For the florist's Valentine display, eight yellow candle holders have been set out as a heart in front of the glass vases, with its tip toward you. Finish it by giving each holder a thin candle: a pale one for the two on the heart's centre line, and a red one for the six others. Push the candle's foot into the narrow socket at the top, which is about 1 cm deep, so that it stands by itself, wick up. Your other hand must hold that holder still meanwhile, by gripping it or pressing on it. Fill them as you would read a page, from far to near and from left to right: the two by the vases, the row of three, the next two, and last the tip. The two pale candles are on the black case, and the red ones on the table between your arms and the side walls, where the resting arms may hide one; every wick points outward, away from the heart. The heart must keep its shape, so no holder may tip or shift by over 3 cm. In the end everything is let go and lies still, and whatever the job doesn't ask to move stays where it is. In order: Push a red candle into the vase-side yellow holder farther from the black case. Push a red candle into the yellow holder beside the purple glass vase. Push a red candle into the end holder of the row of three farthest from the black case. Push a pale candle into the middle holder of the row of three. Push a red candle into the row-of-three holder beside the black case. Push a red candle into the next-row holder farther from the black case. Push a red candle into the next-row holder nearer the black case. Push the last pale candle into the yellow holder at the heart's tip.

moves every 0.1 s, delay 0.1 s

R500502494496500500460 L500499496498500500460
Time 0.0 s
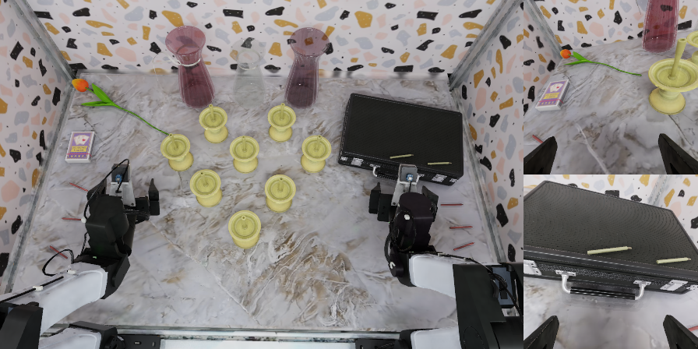C563 R586698344525543587596478483098 L425692343485535593598519509098

R499504489493500501460 L500499493495500500460
R501496483489502504460 L507481498498502499460
R503487479488503506468 L515464506501503497466
R512487474482508511477 L532453526503507494475
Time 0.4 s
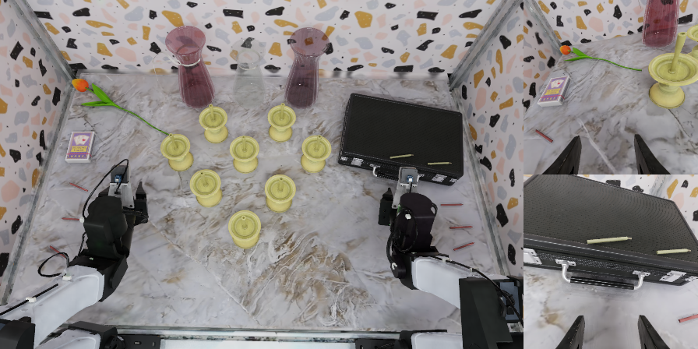C563 R586698340525549583596478484042 L425690341485537592598520508042

R522493470476513515493 L545452540503511493491
R532505462468520519500 L555464551501513492500
R535514453462523523500 L561476556499514492500
R536516448460528527500 L565486559498514491500
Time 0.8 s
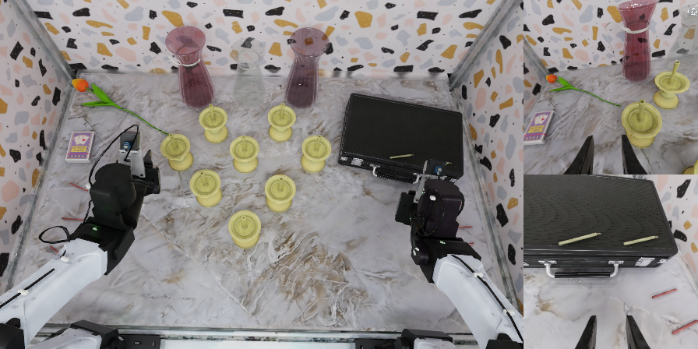C563 R594691335528565570596488473028 L438674355497533594599513499026

R535515446460531529500 L566488561500513491500
R532515448461532531500 L562495559501511491500
R529513449464533531500 L558501556502510492500
R529511455469532529500 L544511544501508494500
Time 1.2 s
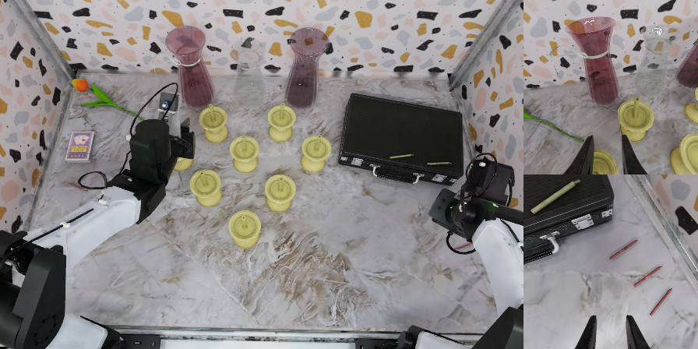C563 R610693324524591535583499445028 L458673375511534593599506486026

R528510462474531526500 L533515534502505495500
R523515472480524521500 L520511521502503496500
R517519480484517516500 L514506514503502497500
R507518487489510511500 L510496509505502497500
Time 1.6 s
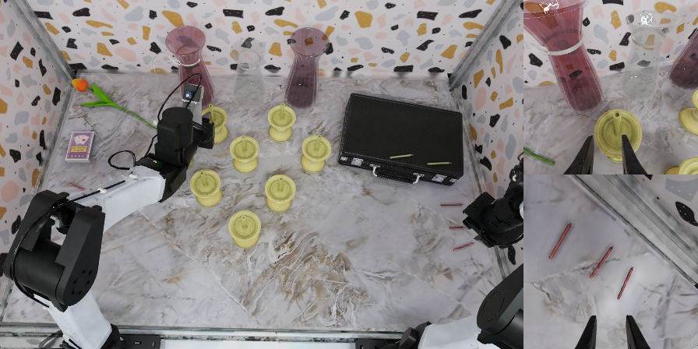C563 R623698316508599507562500422028 L466682384515538591598504482026

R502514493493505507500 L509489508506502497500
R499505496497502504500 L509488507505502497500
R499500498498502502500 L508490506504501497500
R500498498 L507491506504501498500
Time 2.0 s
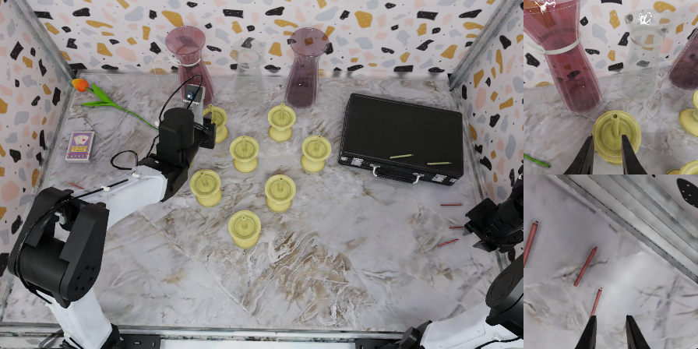C563 R624703314501600501558500418028 L467683385516537592598503482026

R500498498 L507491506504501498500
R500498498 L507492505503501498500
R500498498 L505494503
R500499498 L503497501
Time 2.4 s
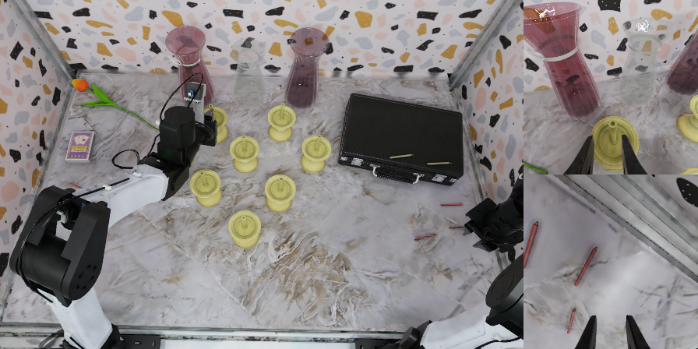C563 R625703314501600500557500418028 L468681386517534592598502481026

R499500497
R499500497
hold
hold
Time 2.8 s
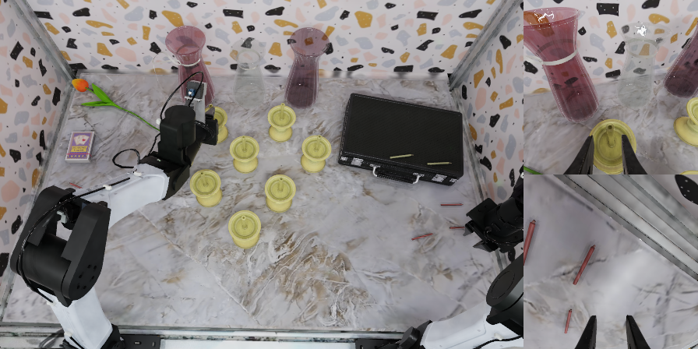C563 R624703313500600499557499418028 L468680387517534593598502481026

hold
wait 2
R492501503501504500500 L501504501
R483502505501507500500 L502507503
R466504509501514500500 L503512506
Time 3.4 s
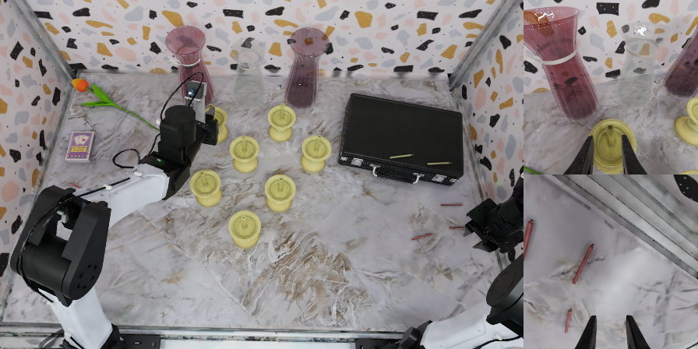C563 R624703313500600499555499416028 L468681387517534592598502481026

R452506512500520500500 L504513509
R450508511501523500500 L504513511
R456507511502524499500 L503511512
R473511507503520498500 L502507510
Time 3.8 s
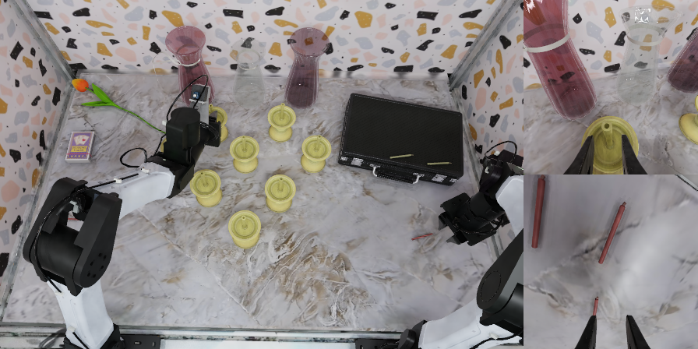C563 R608706318498600496541497409028 L470688389517536592598502481026

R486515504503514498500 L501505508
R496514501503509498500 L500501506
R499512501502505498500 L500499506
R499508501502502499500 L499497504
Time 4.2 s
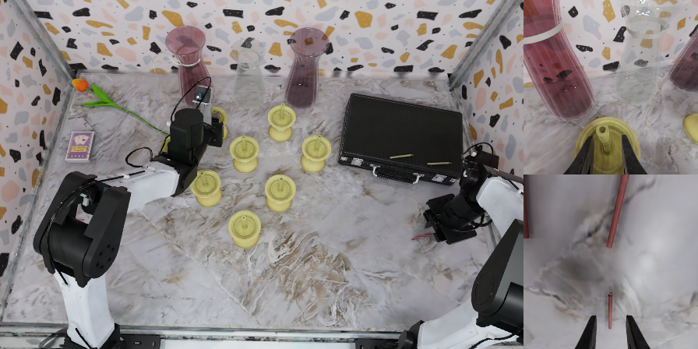C563 R605709318499600498530498405028 L470690391517535592598502481026

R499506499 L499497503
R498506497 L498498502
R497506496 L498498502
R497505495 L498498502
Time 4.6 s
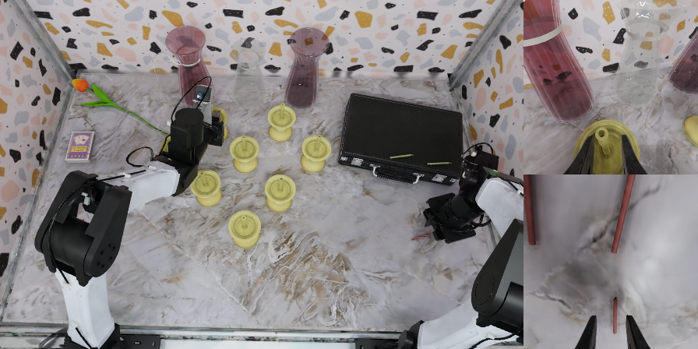C563 R606710320500600500529500404028 L471690391518535592598502481026

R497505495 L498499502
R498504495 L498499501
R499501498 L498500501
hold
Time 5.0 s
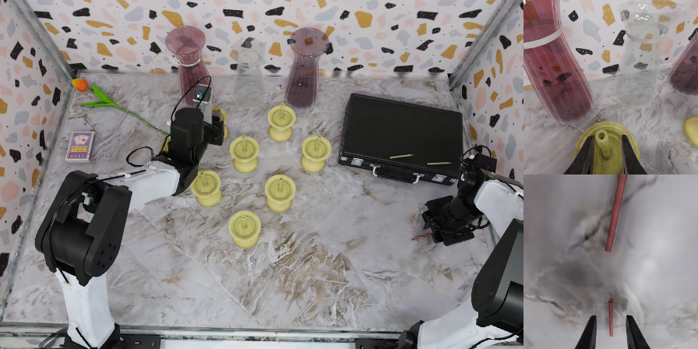C563 R605711318499600499529499404028 L471689392518534592598502481026

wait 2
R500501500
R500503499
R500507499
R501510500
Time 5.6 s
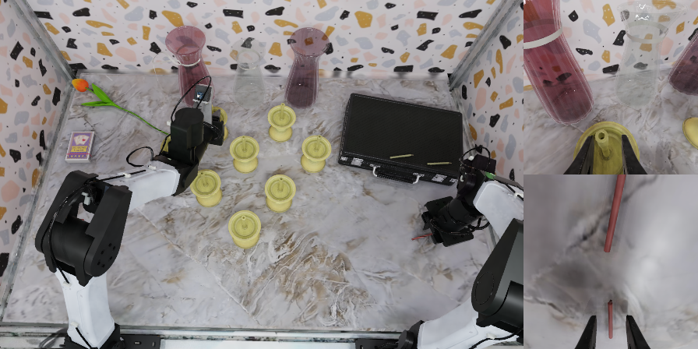C563 R605712318499600499529499404028 L471689392518534592598502481026

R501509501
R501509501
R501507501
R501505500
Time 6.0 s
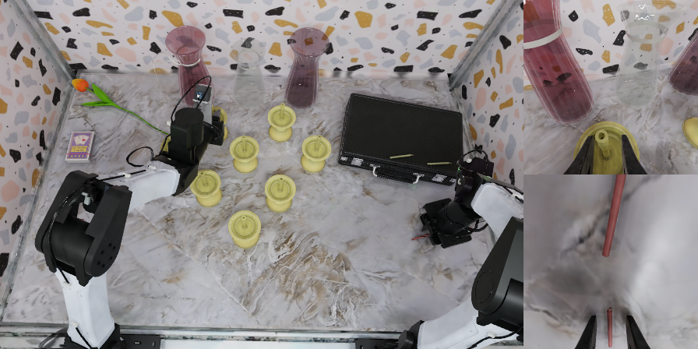C563 R605714318500600500529500404028 L471689392518534592598502481026

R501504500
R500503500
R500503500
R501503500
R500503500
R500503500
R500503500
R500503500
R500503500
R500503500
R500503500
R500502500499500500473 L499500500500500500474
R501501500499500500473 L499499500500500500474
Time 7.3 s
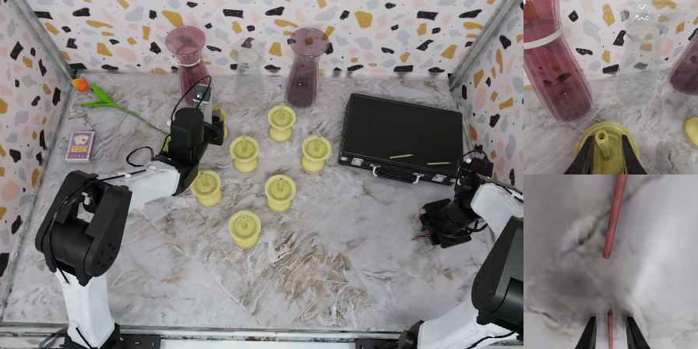C563 R605714318500600500528500404019 L471689392518534592598502481018

R500501500499500500490 L499499500500500500490
L499500500500500500492
R499500499 L499500500500500500492
R499499499500500500500 L499500500500500500492
R498491499503500499499
R498483499505500498499
R491469497505500498499
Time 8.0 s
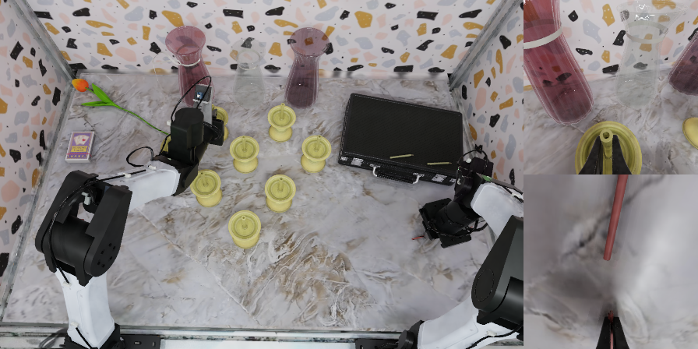C563 R605714318500600500528500404003 L471689392518534592598502480008

R484455496504500498499
R482452495501500500499
R484455495497501501499
R491468495496502501499
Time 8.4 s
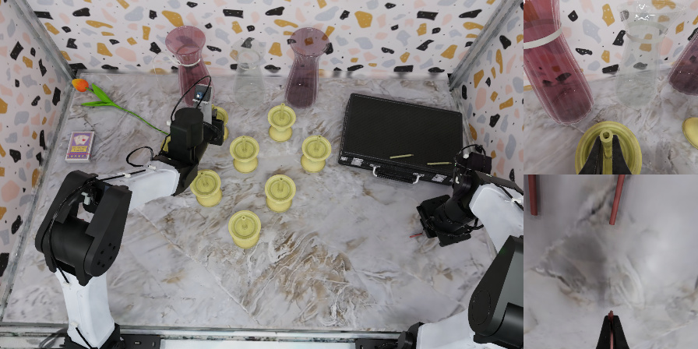C563 R601706318501600502529502404003 L471689392518534592598501480008

R494479493497501501499
R497486492
R499488495
R500488498
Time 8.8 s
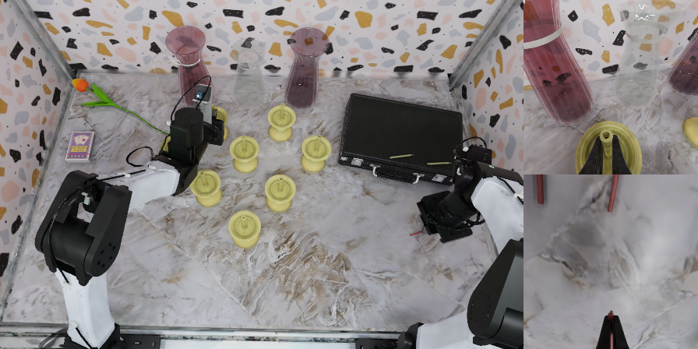C563 R599702317500600498529498404003 L471689392518534592598501480008

R500488500
R500488501
R501490502
R501493502
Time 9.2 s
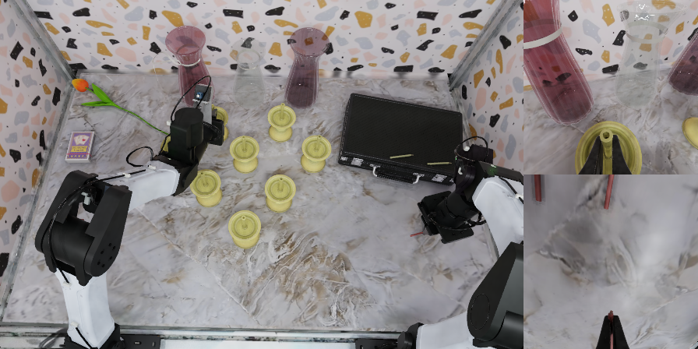C563 R599700316500600499529499404003 L471689392518534592598501480008

R500498501
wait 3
R491496507504495502499
R482492514508489504499
R464479526516479506499
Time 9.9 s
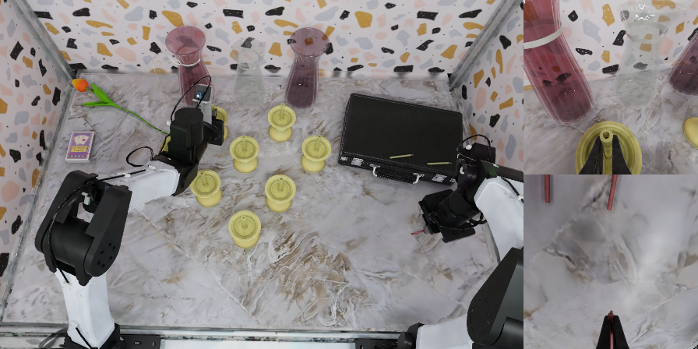C563 R598699317500600500530500405003 L471689392518534592598501480008

R450469537523471508499
R438460547530465509499
R433456553534462509499
R429456556537460509499
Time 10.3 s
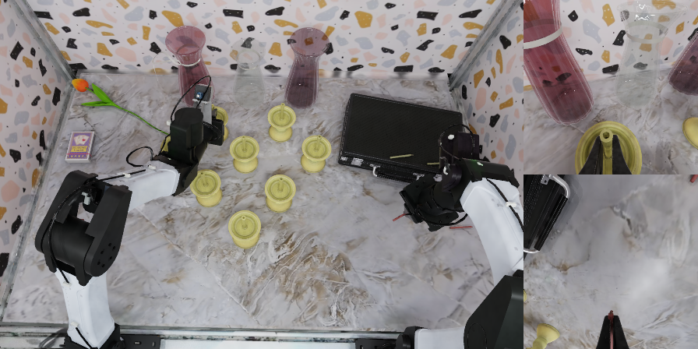C563 R583690326491598519554521418003 L471689392518534592598501480008

R427455558538459510499
R425455559540459510499
R423453561543459510499
R420455561545459509499
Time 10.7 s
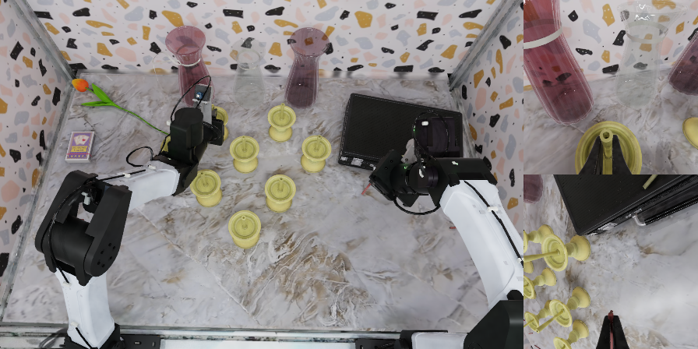C563 R562678341471586543576548456003 L471689392518534592598501480008

R418458562546459509499
R418462561547459509499
R418462560549460509499
R417462558551461509499
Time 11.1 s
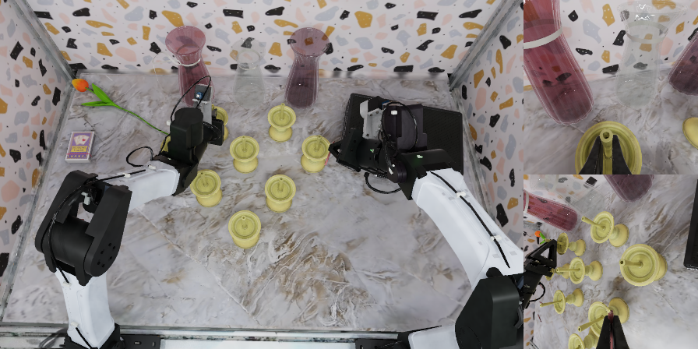C563 R538671357446564555579561506003 L471689392518534592598501480008

R416462555553461509499
R416467553554463509499
R417471550554464509499
R421478546552467509499
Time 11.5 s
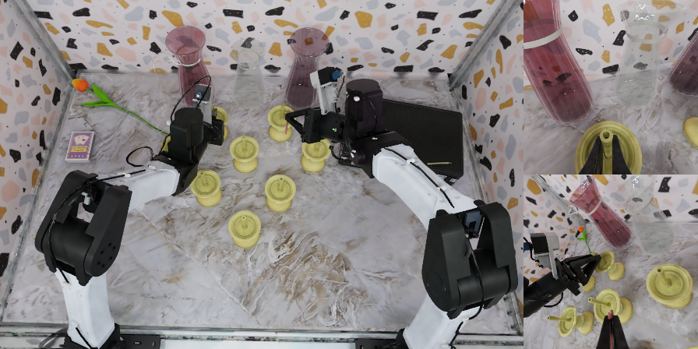C563 R514667374423537552564553556003 L471689392518534592598501480008

R425483542551469509499
R432487536547474508499
R438491532543478508499
R448496517535483506499
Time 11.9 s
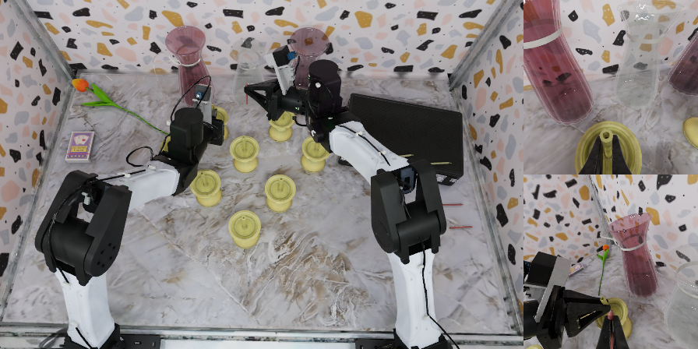C563 R489665393408509537538522590003 L471689392518534592598501480008

R455501505527487505499
R466507490517491503499
R473510485511494502499
R483511486507496501499
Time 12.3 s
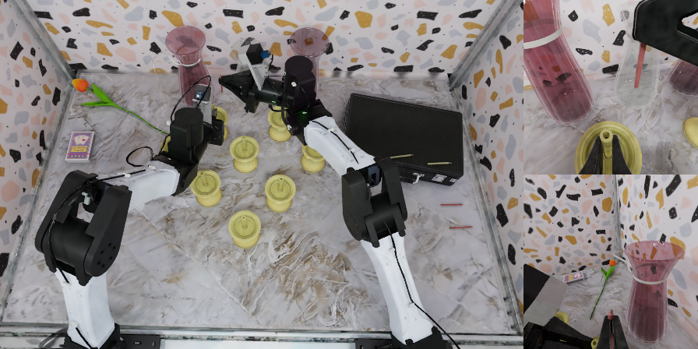C563 R477664394404501529529507595003 L471689392518534592598501480008

R490512491505497501499
R496512495504498500499
R499511498504499500499
R500511499504499500499
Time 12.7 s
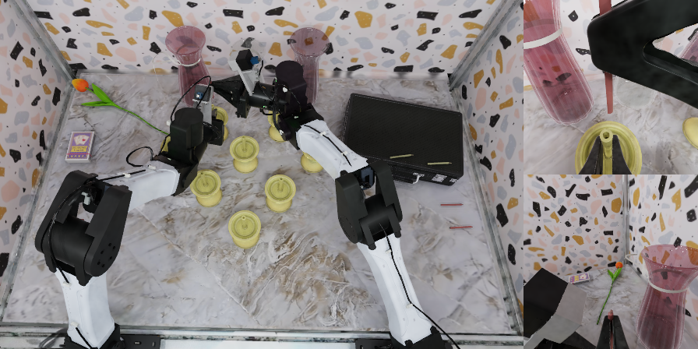C563 R473665391403500526526505596003 L471689392518534592598501480008

R500511498504499500499
R500511498503499501499
R500510499
R500507500
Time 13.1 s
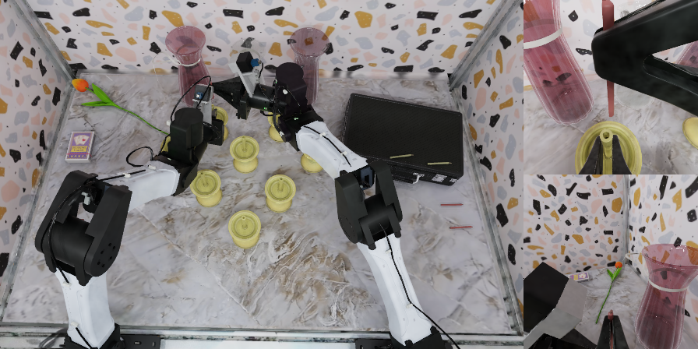C563 R473666390403499526526503596003 L471689392518534592598501480008

R500506500
R500506500
R500505500
R500503500
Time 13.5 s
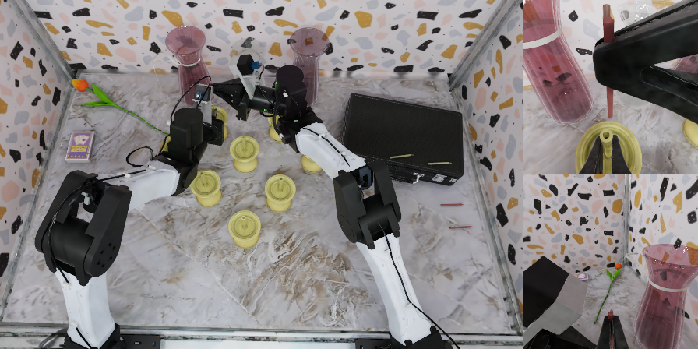C563 R473667390403498526526501597003 L471689392518534592598501480008

R500502500
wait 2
R499505499499500498499
R497509499
R496512498499499496499
R495514497499499496499
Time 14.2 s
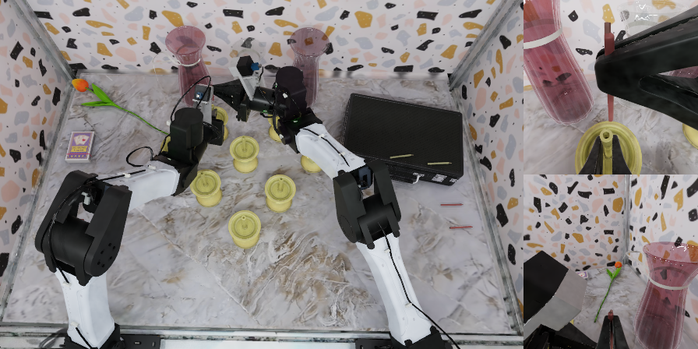C563 R473668390403498526526501597003 L471689392518534592598501480008

R496512498499499496499
R497509498
R498507499
R498506499
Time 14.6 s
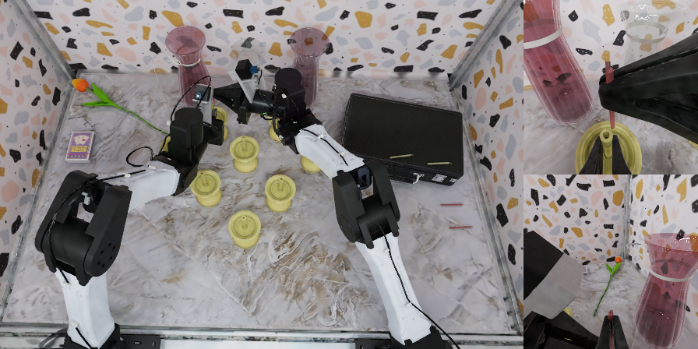C563 R473671390403501526526500597003 L471689392518534592598501480008

R498506498
R498506498
R498504498
R498504499
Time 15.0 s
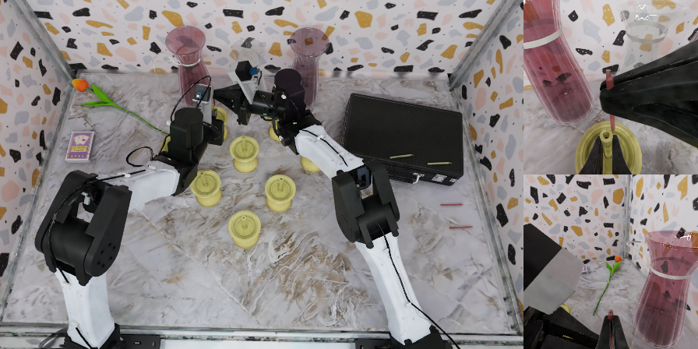C563 R473672390403502526526500597003 L471689392518534592598501480008

R497503499
R497502498
R498500499
R498499498
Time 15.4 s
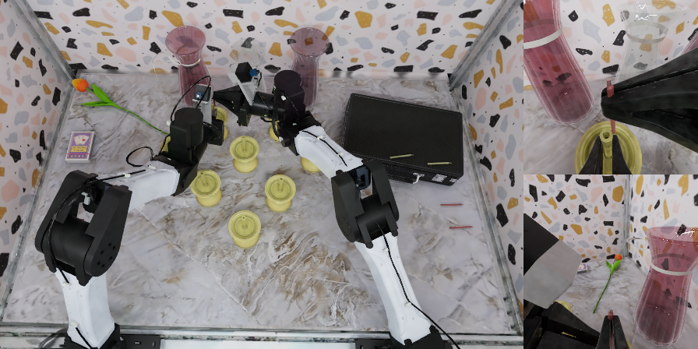C563 R473673390403502526526501597003 L471689392518534592598501480008

R498499498
R498499498
R498499499
R498499499
R498499499
R498498499
R498498499
R498497499
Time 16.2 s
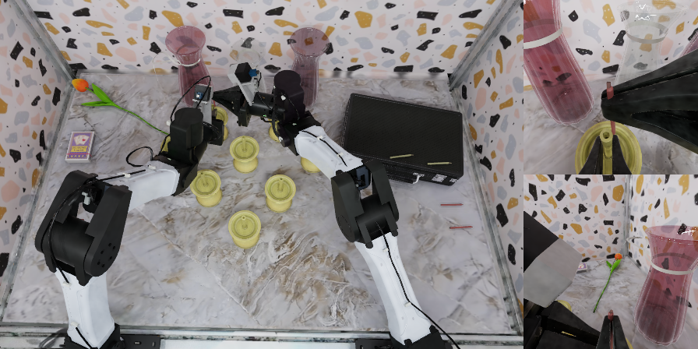C563 R473674390403503526526501597003 L471689392518534592598501480008

R498497499
R499497499
R499495499
R499492499
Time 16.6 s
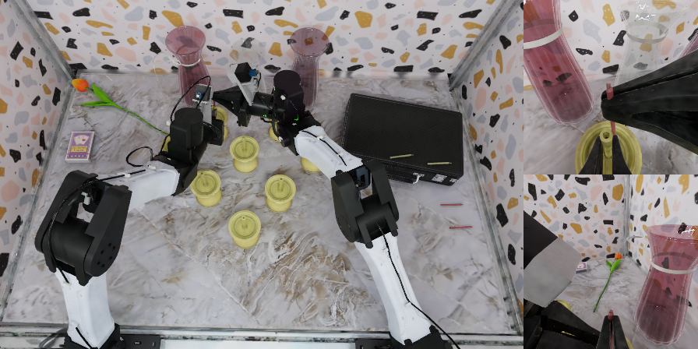C563 R473674390403503526526501597003 L471689392518534592598501480008

R499490499
R499488499
R499488499
R499488498
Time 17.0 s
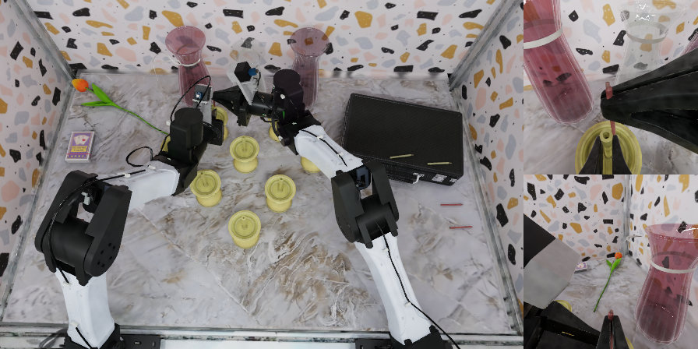C563 R473674391403504526526502597003 L471689392518534592598501480008

R499488498
R499488498
R499488498
R499488498
R499488498
R500488498
R500489498
R499489498
R500489498
R500489498
R500490498
R500490499
R500493499
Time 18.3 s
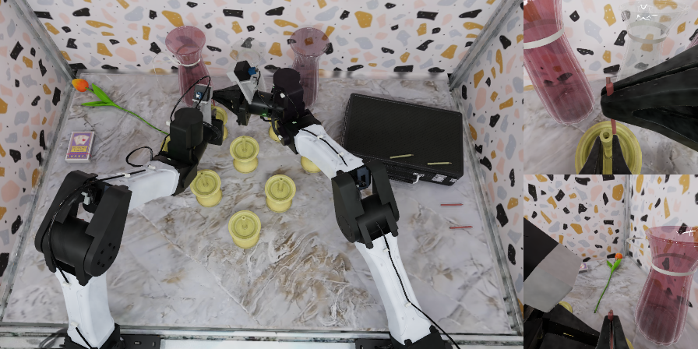C563 R472672390403503525525501597003 L470689392517534593598502481008

R500497501
R504502505
R507505508499503500499
R507506508499503500499
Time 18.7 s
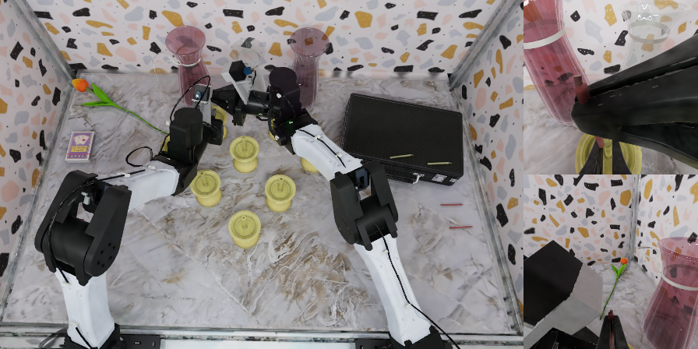C563 R470670388403502522522500598003 L470689392517534593598502481008

R507506508499503500499
R506506507
R504507505
R501507502
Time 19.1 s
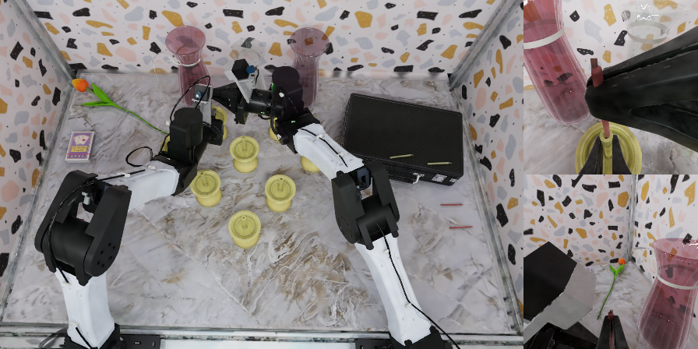C563 R472669389403501523523499597003 L470689392518534592598502481008

R499507501
R500507503
R502508505
R503508507498501499499
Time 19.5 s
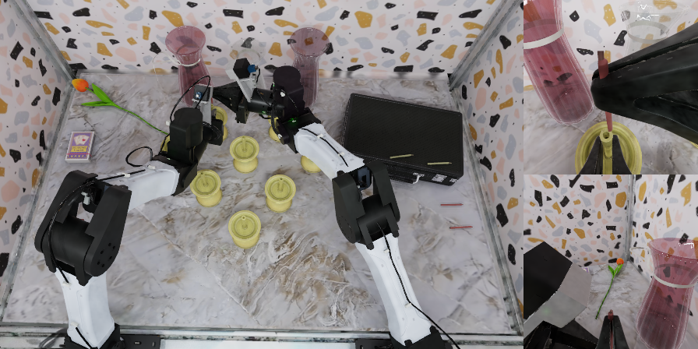C563 R472669389403501524524499597003 L470689392518534592598501481008

R504510509
R504514508497501499499
R502519506496501498499
R501523504495501498499
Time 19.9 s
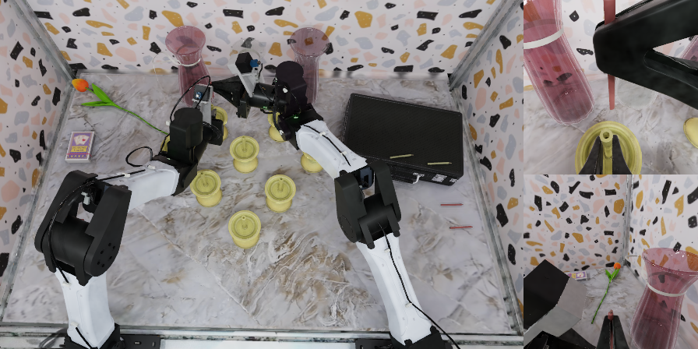C563 R473665391403499525525497597003 L470689392518534592598501481008

R499523503495500498499
R499523502495500498499
R499523502496500497499
R499520502496500498499
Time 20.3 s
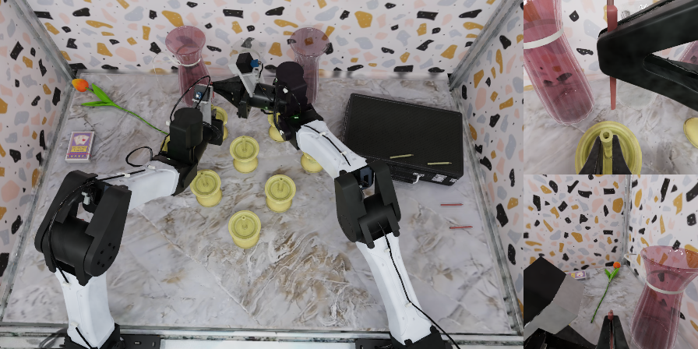C563 R473667391403500526526499597003 L470689392518534592598501481008

R500513501497500498499
R500504500
R500498500
R500496500
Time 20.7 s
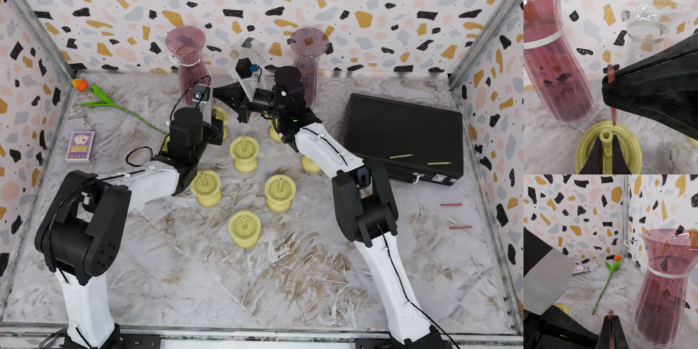C563 R473672392403503526526502597003 L470689392518534592598501481008

R500495500
R500495500
R500495500
R500496500
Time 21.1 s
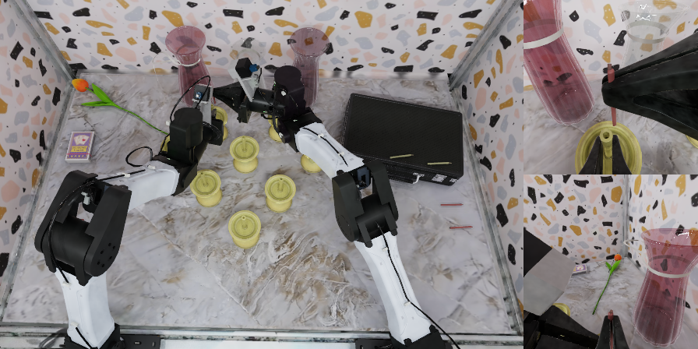C563 R473672392403503526526502597003 L470689392518534592598501481008

R500497500
R500497500
R500498499
R500498500
R500498500
R498498497
R497498495
R495498493501499500499
R493498491
R494498492
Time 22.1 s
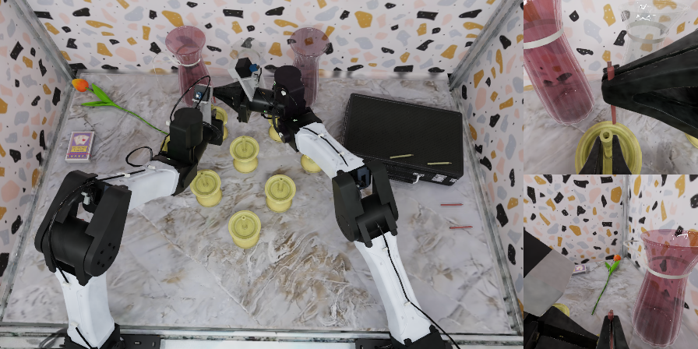C563 R473672392403503526526502597003 L470689392518534592598501481008

R496497494
R496495494
R496494494
R496494494
R496494494
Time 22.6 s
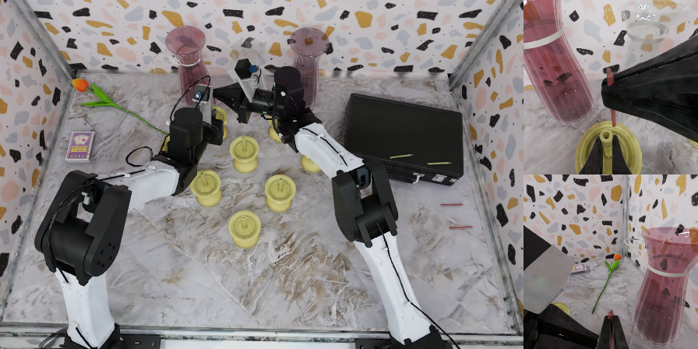C563 R473673392403503526526502597003 L470689392518534592598501481008

R497493495
R498491496
R499489497
R499491497
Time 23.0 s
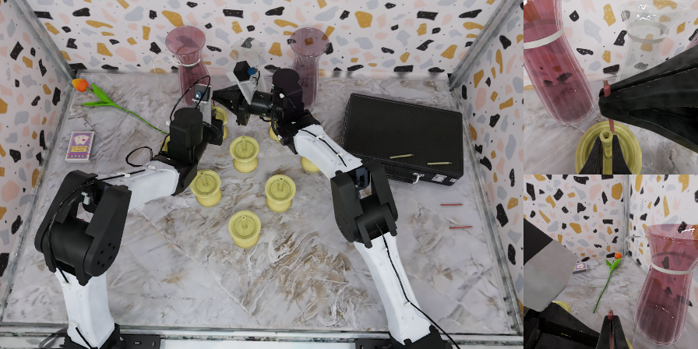C563 R472673391404504526526502597003 L470689392518534592598501481008

R499494498
R499499498
R500503500
R502505501
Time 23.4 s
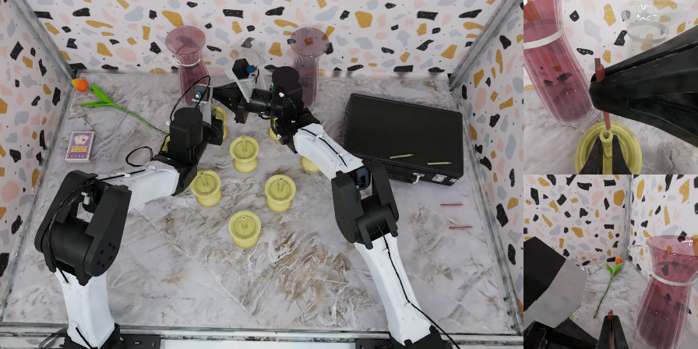C563 R472670390403502526526500597003 L470689392518534592598501481008

R502504502
R501504501
R501504501
R500504501
R500504501
R500504500
R500504500
R499504499
R498504498499499500499
R498505498
R500506499
R500508500
R500509500
R500510499
R499512500
R500511500
R500510500
R500509500
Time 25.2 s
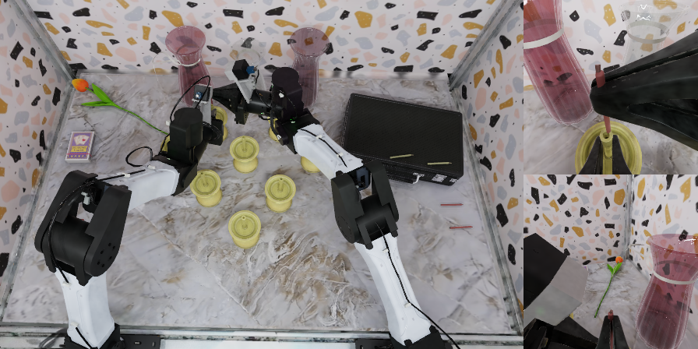C563 R472671390403502525525500597003 L470689392518534592598501481008

R499510500
R499510500
R500510500
R500510500
R500510500
R499510500
R500509501
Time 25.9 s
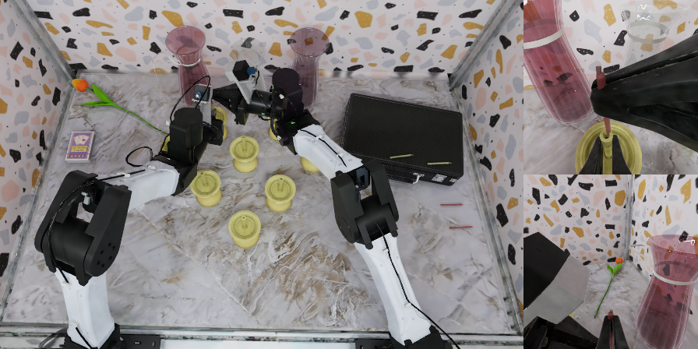C563 R472671390403501525525499597003 L470689392518534592598501481008

R500507501
R500504501
R500504500
R500504500
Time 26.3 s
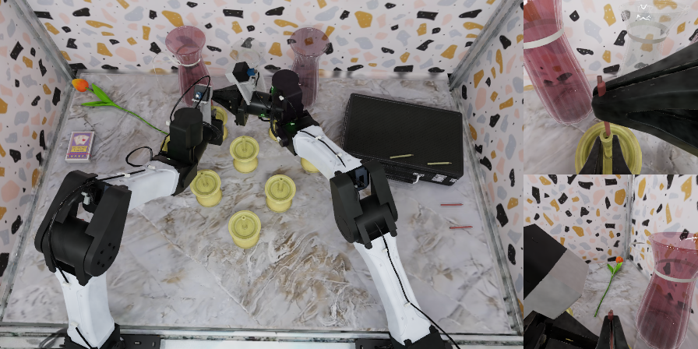C563 R472672390403501525525500597003 L470689392518534592598501481008

R500504500
R500504501
R500503501
R500503500
R500504500
R500503500
R500503501
R499501501496500500499
R499499502494500500499
R499499502492500501499
R499499503491500501499
R499501502493500501499
R499503501495500501499
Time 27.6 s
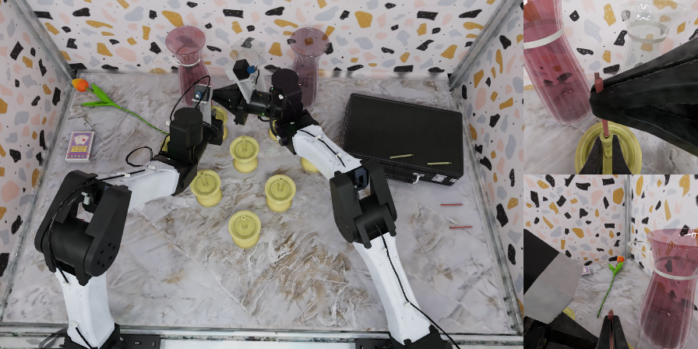C563 R471672390403501525525505597003 L470689392518534592598501481008

R500503500497500500499
R500504500
hold
R500498500
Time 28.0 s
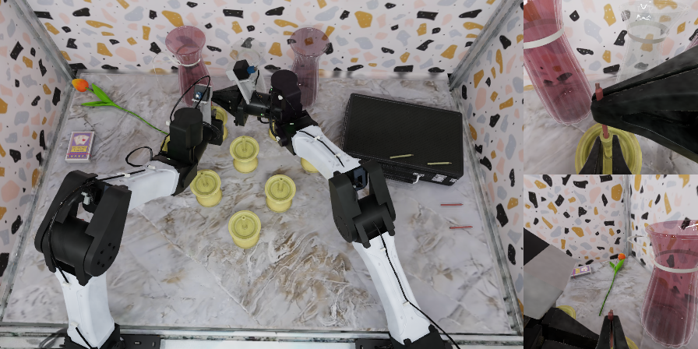C563 R471674391403502525525509596003 L470689392518534592598501481008

R500497500
R500497500
R500497500
R500497500
R500497500
R500497500
R500497500
R500497500
R500497500
R500497500
R500497500
R500499499503500500499
R500501498506500499499
R500503497509500498499
R499504496512500498499
R499504496509500498499
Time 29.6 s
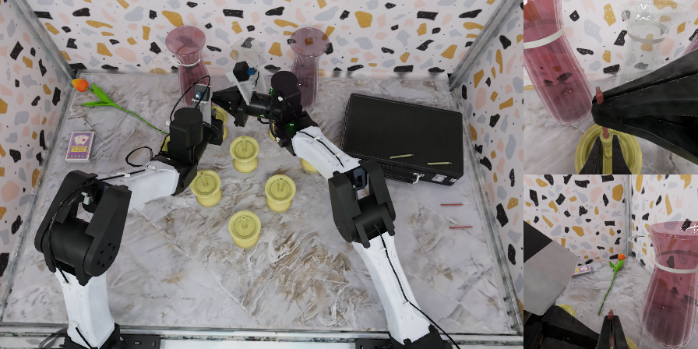C563 R471674390403502525525506597003 L470689392518534592598501481008

R499502497506500498499
R500502498503500498499
R500502498
R500502498
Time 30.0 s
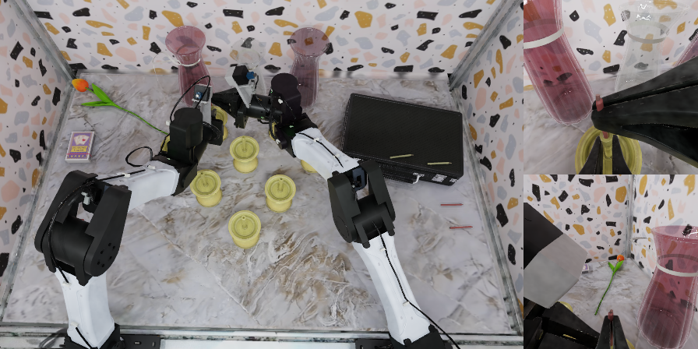C563 R471675390403501524524500597003 L470689392518534592598501481008

R500502499
R500502499
R500502499
R500502499
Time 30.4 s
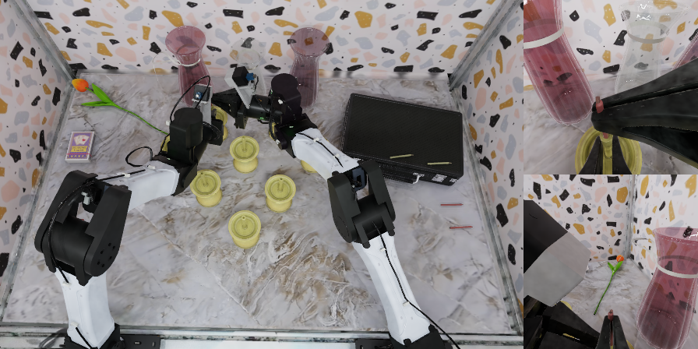C563 R471675389403501524524498597003 L470689392518534592598501481008

hold
R500502500
hold
hold
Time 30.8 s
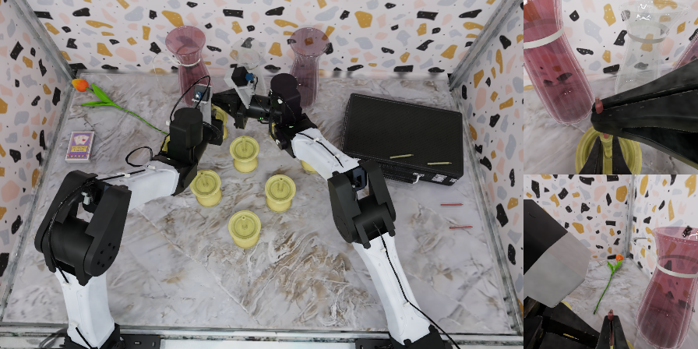C563 R471675389403502525525497597003 L470689392518534592598501481008

hold
R500497500499500500517
R500491500499500500517
R500490500500500500513
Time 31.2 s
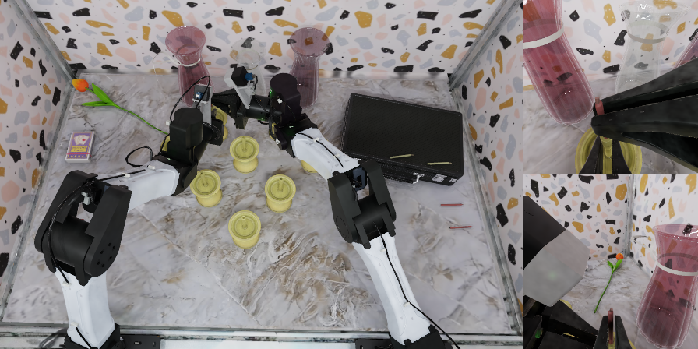C563 R471676389403504525525500597012 L470689392518534592598501481008

R500480501505500503500
R499474501508500504500
R499474501508500505500
R499474501508499505500
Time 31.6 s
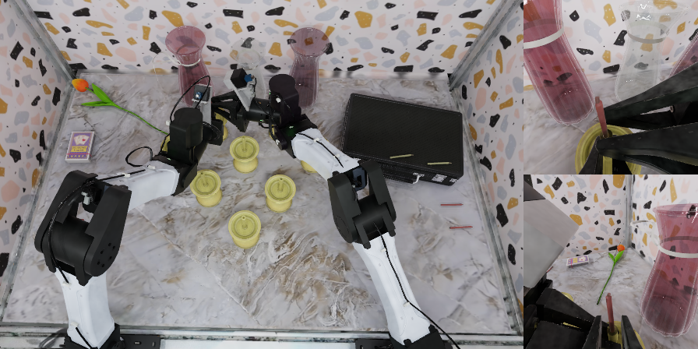C563 R471679389403508525525505597018 L470689392518534592598501481008

R499473501508499505500
R499474501508499505500
R499474501508499505500
R499476501507500504500
R500481500506500503500
R500488500504500502500
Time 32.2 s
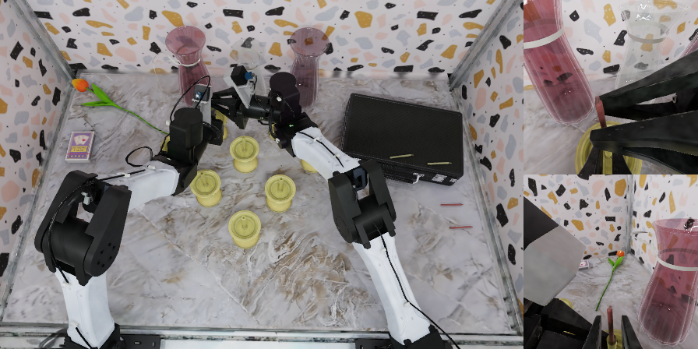C563 R471676389403504525525501597019 L470689392518534592598501481008

R500491500
R500493500
R500494500
R500496500
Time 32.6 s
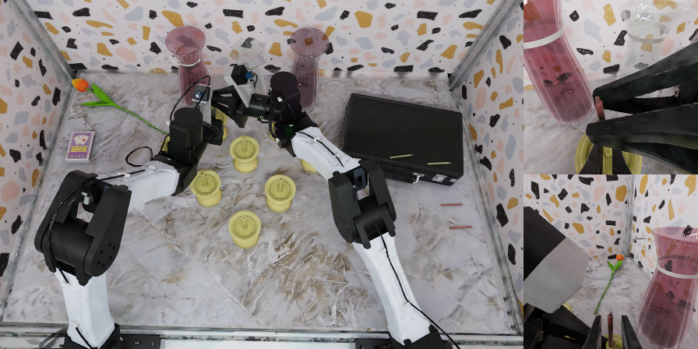C563 R471674389403502525525499597019 L470689392518534592598501481008

R500498500
hold
hold
R500502500
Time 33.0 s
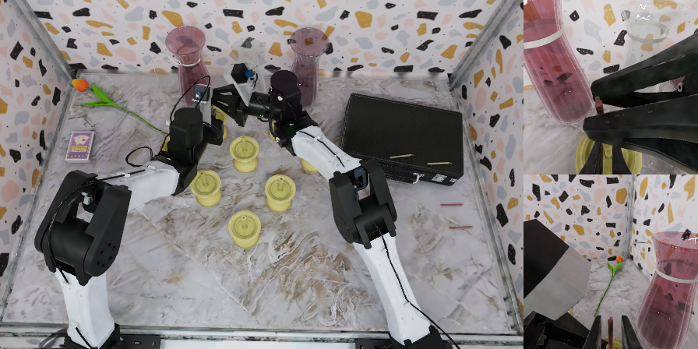C563 R471672389403501525525498597019 L470689392518534592598501481008

R501502501
R500502501
R500502500
R500502500
R500503500
R500503500
R500503500499500499508 L500500500500500500518
R500503500499500499508 L500500500500500500518
R501502500499500499505 L499499500500500500514
R501500499 L499498499
R503492499 L499491497500500500500
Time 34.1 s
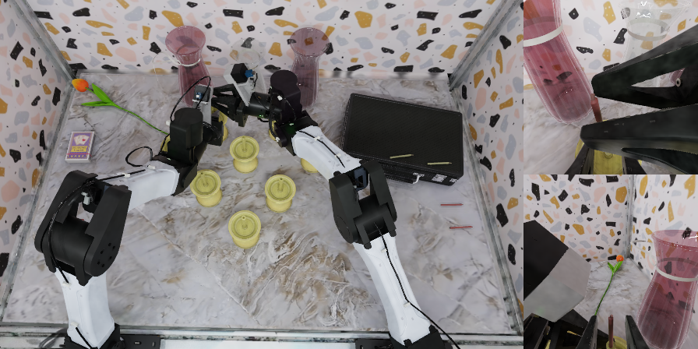C563 R471673389403502525525499597026 L470690392518535592598502480025

R504485497499499500500 L499485496
R510474495500498499500 L498472490
R515468492501498499500 L497458486501499499500
R530475492502498495500 L494455475499499498500
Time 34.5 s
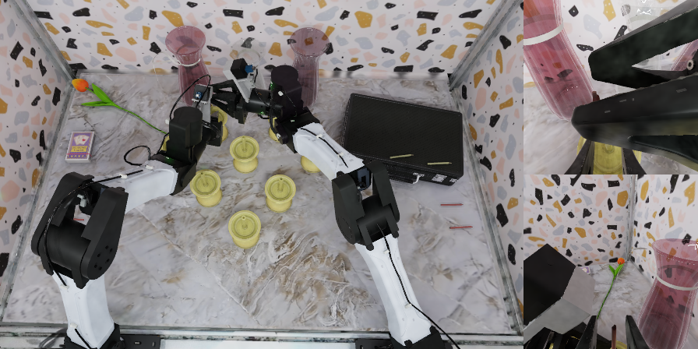C563 R471667388403502524524499597027 L470688390517537591598502480025

R544486494502499492500 L491461465495498497500
R561509498500499487500 L479481456486494495500
R572528501498500484500 L469496452478491493500
R579543502494500483500 L449508453470484490500
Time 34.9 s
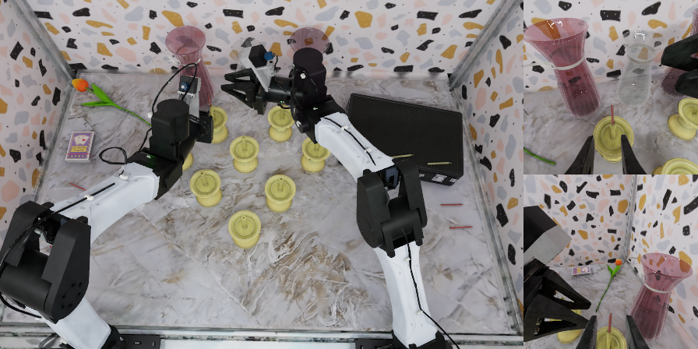C563 R485657387403507524523493597027 L466673381517539591598499482025

R581550502492500483500 L432516455463477488500
R573550502491499486500 L419521458459471486500
R565549502490499489500 L420520459459468484500
R542546498491498493500 L425523456460466483500
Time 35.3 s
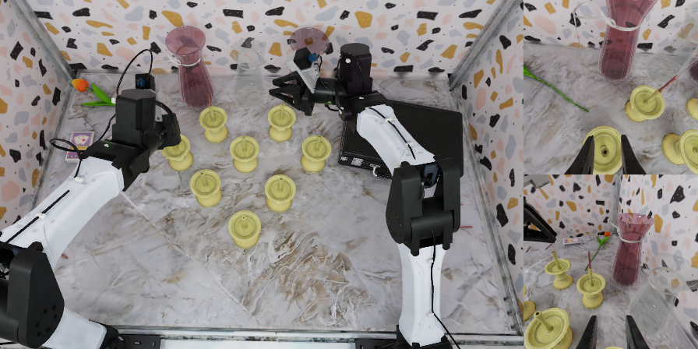C563 R511666390407523528528494596027 L444674372502564577599488508025

R523544497493497496500 L429529453460464482500
R506541496494496498500 L433539454459463482500
R497542495494496499500 L436546454459462481500
R496539496493497500500 L439546455461461481500
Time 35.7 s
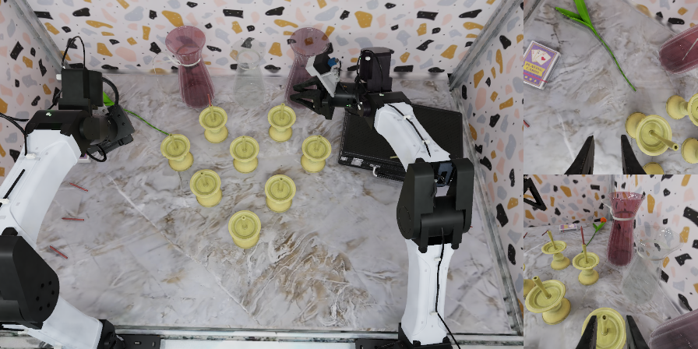C563 R521671391408528529529495596027 L418678364490586550586482548025

R496534496493497500500 L441543457464461482500
R497531496494497500500 L445541463469464484500
R497531496494497500500 L448542468472467485500
R498530496494498500500 L461541475478475488500
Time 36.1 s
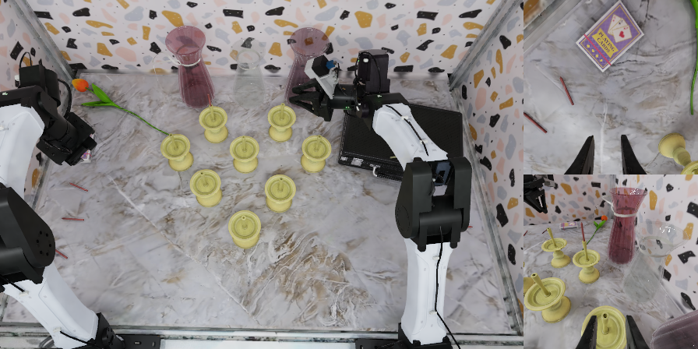C563 R520673391408528528528495596027 L395690356491598518558490581025

R498530496493498500500 L472540481482482490500
R498527496494498500500 L487530484488490493500
R499519496496498500500 L497522489491494495500
R499508497 L502512491494497497500
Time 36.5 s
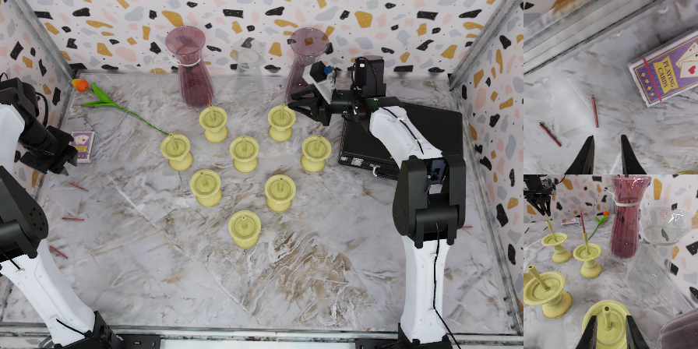C563 R520681390408530525527500596027 L383702352497600503542498591025

R500500498 L503509492495497497500
R500497499 L503508493495497498500
R500498499 L503508492495497498500
R500498500 L503508492495498498500
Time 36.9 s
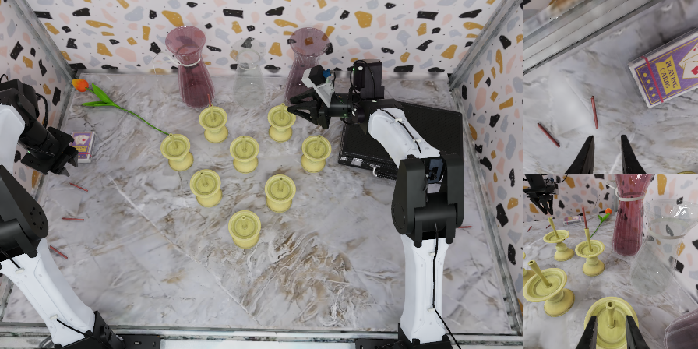C563 R520681390408530524526500597027 L383702352497600503542498591025

R500498500 L503508492495498498500
R500498500 L503508493495498498500
R500498500 L503506494496498498500
R500498500 L501503496
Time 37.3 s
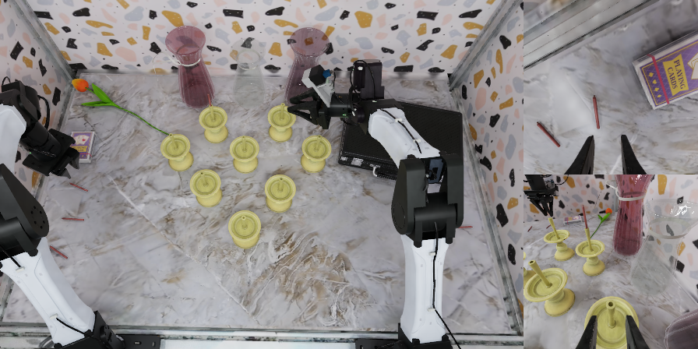C563 R520681390408530524526501597027 L384704351498600500540501591025

R500498500 L501499498
R500498500 L500498500
R500498500 L500498500
R500498500 L500498501
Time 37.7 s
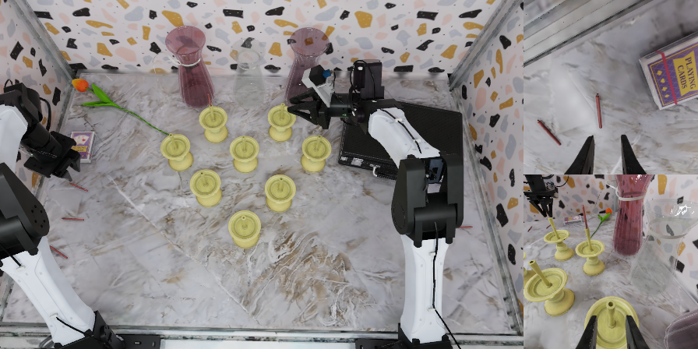C563 R520681390408530524526501597027 L384704350499600498540502592025

R500498500 L500498501
R500498500 L500498501
R500497500 L500498501
R500497501 L500498501
R500497501
R501497501 L499498501
R498501501 L496506498
R495504502 L493513496
R491510503 L490523494
R488515504 L488529492
R489519505 L490526496
R491524506 L494523501
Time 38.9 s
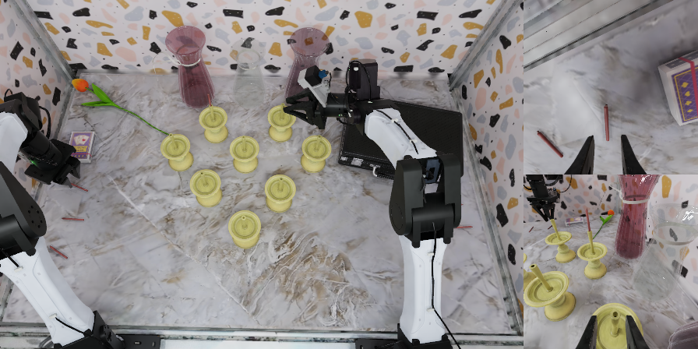C563 R516680389407529523524499597027 L382710347500600497538503592025

R496527507498503500500 L497518504
R498527507497503499500 L498518503
R500523506497503499500 L499516501
R500518506498502499500 L500514499
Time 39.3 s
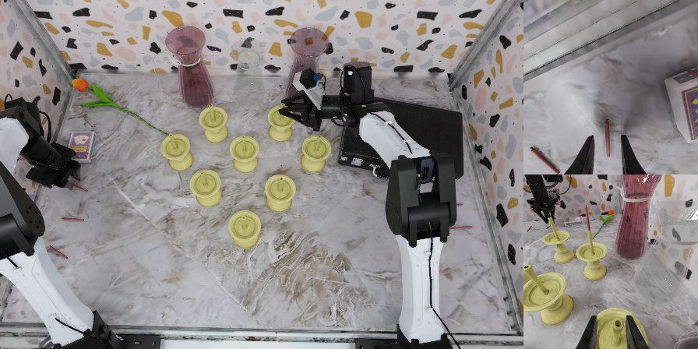C563 R514683390407528524524499597027 L381713348499600500538501592025

R500516505 L501512498
R501516505 L501512497
R501516505 L501511497
R501516505 L502511497
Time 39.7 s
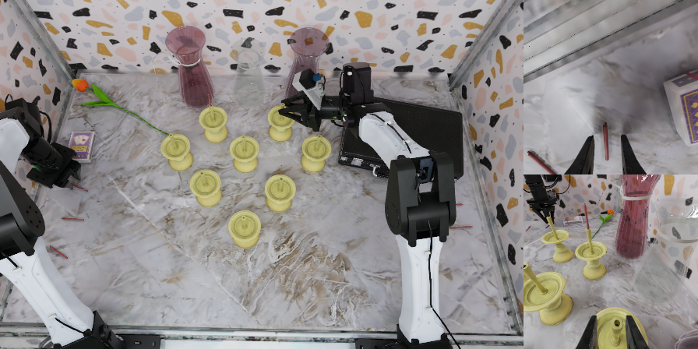C563 R514684390407529524524499597027 L381714349499600500538500592025

R501514505 L501510497
R501507504 L501507498
R500499503 L501506498
R500494502 L501506497
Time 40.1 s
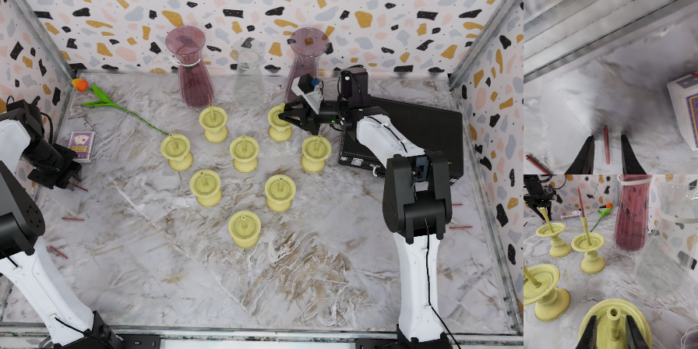C563 R515689390408530524526502597027 L381715348499600500539501592025

R500493502 L501506497
R500494501 L501506497
R500495501 L502506497
R500496500 L501506497
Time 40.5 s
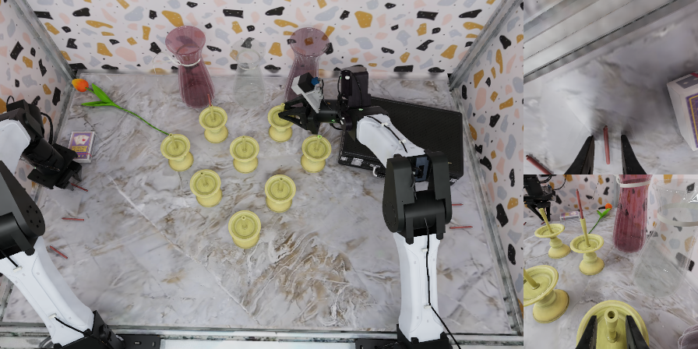C563 R515688391408530524526500597027 L381715348499600500539501592025

R500497500 L501506497
R500498500 L501506497
R500497500 L501506497
R500498500 L501506497
L501506497
L501506497
L501506497
L501506497
R500499499500500500474 L501503497498500500475
R500500500500500500474 L501501497498500500475
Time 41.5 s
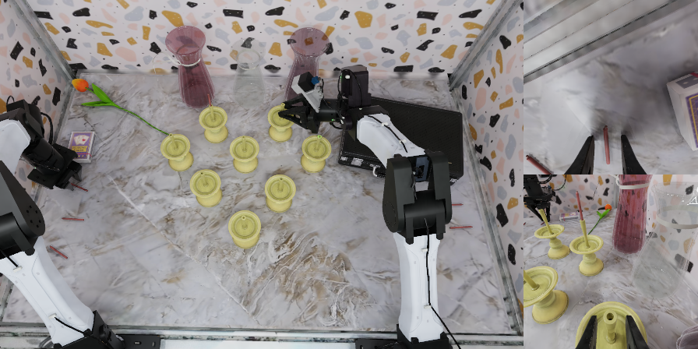C563 R514688391408530525526500597018 L381715349499600501540500592017

R500500500500500500491 L501501495497500500490
R500500500500500500493 L500500493496499500500
R500500500500500500493 L500499493497499500500
R500500500500500500493 L500498494497499500500
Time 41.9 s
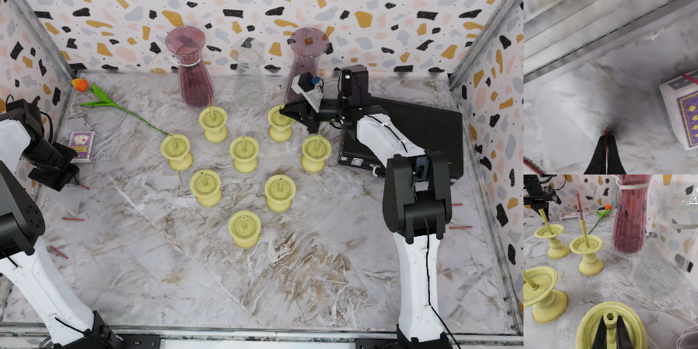C563 R514688391408530525526500597009 L381715350499600502540499592002

L502490494498500501498
L503483493500500502498
L509469490
L515455487
L517448490499499501498
L517445494499499501498
L511455498
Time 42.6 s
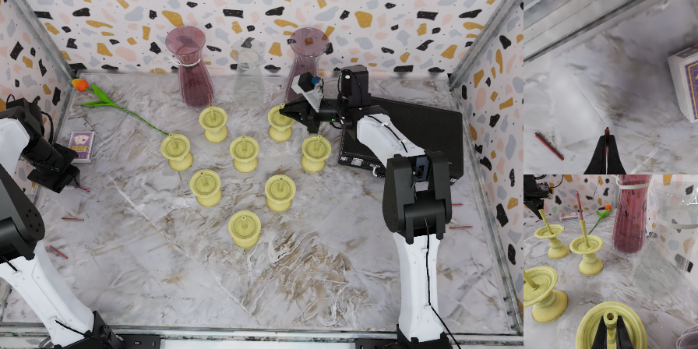C563 R514688391408530525526500597009 L385708346501600498540502592002

L505465498
L503473497501499502498
L501474500503499503498
L500475502504499503498
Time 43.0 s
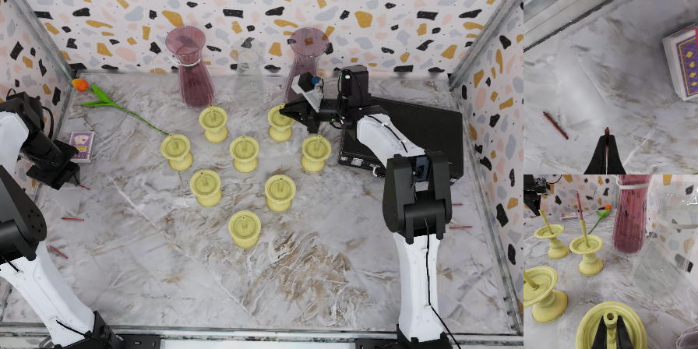C563 R514688391408530525526500597009 L387706345502600495540504592002

L500475503504499504498
L499477504504499503498
L499483504503500503498
L499493502
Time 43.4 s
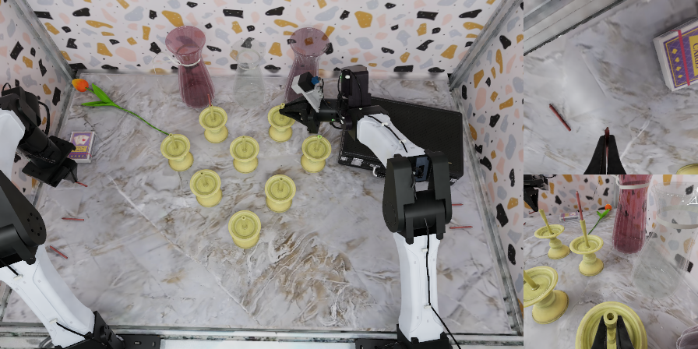C563 R514688391408530525526500597009 L386699346499600499539501592002

L500501499
L501504499
L500503499
L500503500
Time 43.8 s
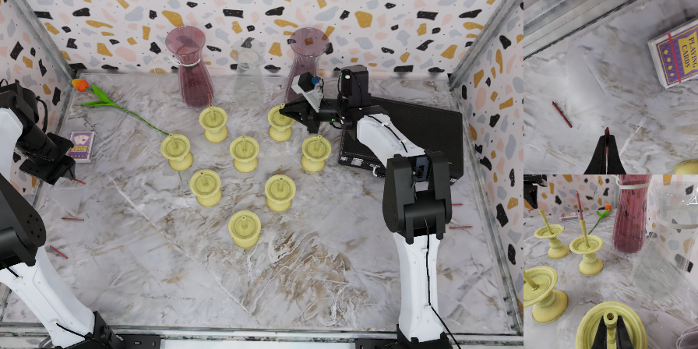C563 R514688391408530525526500597009 L386699346499600499539502592002

L500503500
L500503500
L500503500
L500503500
L500503500
L500503500
L506499506505506502498
L512495512511512505498
L534482515519522508498
L550465519528530512498
L564451526536536514498
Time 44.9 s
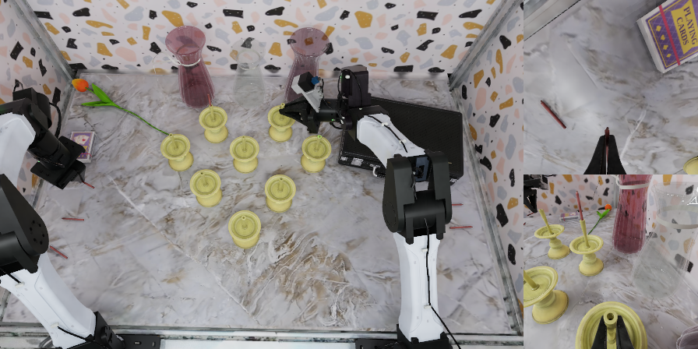C563 R514688391408530525526500597008 L394700345497600504551498586002

L570447533540539514498
L571452540542538514498
L572457543542537513498
L573459546543535512498
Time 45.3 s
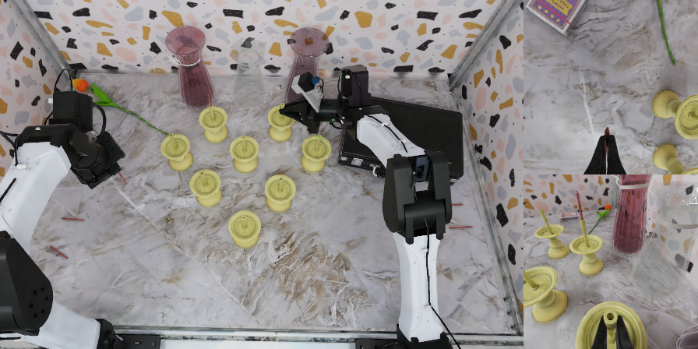C563 R514688391408530525526500597008 L419687349495592539582481554002

L574455550544534510498
L574452554546531509498
L575450556547529507498
L575450556547525505498
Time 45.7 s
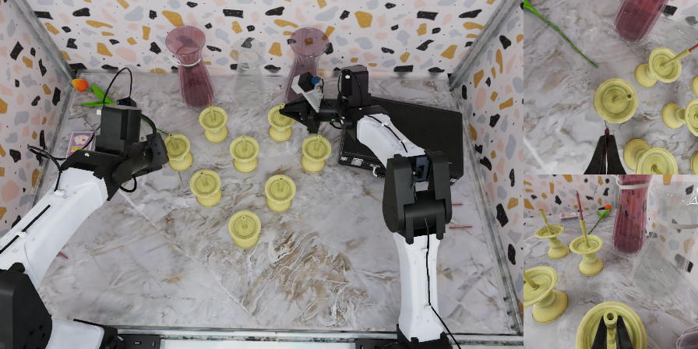C563 R514688391408530525526500597008 L445681358509574567596477513002

L576451557547523504498
L575459559545520503498
L574464557543518502498
L573463558543515501498
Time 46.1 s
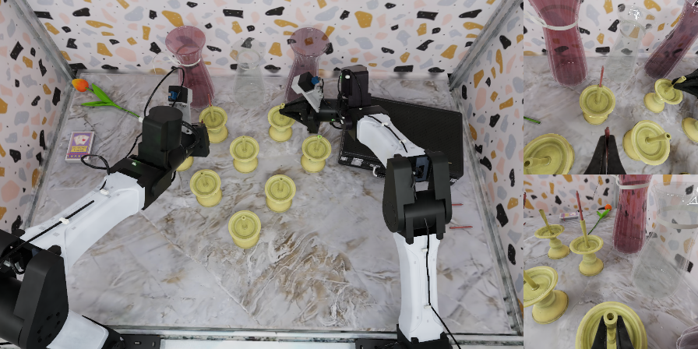C563 R514688391408530525526500597008 L470676372527548583596482480002

L574455560544513498498
L571450559543509496498
L567452554541507495498
L556460536533505494498
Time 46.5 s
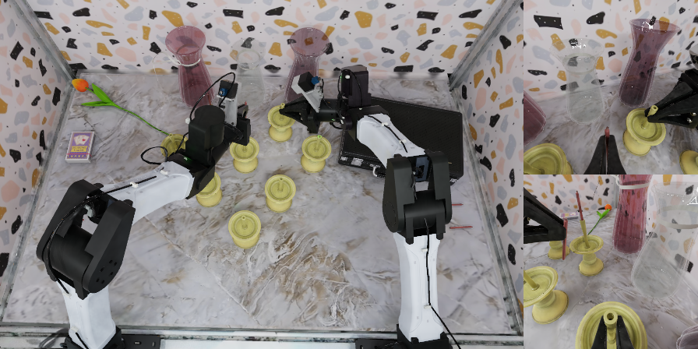C563 R514688391408530525526500597008 L495677388539524589592492462002

L547469521527503495498
L534475504519502495498
L527477497515501496498
L516479496511501496498
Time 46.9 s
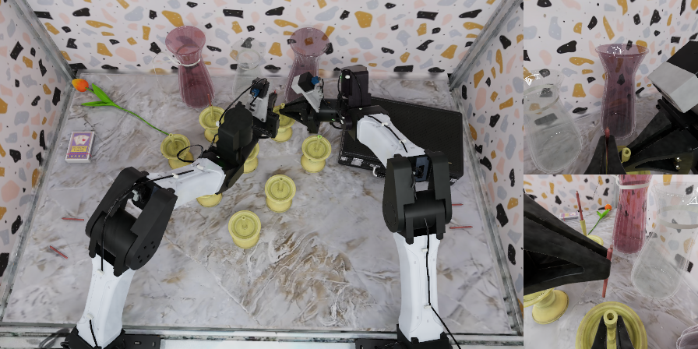C563 R514688391408530525526500597008 L510676393544508590590498456002

L509480500510500496498
L503482503509500496498
L501483504508500496498
L502484504508500497498
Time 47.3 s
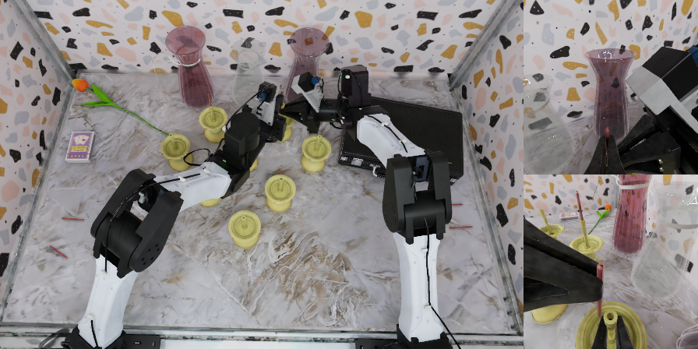C563 R514688391408530525526500597008 L513674391544505590590498456002

L502484503508500497498
L502484503507500497498
L502485503506500497498
L501487502505500497498
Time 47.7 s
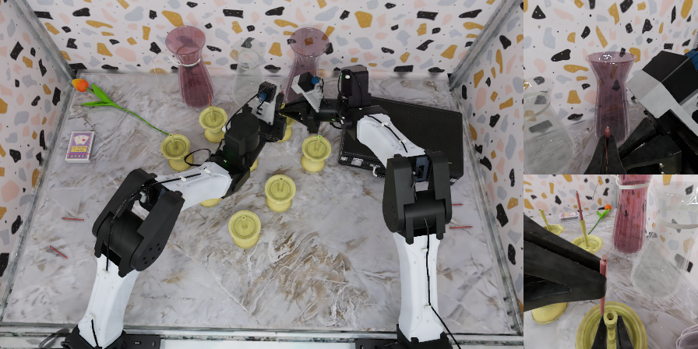C563 R515688391408530525526500597008 L513674392544503590590499456002

L501487501505501497498
L501489500504501498498
L501493500
hold
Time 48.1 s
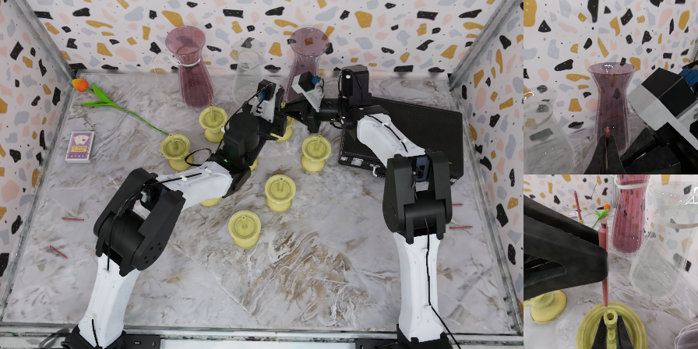C563 R515688392408530525526500596008 L513670393543497590590498457002

L500505499
L500505499
L500505499
L500505500
L499505500
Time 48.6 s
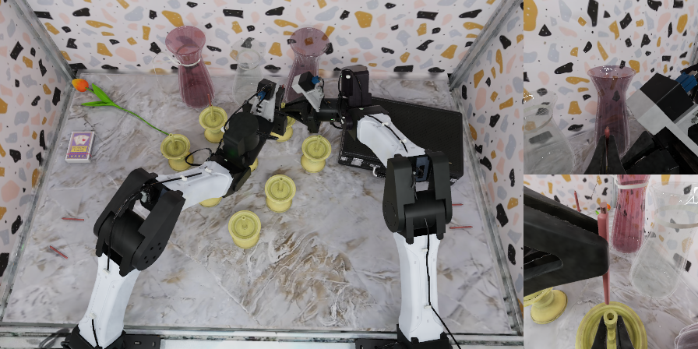C563 R515688392408530525526500596008 L514669393544496590590498456002

L499505500
L499505500
L499504500
L498502500
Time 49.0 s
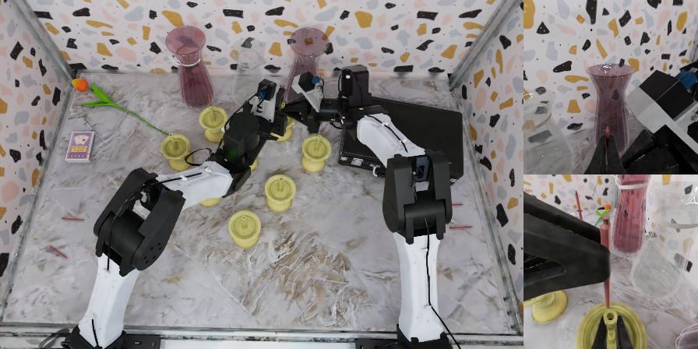C563 R515688391408530525526500597008 L514670392544497590590499456002

L498502500
hold
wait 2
L500502499
L501503499
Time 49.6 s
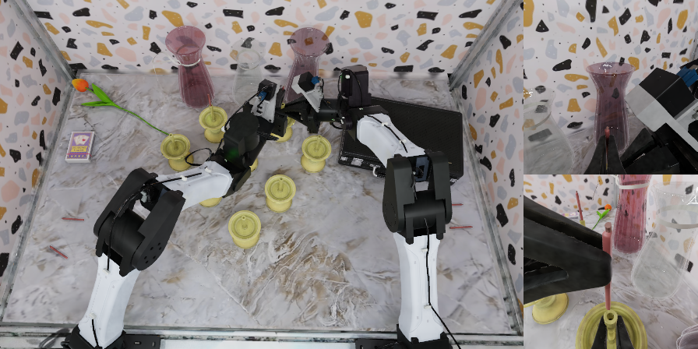C563 R515688391408530525526500597008 L514671392544498590590499456002

L501503500
L501504501
L501505501
L501506501
L501508501
L501509501
L500509501
L500509501
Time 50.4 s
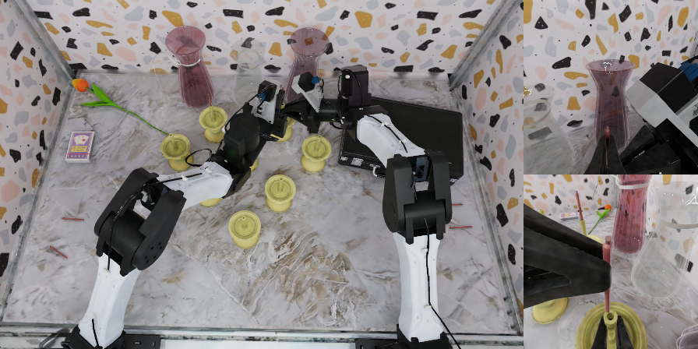C563 R515688391408530525526500597008 L514672392544499590590499456002

L500507501
L501505501
L500504501
L500503501
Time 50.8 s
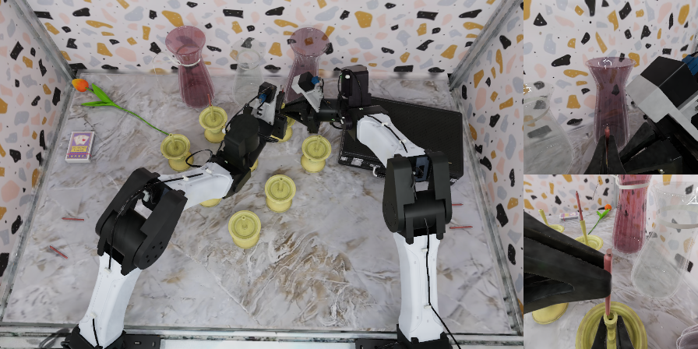C563 R515688391408530525526500597008 L514673392544499590590499456002

L500503501
L501503500
L500503500
L500503500
L500504500
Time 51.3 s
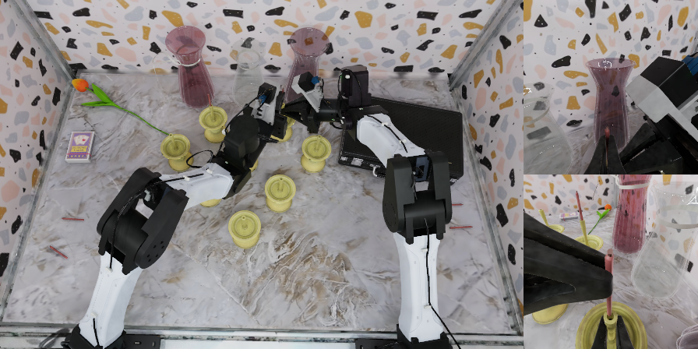C563 R515688391408530525526500597008 L514673393544497590590499456002

L500503500
L500503500
L500503500
L500503500
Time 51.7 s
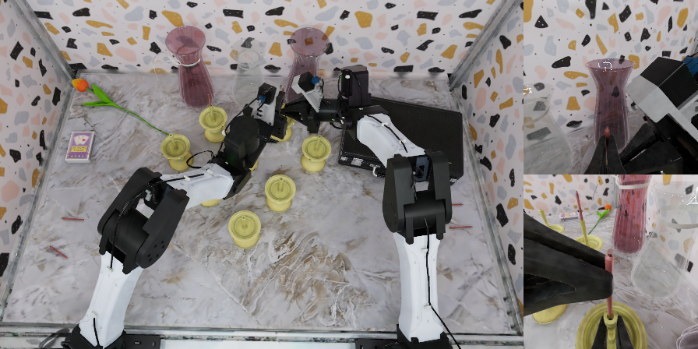C563 R515688391408530525526500597008 L514673393544497590590499456002

L500501500498500499498
L500499500498500497498
L501499500497500496498
L501499501496500495498
L501501501497500496498
L501502500497500497498
L501503500498500498498
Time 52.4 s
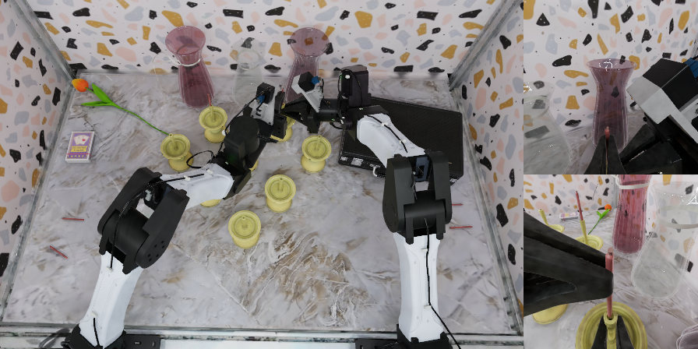C563 R515688391408530525526500597008 L514673393544497590590496456002

L501504500
L501504500
L501504500
L501504500
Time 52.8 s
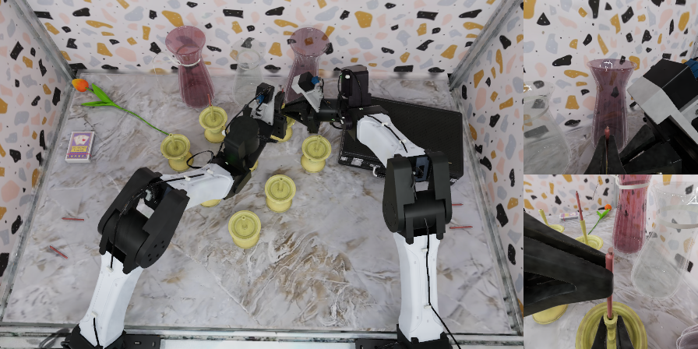C563 R515688391408530525526500597008 L514673393544496590590495456002

L501504500
L501504500
L501504500
L501504500
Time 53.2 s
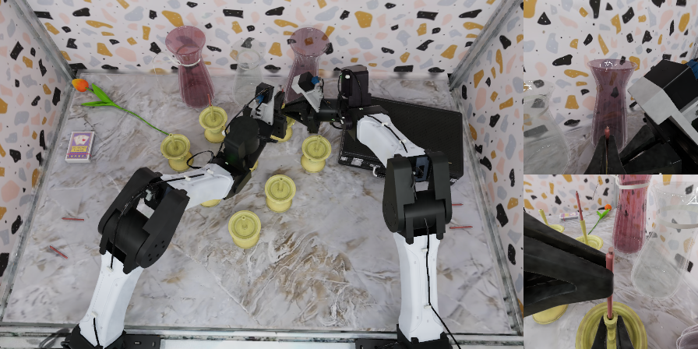C563 R515688391408530525526500597008 L514673393543496590590494456002

L501504500
L501503500
L501503500
hold
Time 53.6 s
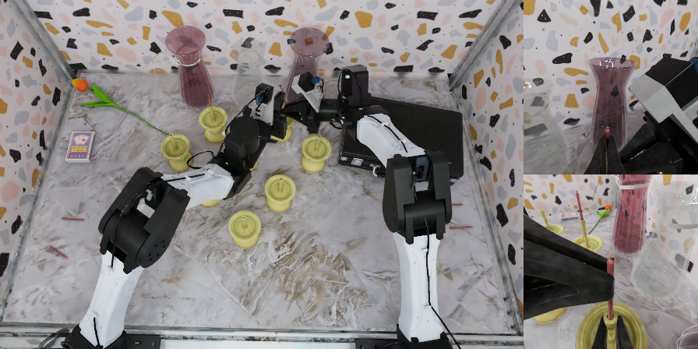C563 R514688391408530525526500597008 L514675393543498590590493457002

L500494500
L500494500
L500493500
L500492500501500500516
L500490500501500499516
L500490500501500499512
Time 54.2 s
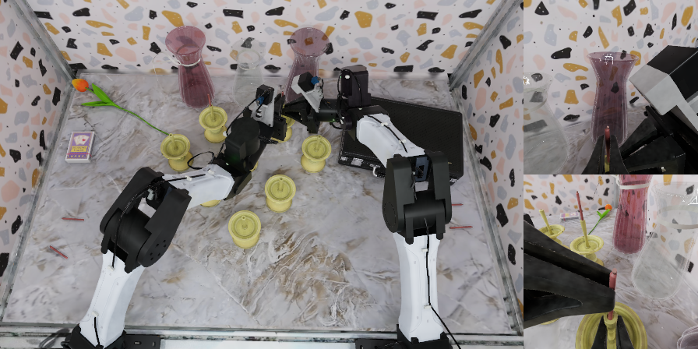C563 R514688391408530525526500597008 L514676393543499590590493457011

L500487500
L500485500503500498500
L500484500503500498500
L500484500504500498500
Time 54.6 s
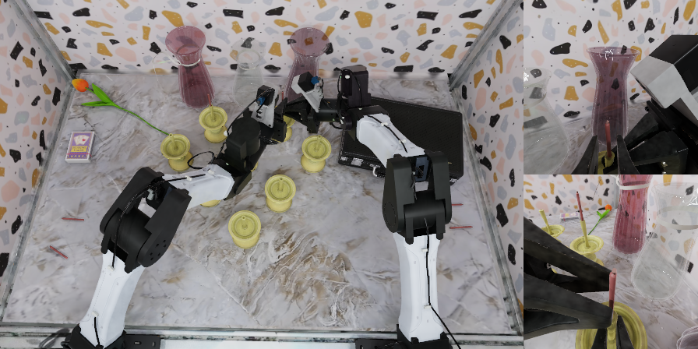C563 R514688391408529525526500597008 L514677393543501590590494457017

L500484500504500498500
L500484500503500498500
L500484500503500498500
L500485500503500498500
L500485500503500498500
L500486500503500498500
L500488500503500498500
L500493500
L501498500
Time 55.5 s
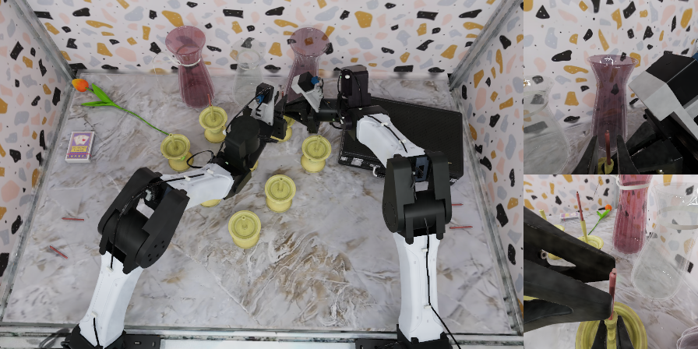C563 R514688391408529525526500597008 L514673393543498590590493457017

hold
L500502500
L501503500
L500503500
L500503500
L500503500
L500503500
L500503500
L500503500
R500500499499500500519 L500503500499500501508
R500500499499500500519 L500503500499500501508
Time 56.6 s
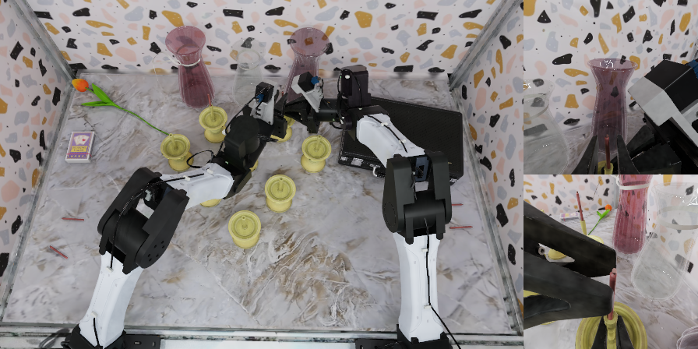C563 R514688391408529525526500597010 L514673393543497590590493457019

R501499498499500500515 L500502500499500501505
R501498498 L500501499
R503490496498499500500 L499493497
R504482495 L497485495498500501500
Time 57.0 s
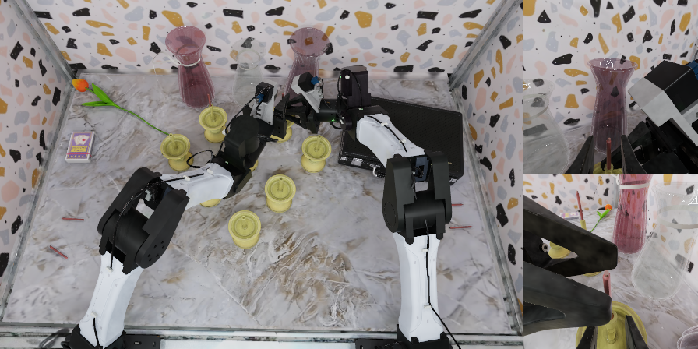C563 R514688391408530524526500597026 L514673393543497590590493457025

R510469493 L493474487497500500500
R516453493502498500500 L489466480496500499500
R525442495504501500500 L477477470489499499500
R532438497505503500500 L467494465482498499500
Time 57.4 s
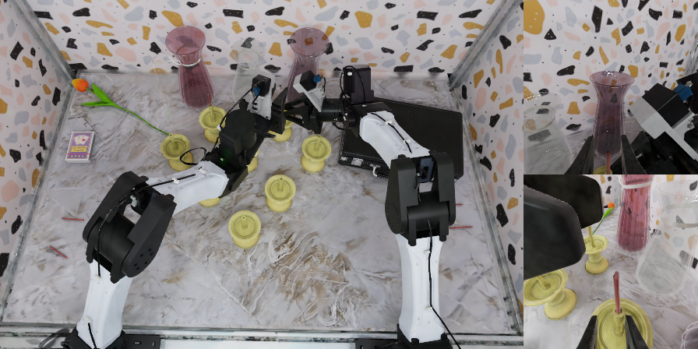C563 R516684389408531523525504597026 L512663389543497590590492456025

R519447486503505499500 L448520461471495500500
R503458474500506497500 L433538461464492500500
R473473459498505496500 L420549462459488500500
R450481454498504496500 L412554462457484499500
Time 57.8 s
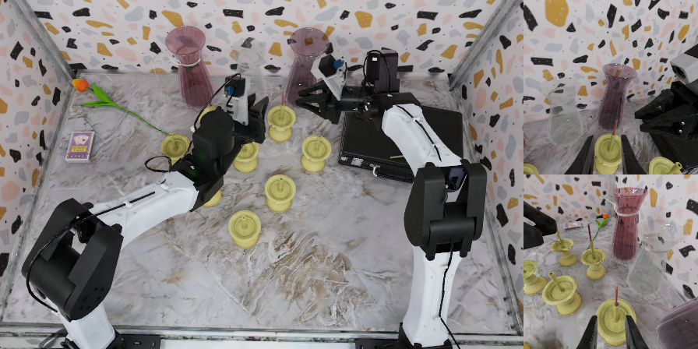C563 R523668384410532529530500595026 L497659377540514591591481463025

R431488458500503497500 L412557458455482497500
R426492467501504498500 L415559452454480496500
R426497481502506500500 L416560449454477494500
R427501490502507501500 L416560446454475493500
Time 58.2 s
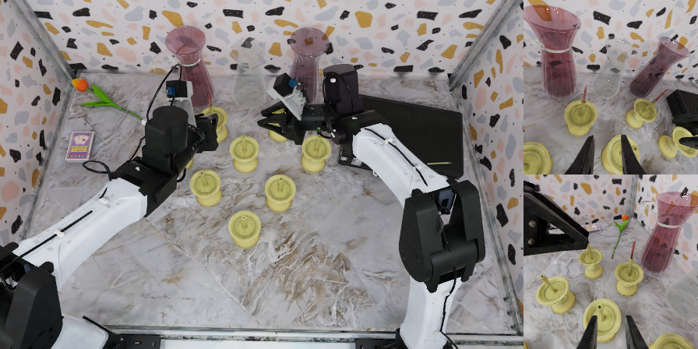C563 R498666368410536524527501596026 L470665368524543587594468490025

R425505500502508503500 L417559444454471492500
R423513507501508504500 L417557442454469491500
R426522516501507504500 L420550442456465489500
R431525518501506505500 L422541444459463488500
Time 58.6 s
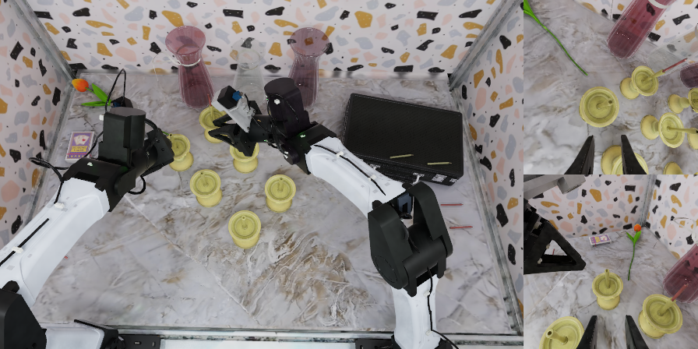C563 R472667362409534525526499596026 L443677356505572569588464531025

R448525518501506504500 L425536445461460487500
R462524517501505504500 L428538445461459486500
R480519516501505503500 L430542444461458484500
R489514515502505502500 L433543443462457483500
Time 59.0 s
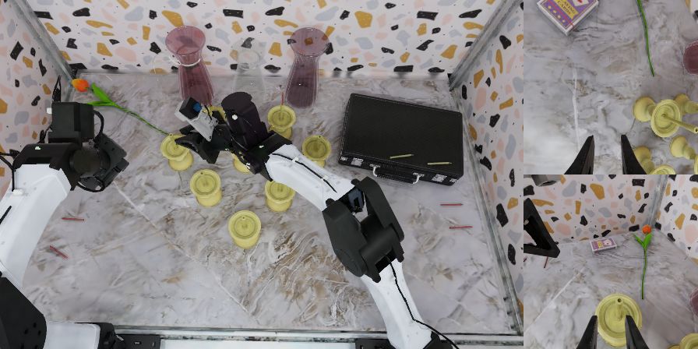C563 R454677364409532525527501596026 L416684346492590544562470573025

R494507511502504502500 L437540447466460484500
R496501510502503502500 L442537453469463484500
R497500510502503502500 L455537460474472487500
R497501509502503502500 L466539466479479488500
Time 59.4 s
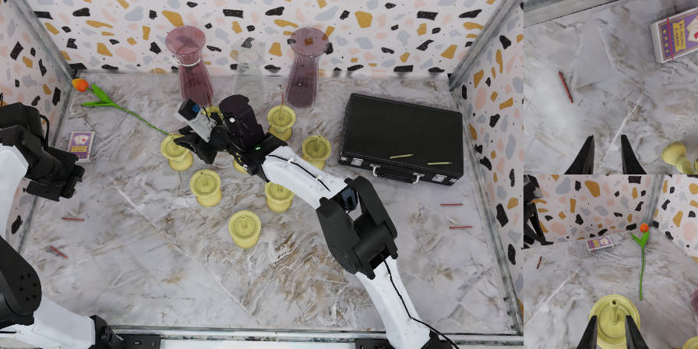C563 R453679365409532527529501596026 L392693336491598516523487596025

R497503508501502501500 L485534471483488491500
R497504508 L496528476487493492500
R498504506 L503518481490497494500
R499504503 L505514483491497495500
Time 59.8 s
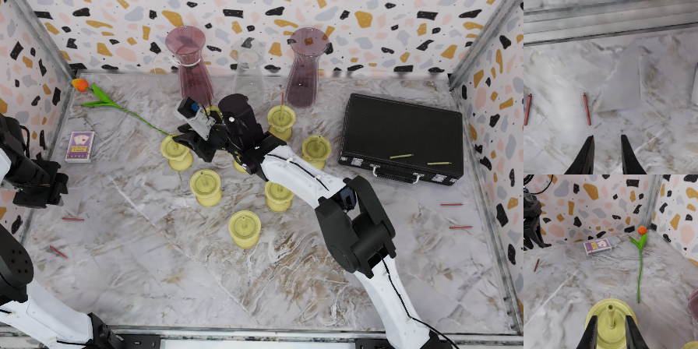C563 R453679366409531528529500596026 L384700332495600506510495599025

L506513482491498495500
L506513482491498495500
L506513482491498495500
L506513482491498495500
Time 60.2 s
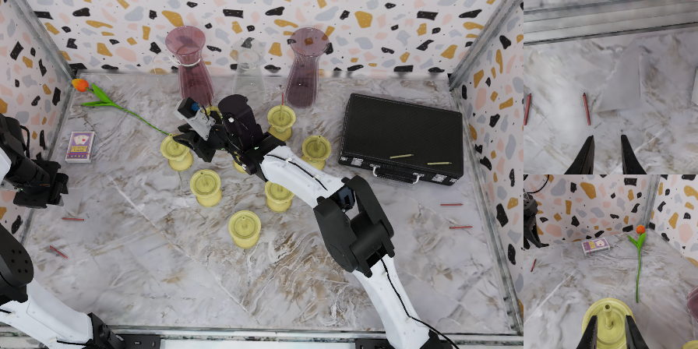C563 R453680367409531529530500595026 L384700332495600506509495599025

L505512483492498495500
L505510485493498496500
L504506489495499497500
L503502495497500499500
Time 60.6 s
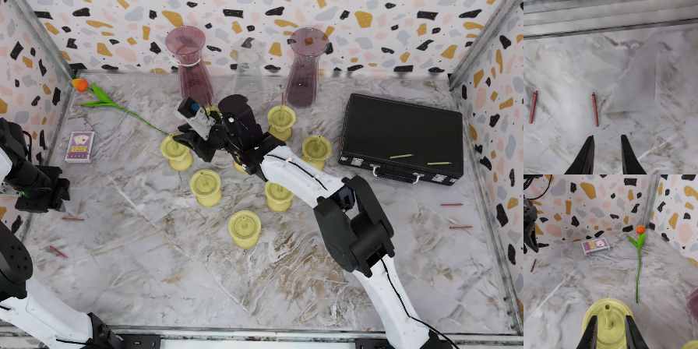C563 R453680367409531529530500595026 L385703329498600500508500600025

L501500498
hold
hold
hold
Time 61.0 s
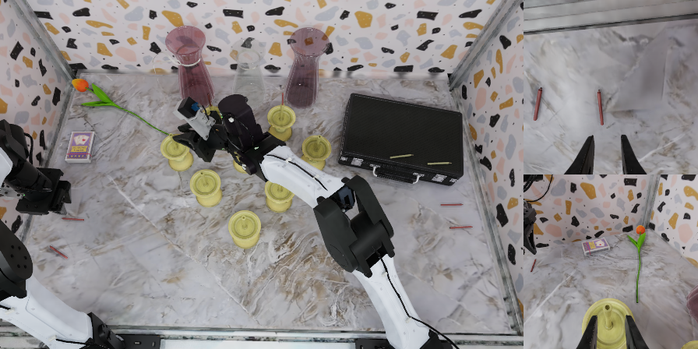C563 R453680367409531529530500595026 L386704327499600498507502600025

hold
R497504499 L496507499
R495507499 L493513496
R491513500 L490523493
R489517500 L487528493
R488516500 L488525498502501501500
R490514501 L491520504503502502500
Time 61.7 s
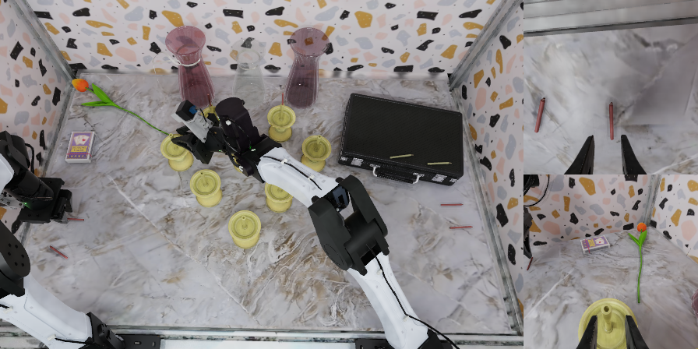C563 R450684368409531529530500595026 L384710324501600495506505600025

R493507502 L493514508504502502500
R496502503 L495511507504502502500
R498498502 L495507506503502502500
R498497501 L496504505503502502500
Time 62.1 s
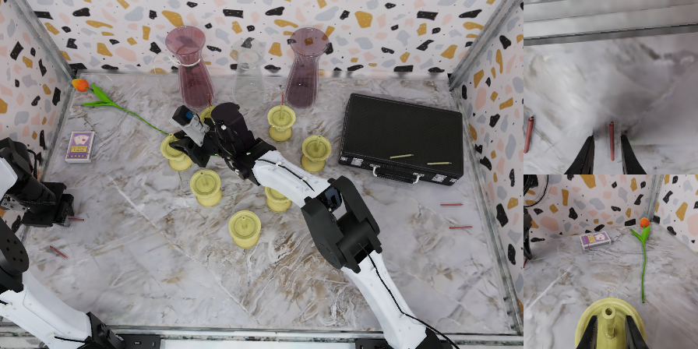C563 R448688368409531528530500595026 L383715324501600496506504600025

R499498500 L497504503502502501500
L497504503
L497504503
L497504503
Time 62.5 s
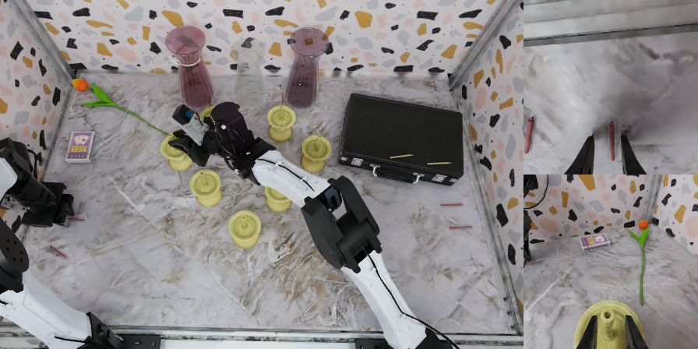C563 R448687368409531529530500595026 L383715324501600496507504600025

L497504503
L497504503
L497504503
L497504503
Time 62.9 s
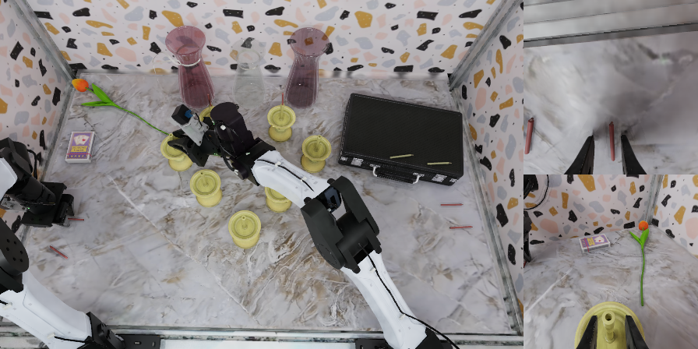C563 R448687368409530529530500595026 L383715324501600496508504600025

L497504503
L497504503
L497504503
R500500499500500500475 L497502503502500501475
R500499499500500500475 L497500503502500501475
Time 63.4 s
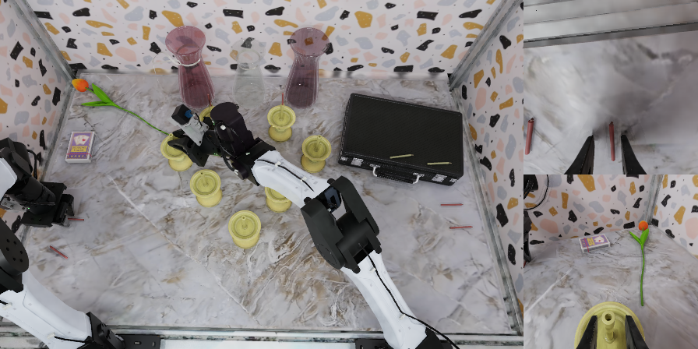C563 R448687368409530529530500595010 L383715325500600498508502600010

R500499499500500500491 L498500500500500501490
R500499499500500500493 L499500497
R500500499500500500493 L499499498
R500499499500500500493 L499498498500499501500
L500490498502499503498
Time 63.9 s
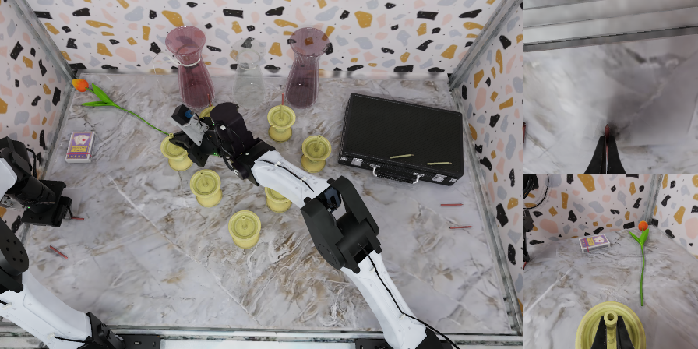C563 R448687368409530529531499595009 L383715326500600499508501600002

L501482498504499504498
L508468497503500503498
L514454499503500503498
L516451501500499501498
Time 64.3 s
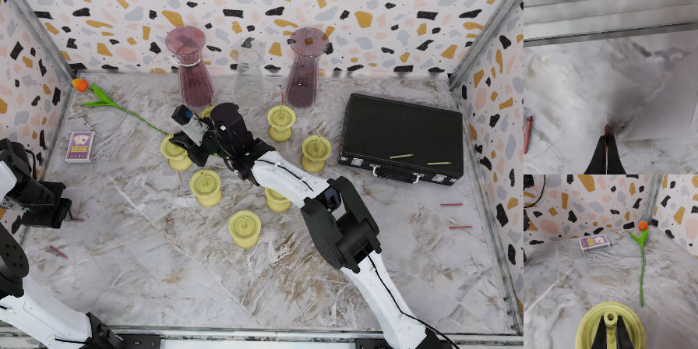C563 R448687368409530529531499595009 L384712324499600500508500600002

L517453502498500500498
L512466500497499500498
L509478495497499500498
L506485494
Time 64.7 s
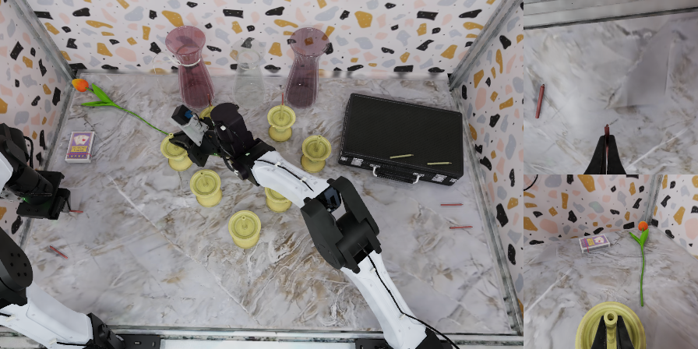C563 R448687368409530529531499595009 L387703326500600499508501600002

L503485497
L502486500
L501486501
L501486502
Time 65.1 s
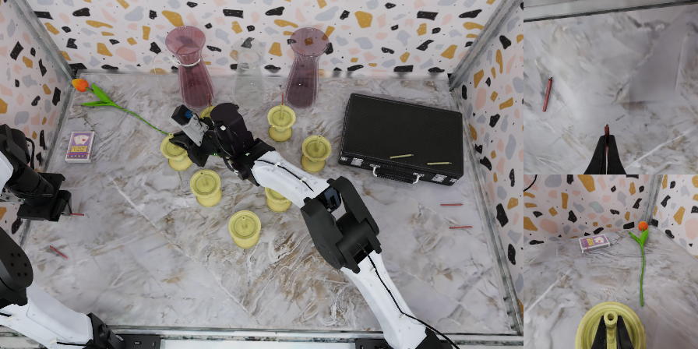C563 R448687368409530529531499595009 L388702324501600496508504600002

L500489502
L499494501
hold
hold
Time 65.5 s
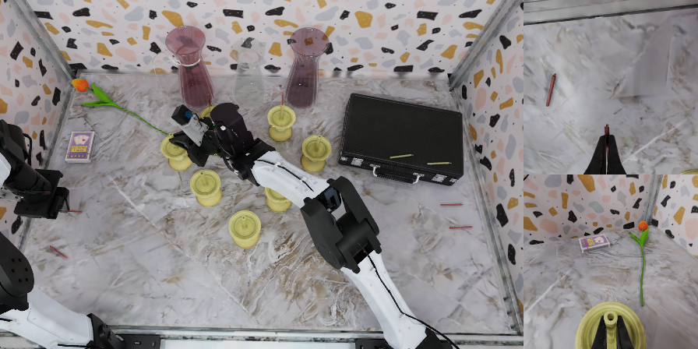C563 R448687368409530529531499595009 L388699324499600498507502600002

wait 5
L503499510506506500498
L506496519512513501498
L516489529522522504498
L527482535530530506498
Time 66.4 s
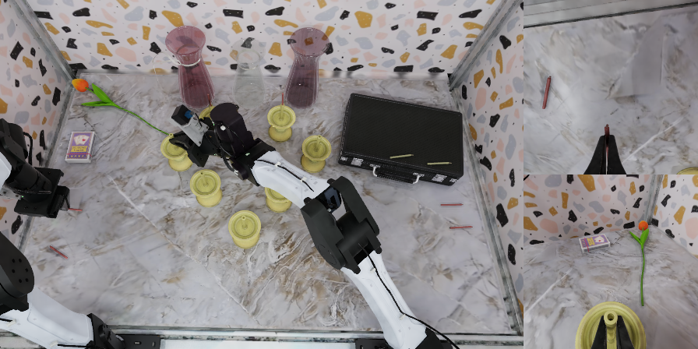C563 R448687368409530529531499595009 L389699328497600505515495599002

L535476540536535509498
L536472546540538511498
L536471550542539514498
L535470551543539516498
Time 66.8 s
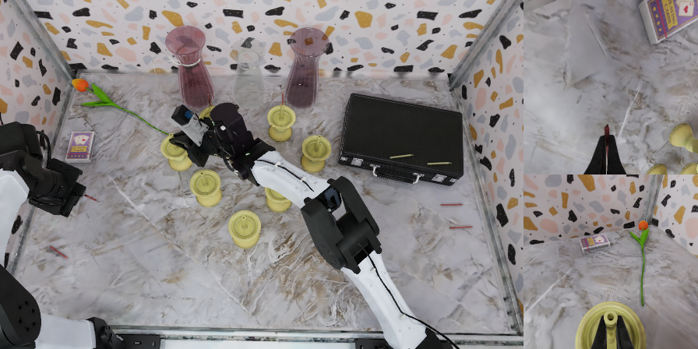C563 R448687368409530529531499595009 L401692336497592538548468582002

L536467552544538518498
L536462553546538519498
L537458553548537521498
L537454552550536523498
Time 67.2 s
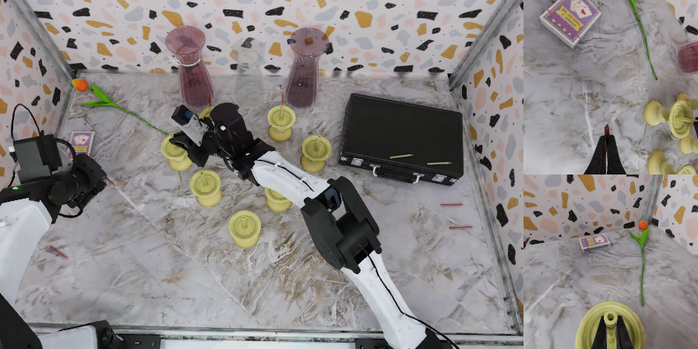C563 R448687368409530529531499595009 L411688345503576565574455550002

L539450550552534525498
L540446548554533526498
L540445545555531527498
L540449542554528527498
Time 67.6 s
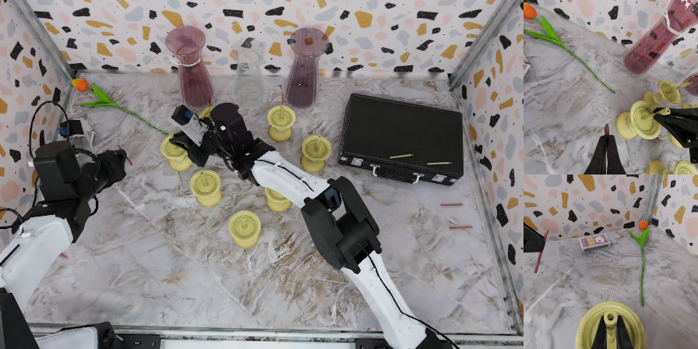C563 R448687368409530529531499595009 L423681357516547587592460505002

L538458536549523525498
L537462531546519522498
L536468521538515517498
L537475511531511512498
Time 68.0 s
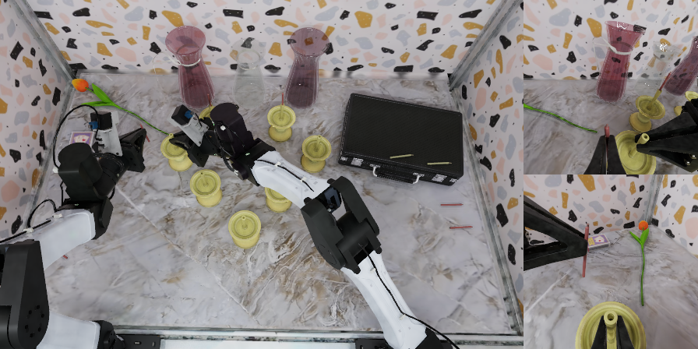C563 R448687368409530529531499595009 L434677369530519593595482473002

L534479502523508508498
L530484496517506505498
L519489495512504503498
L510492495509502502498
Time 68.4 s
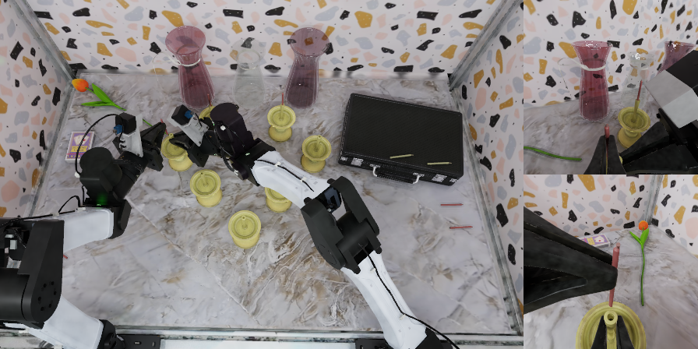C563 R448687368409530529531499595009 L446674370538506592593494463002

L506494496507502502498
L505495496506502502498
L504496496506502502498
L504496496506502501498
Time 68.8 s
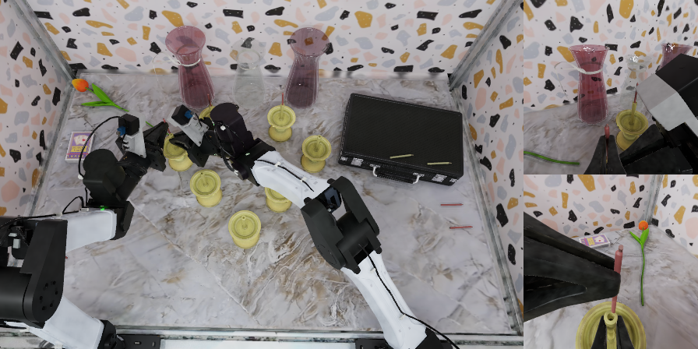C563 R448687368409530529531499595009 L446673370538505592592495462002

L504496496506502501498
L503496497505501501498
L502495499504501501498
L502495499503501501498
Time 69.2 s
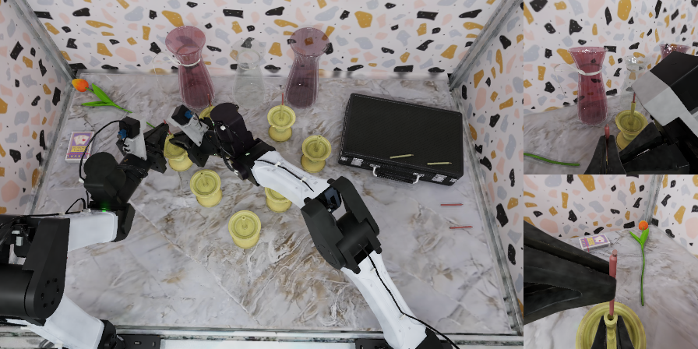C563 R448687368409530529531500595009 L447673369538502592592496462002

L501496500
hold
hold
hold
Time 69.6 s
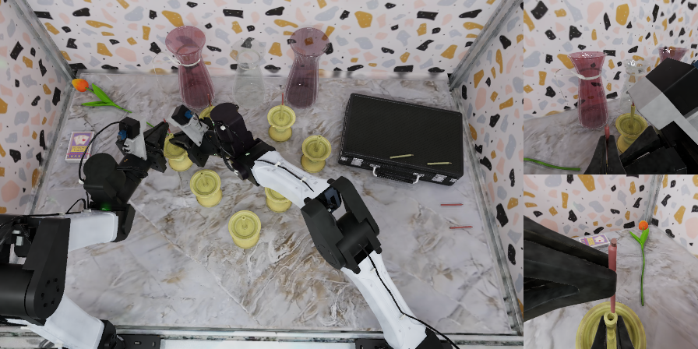C563 R448687368409530529531500595009 L447672369539500592592498461002

hold
L501501499
L501501497
L501503498
L500504498
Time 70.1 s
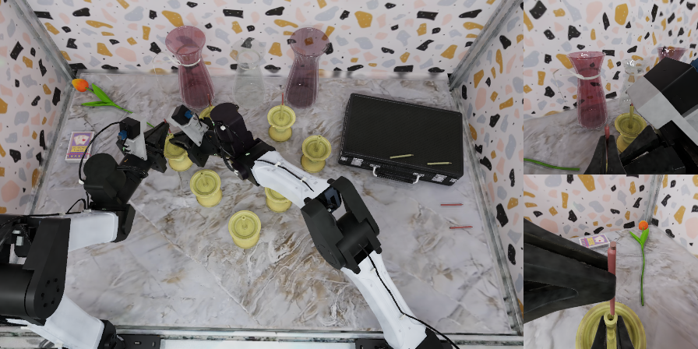C563 R448687368409530529531500595009 L447672369539501592592498461002

L500503499
L500504499
L499505499
L499504500
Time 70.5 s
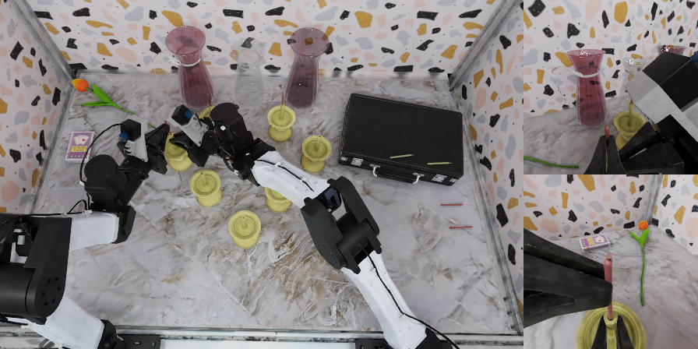C563 R448687368409530529531500595009 L447674369539501592592498461002

L499503500
L500503500
L499503500
L499503500
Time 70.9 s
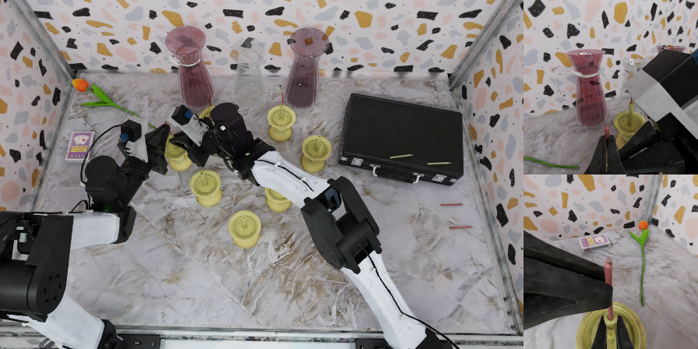C563 R448687368409530529531500595009 L447674369539500592592498461002

L499503500
L499503500
L499503499
L499503499
L499503500
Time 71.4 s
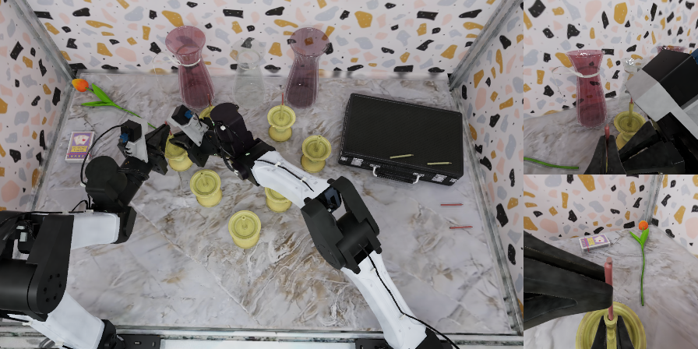C563 R448687368409530529531500595009 L447674369539500592592498461002

L500503500
L499503500
L500503500
L499503500
L500501500
L500499500500500501498
L499499500500500502498
L499499500500500503498
L500501500
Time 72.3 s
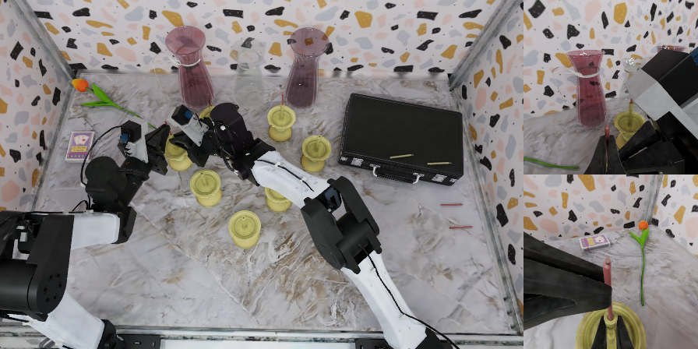C563 R448687368409530529531500595009 L448674369539500592592499461002

L500502500
L499501500
L500502500
hold
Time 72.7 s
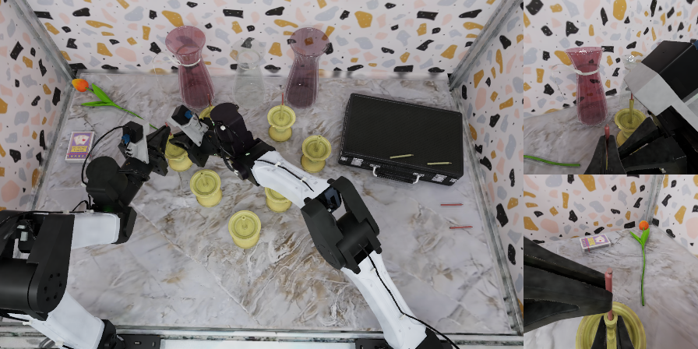C563 R448687368409530529530500595009 L448675369540502592592500460002

L499498500
L499495500
L500495500
L500495500
L500495500
L499495500
L500495500
L500495500
L500495501
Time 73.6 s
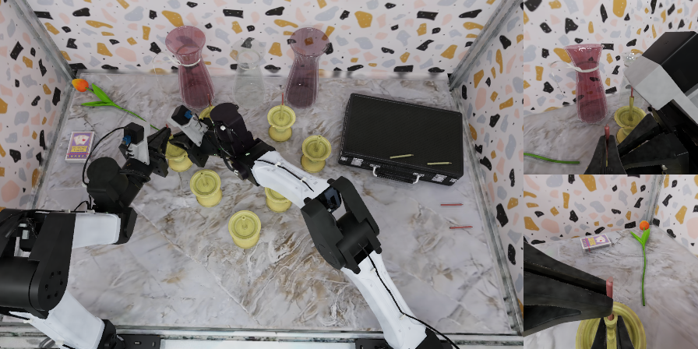C563 R448687368409530529530500595009 L447676369540502592592500460002

L500496501
L500496501
L500497500
L500497501
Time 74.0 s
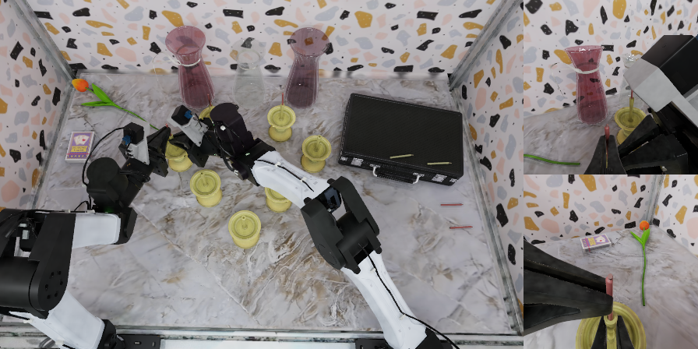C563 R448687368409530529530500595009 L447676369540501592592501460002

L500497501
L500498501
L500498500
L500498501
L500498500
L500498501
L500498501
L500498500
L500500500
L500501500
L499503501
L499506501
L500506500
L500507500
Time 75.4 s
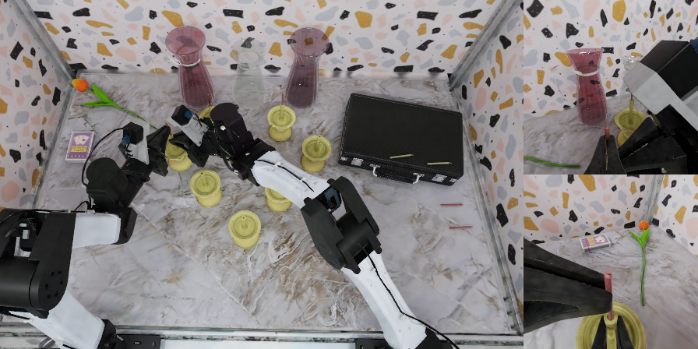C563 R448687368409530529531500595009 L448675369540500592592501460002

L499507500
L499507500
L499508500
L499507500
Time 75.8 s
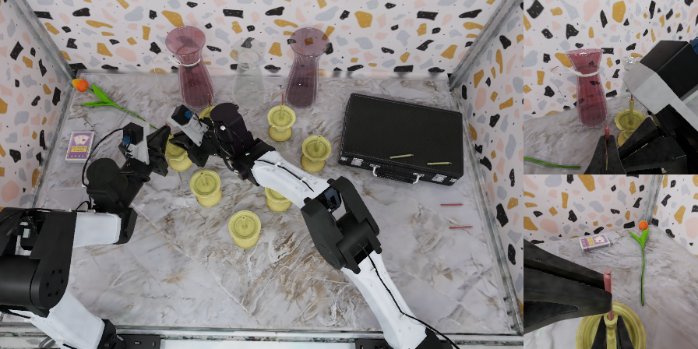C563 R448687368409530529531500595009 L448675369540499592592501460002

L499506500
L500503499
L500502499
L500502499
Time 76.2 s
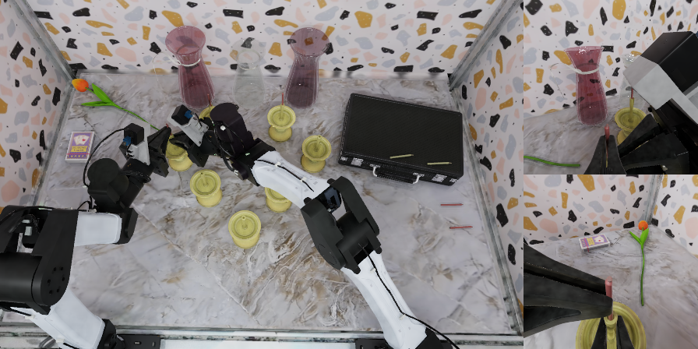C563 R448687368409530529531500595009 L448676369540500592592501460002

L499502499
L500502499
L500502499
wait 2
L500496500500500499516
L500490500500500499516
L500490500500500499512
L500491500
L500489500
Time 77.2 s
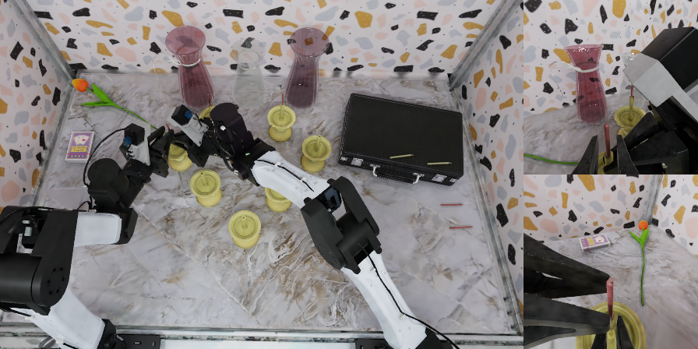C563 R448687368409530529531500595009 L448677369540501592592501460017

L500490500
L500489500
L500489500
L500490501
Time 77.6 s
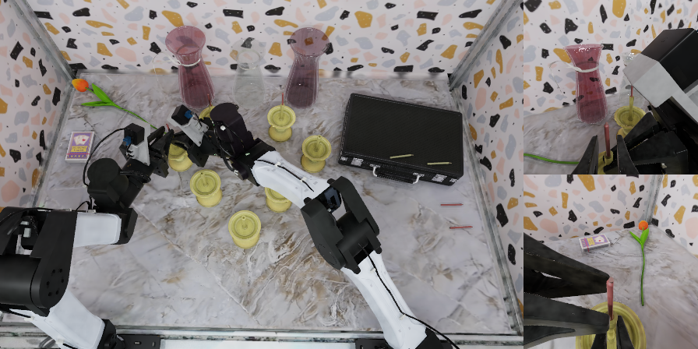C563 R448687368409530529531500595009 L448676368540501592592501460017

L500494501
L500498501
L500498502
L500497502
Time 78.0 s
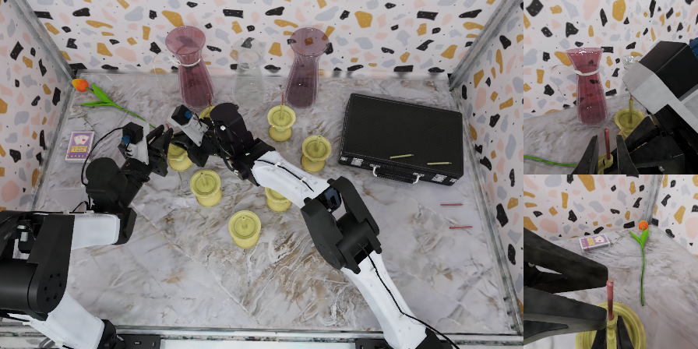C563 R448687368409530529531500595009 L448675368540501592592501460017

L500497502
L500497501
hold
hold
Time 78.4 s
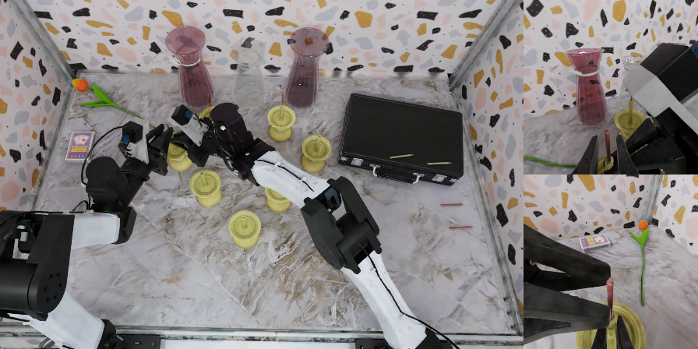C563 R448687368409530529531500595009 L448674369540501592592500460017

hold
R500500500500500500519 L500499500500499500508
R500501500500500500519 L500500500500500500508
R500500500500500500515 L500500500499500501505
R501499499 L500501499498500501500
R502491499499500499500 L499495497497500501500
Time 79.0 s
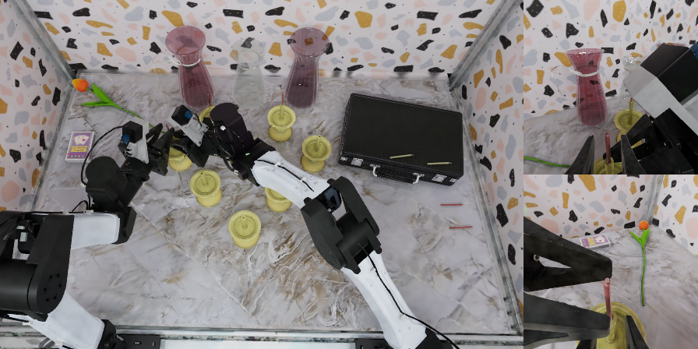C563 R448687368409530529530500595026 L448674369540501592592500460025

R504484498 L498489494497500500500
R510470496 L492479490496498500500
R515455494 L487474486496495500500
R527450492498502501500 L491481486493492499500
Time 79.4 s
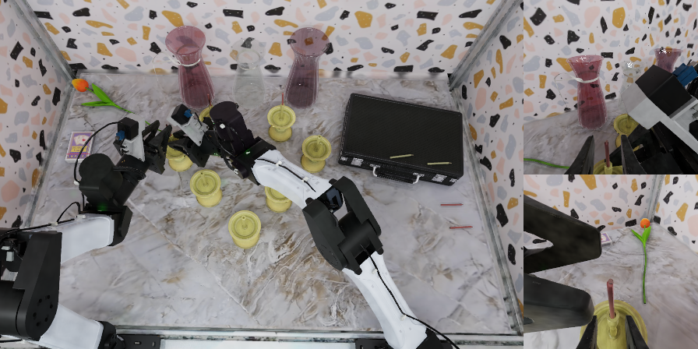C563 R448684367410532528530501595026 L447667366540501592592500460025

R538456494494505500500 L496493487489489498500
R555474497484512497500 L514515493483488498500
R566489500475518495500 L532527497480489499500
R576502501466526494500 L546532501480489501500
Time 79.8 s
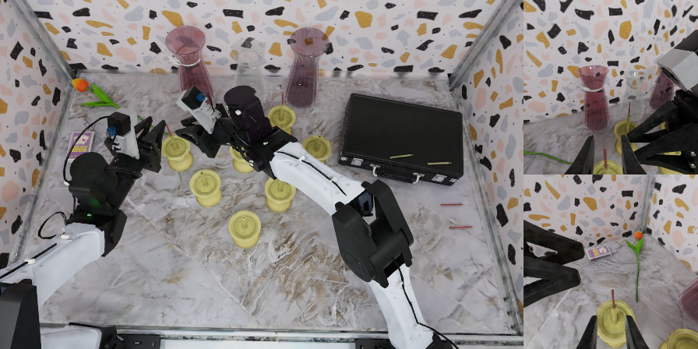C563 R459668364410532531535506594026 L449659362533504594595497467025

R582506502461531493500 L549533503481488503500
R586509502459536493500 L552535506482487505500
R589511502457539493500 L553540507482487507500
R591516500457541493500 L552541507485489508500
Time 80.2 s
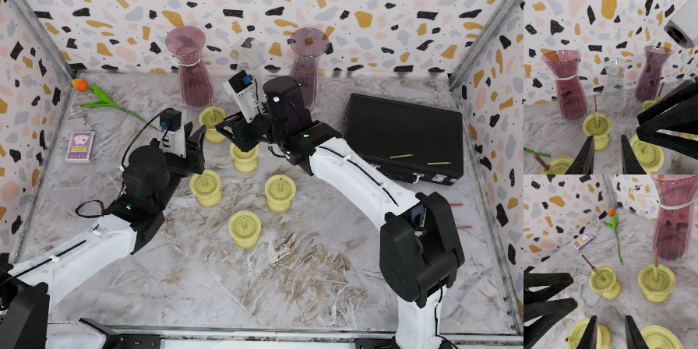C563 R483664365422547542559533574026 L471663362529518594596494472025

R591521498457543493500 L551539506488491509500
R592525495457545493500 L536540507491492508500
R592525493458546494500 L525542508492494508500
R591522492461547494500 L508539507494494506500
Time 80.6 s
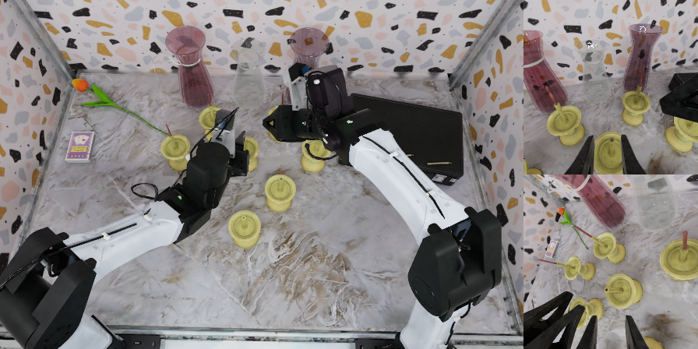C563 R510665366442566548582551528026 L489671363524528593597498476025

R591515493464548495500 L500533506495495505500
R590512492466549495500 L499523502497497503500
R589513491468550495500 L500515501498498502500
R587520490468550494500 L501513501
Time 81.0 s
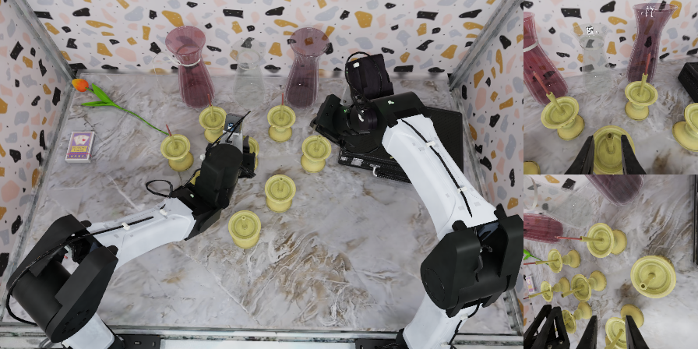C563 R537667366465582545581551472026 L490677365519532593598501479025

R586530488466550494500 L502513501
R586538487465549493500 L502513501
R586539485465549493500 L502513501
R581538486468544493500 L502510500
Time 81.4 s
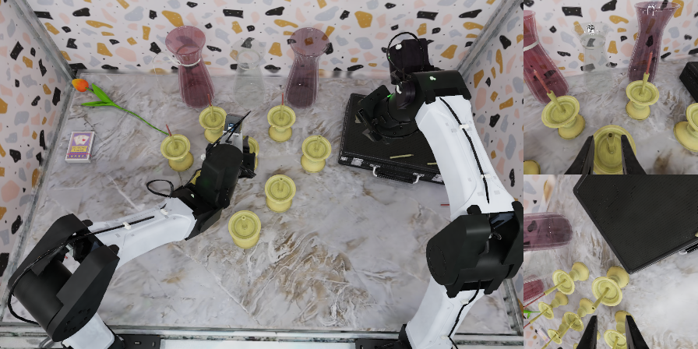C563 R566670367487594532552534421026 L490679365518533593598502480025

R577537486470540493500 L502504500
R562539487473530494500
R550542487475521495500
R532538485479512496500
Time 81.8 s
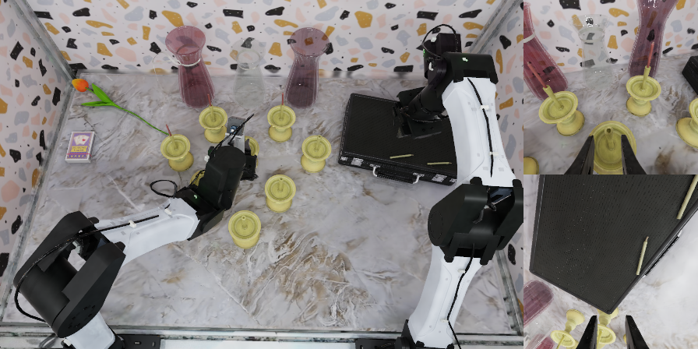C563 R585677369497598518524519405026 L490681365518534592598502480025

R520532484482507496500
R512522483486504497500
R509515485489502497500
R508513486491502497500
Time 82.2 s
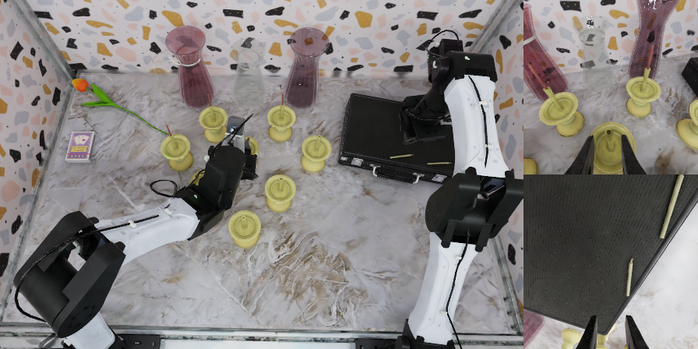C563 R589683368498600509518509402026 L490680365518533593598502480025

R508512488491502497500
R508512488491502497500
R509512489492501497500
R508513489492501497500
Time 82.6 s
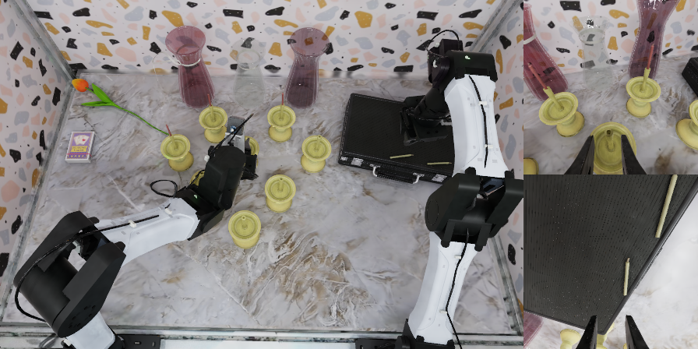C563 R590683367498600507517507402026 L490680365518533593598502480025

R506510492494501498500
R503507494496500498500
R500504497
hold
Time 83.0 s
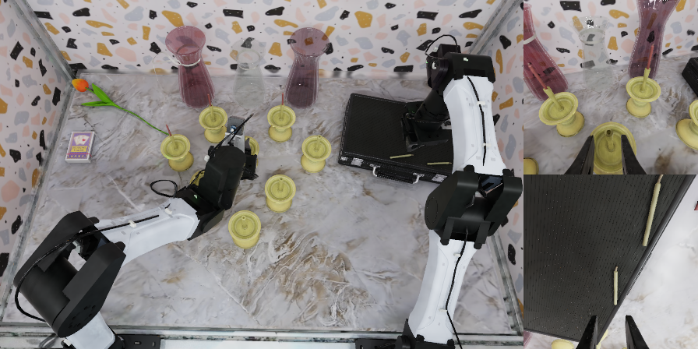C563 R591686365501600501516501401026 L490680365518533593598502480025

hold
hold
R498499501
R499499501
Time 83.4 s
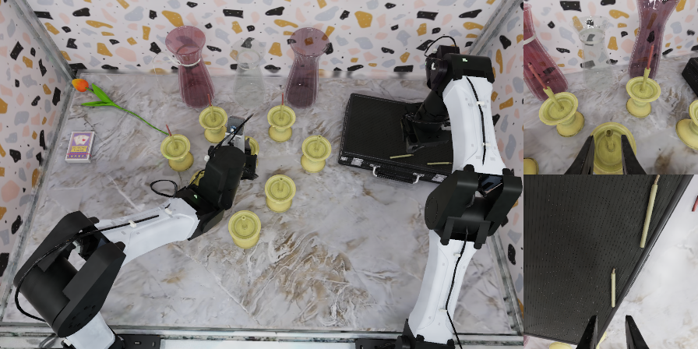C563 R592686365501600500516500401026 L490680365518533593598502480025

R499498501
R499498501
R499498502
R500498501
R500498501
R503506501 L500503501
R505513500499500501500 L501506502
R507519499 L502511505
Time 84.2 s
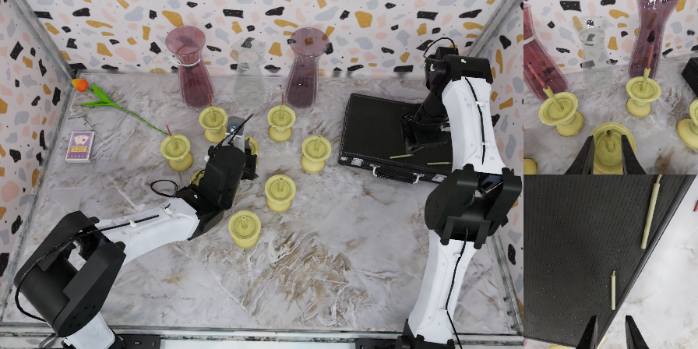C563 R592689364501600499516499401026 L490681365518534593598502480025

R509520501500499501500 L502514507
R508519502 L502515508
R506512504503499500500 L501514509
R503508506504499500500 L500509509
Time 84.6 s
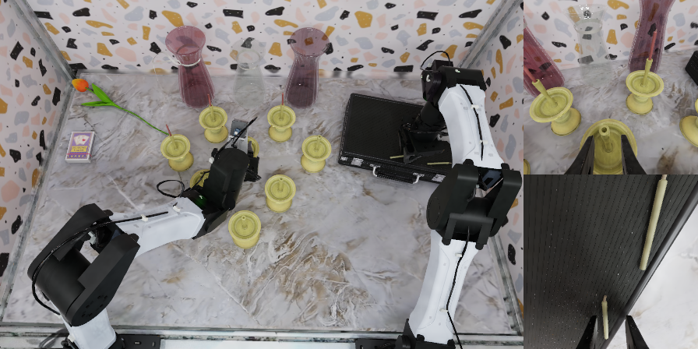C563 R593697363501600495516495401026 L491686367517535592598503480025

R502505504503499500500 L500506508
R501502504503499500500 L500502506
R502502504 L498500506
R501502504 L497500505
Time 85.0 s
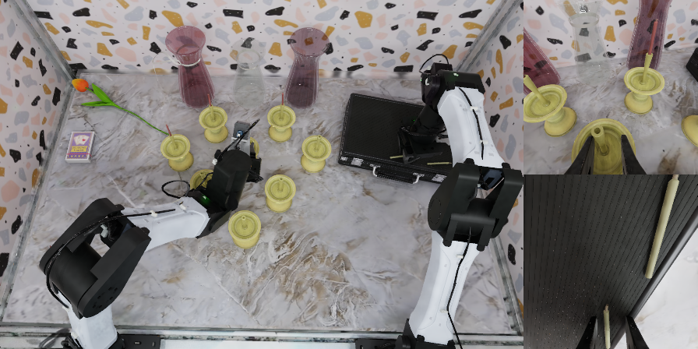C563 R594698363501600496516496401026 L493689368518534592598502480025

R501502504 L497500504
R501502503 L496500503
R501502503 L496500503
R501502503 L496500503
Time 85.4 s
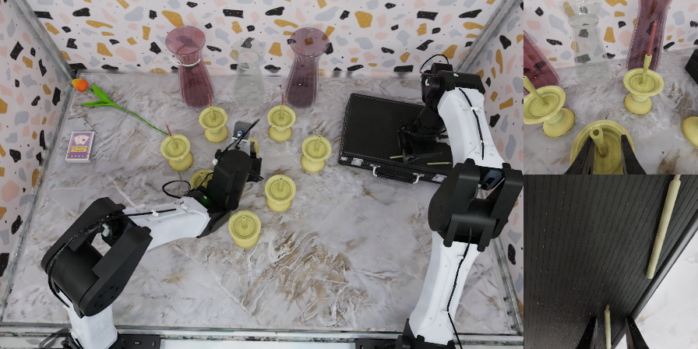C563 R594698363501600497516497401026 L493689368518534592598502480025

R501502503 L496500503
R501502501 L497501502
hold
R501502499
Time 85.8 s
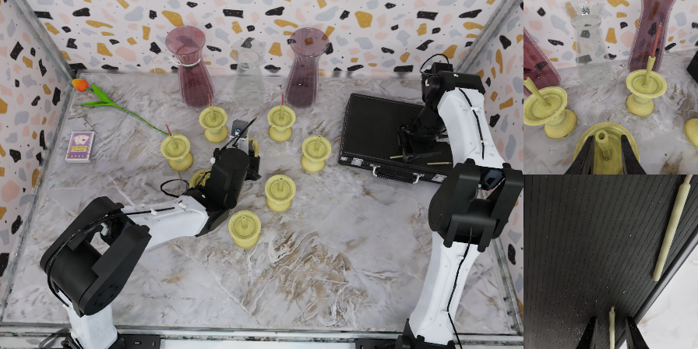C563 R594698364501600499517499401026 L492689369518533592598501480025

R501502499
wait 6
R500502499
R500503499
R500504499
R500504499
R500504499
R500504499
R500504499
R500504499
R500504499
R500504499
R500504499
R500504499
R500504499
R500504499
R500504499
R500504499
R500504499
R500502499499500500474 L499499500500500500475
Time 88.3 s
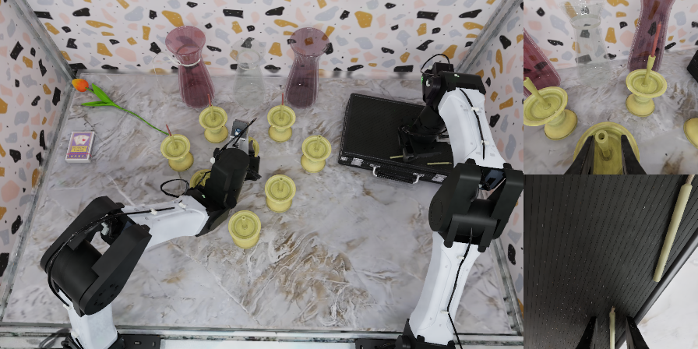C563 R594698364501600499517499401026 L492689369518533592598502480025

R500501499499500500474 L499499501500500500475
R500501498499500500491 L499499500500500500490
R500501498 L499499500500500500492
R499500498 L500499500500500500492
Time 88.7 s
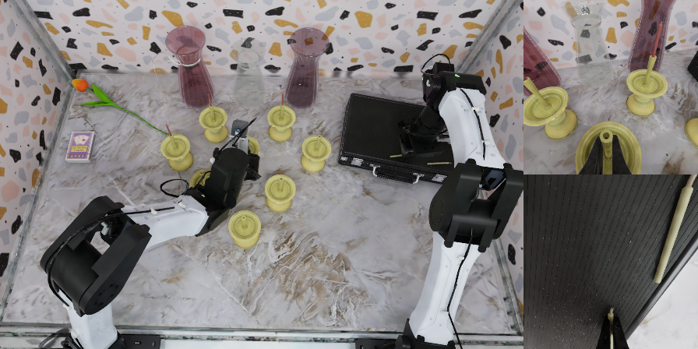C563 R594698365500600500517500401003 L492689369518533592598502480008

R499499498 L500499500500500500492
R498491498501500500499
R498483498502500500499
R490469497503500500499
R483455495504500500499
R479448496505500500499
R478444498506500499499
R482453497505500500499
R488463495504500500499
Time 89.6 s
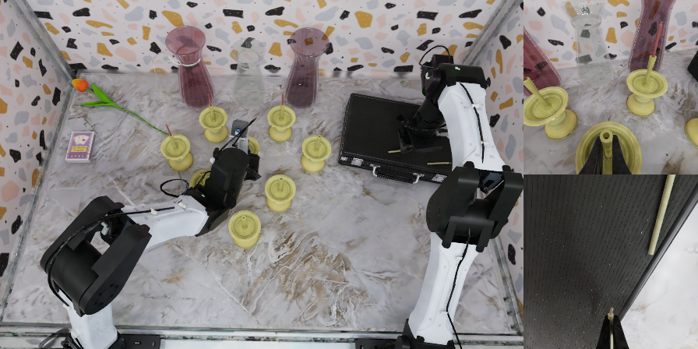C563 R590691365501600501517501401003 L492689369518533592598502480008

R493473494
R494475496503501500499
R494475498504501500499
R495475499505501500499
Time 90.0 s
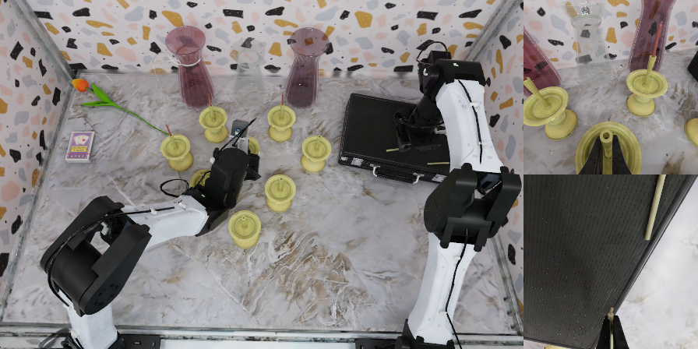C563 R589689364501600500517500401003 L492689369518533592598502480008

R496477499505500500499
R497482500504500500499
R497491501
R498501501
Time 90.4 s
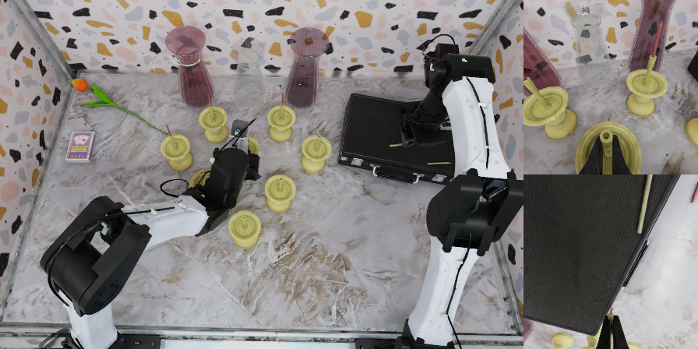C563 R589682363501600504516504401003 L492689369518533592598502480008

R498506500
R499506500
R500506500
R500506500
R500506500
R500506500
R500506500
R500505500
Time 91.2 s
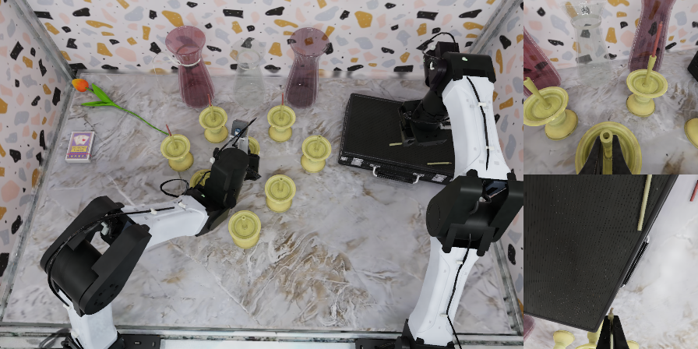C563 R588682363501600504516504401003 L492689369518533592598502480008

R500505501
R500504501
R500503501
R500503500
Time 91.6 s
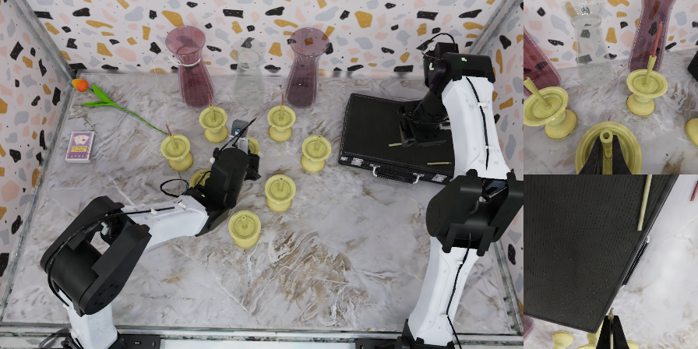C563 R588682363501600504516504401003 L492689369518533592598502480008

R500502500
hold
hold
hold
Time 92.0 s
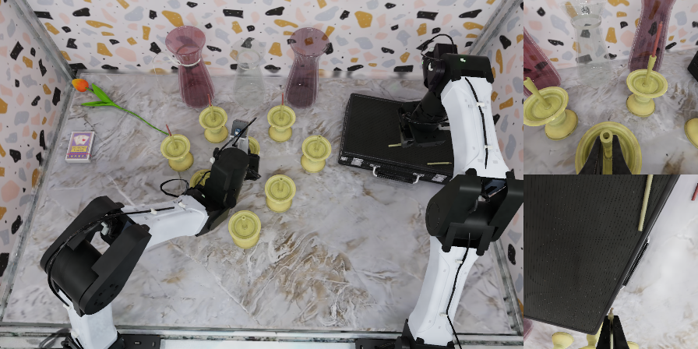C563 R588683363501600503516503401003 L492689369518534592598502480008

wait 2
R494495509508493502499
R487492519516486504499
R476482519526476507499
R467463519537469508499
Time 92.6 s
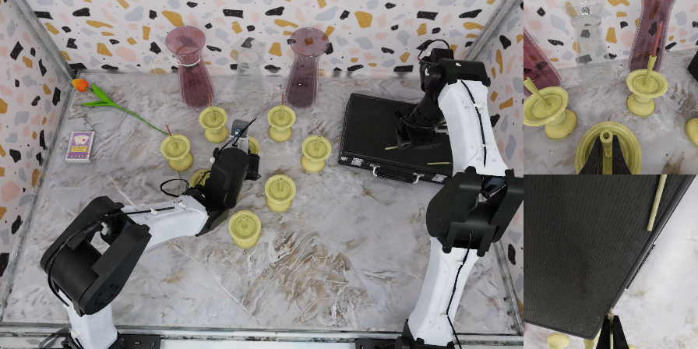C563 R586687364497600505522505403003 L492689369518534592598502480008

R462447518547464509499
R460440523553462509499
R456443526555460507499
R453447527555459505499
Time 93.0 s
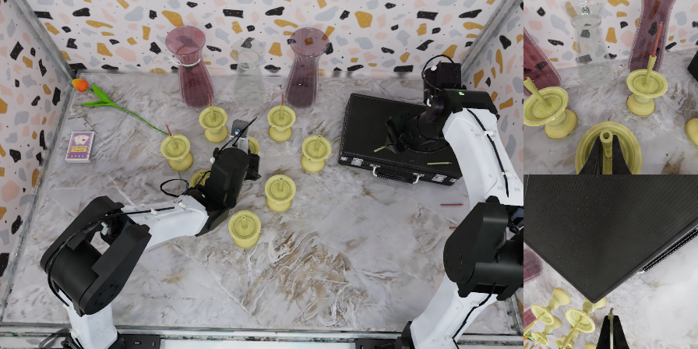C563 R576680362482592534547538421003 L492689369518534592598502480008

R445449525555458502499
R440445523557457500499
R436442521559457498499
R435440519560457498499
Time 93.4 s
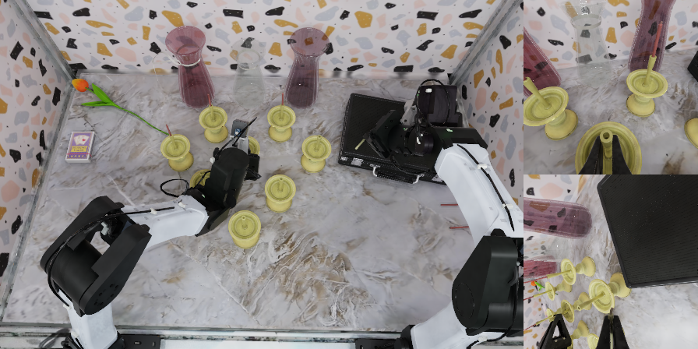C563 R561675365461572557568565465003 L492689369518534592598502480008

R433442516561459497499
R432445513562460497499
R430451509563461497499
R429459507563461498499
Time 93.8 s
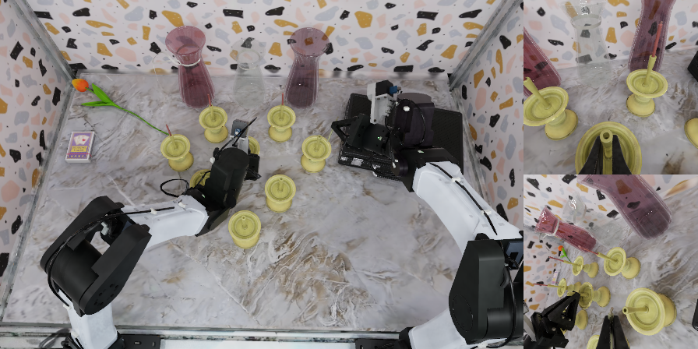C563 R541668368437544564571565525003 L492689369518534592598502480008

R429474505561463498499
R428483502560465499499
R430488502556469500499
R432487503554472502499
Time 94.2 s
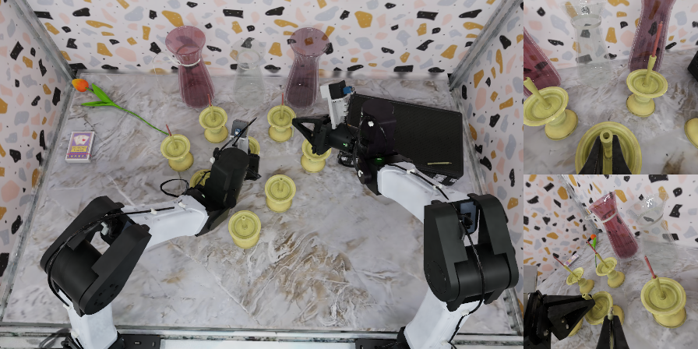C563 R515673371414518548551538577003 L492689369518534592598502480008

R441481500546479504499
R450481494538485505499
R464484486526490504499
R473483485519494504499
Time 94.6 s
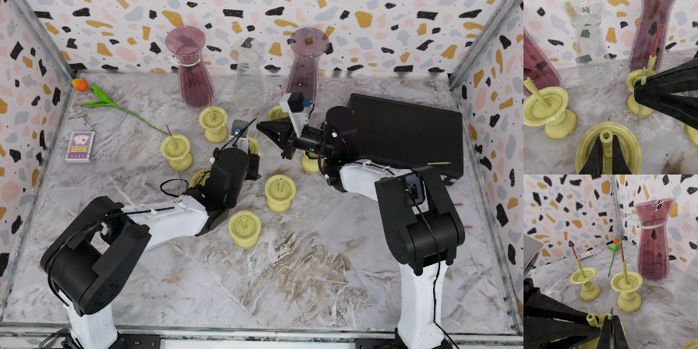C563 R499677371407506535536515592003 L492689369518534592598502480008

R485481490515497503499
R491482494512498503499
R495485495509499503499 L502499499
R495486496508499503499 L503499499
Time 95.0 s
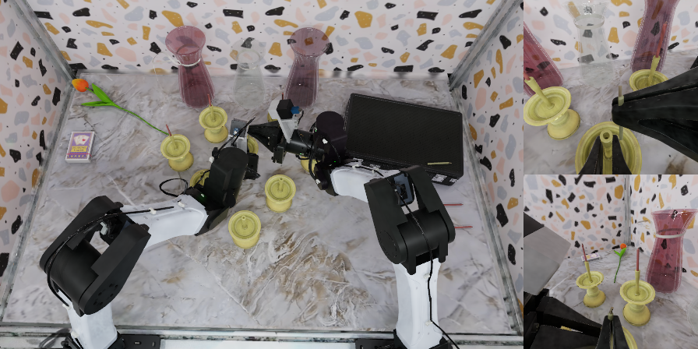C563 R495676368405503532532507595003 L491689369517534593598502481008

R495488496507499503499 L503499499
R496489496506499502499
R498491497505499502499
R499492498505500502499
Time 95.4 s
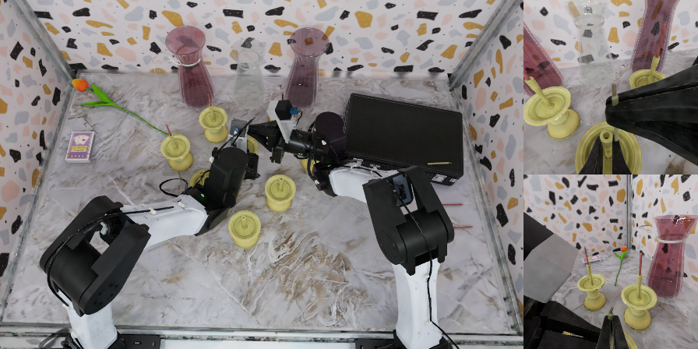C563 R494675368405501531531505595003 L491689369517534593598502481008

R499492498504500501499
R500494498503500501499
R500496499
R499496499
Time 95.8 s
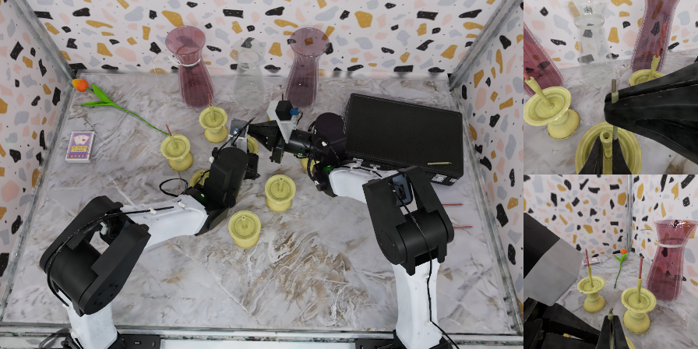C563 R493674367405499531531503595003 L491689369517534593598502481008

R499496500
R499497500
R499497500
R500497500
R499497500
R499497500
R500497500
R500497500
R500497500
R500497499
R500497499
R498499500
R497500501
R495501502
R494502503500499500499
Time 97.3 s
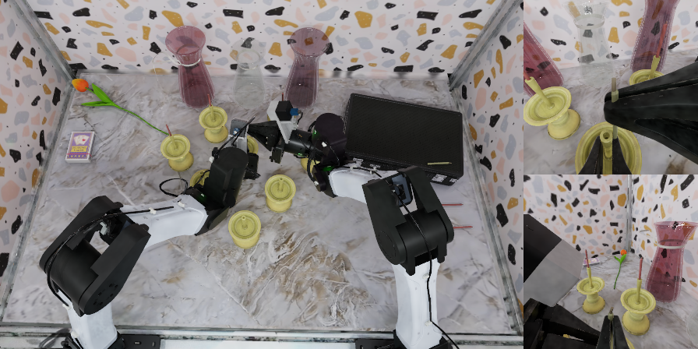C563 R493673367405499531531502595003 L491689369517534593598502481008

R495502503
R495503503
R496505502 L502500499
R496506502 L502500499
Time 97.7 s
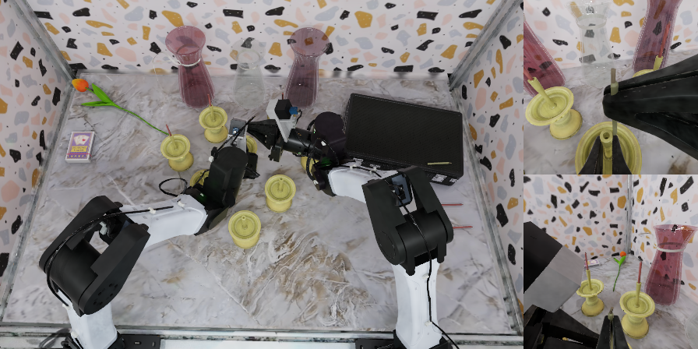C563 R493672368405498532531501595003 L490689370516534593598503482008

R496506502 L502500499
R496506502 L502500499
R497507501 L502500499
R498508500 L503500499
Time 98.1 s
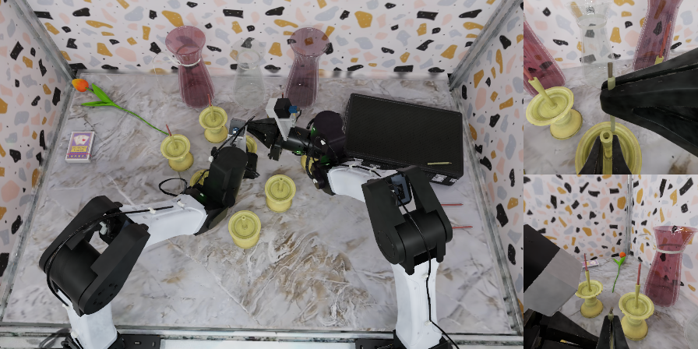C563 R491672368405497531531500595003 L491689370518534592598502480008

R502508501
R505507503
R504507502
R504507502
R504507502
R506507503
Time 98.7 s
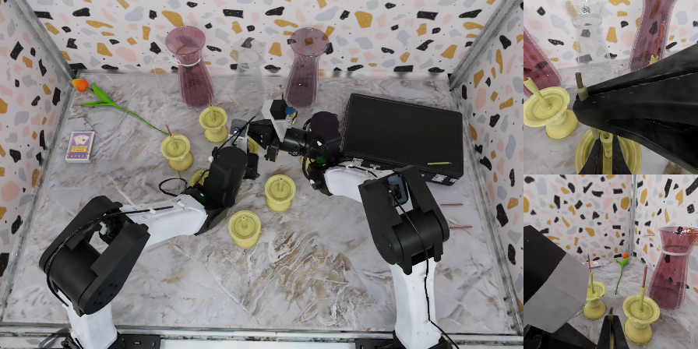C563 R490672367405497530530500596003 L491689369519534592598502480008

R508507504
R509507505498502499499 L498500501
R510507506498503499499 L497500501
R508507505498503499499 L497500501
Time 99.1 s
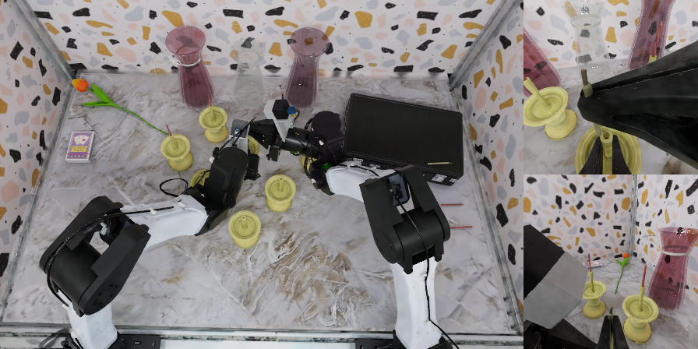C563 R492672368404497529529500596003 L492689369519534592598502479008

R506507503498502499499 L497500501
R504507502498502499499 L498500501
R504507501498502499499 L498500501
R504507501498502499499 L498500501
R504507501498502499499 L498500501
R503507501498502499499 L498500501
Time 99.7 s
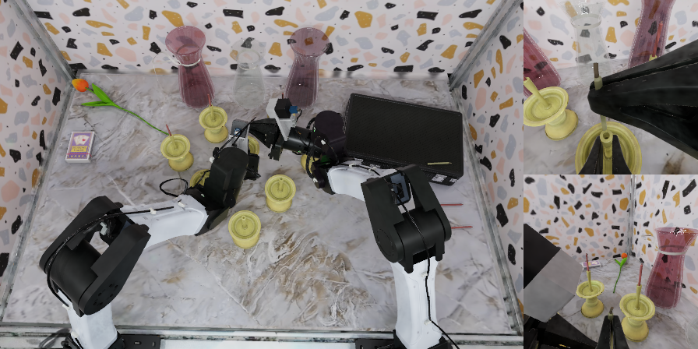C563 R493672368405497530530500595003 L491689369519534592598502480008

R503507501497502499499 L498500501
R503507501497501499499 L498500501
R502506501497501499499 L498500501
R502506501497501499499
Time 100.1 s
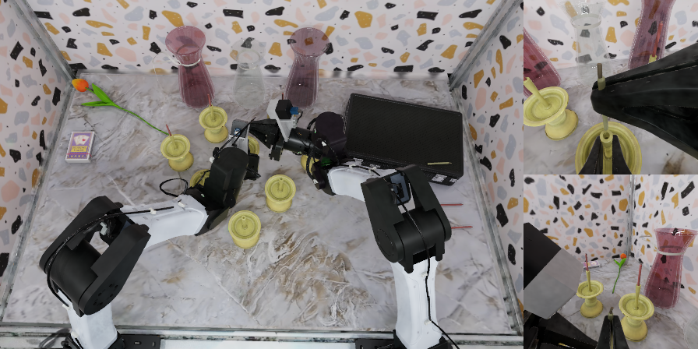C563 R493672368405496530530499595003 L491689369519534592598502480008

R502506501497501499499
R502506501497501499499
R501506501497501499499
R501506501497501499499
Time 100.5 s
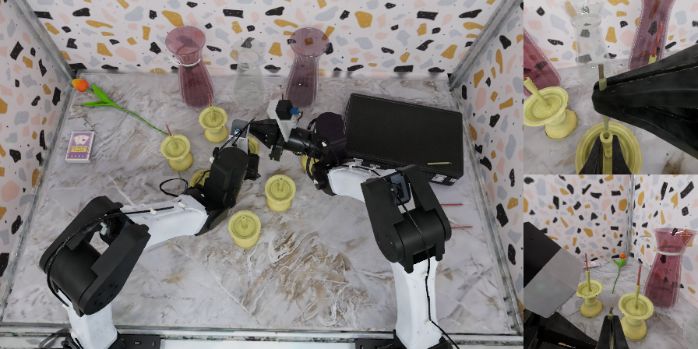C563 R493672368405496531531499595003 L491689369519534592598502480008

R501505501497500499499
R501504501
R501504501
R501505501
R501504501
R501504501
R501504501
R501504501
R501504501
R501505501
R500504499
R499504498
R499506498
R499507498
R499508498
R499510498
R499511498
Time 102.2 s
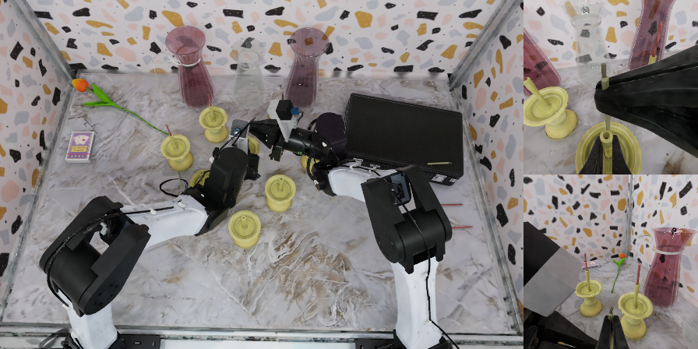C563 R494673368405498532532500595003 L491689369518534592598502480008

R497505497
R491487495507496503499 L504501499
R489471495512495505499 L504503498498503500492
R489464496515495506499 L504505498498503501492
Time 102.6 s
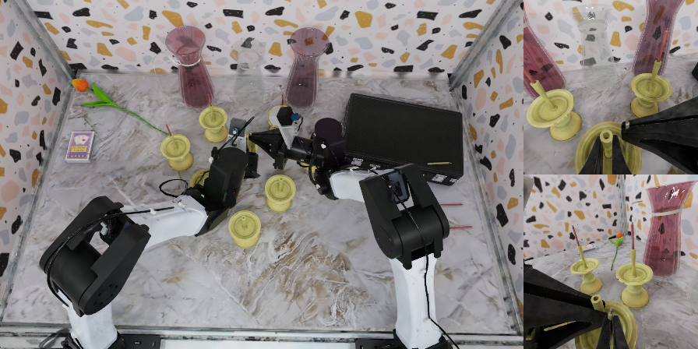C563 R496685369406508534535512593003 L490688370516532594598502483008

R488463496515495506499 L504504498498503501492
R488462496515496506499 L504504498498503501492
R489462496515496507499 L502504498
R490462497515496507499 L501504499
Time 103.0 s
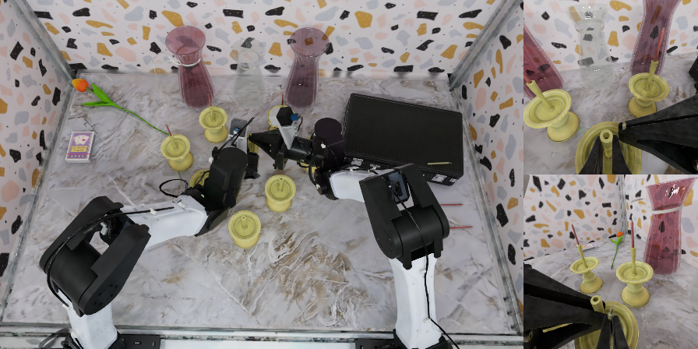C563 R496685369406508534535513593003 L491688370518532593598501481008

R492463498515497506499 L500503499
R493468498513497505499 L500502499
R495476497510498504499
R496481496508498503499
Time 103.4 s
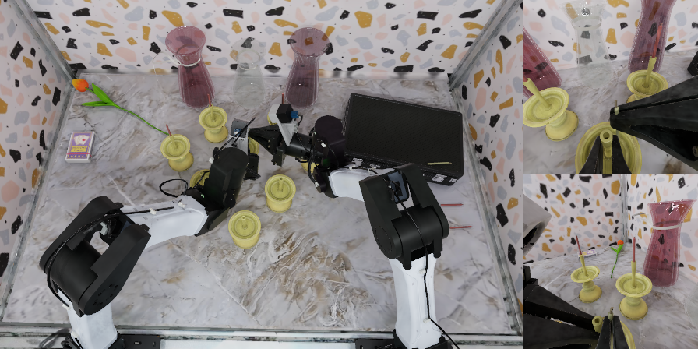C563 R495680369406503534534507594003 L491689369519533592598502480008

R497485496506498502499
R498489497504498501499
R498491497
R498493497
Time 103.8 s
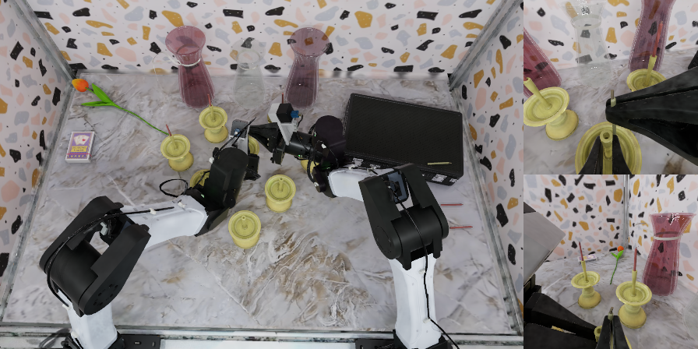C563 R494677369406500533533502594003 L491689369518534592598502480008

R499496498
hold
R502504502
R502504502
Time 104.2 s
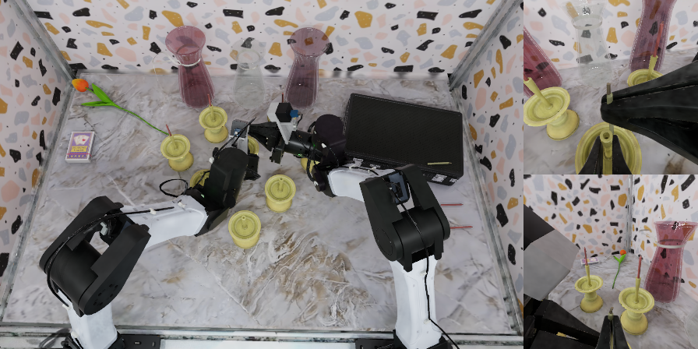C563 R493675368405498531531500595003 L491689369518534592598503480008

R502504502
R502504502
R502504502
R502504502
R501504502
R501504502
R500504501
R500501501
R500499501
R501496501
R501493501
R500492501
R500492500
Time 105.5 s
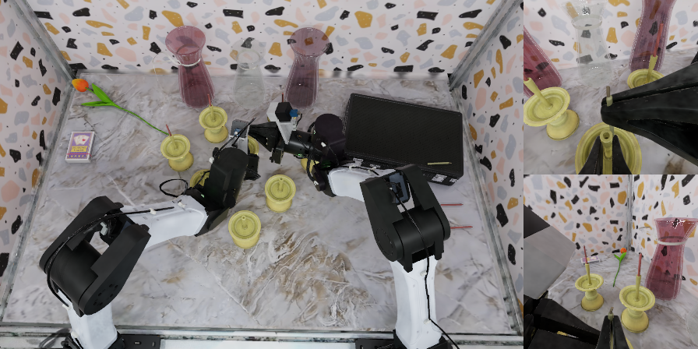C563 R493676368405500531531502595003 L491689369518534592598503480008

R500492500
R500492500
R500492501
R501492501
R501492501
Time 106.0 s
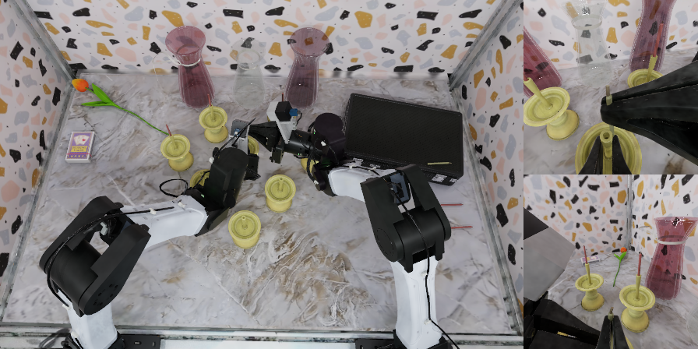C563 R493675368405500531531502595003 L491689369518534592598503480008

R500493500
R500496500
hold
hold
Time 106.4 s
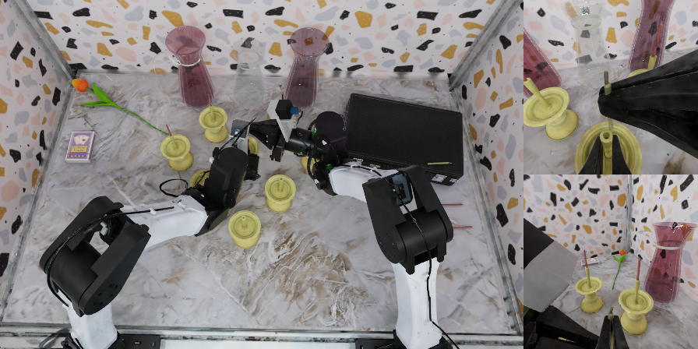C563 R494673368405499531531501595003 L491689369518534592598503480008

hold
R498502499
R496503498
R496503499
R497503499
R497503499
R497503499
R497503499
R497503498
R497503498
R497503498
R498503499
R499503499
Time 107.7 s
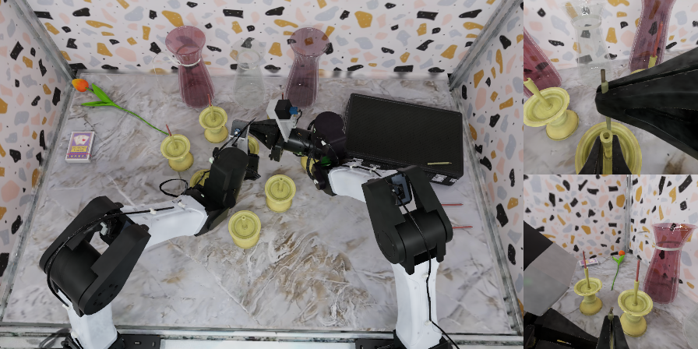C563 R493673368405499532532501595003 L491689369518534592598503480008

R499503499
R499503499
R499503499
R498504497499498500499
R497503496
R497505496
R497506496
R498507496
R498509496
R498511496
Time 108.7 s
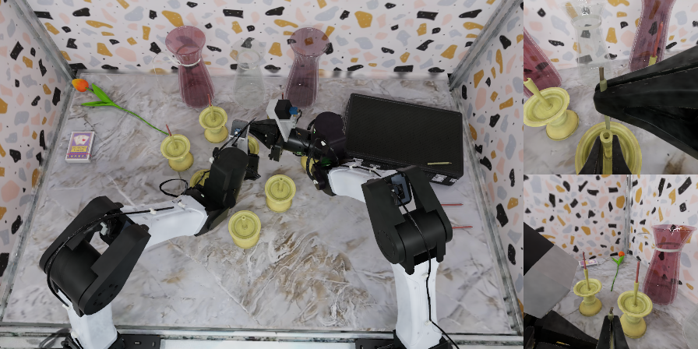C563 R493673368405498532532500595003 L491689369518534592598503480008

R498513496
R498513496497498500499
R498512496497498499499
R498512496496498499499
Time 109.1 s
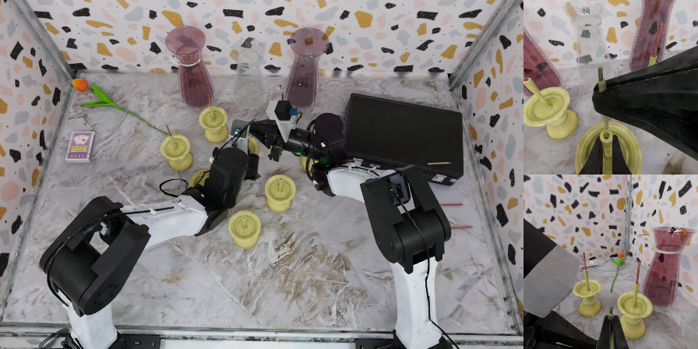C563 R493673368405497532532498595003 L491689369518534592598503480008

R498512496496498499499
R498512496496498499499
R498512496496499499499
R499512497496499499499
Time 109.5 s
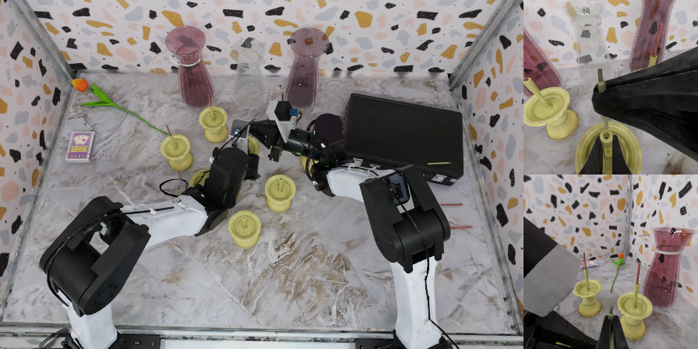C563 R493673368405496532532498595003 L491689369518534592598503480008

R499511497496499499499
R499510496496499499499
R499508496496499499499
R499507496497499499499
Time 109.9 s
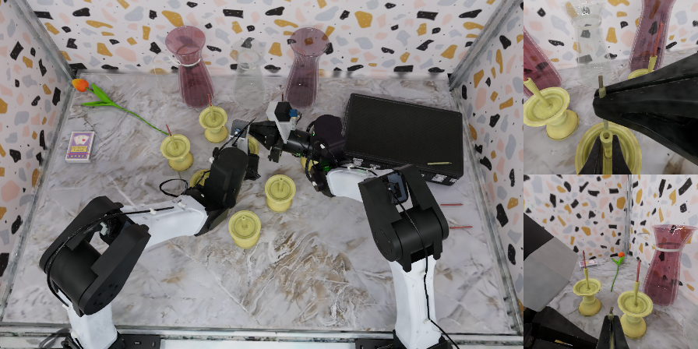C563 R493674368405497532532500595003 L491689369518534592598503480008

R499506496498498499499
R499505496498498499499
R498504496
R498504497
R498503497
R498503497
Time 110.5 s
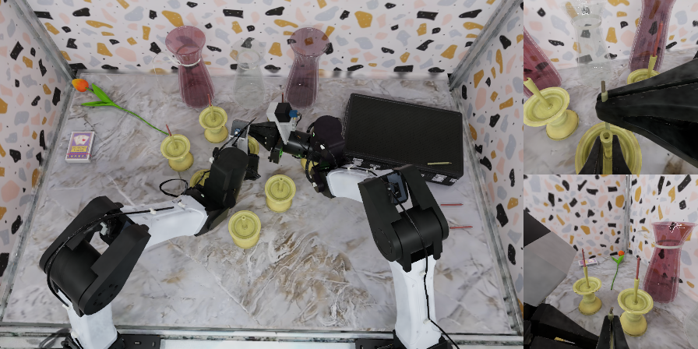C563 R493675368406497533533501594003 L491689369518534592598503480008

R498502497
R498501497
R498501497
R499501497
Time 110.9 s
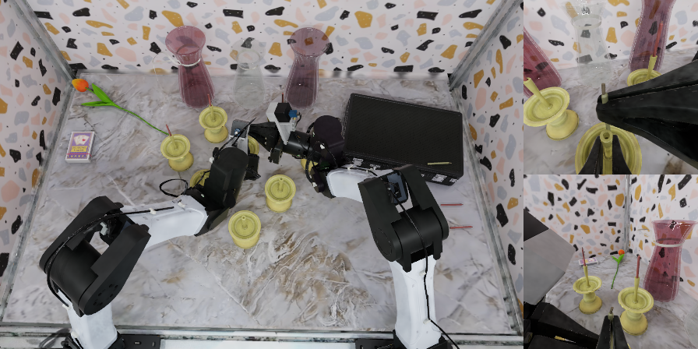C563 R493675368406498533533501594003 L491689369518534592598503480008

R499500497
R499500497
R499500497
R499500497
R499500497
R499500497
R499500498
R499500498
R499502497501499499499
R499505497502499499499
R498507497503499499499
R498509497504499499499
R498508496503499499499
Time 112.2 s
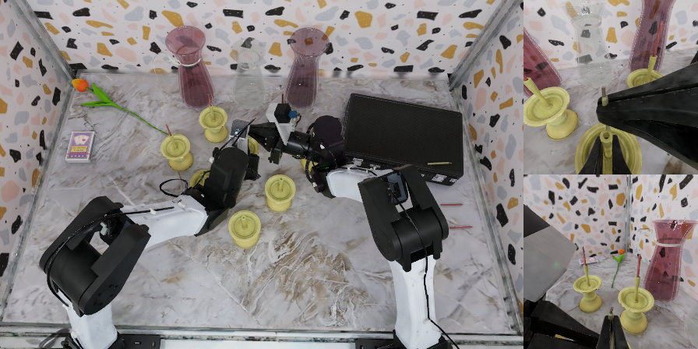C563 R493676368405498532532500595003 L491689369518534592598503480008

R498506496503499499499
R499504496
R498503497
R498503497
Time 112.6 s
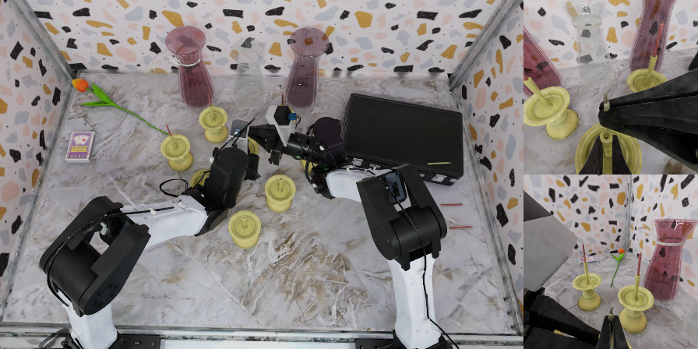C563 R493677368405498532532499595003 L491689369518534592598502480008

R498503497
R498503497
R498503497
R498503498
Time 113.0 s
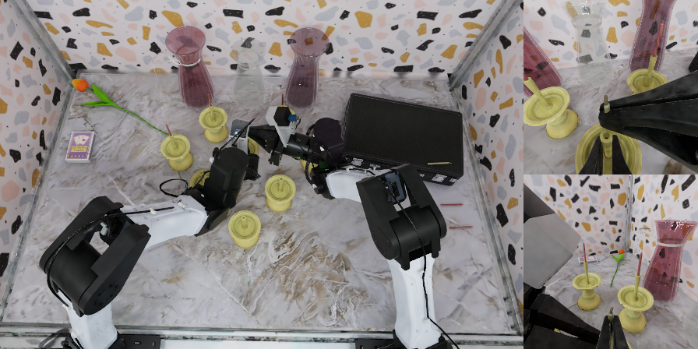C563 R493677368405498532532497595003 L491689369518534592598502480008

R498503498
R498502498
R498502498
R498502498
R498502498
R498503498
R499502498
R499502498
R498497498498499500517
R498491499498499500517
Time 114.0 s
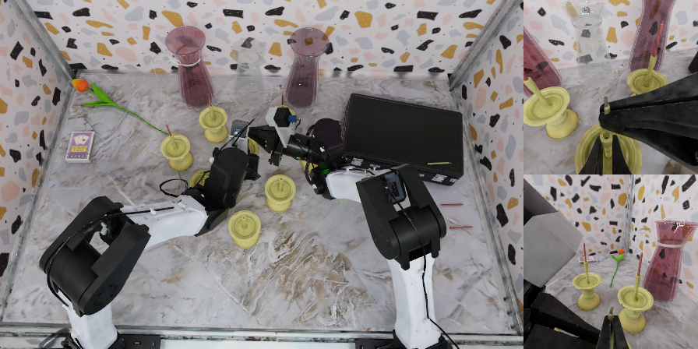C563 R493677367405498531531496595005 L491689369518534592598502480008

R499490500499500500512
R502488505
R502488505
R502488505
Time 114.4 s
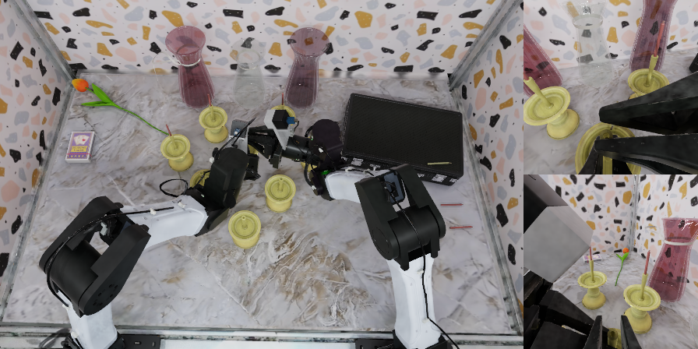C563 R492678366404499529529497596017 L491689369518534592598502480008

R502488505
R502488505
R502488505
R502488505
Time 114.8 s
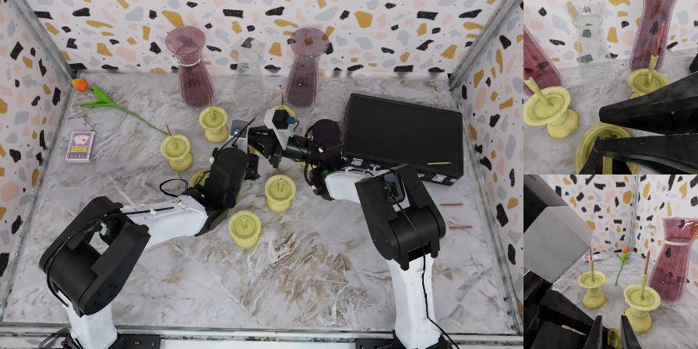C563 R492678366404499529529497596017 L491689369518534592598503480008

R502488505
R502488505
R502488505
R502488505
R502488505
R503487504499502500509
R504485503499502500509
R509480501499502499506
R514474499
R523470499499505496500
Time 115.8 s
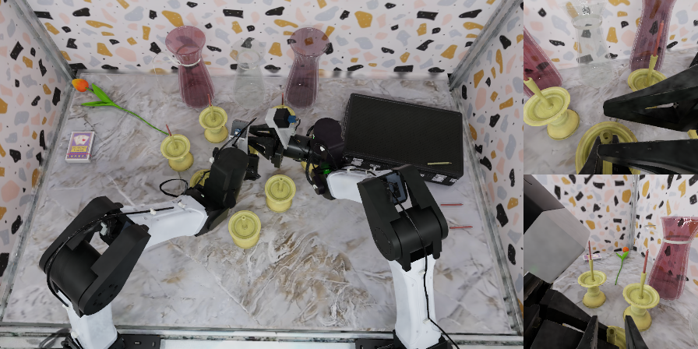C563 R493677366404500529529499596025 L491689369518534592598503480008

R530467503499508493500
R535474507497513485500
R538481512496517478500
R540488515495520470500
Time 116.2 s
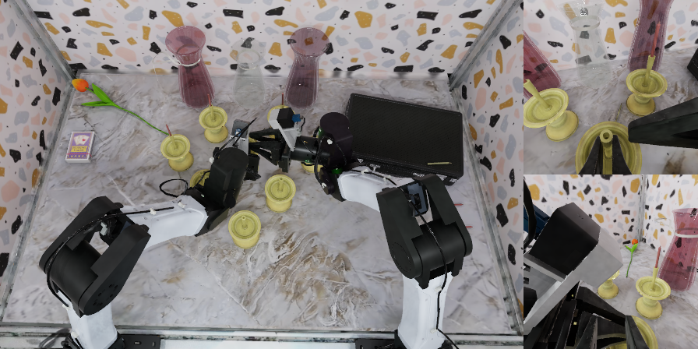C563 R496674359403511524525505597026 L492689369519533592598503479008

R541495517494520464500 L499503500
R539493523496519463500 L498504499
R537488525498516464500 L498504499
R534486525501514470500 L498505499
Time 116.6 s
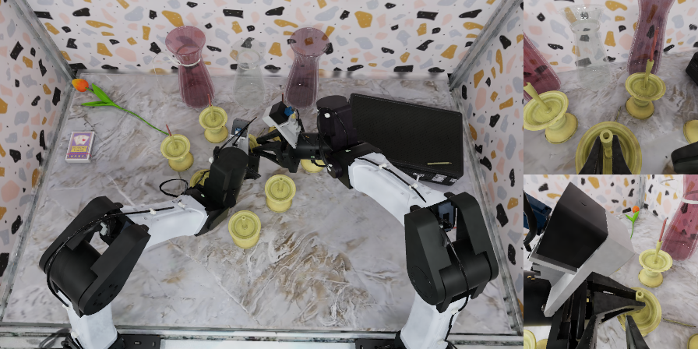C563 R499673356411539523529510595026 L492688369519532593598502479008

R532485525504513475500 L498505499
R531491525506513481500 L498505499
R530495527507513485500 L498505499
R528494529509513489500 L498504499
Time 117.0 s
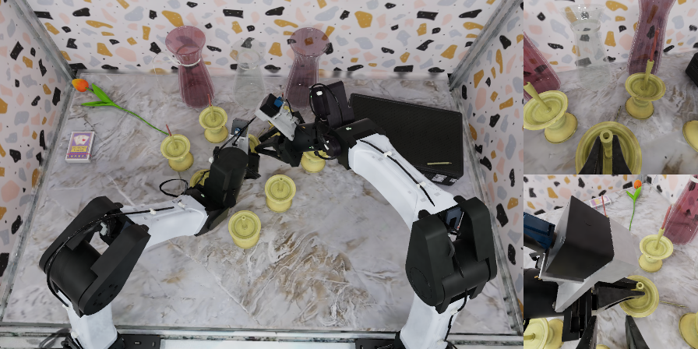C563 R500671355418554519530511595026 L492688369519532593598502479008

R526490533511513491500 L498504499
R525487534512512492500 L498503499
R524486534513512492500 L499503499
R521487532512511493500 L499502499
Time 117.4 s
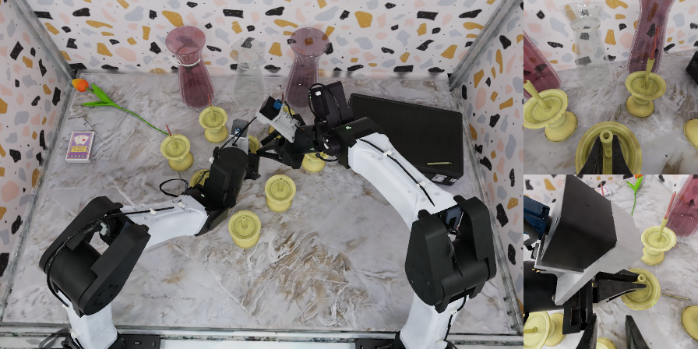C563 R502671356420557520531510595026 L492688369519533593598502479008

R520492526510511494500 L499502499
R514496518507508495500 L499502499
R508497512505506496500 L499502499
R504495507504504497500 L500502499
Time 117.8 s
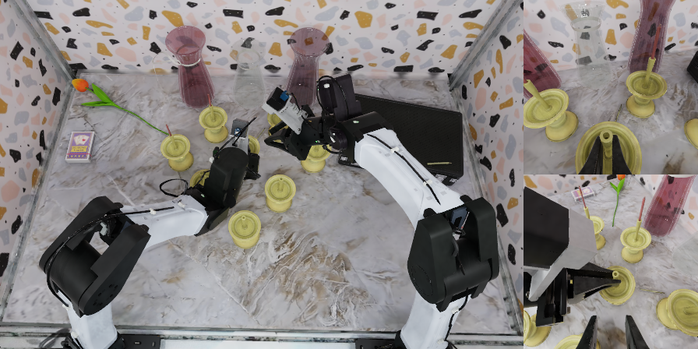C563 R506671361425559529538503592026 L492688369519533593598502479008

R502494505503502499500
R501493503
R499493501
R499494500
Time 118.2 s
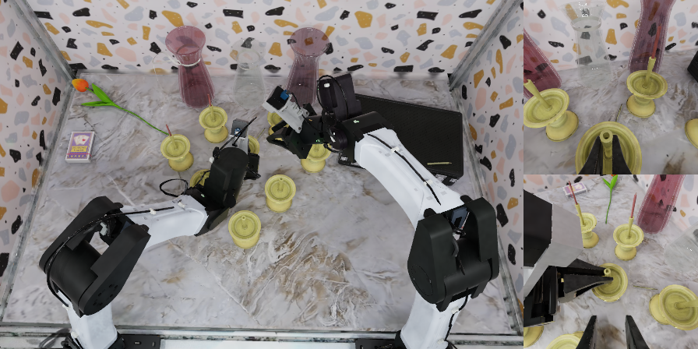C563 R507671362426560531540501592026 L492689369519533593598503480008

R499495499
R499495499
R500496499
R499497499
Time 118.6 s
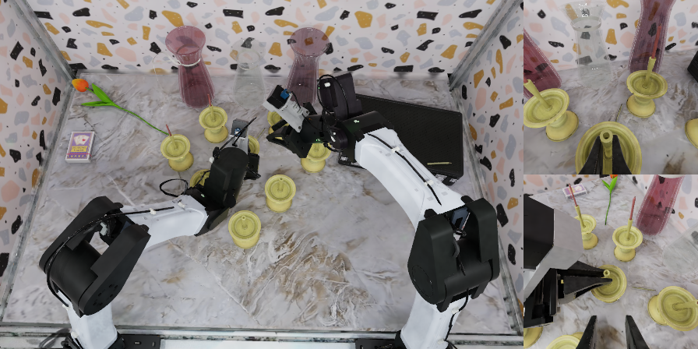C563 R507670362426559532540500592026 L492689369519533593598503480008

hold
hold
hold
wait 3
L499497500
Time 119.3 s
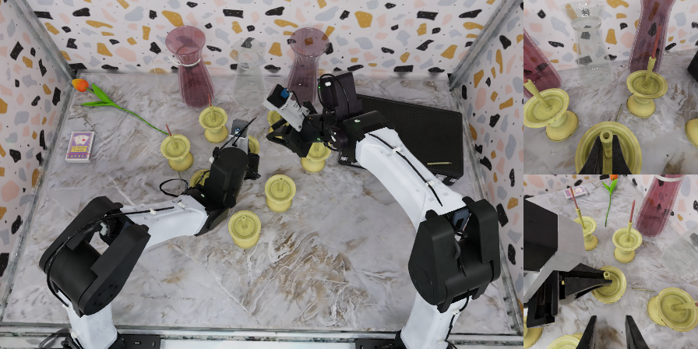C563 R507669362426559532540500592026 L492689369518533593598503480008

L499493500
L500493500
L500492500
L500492500
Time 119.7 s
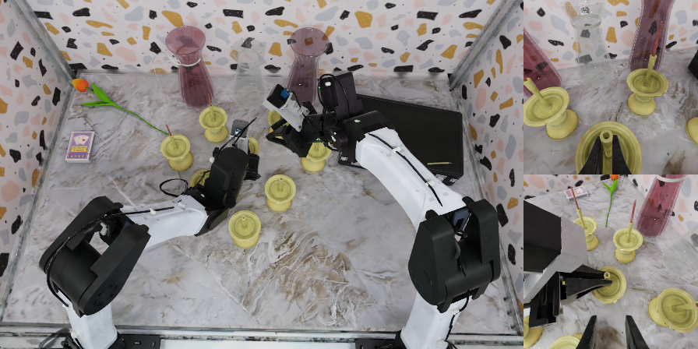C563 R507669362426559532539500592026 L491689369518534592598503480008

L500492500
L500492500
L501492500
L501492501
L501492501
L501492502
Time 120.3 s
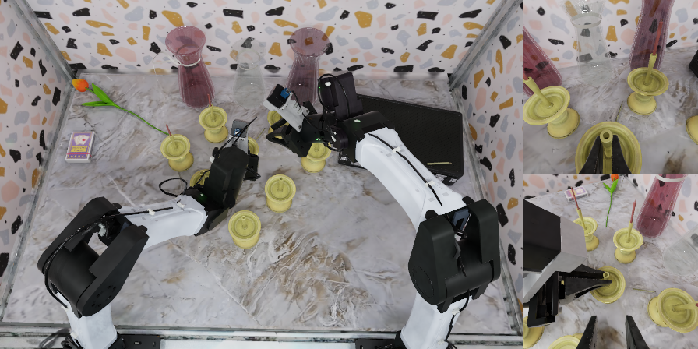C563 R507669362426559532539500592026 L491689369518535592598503480008

L502492502
L502493502
L502494502
L502495502
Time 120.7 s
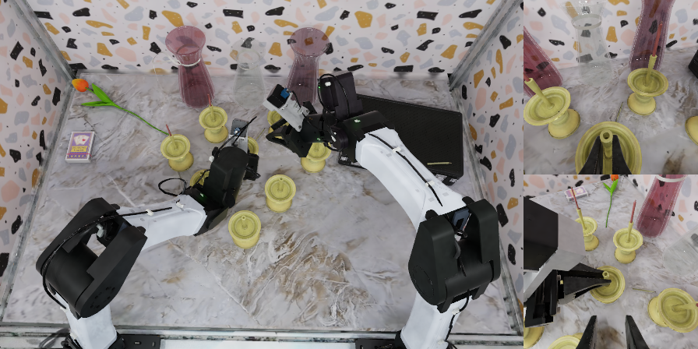C563 R507669362426559532539500592026 L491688369518535592598503480008

L502496502
L501497501
hold
hold
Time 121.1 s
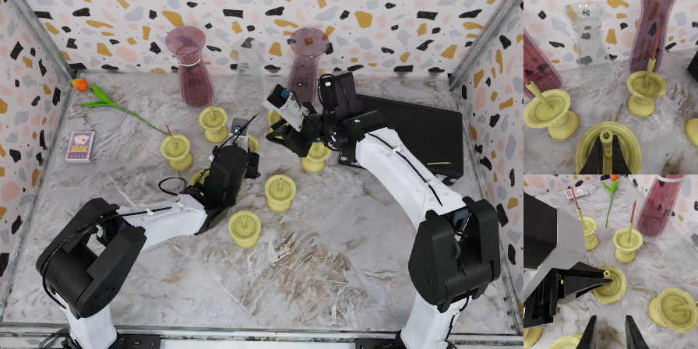C563 R507669362426559532539500592026 L491687369518534592598503480008

hold
L499499498
L498499495
L495500491
L493503487
L492508487
L492510489
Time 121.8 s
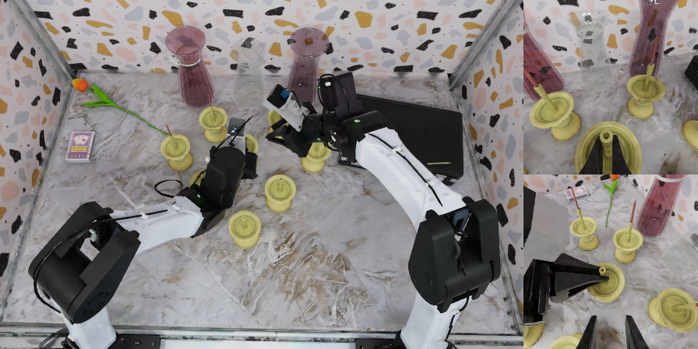C563 R507669362426559532539500592026 L490685367519532593598502480008

L494512492
L496513494
L497513496
L498513496
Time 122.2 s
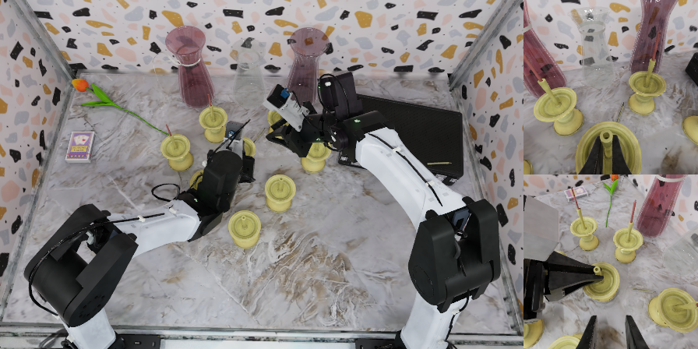C563 R507669362426559532539500592026 L489686366519532593598502480008

L497514496
L497515495
L497515495497499502492
L497516495497499502492
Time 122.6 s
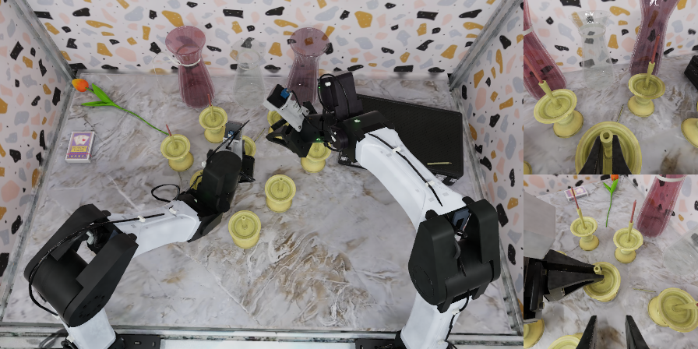C563 R507669362426559532539500592026 L489685366519531593598501480008

L497515496497499502492
L498514496
L499511497
L500509498
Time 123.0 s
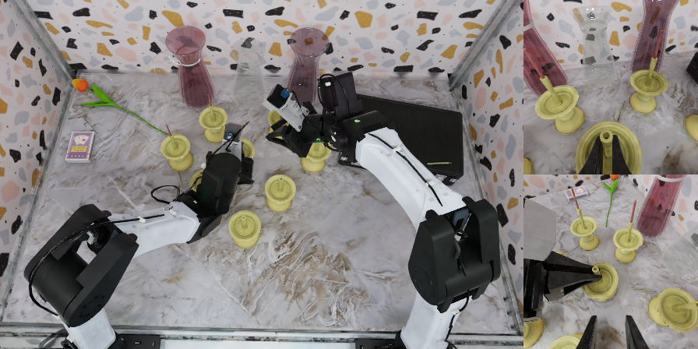C563 R507669362426559532539500592026 L488687366518532593598502480008

L501508499
L501507499
L501505499
L501502500
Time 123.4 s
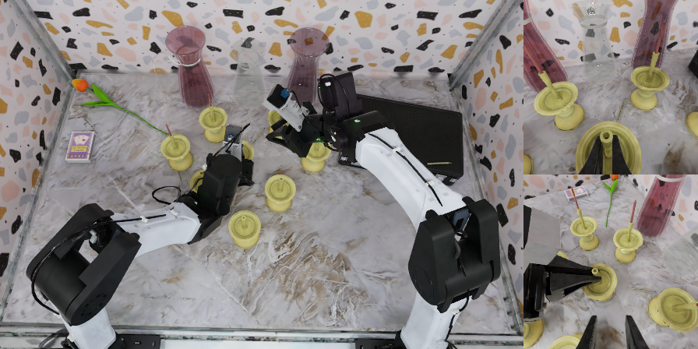C563 R507669362426559532539500592026 L488689365518533593598502481008

hold
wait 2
R508497497501501501500 L500499500500500500518
R515494494502502503500 L500497500500500500518
R535493486503505505500 L500496500500501500514
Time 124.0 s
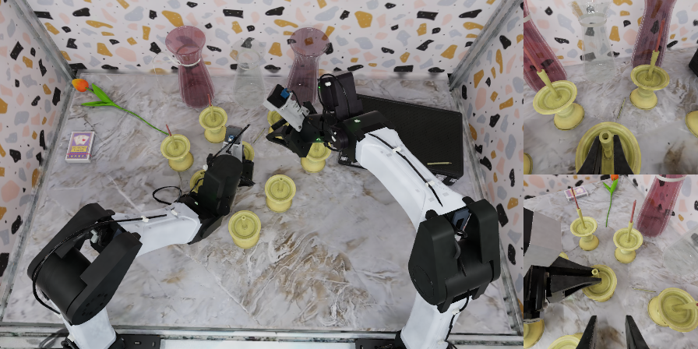C563 R507670362426559532540501592026 L488689365517533593598502481017

R549488481504508506500 L500495500
R547485483505508506500 L500491500498501501500
R535483488506507505500 L501487499497501502500
R516489493504503504500 L501479497494503504500
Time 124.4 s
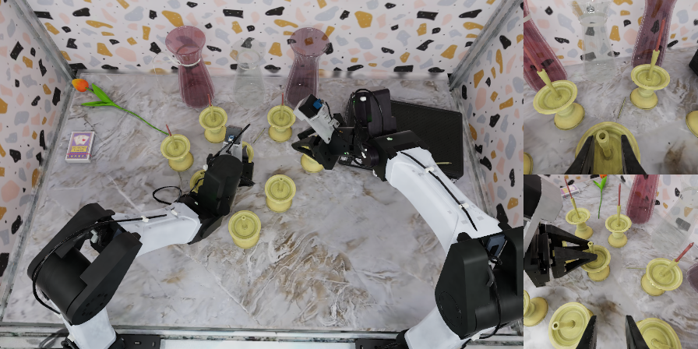C563 R524667356427555541549500587026 L488689365517535592598503481025

R505497495502501503500 L502469495493505504500
R501500498 L502463492488509506500
R501501498 L501465490483511509500
R501500498 L499472492475514512500
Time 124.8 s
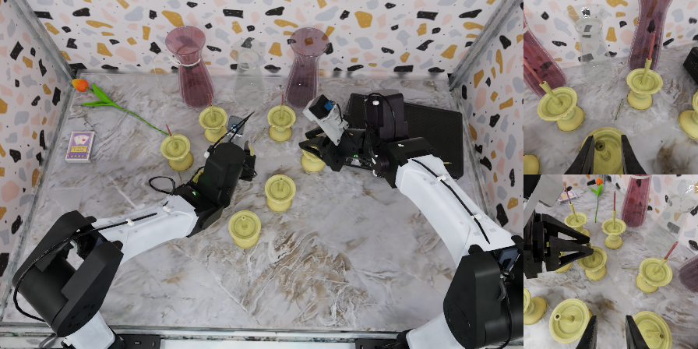C563 R525666355427554542549499587026 L490681365520540590597504477025

R501500497 L496480494470515514500
R501500498 L493490496466515515500
R501498499 L494504496462516515500
R500497500 L496532497459516514500
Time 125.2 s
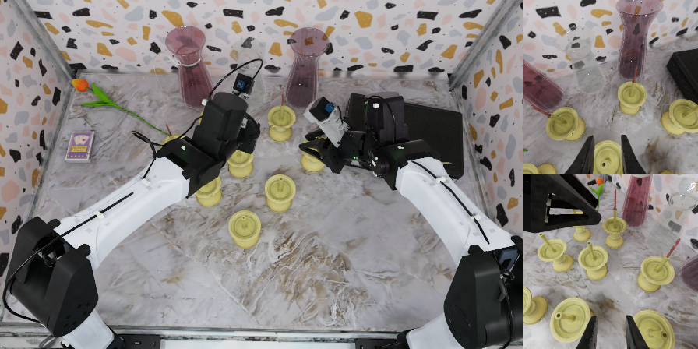C563 R525667355426553542549500587026 L493663371526555579594506465025

R500498500 L494549497457515513500
L493563499460512511500
L494566502465509508500
L495561499473507506500
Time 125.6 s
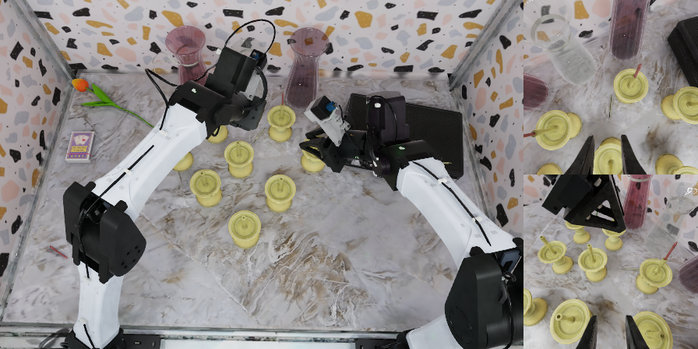C563 R525666355426552542549499587026 L496673380527578557589502455025

L497552498479505504500
L496534494486504503500
L497519494491503501500
L494508492493503501500
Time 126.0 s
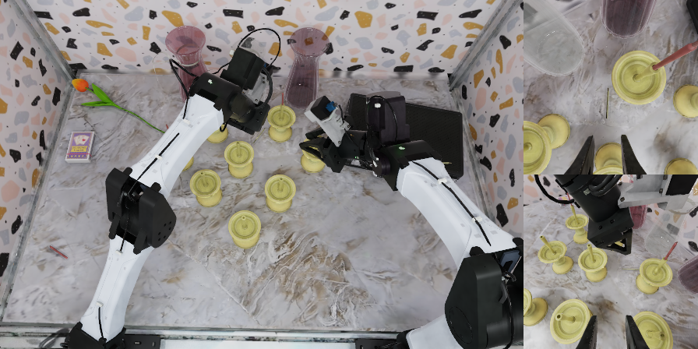C563 R525666355426552542549499587026 L497689383525587543588498452025

L494503493495502500500
L494503494495502501500
L493506492494501501500
L493505493494501501500
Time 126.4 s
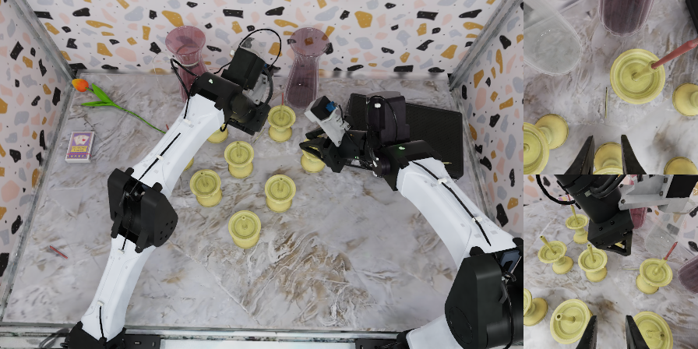C563 R525666355426552542549499587026 L498689383526587542587498451025

L492506492494501501500
L493505494495501501500
L494505495497501501500
L497503497
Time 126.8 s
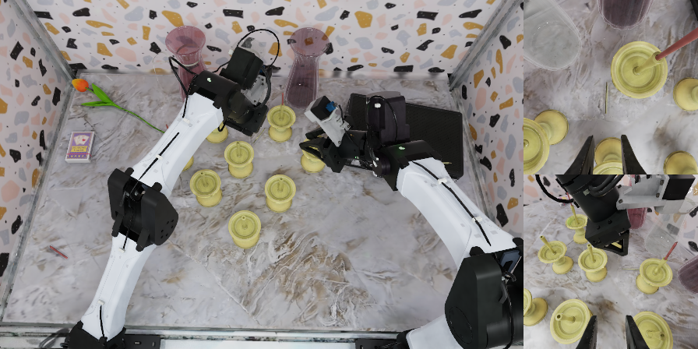C563 R525666355426552542549499587026 L496690382525589539587497451025

L500502498
L502497500
L502494501
L502494502
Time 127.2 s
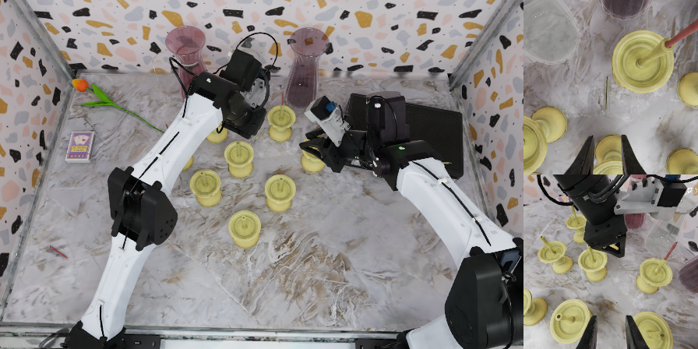C563 R525666355426552542549500587026 L495692381525590537587496450025

L502494502
L502494502
L501494502
L501494502
L501495502
L500495501
L500495501
L500496500
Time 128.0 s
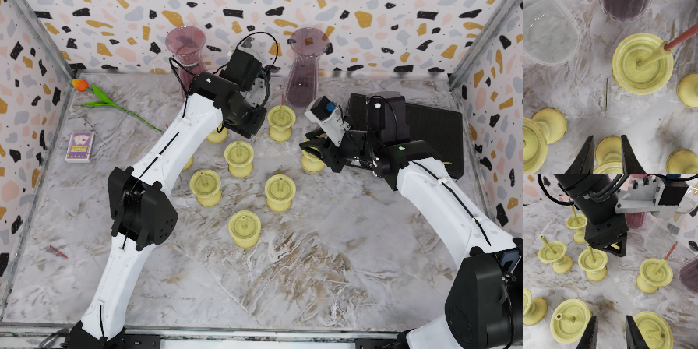C563 R525666355426553542549500587026 L496691382525589537587496450025

L500496500
L499496500
L499497500
L499497500
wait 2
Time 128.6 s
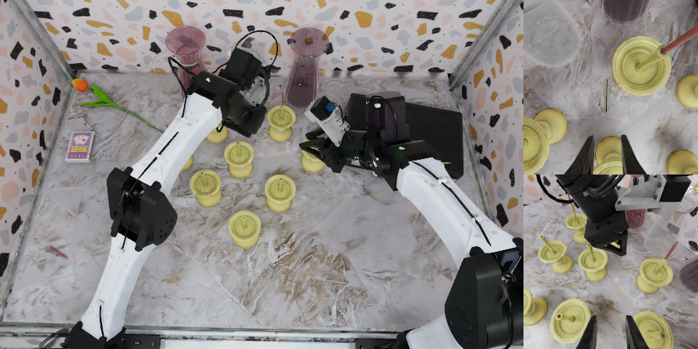C563 R525666355426553542549500587026 L496690382525589538587496450025

hold
hold
L503510504499503500489
L505520509498505500489
L508531513498505500494
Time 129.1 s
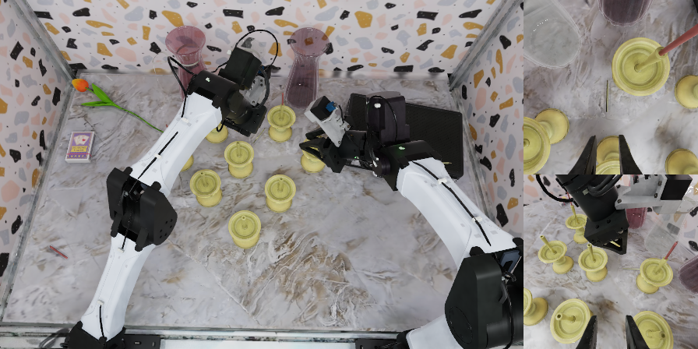C563 R525666355426553542549500587026 L496688383526588539586497449017

L507552511495504501500
L503565503490502504500
L502561503491501503500
L502547504494501502500
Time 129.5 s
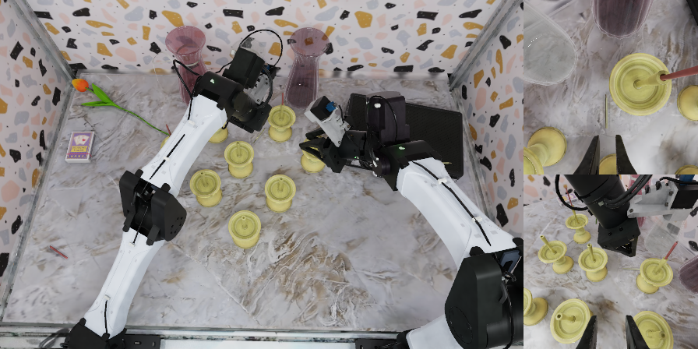C563 R525666355426553542549500587026 L499694387529587540585497447014

L501537502495501502500
L500527500495501501500
L499524499496500501500
L499526498495500501500
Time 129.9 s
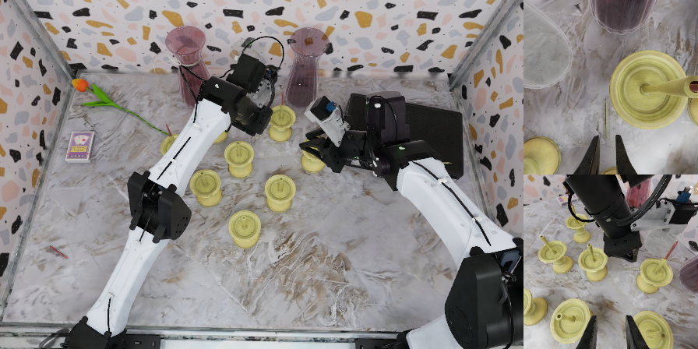C563 R525666355426553542549500587026 L500699388529587540584497446014

L498527497494500502500
L498528497494500502500
L498528497494500502500
L498526497494500502500
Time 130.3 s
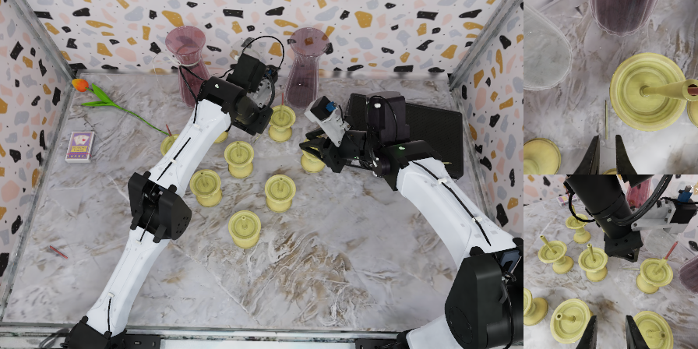C563 R525666355426553542549500587026 L500700389529587539584497446014

L498518497495500501500
L499505499
L500496501
L501495502
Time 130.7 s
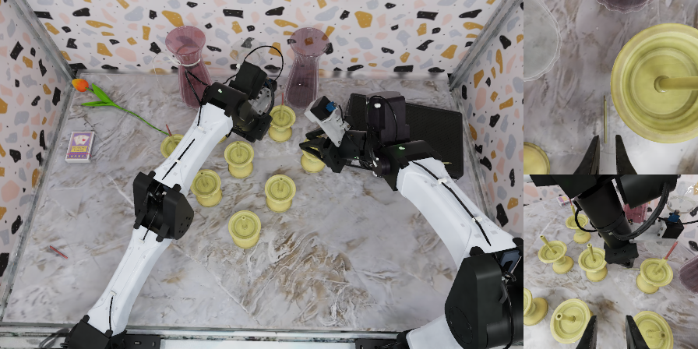C563 R525666355426553542549500587026 L499707387527590535584495447014

L501496501
L501497501
L501497501
L501497501
L501497501
L501497501
L501497501
L501497501
L501504503
L501511505
L502516506
L503522508
L503525507
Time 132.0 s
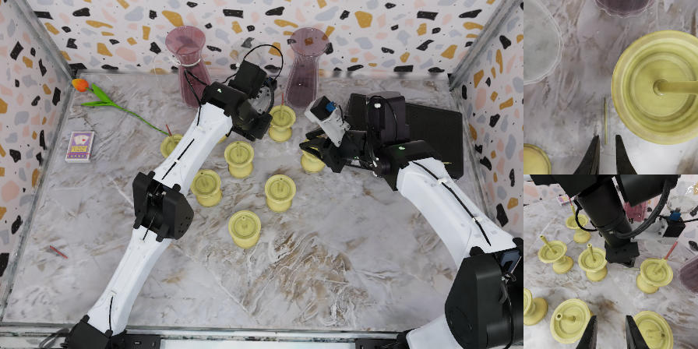C563 R525666355426553542549500587026 L500706388528589536584495447014

L502526505
L501522504
L501519504
L501515503
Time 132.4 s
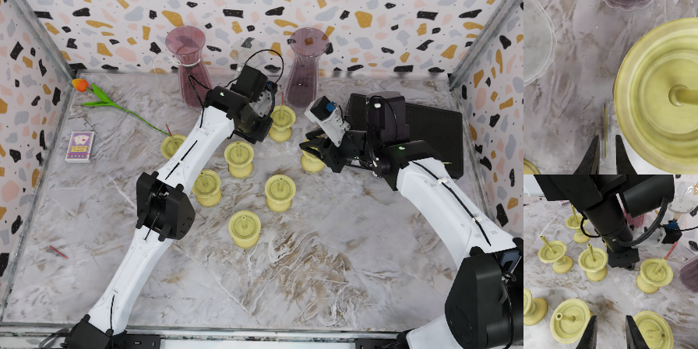C563 R525666355426553542549500587026 L500711389528589535584495447014

L501514502
L500513502
L500513502
L500513501
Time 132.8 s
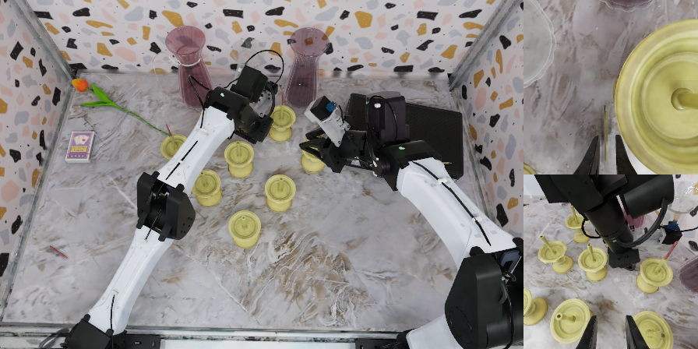C563 R525666355426553542549500587026 L501711389528589536584495446014

L500512501
L499508500
L499503500
L499501500
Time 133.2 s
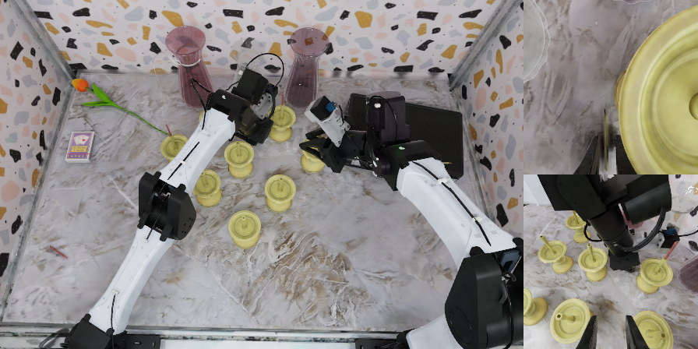C563 R525666355426553542549500587026 L501714390528589535584495447014

hold
hold
hold
L500502499
L500502499
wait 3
L500500500500500501485
L500500500500500501485
hold
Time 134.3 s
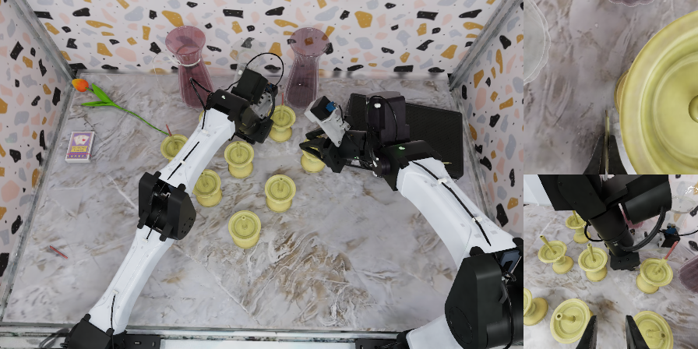C563 R525666355426553542549500587026 L501714390528589535584495446003

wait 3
L499497498
L498493498
L496487496
L495482494
L493472491
L491463489
L490451486
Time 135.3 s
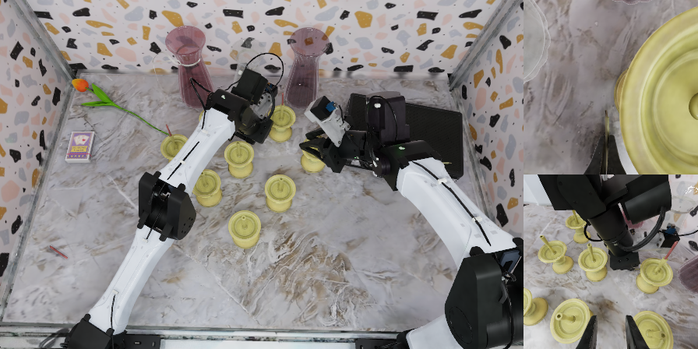C563 R525666355426553542549500587026 L500714389528590534584495447002

L490439486
L490428485504500498498
L489423484505500498498
L487424481505500498498
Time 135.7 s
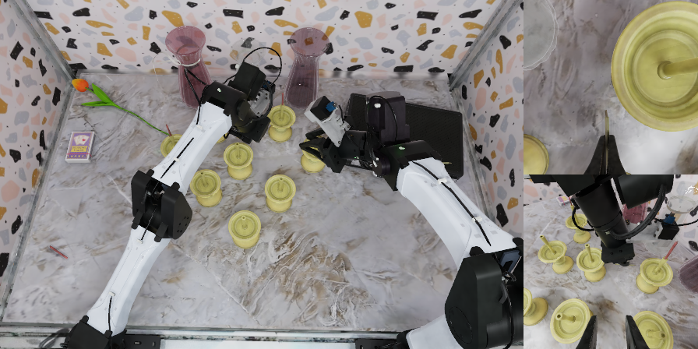C563 R525666355426553542549500587026 L498705384526592531584494447002

L487427482506500497498
L491443492506500497498
L495460497505500497498
L497474500504500498498
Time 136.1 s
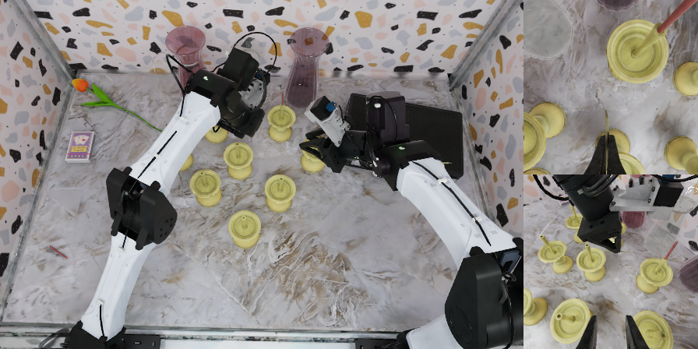C563 R525666355426553542549500587026 L495690379526591533584495447002

L497480499503500498498
L497480499503501498498
L498479500504501498498
L498475502505500498498
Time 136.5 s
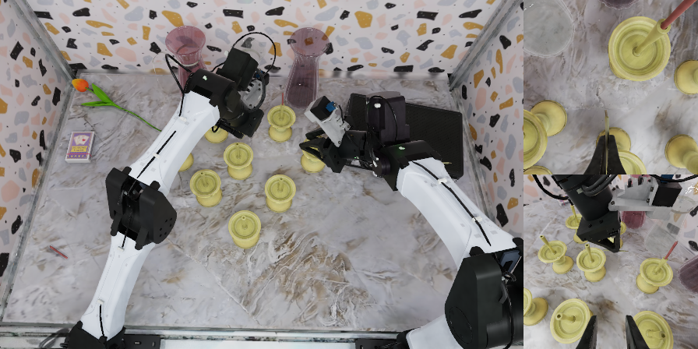C563 R525666355426553542549500587026 L494691379526591532584495447002

L500478501504500498498
L501486501503500499498
L501496501
hold
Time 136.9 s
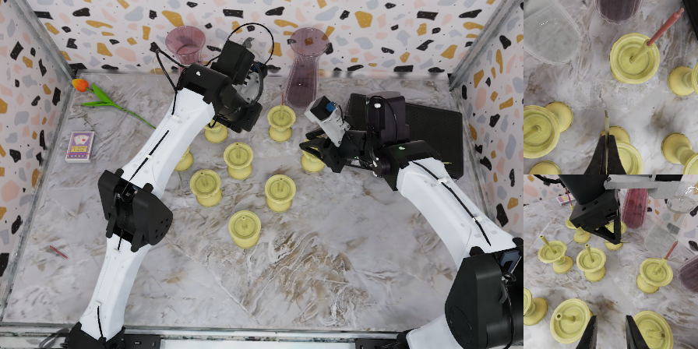C563 R525666355426553542549500587026 L494685379527589536584495446002

hold
R493497503501500502500 L499496498
R486494506502499505500 L498491496
R472494509504498508500 L496477494503500498498
R460493511506496510500 L495467493505500497498
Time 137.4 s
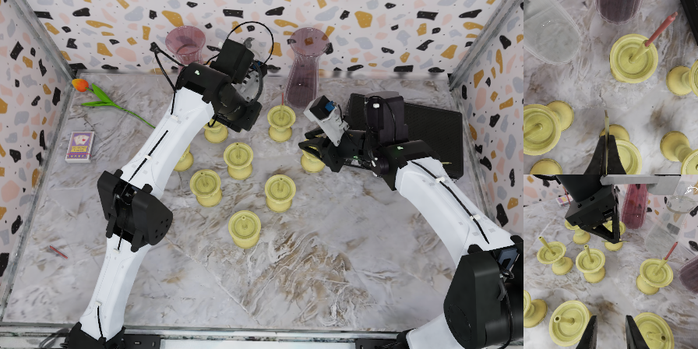C563 R524667356426552542550500587026 L493683379528589536584495446002

R448494511507494512500 L487465488506499497498
R443494512508493513500 L483466489508497496498
R443495513508493514500 L470488483505495497498
R444492513509493514500 L464504482504493498498
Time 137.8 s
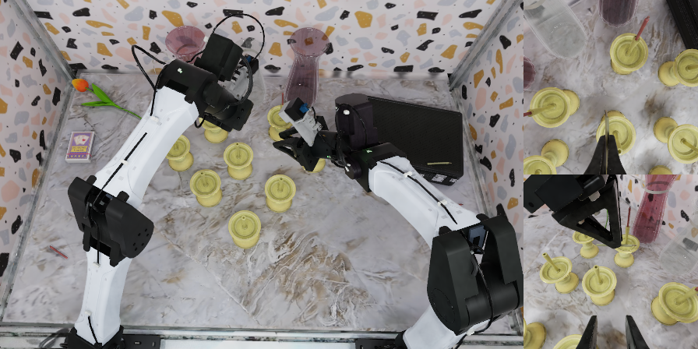C563 R507672358419544538543502590026 L487672371528587539585496448002

R450490514510493514500 L454519477502490498498
R456489513510494513500 L449524474502488498498
R468493511508495510500 L443526470503486498498
R477497508507497508500 L440524468504485498498
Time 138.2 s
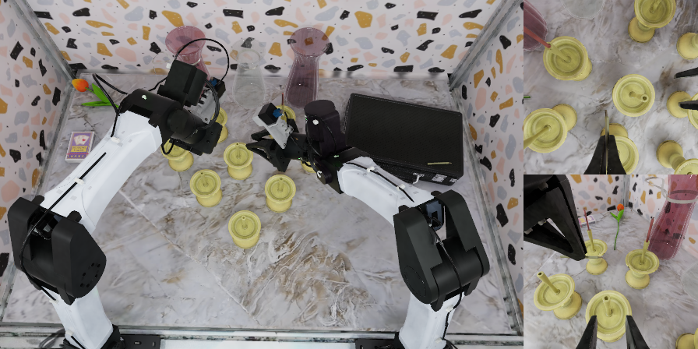C563 R495677361414537535538502592026 L470679359524589538589495455002

R486496506505498506500 L439524468504483498498
R490494504505498505500 L438525468503481498498
R493491503504498504500 L437528468503479499498
R494491502503498504500 L436529466503478499498
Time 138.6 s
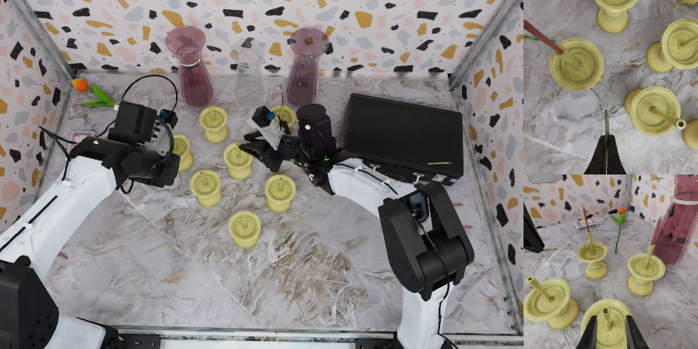C563 R491680362412534535537501593026 L448687345517589542596495472002

R494491501503498503500 L442532470503479499498
R495491501503499503500 L449533475503481499498
R495491500502499503500 L466538485502486499498
R495491500502499503500 L480543490501491500498
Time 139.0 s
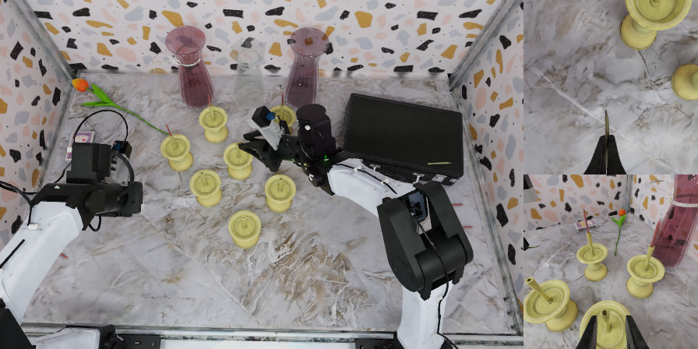C563 R491680362412532535537501593026 L428696332508589545600495494002

R496493500502499502500 L492538497501495500498
R497495500 L497533501500497500498
R498496501 L499527505
R499497501 L499527504
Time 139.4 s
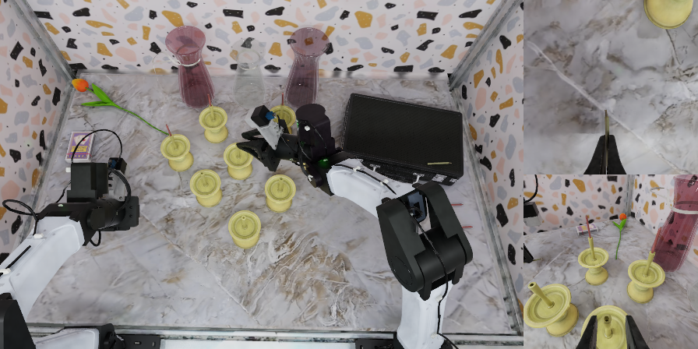C563 R490678362411530535536500593026 L425706329505589545600495498002

R499498501 L499524502
R499498501 L499521500
L499518500
L499516499
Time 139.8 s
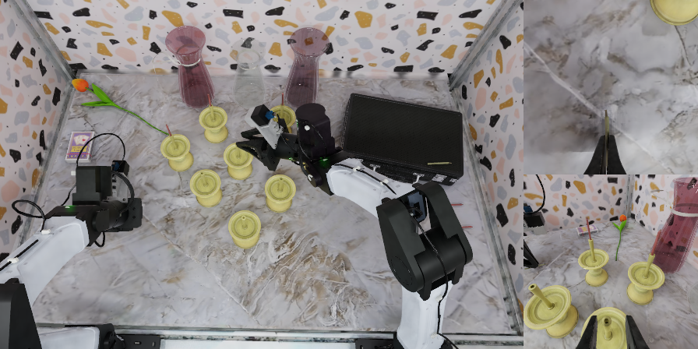C563 R490678362411530535536499593026 L425710330505589545600495498002

L499515498
L499514497
L499513496
L499514495497498499498
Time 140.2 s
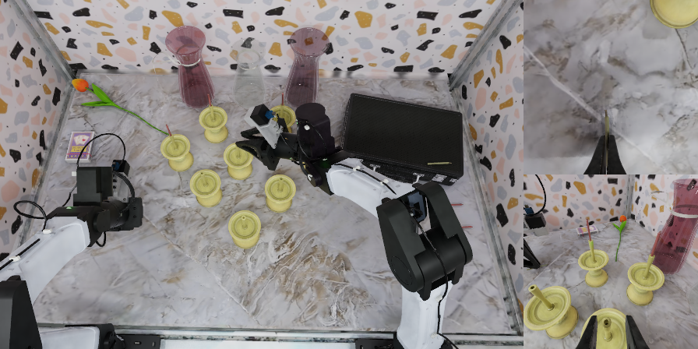C563 R490677362411530535536499593026 L425711331505588547600495498002

L499512495497499499498
L499506498
hold
hold
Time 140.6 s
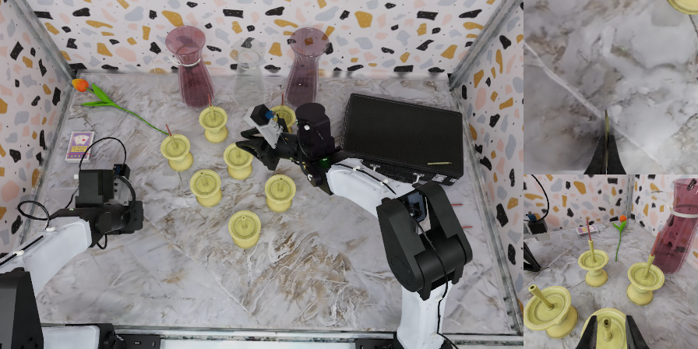C563 R490678362411530535536499593026 L424714330505590544600495500002

hold
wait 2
L500500500500500500524
L500500500500500500524
L500500500500500500517
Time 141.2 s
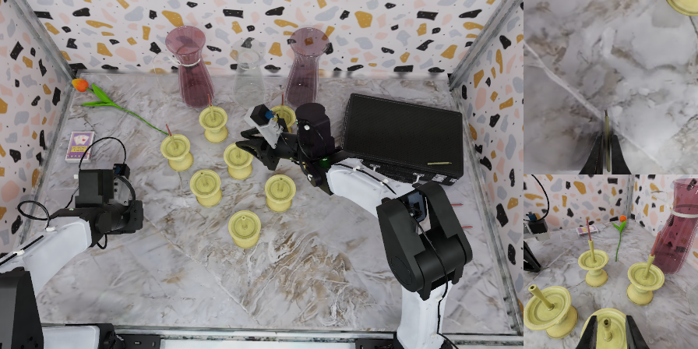C563 R490678362411530535536499593026 L424714330505589544600495500016

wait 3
L500498500
L500497500
L500486500
L500474500
L501465502496500501500
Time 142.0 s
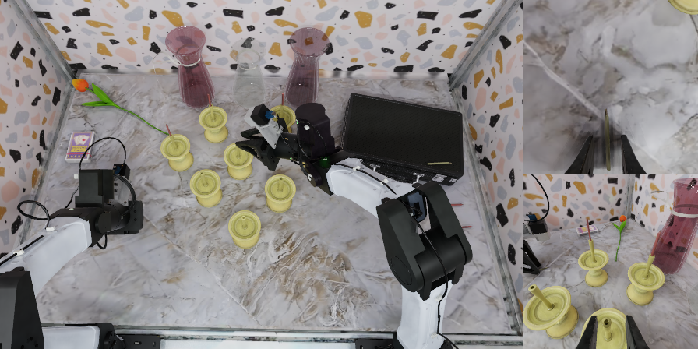C563 R490678362411530535536499593026 L424713329505590543600495500025

L502459504493500501500
L505472502477501503500
L507489496462502504500
L509505489457502505500
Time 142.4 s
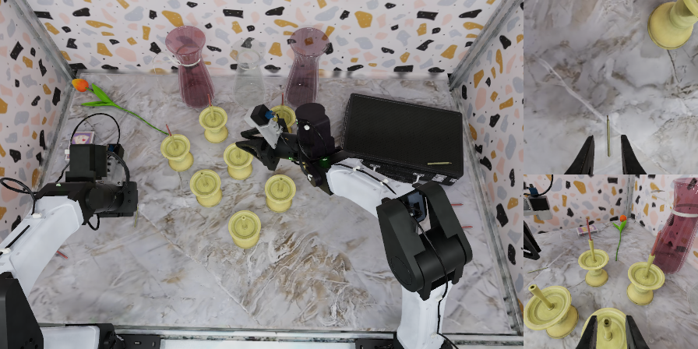C563 R490678362411530534536500593026 L424701337504592538600496501025

L508509478459502504500
L504504469471501504500
L502498472481501503500
L502496477489501502500
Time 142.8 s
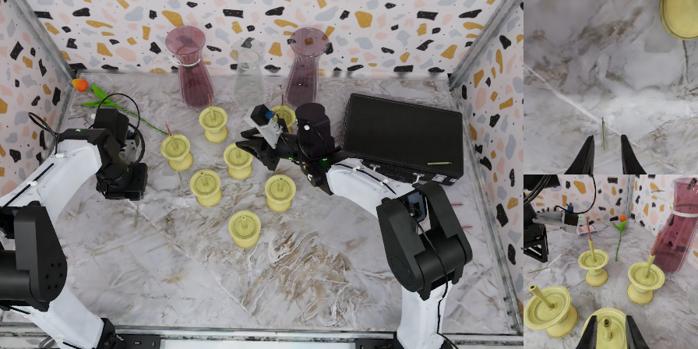C563 R490678362411530534536500593026 L426705338501600508600499500025

L503496484493501501500
L503495490495501501500
L503496492496501501500
L503496494
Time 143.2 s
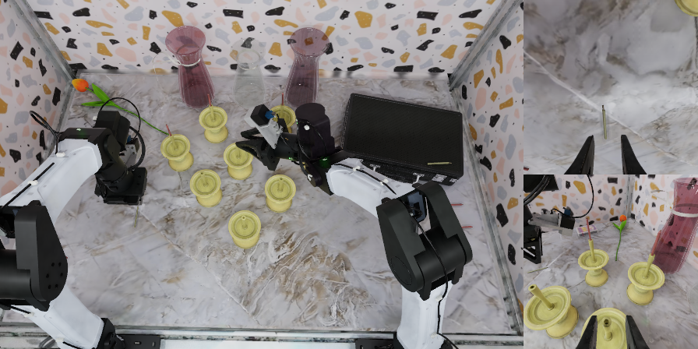C563 R490678362411530535536499593026 L426704334500600502600500500025

L502498496
L501499498
hold
hold
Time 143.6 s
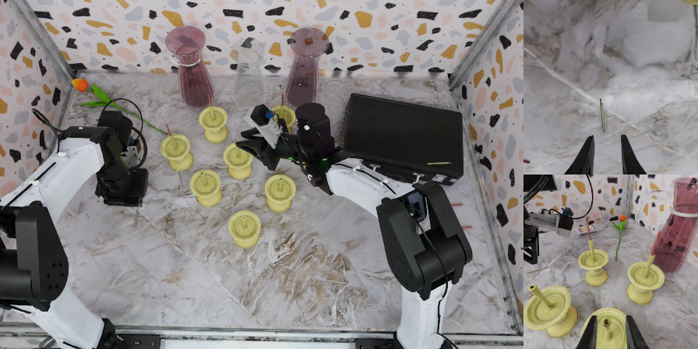C563 R490678362411530535536499593026 L426704333499600499600501499025

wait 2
R499503499 L498507500
R499505499 L496514499
R497511498 L494524497
R496515497 L493533495
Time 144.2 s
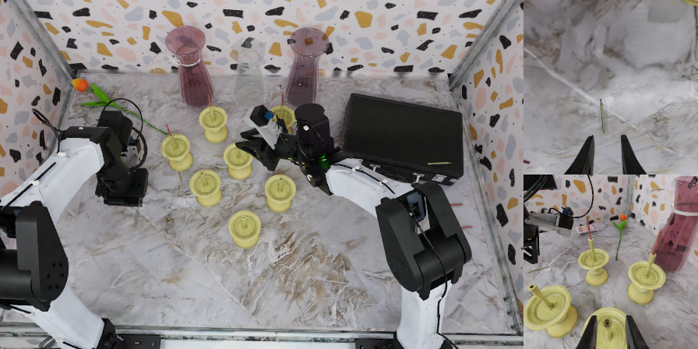C563 R489679362411530534536500593026 L426704333499600500600501499025

R496519498 L494532497
R497521498 L494527500
R499520499 L494519503
R500516499 L495516502
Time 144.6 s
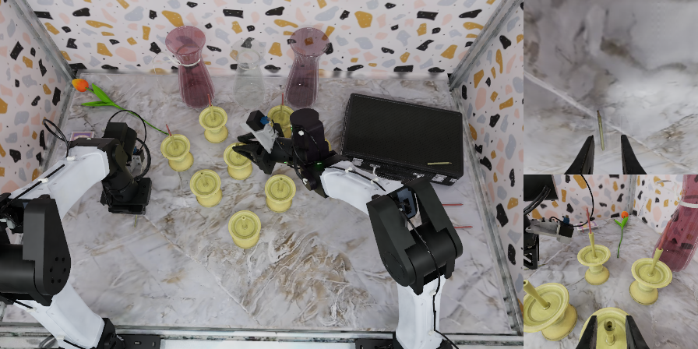C563 R487684362411531534536499593026 L426713331499600498600501499025

R500511499 L495512501
R500507498 L495510499
R501506497 L495508498
R502505497 L495507497
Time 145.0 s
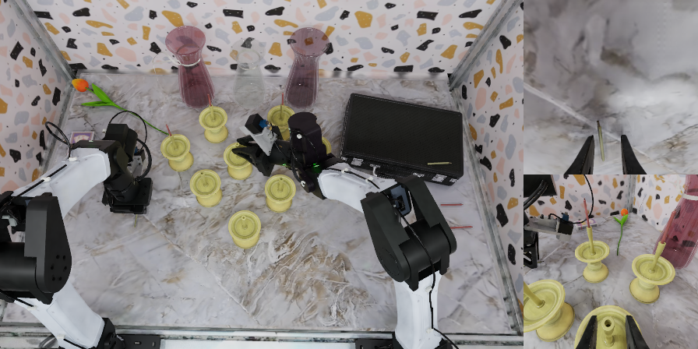C563 R487686363411530534536499593026 L426714332499600500600501499025

R502506497 L495507496
R503506497 L496506496
R503506497 L498504498
R502505497 L499503499
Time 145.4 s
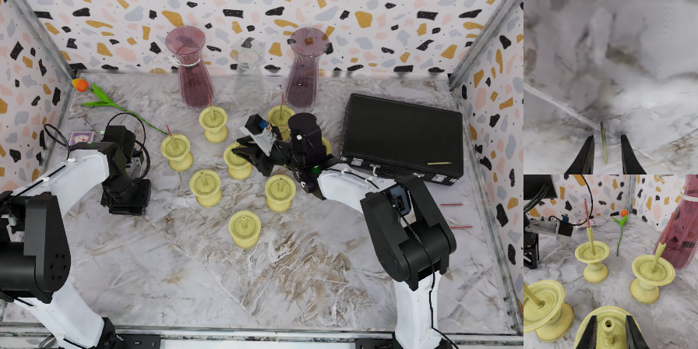C563 R487687362411530534536499593026 L425715332500600499600500499025

R501502499 L499502499
L499502499
L499503499
L499502499
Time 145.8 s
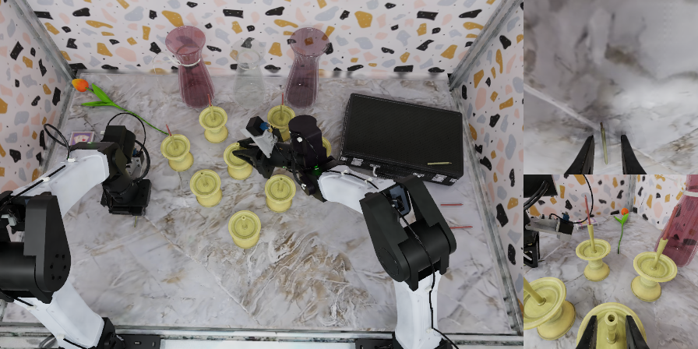C563 R487687362411530535536499593026 L425715332500600500600500499025

L499502499
L499503499
L499502499
L499502499
L499502499
R500500500499500500474 L499501499500500500475
R500499500499500500474 L499500499500500500475
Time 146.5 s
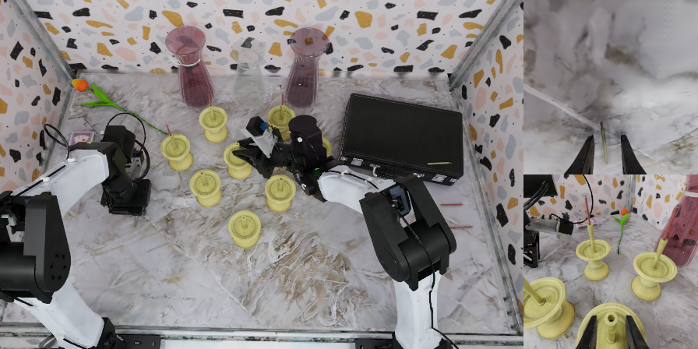C563 R487687362411530535536499593018 L425715332500600500600500499017

R500499500499500500491 L498500498500500501490
R500499500500499500493 L497500498
R500499500500499500493 L497499498
R499499499500499500493 L497498498
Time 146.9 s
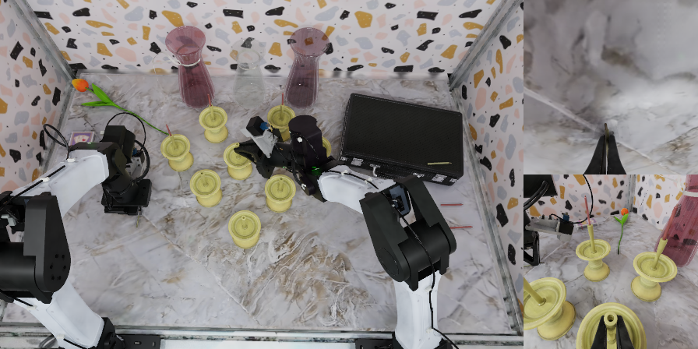C563 R487687362411530535536500593009 L426715332501600500600499499002

L497490497503500502498
L497482497505500502498
L497468489505500502498
L499454486504500501498
L501450485501501500498
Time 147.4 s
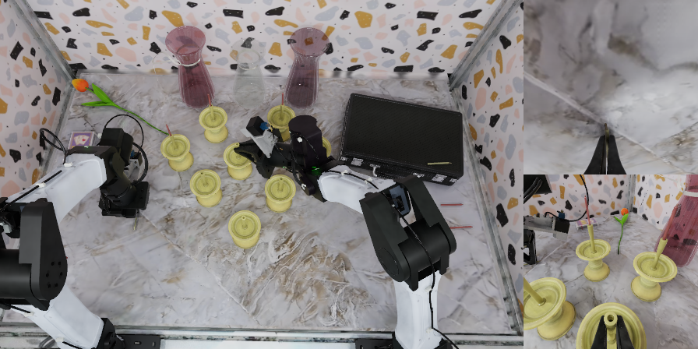C563 R487687362411530535536500593009 L424711330499600503600501499002

L502454483496501499498
L503468488496501499498
L503477492
L503483494
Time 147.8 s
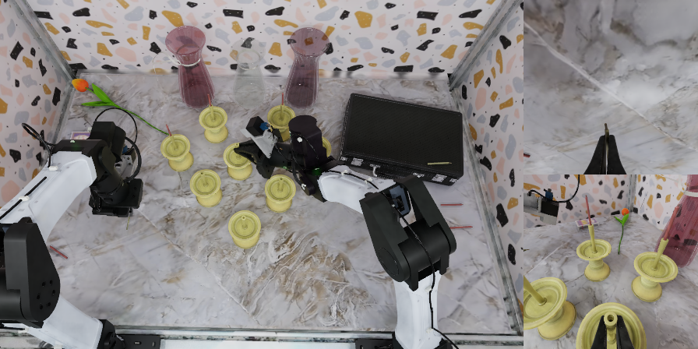C563 R487687362411530534536500593009 L424704327499600500600501499002

L503484497
L503484500
L503484501
L503485502
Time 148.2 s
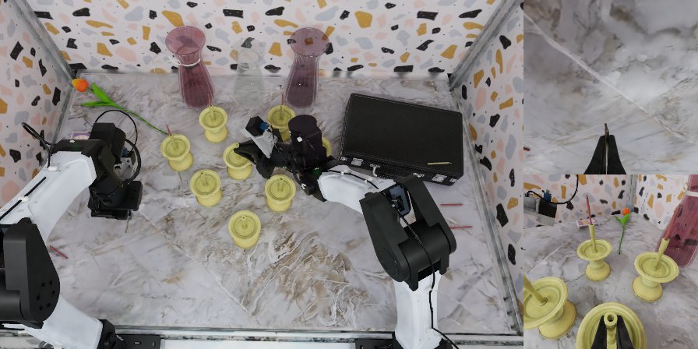C563 R487687362411530534535500594009 L424702325499600498600501499002

L503489503
L502495502
hold
hold
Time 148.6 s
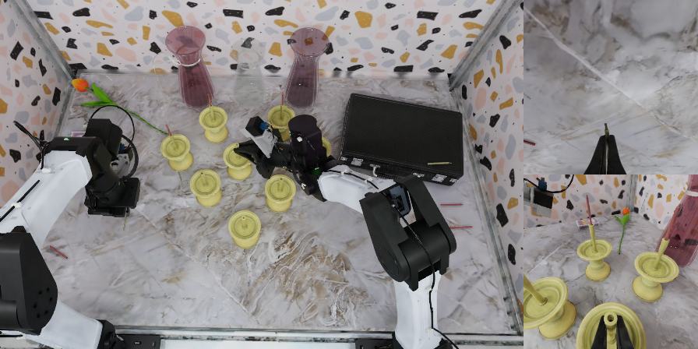C563 R487687362411530534535500594009 L424699325499600500600501499002

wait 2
R500497501
R500494501
R501495501
R501495502
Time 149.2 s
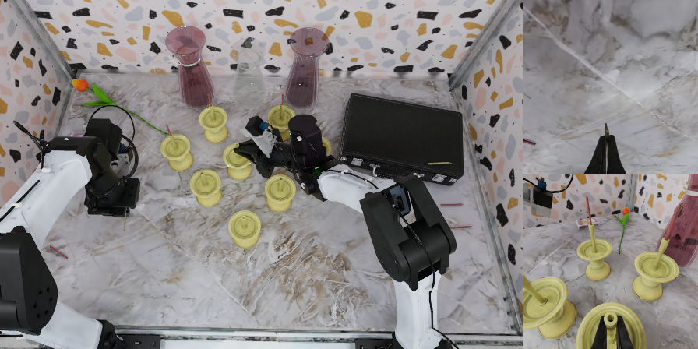C563 R487687362411530534535500594009 L424699325499600500600501498002

R504495505
R505495508
R508495512
R510495516502502501493
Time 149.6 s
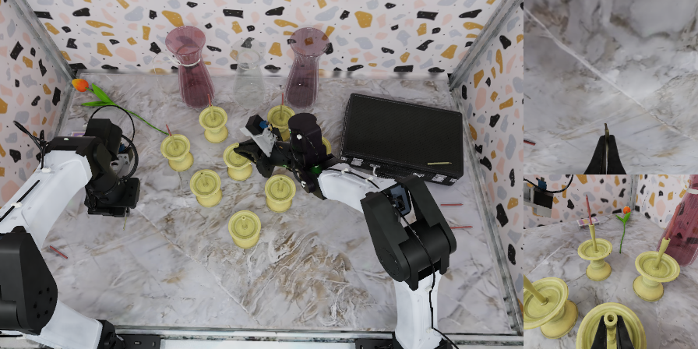C563 R487687362411531533535501594009 L424699325499600500600501498002

R509496514
R507497511
R504498507
R503500506
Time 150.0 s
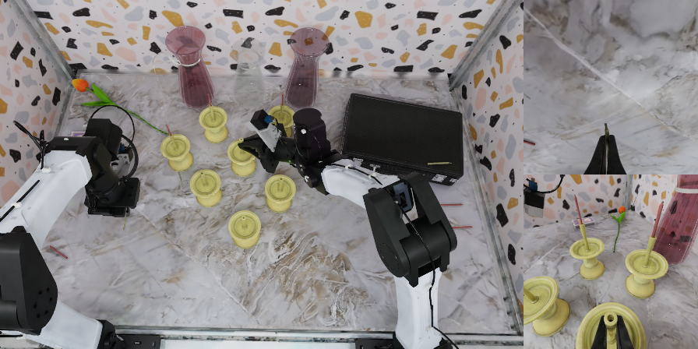C563 R490687365411531534536502593009 L424699325499600500600501498002

R502501505
R502502505
R503502505
R503502505
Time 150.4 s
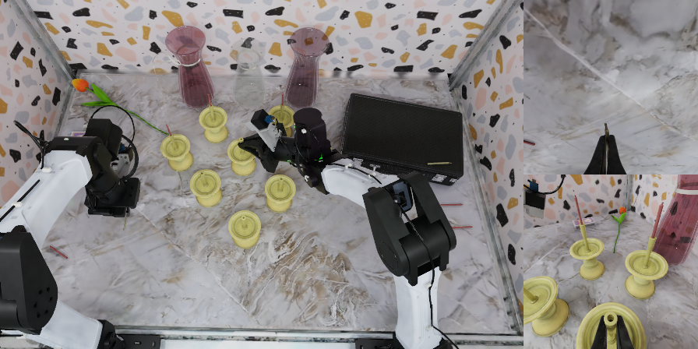C563 R490687365411530533535502593009 L424699325499600500600501498002

R503502505
R503502505
R503502505
R503502505
R503502504
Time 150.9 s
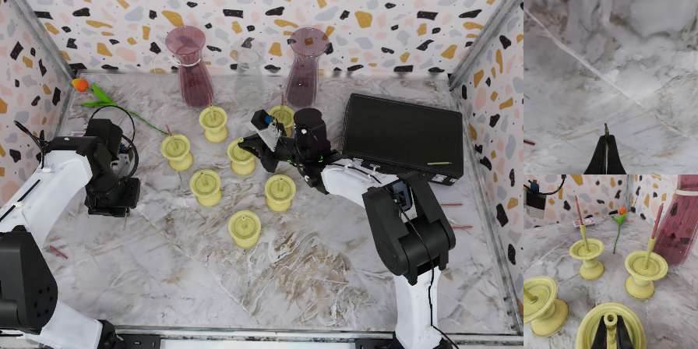C563 R490687366411530533535501594009 L424700325499600500600501498002

R502501503
R502501503
R502501502
R502501502
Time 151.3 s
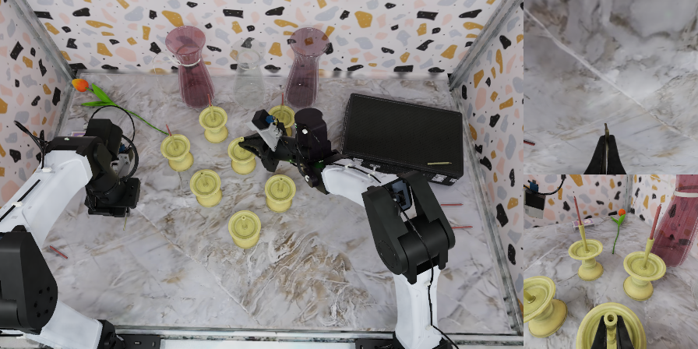C563 R490687366411529534535500594009 L424700325499600500600501498002

R501501502
R501501501
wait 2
L506494509506501500498
L512489519513503499498
L526475534526507498498
L540460546537511497498
L552447553547513494498
L558443557551514491498
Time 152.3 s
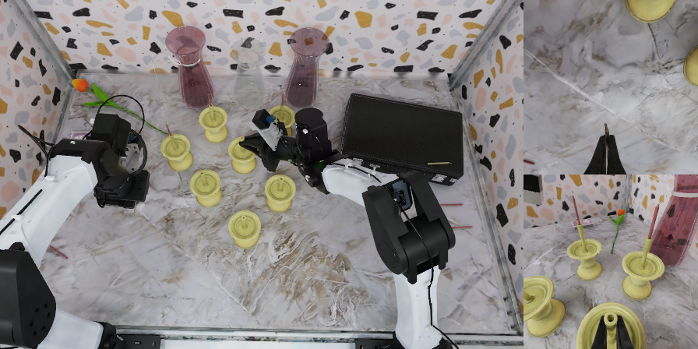C563 R490687366411529534536500593009 L432693334502597522599501489002

L559447558552513489498
L559448559552512487498
L557450557552510485498
L555446556552509484498
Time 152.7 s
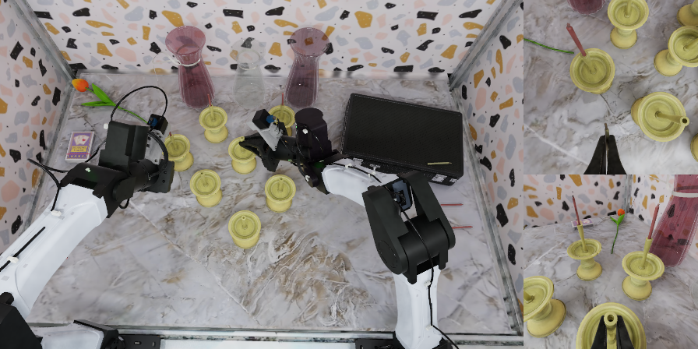C563 R490687366411529534536500593009 L450682347517578560596500474002

L552444552551508482498
L550441550550507481498
L547450546547506481498
L545458540544506482498
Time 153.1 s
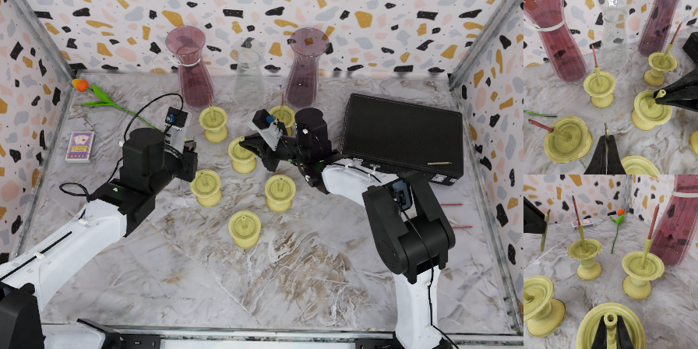C563 R490687366411529534536500593009 L465675360532546583593499464002

L541465533539505483498
L539467527536503484498
L536470514529502486498
L535473504524502488498
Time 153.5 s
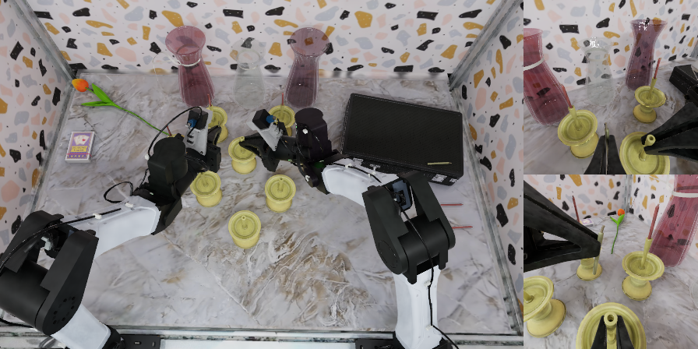C563 R490687366411529534536500593009 L479677370541519589591499459002

L528470496519501490498
L523472493515500492498
L514475494511499493498
L508480496508499494498
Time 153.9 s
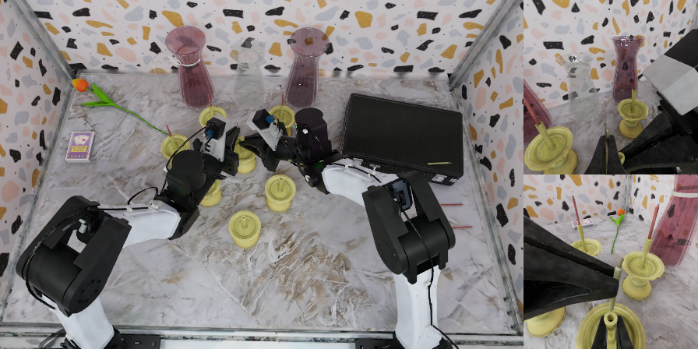C563 R490687366411529534536500593009 L489675369545506589589500455002

L503484498506499495498
L503486498506500496498
L503486498506500496498
L503487498505500496498
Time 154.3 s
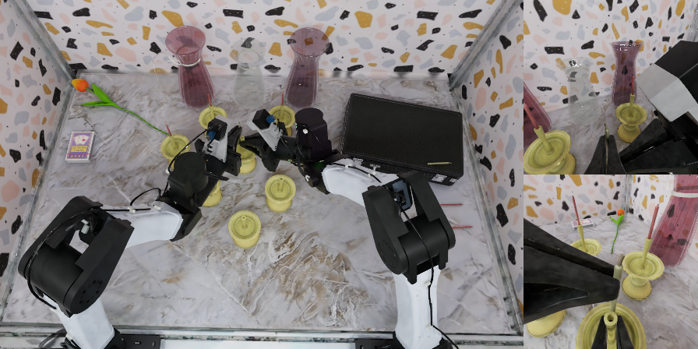C563 R490687366411529534536500593009 L489675369544505590590500456002

L503487498505500496498
L503487497505500496498
L503488498505500496498
L502491498503500497498
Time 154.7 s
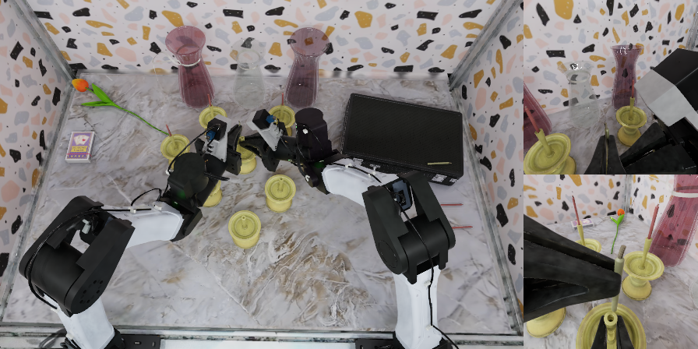C563 R490687366411529534536500593009 L489672369543501590590499457002

L501496498
hold
L499502499
L499503499
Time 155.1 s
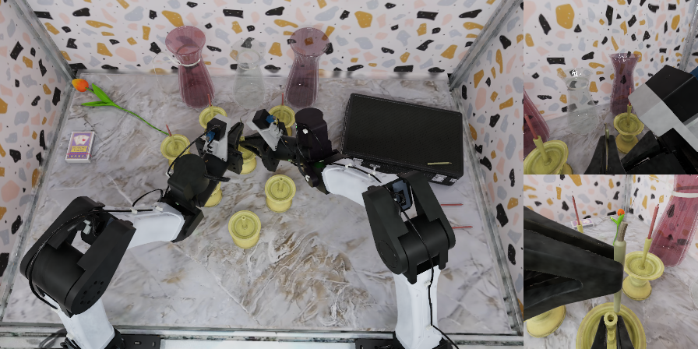C563 R490687366411529534536500593009 L490671369544498590590498456002

L499503499
L499503500
L499502500
hold
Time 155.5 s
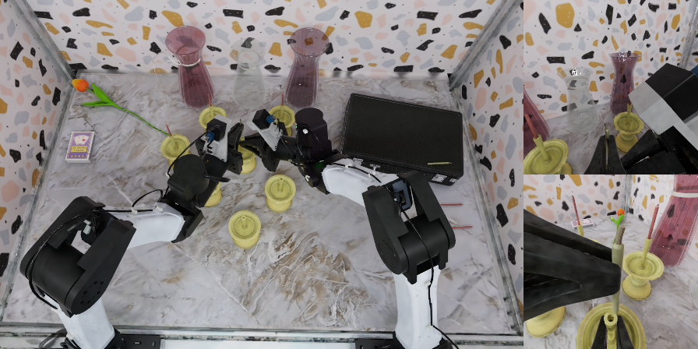C563 R490687366411529534536500593009 L490671368544499590590498456002

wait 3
L499502498
L499503495
L499504496
L500501497
L501499499
L501500499
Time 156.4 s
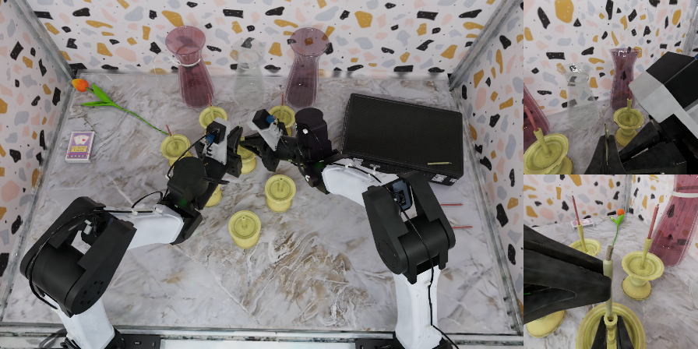C563 R490687366411529534536500593009 L489673367544500590590499456002

L501502499
L501503499
L501503499
L501503500
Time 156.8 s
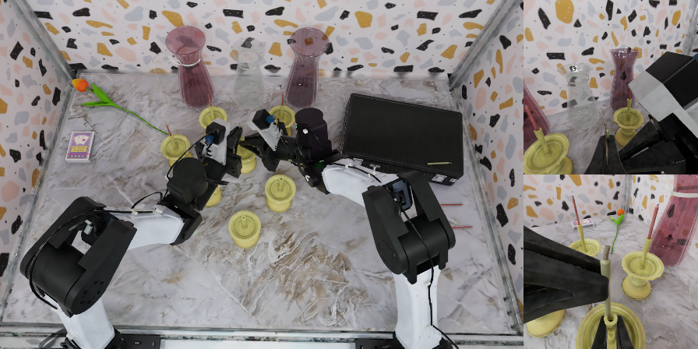C563 R490687366411529534536500593009 L489673367544500590590498456002

L502502500
L502502500
L502503500
L501503500
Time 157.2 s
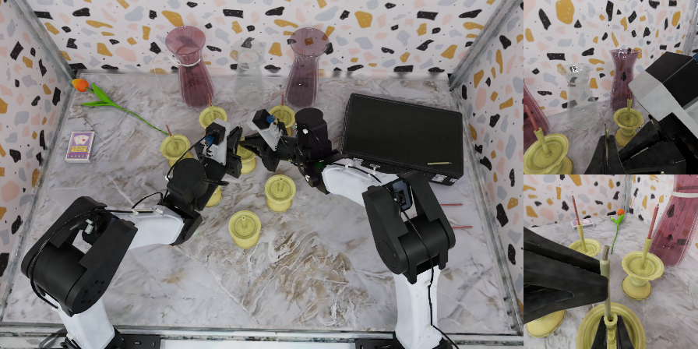C563 R490687366411529534536500593009 L489673367544499590590498456002

L501503500
L501502500
L500503500
L500502500
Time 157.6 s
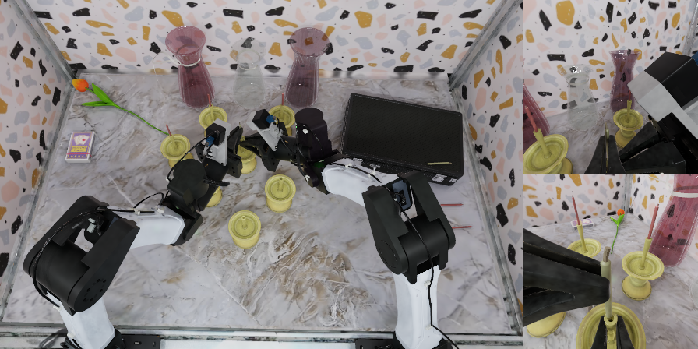C563 R490687366411529534536500593009 L489673367544498590590498456002

L500502500
L500502500
L500502500
L501500500499501499498
L501498501498501498498
L500498501498501497498
L500498502497500496498
L500500502498500497498
L500501502
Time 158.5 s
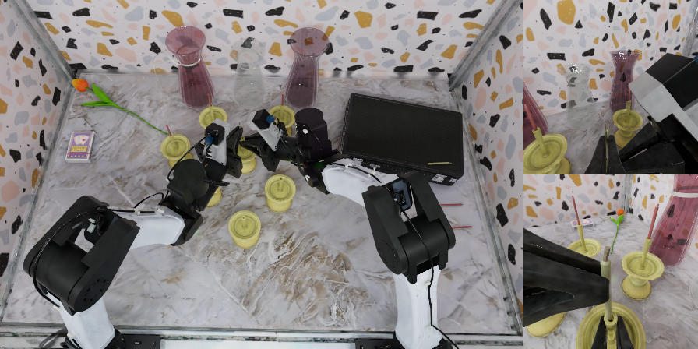C563 R490687366411529534536500593009 L489673367544498590590496456002

L500502502
L500504502
L500503502
L500503502
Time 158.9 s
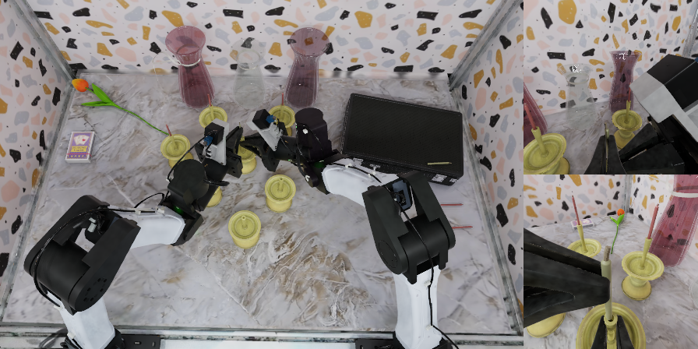C563 R490687366411529534536500593009 L489673367544498590590495456002

L500503501
L500503501
L500503501
L500503501
L500503501
L500503501
L500503501
L500503501
L500503501
L500503501
L500503500
L500500500
L500498500499501502498
hold
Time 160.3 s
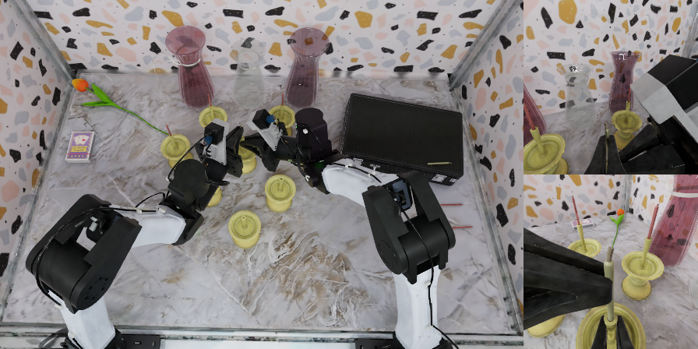C563 R490687367411529534536500593009 L490673368544498590590494456002

L500499499500500502498
L500501498
L500503498
L498504499
L498505499
L498505499
L499505499
L499505499
L498505499
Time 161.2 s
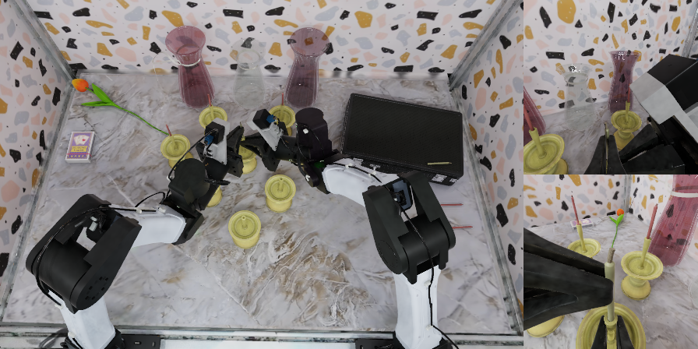C563 R490687367411529535536500593009 L490673368544498590590494456002

L498504499
L499505499
L499504499
L499504499
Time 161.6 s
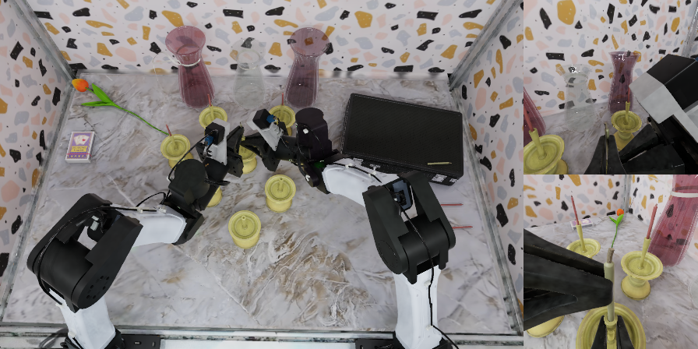C563 R490687367411529535536500593009 L490673368544497590590495456002

L498504499
L499504499
L499504499
L499504500
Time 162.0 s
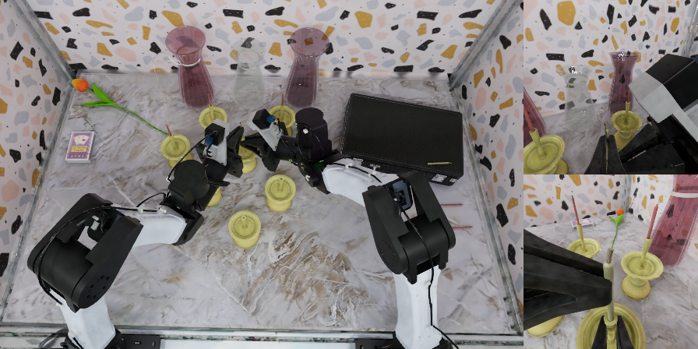C563 R490687367411529535536499593009 L490673368544497590590495456002

L499504500
L499503499499500502498
L500501499499500504498
L500501498500500505498
L501502498500500505498
L500502498500500504498
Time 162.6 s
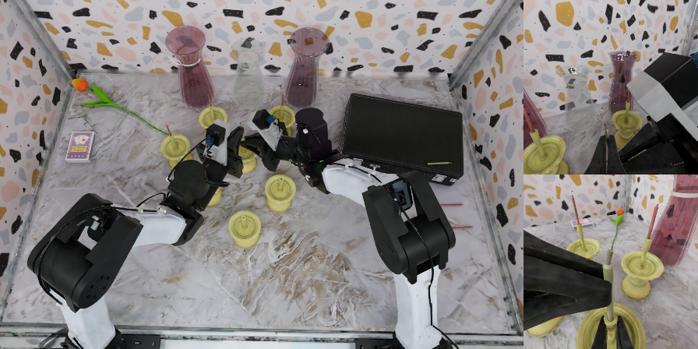C563 R490687367411529535536499593009 L490673367544497590590497455002

L500503499
L500504499
L501498500
L501496500
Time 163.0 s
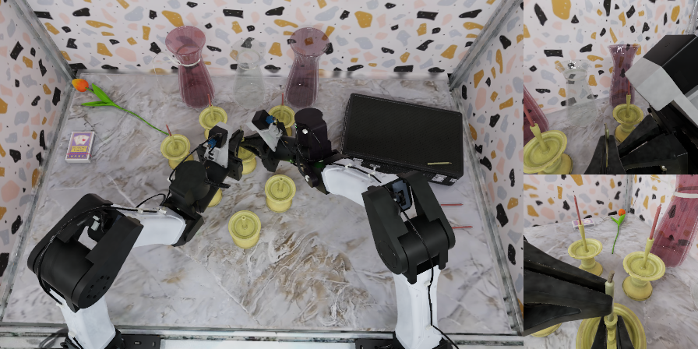C563 R490687366411529534535499594009 L490676367545500590590500455002

L501496500
L501496500
L501496500
L501496500
L501496500
L501496500
L501496500
L501496500
L501496500
L501496500
L501497500
L501497500
L501493500501500499516
L501490500501500499516
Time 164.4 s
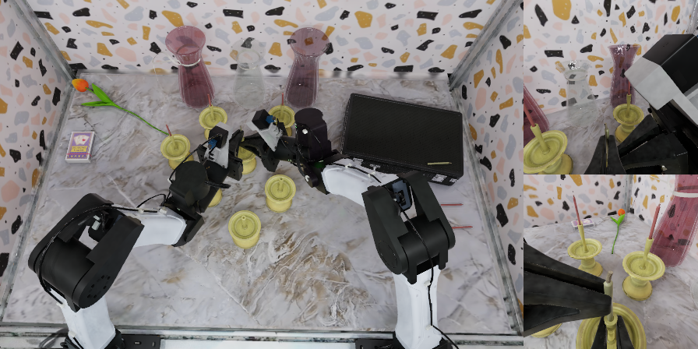C563 R490687366411529534536500593009 L490676367544500590590500456004

L501489500501500499512
L501482501504500498500
L501479501505501497500
L501478501505501497500
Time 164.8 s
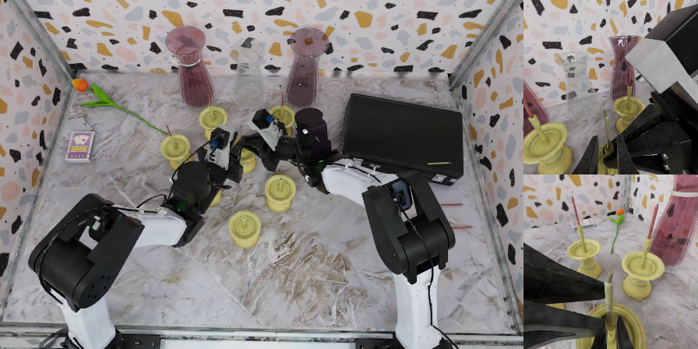C563 R490687366411529534536500593009 L490679367544505590590501456017

L502478501506501496500
L501478501506501496500
L501478501505501497500
L501479501505501497500
L501479501505501497500
L501482502505500497500
L500487502504500498500
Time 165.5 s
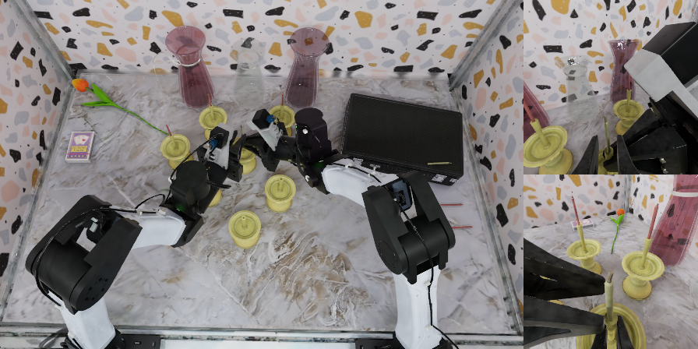C563 R490687366411529534536500593009 L490677367544503590590501456017

L500490502503500498500
L500493502
L500495502
L500497501
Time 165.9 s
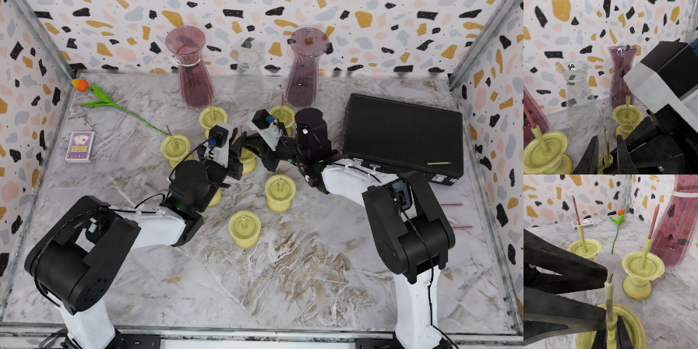C563 R490687366411529534536500593009 L490674367544500590590500456017

hold
hold
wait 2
R500500500499500500514 L500502500499500500508
R500500500499500500511 L500502500499500500508
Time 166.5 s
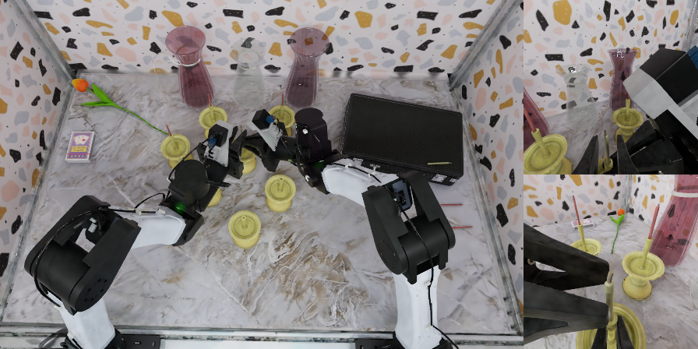C563 R490687366411529534536500593009 L490674367544499590590500456019

R500499499499499500509 L499502500498500501505
R497491498503498502500 L499501499
R499481495504497503500 L498495497497500502500
R503476493504496503500 L498489494497500502500
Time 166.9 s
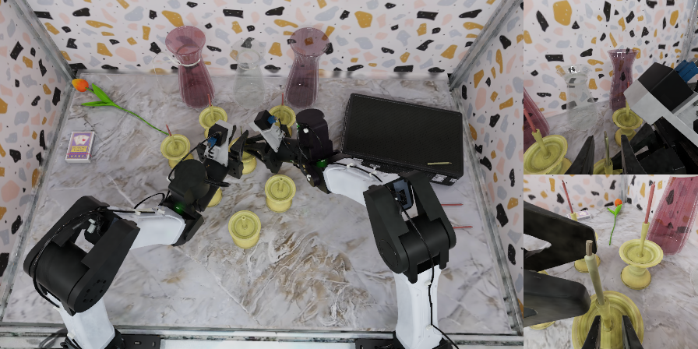C563 R492690366413534535538504592020 L490673367544499590590500456025

R512463491503497503500 L497481487496501502500
R520448491503499504500 L497477481496503503500
R528438489499504504500 L507487479493508506500
R532439488495508504500 L519503479490513510500
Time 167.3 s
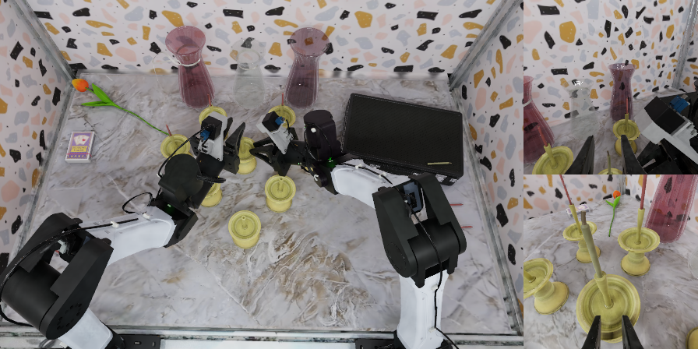C563 R498689365414538535540508591020 L489660364545496589589500455025

R536457481483515502500 L538525486486518514500
R540475477473521500500 L553535493484522516500
R542489473466527498500 L563536500483525516500
R544495472462530498500 L568544504482526517500
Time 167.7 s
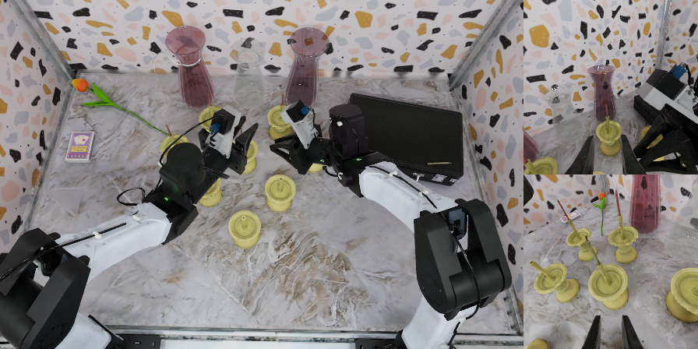C563 R511679359421545541555523580020 L499656361559504581581503441025

R549497472462533498500 L568552506481525517500
R554499472463536498500 L566554505482524516500
R562501470464539497500 L561551505484522514500
R567502468466541497500 L555548506486519512500
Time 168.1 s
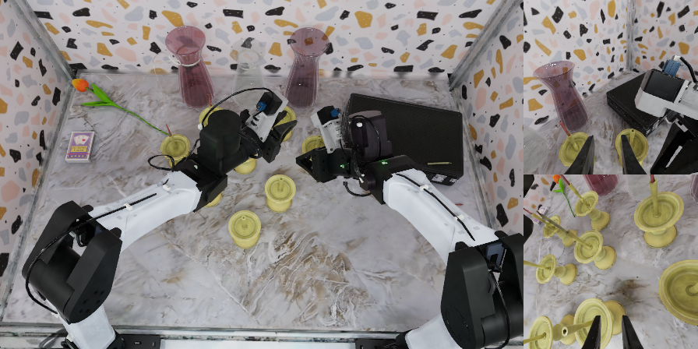C563 R530681350440568543580546538020 L522661367576520562563504422025

R571503469469543497500 L542550504488514510500
R573504470471544497500 L531554501489510509500
R574505473473545497500 L518554496490507508500
R574505475474546497500 L511548495492505507500
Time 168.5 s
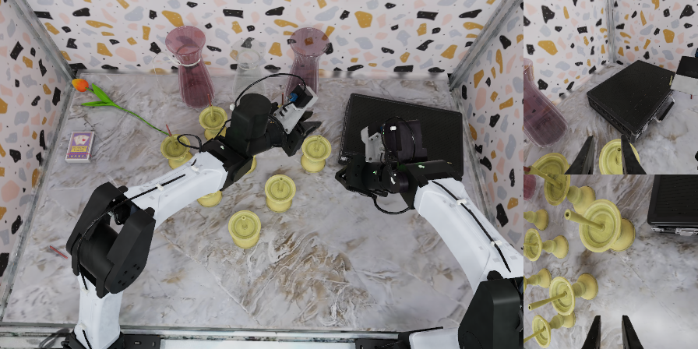C563 R551684342461582541588547490020 L533668370581526553554502416025

R575505478476546497500 L507536495494503505500
R575503483478547496500 L506527496496502504500
R576501490480547495500 L506524496496502504500
R577503496481547495500 L506524496497502504500
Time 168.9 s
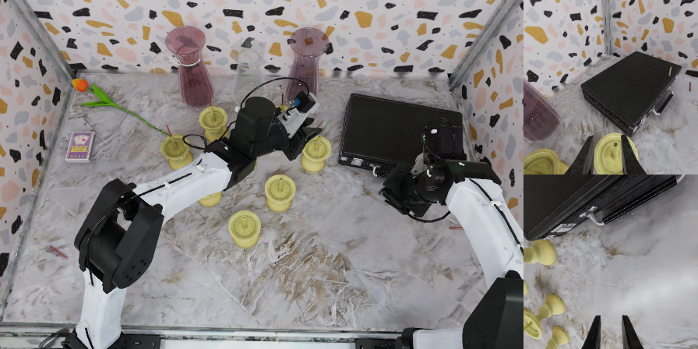C563 R576689334481594529571533438020 L533672370581530551553501415025

R578506500480546495500 L505524496497502504500
R579507503481545495500 L505524496496502504500
R576507510484539495500 L504522497496501503500
R573509514486534495500 L503514497497501502500
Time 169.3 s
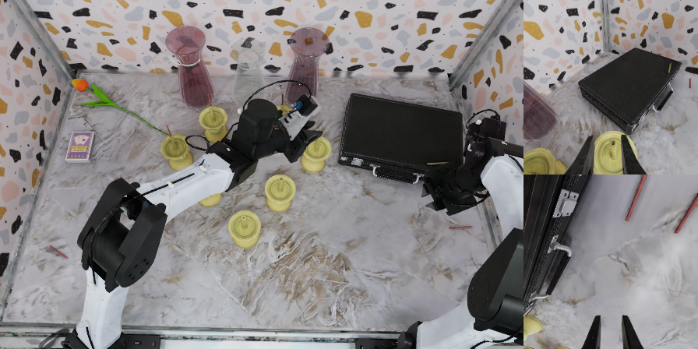C563 R606695334496600509528510405020 L535677369581533549552500415025

R559513513490525496500 L501505499
R546516510493517497500
R526513504497510498500 L500497501
R514507504499505498500 L500498501
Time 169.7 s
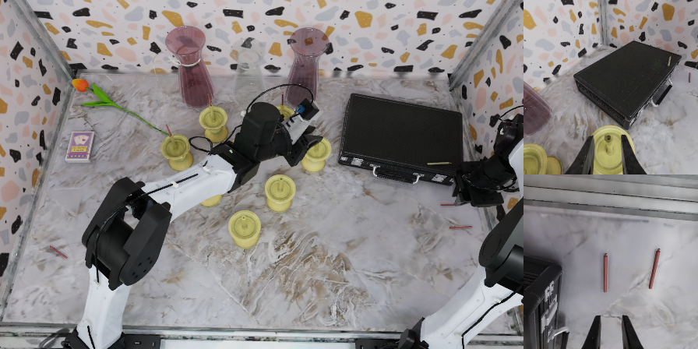C563 R622702336498600499508499400020 L535679369581534548551500414025

R507499506502502497500 L499498501
R504495508502501497500
R503495507502501497500
R503495507502501498500
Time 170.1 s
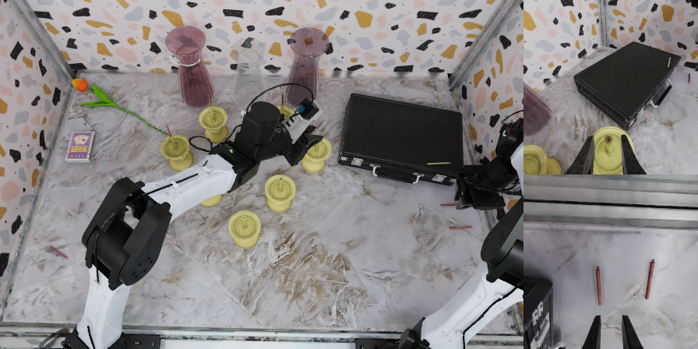C563 R624704335498600497505497400020 L535678369581534548551500414025

R503495508503500498500
R503495508503500498500
R502495507503500498500
R502495507502500498500
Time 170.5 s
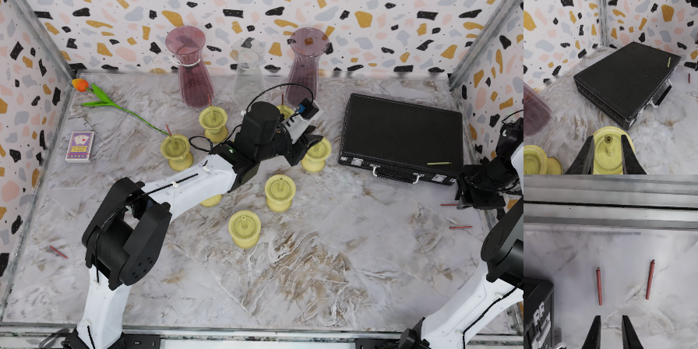C563 R624704335498600497505497400020 L535678369581534548551500414025

R501496505
R501497503
hold
hold
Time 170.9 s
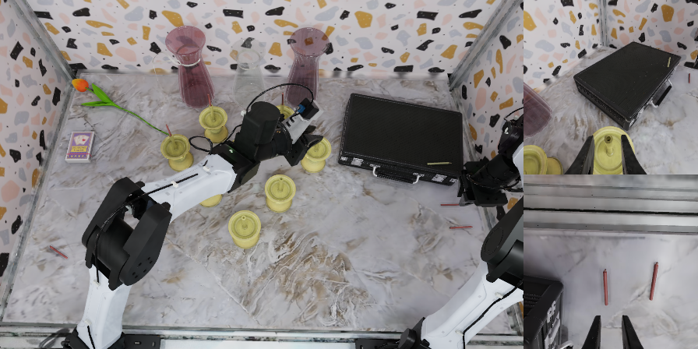C563 R625703336500600499504499400020 L535678369581534548551500414025

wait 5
R498502500502495494507 L501503500
R498503500504490488507 L502507501
R496502501508480478505 L503513502
R500495506513473468500 L504519503
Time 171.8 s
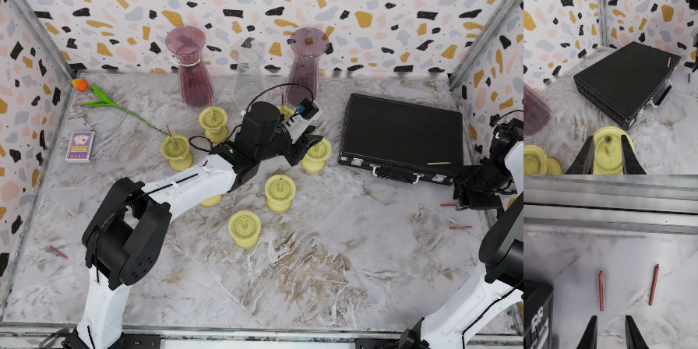C563 R623706335505600497509497400026 L535678369581534548551500414025

R505490513518468461500 L505525504
R510488520520466458500 L506527504
R514493523519471463500 L506523503
R515496525517477469500 L506519503
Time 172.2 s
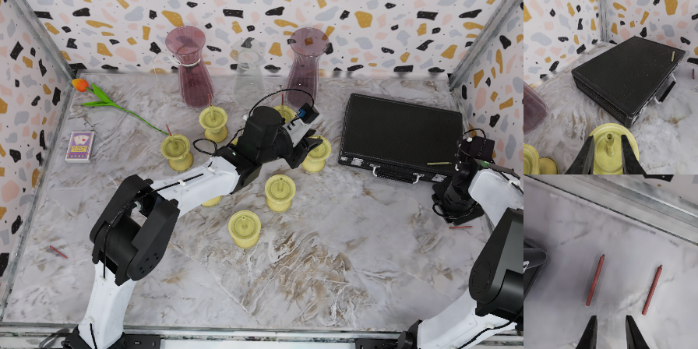C563 R618709332533594512540498408027 L536685370581535548551499414025

R516497525514486478500 L505512502
R514498522512492485500 L505509501
R511496520510496491500 L505506501
R508500513507498494500 L504505500
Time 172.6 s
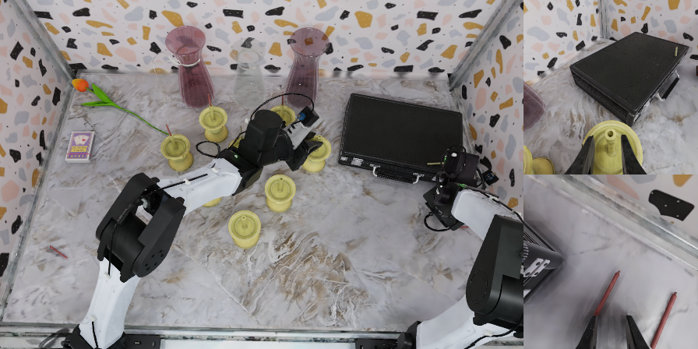C563 R621711336548584527553497415027 L536687370581534548551500414025

R505502508504498496500 L504506500
R503502504502499497500 L504505500
R503500503502499498500 L504506500
R502499503 L503505499
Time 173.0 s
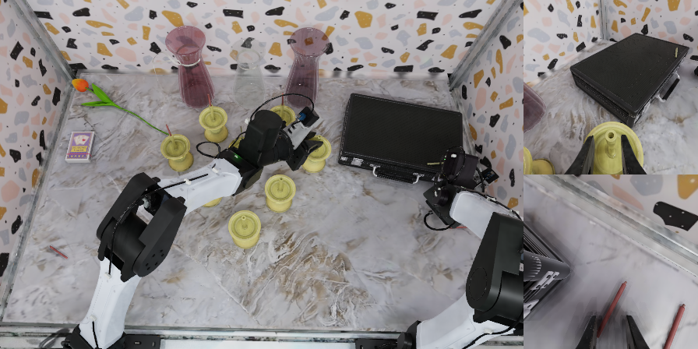C563 R621712337549582529553498415027 L537688370581534548551500414025

R502500503 L502503500
R502500502
R502500502
hold
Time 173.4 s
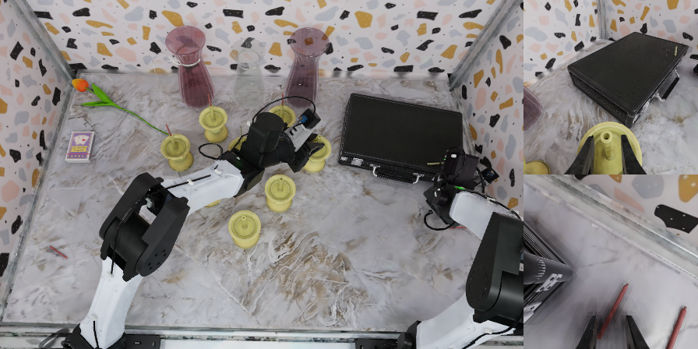C563 R622712338549582530554499416027 L538689370581534548551500414025

hold
hold
hold
hold
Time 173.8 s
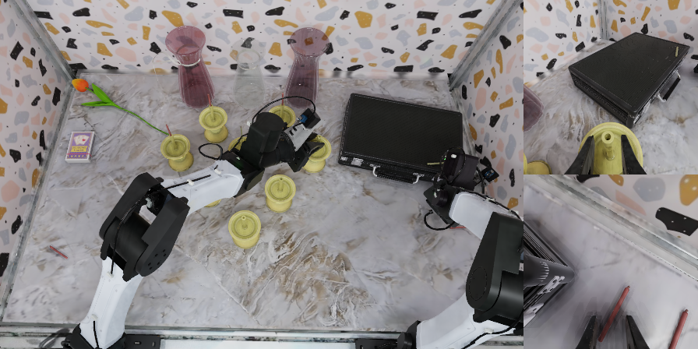C563 R622711338550581531554499416027 L538689370581533548551500414025

hold
R499502499
R499503499
R499505498
R499507499
R499506500
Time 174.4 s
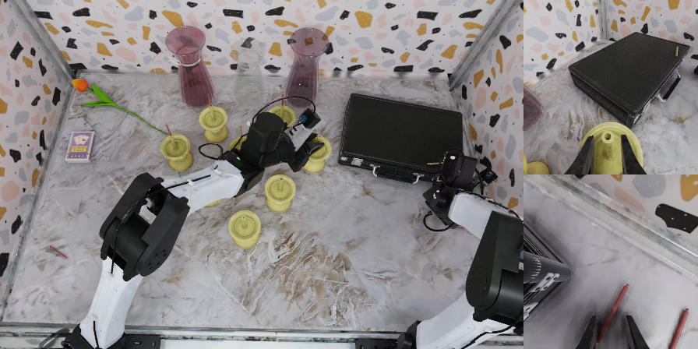C563 R622713338550581530554498416027 L538689370581534548551500414025

R500506501
R499506499
R498506498
R497506497
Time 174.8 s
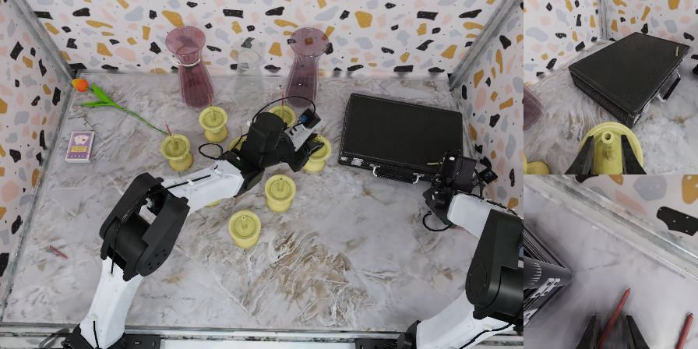C563 R622713339551580532554499416027 L538689370581534548551500414025

R497506497
R497506496
R497506496
R497506496
R496505496
R497505496
R497505496
R497505497
R497505497
R497505496
R497503496498500501474
R497501497498500501474
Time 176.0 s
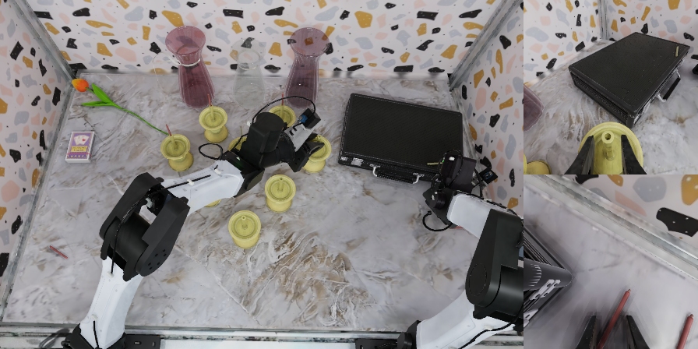C563 R622713339551580532554499416019 L538689370581534548551500414025

R497501496497500501490
R499501495497501501500
R499500494497501501500
R499499493497501501500
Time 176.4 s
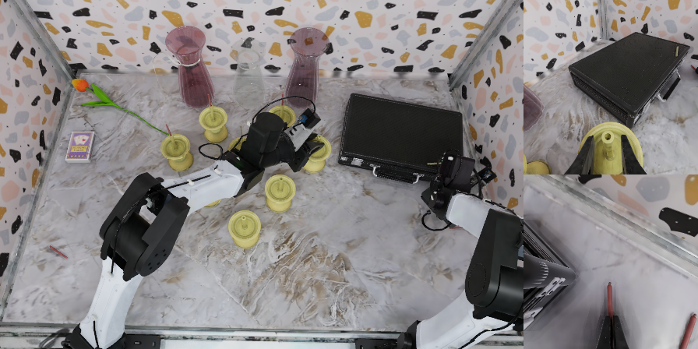C563 R622713339551580533554500416003 L538689370581534548551500414025

R500497485497501501499
R500494477
R500495466
R500496461
R503498469
R504501479
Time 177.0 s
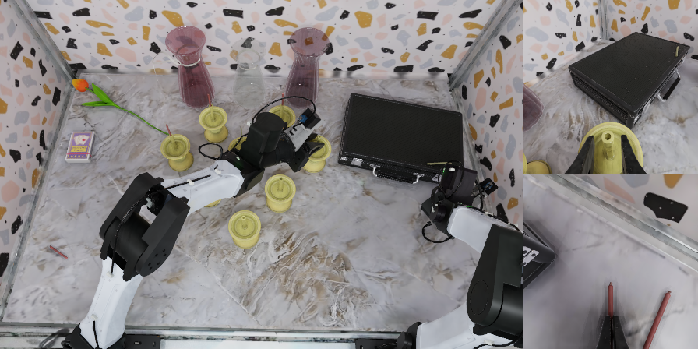C563 R620713331550580532554500416003 L538689370581534548551500414025

R503500489
R503500490
R503500490
R503500490
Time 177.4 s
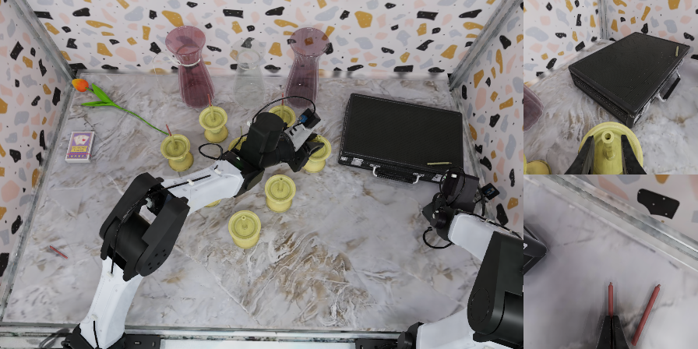C563 R620713329550580533554501416003 L537689370581534548551500414025

R503500490497500500499
R503500490497500500499
R503500490497500500499
R503500490497500500499
R503500490496500500499
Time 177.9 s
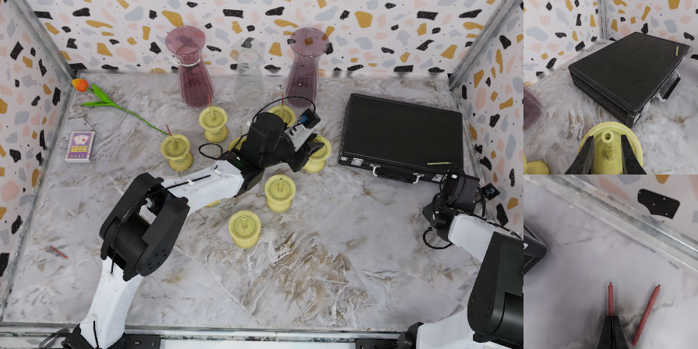C563 R620713329550580533554501416003 L537689370581534548551500414025

R503500490496500500499
R503500490496500500499
R503500490496500500499
R503500491497501500499
R503500492
R502500495
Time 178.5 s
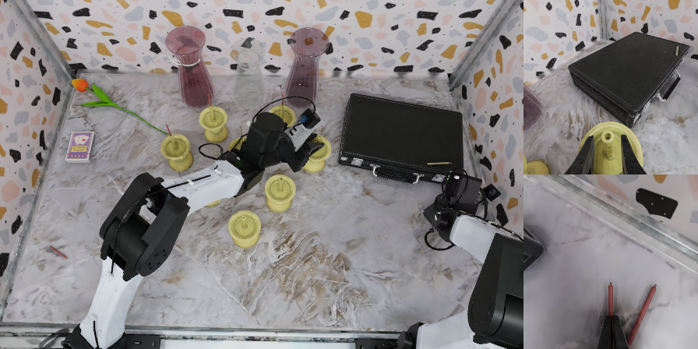C563 R621713328549581532555500416003 L537689370581534548551500414025

R501499497
R501500498
hold
hold
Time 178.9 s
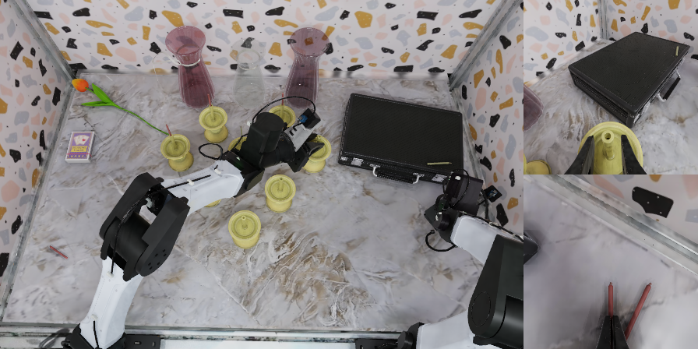C563 R621713327550581531554499416003 L537689370581534548551500414025

R500500500500501499525
R500500500500500499525
R500499502501500500517
R496500507503498502500
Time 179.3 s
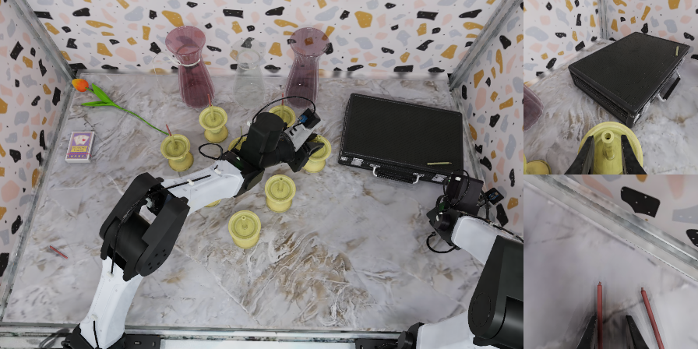C563 R622713325552581528552495415026 L537689370581534548551500414025

R496500507503498502500
R496500507503498502500
R496496507503498502500
R496492507503498502500
R496478507503498502500
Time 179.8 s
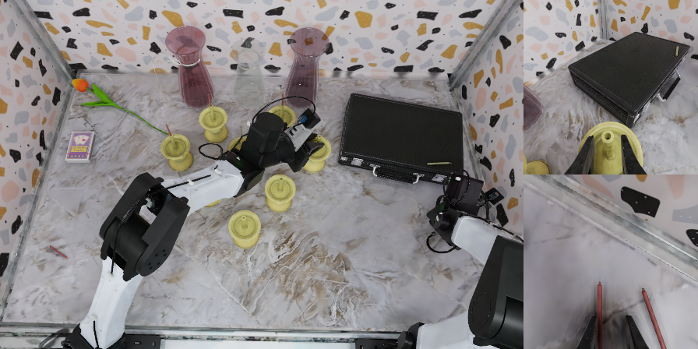C563 R622713325552581528553495415026 L537689370581534548551500414025

R497464507502498502500
R503459512498498508500
R510456521495497514500
R516465526488495525500
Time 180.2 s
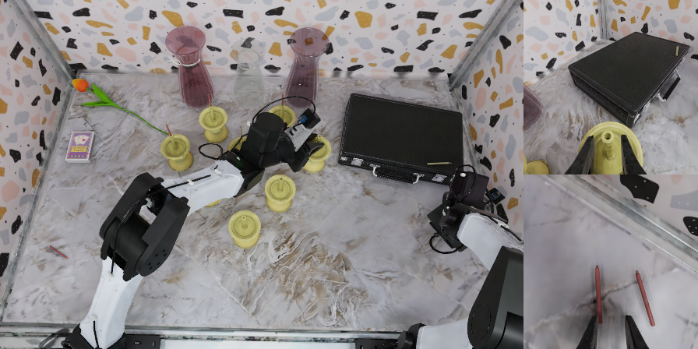C563 R620709323543587522554495416026 L537689370581534548551500414025

R514483521479492535500
R507497512477491535500
R498500504480491531500
R490494499488492520500
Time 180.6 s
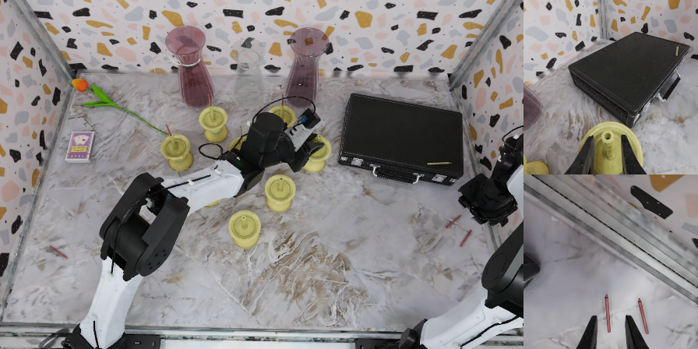C563 R629705330513599505556497417026 L537689370581534548551500414025

R492489502496494510500
R497488505501495503500
R504489510504497499500
R508489515506497496500
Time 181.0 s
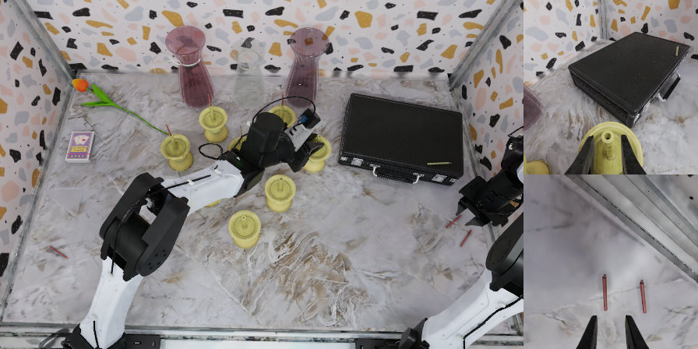C563 R624706327496600494560497420026 L537689370581534548551500414025

R511489518507498495500
R510490517507499495500
R508493512505499496500
R505497507503499497500
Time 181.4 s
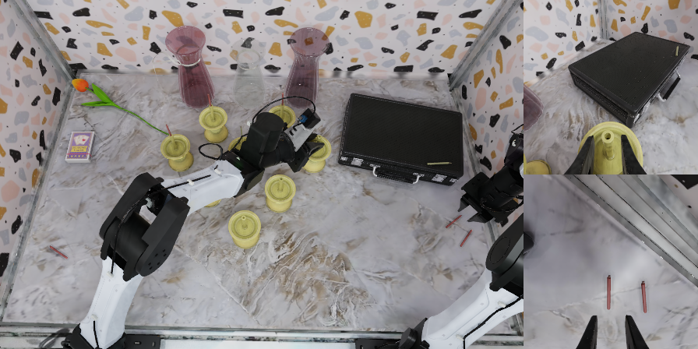C563 R626703330498600498561499421026 L537689370581534548551500414025

R503498504502500498500
R502498503
R502498502
R501498500
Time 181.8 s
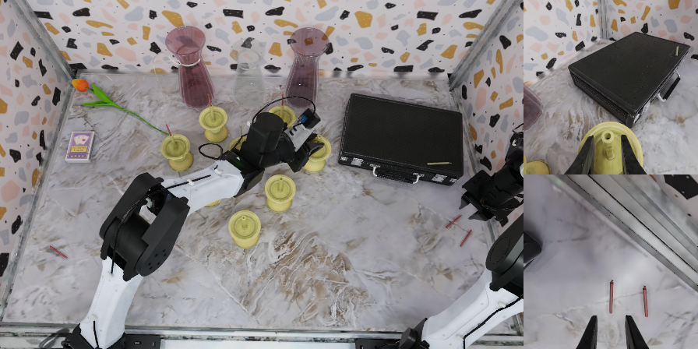C563 R626703330499600499562500421026 L537689370581534548551500414025

R501498500
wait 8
R499506499500498500500
R498513498500497500500
R496523497500495500500
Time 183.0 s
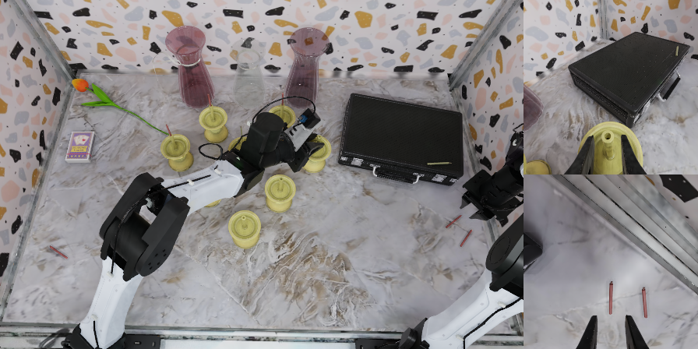C563 R627703331500600500562500421026 L537689370581534548551500414025

R495531494499494500500
R496530495499494500500
R498527498500495500500
R499523500500496500500
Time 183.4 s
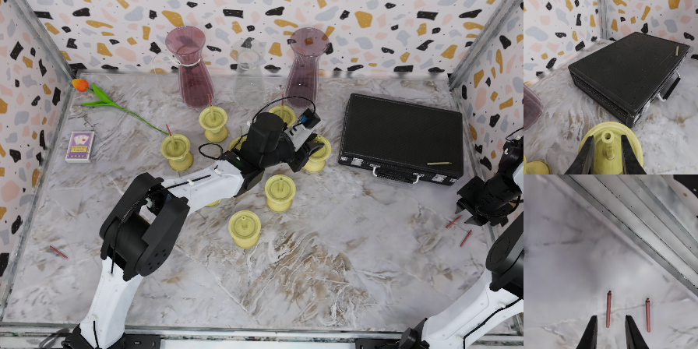C563 R626709330500600500564500423026 L537689370581534548551500414025

R498522498499497501500
R497520496498498502500
R496519495497498502500
R495518494496498503500
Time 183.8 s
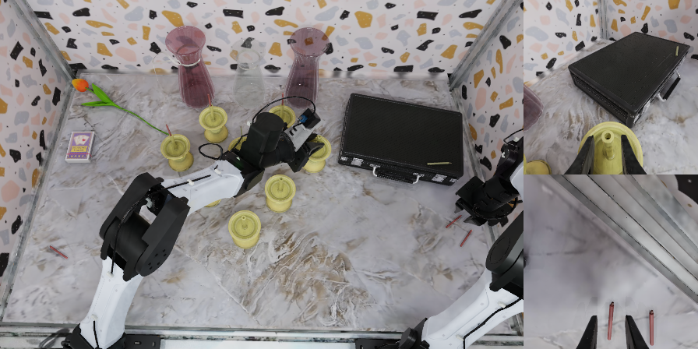C563 R627711331502600503564501424026 L537689370581534548551500414025

R494517493496498503500
R494517492495498503500
R494517492495498503500
R495515493496498503500
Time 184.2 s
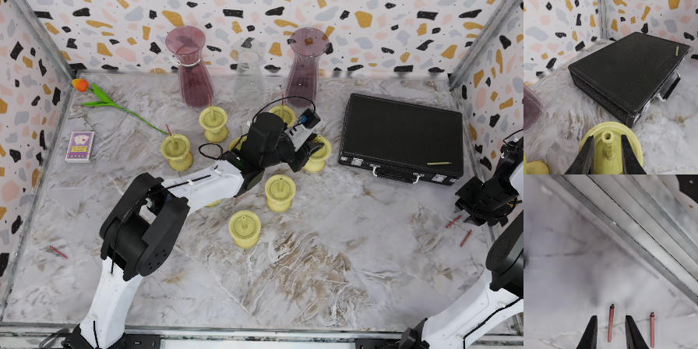C563 R627712331502600503565501424026 L537689370581534548551500414025

R496511495497499502500
R498504499
R498502500
R498502500
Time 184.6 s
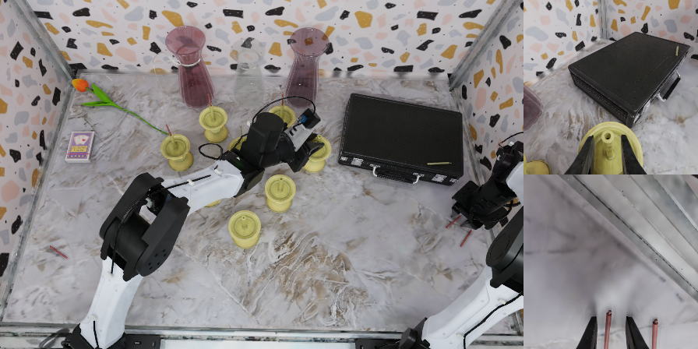C563 R626714329500600500565500424026 L537689370581534548551500414025

R499502500
R498502500
R498502500
R498502500
R499502500
R499502500
R499502500
R499502500
R499501500500500501475 L501499499500500500475
R499501500500500501475 L500498499500500500475
R499501499500500501491 L500499500500500500490
R499501498 L500498500500500500492
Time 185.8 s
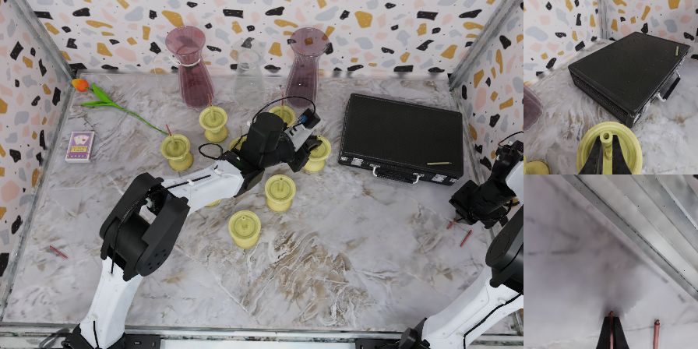C563 R626714330500600500566500425003 L537689370581534548551500414008

R499500498 L500498500500500500492
R500499498 L500498500500500500492
R499491497501500499499
R498483497503500498499
R493469492503500498499
R487455487
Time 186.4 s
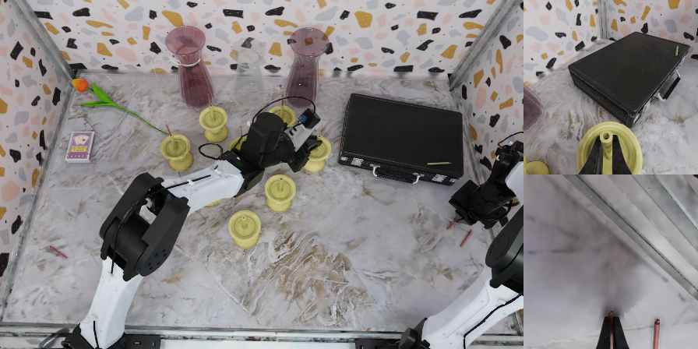C563 R625714329500600500566500425003 L537689370581534548551500414008

R488448488502501499499
R490449489500501500499
R494464491
R498475495
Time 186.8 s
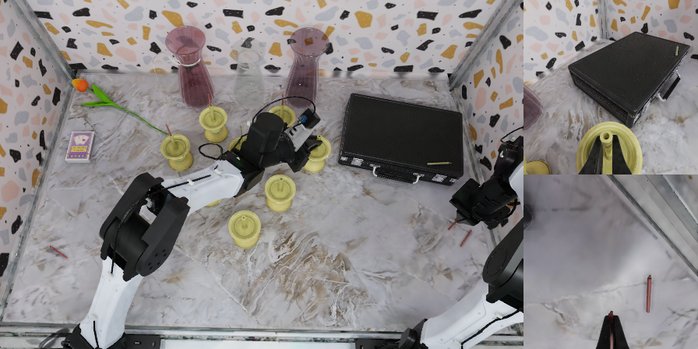C563 R621705326500600499568499426003 L537689370581534548551500414008

R500480497
R502481500503503499499
R503481502504503498499
R504481503504503498499
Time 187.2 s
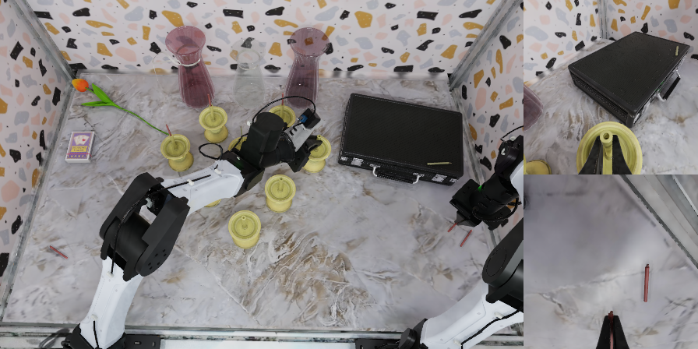C563 R620704325498600496567498426003 L538689370581534548551500414008

R504482504504502498499
R503486504504501498499
R502494501
hold
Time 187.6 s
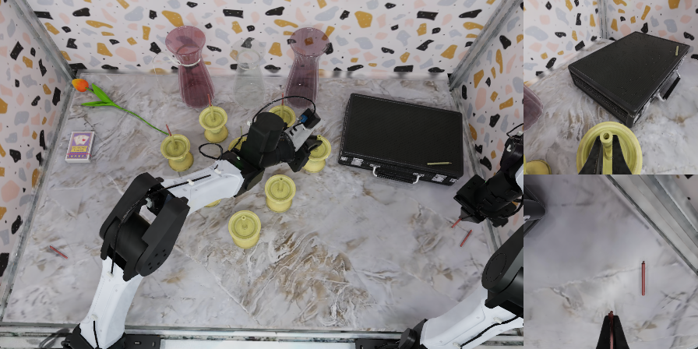C563 R620699326500600500567500425003 L538689370581534548551500414008

R500503499
R500503499
R500503499
R500503499
R500503499
R500503499
R500503499
R500503499
R500503499
R500502499
hold
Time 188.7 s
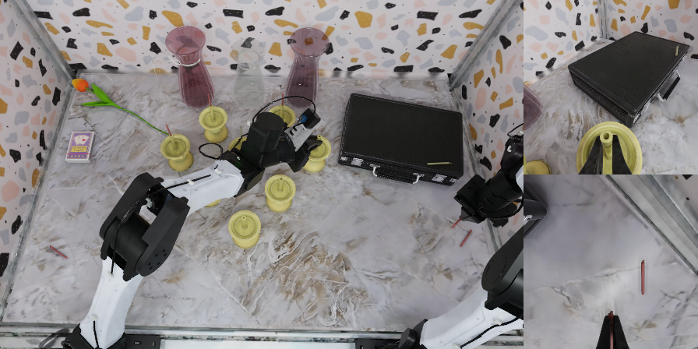C563 R620699325500600500566500425003 L538689370581534548551500414008

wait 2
R494498510507497500499
R488495521514493500499
R471484532525485498499
R458470542536479495499
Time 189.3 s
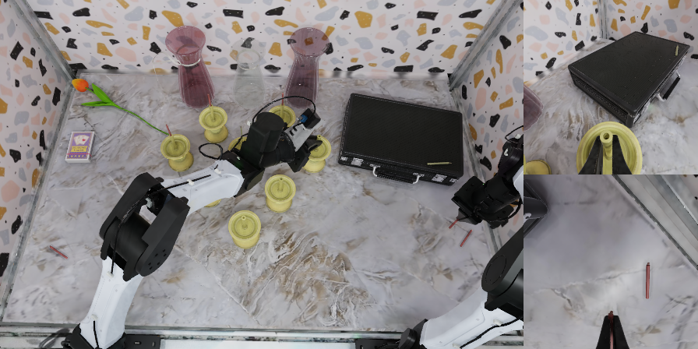C563 R619701326500600504568503427003 L538689370581534548551500414008

R444458550545473494499
R439452557550470494499
R438451560553469494499
R436451560554468494499
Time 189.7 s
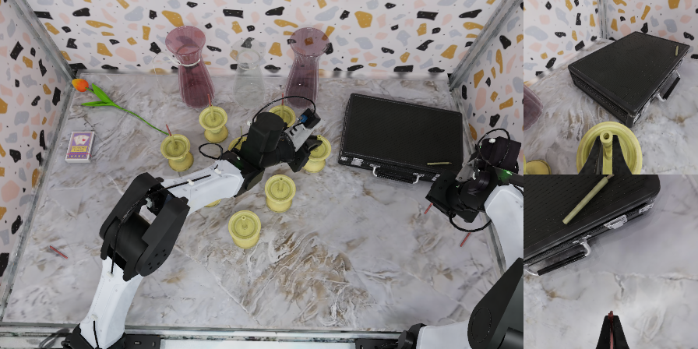C563 R601693336498592540584523451003 L538689370581534548551500414008

R435448558555467495499
R434441558557467495499
R434436556559467495499
R433433552560468495499
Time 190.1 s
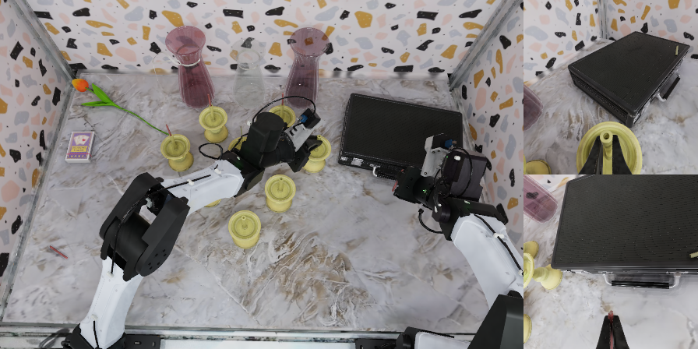C563 R580686348482567572594533493003 L538689370581534548551500414008

R433434548559469495499
R434439544557470496499
R437446539552474496499
R440450534549478497499
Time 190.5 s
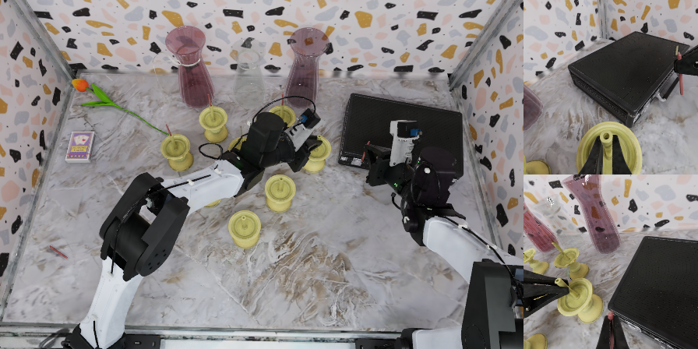C563 R559679362457529585590522538003 L538689370581534548551500414008

R446455524541483498499
R451456517535488499499
R461461506527492500499
R469469500520495501499
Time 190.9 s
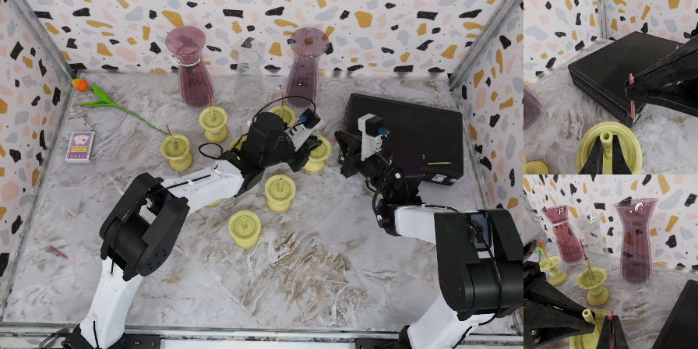C563 R545677367444511582583510555003 L537689370581534548551500414008

R480476499514498501499
R488482501511500501499
R494486502509501501499
R497488503507501500499
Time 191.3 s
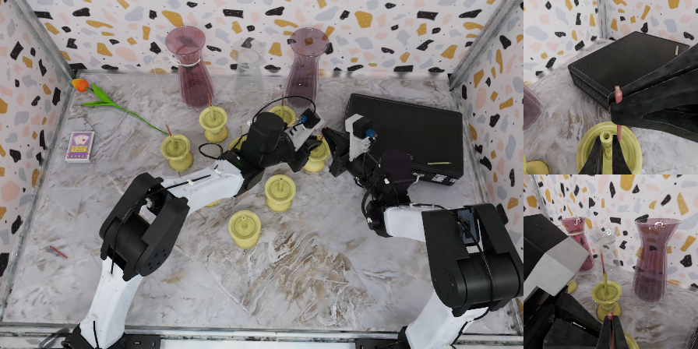C563 R538673366441503580580505559003 L537689370581534548551500414008

R498489502506501500499
R497489502506500500499
R497489502506500500499
R498490502505500501499
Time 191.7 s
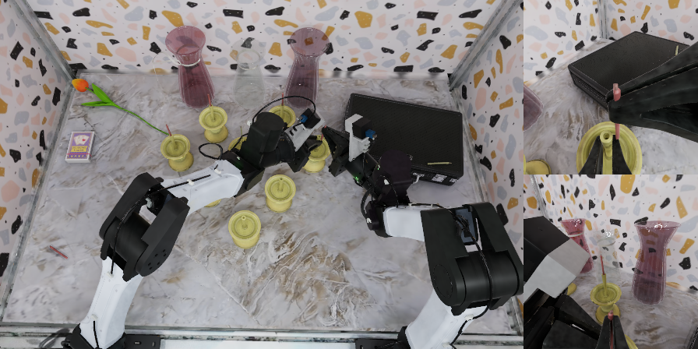C563 R538672366441501581581503559003 L537689370581534548551500414008

R498493502503500501499
R499495502
R499496502
R499497502
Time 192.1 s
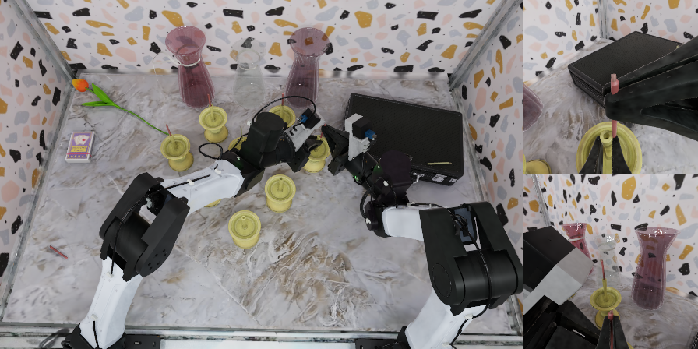C563 R538671367441499581581502559003 L537689370581534548551500414008

hold
hold
hold
hold
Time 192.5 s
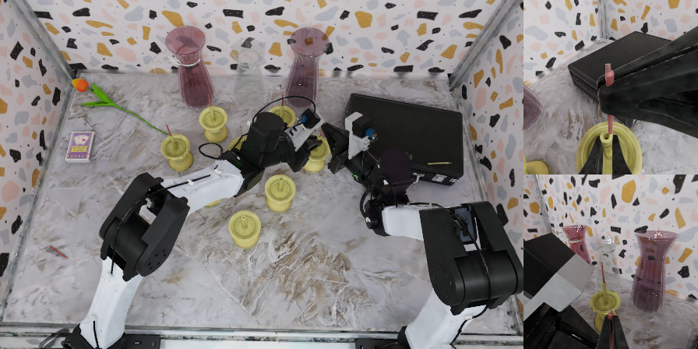C563 R537670367441498581581501559003 L537689370581534548551500414008

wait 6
R500503501498500502499
R500503503496500504499
R500504503497500503499
R500503502
R500504500
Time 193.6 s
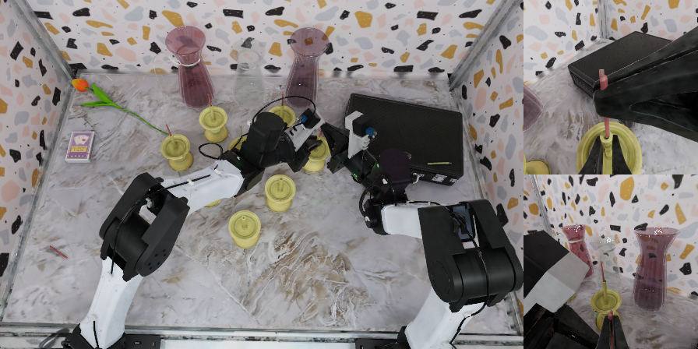C563 R537671368441499581581505559003 L537689370581534548551500414008

R500504500
R500503499
R500504499
R500503499
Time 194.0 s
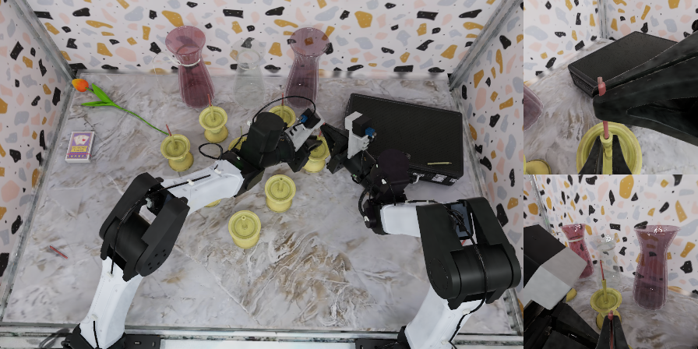C563 R537672368441499581581506559003 L537689370581534548551500414008

R501502499
hold
R501498499
R501498498
R500499498
R501499499
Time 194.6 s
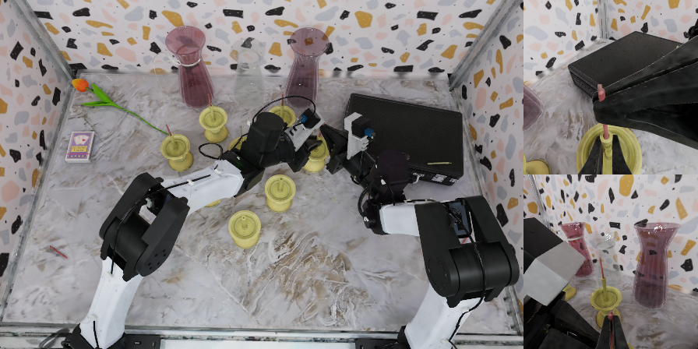C563 R537673368441499581581506559003 L537689370581534548551500414008

hold
hold
R501502499
R500502499
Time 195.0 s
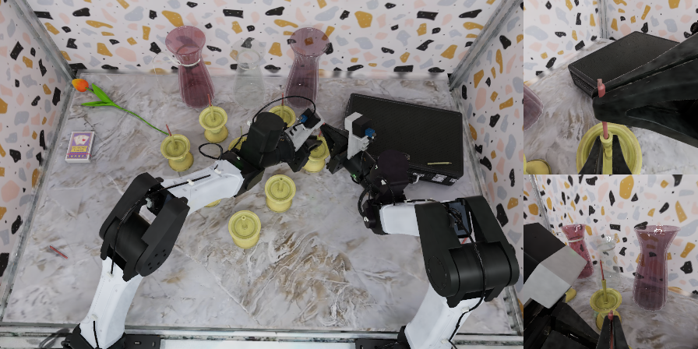C563 R537672368441498581581505559003 L537689370581534548551500414008

R500502499
R500502499
hold
R500499499
R500498500
R500498500500500499499
R500498500501500498499
R499500500
R500502500
R500503500
R500504500
R500504500
R500504500
R500503500
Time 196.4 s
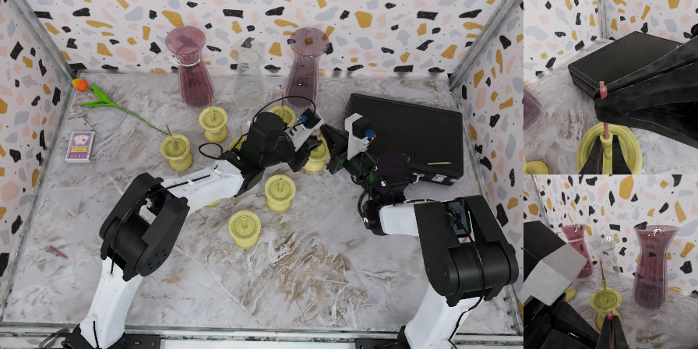C563 R537673368441497581581505559003 L537689370581534548551500414008

R499503500
R500503500
R500503500
R500503500
R500502500
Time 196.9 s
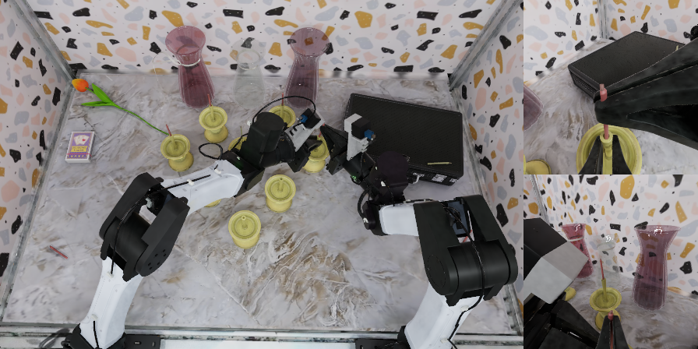C563 R537673368441498581581504559003 L537689370581534548551500414008

hold
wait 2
R499503500500500499499
R499504499501500498499
R499506499502500497499
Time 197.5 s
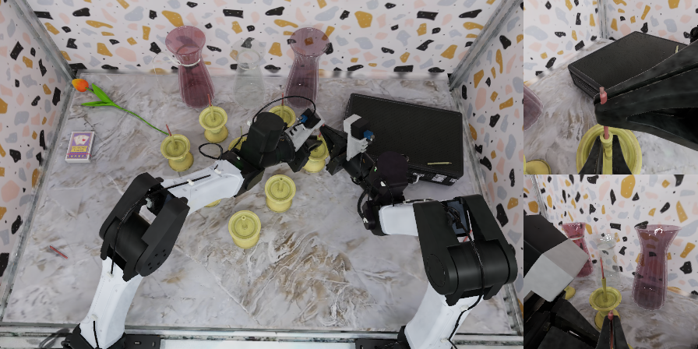C563 R537673368441498581581503559003 L538689370581534548551500414008

R499505499502500497499
R500503500
hold
hold
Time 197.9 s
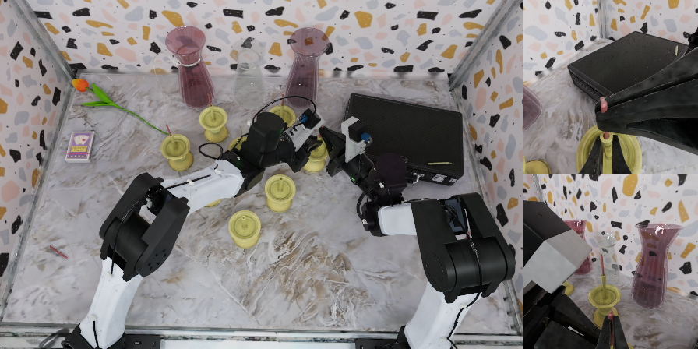C563 R537675367441498580580500559003 L538689370581534548551500414008

hold
R500496500500500500517
R500491500500500500517
R500491500500501500512
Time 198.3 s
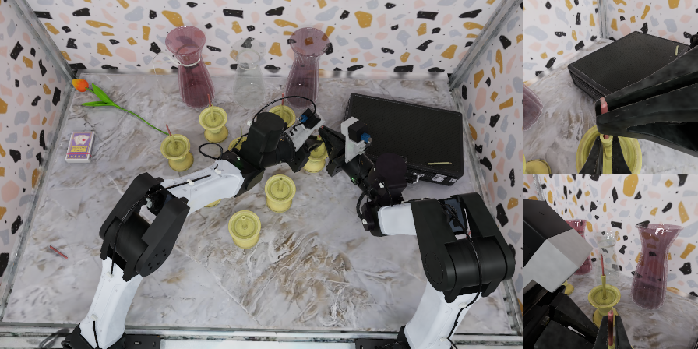C563 R537675367441498580580499559012 L538689370581534548551500414008

R500489500
R500487500
R500485499
R499485499
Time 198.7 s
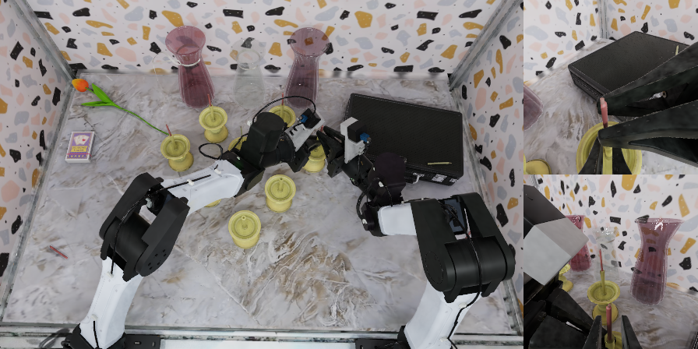C563 R537676368441501581581500559018 L537689370581534548551500414008

R499484499503500501500
R499485499503500501500
R499490500
R500496500
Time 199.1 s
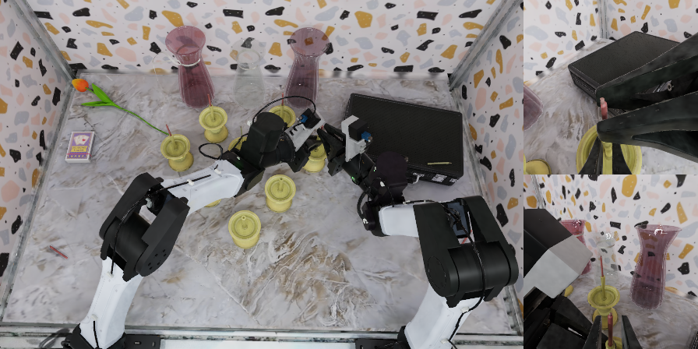C563 R537673367441499581581499559018 L537689370581534548551500414008

hold
hold
R500500501499500500509 L500500499500500500518
R500501501499499500509 L500501499500500500518
R500500500499499500505 L500500499500500500514
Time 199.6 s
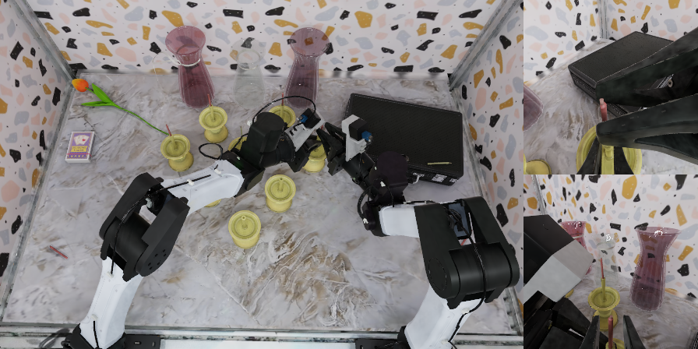C563 R537673367441499581581499559024 L538689370581534548551500414018

L499502498
R500491497499499500500 L497497496498500502500
R501484495498498500500 L495491495497500502500
R506472490 L490480491497501502500
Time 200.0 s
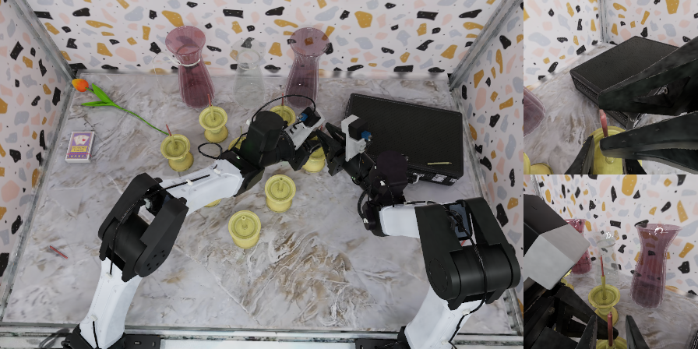C563 R537672367441500581581500559027 L538686370581532549551501414025

R509467486499499500500 L485474488497501503500
R505475482497499499500 L475476482494499504500
R498487480495498497500 L465483478491498505500
R479505479491494496500 L447496474485494507500
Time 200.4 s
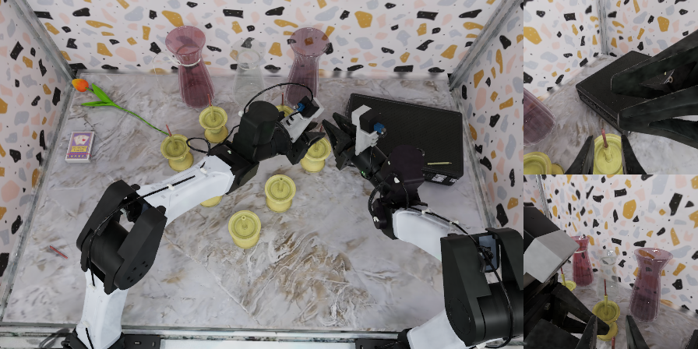C563 R538658363441496581581498559027 L534672367582529550552502414025

R463517480489491494500 L436506471480490509500
R447525479488488493500 L425514467474485511500
R441524480489488492500 L418517464470482512500
R440518484492488492500 L414522462468479512500
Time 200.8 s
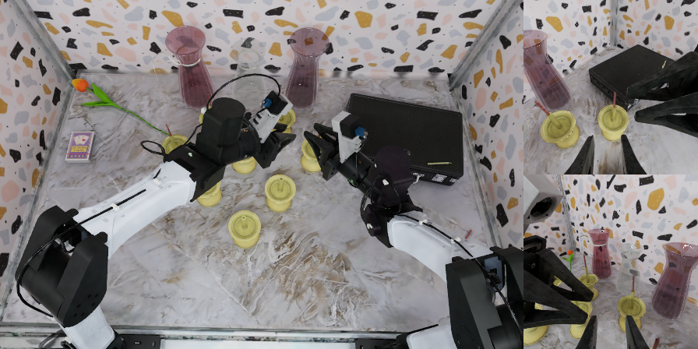C563 R525660356432505573573500568027 L515664359575539554560494420025

R439515487494489492500 L410527461466477513500
R438520488493489491500 L410534459464475513500
R437527488492490489500 L411538457464473512500
R434528487492489488500 L412542454463472511500
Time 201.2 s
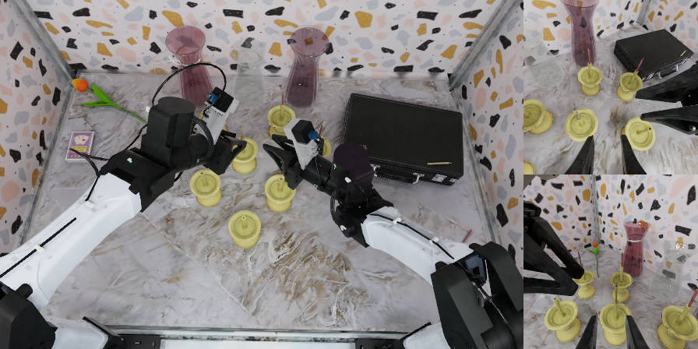C563 R503661349422513561561500579027 L488660351559555559577483439025

R431526487493489488500 L412543453464471511500
R433526488495490490500 L413542453464470510500
R436528488496491491500 L415543452465469509500
R455536493496494492500 L416544450465467507500
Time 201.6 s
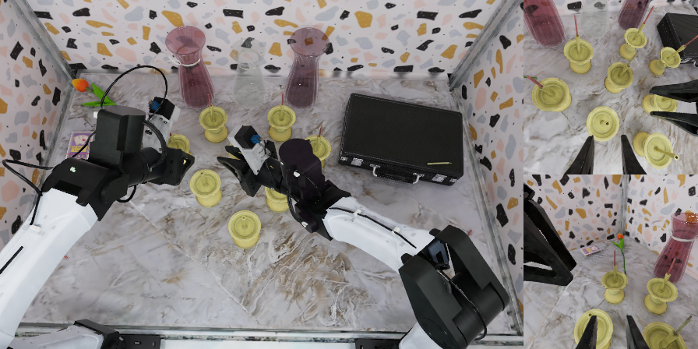C563 R480664344415522548549499587027 L460664342537572558592477469025

R470539498497496493500 L417544449465466506500
R487537502497499494500 L418545449465464504500
R495530506498501496500 L420544449466462503500
R497518505 L422546447466461501500
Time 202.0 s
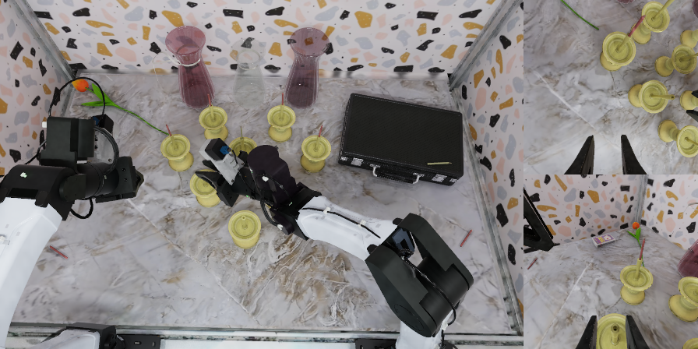C563 R470674341414529542544500590027 L433672333515586549597477511025

R497511505 L424546447467460499500
R498509505 L426549448467460497500
R498508505 L429552449467460495500
R497508504 L436554453469464493500
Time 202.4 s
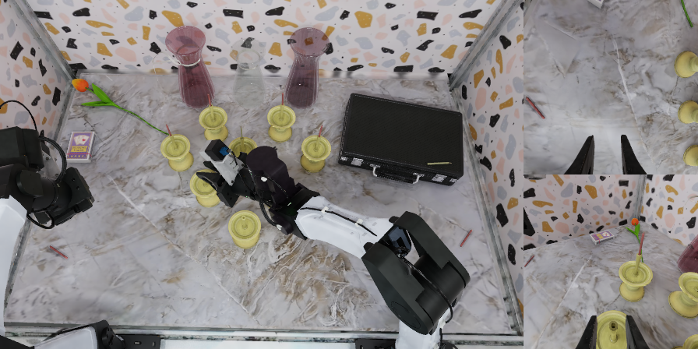C563 R470675341415530543545500589027 L405681322497595532582484555025

R497508504 L441552457472467492500
R498507504 L457549466476476492500
R498502503 L468544475481483493500
R498496502 L483532485487491495500
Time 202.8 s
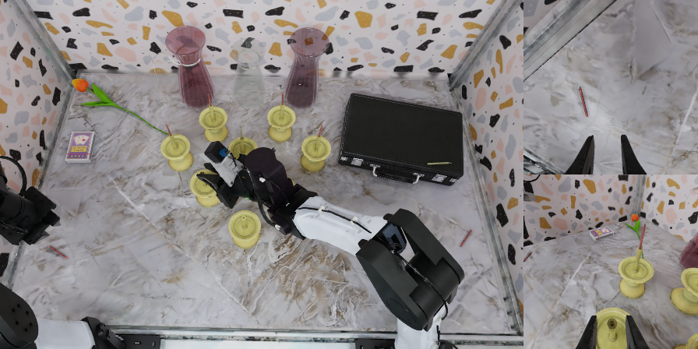C563 R470678342415532543545501589027 L385696312496600509557495582025

R498495501 L493524490490496496500
R500497501 L499515491492498496500
L503512489492498496500
L504511487491498495500
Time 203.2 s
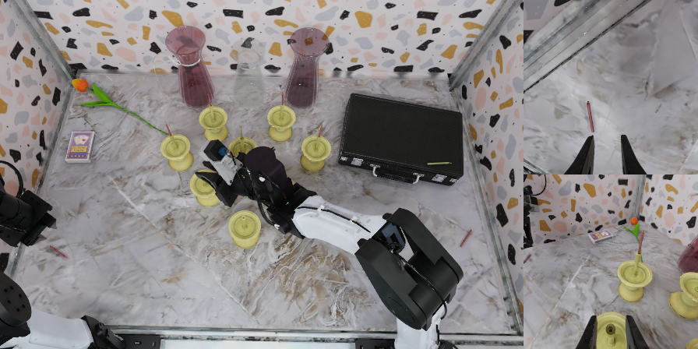C563 R469677343415530543545500589027 L381701313496600507554497584025

L505511486491499495500
L506511485491499495500
L506511485490499495500
L506509486491499495500
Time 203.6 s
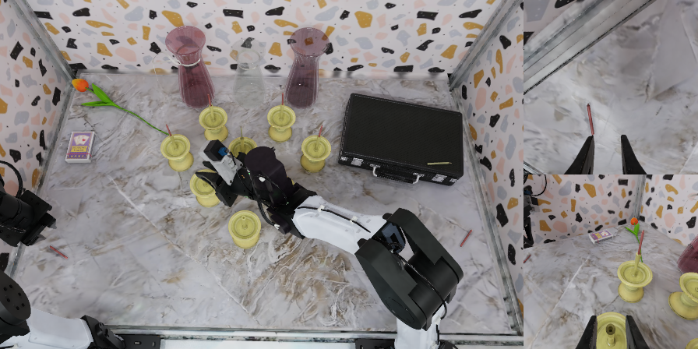C563 R469677343415530543545500589027 L380702313496600506553497585025

L506505488493499496500
L504500492496499498500
L502498496
hold
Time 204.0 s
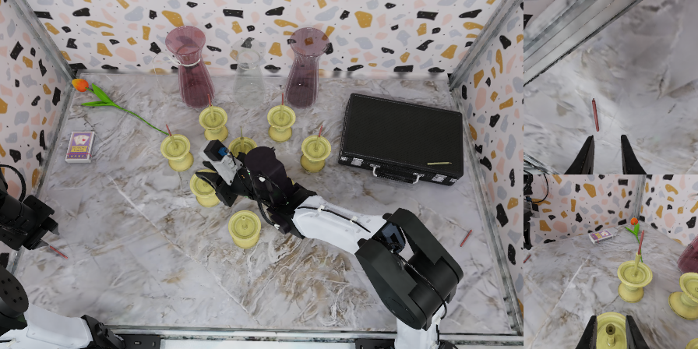C563 R469677343415530543545500589027 L382704310499600499552501585025

hold
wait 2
R500506499 L497507498
R500510499 L495514495
R500517500 L492523492
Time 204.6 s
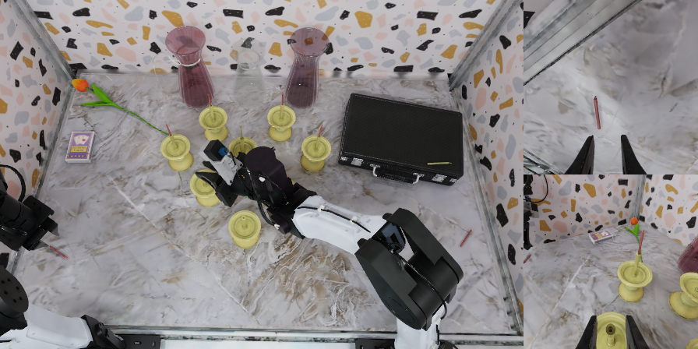C563 R469677343415530543545499589027 L381704309499600499552502586025

R500524500 L492531489
R500527500 L494531493
R500524500 L497527497
R500515500 L498520502502503501500
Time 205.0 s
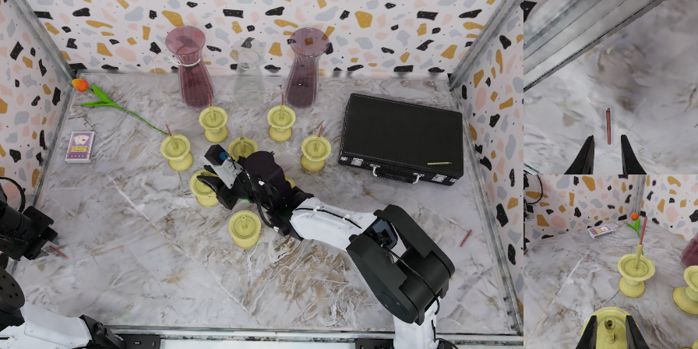C563 R469683343415531543545500589027 L380711306500600497550502587025

R500509501 L499517502
R500506500 L499513501
R500506500 L501510500
R501506499 L501508499
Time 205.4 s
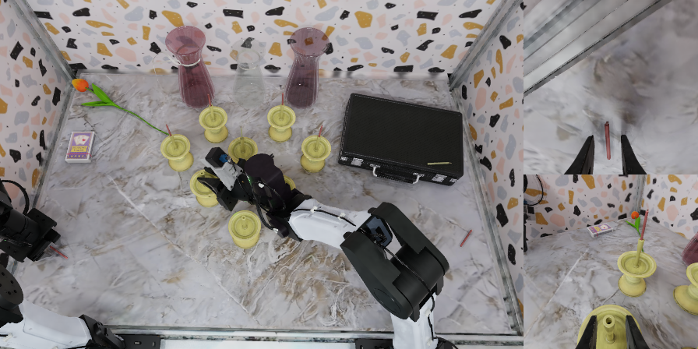C563 R469684343415530543545500589027 L379714306499600499551501586025

R501507499 L502507498
R501507499 L502507498
R501507499 L502507498
R501507499 L502506498
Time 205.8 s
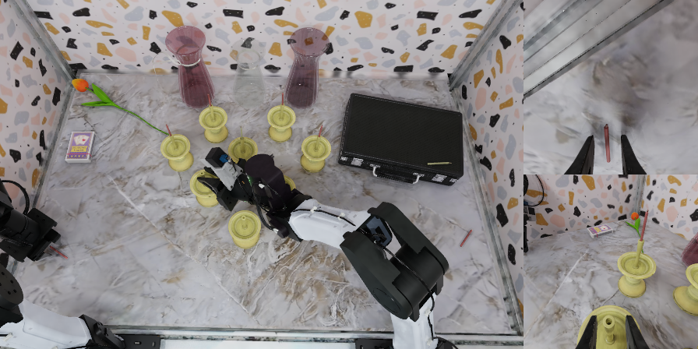C563 R469685343415530543545499589027 L379714306499600499551501586025

R501505500 L502504499
L502503499
L502504499
L502504499
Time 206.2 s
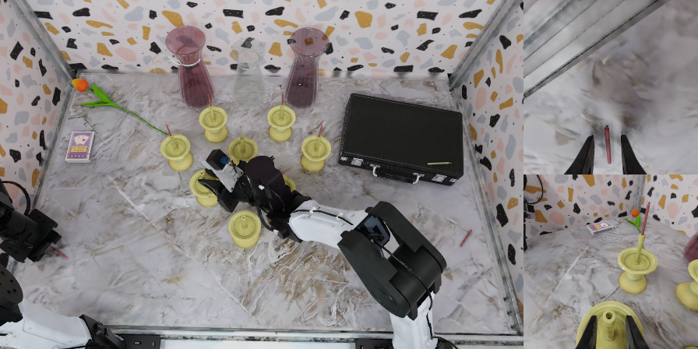C563 R469686343415530543545500589027 L379715306499600499552501585025

L502504499
L502503499
L502504499
L502504499
L502503499
L502504499
R500500499500500500474 L502502499499500499475
R500499499500500500474 L501500499500500499475
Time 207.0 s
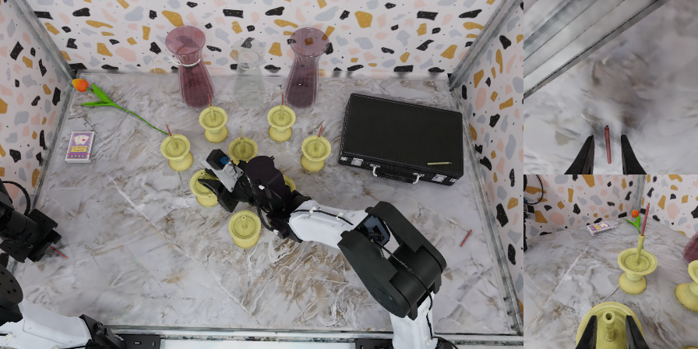C563 R469686343415530543545500589018 L379715306499600500552501585017

R500500499500500500491 L501500498499500499490
R500500499500500500493 L501500498
R500500499500500500493 L501499498
R500499499500500500493 L501498498499499500500
L502490497502499502498
L503482497504499504498
L509468494504499504498
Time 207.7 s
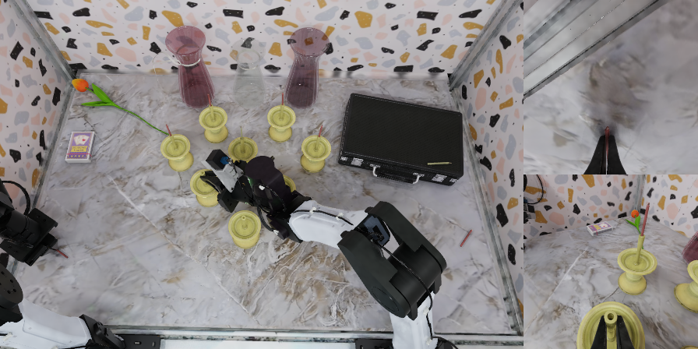C563 R469686343415530543545500589009 L379715306499600500552500585002

L513456492503500503498
L516457491499500500498
L517462491495499496498
L513475495495500496498
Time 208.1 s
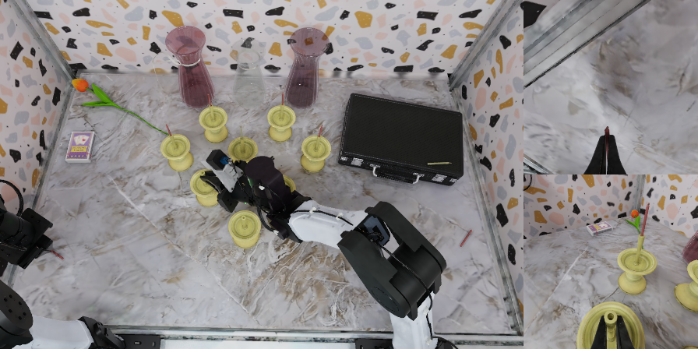C563 R469686343415530543545499589009 L381704304497600503552499586002

L510484495497499498498
L508491496
L506493499
L505493501
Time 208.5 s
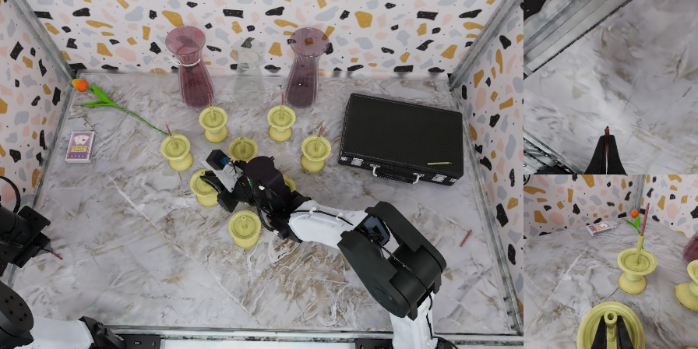C563 R469686343415530543545499589009 L383701302500600499551501586002

L504493502
L502493501
L500494501
L499496501
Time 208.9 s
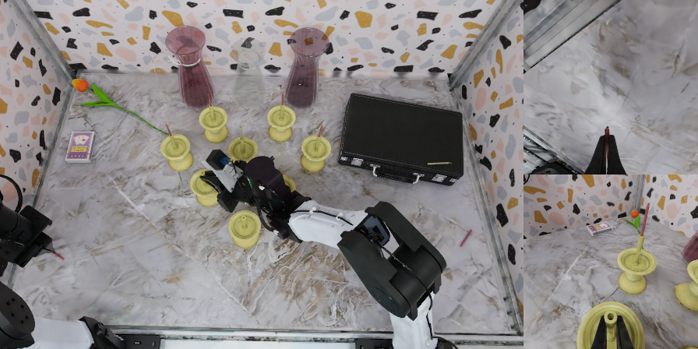C563 R469686343415530543545499589009 L384700303500600499551501586002

L499498502
L499499502
L499499502
hold
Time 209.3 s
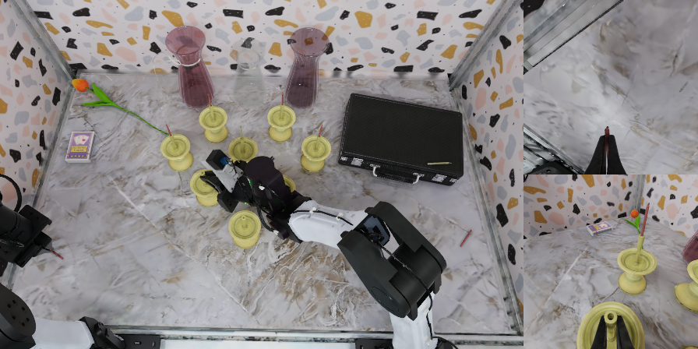C563 R469686343415530543545499589009 L384699303499600499551501586002

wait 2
L504497508505505501498
L509495516511509503498
L524488527520518506498
L538485533527524509498
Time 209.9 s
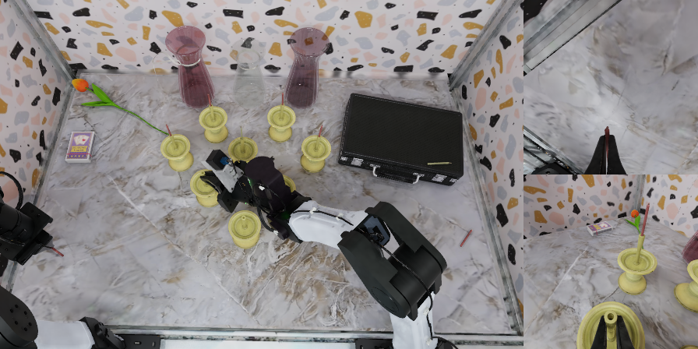C563 R469686343415530543545499589009 L386697305496600504555499584002

L551481538534531510498
L555478544538534510498
L555474549542535510498
L556471553544536510498
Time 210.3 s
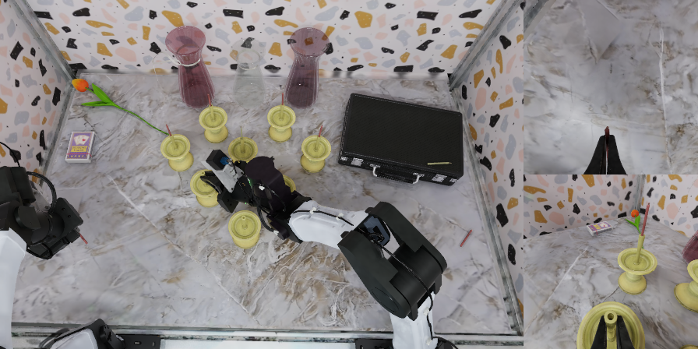C563 R469686343415530543545499589009 L403691314493592537579482559002

L557467554546536510498
L559462555548536509498
L560458555550535508498
L561454553552533507498
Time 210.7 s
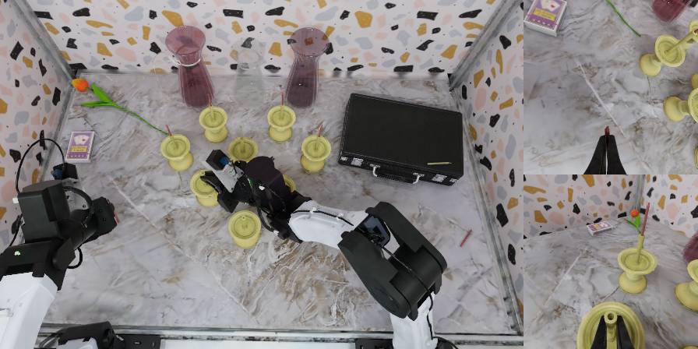C563 R469686343415530543545500589009 L425683327510566574596473511002

L559452549552531506498
L557448545552529506498
L553449541550525505498
L550451536548522504498
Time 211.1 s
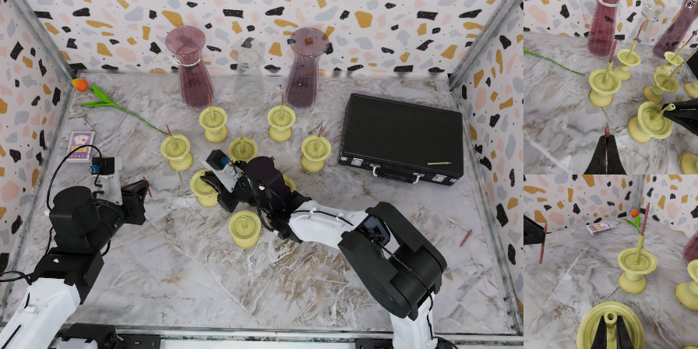C563 R469686343415530543545500589009 L441678337530540587595477478002

L545457530543518503498
L540460525540514502498
L537467514533511501498
L535475504527508500498
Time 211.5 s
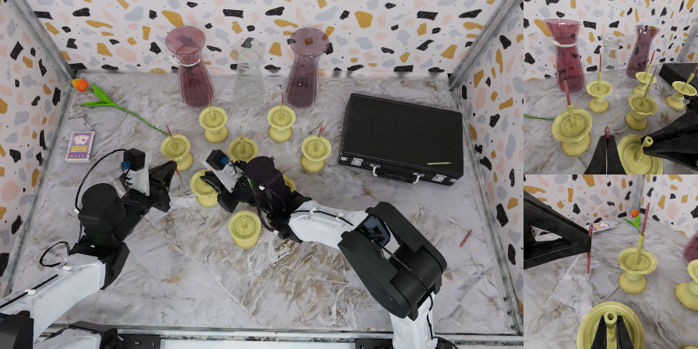C563 R469686343415530543545500589009 L457675347547514587588490454002

L530480495520506499498
L525487490515504499498
L514490491511502500498
L507493494508501500498
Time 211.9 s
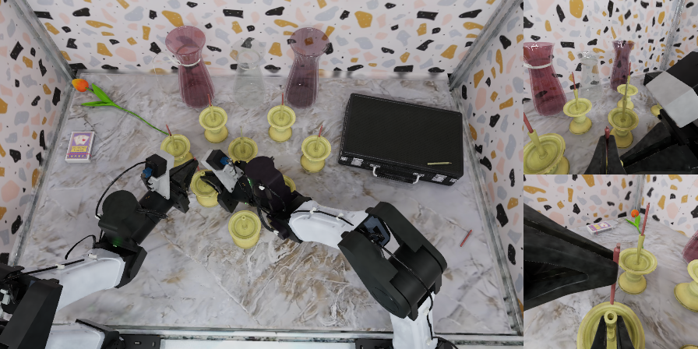C563 R469686343415530543545500589009 L467673346553504585585494447002

L501494497507500500498
L499496497506500500498
L499498497505500500498
L499498497505500501498
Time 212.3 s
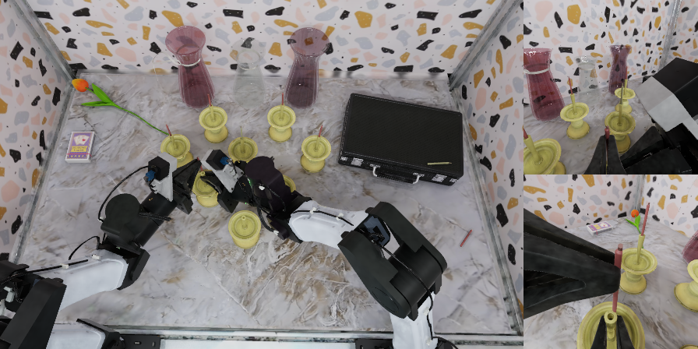C563 R469686343415530543545500589009 L468672345553501585585495447002

L500499497504500501498
L500499497504500501498
L500498497504500500498
L500496499504500500498
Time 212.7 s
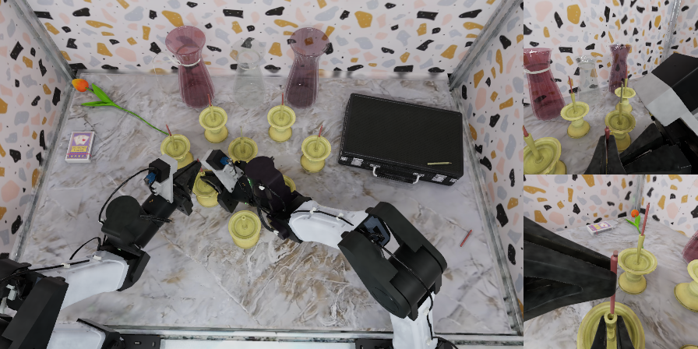C563 R469686343415530543545500589009 L468672345553501585585496447002

L500494500503500500498
L500495500
L500497500
L500498500
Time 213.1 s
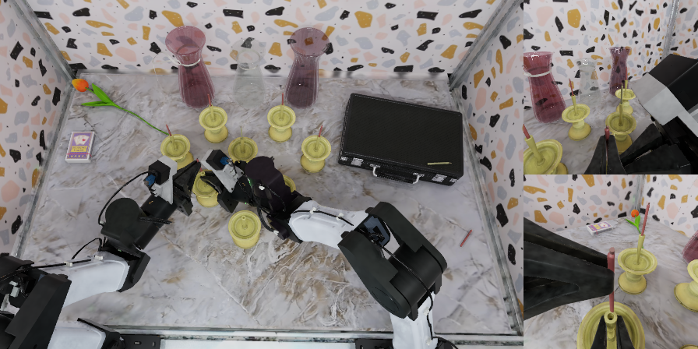C563 R469686343415530543545500589009 L468672344553499585585498447002

L500498500
L500498500
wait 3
L501499498
L502501497500501499498
L502502497
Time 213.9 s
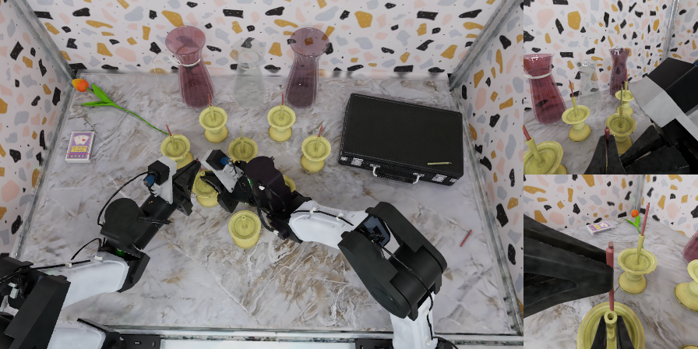C563 R469686343415530543545500589009 L468671344553498585585498447002

L501503498
L501503498
L500503499
L500503499
L500503499
L500503499
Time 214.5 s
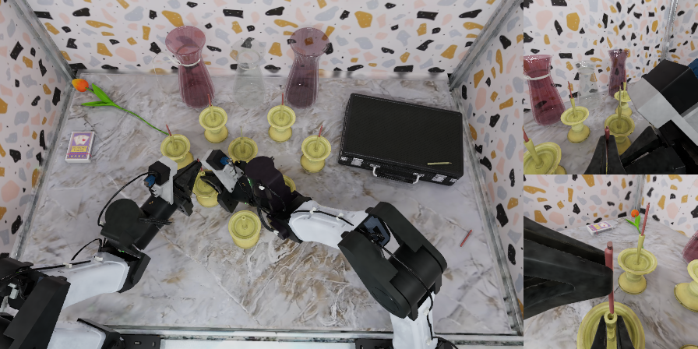C563 R469686343415530543545500589009 L468671344553498584584498446002

L500503499
L500503500
L500503500
L500503500
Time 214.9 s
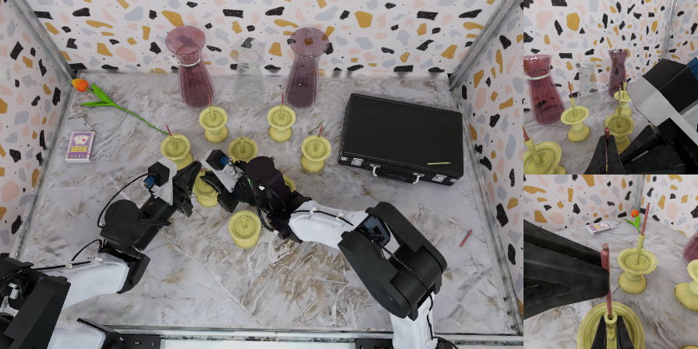C563 R469686343415530543545500589009 L468671344553498584584498446002

L500503500
hold
hold
hold
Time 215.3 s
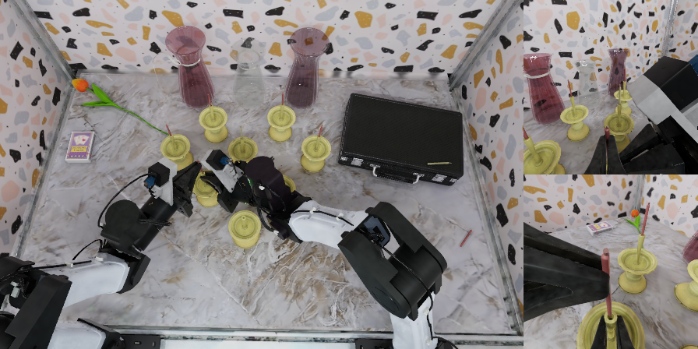C563 R469686343415530543545500589009 L468671344553498584584498446002

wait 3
L500501500
L500503500
L500504500
L500504500
L500502500
L500502500
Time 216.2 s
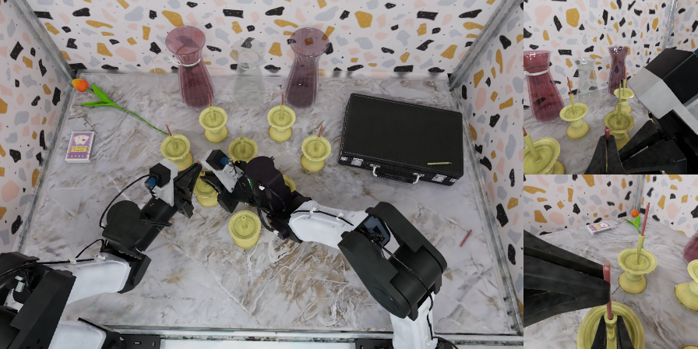C563 R469686343415530543545500589009 L468673344553499584584498447002

L500502500
hold
hold
hold
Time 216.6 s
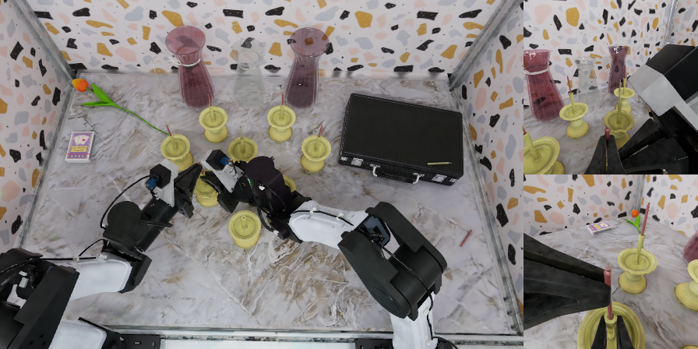C563 R469686343415530543545500589009 L468674344553499585584498447002

L500502500501500501498
L500505500
L501507499501500503498
L501506499502500503498
L501503499502500503498
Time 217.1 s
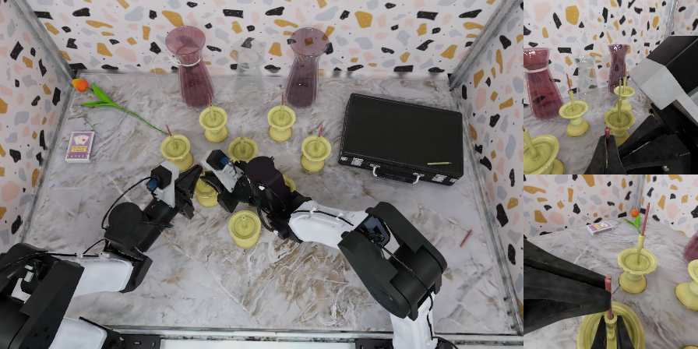C563 R469686343415530543545500589009 L468675344553499584584498446002

L501503499
hold
hold
hold
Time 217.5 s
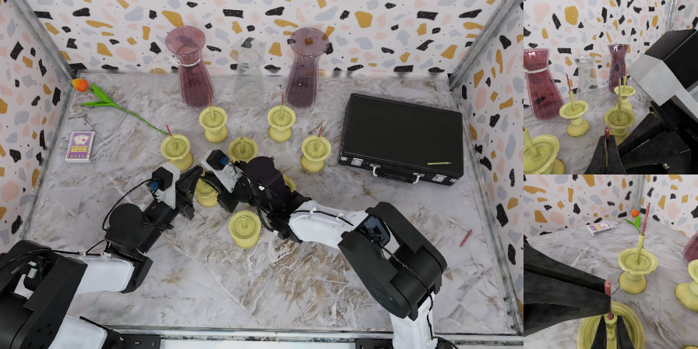C563 R469686343415530543545500589009 L468676344554498584584499446002

L501495500501500501516
L501490500501500501516
L500490500500500501512
L499491501
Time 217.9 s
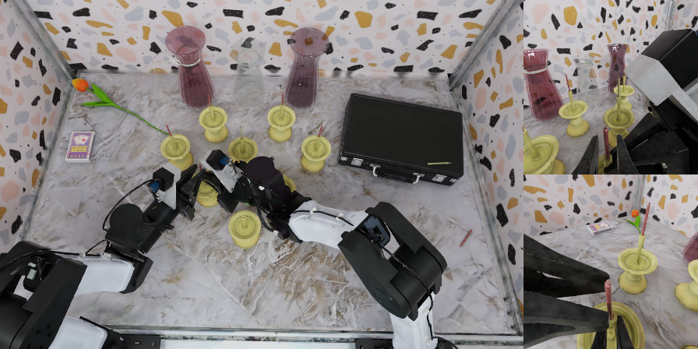C563 R469686343415530543545500589009 L469675343554498584584500446017

L500495502
L500498502
L500497502
L500496502
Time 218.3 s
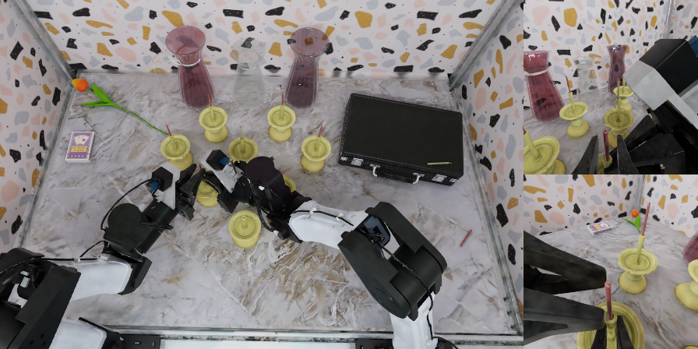C563 R469686343415530543545500589009 L468674343554499584584500446017

L500495503
L500494503
L500495502
L499497501
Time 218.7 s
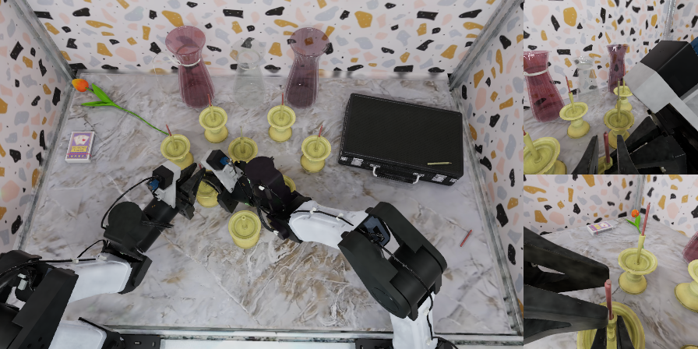C563 R469686343415530543545500589009 L469674343554499584584501446017

hold
hold
hold
R500501500500500500519 L500501500500500500508
R500501500500500500519 L500502500500500500508
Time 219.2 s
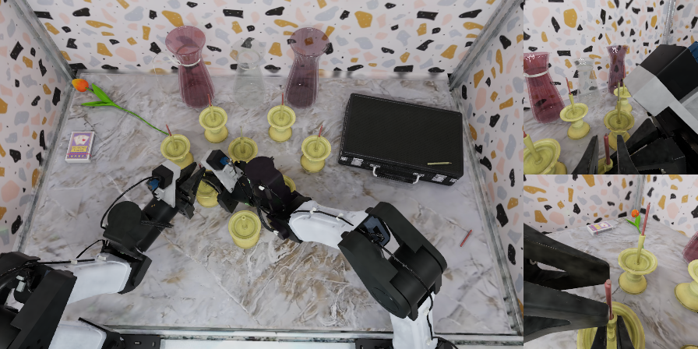C563 R469686343415530543545500589010 L469673343554499584584501446019

R500500500500500499515 L499503500499500500505
L500503500498500501500
R501493500499499499500 L500499500496500501500
R501485500 L500493499496501501500
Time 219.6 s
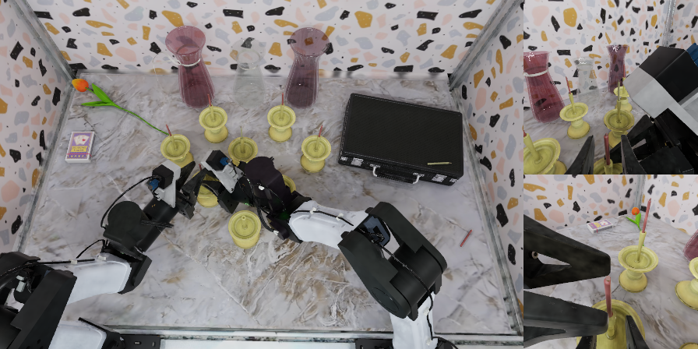C563 R469687342416532543545500589026 L469674343554501584584500446025

R501471498 L498480496497501501500
R501459497 L498475492496502502500
R508451494 L498470486495503503500
R515449491 L498470482495505504500
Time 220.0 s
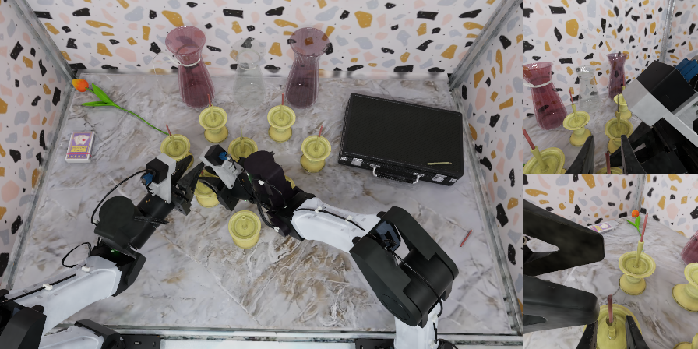C563 R470677342415532543545500589026 L468660341554497584584502446025

R531462488497501497500 L512475489492512508500
R544474487494504495500 L526481497489517512500
R562497486489509491500 L548488511487525515500
R574518483483513487500 L564494516486531517500
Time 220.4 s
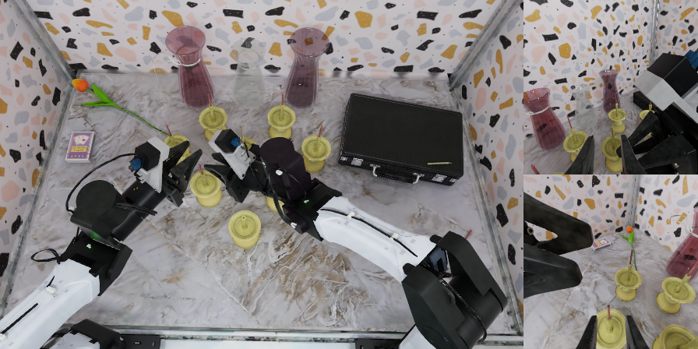C563 R478662339416530546548500588026 L472645341562498579578506438025

R584533484478517484500 L573517514485536518500
R589540485476520483500 L574533506486538518500
R592542485475523483500 L562558493486536515500
R593544483474525483500 L551572484487533512500
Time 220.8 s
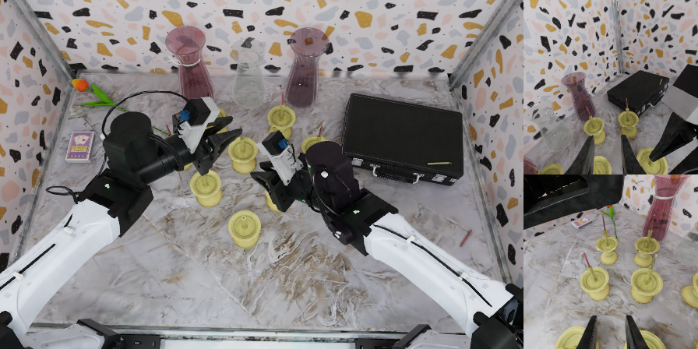C563 R503663335429546553563507578026 L493643349582516555554511417025

R593544481473526484500 L537583476488527509500
R593543480472528485500 L529583475489523506500
R593543479471529486500 L522573478492517504500
R592542477471530487500 L519564482494513502500
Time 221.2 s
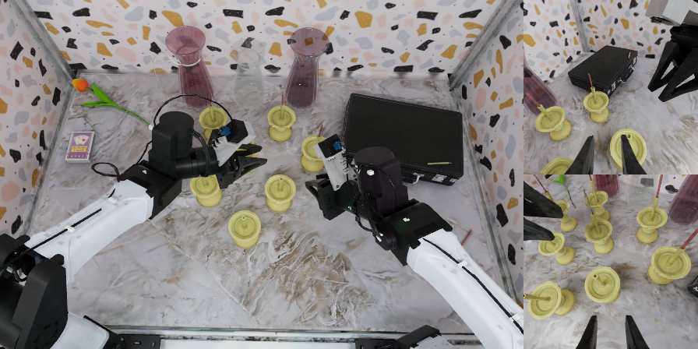C563 R532670332452565559583513554026 L504667345590531531532503405025

R591541476470532489500 L515543487497509500500
R590538475470533490500 L512527491499506499500
R588535475471534492500 L508514493500504498500
R587530477472534494500 L506510494500504498500
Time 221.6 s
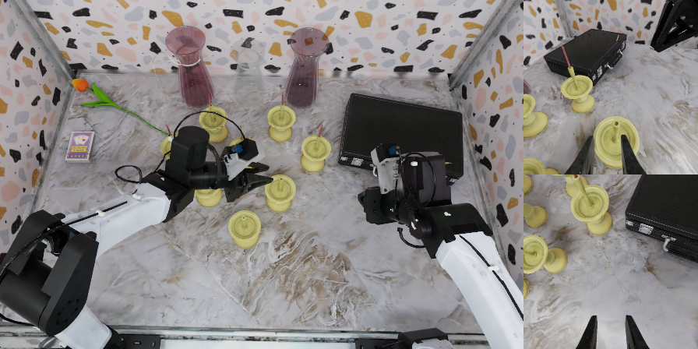C563 R562679328479583552597514517026 L508679342591534524526500403025

R585529478471535496500 L504511493499503499500
R584528478471535498500 L504513492498503500500
R582528478471534500500 L503514492497503500500
R581527477471533502500 L503514492497503500500
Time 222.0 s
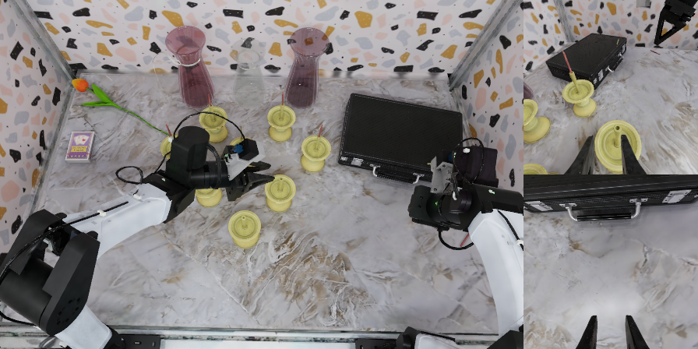C563 R591686324499594533596511474026 L508678342592532524525502403025

R577527481474530503500 L502512493497503500500
R572528484477527504500 L502507495
R554530488481520505500 L501501498
R539533492485514505500 L501499499
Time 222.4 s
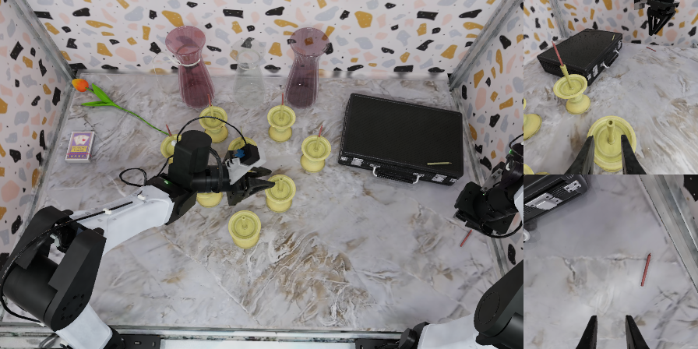C563 R618693322504599512581504442026 L509682341592533521523499403025

R518529493489507504500
R506524493491503504500
R501515494494501503500
R500510495496500502500
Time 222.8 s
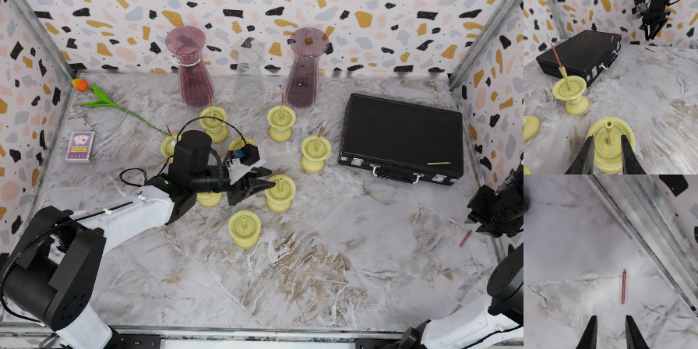C563 R626701321501600503576501435026 L509681340592532521522499402025

R499508495496500501500
R499507494496500502500
R499507494496500502500
R498507494496500502500
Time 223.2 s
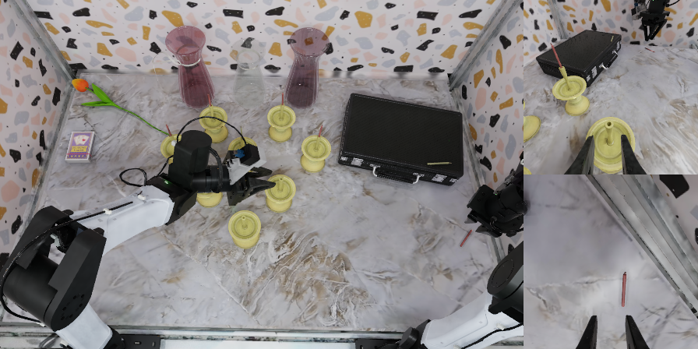C563 R626701322501600503576501435026 L509681340592532521522499402025

R498507494496500502500
R498505494496500502500
R499503495
R500501497
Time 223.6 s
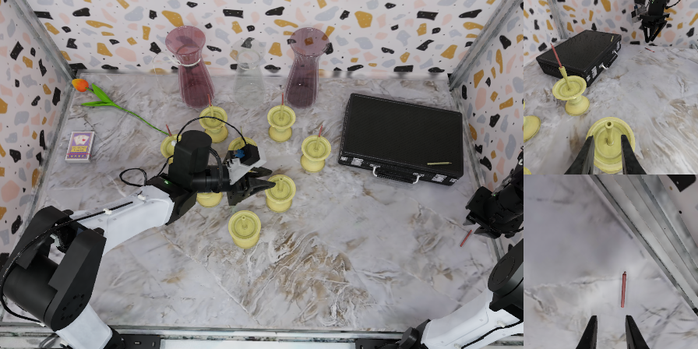C563 R626703321500600501576501435026 L509681340592532521522499402025

hold
hold
hold
hold
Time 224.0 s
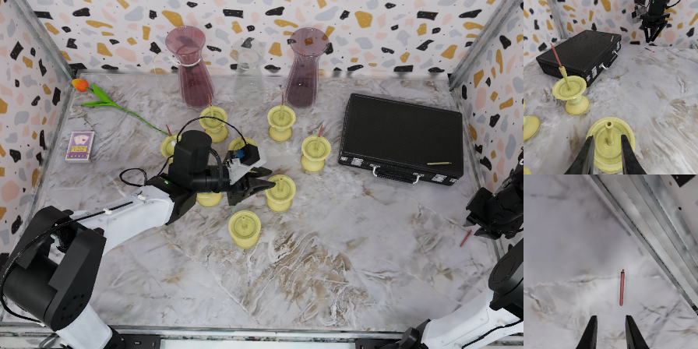C563 R626703320499600499575500434026 L509682340592533521522499402025

hold
R504507500 L502503500
R508513499 L504505500
R512522499 L507509501
R514528499 L510511503
R509528500 L511512505
R503525499 L511511507
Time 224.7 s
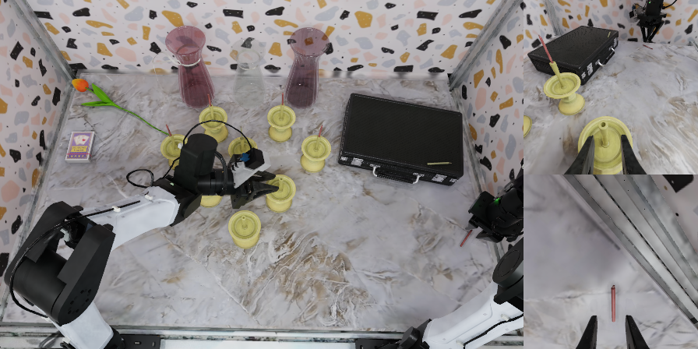C563 R630709320499600499575500433026 L512686339592534519520498402025

R500519500 L509506508502498499500
R499514501 L507501509503497499500
R499510500 L505497509503497499500
R498508499 L505494509504498498500
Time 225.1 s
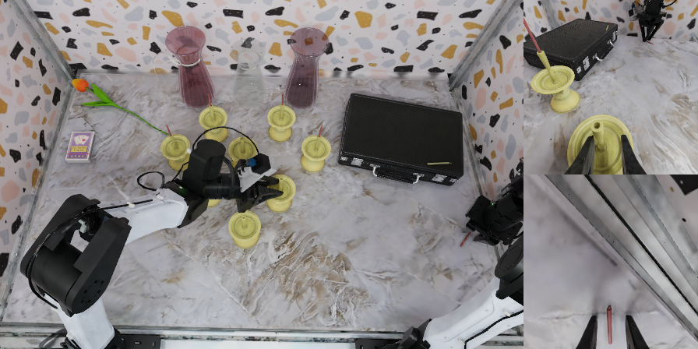C563 R631713320499600500575500434026 L514691339592535518520497402025

R497507498 L503494508503498498500
R497506497 L502493508503498498500
R496506497 L502492508503498499500
R497505497 L502492507503498499500
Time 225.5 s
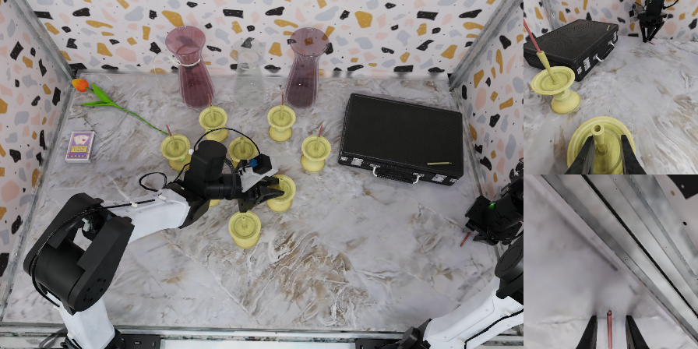C563 R631714320500600500575500434026 L515691340592534519521497402025

R498503499 L502493507503498499500
R498503499 L501493506502498499500
R498503499 L501494505
R498503499 L501496503
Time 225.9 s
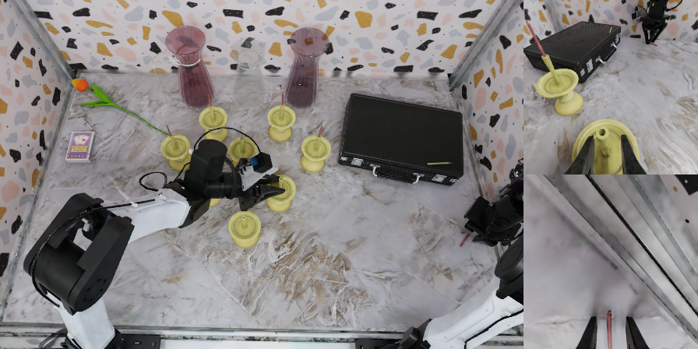C563 R630714320500600500575500434026 L515690341592534520522499402025

R498503499 L500497501
R498503499
R498503499
R498503499
R498503499
R498503499
R498502499500500500474 L500499500500501500475
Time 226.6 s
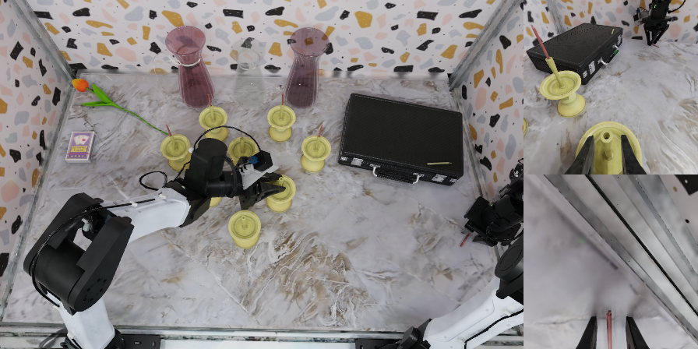C563 R630714320500600500575500434026 L515689341592533521523499403025

R498501499500500500474 L500499500500501500475
R497501499500500501491 L500499500500501500490
R498501499 L500499500500501500492
R498500499 L500499500500501500492
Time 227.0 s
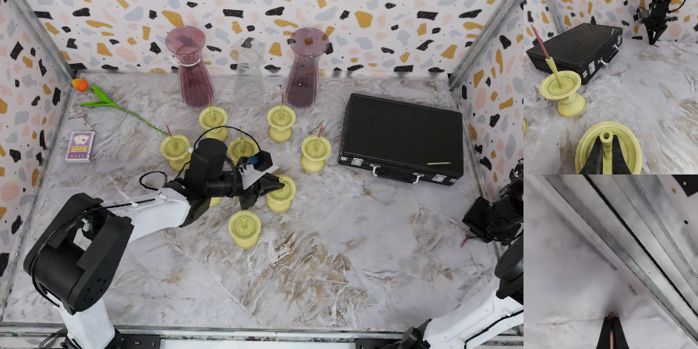C563 R631714320500600500575500434003 L515689341592533521523499403008

R497499499500500500500 L500499500500500500492
R497491498502500499499
R497483497504500497499
R492469491503500498499
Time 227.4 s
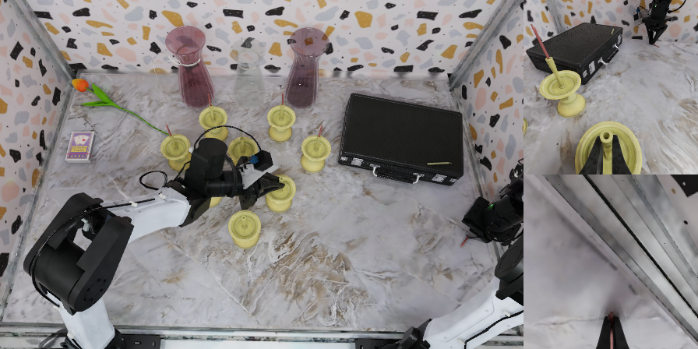C563 R630714319500600500575500434003 L515689341592534521523499403008

R490455489503500498499
R491450491502500499499
R490455489499500501499
R492470492498500502499
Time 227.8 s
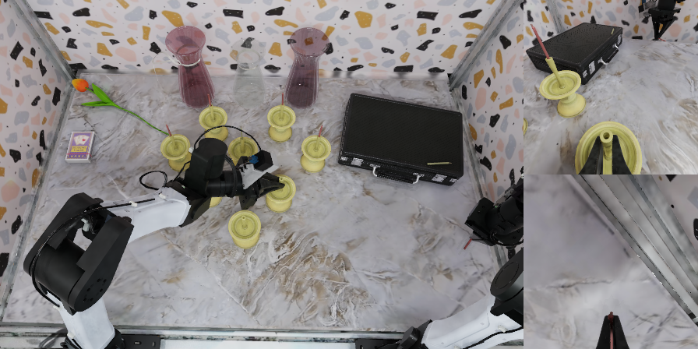C563 R628705316501600501575500434003 L515689341592534521523499403008

R495479496
R498483499
R500484503
R502484505503500498499
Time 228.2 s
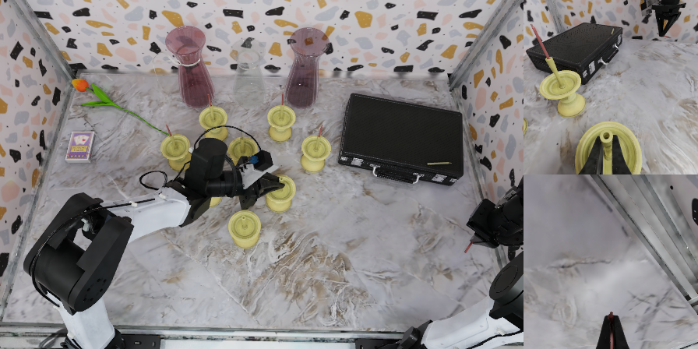C563 R626703313498600497575500434003 L515689341592534521523499403008

R502484506503500498499
R502485505503500498499
R501490504
R500496501
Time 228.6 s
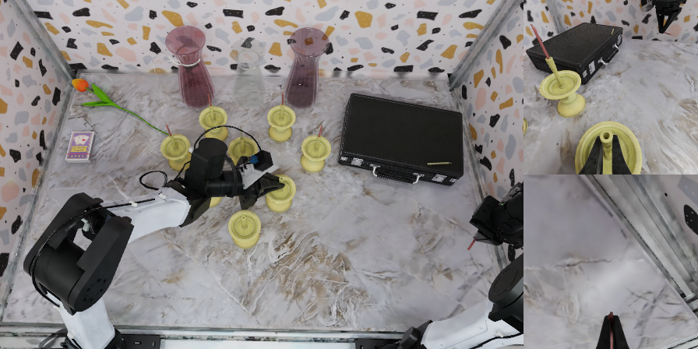C563 R626700314500600499575500434003 L515689341592534521523499403008

hold
hold
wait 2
R495498507504497496499
R491496512509493492499
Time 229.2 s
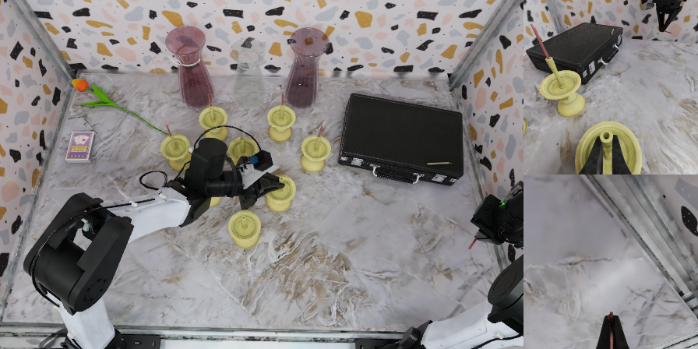C563 R626699315500600500576500434003 L515689341592534521523499403008

R470488518516485487499
R454482520522479482499
R437476526529472480499
R432472532535469479499
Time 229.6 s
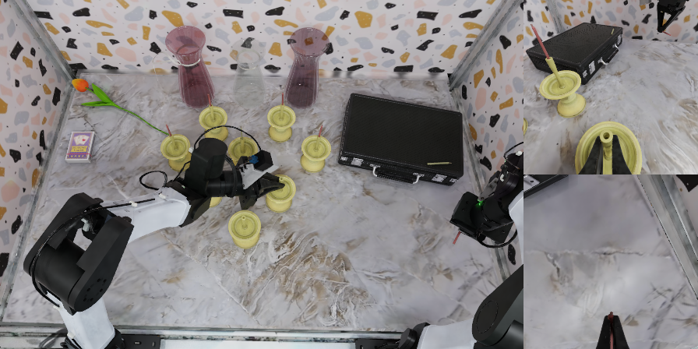C563 R613695318510598515586499449003 L515689341592534521523499403008

R430470536539470482499
R430469539541471485499
R429466540544473490499
R428462540546475494499
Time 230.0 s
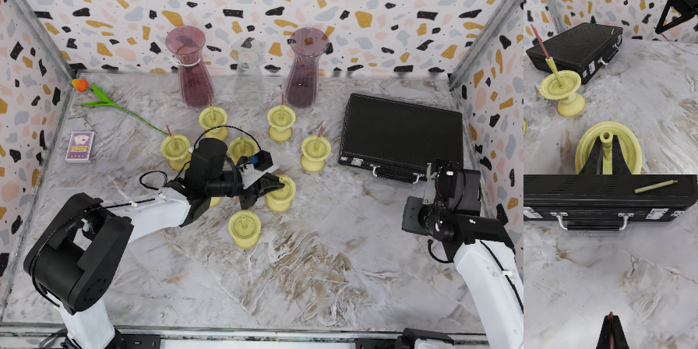C563 R585686325511584553599496485003 L515689341592534521523499403008

R427458539547478499499
R426453539548480503499
R427450537547483508499
R429448534546486511499
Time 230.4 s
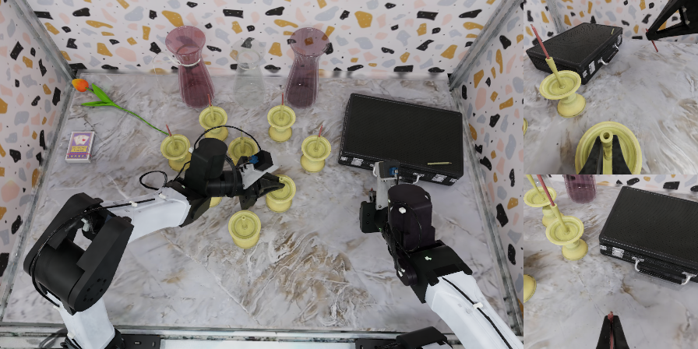C563 R559680332491557581599495514003 L515689341592534521523499403008

R433451531543489514499
R436452527541491516499
R443457523537494517499
R447460518533496517499
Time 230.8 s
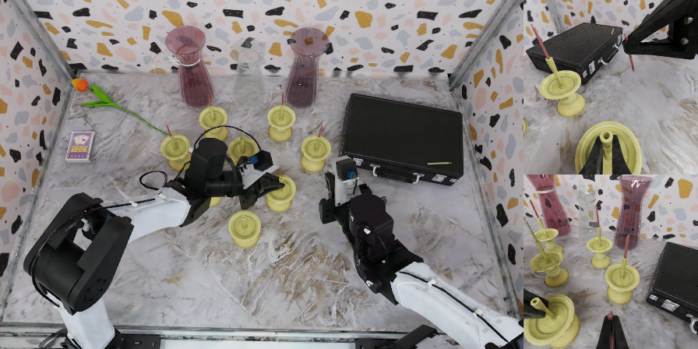C563 R532675341470526592595496532003 L515689341592534521523499403008

R456466509527498516499
R462468502522500514499
R472469497518501512499
R480476494514501510499
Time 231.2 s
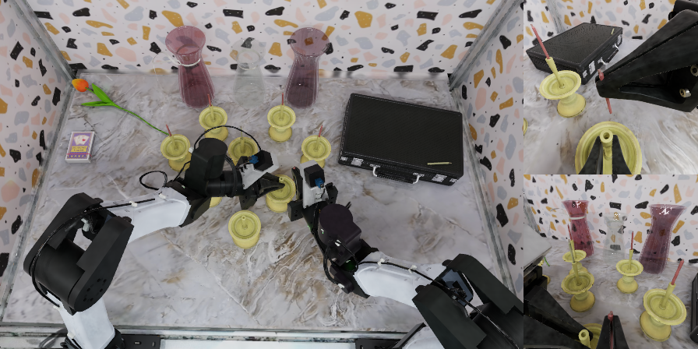C563 R518675341463511592593498537003 L515689341592534521523499403008

R491483496510502507499
R496487498507503505499
R497488499506501505499
R497488499505500505499
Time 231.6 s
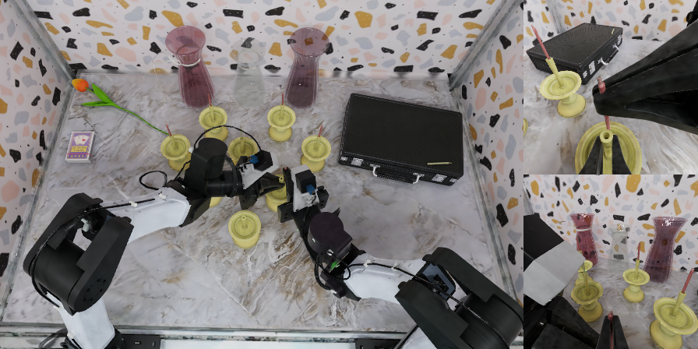C563 R515673340465504593594498535003 L515689341592533521523499403008

R497489500505500505499
R497489499505499505499
R497489500505499504499
R497490500504499504499
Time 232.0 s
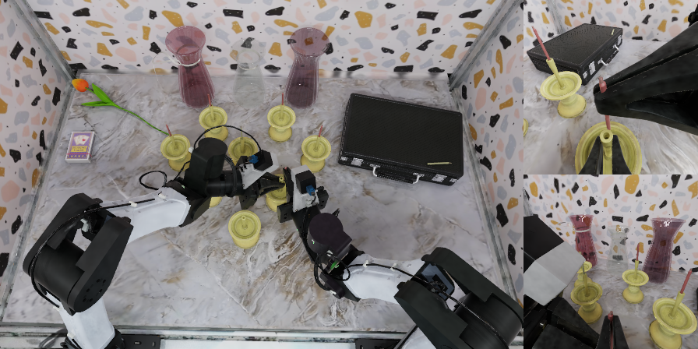C563 R515672340465504594594499535003 L515689342592533521523499403008

R497490499504499504499
R497491499504499504499
R497492499503499503499
R497494499502498502499
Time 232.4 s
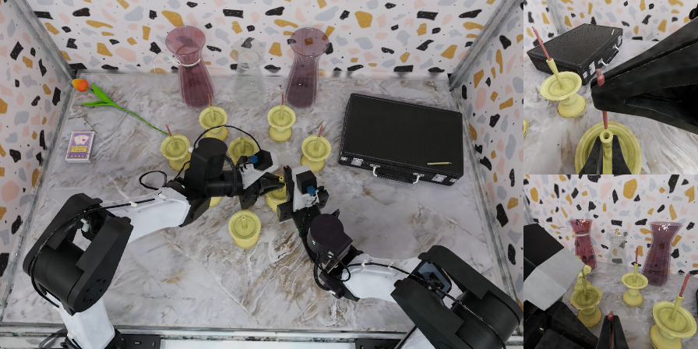C563 R515671340466501594594499534003 L515689342592533521523499403008

R497495499
R502500501
R505502502
R505503502
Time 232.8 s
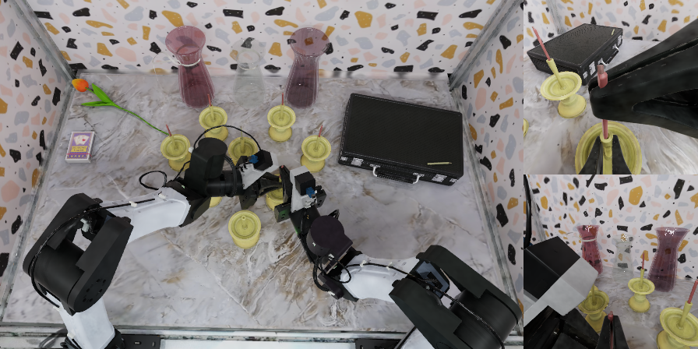C563 R513669339463498593593501537003 L515689342592533521523499403008

R504503502
R503503501
R503503501
R502503501
R502502501
R502501501
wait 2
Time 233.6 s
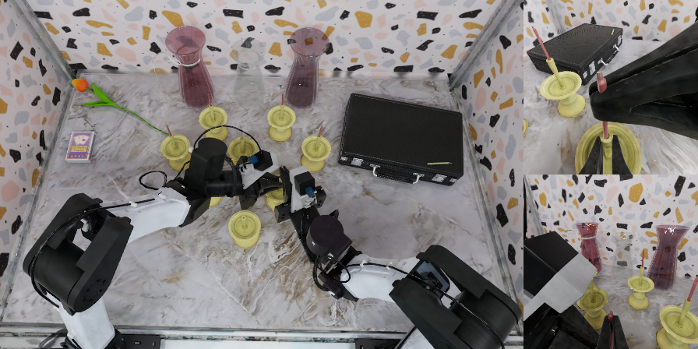C563 R513670339463499593593500537003 L515689341592533521523499403008

hold
hold
hold
hold
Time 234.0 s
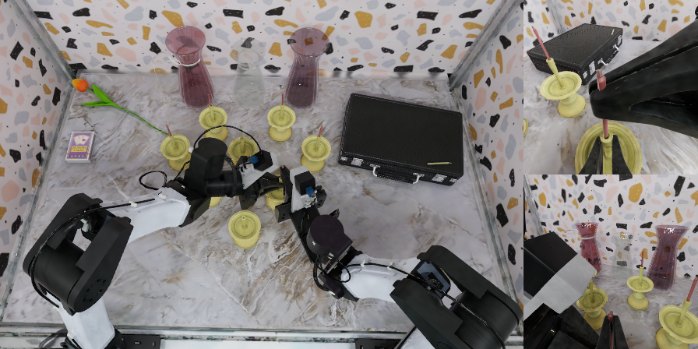C563 R513670339463499593593500537003 L515689341592533521523499403008

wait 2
R501501499500501499499
R501503499501501498499
R500504499
R499506499
R499507498
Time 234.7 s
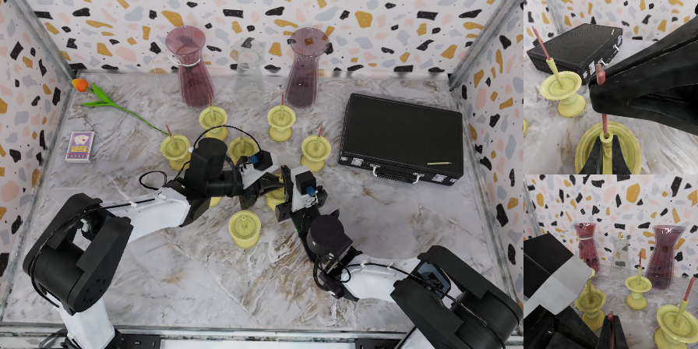C563 R514670339464499593593500536003 L515689341592533521523499403008

R499509498
R498510498
R499511498500499497499
R499510498500499497499
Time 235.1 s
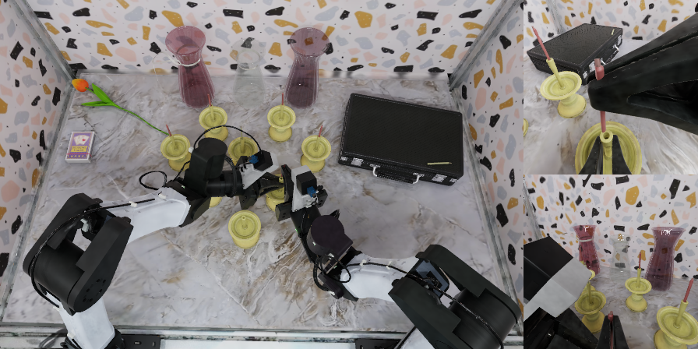C563 R514669340464498593593501536003 L515689341592533521523499403008

R499510498500499497499
R499511498499499497499
R499511498499499496499
R499510498499499497499
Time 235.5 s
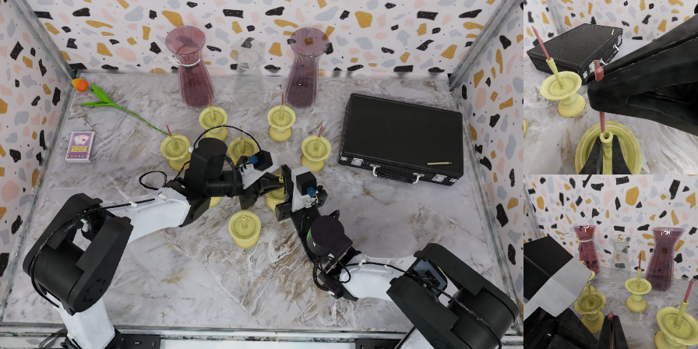C563 R514670340464497593593500536003 L515689341592533521523499403008

R499506498
R498503498
R498502498
R499502499
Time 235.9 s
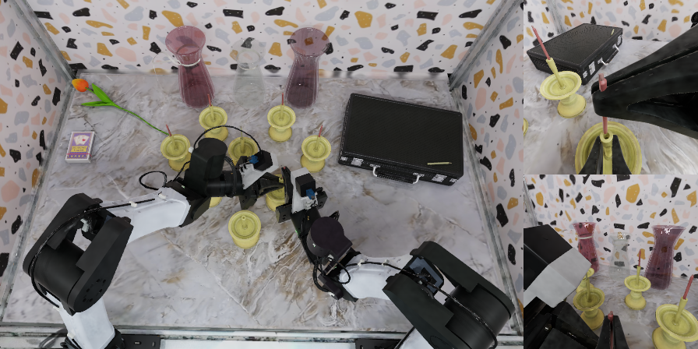C563 R514671339464498593593499536003 L515689341592533521523499403008

R500502500
R500502500
R499502500
R499502500
R500502500
R500502500
R500502500
R500502500
R500502500
R500500500498500502499
R500498500497500504499
R500498500496500507499
R500497500496500509499
R500499500497500507499
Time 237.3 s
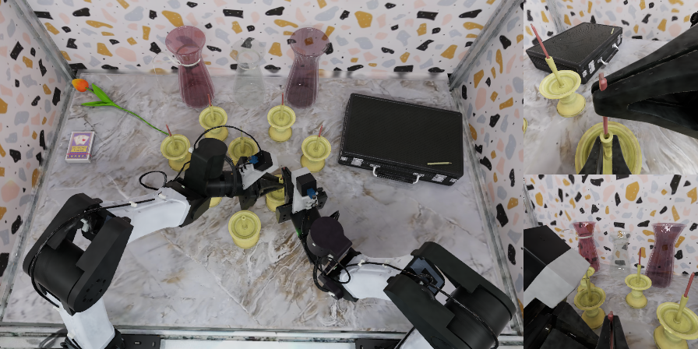C563 R514672339464499593593502536003 L515689341592534521523499403008

R500500500498500505499
R500501500499500503499
R500502500
R500502500
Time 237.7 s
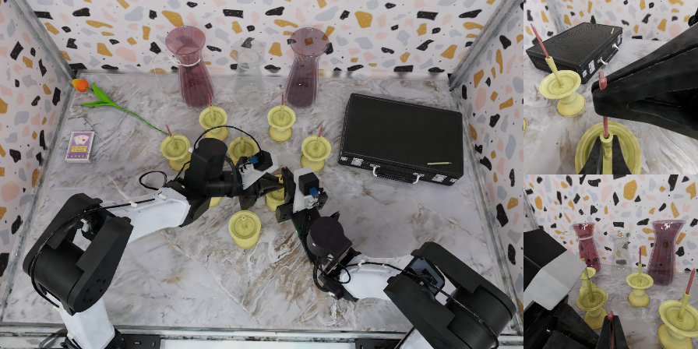C563 R514672339465499594593506535003 L515689341592534521523499403008

hold
R500502500
R500502500
hold
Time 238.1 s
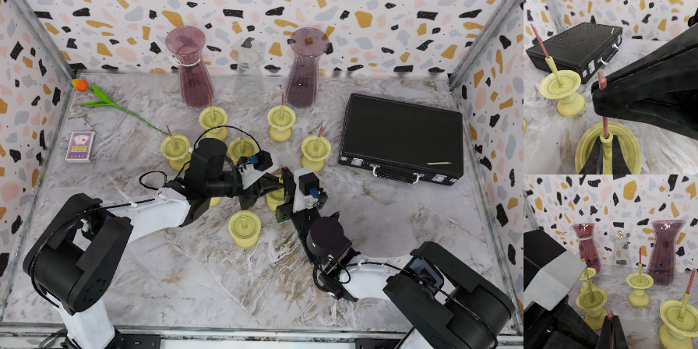C563 R514672339465498594593506535003 L515689341592534521523499403008

R501502500
hold
hold
hold
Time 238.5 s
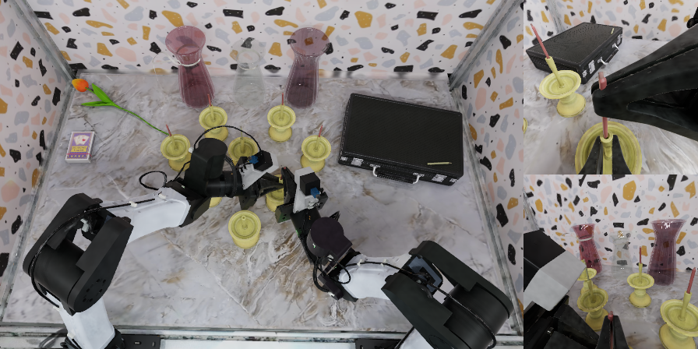C563 R514672339465498594593508535003 L515689341592534521523499403008

hold
hold
R499497500
R499497500
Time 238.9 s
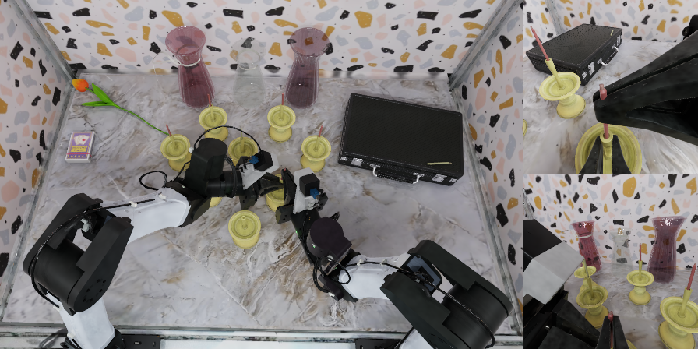C563 R515673339465499594593507535003 L515689341592533521522499403008

R499499500502500498499
R498501500503500496499
R497503499503500494499
R496504499504500492499
R496503499503500494499
R497501499503500496499
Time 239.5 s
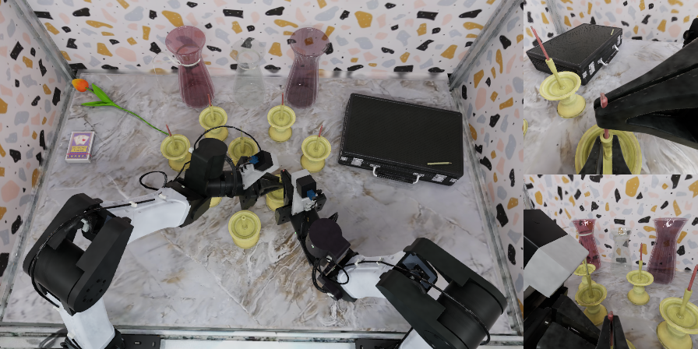C563 R514674339464499593593502536003 L515689341592533521523499403008

R498500499502500497499
hold
hold
hold
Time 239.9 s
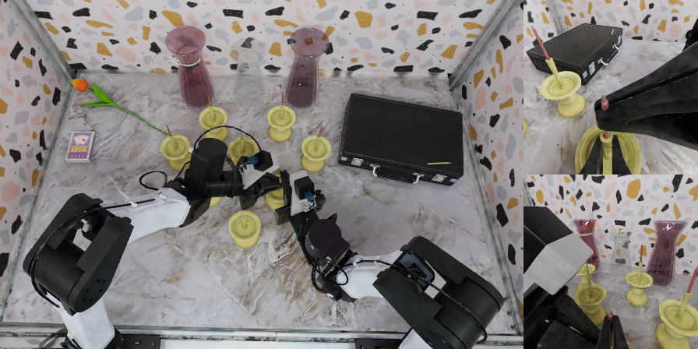C563 R514674339464499593593500536003 L515689341592533521523499403008

R499496500500500499517
R499491500500500500517
R499491500500500500513
R500486501
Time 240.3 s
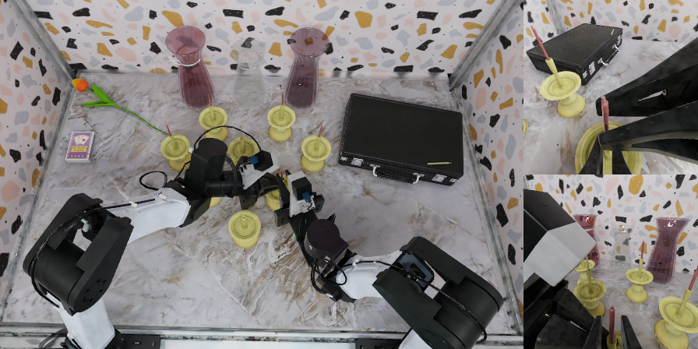C563 R513676339464502593593497536018 L515689341592533521523499403008

R500482501503500503500
R500481501504500504500
R500481501504500504500
R500481501504500505500
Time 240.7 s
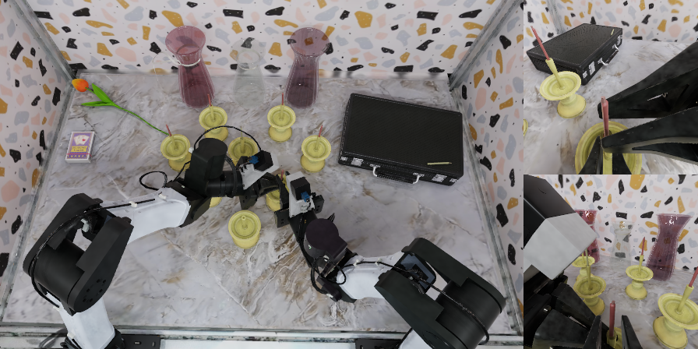C563 R513677339464503593593496536019 L515689341592533521523499403008

R499482501504500504500
R499487502503500503500
R499491502502500502500
R499495502
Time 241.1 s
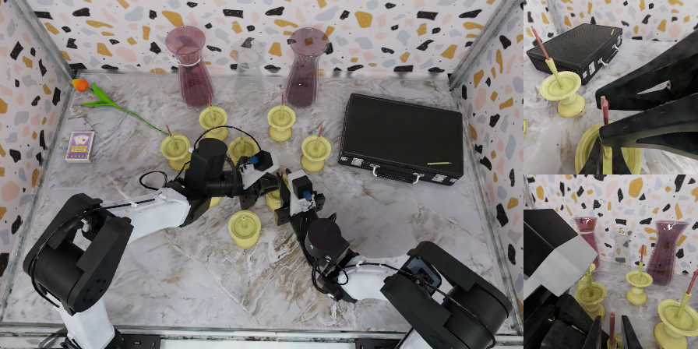C563 R513673339464500593593498536019 L515689341592533521523499403008

R499496500
R499497500
hold
hold
hold
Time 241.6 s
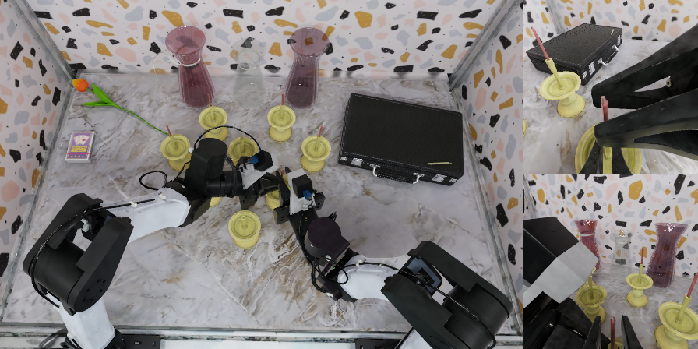C563 R513672339464499593593498536019 L515689341592533521523499403008

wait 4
R501501500500500500508 L500500499500500500518
R500502500499500500508 L500500499500500500518
R500502500 L500500499499500500515
R500503500498500498500 L499500499
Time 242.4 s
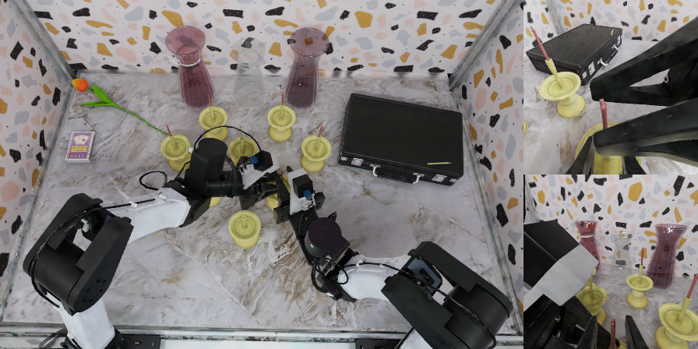C563 R513672339464499593593498536026 L515689341592533521523499403025

R501498500497501498500 L499495499498500501500
R501494500496501497500 L499490498
R502484497496501497500 L498479497
R505479496496502496500 L497467495499501501500
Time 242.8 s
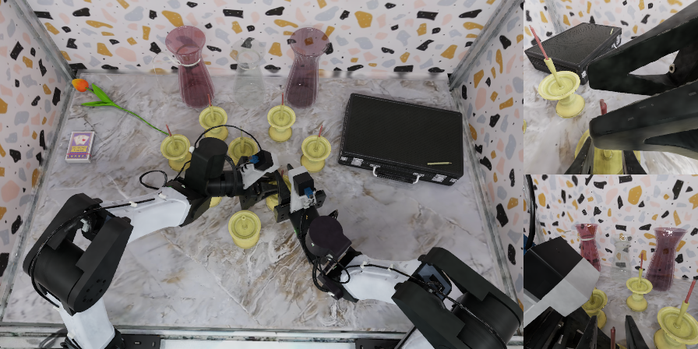C563 R513668339464498593593499536026 L515689341592534520522498403025

R508479489493501497500 L491455496
R511483483490501497500 L485450495
R522499485482503498500 L472455497499494502500
R532513490475505498500 L460463499497487504500
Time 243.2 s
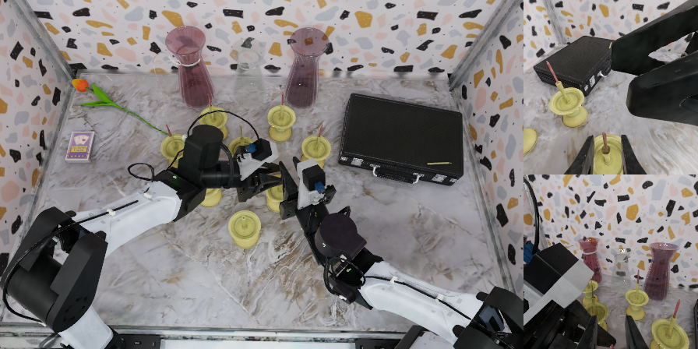C563 R516654335463497593593501537026 L514675341592532521522500402025

R549531503465512500500 L453473491497477505500
R564544512458517501500 L448484482496468506500
R573552518453523504500 L451504461496464504500
R577556516450526507500 L455514451497462501500
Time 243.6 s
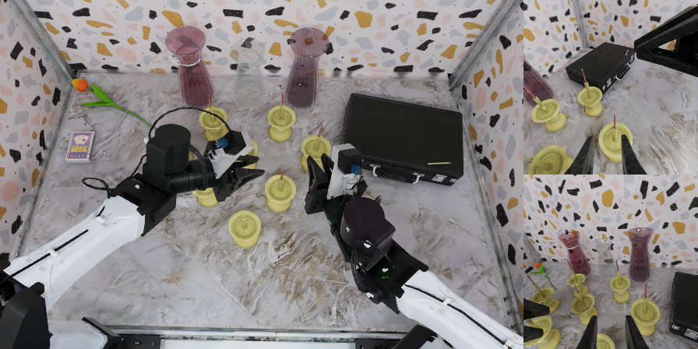C563 R532651337475517595596515523026 L500662337586532539541502409025

R575556513449529512500 L468531447499470498500
R574555510449532515500 L475536455501475496500
R569556506450533518500 L483539478501481497500
R566554502452535520500 L489538492501485498500
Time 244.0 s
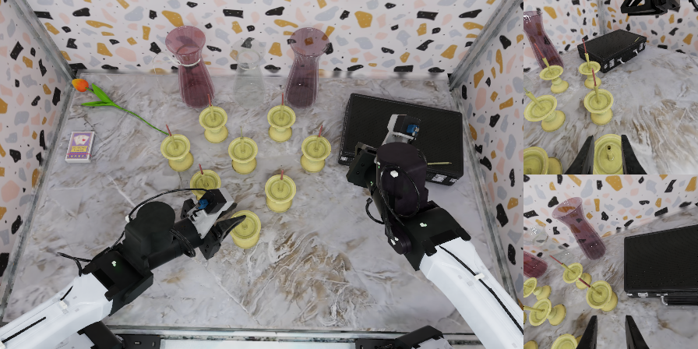C563 R561659348503556583592531476026 L491675313575535556560501420025

R562550498455537521500 L494523506501488498500
R559545497457538522500 L497515508502492498500
R557542495459539523500 L498503508502494498500
R556540494461540523500 L498500505503496498500
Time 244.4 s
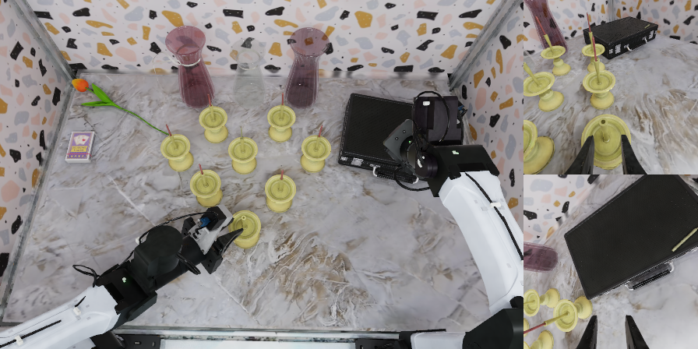C563 R580666354513580559571534438026 L490682314571535561565500424025

R552537491462538522500 L497500503502496499500
R547535490464536521500 L497502502501497500500
R541534490467532518500 L497505501
R538534490469528516500 L497506500
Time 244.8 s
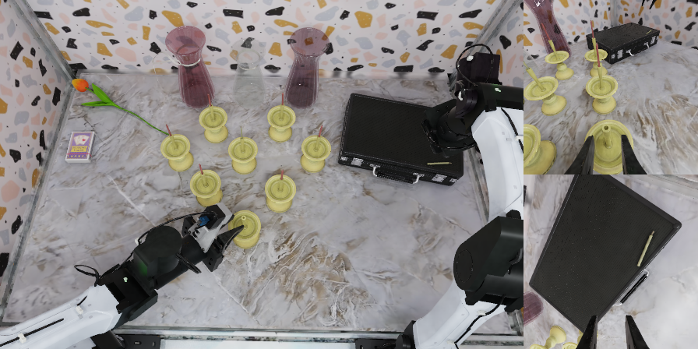C563 R602672362511595529530524408026 L490681315571533563566501425025

R530538487473521513500 L497505500
R525541485476516511500 L498504500
R513539478478510509500 L499501501
R506532479482506507500
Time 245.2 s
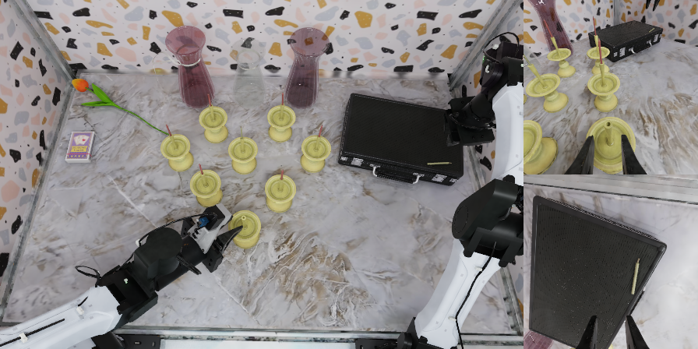C563 R613679365506599515513514402026 L490682315569533564567501426025

R499524479485503505500
R497518481488502504500
R498515484489502503500
R498515485490502503500
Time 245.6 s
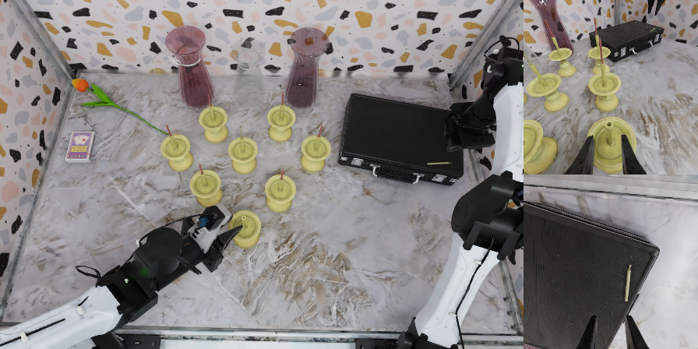C563 R614682363503599509510509401026 L489682315569533564568501426025

R499516485490502503500
R498517485490502503500
R499516486491502503500
R499512489493501502500
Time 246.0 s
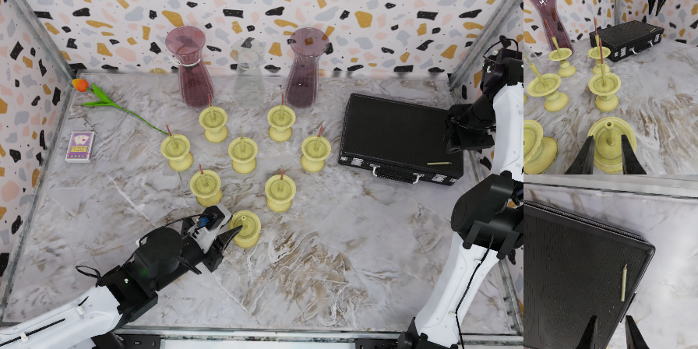C563 R614684362502600506509506401026 L489682315569533564568501426025

R500507492495501501500
R499503496
R500502499
hold
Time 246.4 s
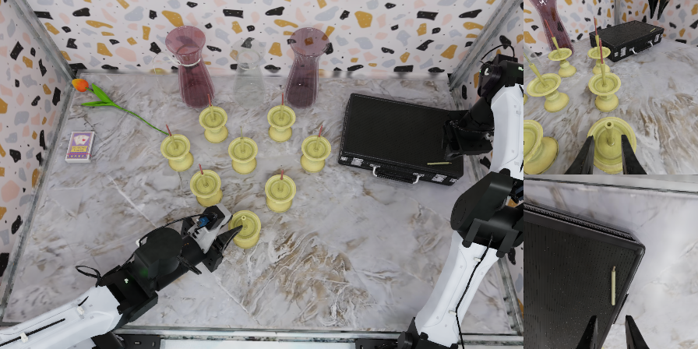C563 R613686360500600500508500400026 L489682315569533564568501426025

R501499502
R501499502
R501499502
R501499502
R501498501
R500499501
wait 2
R503505500 L502504501
R506513500499500500500 L504507503
R509522499 L508512506
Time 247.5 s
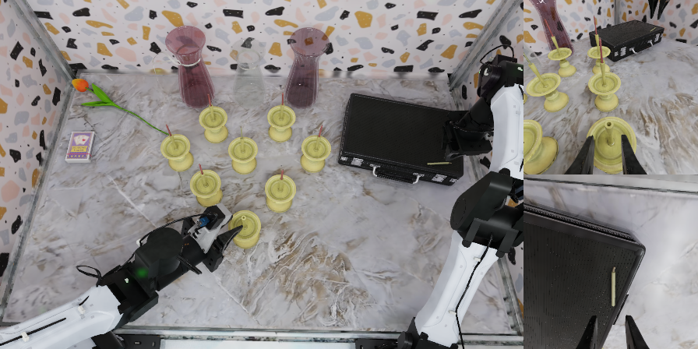C563 R614687360501600500508500400026 L490683315569534564568501426025

R512528498498500500500 L510512508
R510529498 L511509508
R507523501 L510504508503499497500
R503518502 L507498507503499496500
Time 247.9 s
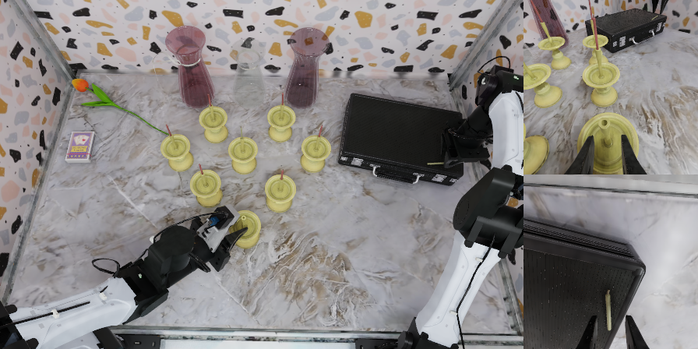C563 R616694358500600497506497400026 L492690317569537562567501426025

R502514502 L505495507503499496500
R501508502 L502494505503499497500
R501503502 L501494504502499498500
R501502501 L500495503
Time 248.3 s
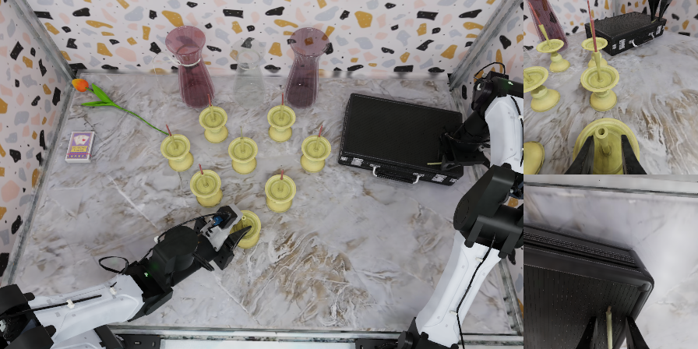C563 R616698359500600497506497400026 L494690318569535563567501426025

R501503501 L500497503
R501502501 L500497503
R501502501 L500497502
R501503501 L500498502
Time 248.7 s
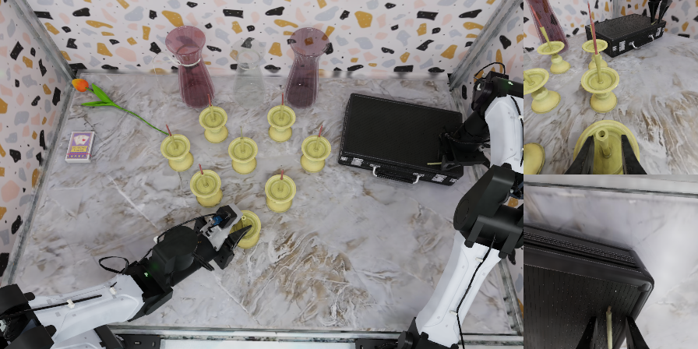C563 R616698359500600497507497400026 L494689318569534563567501426025

R501502501 L500498502
R501502501
R501502501
R501502501
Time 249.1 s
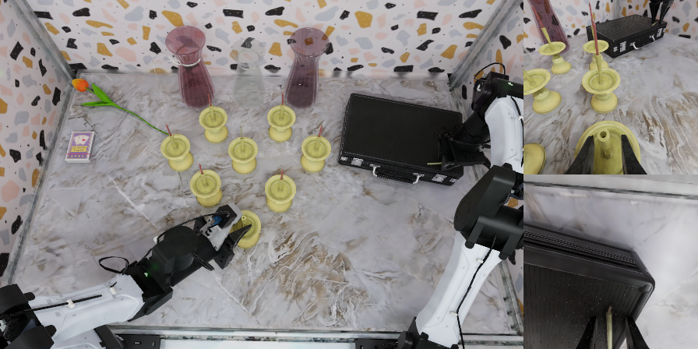C563 R616698359500600498508498400026 L494689318569534564568501426025

R501502501
R501502500
R500502500
R500501500500501501474 L500499500500500499474
R500501500500501501474 L499499500500500500474
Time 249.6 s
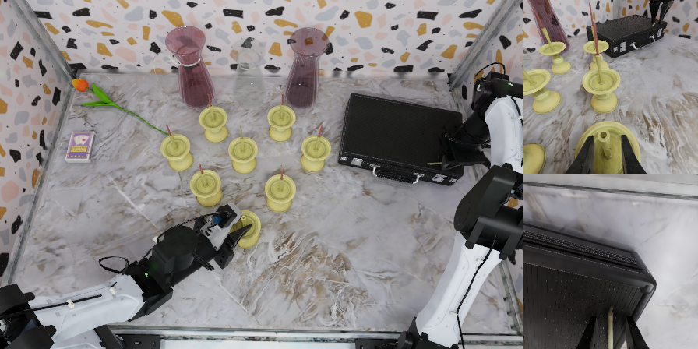C563 R617698359501600499508499400018 L494689318569534564568501426017

R499501497498501501491 L499499500500500500490
R499500497 L500499499500500500492
R499499498 L500499499500501500492
R499498497 L500499499501501500492
R498491498501500500499
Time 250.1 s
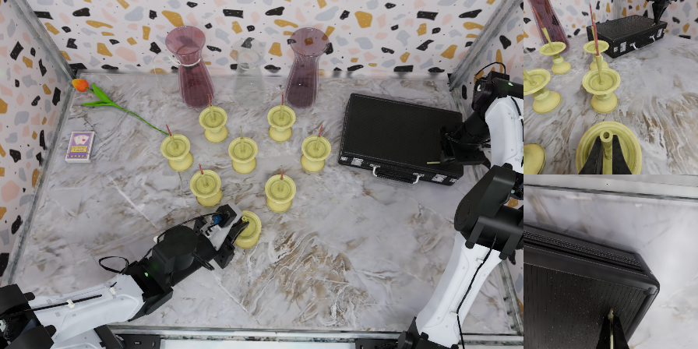C563 R617698360501600500508500400003 L494689318569534564568501426008

R497483498503500500499
R490469497503500500499
R483454496504500499499
R479447497504500499499
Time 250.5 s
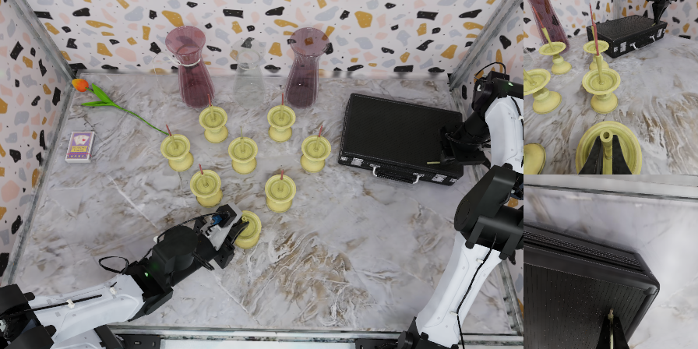C563 R617698359501600499508499400003 L494689318569534564568501426008

R478442499506500499499
R482450499506500499499
R488462495504501499499
R492471495503501500499
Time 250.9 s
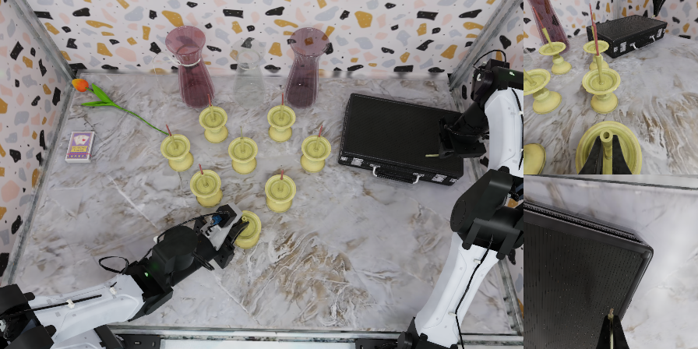C563 R612690360501600501509501400003 L494689318569534564568501426008

R494475497503501500499
R495474499504501499499
R495475500504500499499
R496479499504500499499
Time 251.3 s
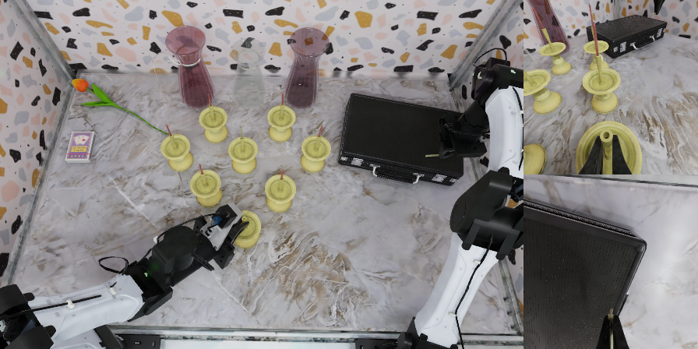C563 R612688359501600500508500400003 L494689318569534564567502426008

R497483499503500500499
R497490499
R498499500
R498504501
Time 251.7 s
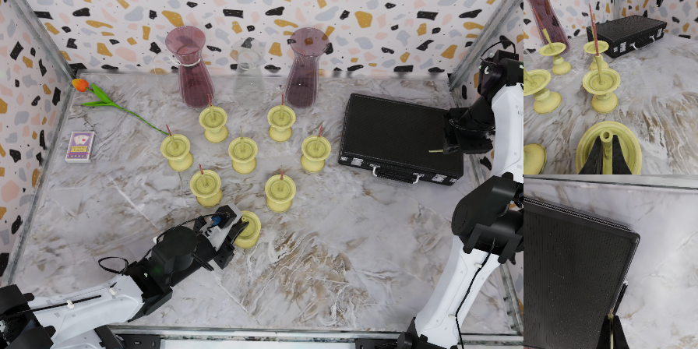C563 R611682358502600503507503400003 L494689318569534564567502426008

R499504501
R499504501
R500504501
R500504501
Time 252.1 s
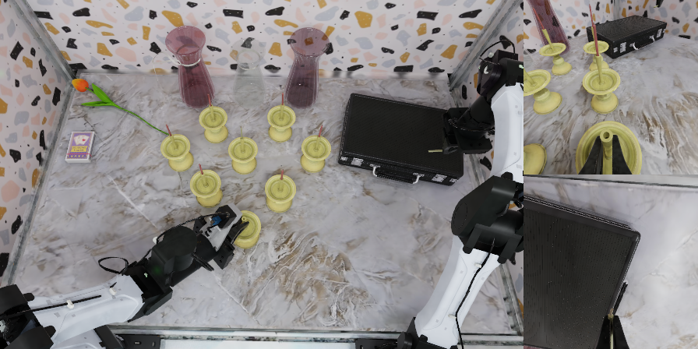C563 R611682358502600503507503400003 L494689318569533564567502426008

R500504501
R501504500
R501504500
R501504500
R497502505504495498499
R493501510509490497499
R479496505515483496499
R467482502522477494499
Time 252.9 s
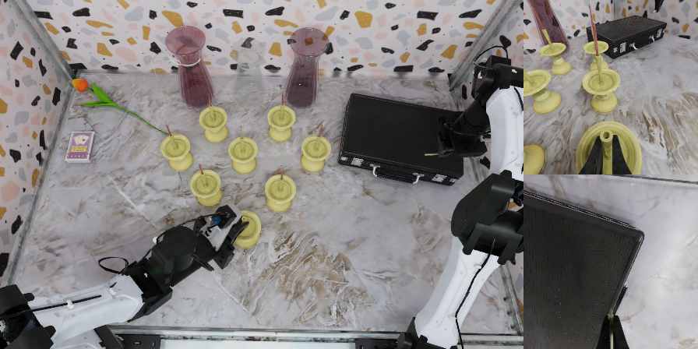C563 R609686358501600503511503401003 L494689318569533564567502426008

R456471499529471493499
R451466503534467492499
R446470503536463491499
R442475502537461490499
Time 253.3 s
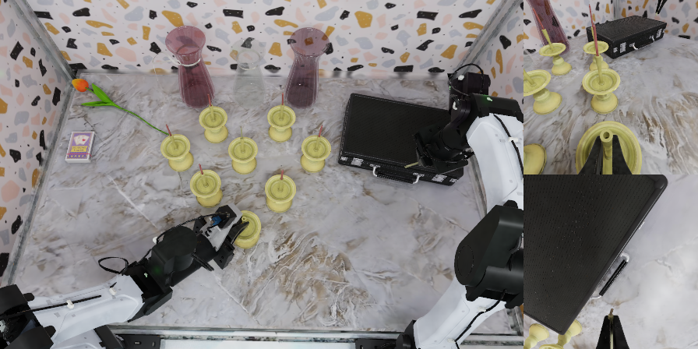C563 R593682351502597522538520410003 L494689318569533564567502426008

R437476501538459490499
R435472500540458490499
R433468501543458490499
R432466500545458491499
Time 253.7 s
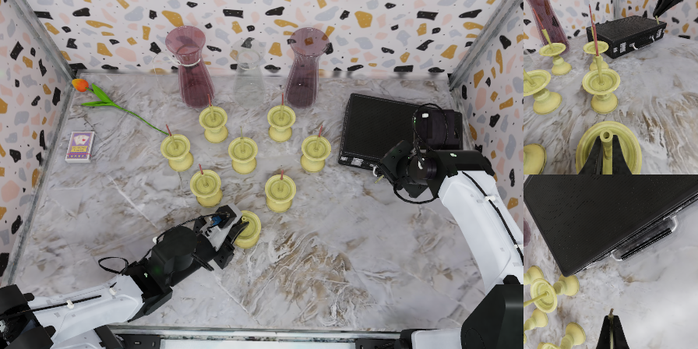C563 R572680345494587549572537442003 L494689318569533564567502426008

R430464499546459492499
R430462498547460493499
R428458496550462494499
R427455493552463496499
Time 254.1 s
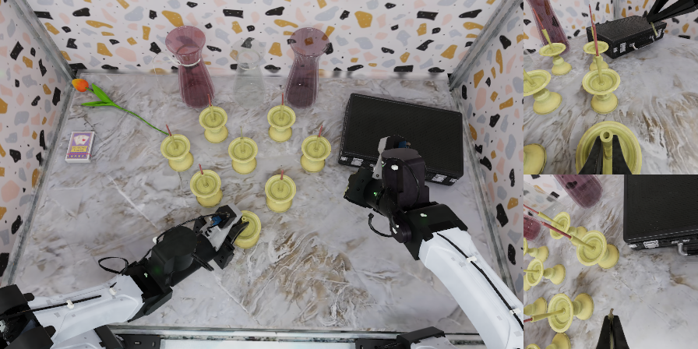C563 R550677338474567569590542493003 L494689318569533564567502426008

R425452490554465498499
R425449488555466501499
R427449485554469503499
R430452483553472505499
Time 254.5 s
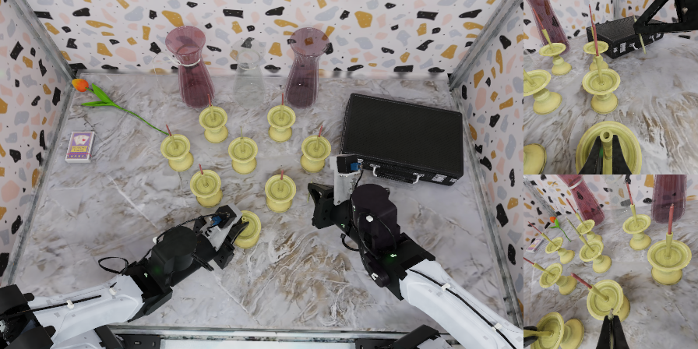C563 R526674332447540575585531543003 L494689318569533564567502426008

R437460482547478507499
R443465481542482509499
R455468480533488510499
R464471478527492510499
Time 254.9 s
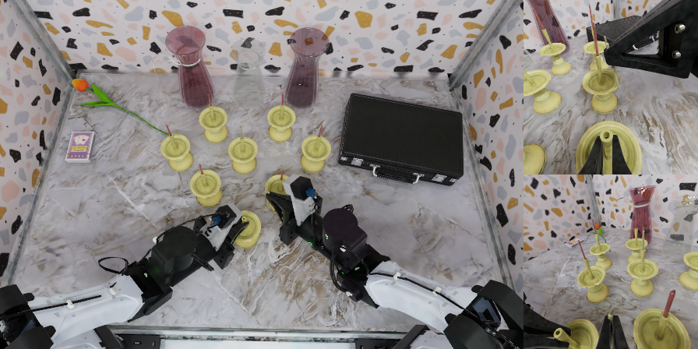C563 R504674325428517567569511572003 L494689318569533564567502426008

R477473479520496509499
R485479482514498508499
R494482489510501507499
R499485494507502505499
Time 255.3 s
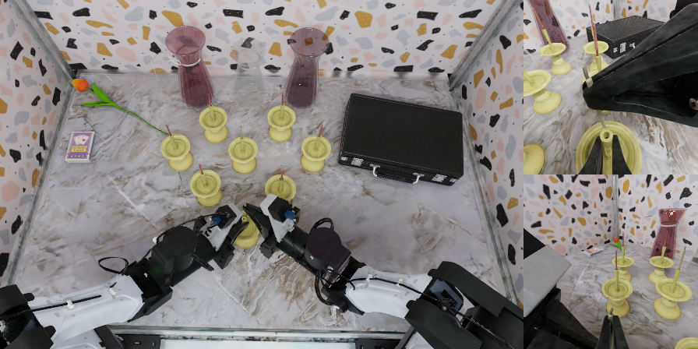C563 R494673318422505562562503578003 L494689318569533564567502426008

R501487497506502505499
R501488497505500504499
R501488497505500504499
R501489497504500504499
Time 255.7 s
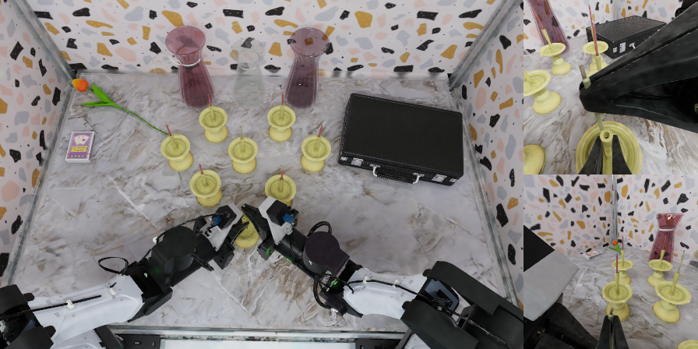C563 R494672318423504563563502577003 L494689318569533564567501426008

R502489497504500504499
R502489497504499504499
R501490497504499504499
R500491498503499503499
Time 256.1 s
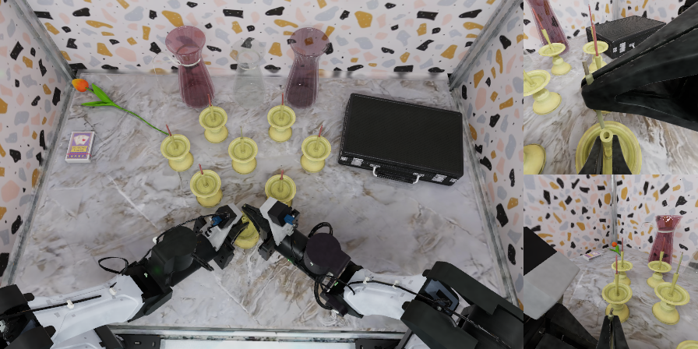C563 R494671318423502563563502577003 L494689318569533564567501426008

R500494499
hold
hold
hold
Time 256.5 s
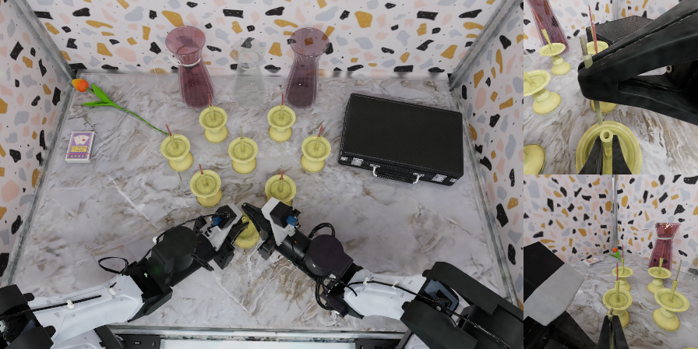C563 R494669317422498563563501578003 L494689318569533564567501426008

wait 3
R500502499
R500504497
R500505496
R499504495500499500499
R499502497
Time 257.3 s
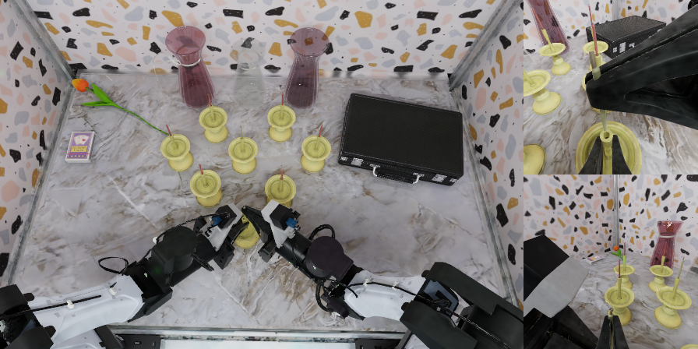C563 R494670316422499562562501578003 L494689318569533564567501426008

hold
hold
hold
hold
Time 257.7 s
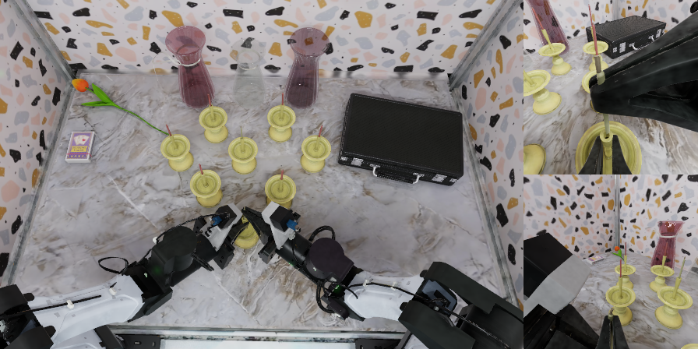C563 R494670316422498562562501578003 L494689318569533564567501426008

hold
hold
hold
hold
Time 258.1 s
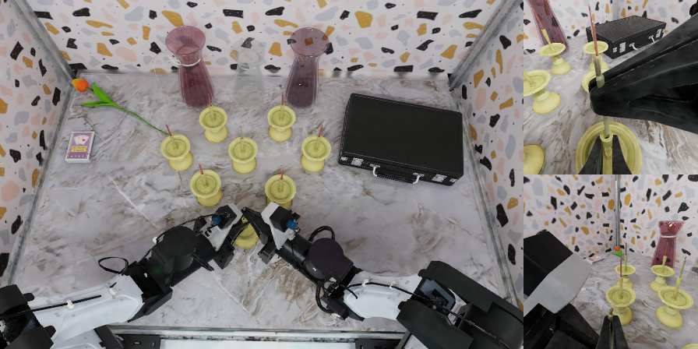C563 R494670316421498562562501579003 L494689318569533564567501426008

hold
R500502500501500499499
R500503501
R500505501
R500504500
R500503500
R500505500
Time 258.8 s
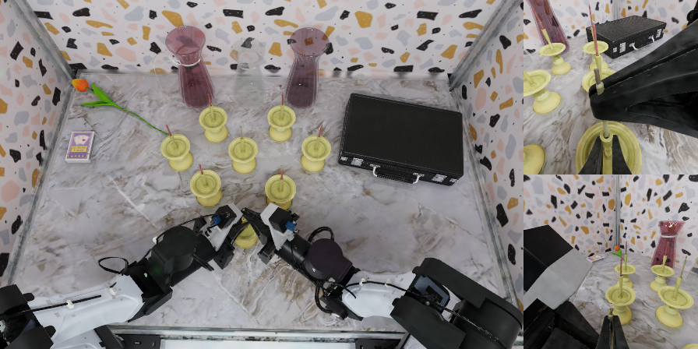C563 R494671316421498562562500579003 L494689318569533564567501426008

R500504500
R500503500
hold
hold
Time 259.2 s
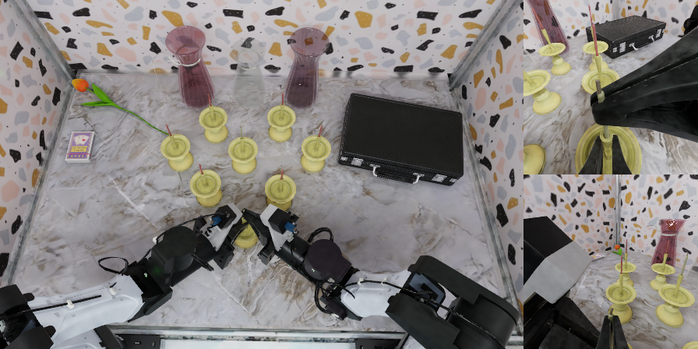C563 R494673316421499562562500579003 L494689318570533564567501426008

R501502500
R500504500501500499499
R500507500
R500508500
R501505500
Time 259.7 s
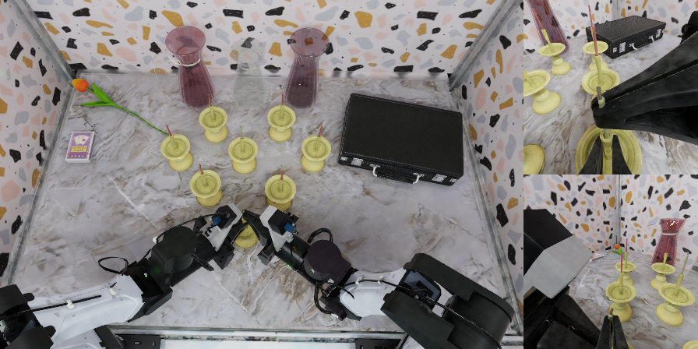C563 R494674316421499562562499579003 L494689318570533564567501426008

R501503500
R501503500
R500503500
R500503501
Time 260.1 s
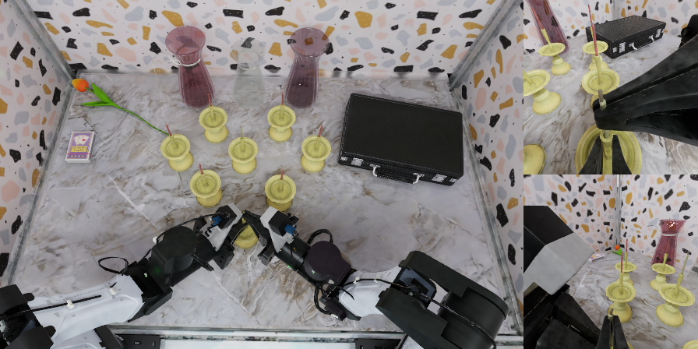C563 R494674315421498562562499579003 L494689318570533564567501426008

R500503500
R500503501
R500503501
R500502500
R500502500
R500503500
R500502501
R500502501
R500497500500500499517
R500491500500500499517
R500491500500500499513
R500484500
R499485501502500503500
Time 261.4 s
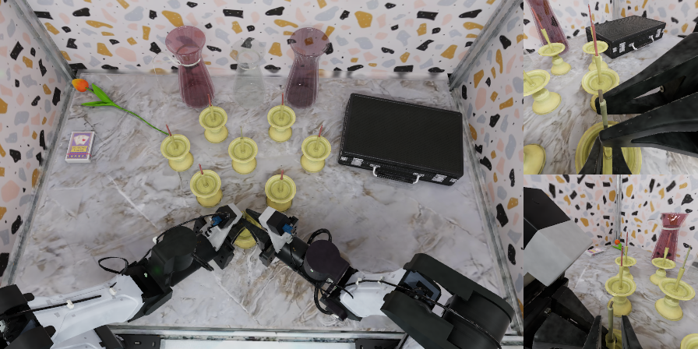C563 R494676315421502562562498579019 L494689318570533564567501426008

R499486501502500503500
R499484501503500504500
R499482501503500505500
R499483501503500505500
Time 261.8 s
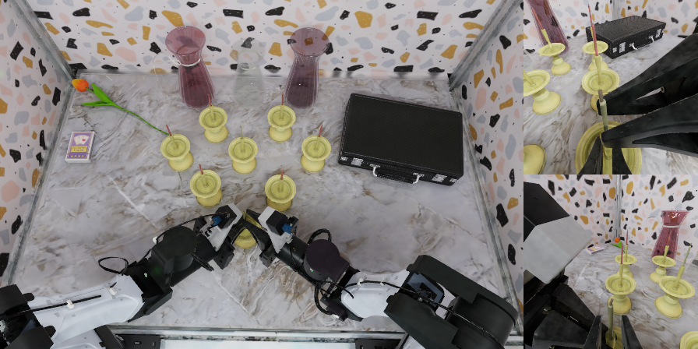C563 R494676315421504562562498579019 L494689318570533564567501426008

R499485501503500504500
R499489501502500503500
R499492501502500503500
R499495501
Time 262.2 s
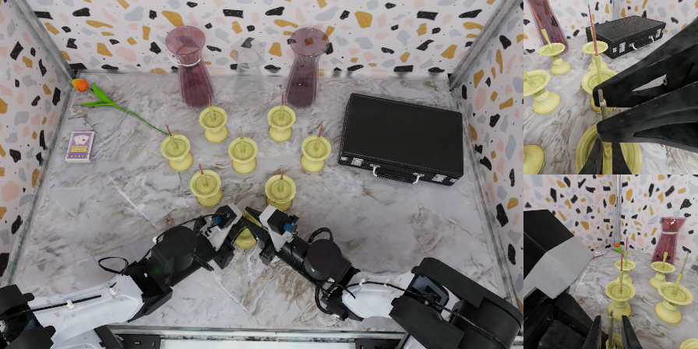C563 R494673315421500562562498579019 L494689318570533564567501426008

R499498500
hold
R500504500
R500505501
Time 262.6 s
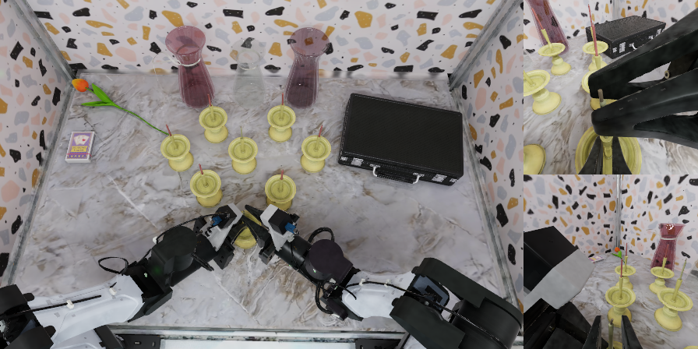C563 R494671315421497561562498579019 L494689318570533564567501426008

R500505501
R500505500
R500504500
R500503500
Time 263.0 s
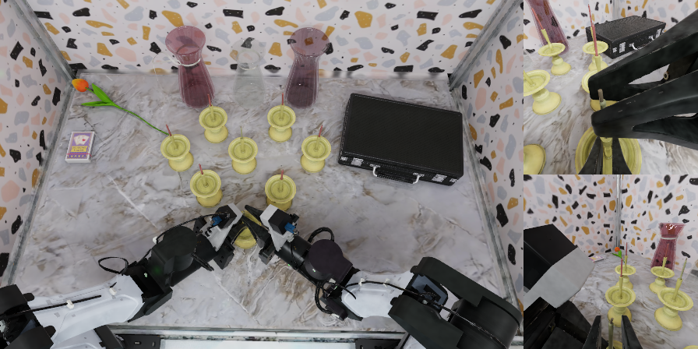C563 R494671315421497562562498579019 L494689318570533564567501426008

R500503500
hold
hold
R500501500500500499522 L500500501499499500532
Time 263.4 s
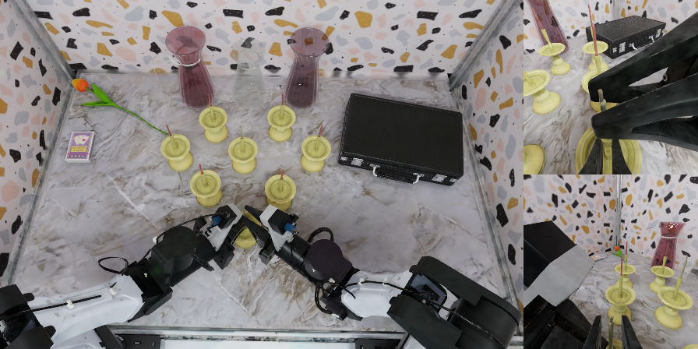C563 R494672316421498562562498579019 L494689318570533564567501426008

R500501500500500499522 L500500500499500500532
R500501500499500499512 L500500500500500500524
hold
hold
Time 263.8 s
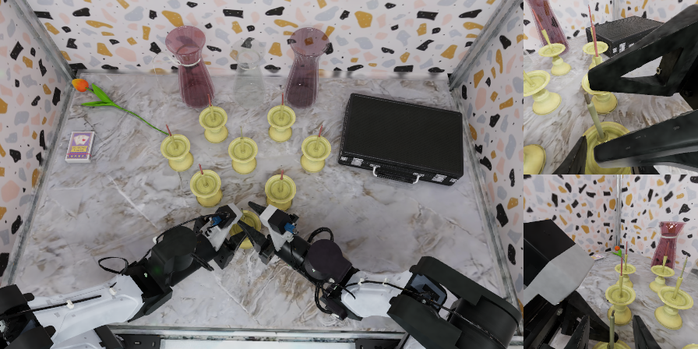C563 R494672316421498562562498579040 L494689318570533564567501426039

hold
R500497500
R501496499 L499501499
R502495499 L498500498
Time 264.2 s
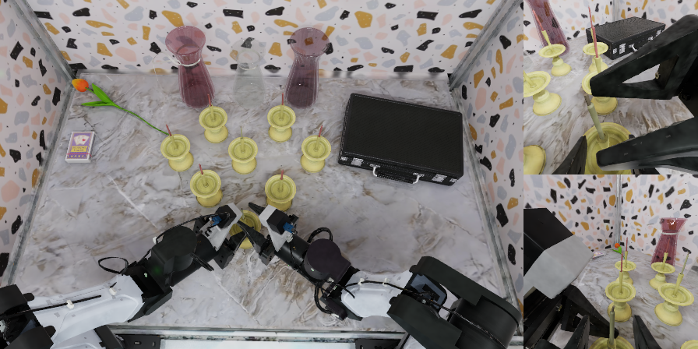C563 R494673316421500562562498579040 L494689318570533564567501426039

R505492496 L494497494
R509493494 L489495490
R515489489 L482491483
R520488485 L476492478496500503500
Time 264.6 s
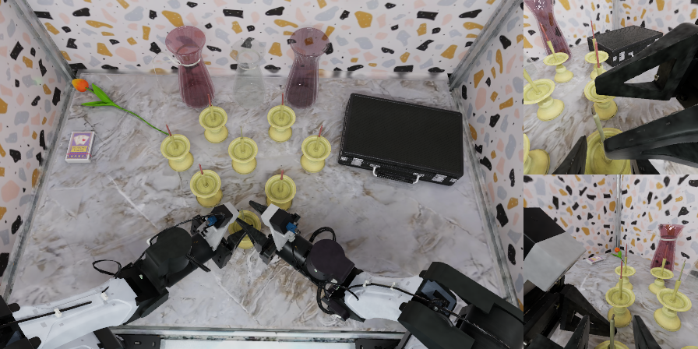C563 R495669315421497561562498579040 L493683317571528565567502426039

R522480483 L473488475494500505500
R521475483498500497500 L472487475493499507500
R518478486497500495500 L475489477491500508500
R514487489495500493500 L480486482491500508500
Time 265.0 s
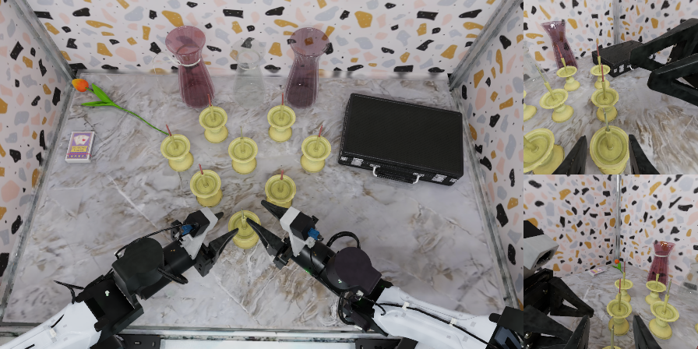C563 R502652308422489561562498579040 L485668310571523566568502426039

R507499495493500491500 L486494487491500509500
R503503498494500492500 L490503490491500509500
R500510500494500493500 L493513493492500508500
R499513501496500494500 L495515495493500506500
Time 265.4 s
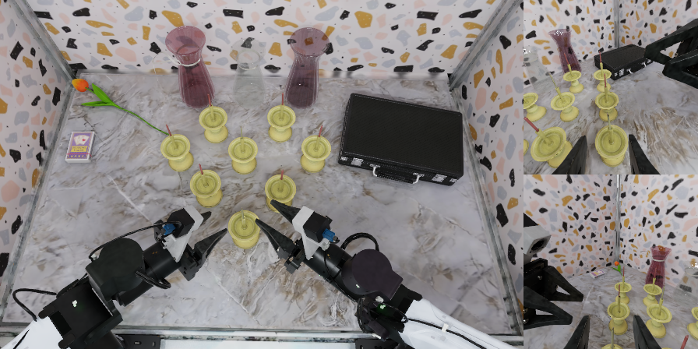C563 R505648306421493561562498579040 L482661308571525566568502427039

R499510501497500496500 L497513497495500505500
R499505501 L499509498496500504500
R499502501 L499507499497500503500
L500505499498500502500
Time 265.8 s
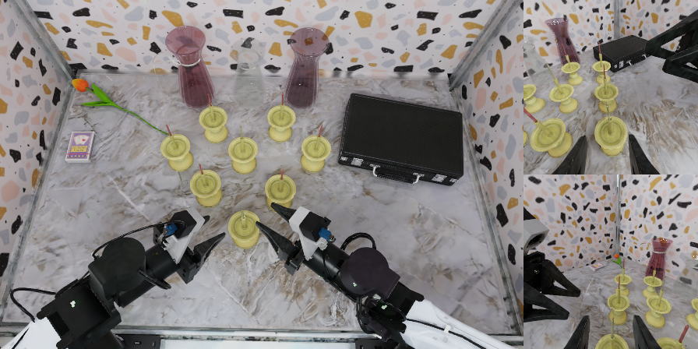C563 R505651306421498562562498579040 L481664307570530565568501427039

L500502500
hold
hold
hold
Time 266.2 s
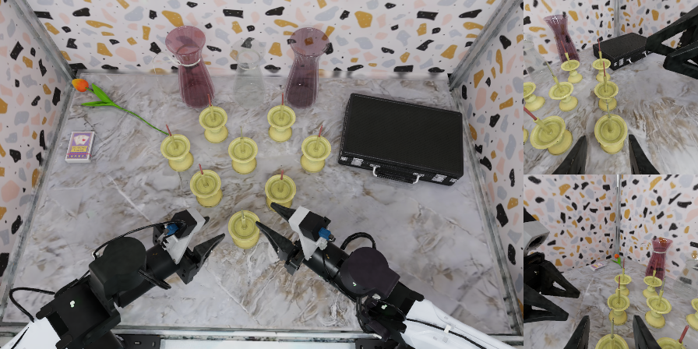C563 R505651306421498562562498579040 L481665307569532565568501427039

hold
hold
hold
hold
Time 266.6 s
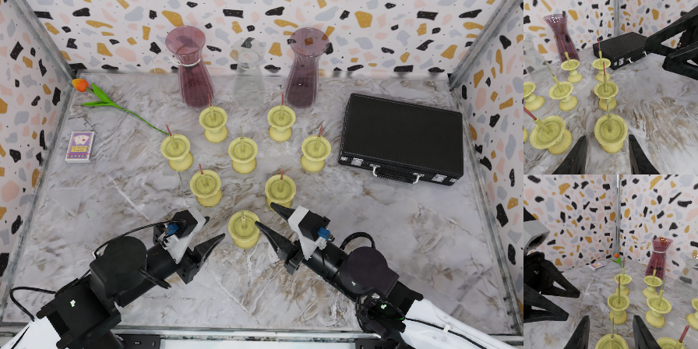C563 R504651307421499562562498579040 L481665307569532565568501427039

hold
hold
hold
hold
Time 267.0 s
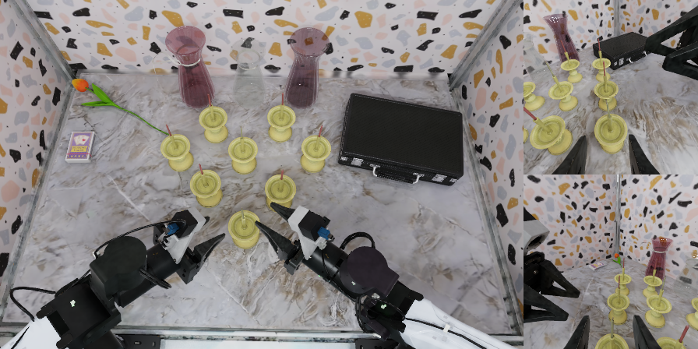C563 R504651307421499562562498579040 L481665307569532565568501427039

hold
hold
hold
hold
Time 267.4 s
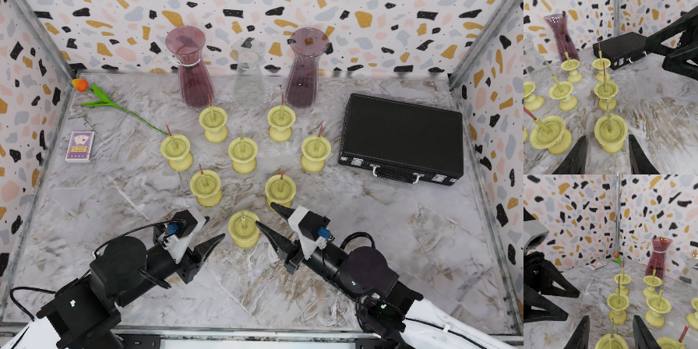C563 R504651307421499562562498579040 L481665307569532565568501427039

hold
hold
hold
hold
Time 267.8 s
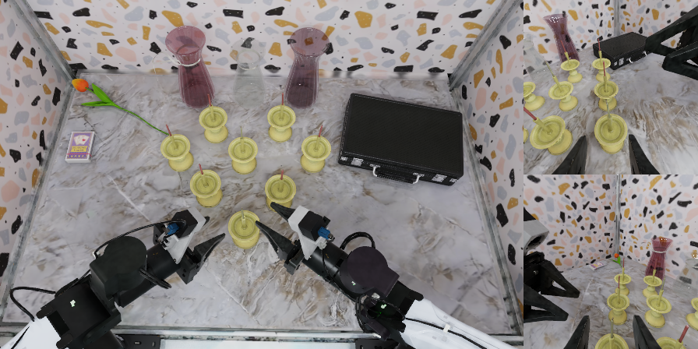C563 R504651307421499562562498579040 L481665307569532565568501427039

done
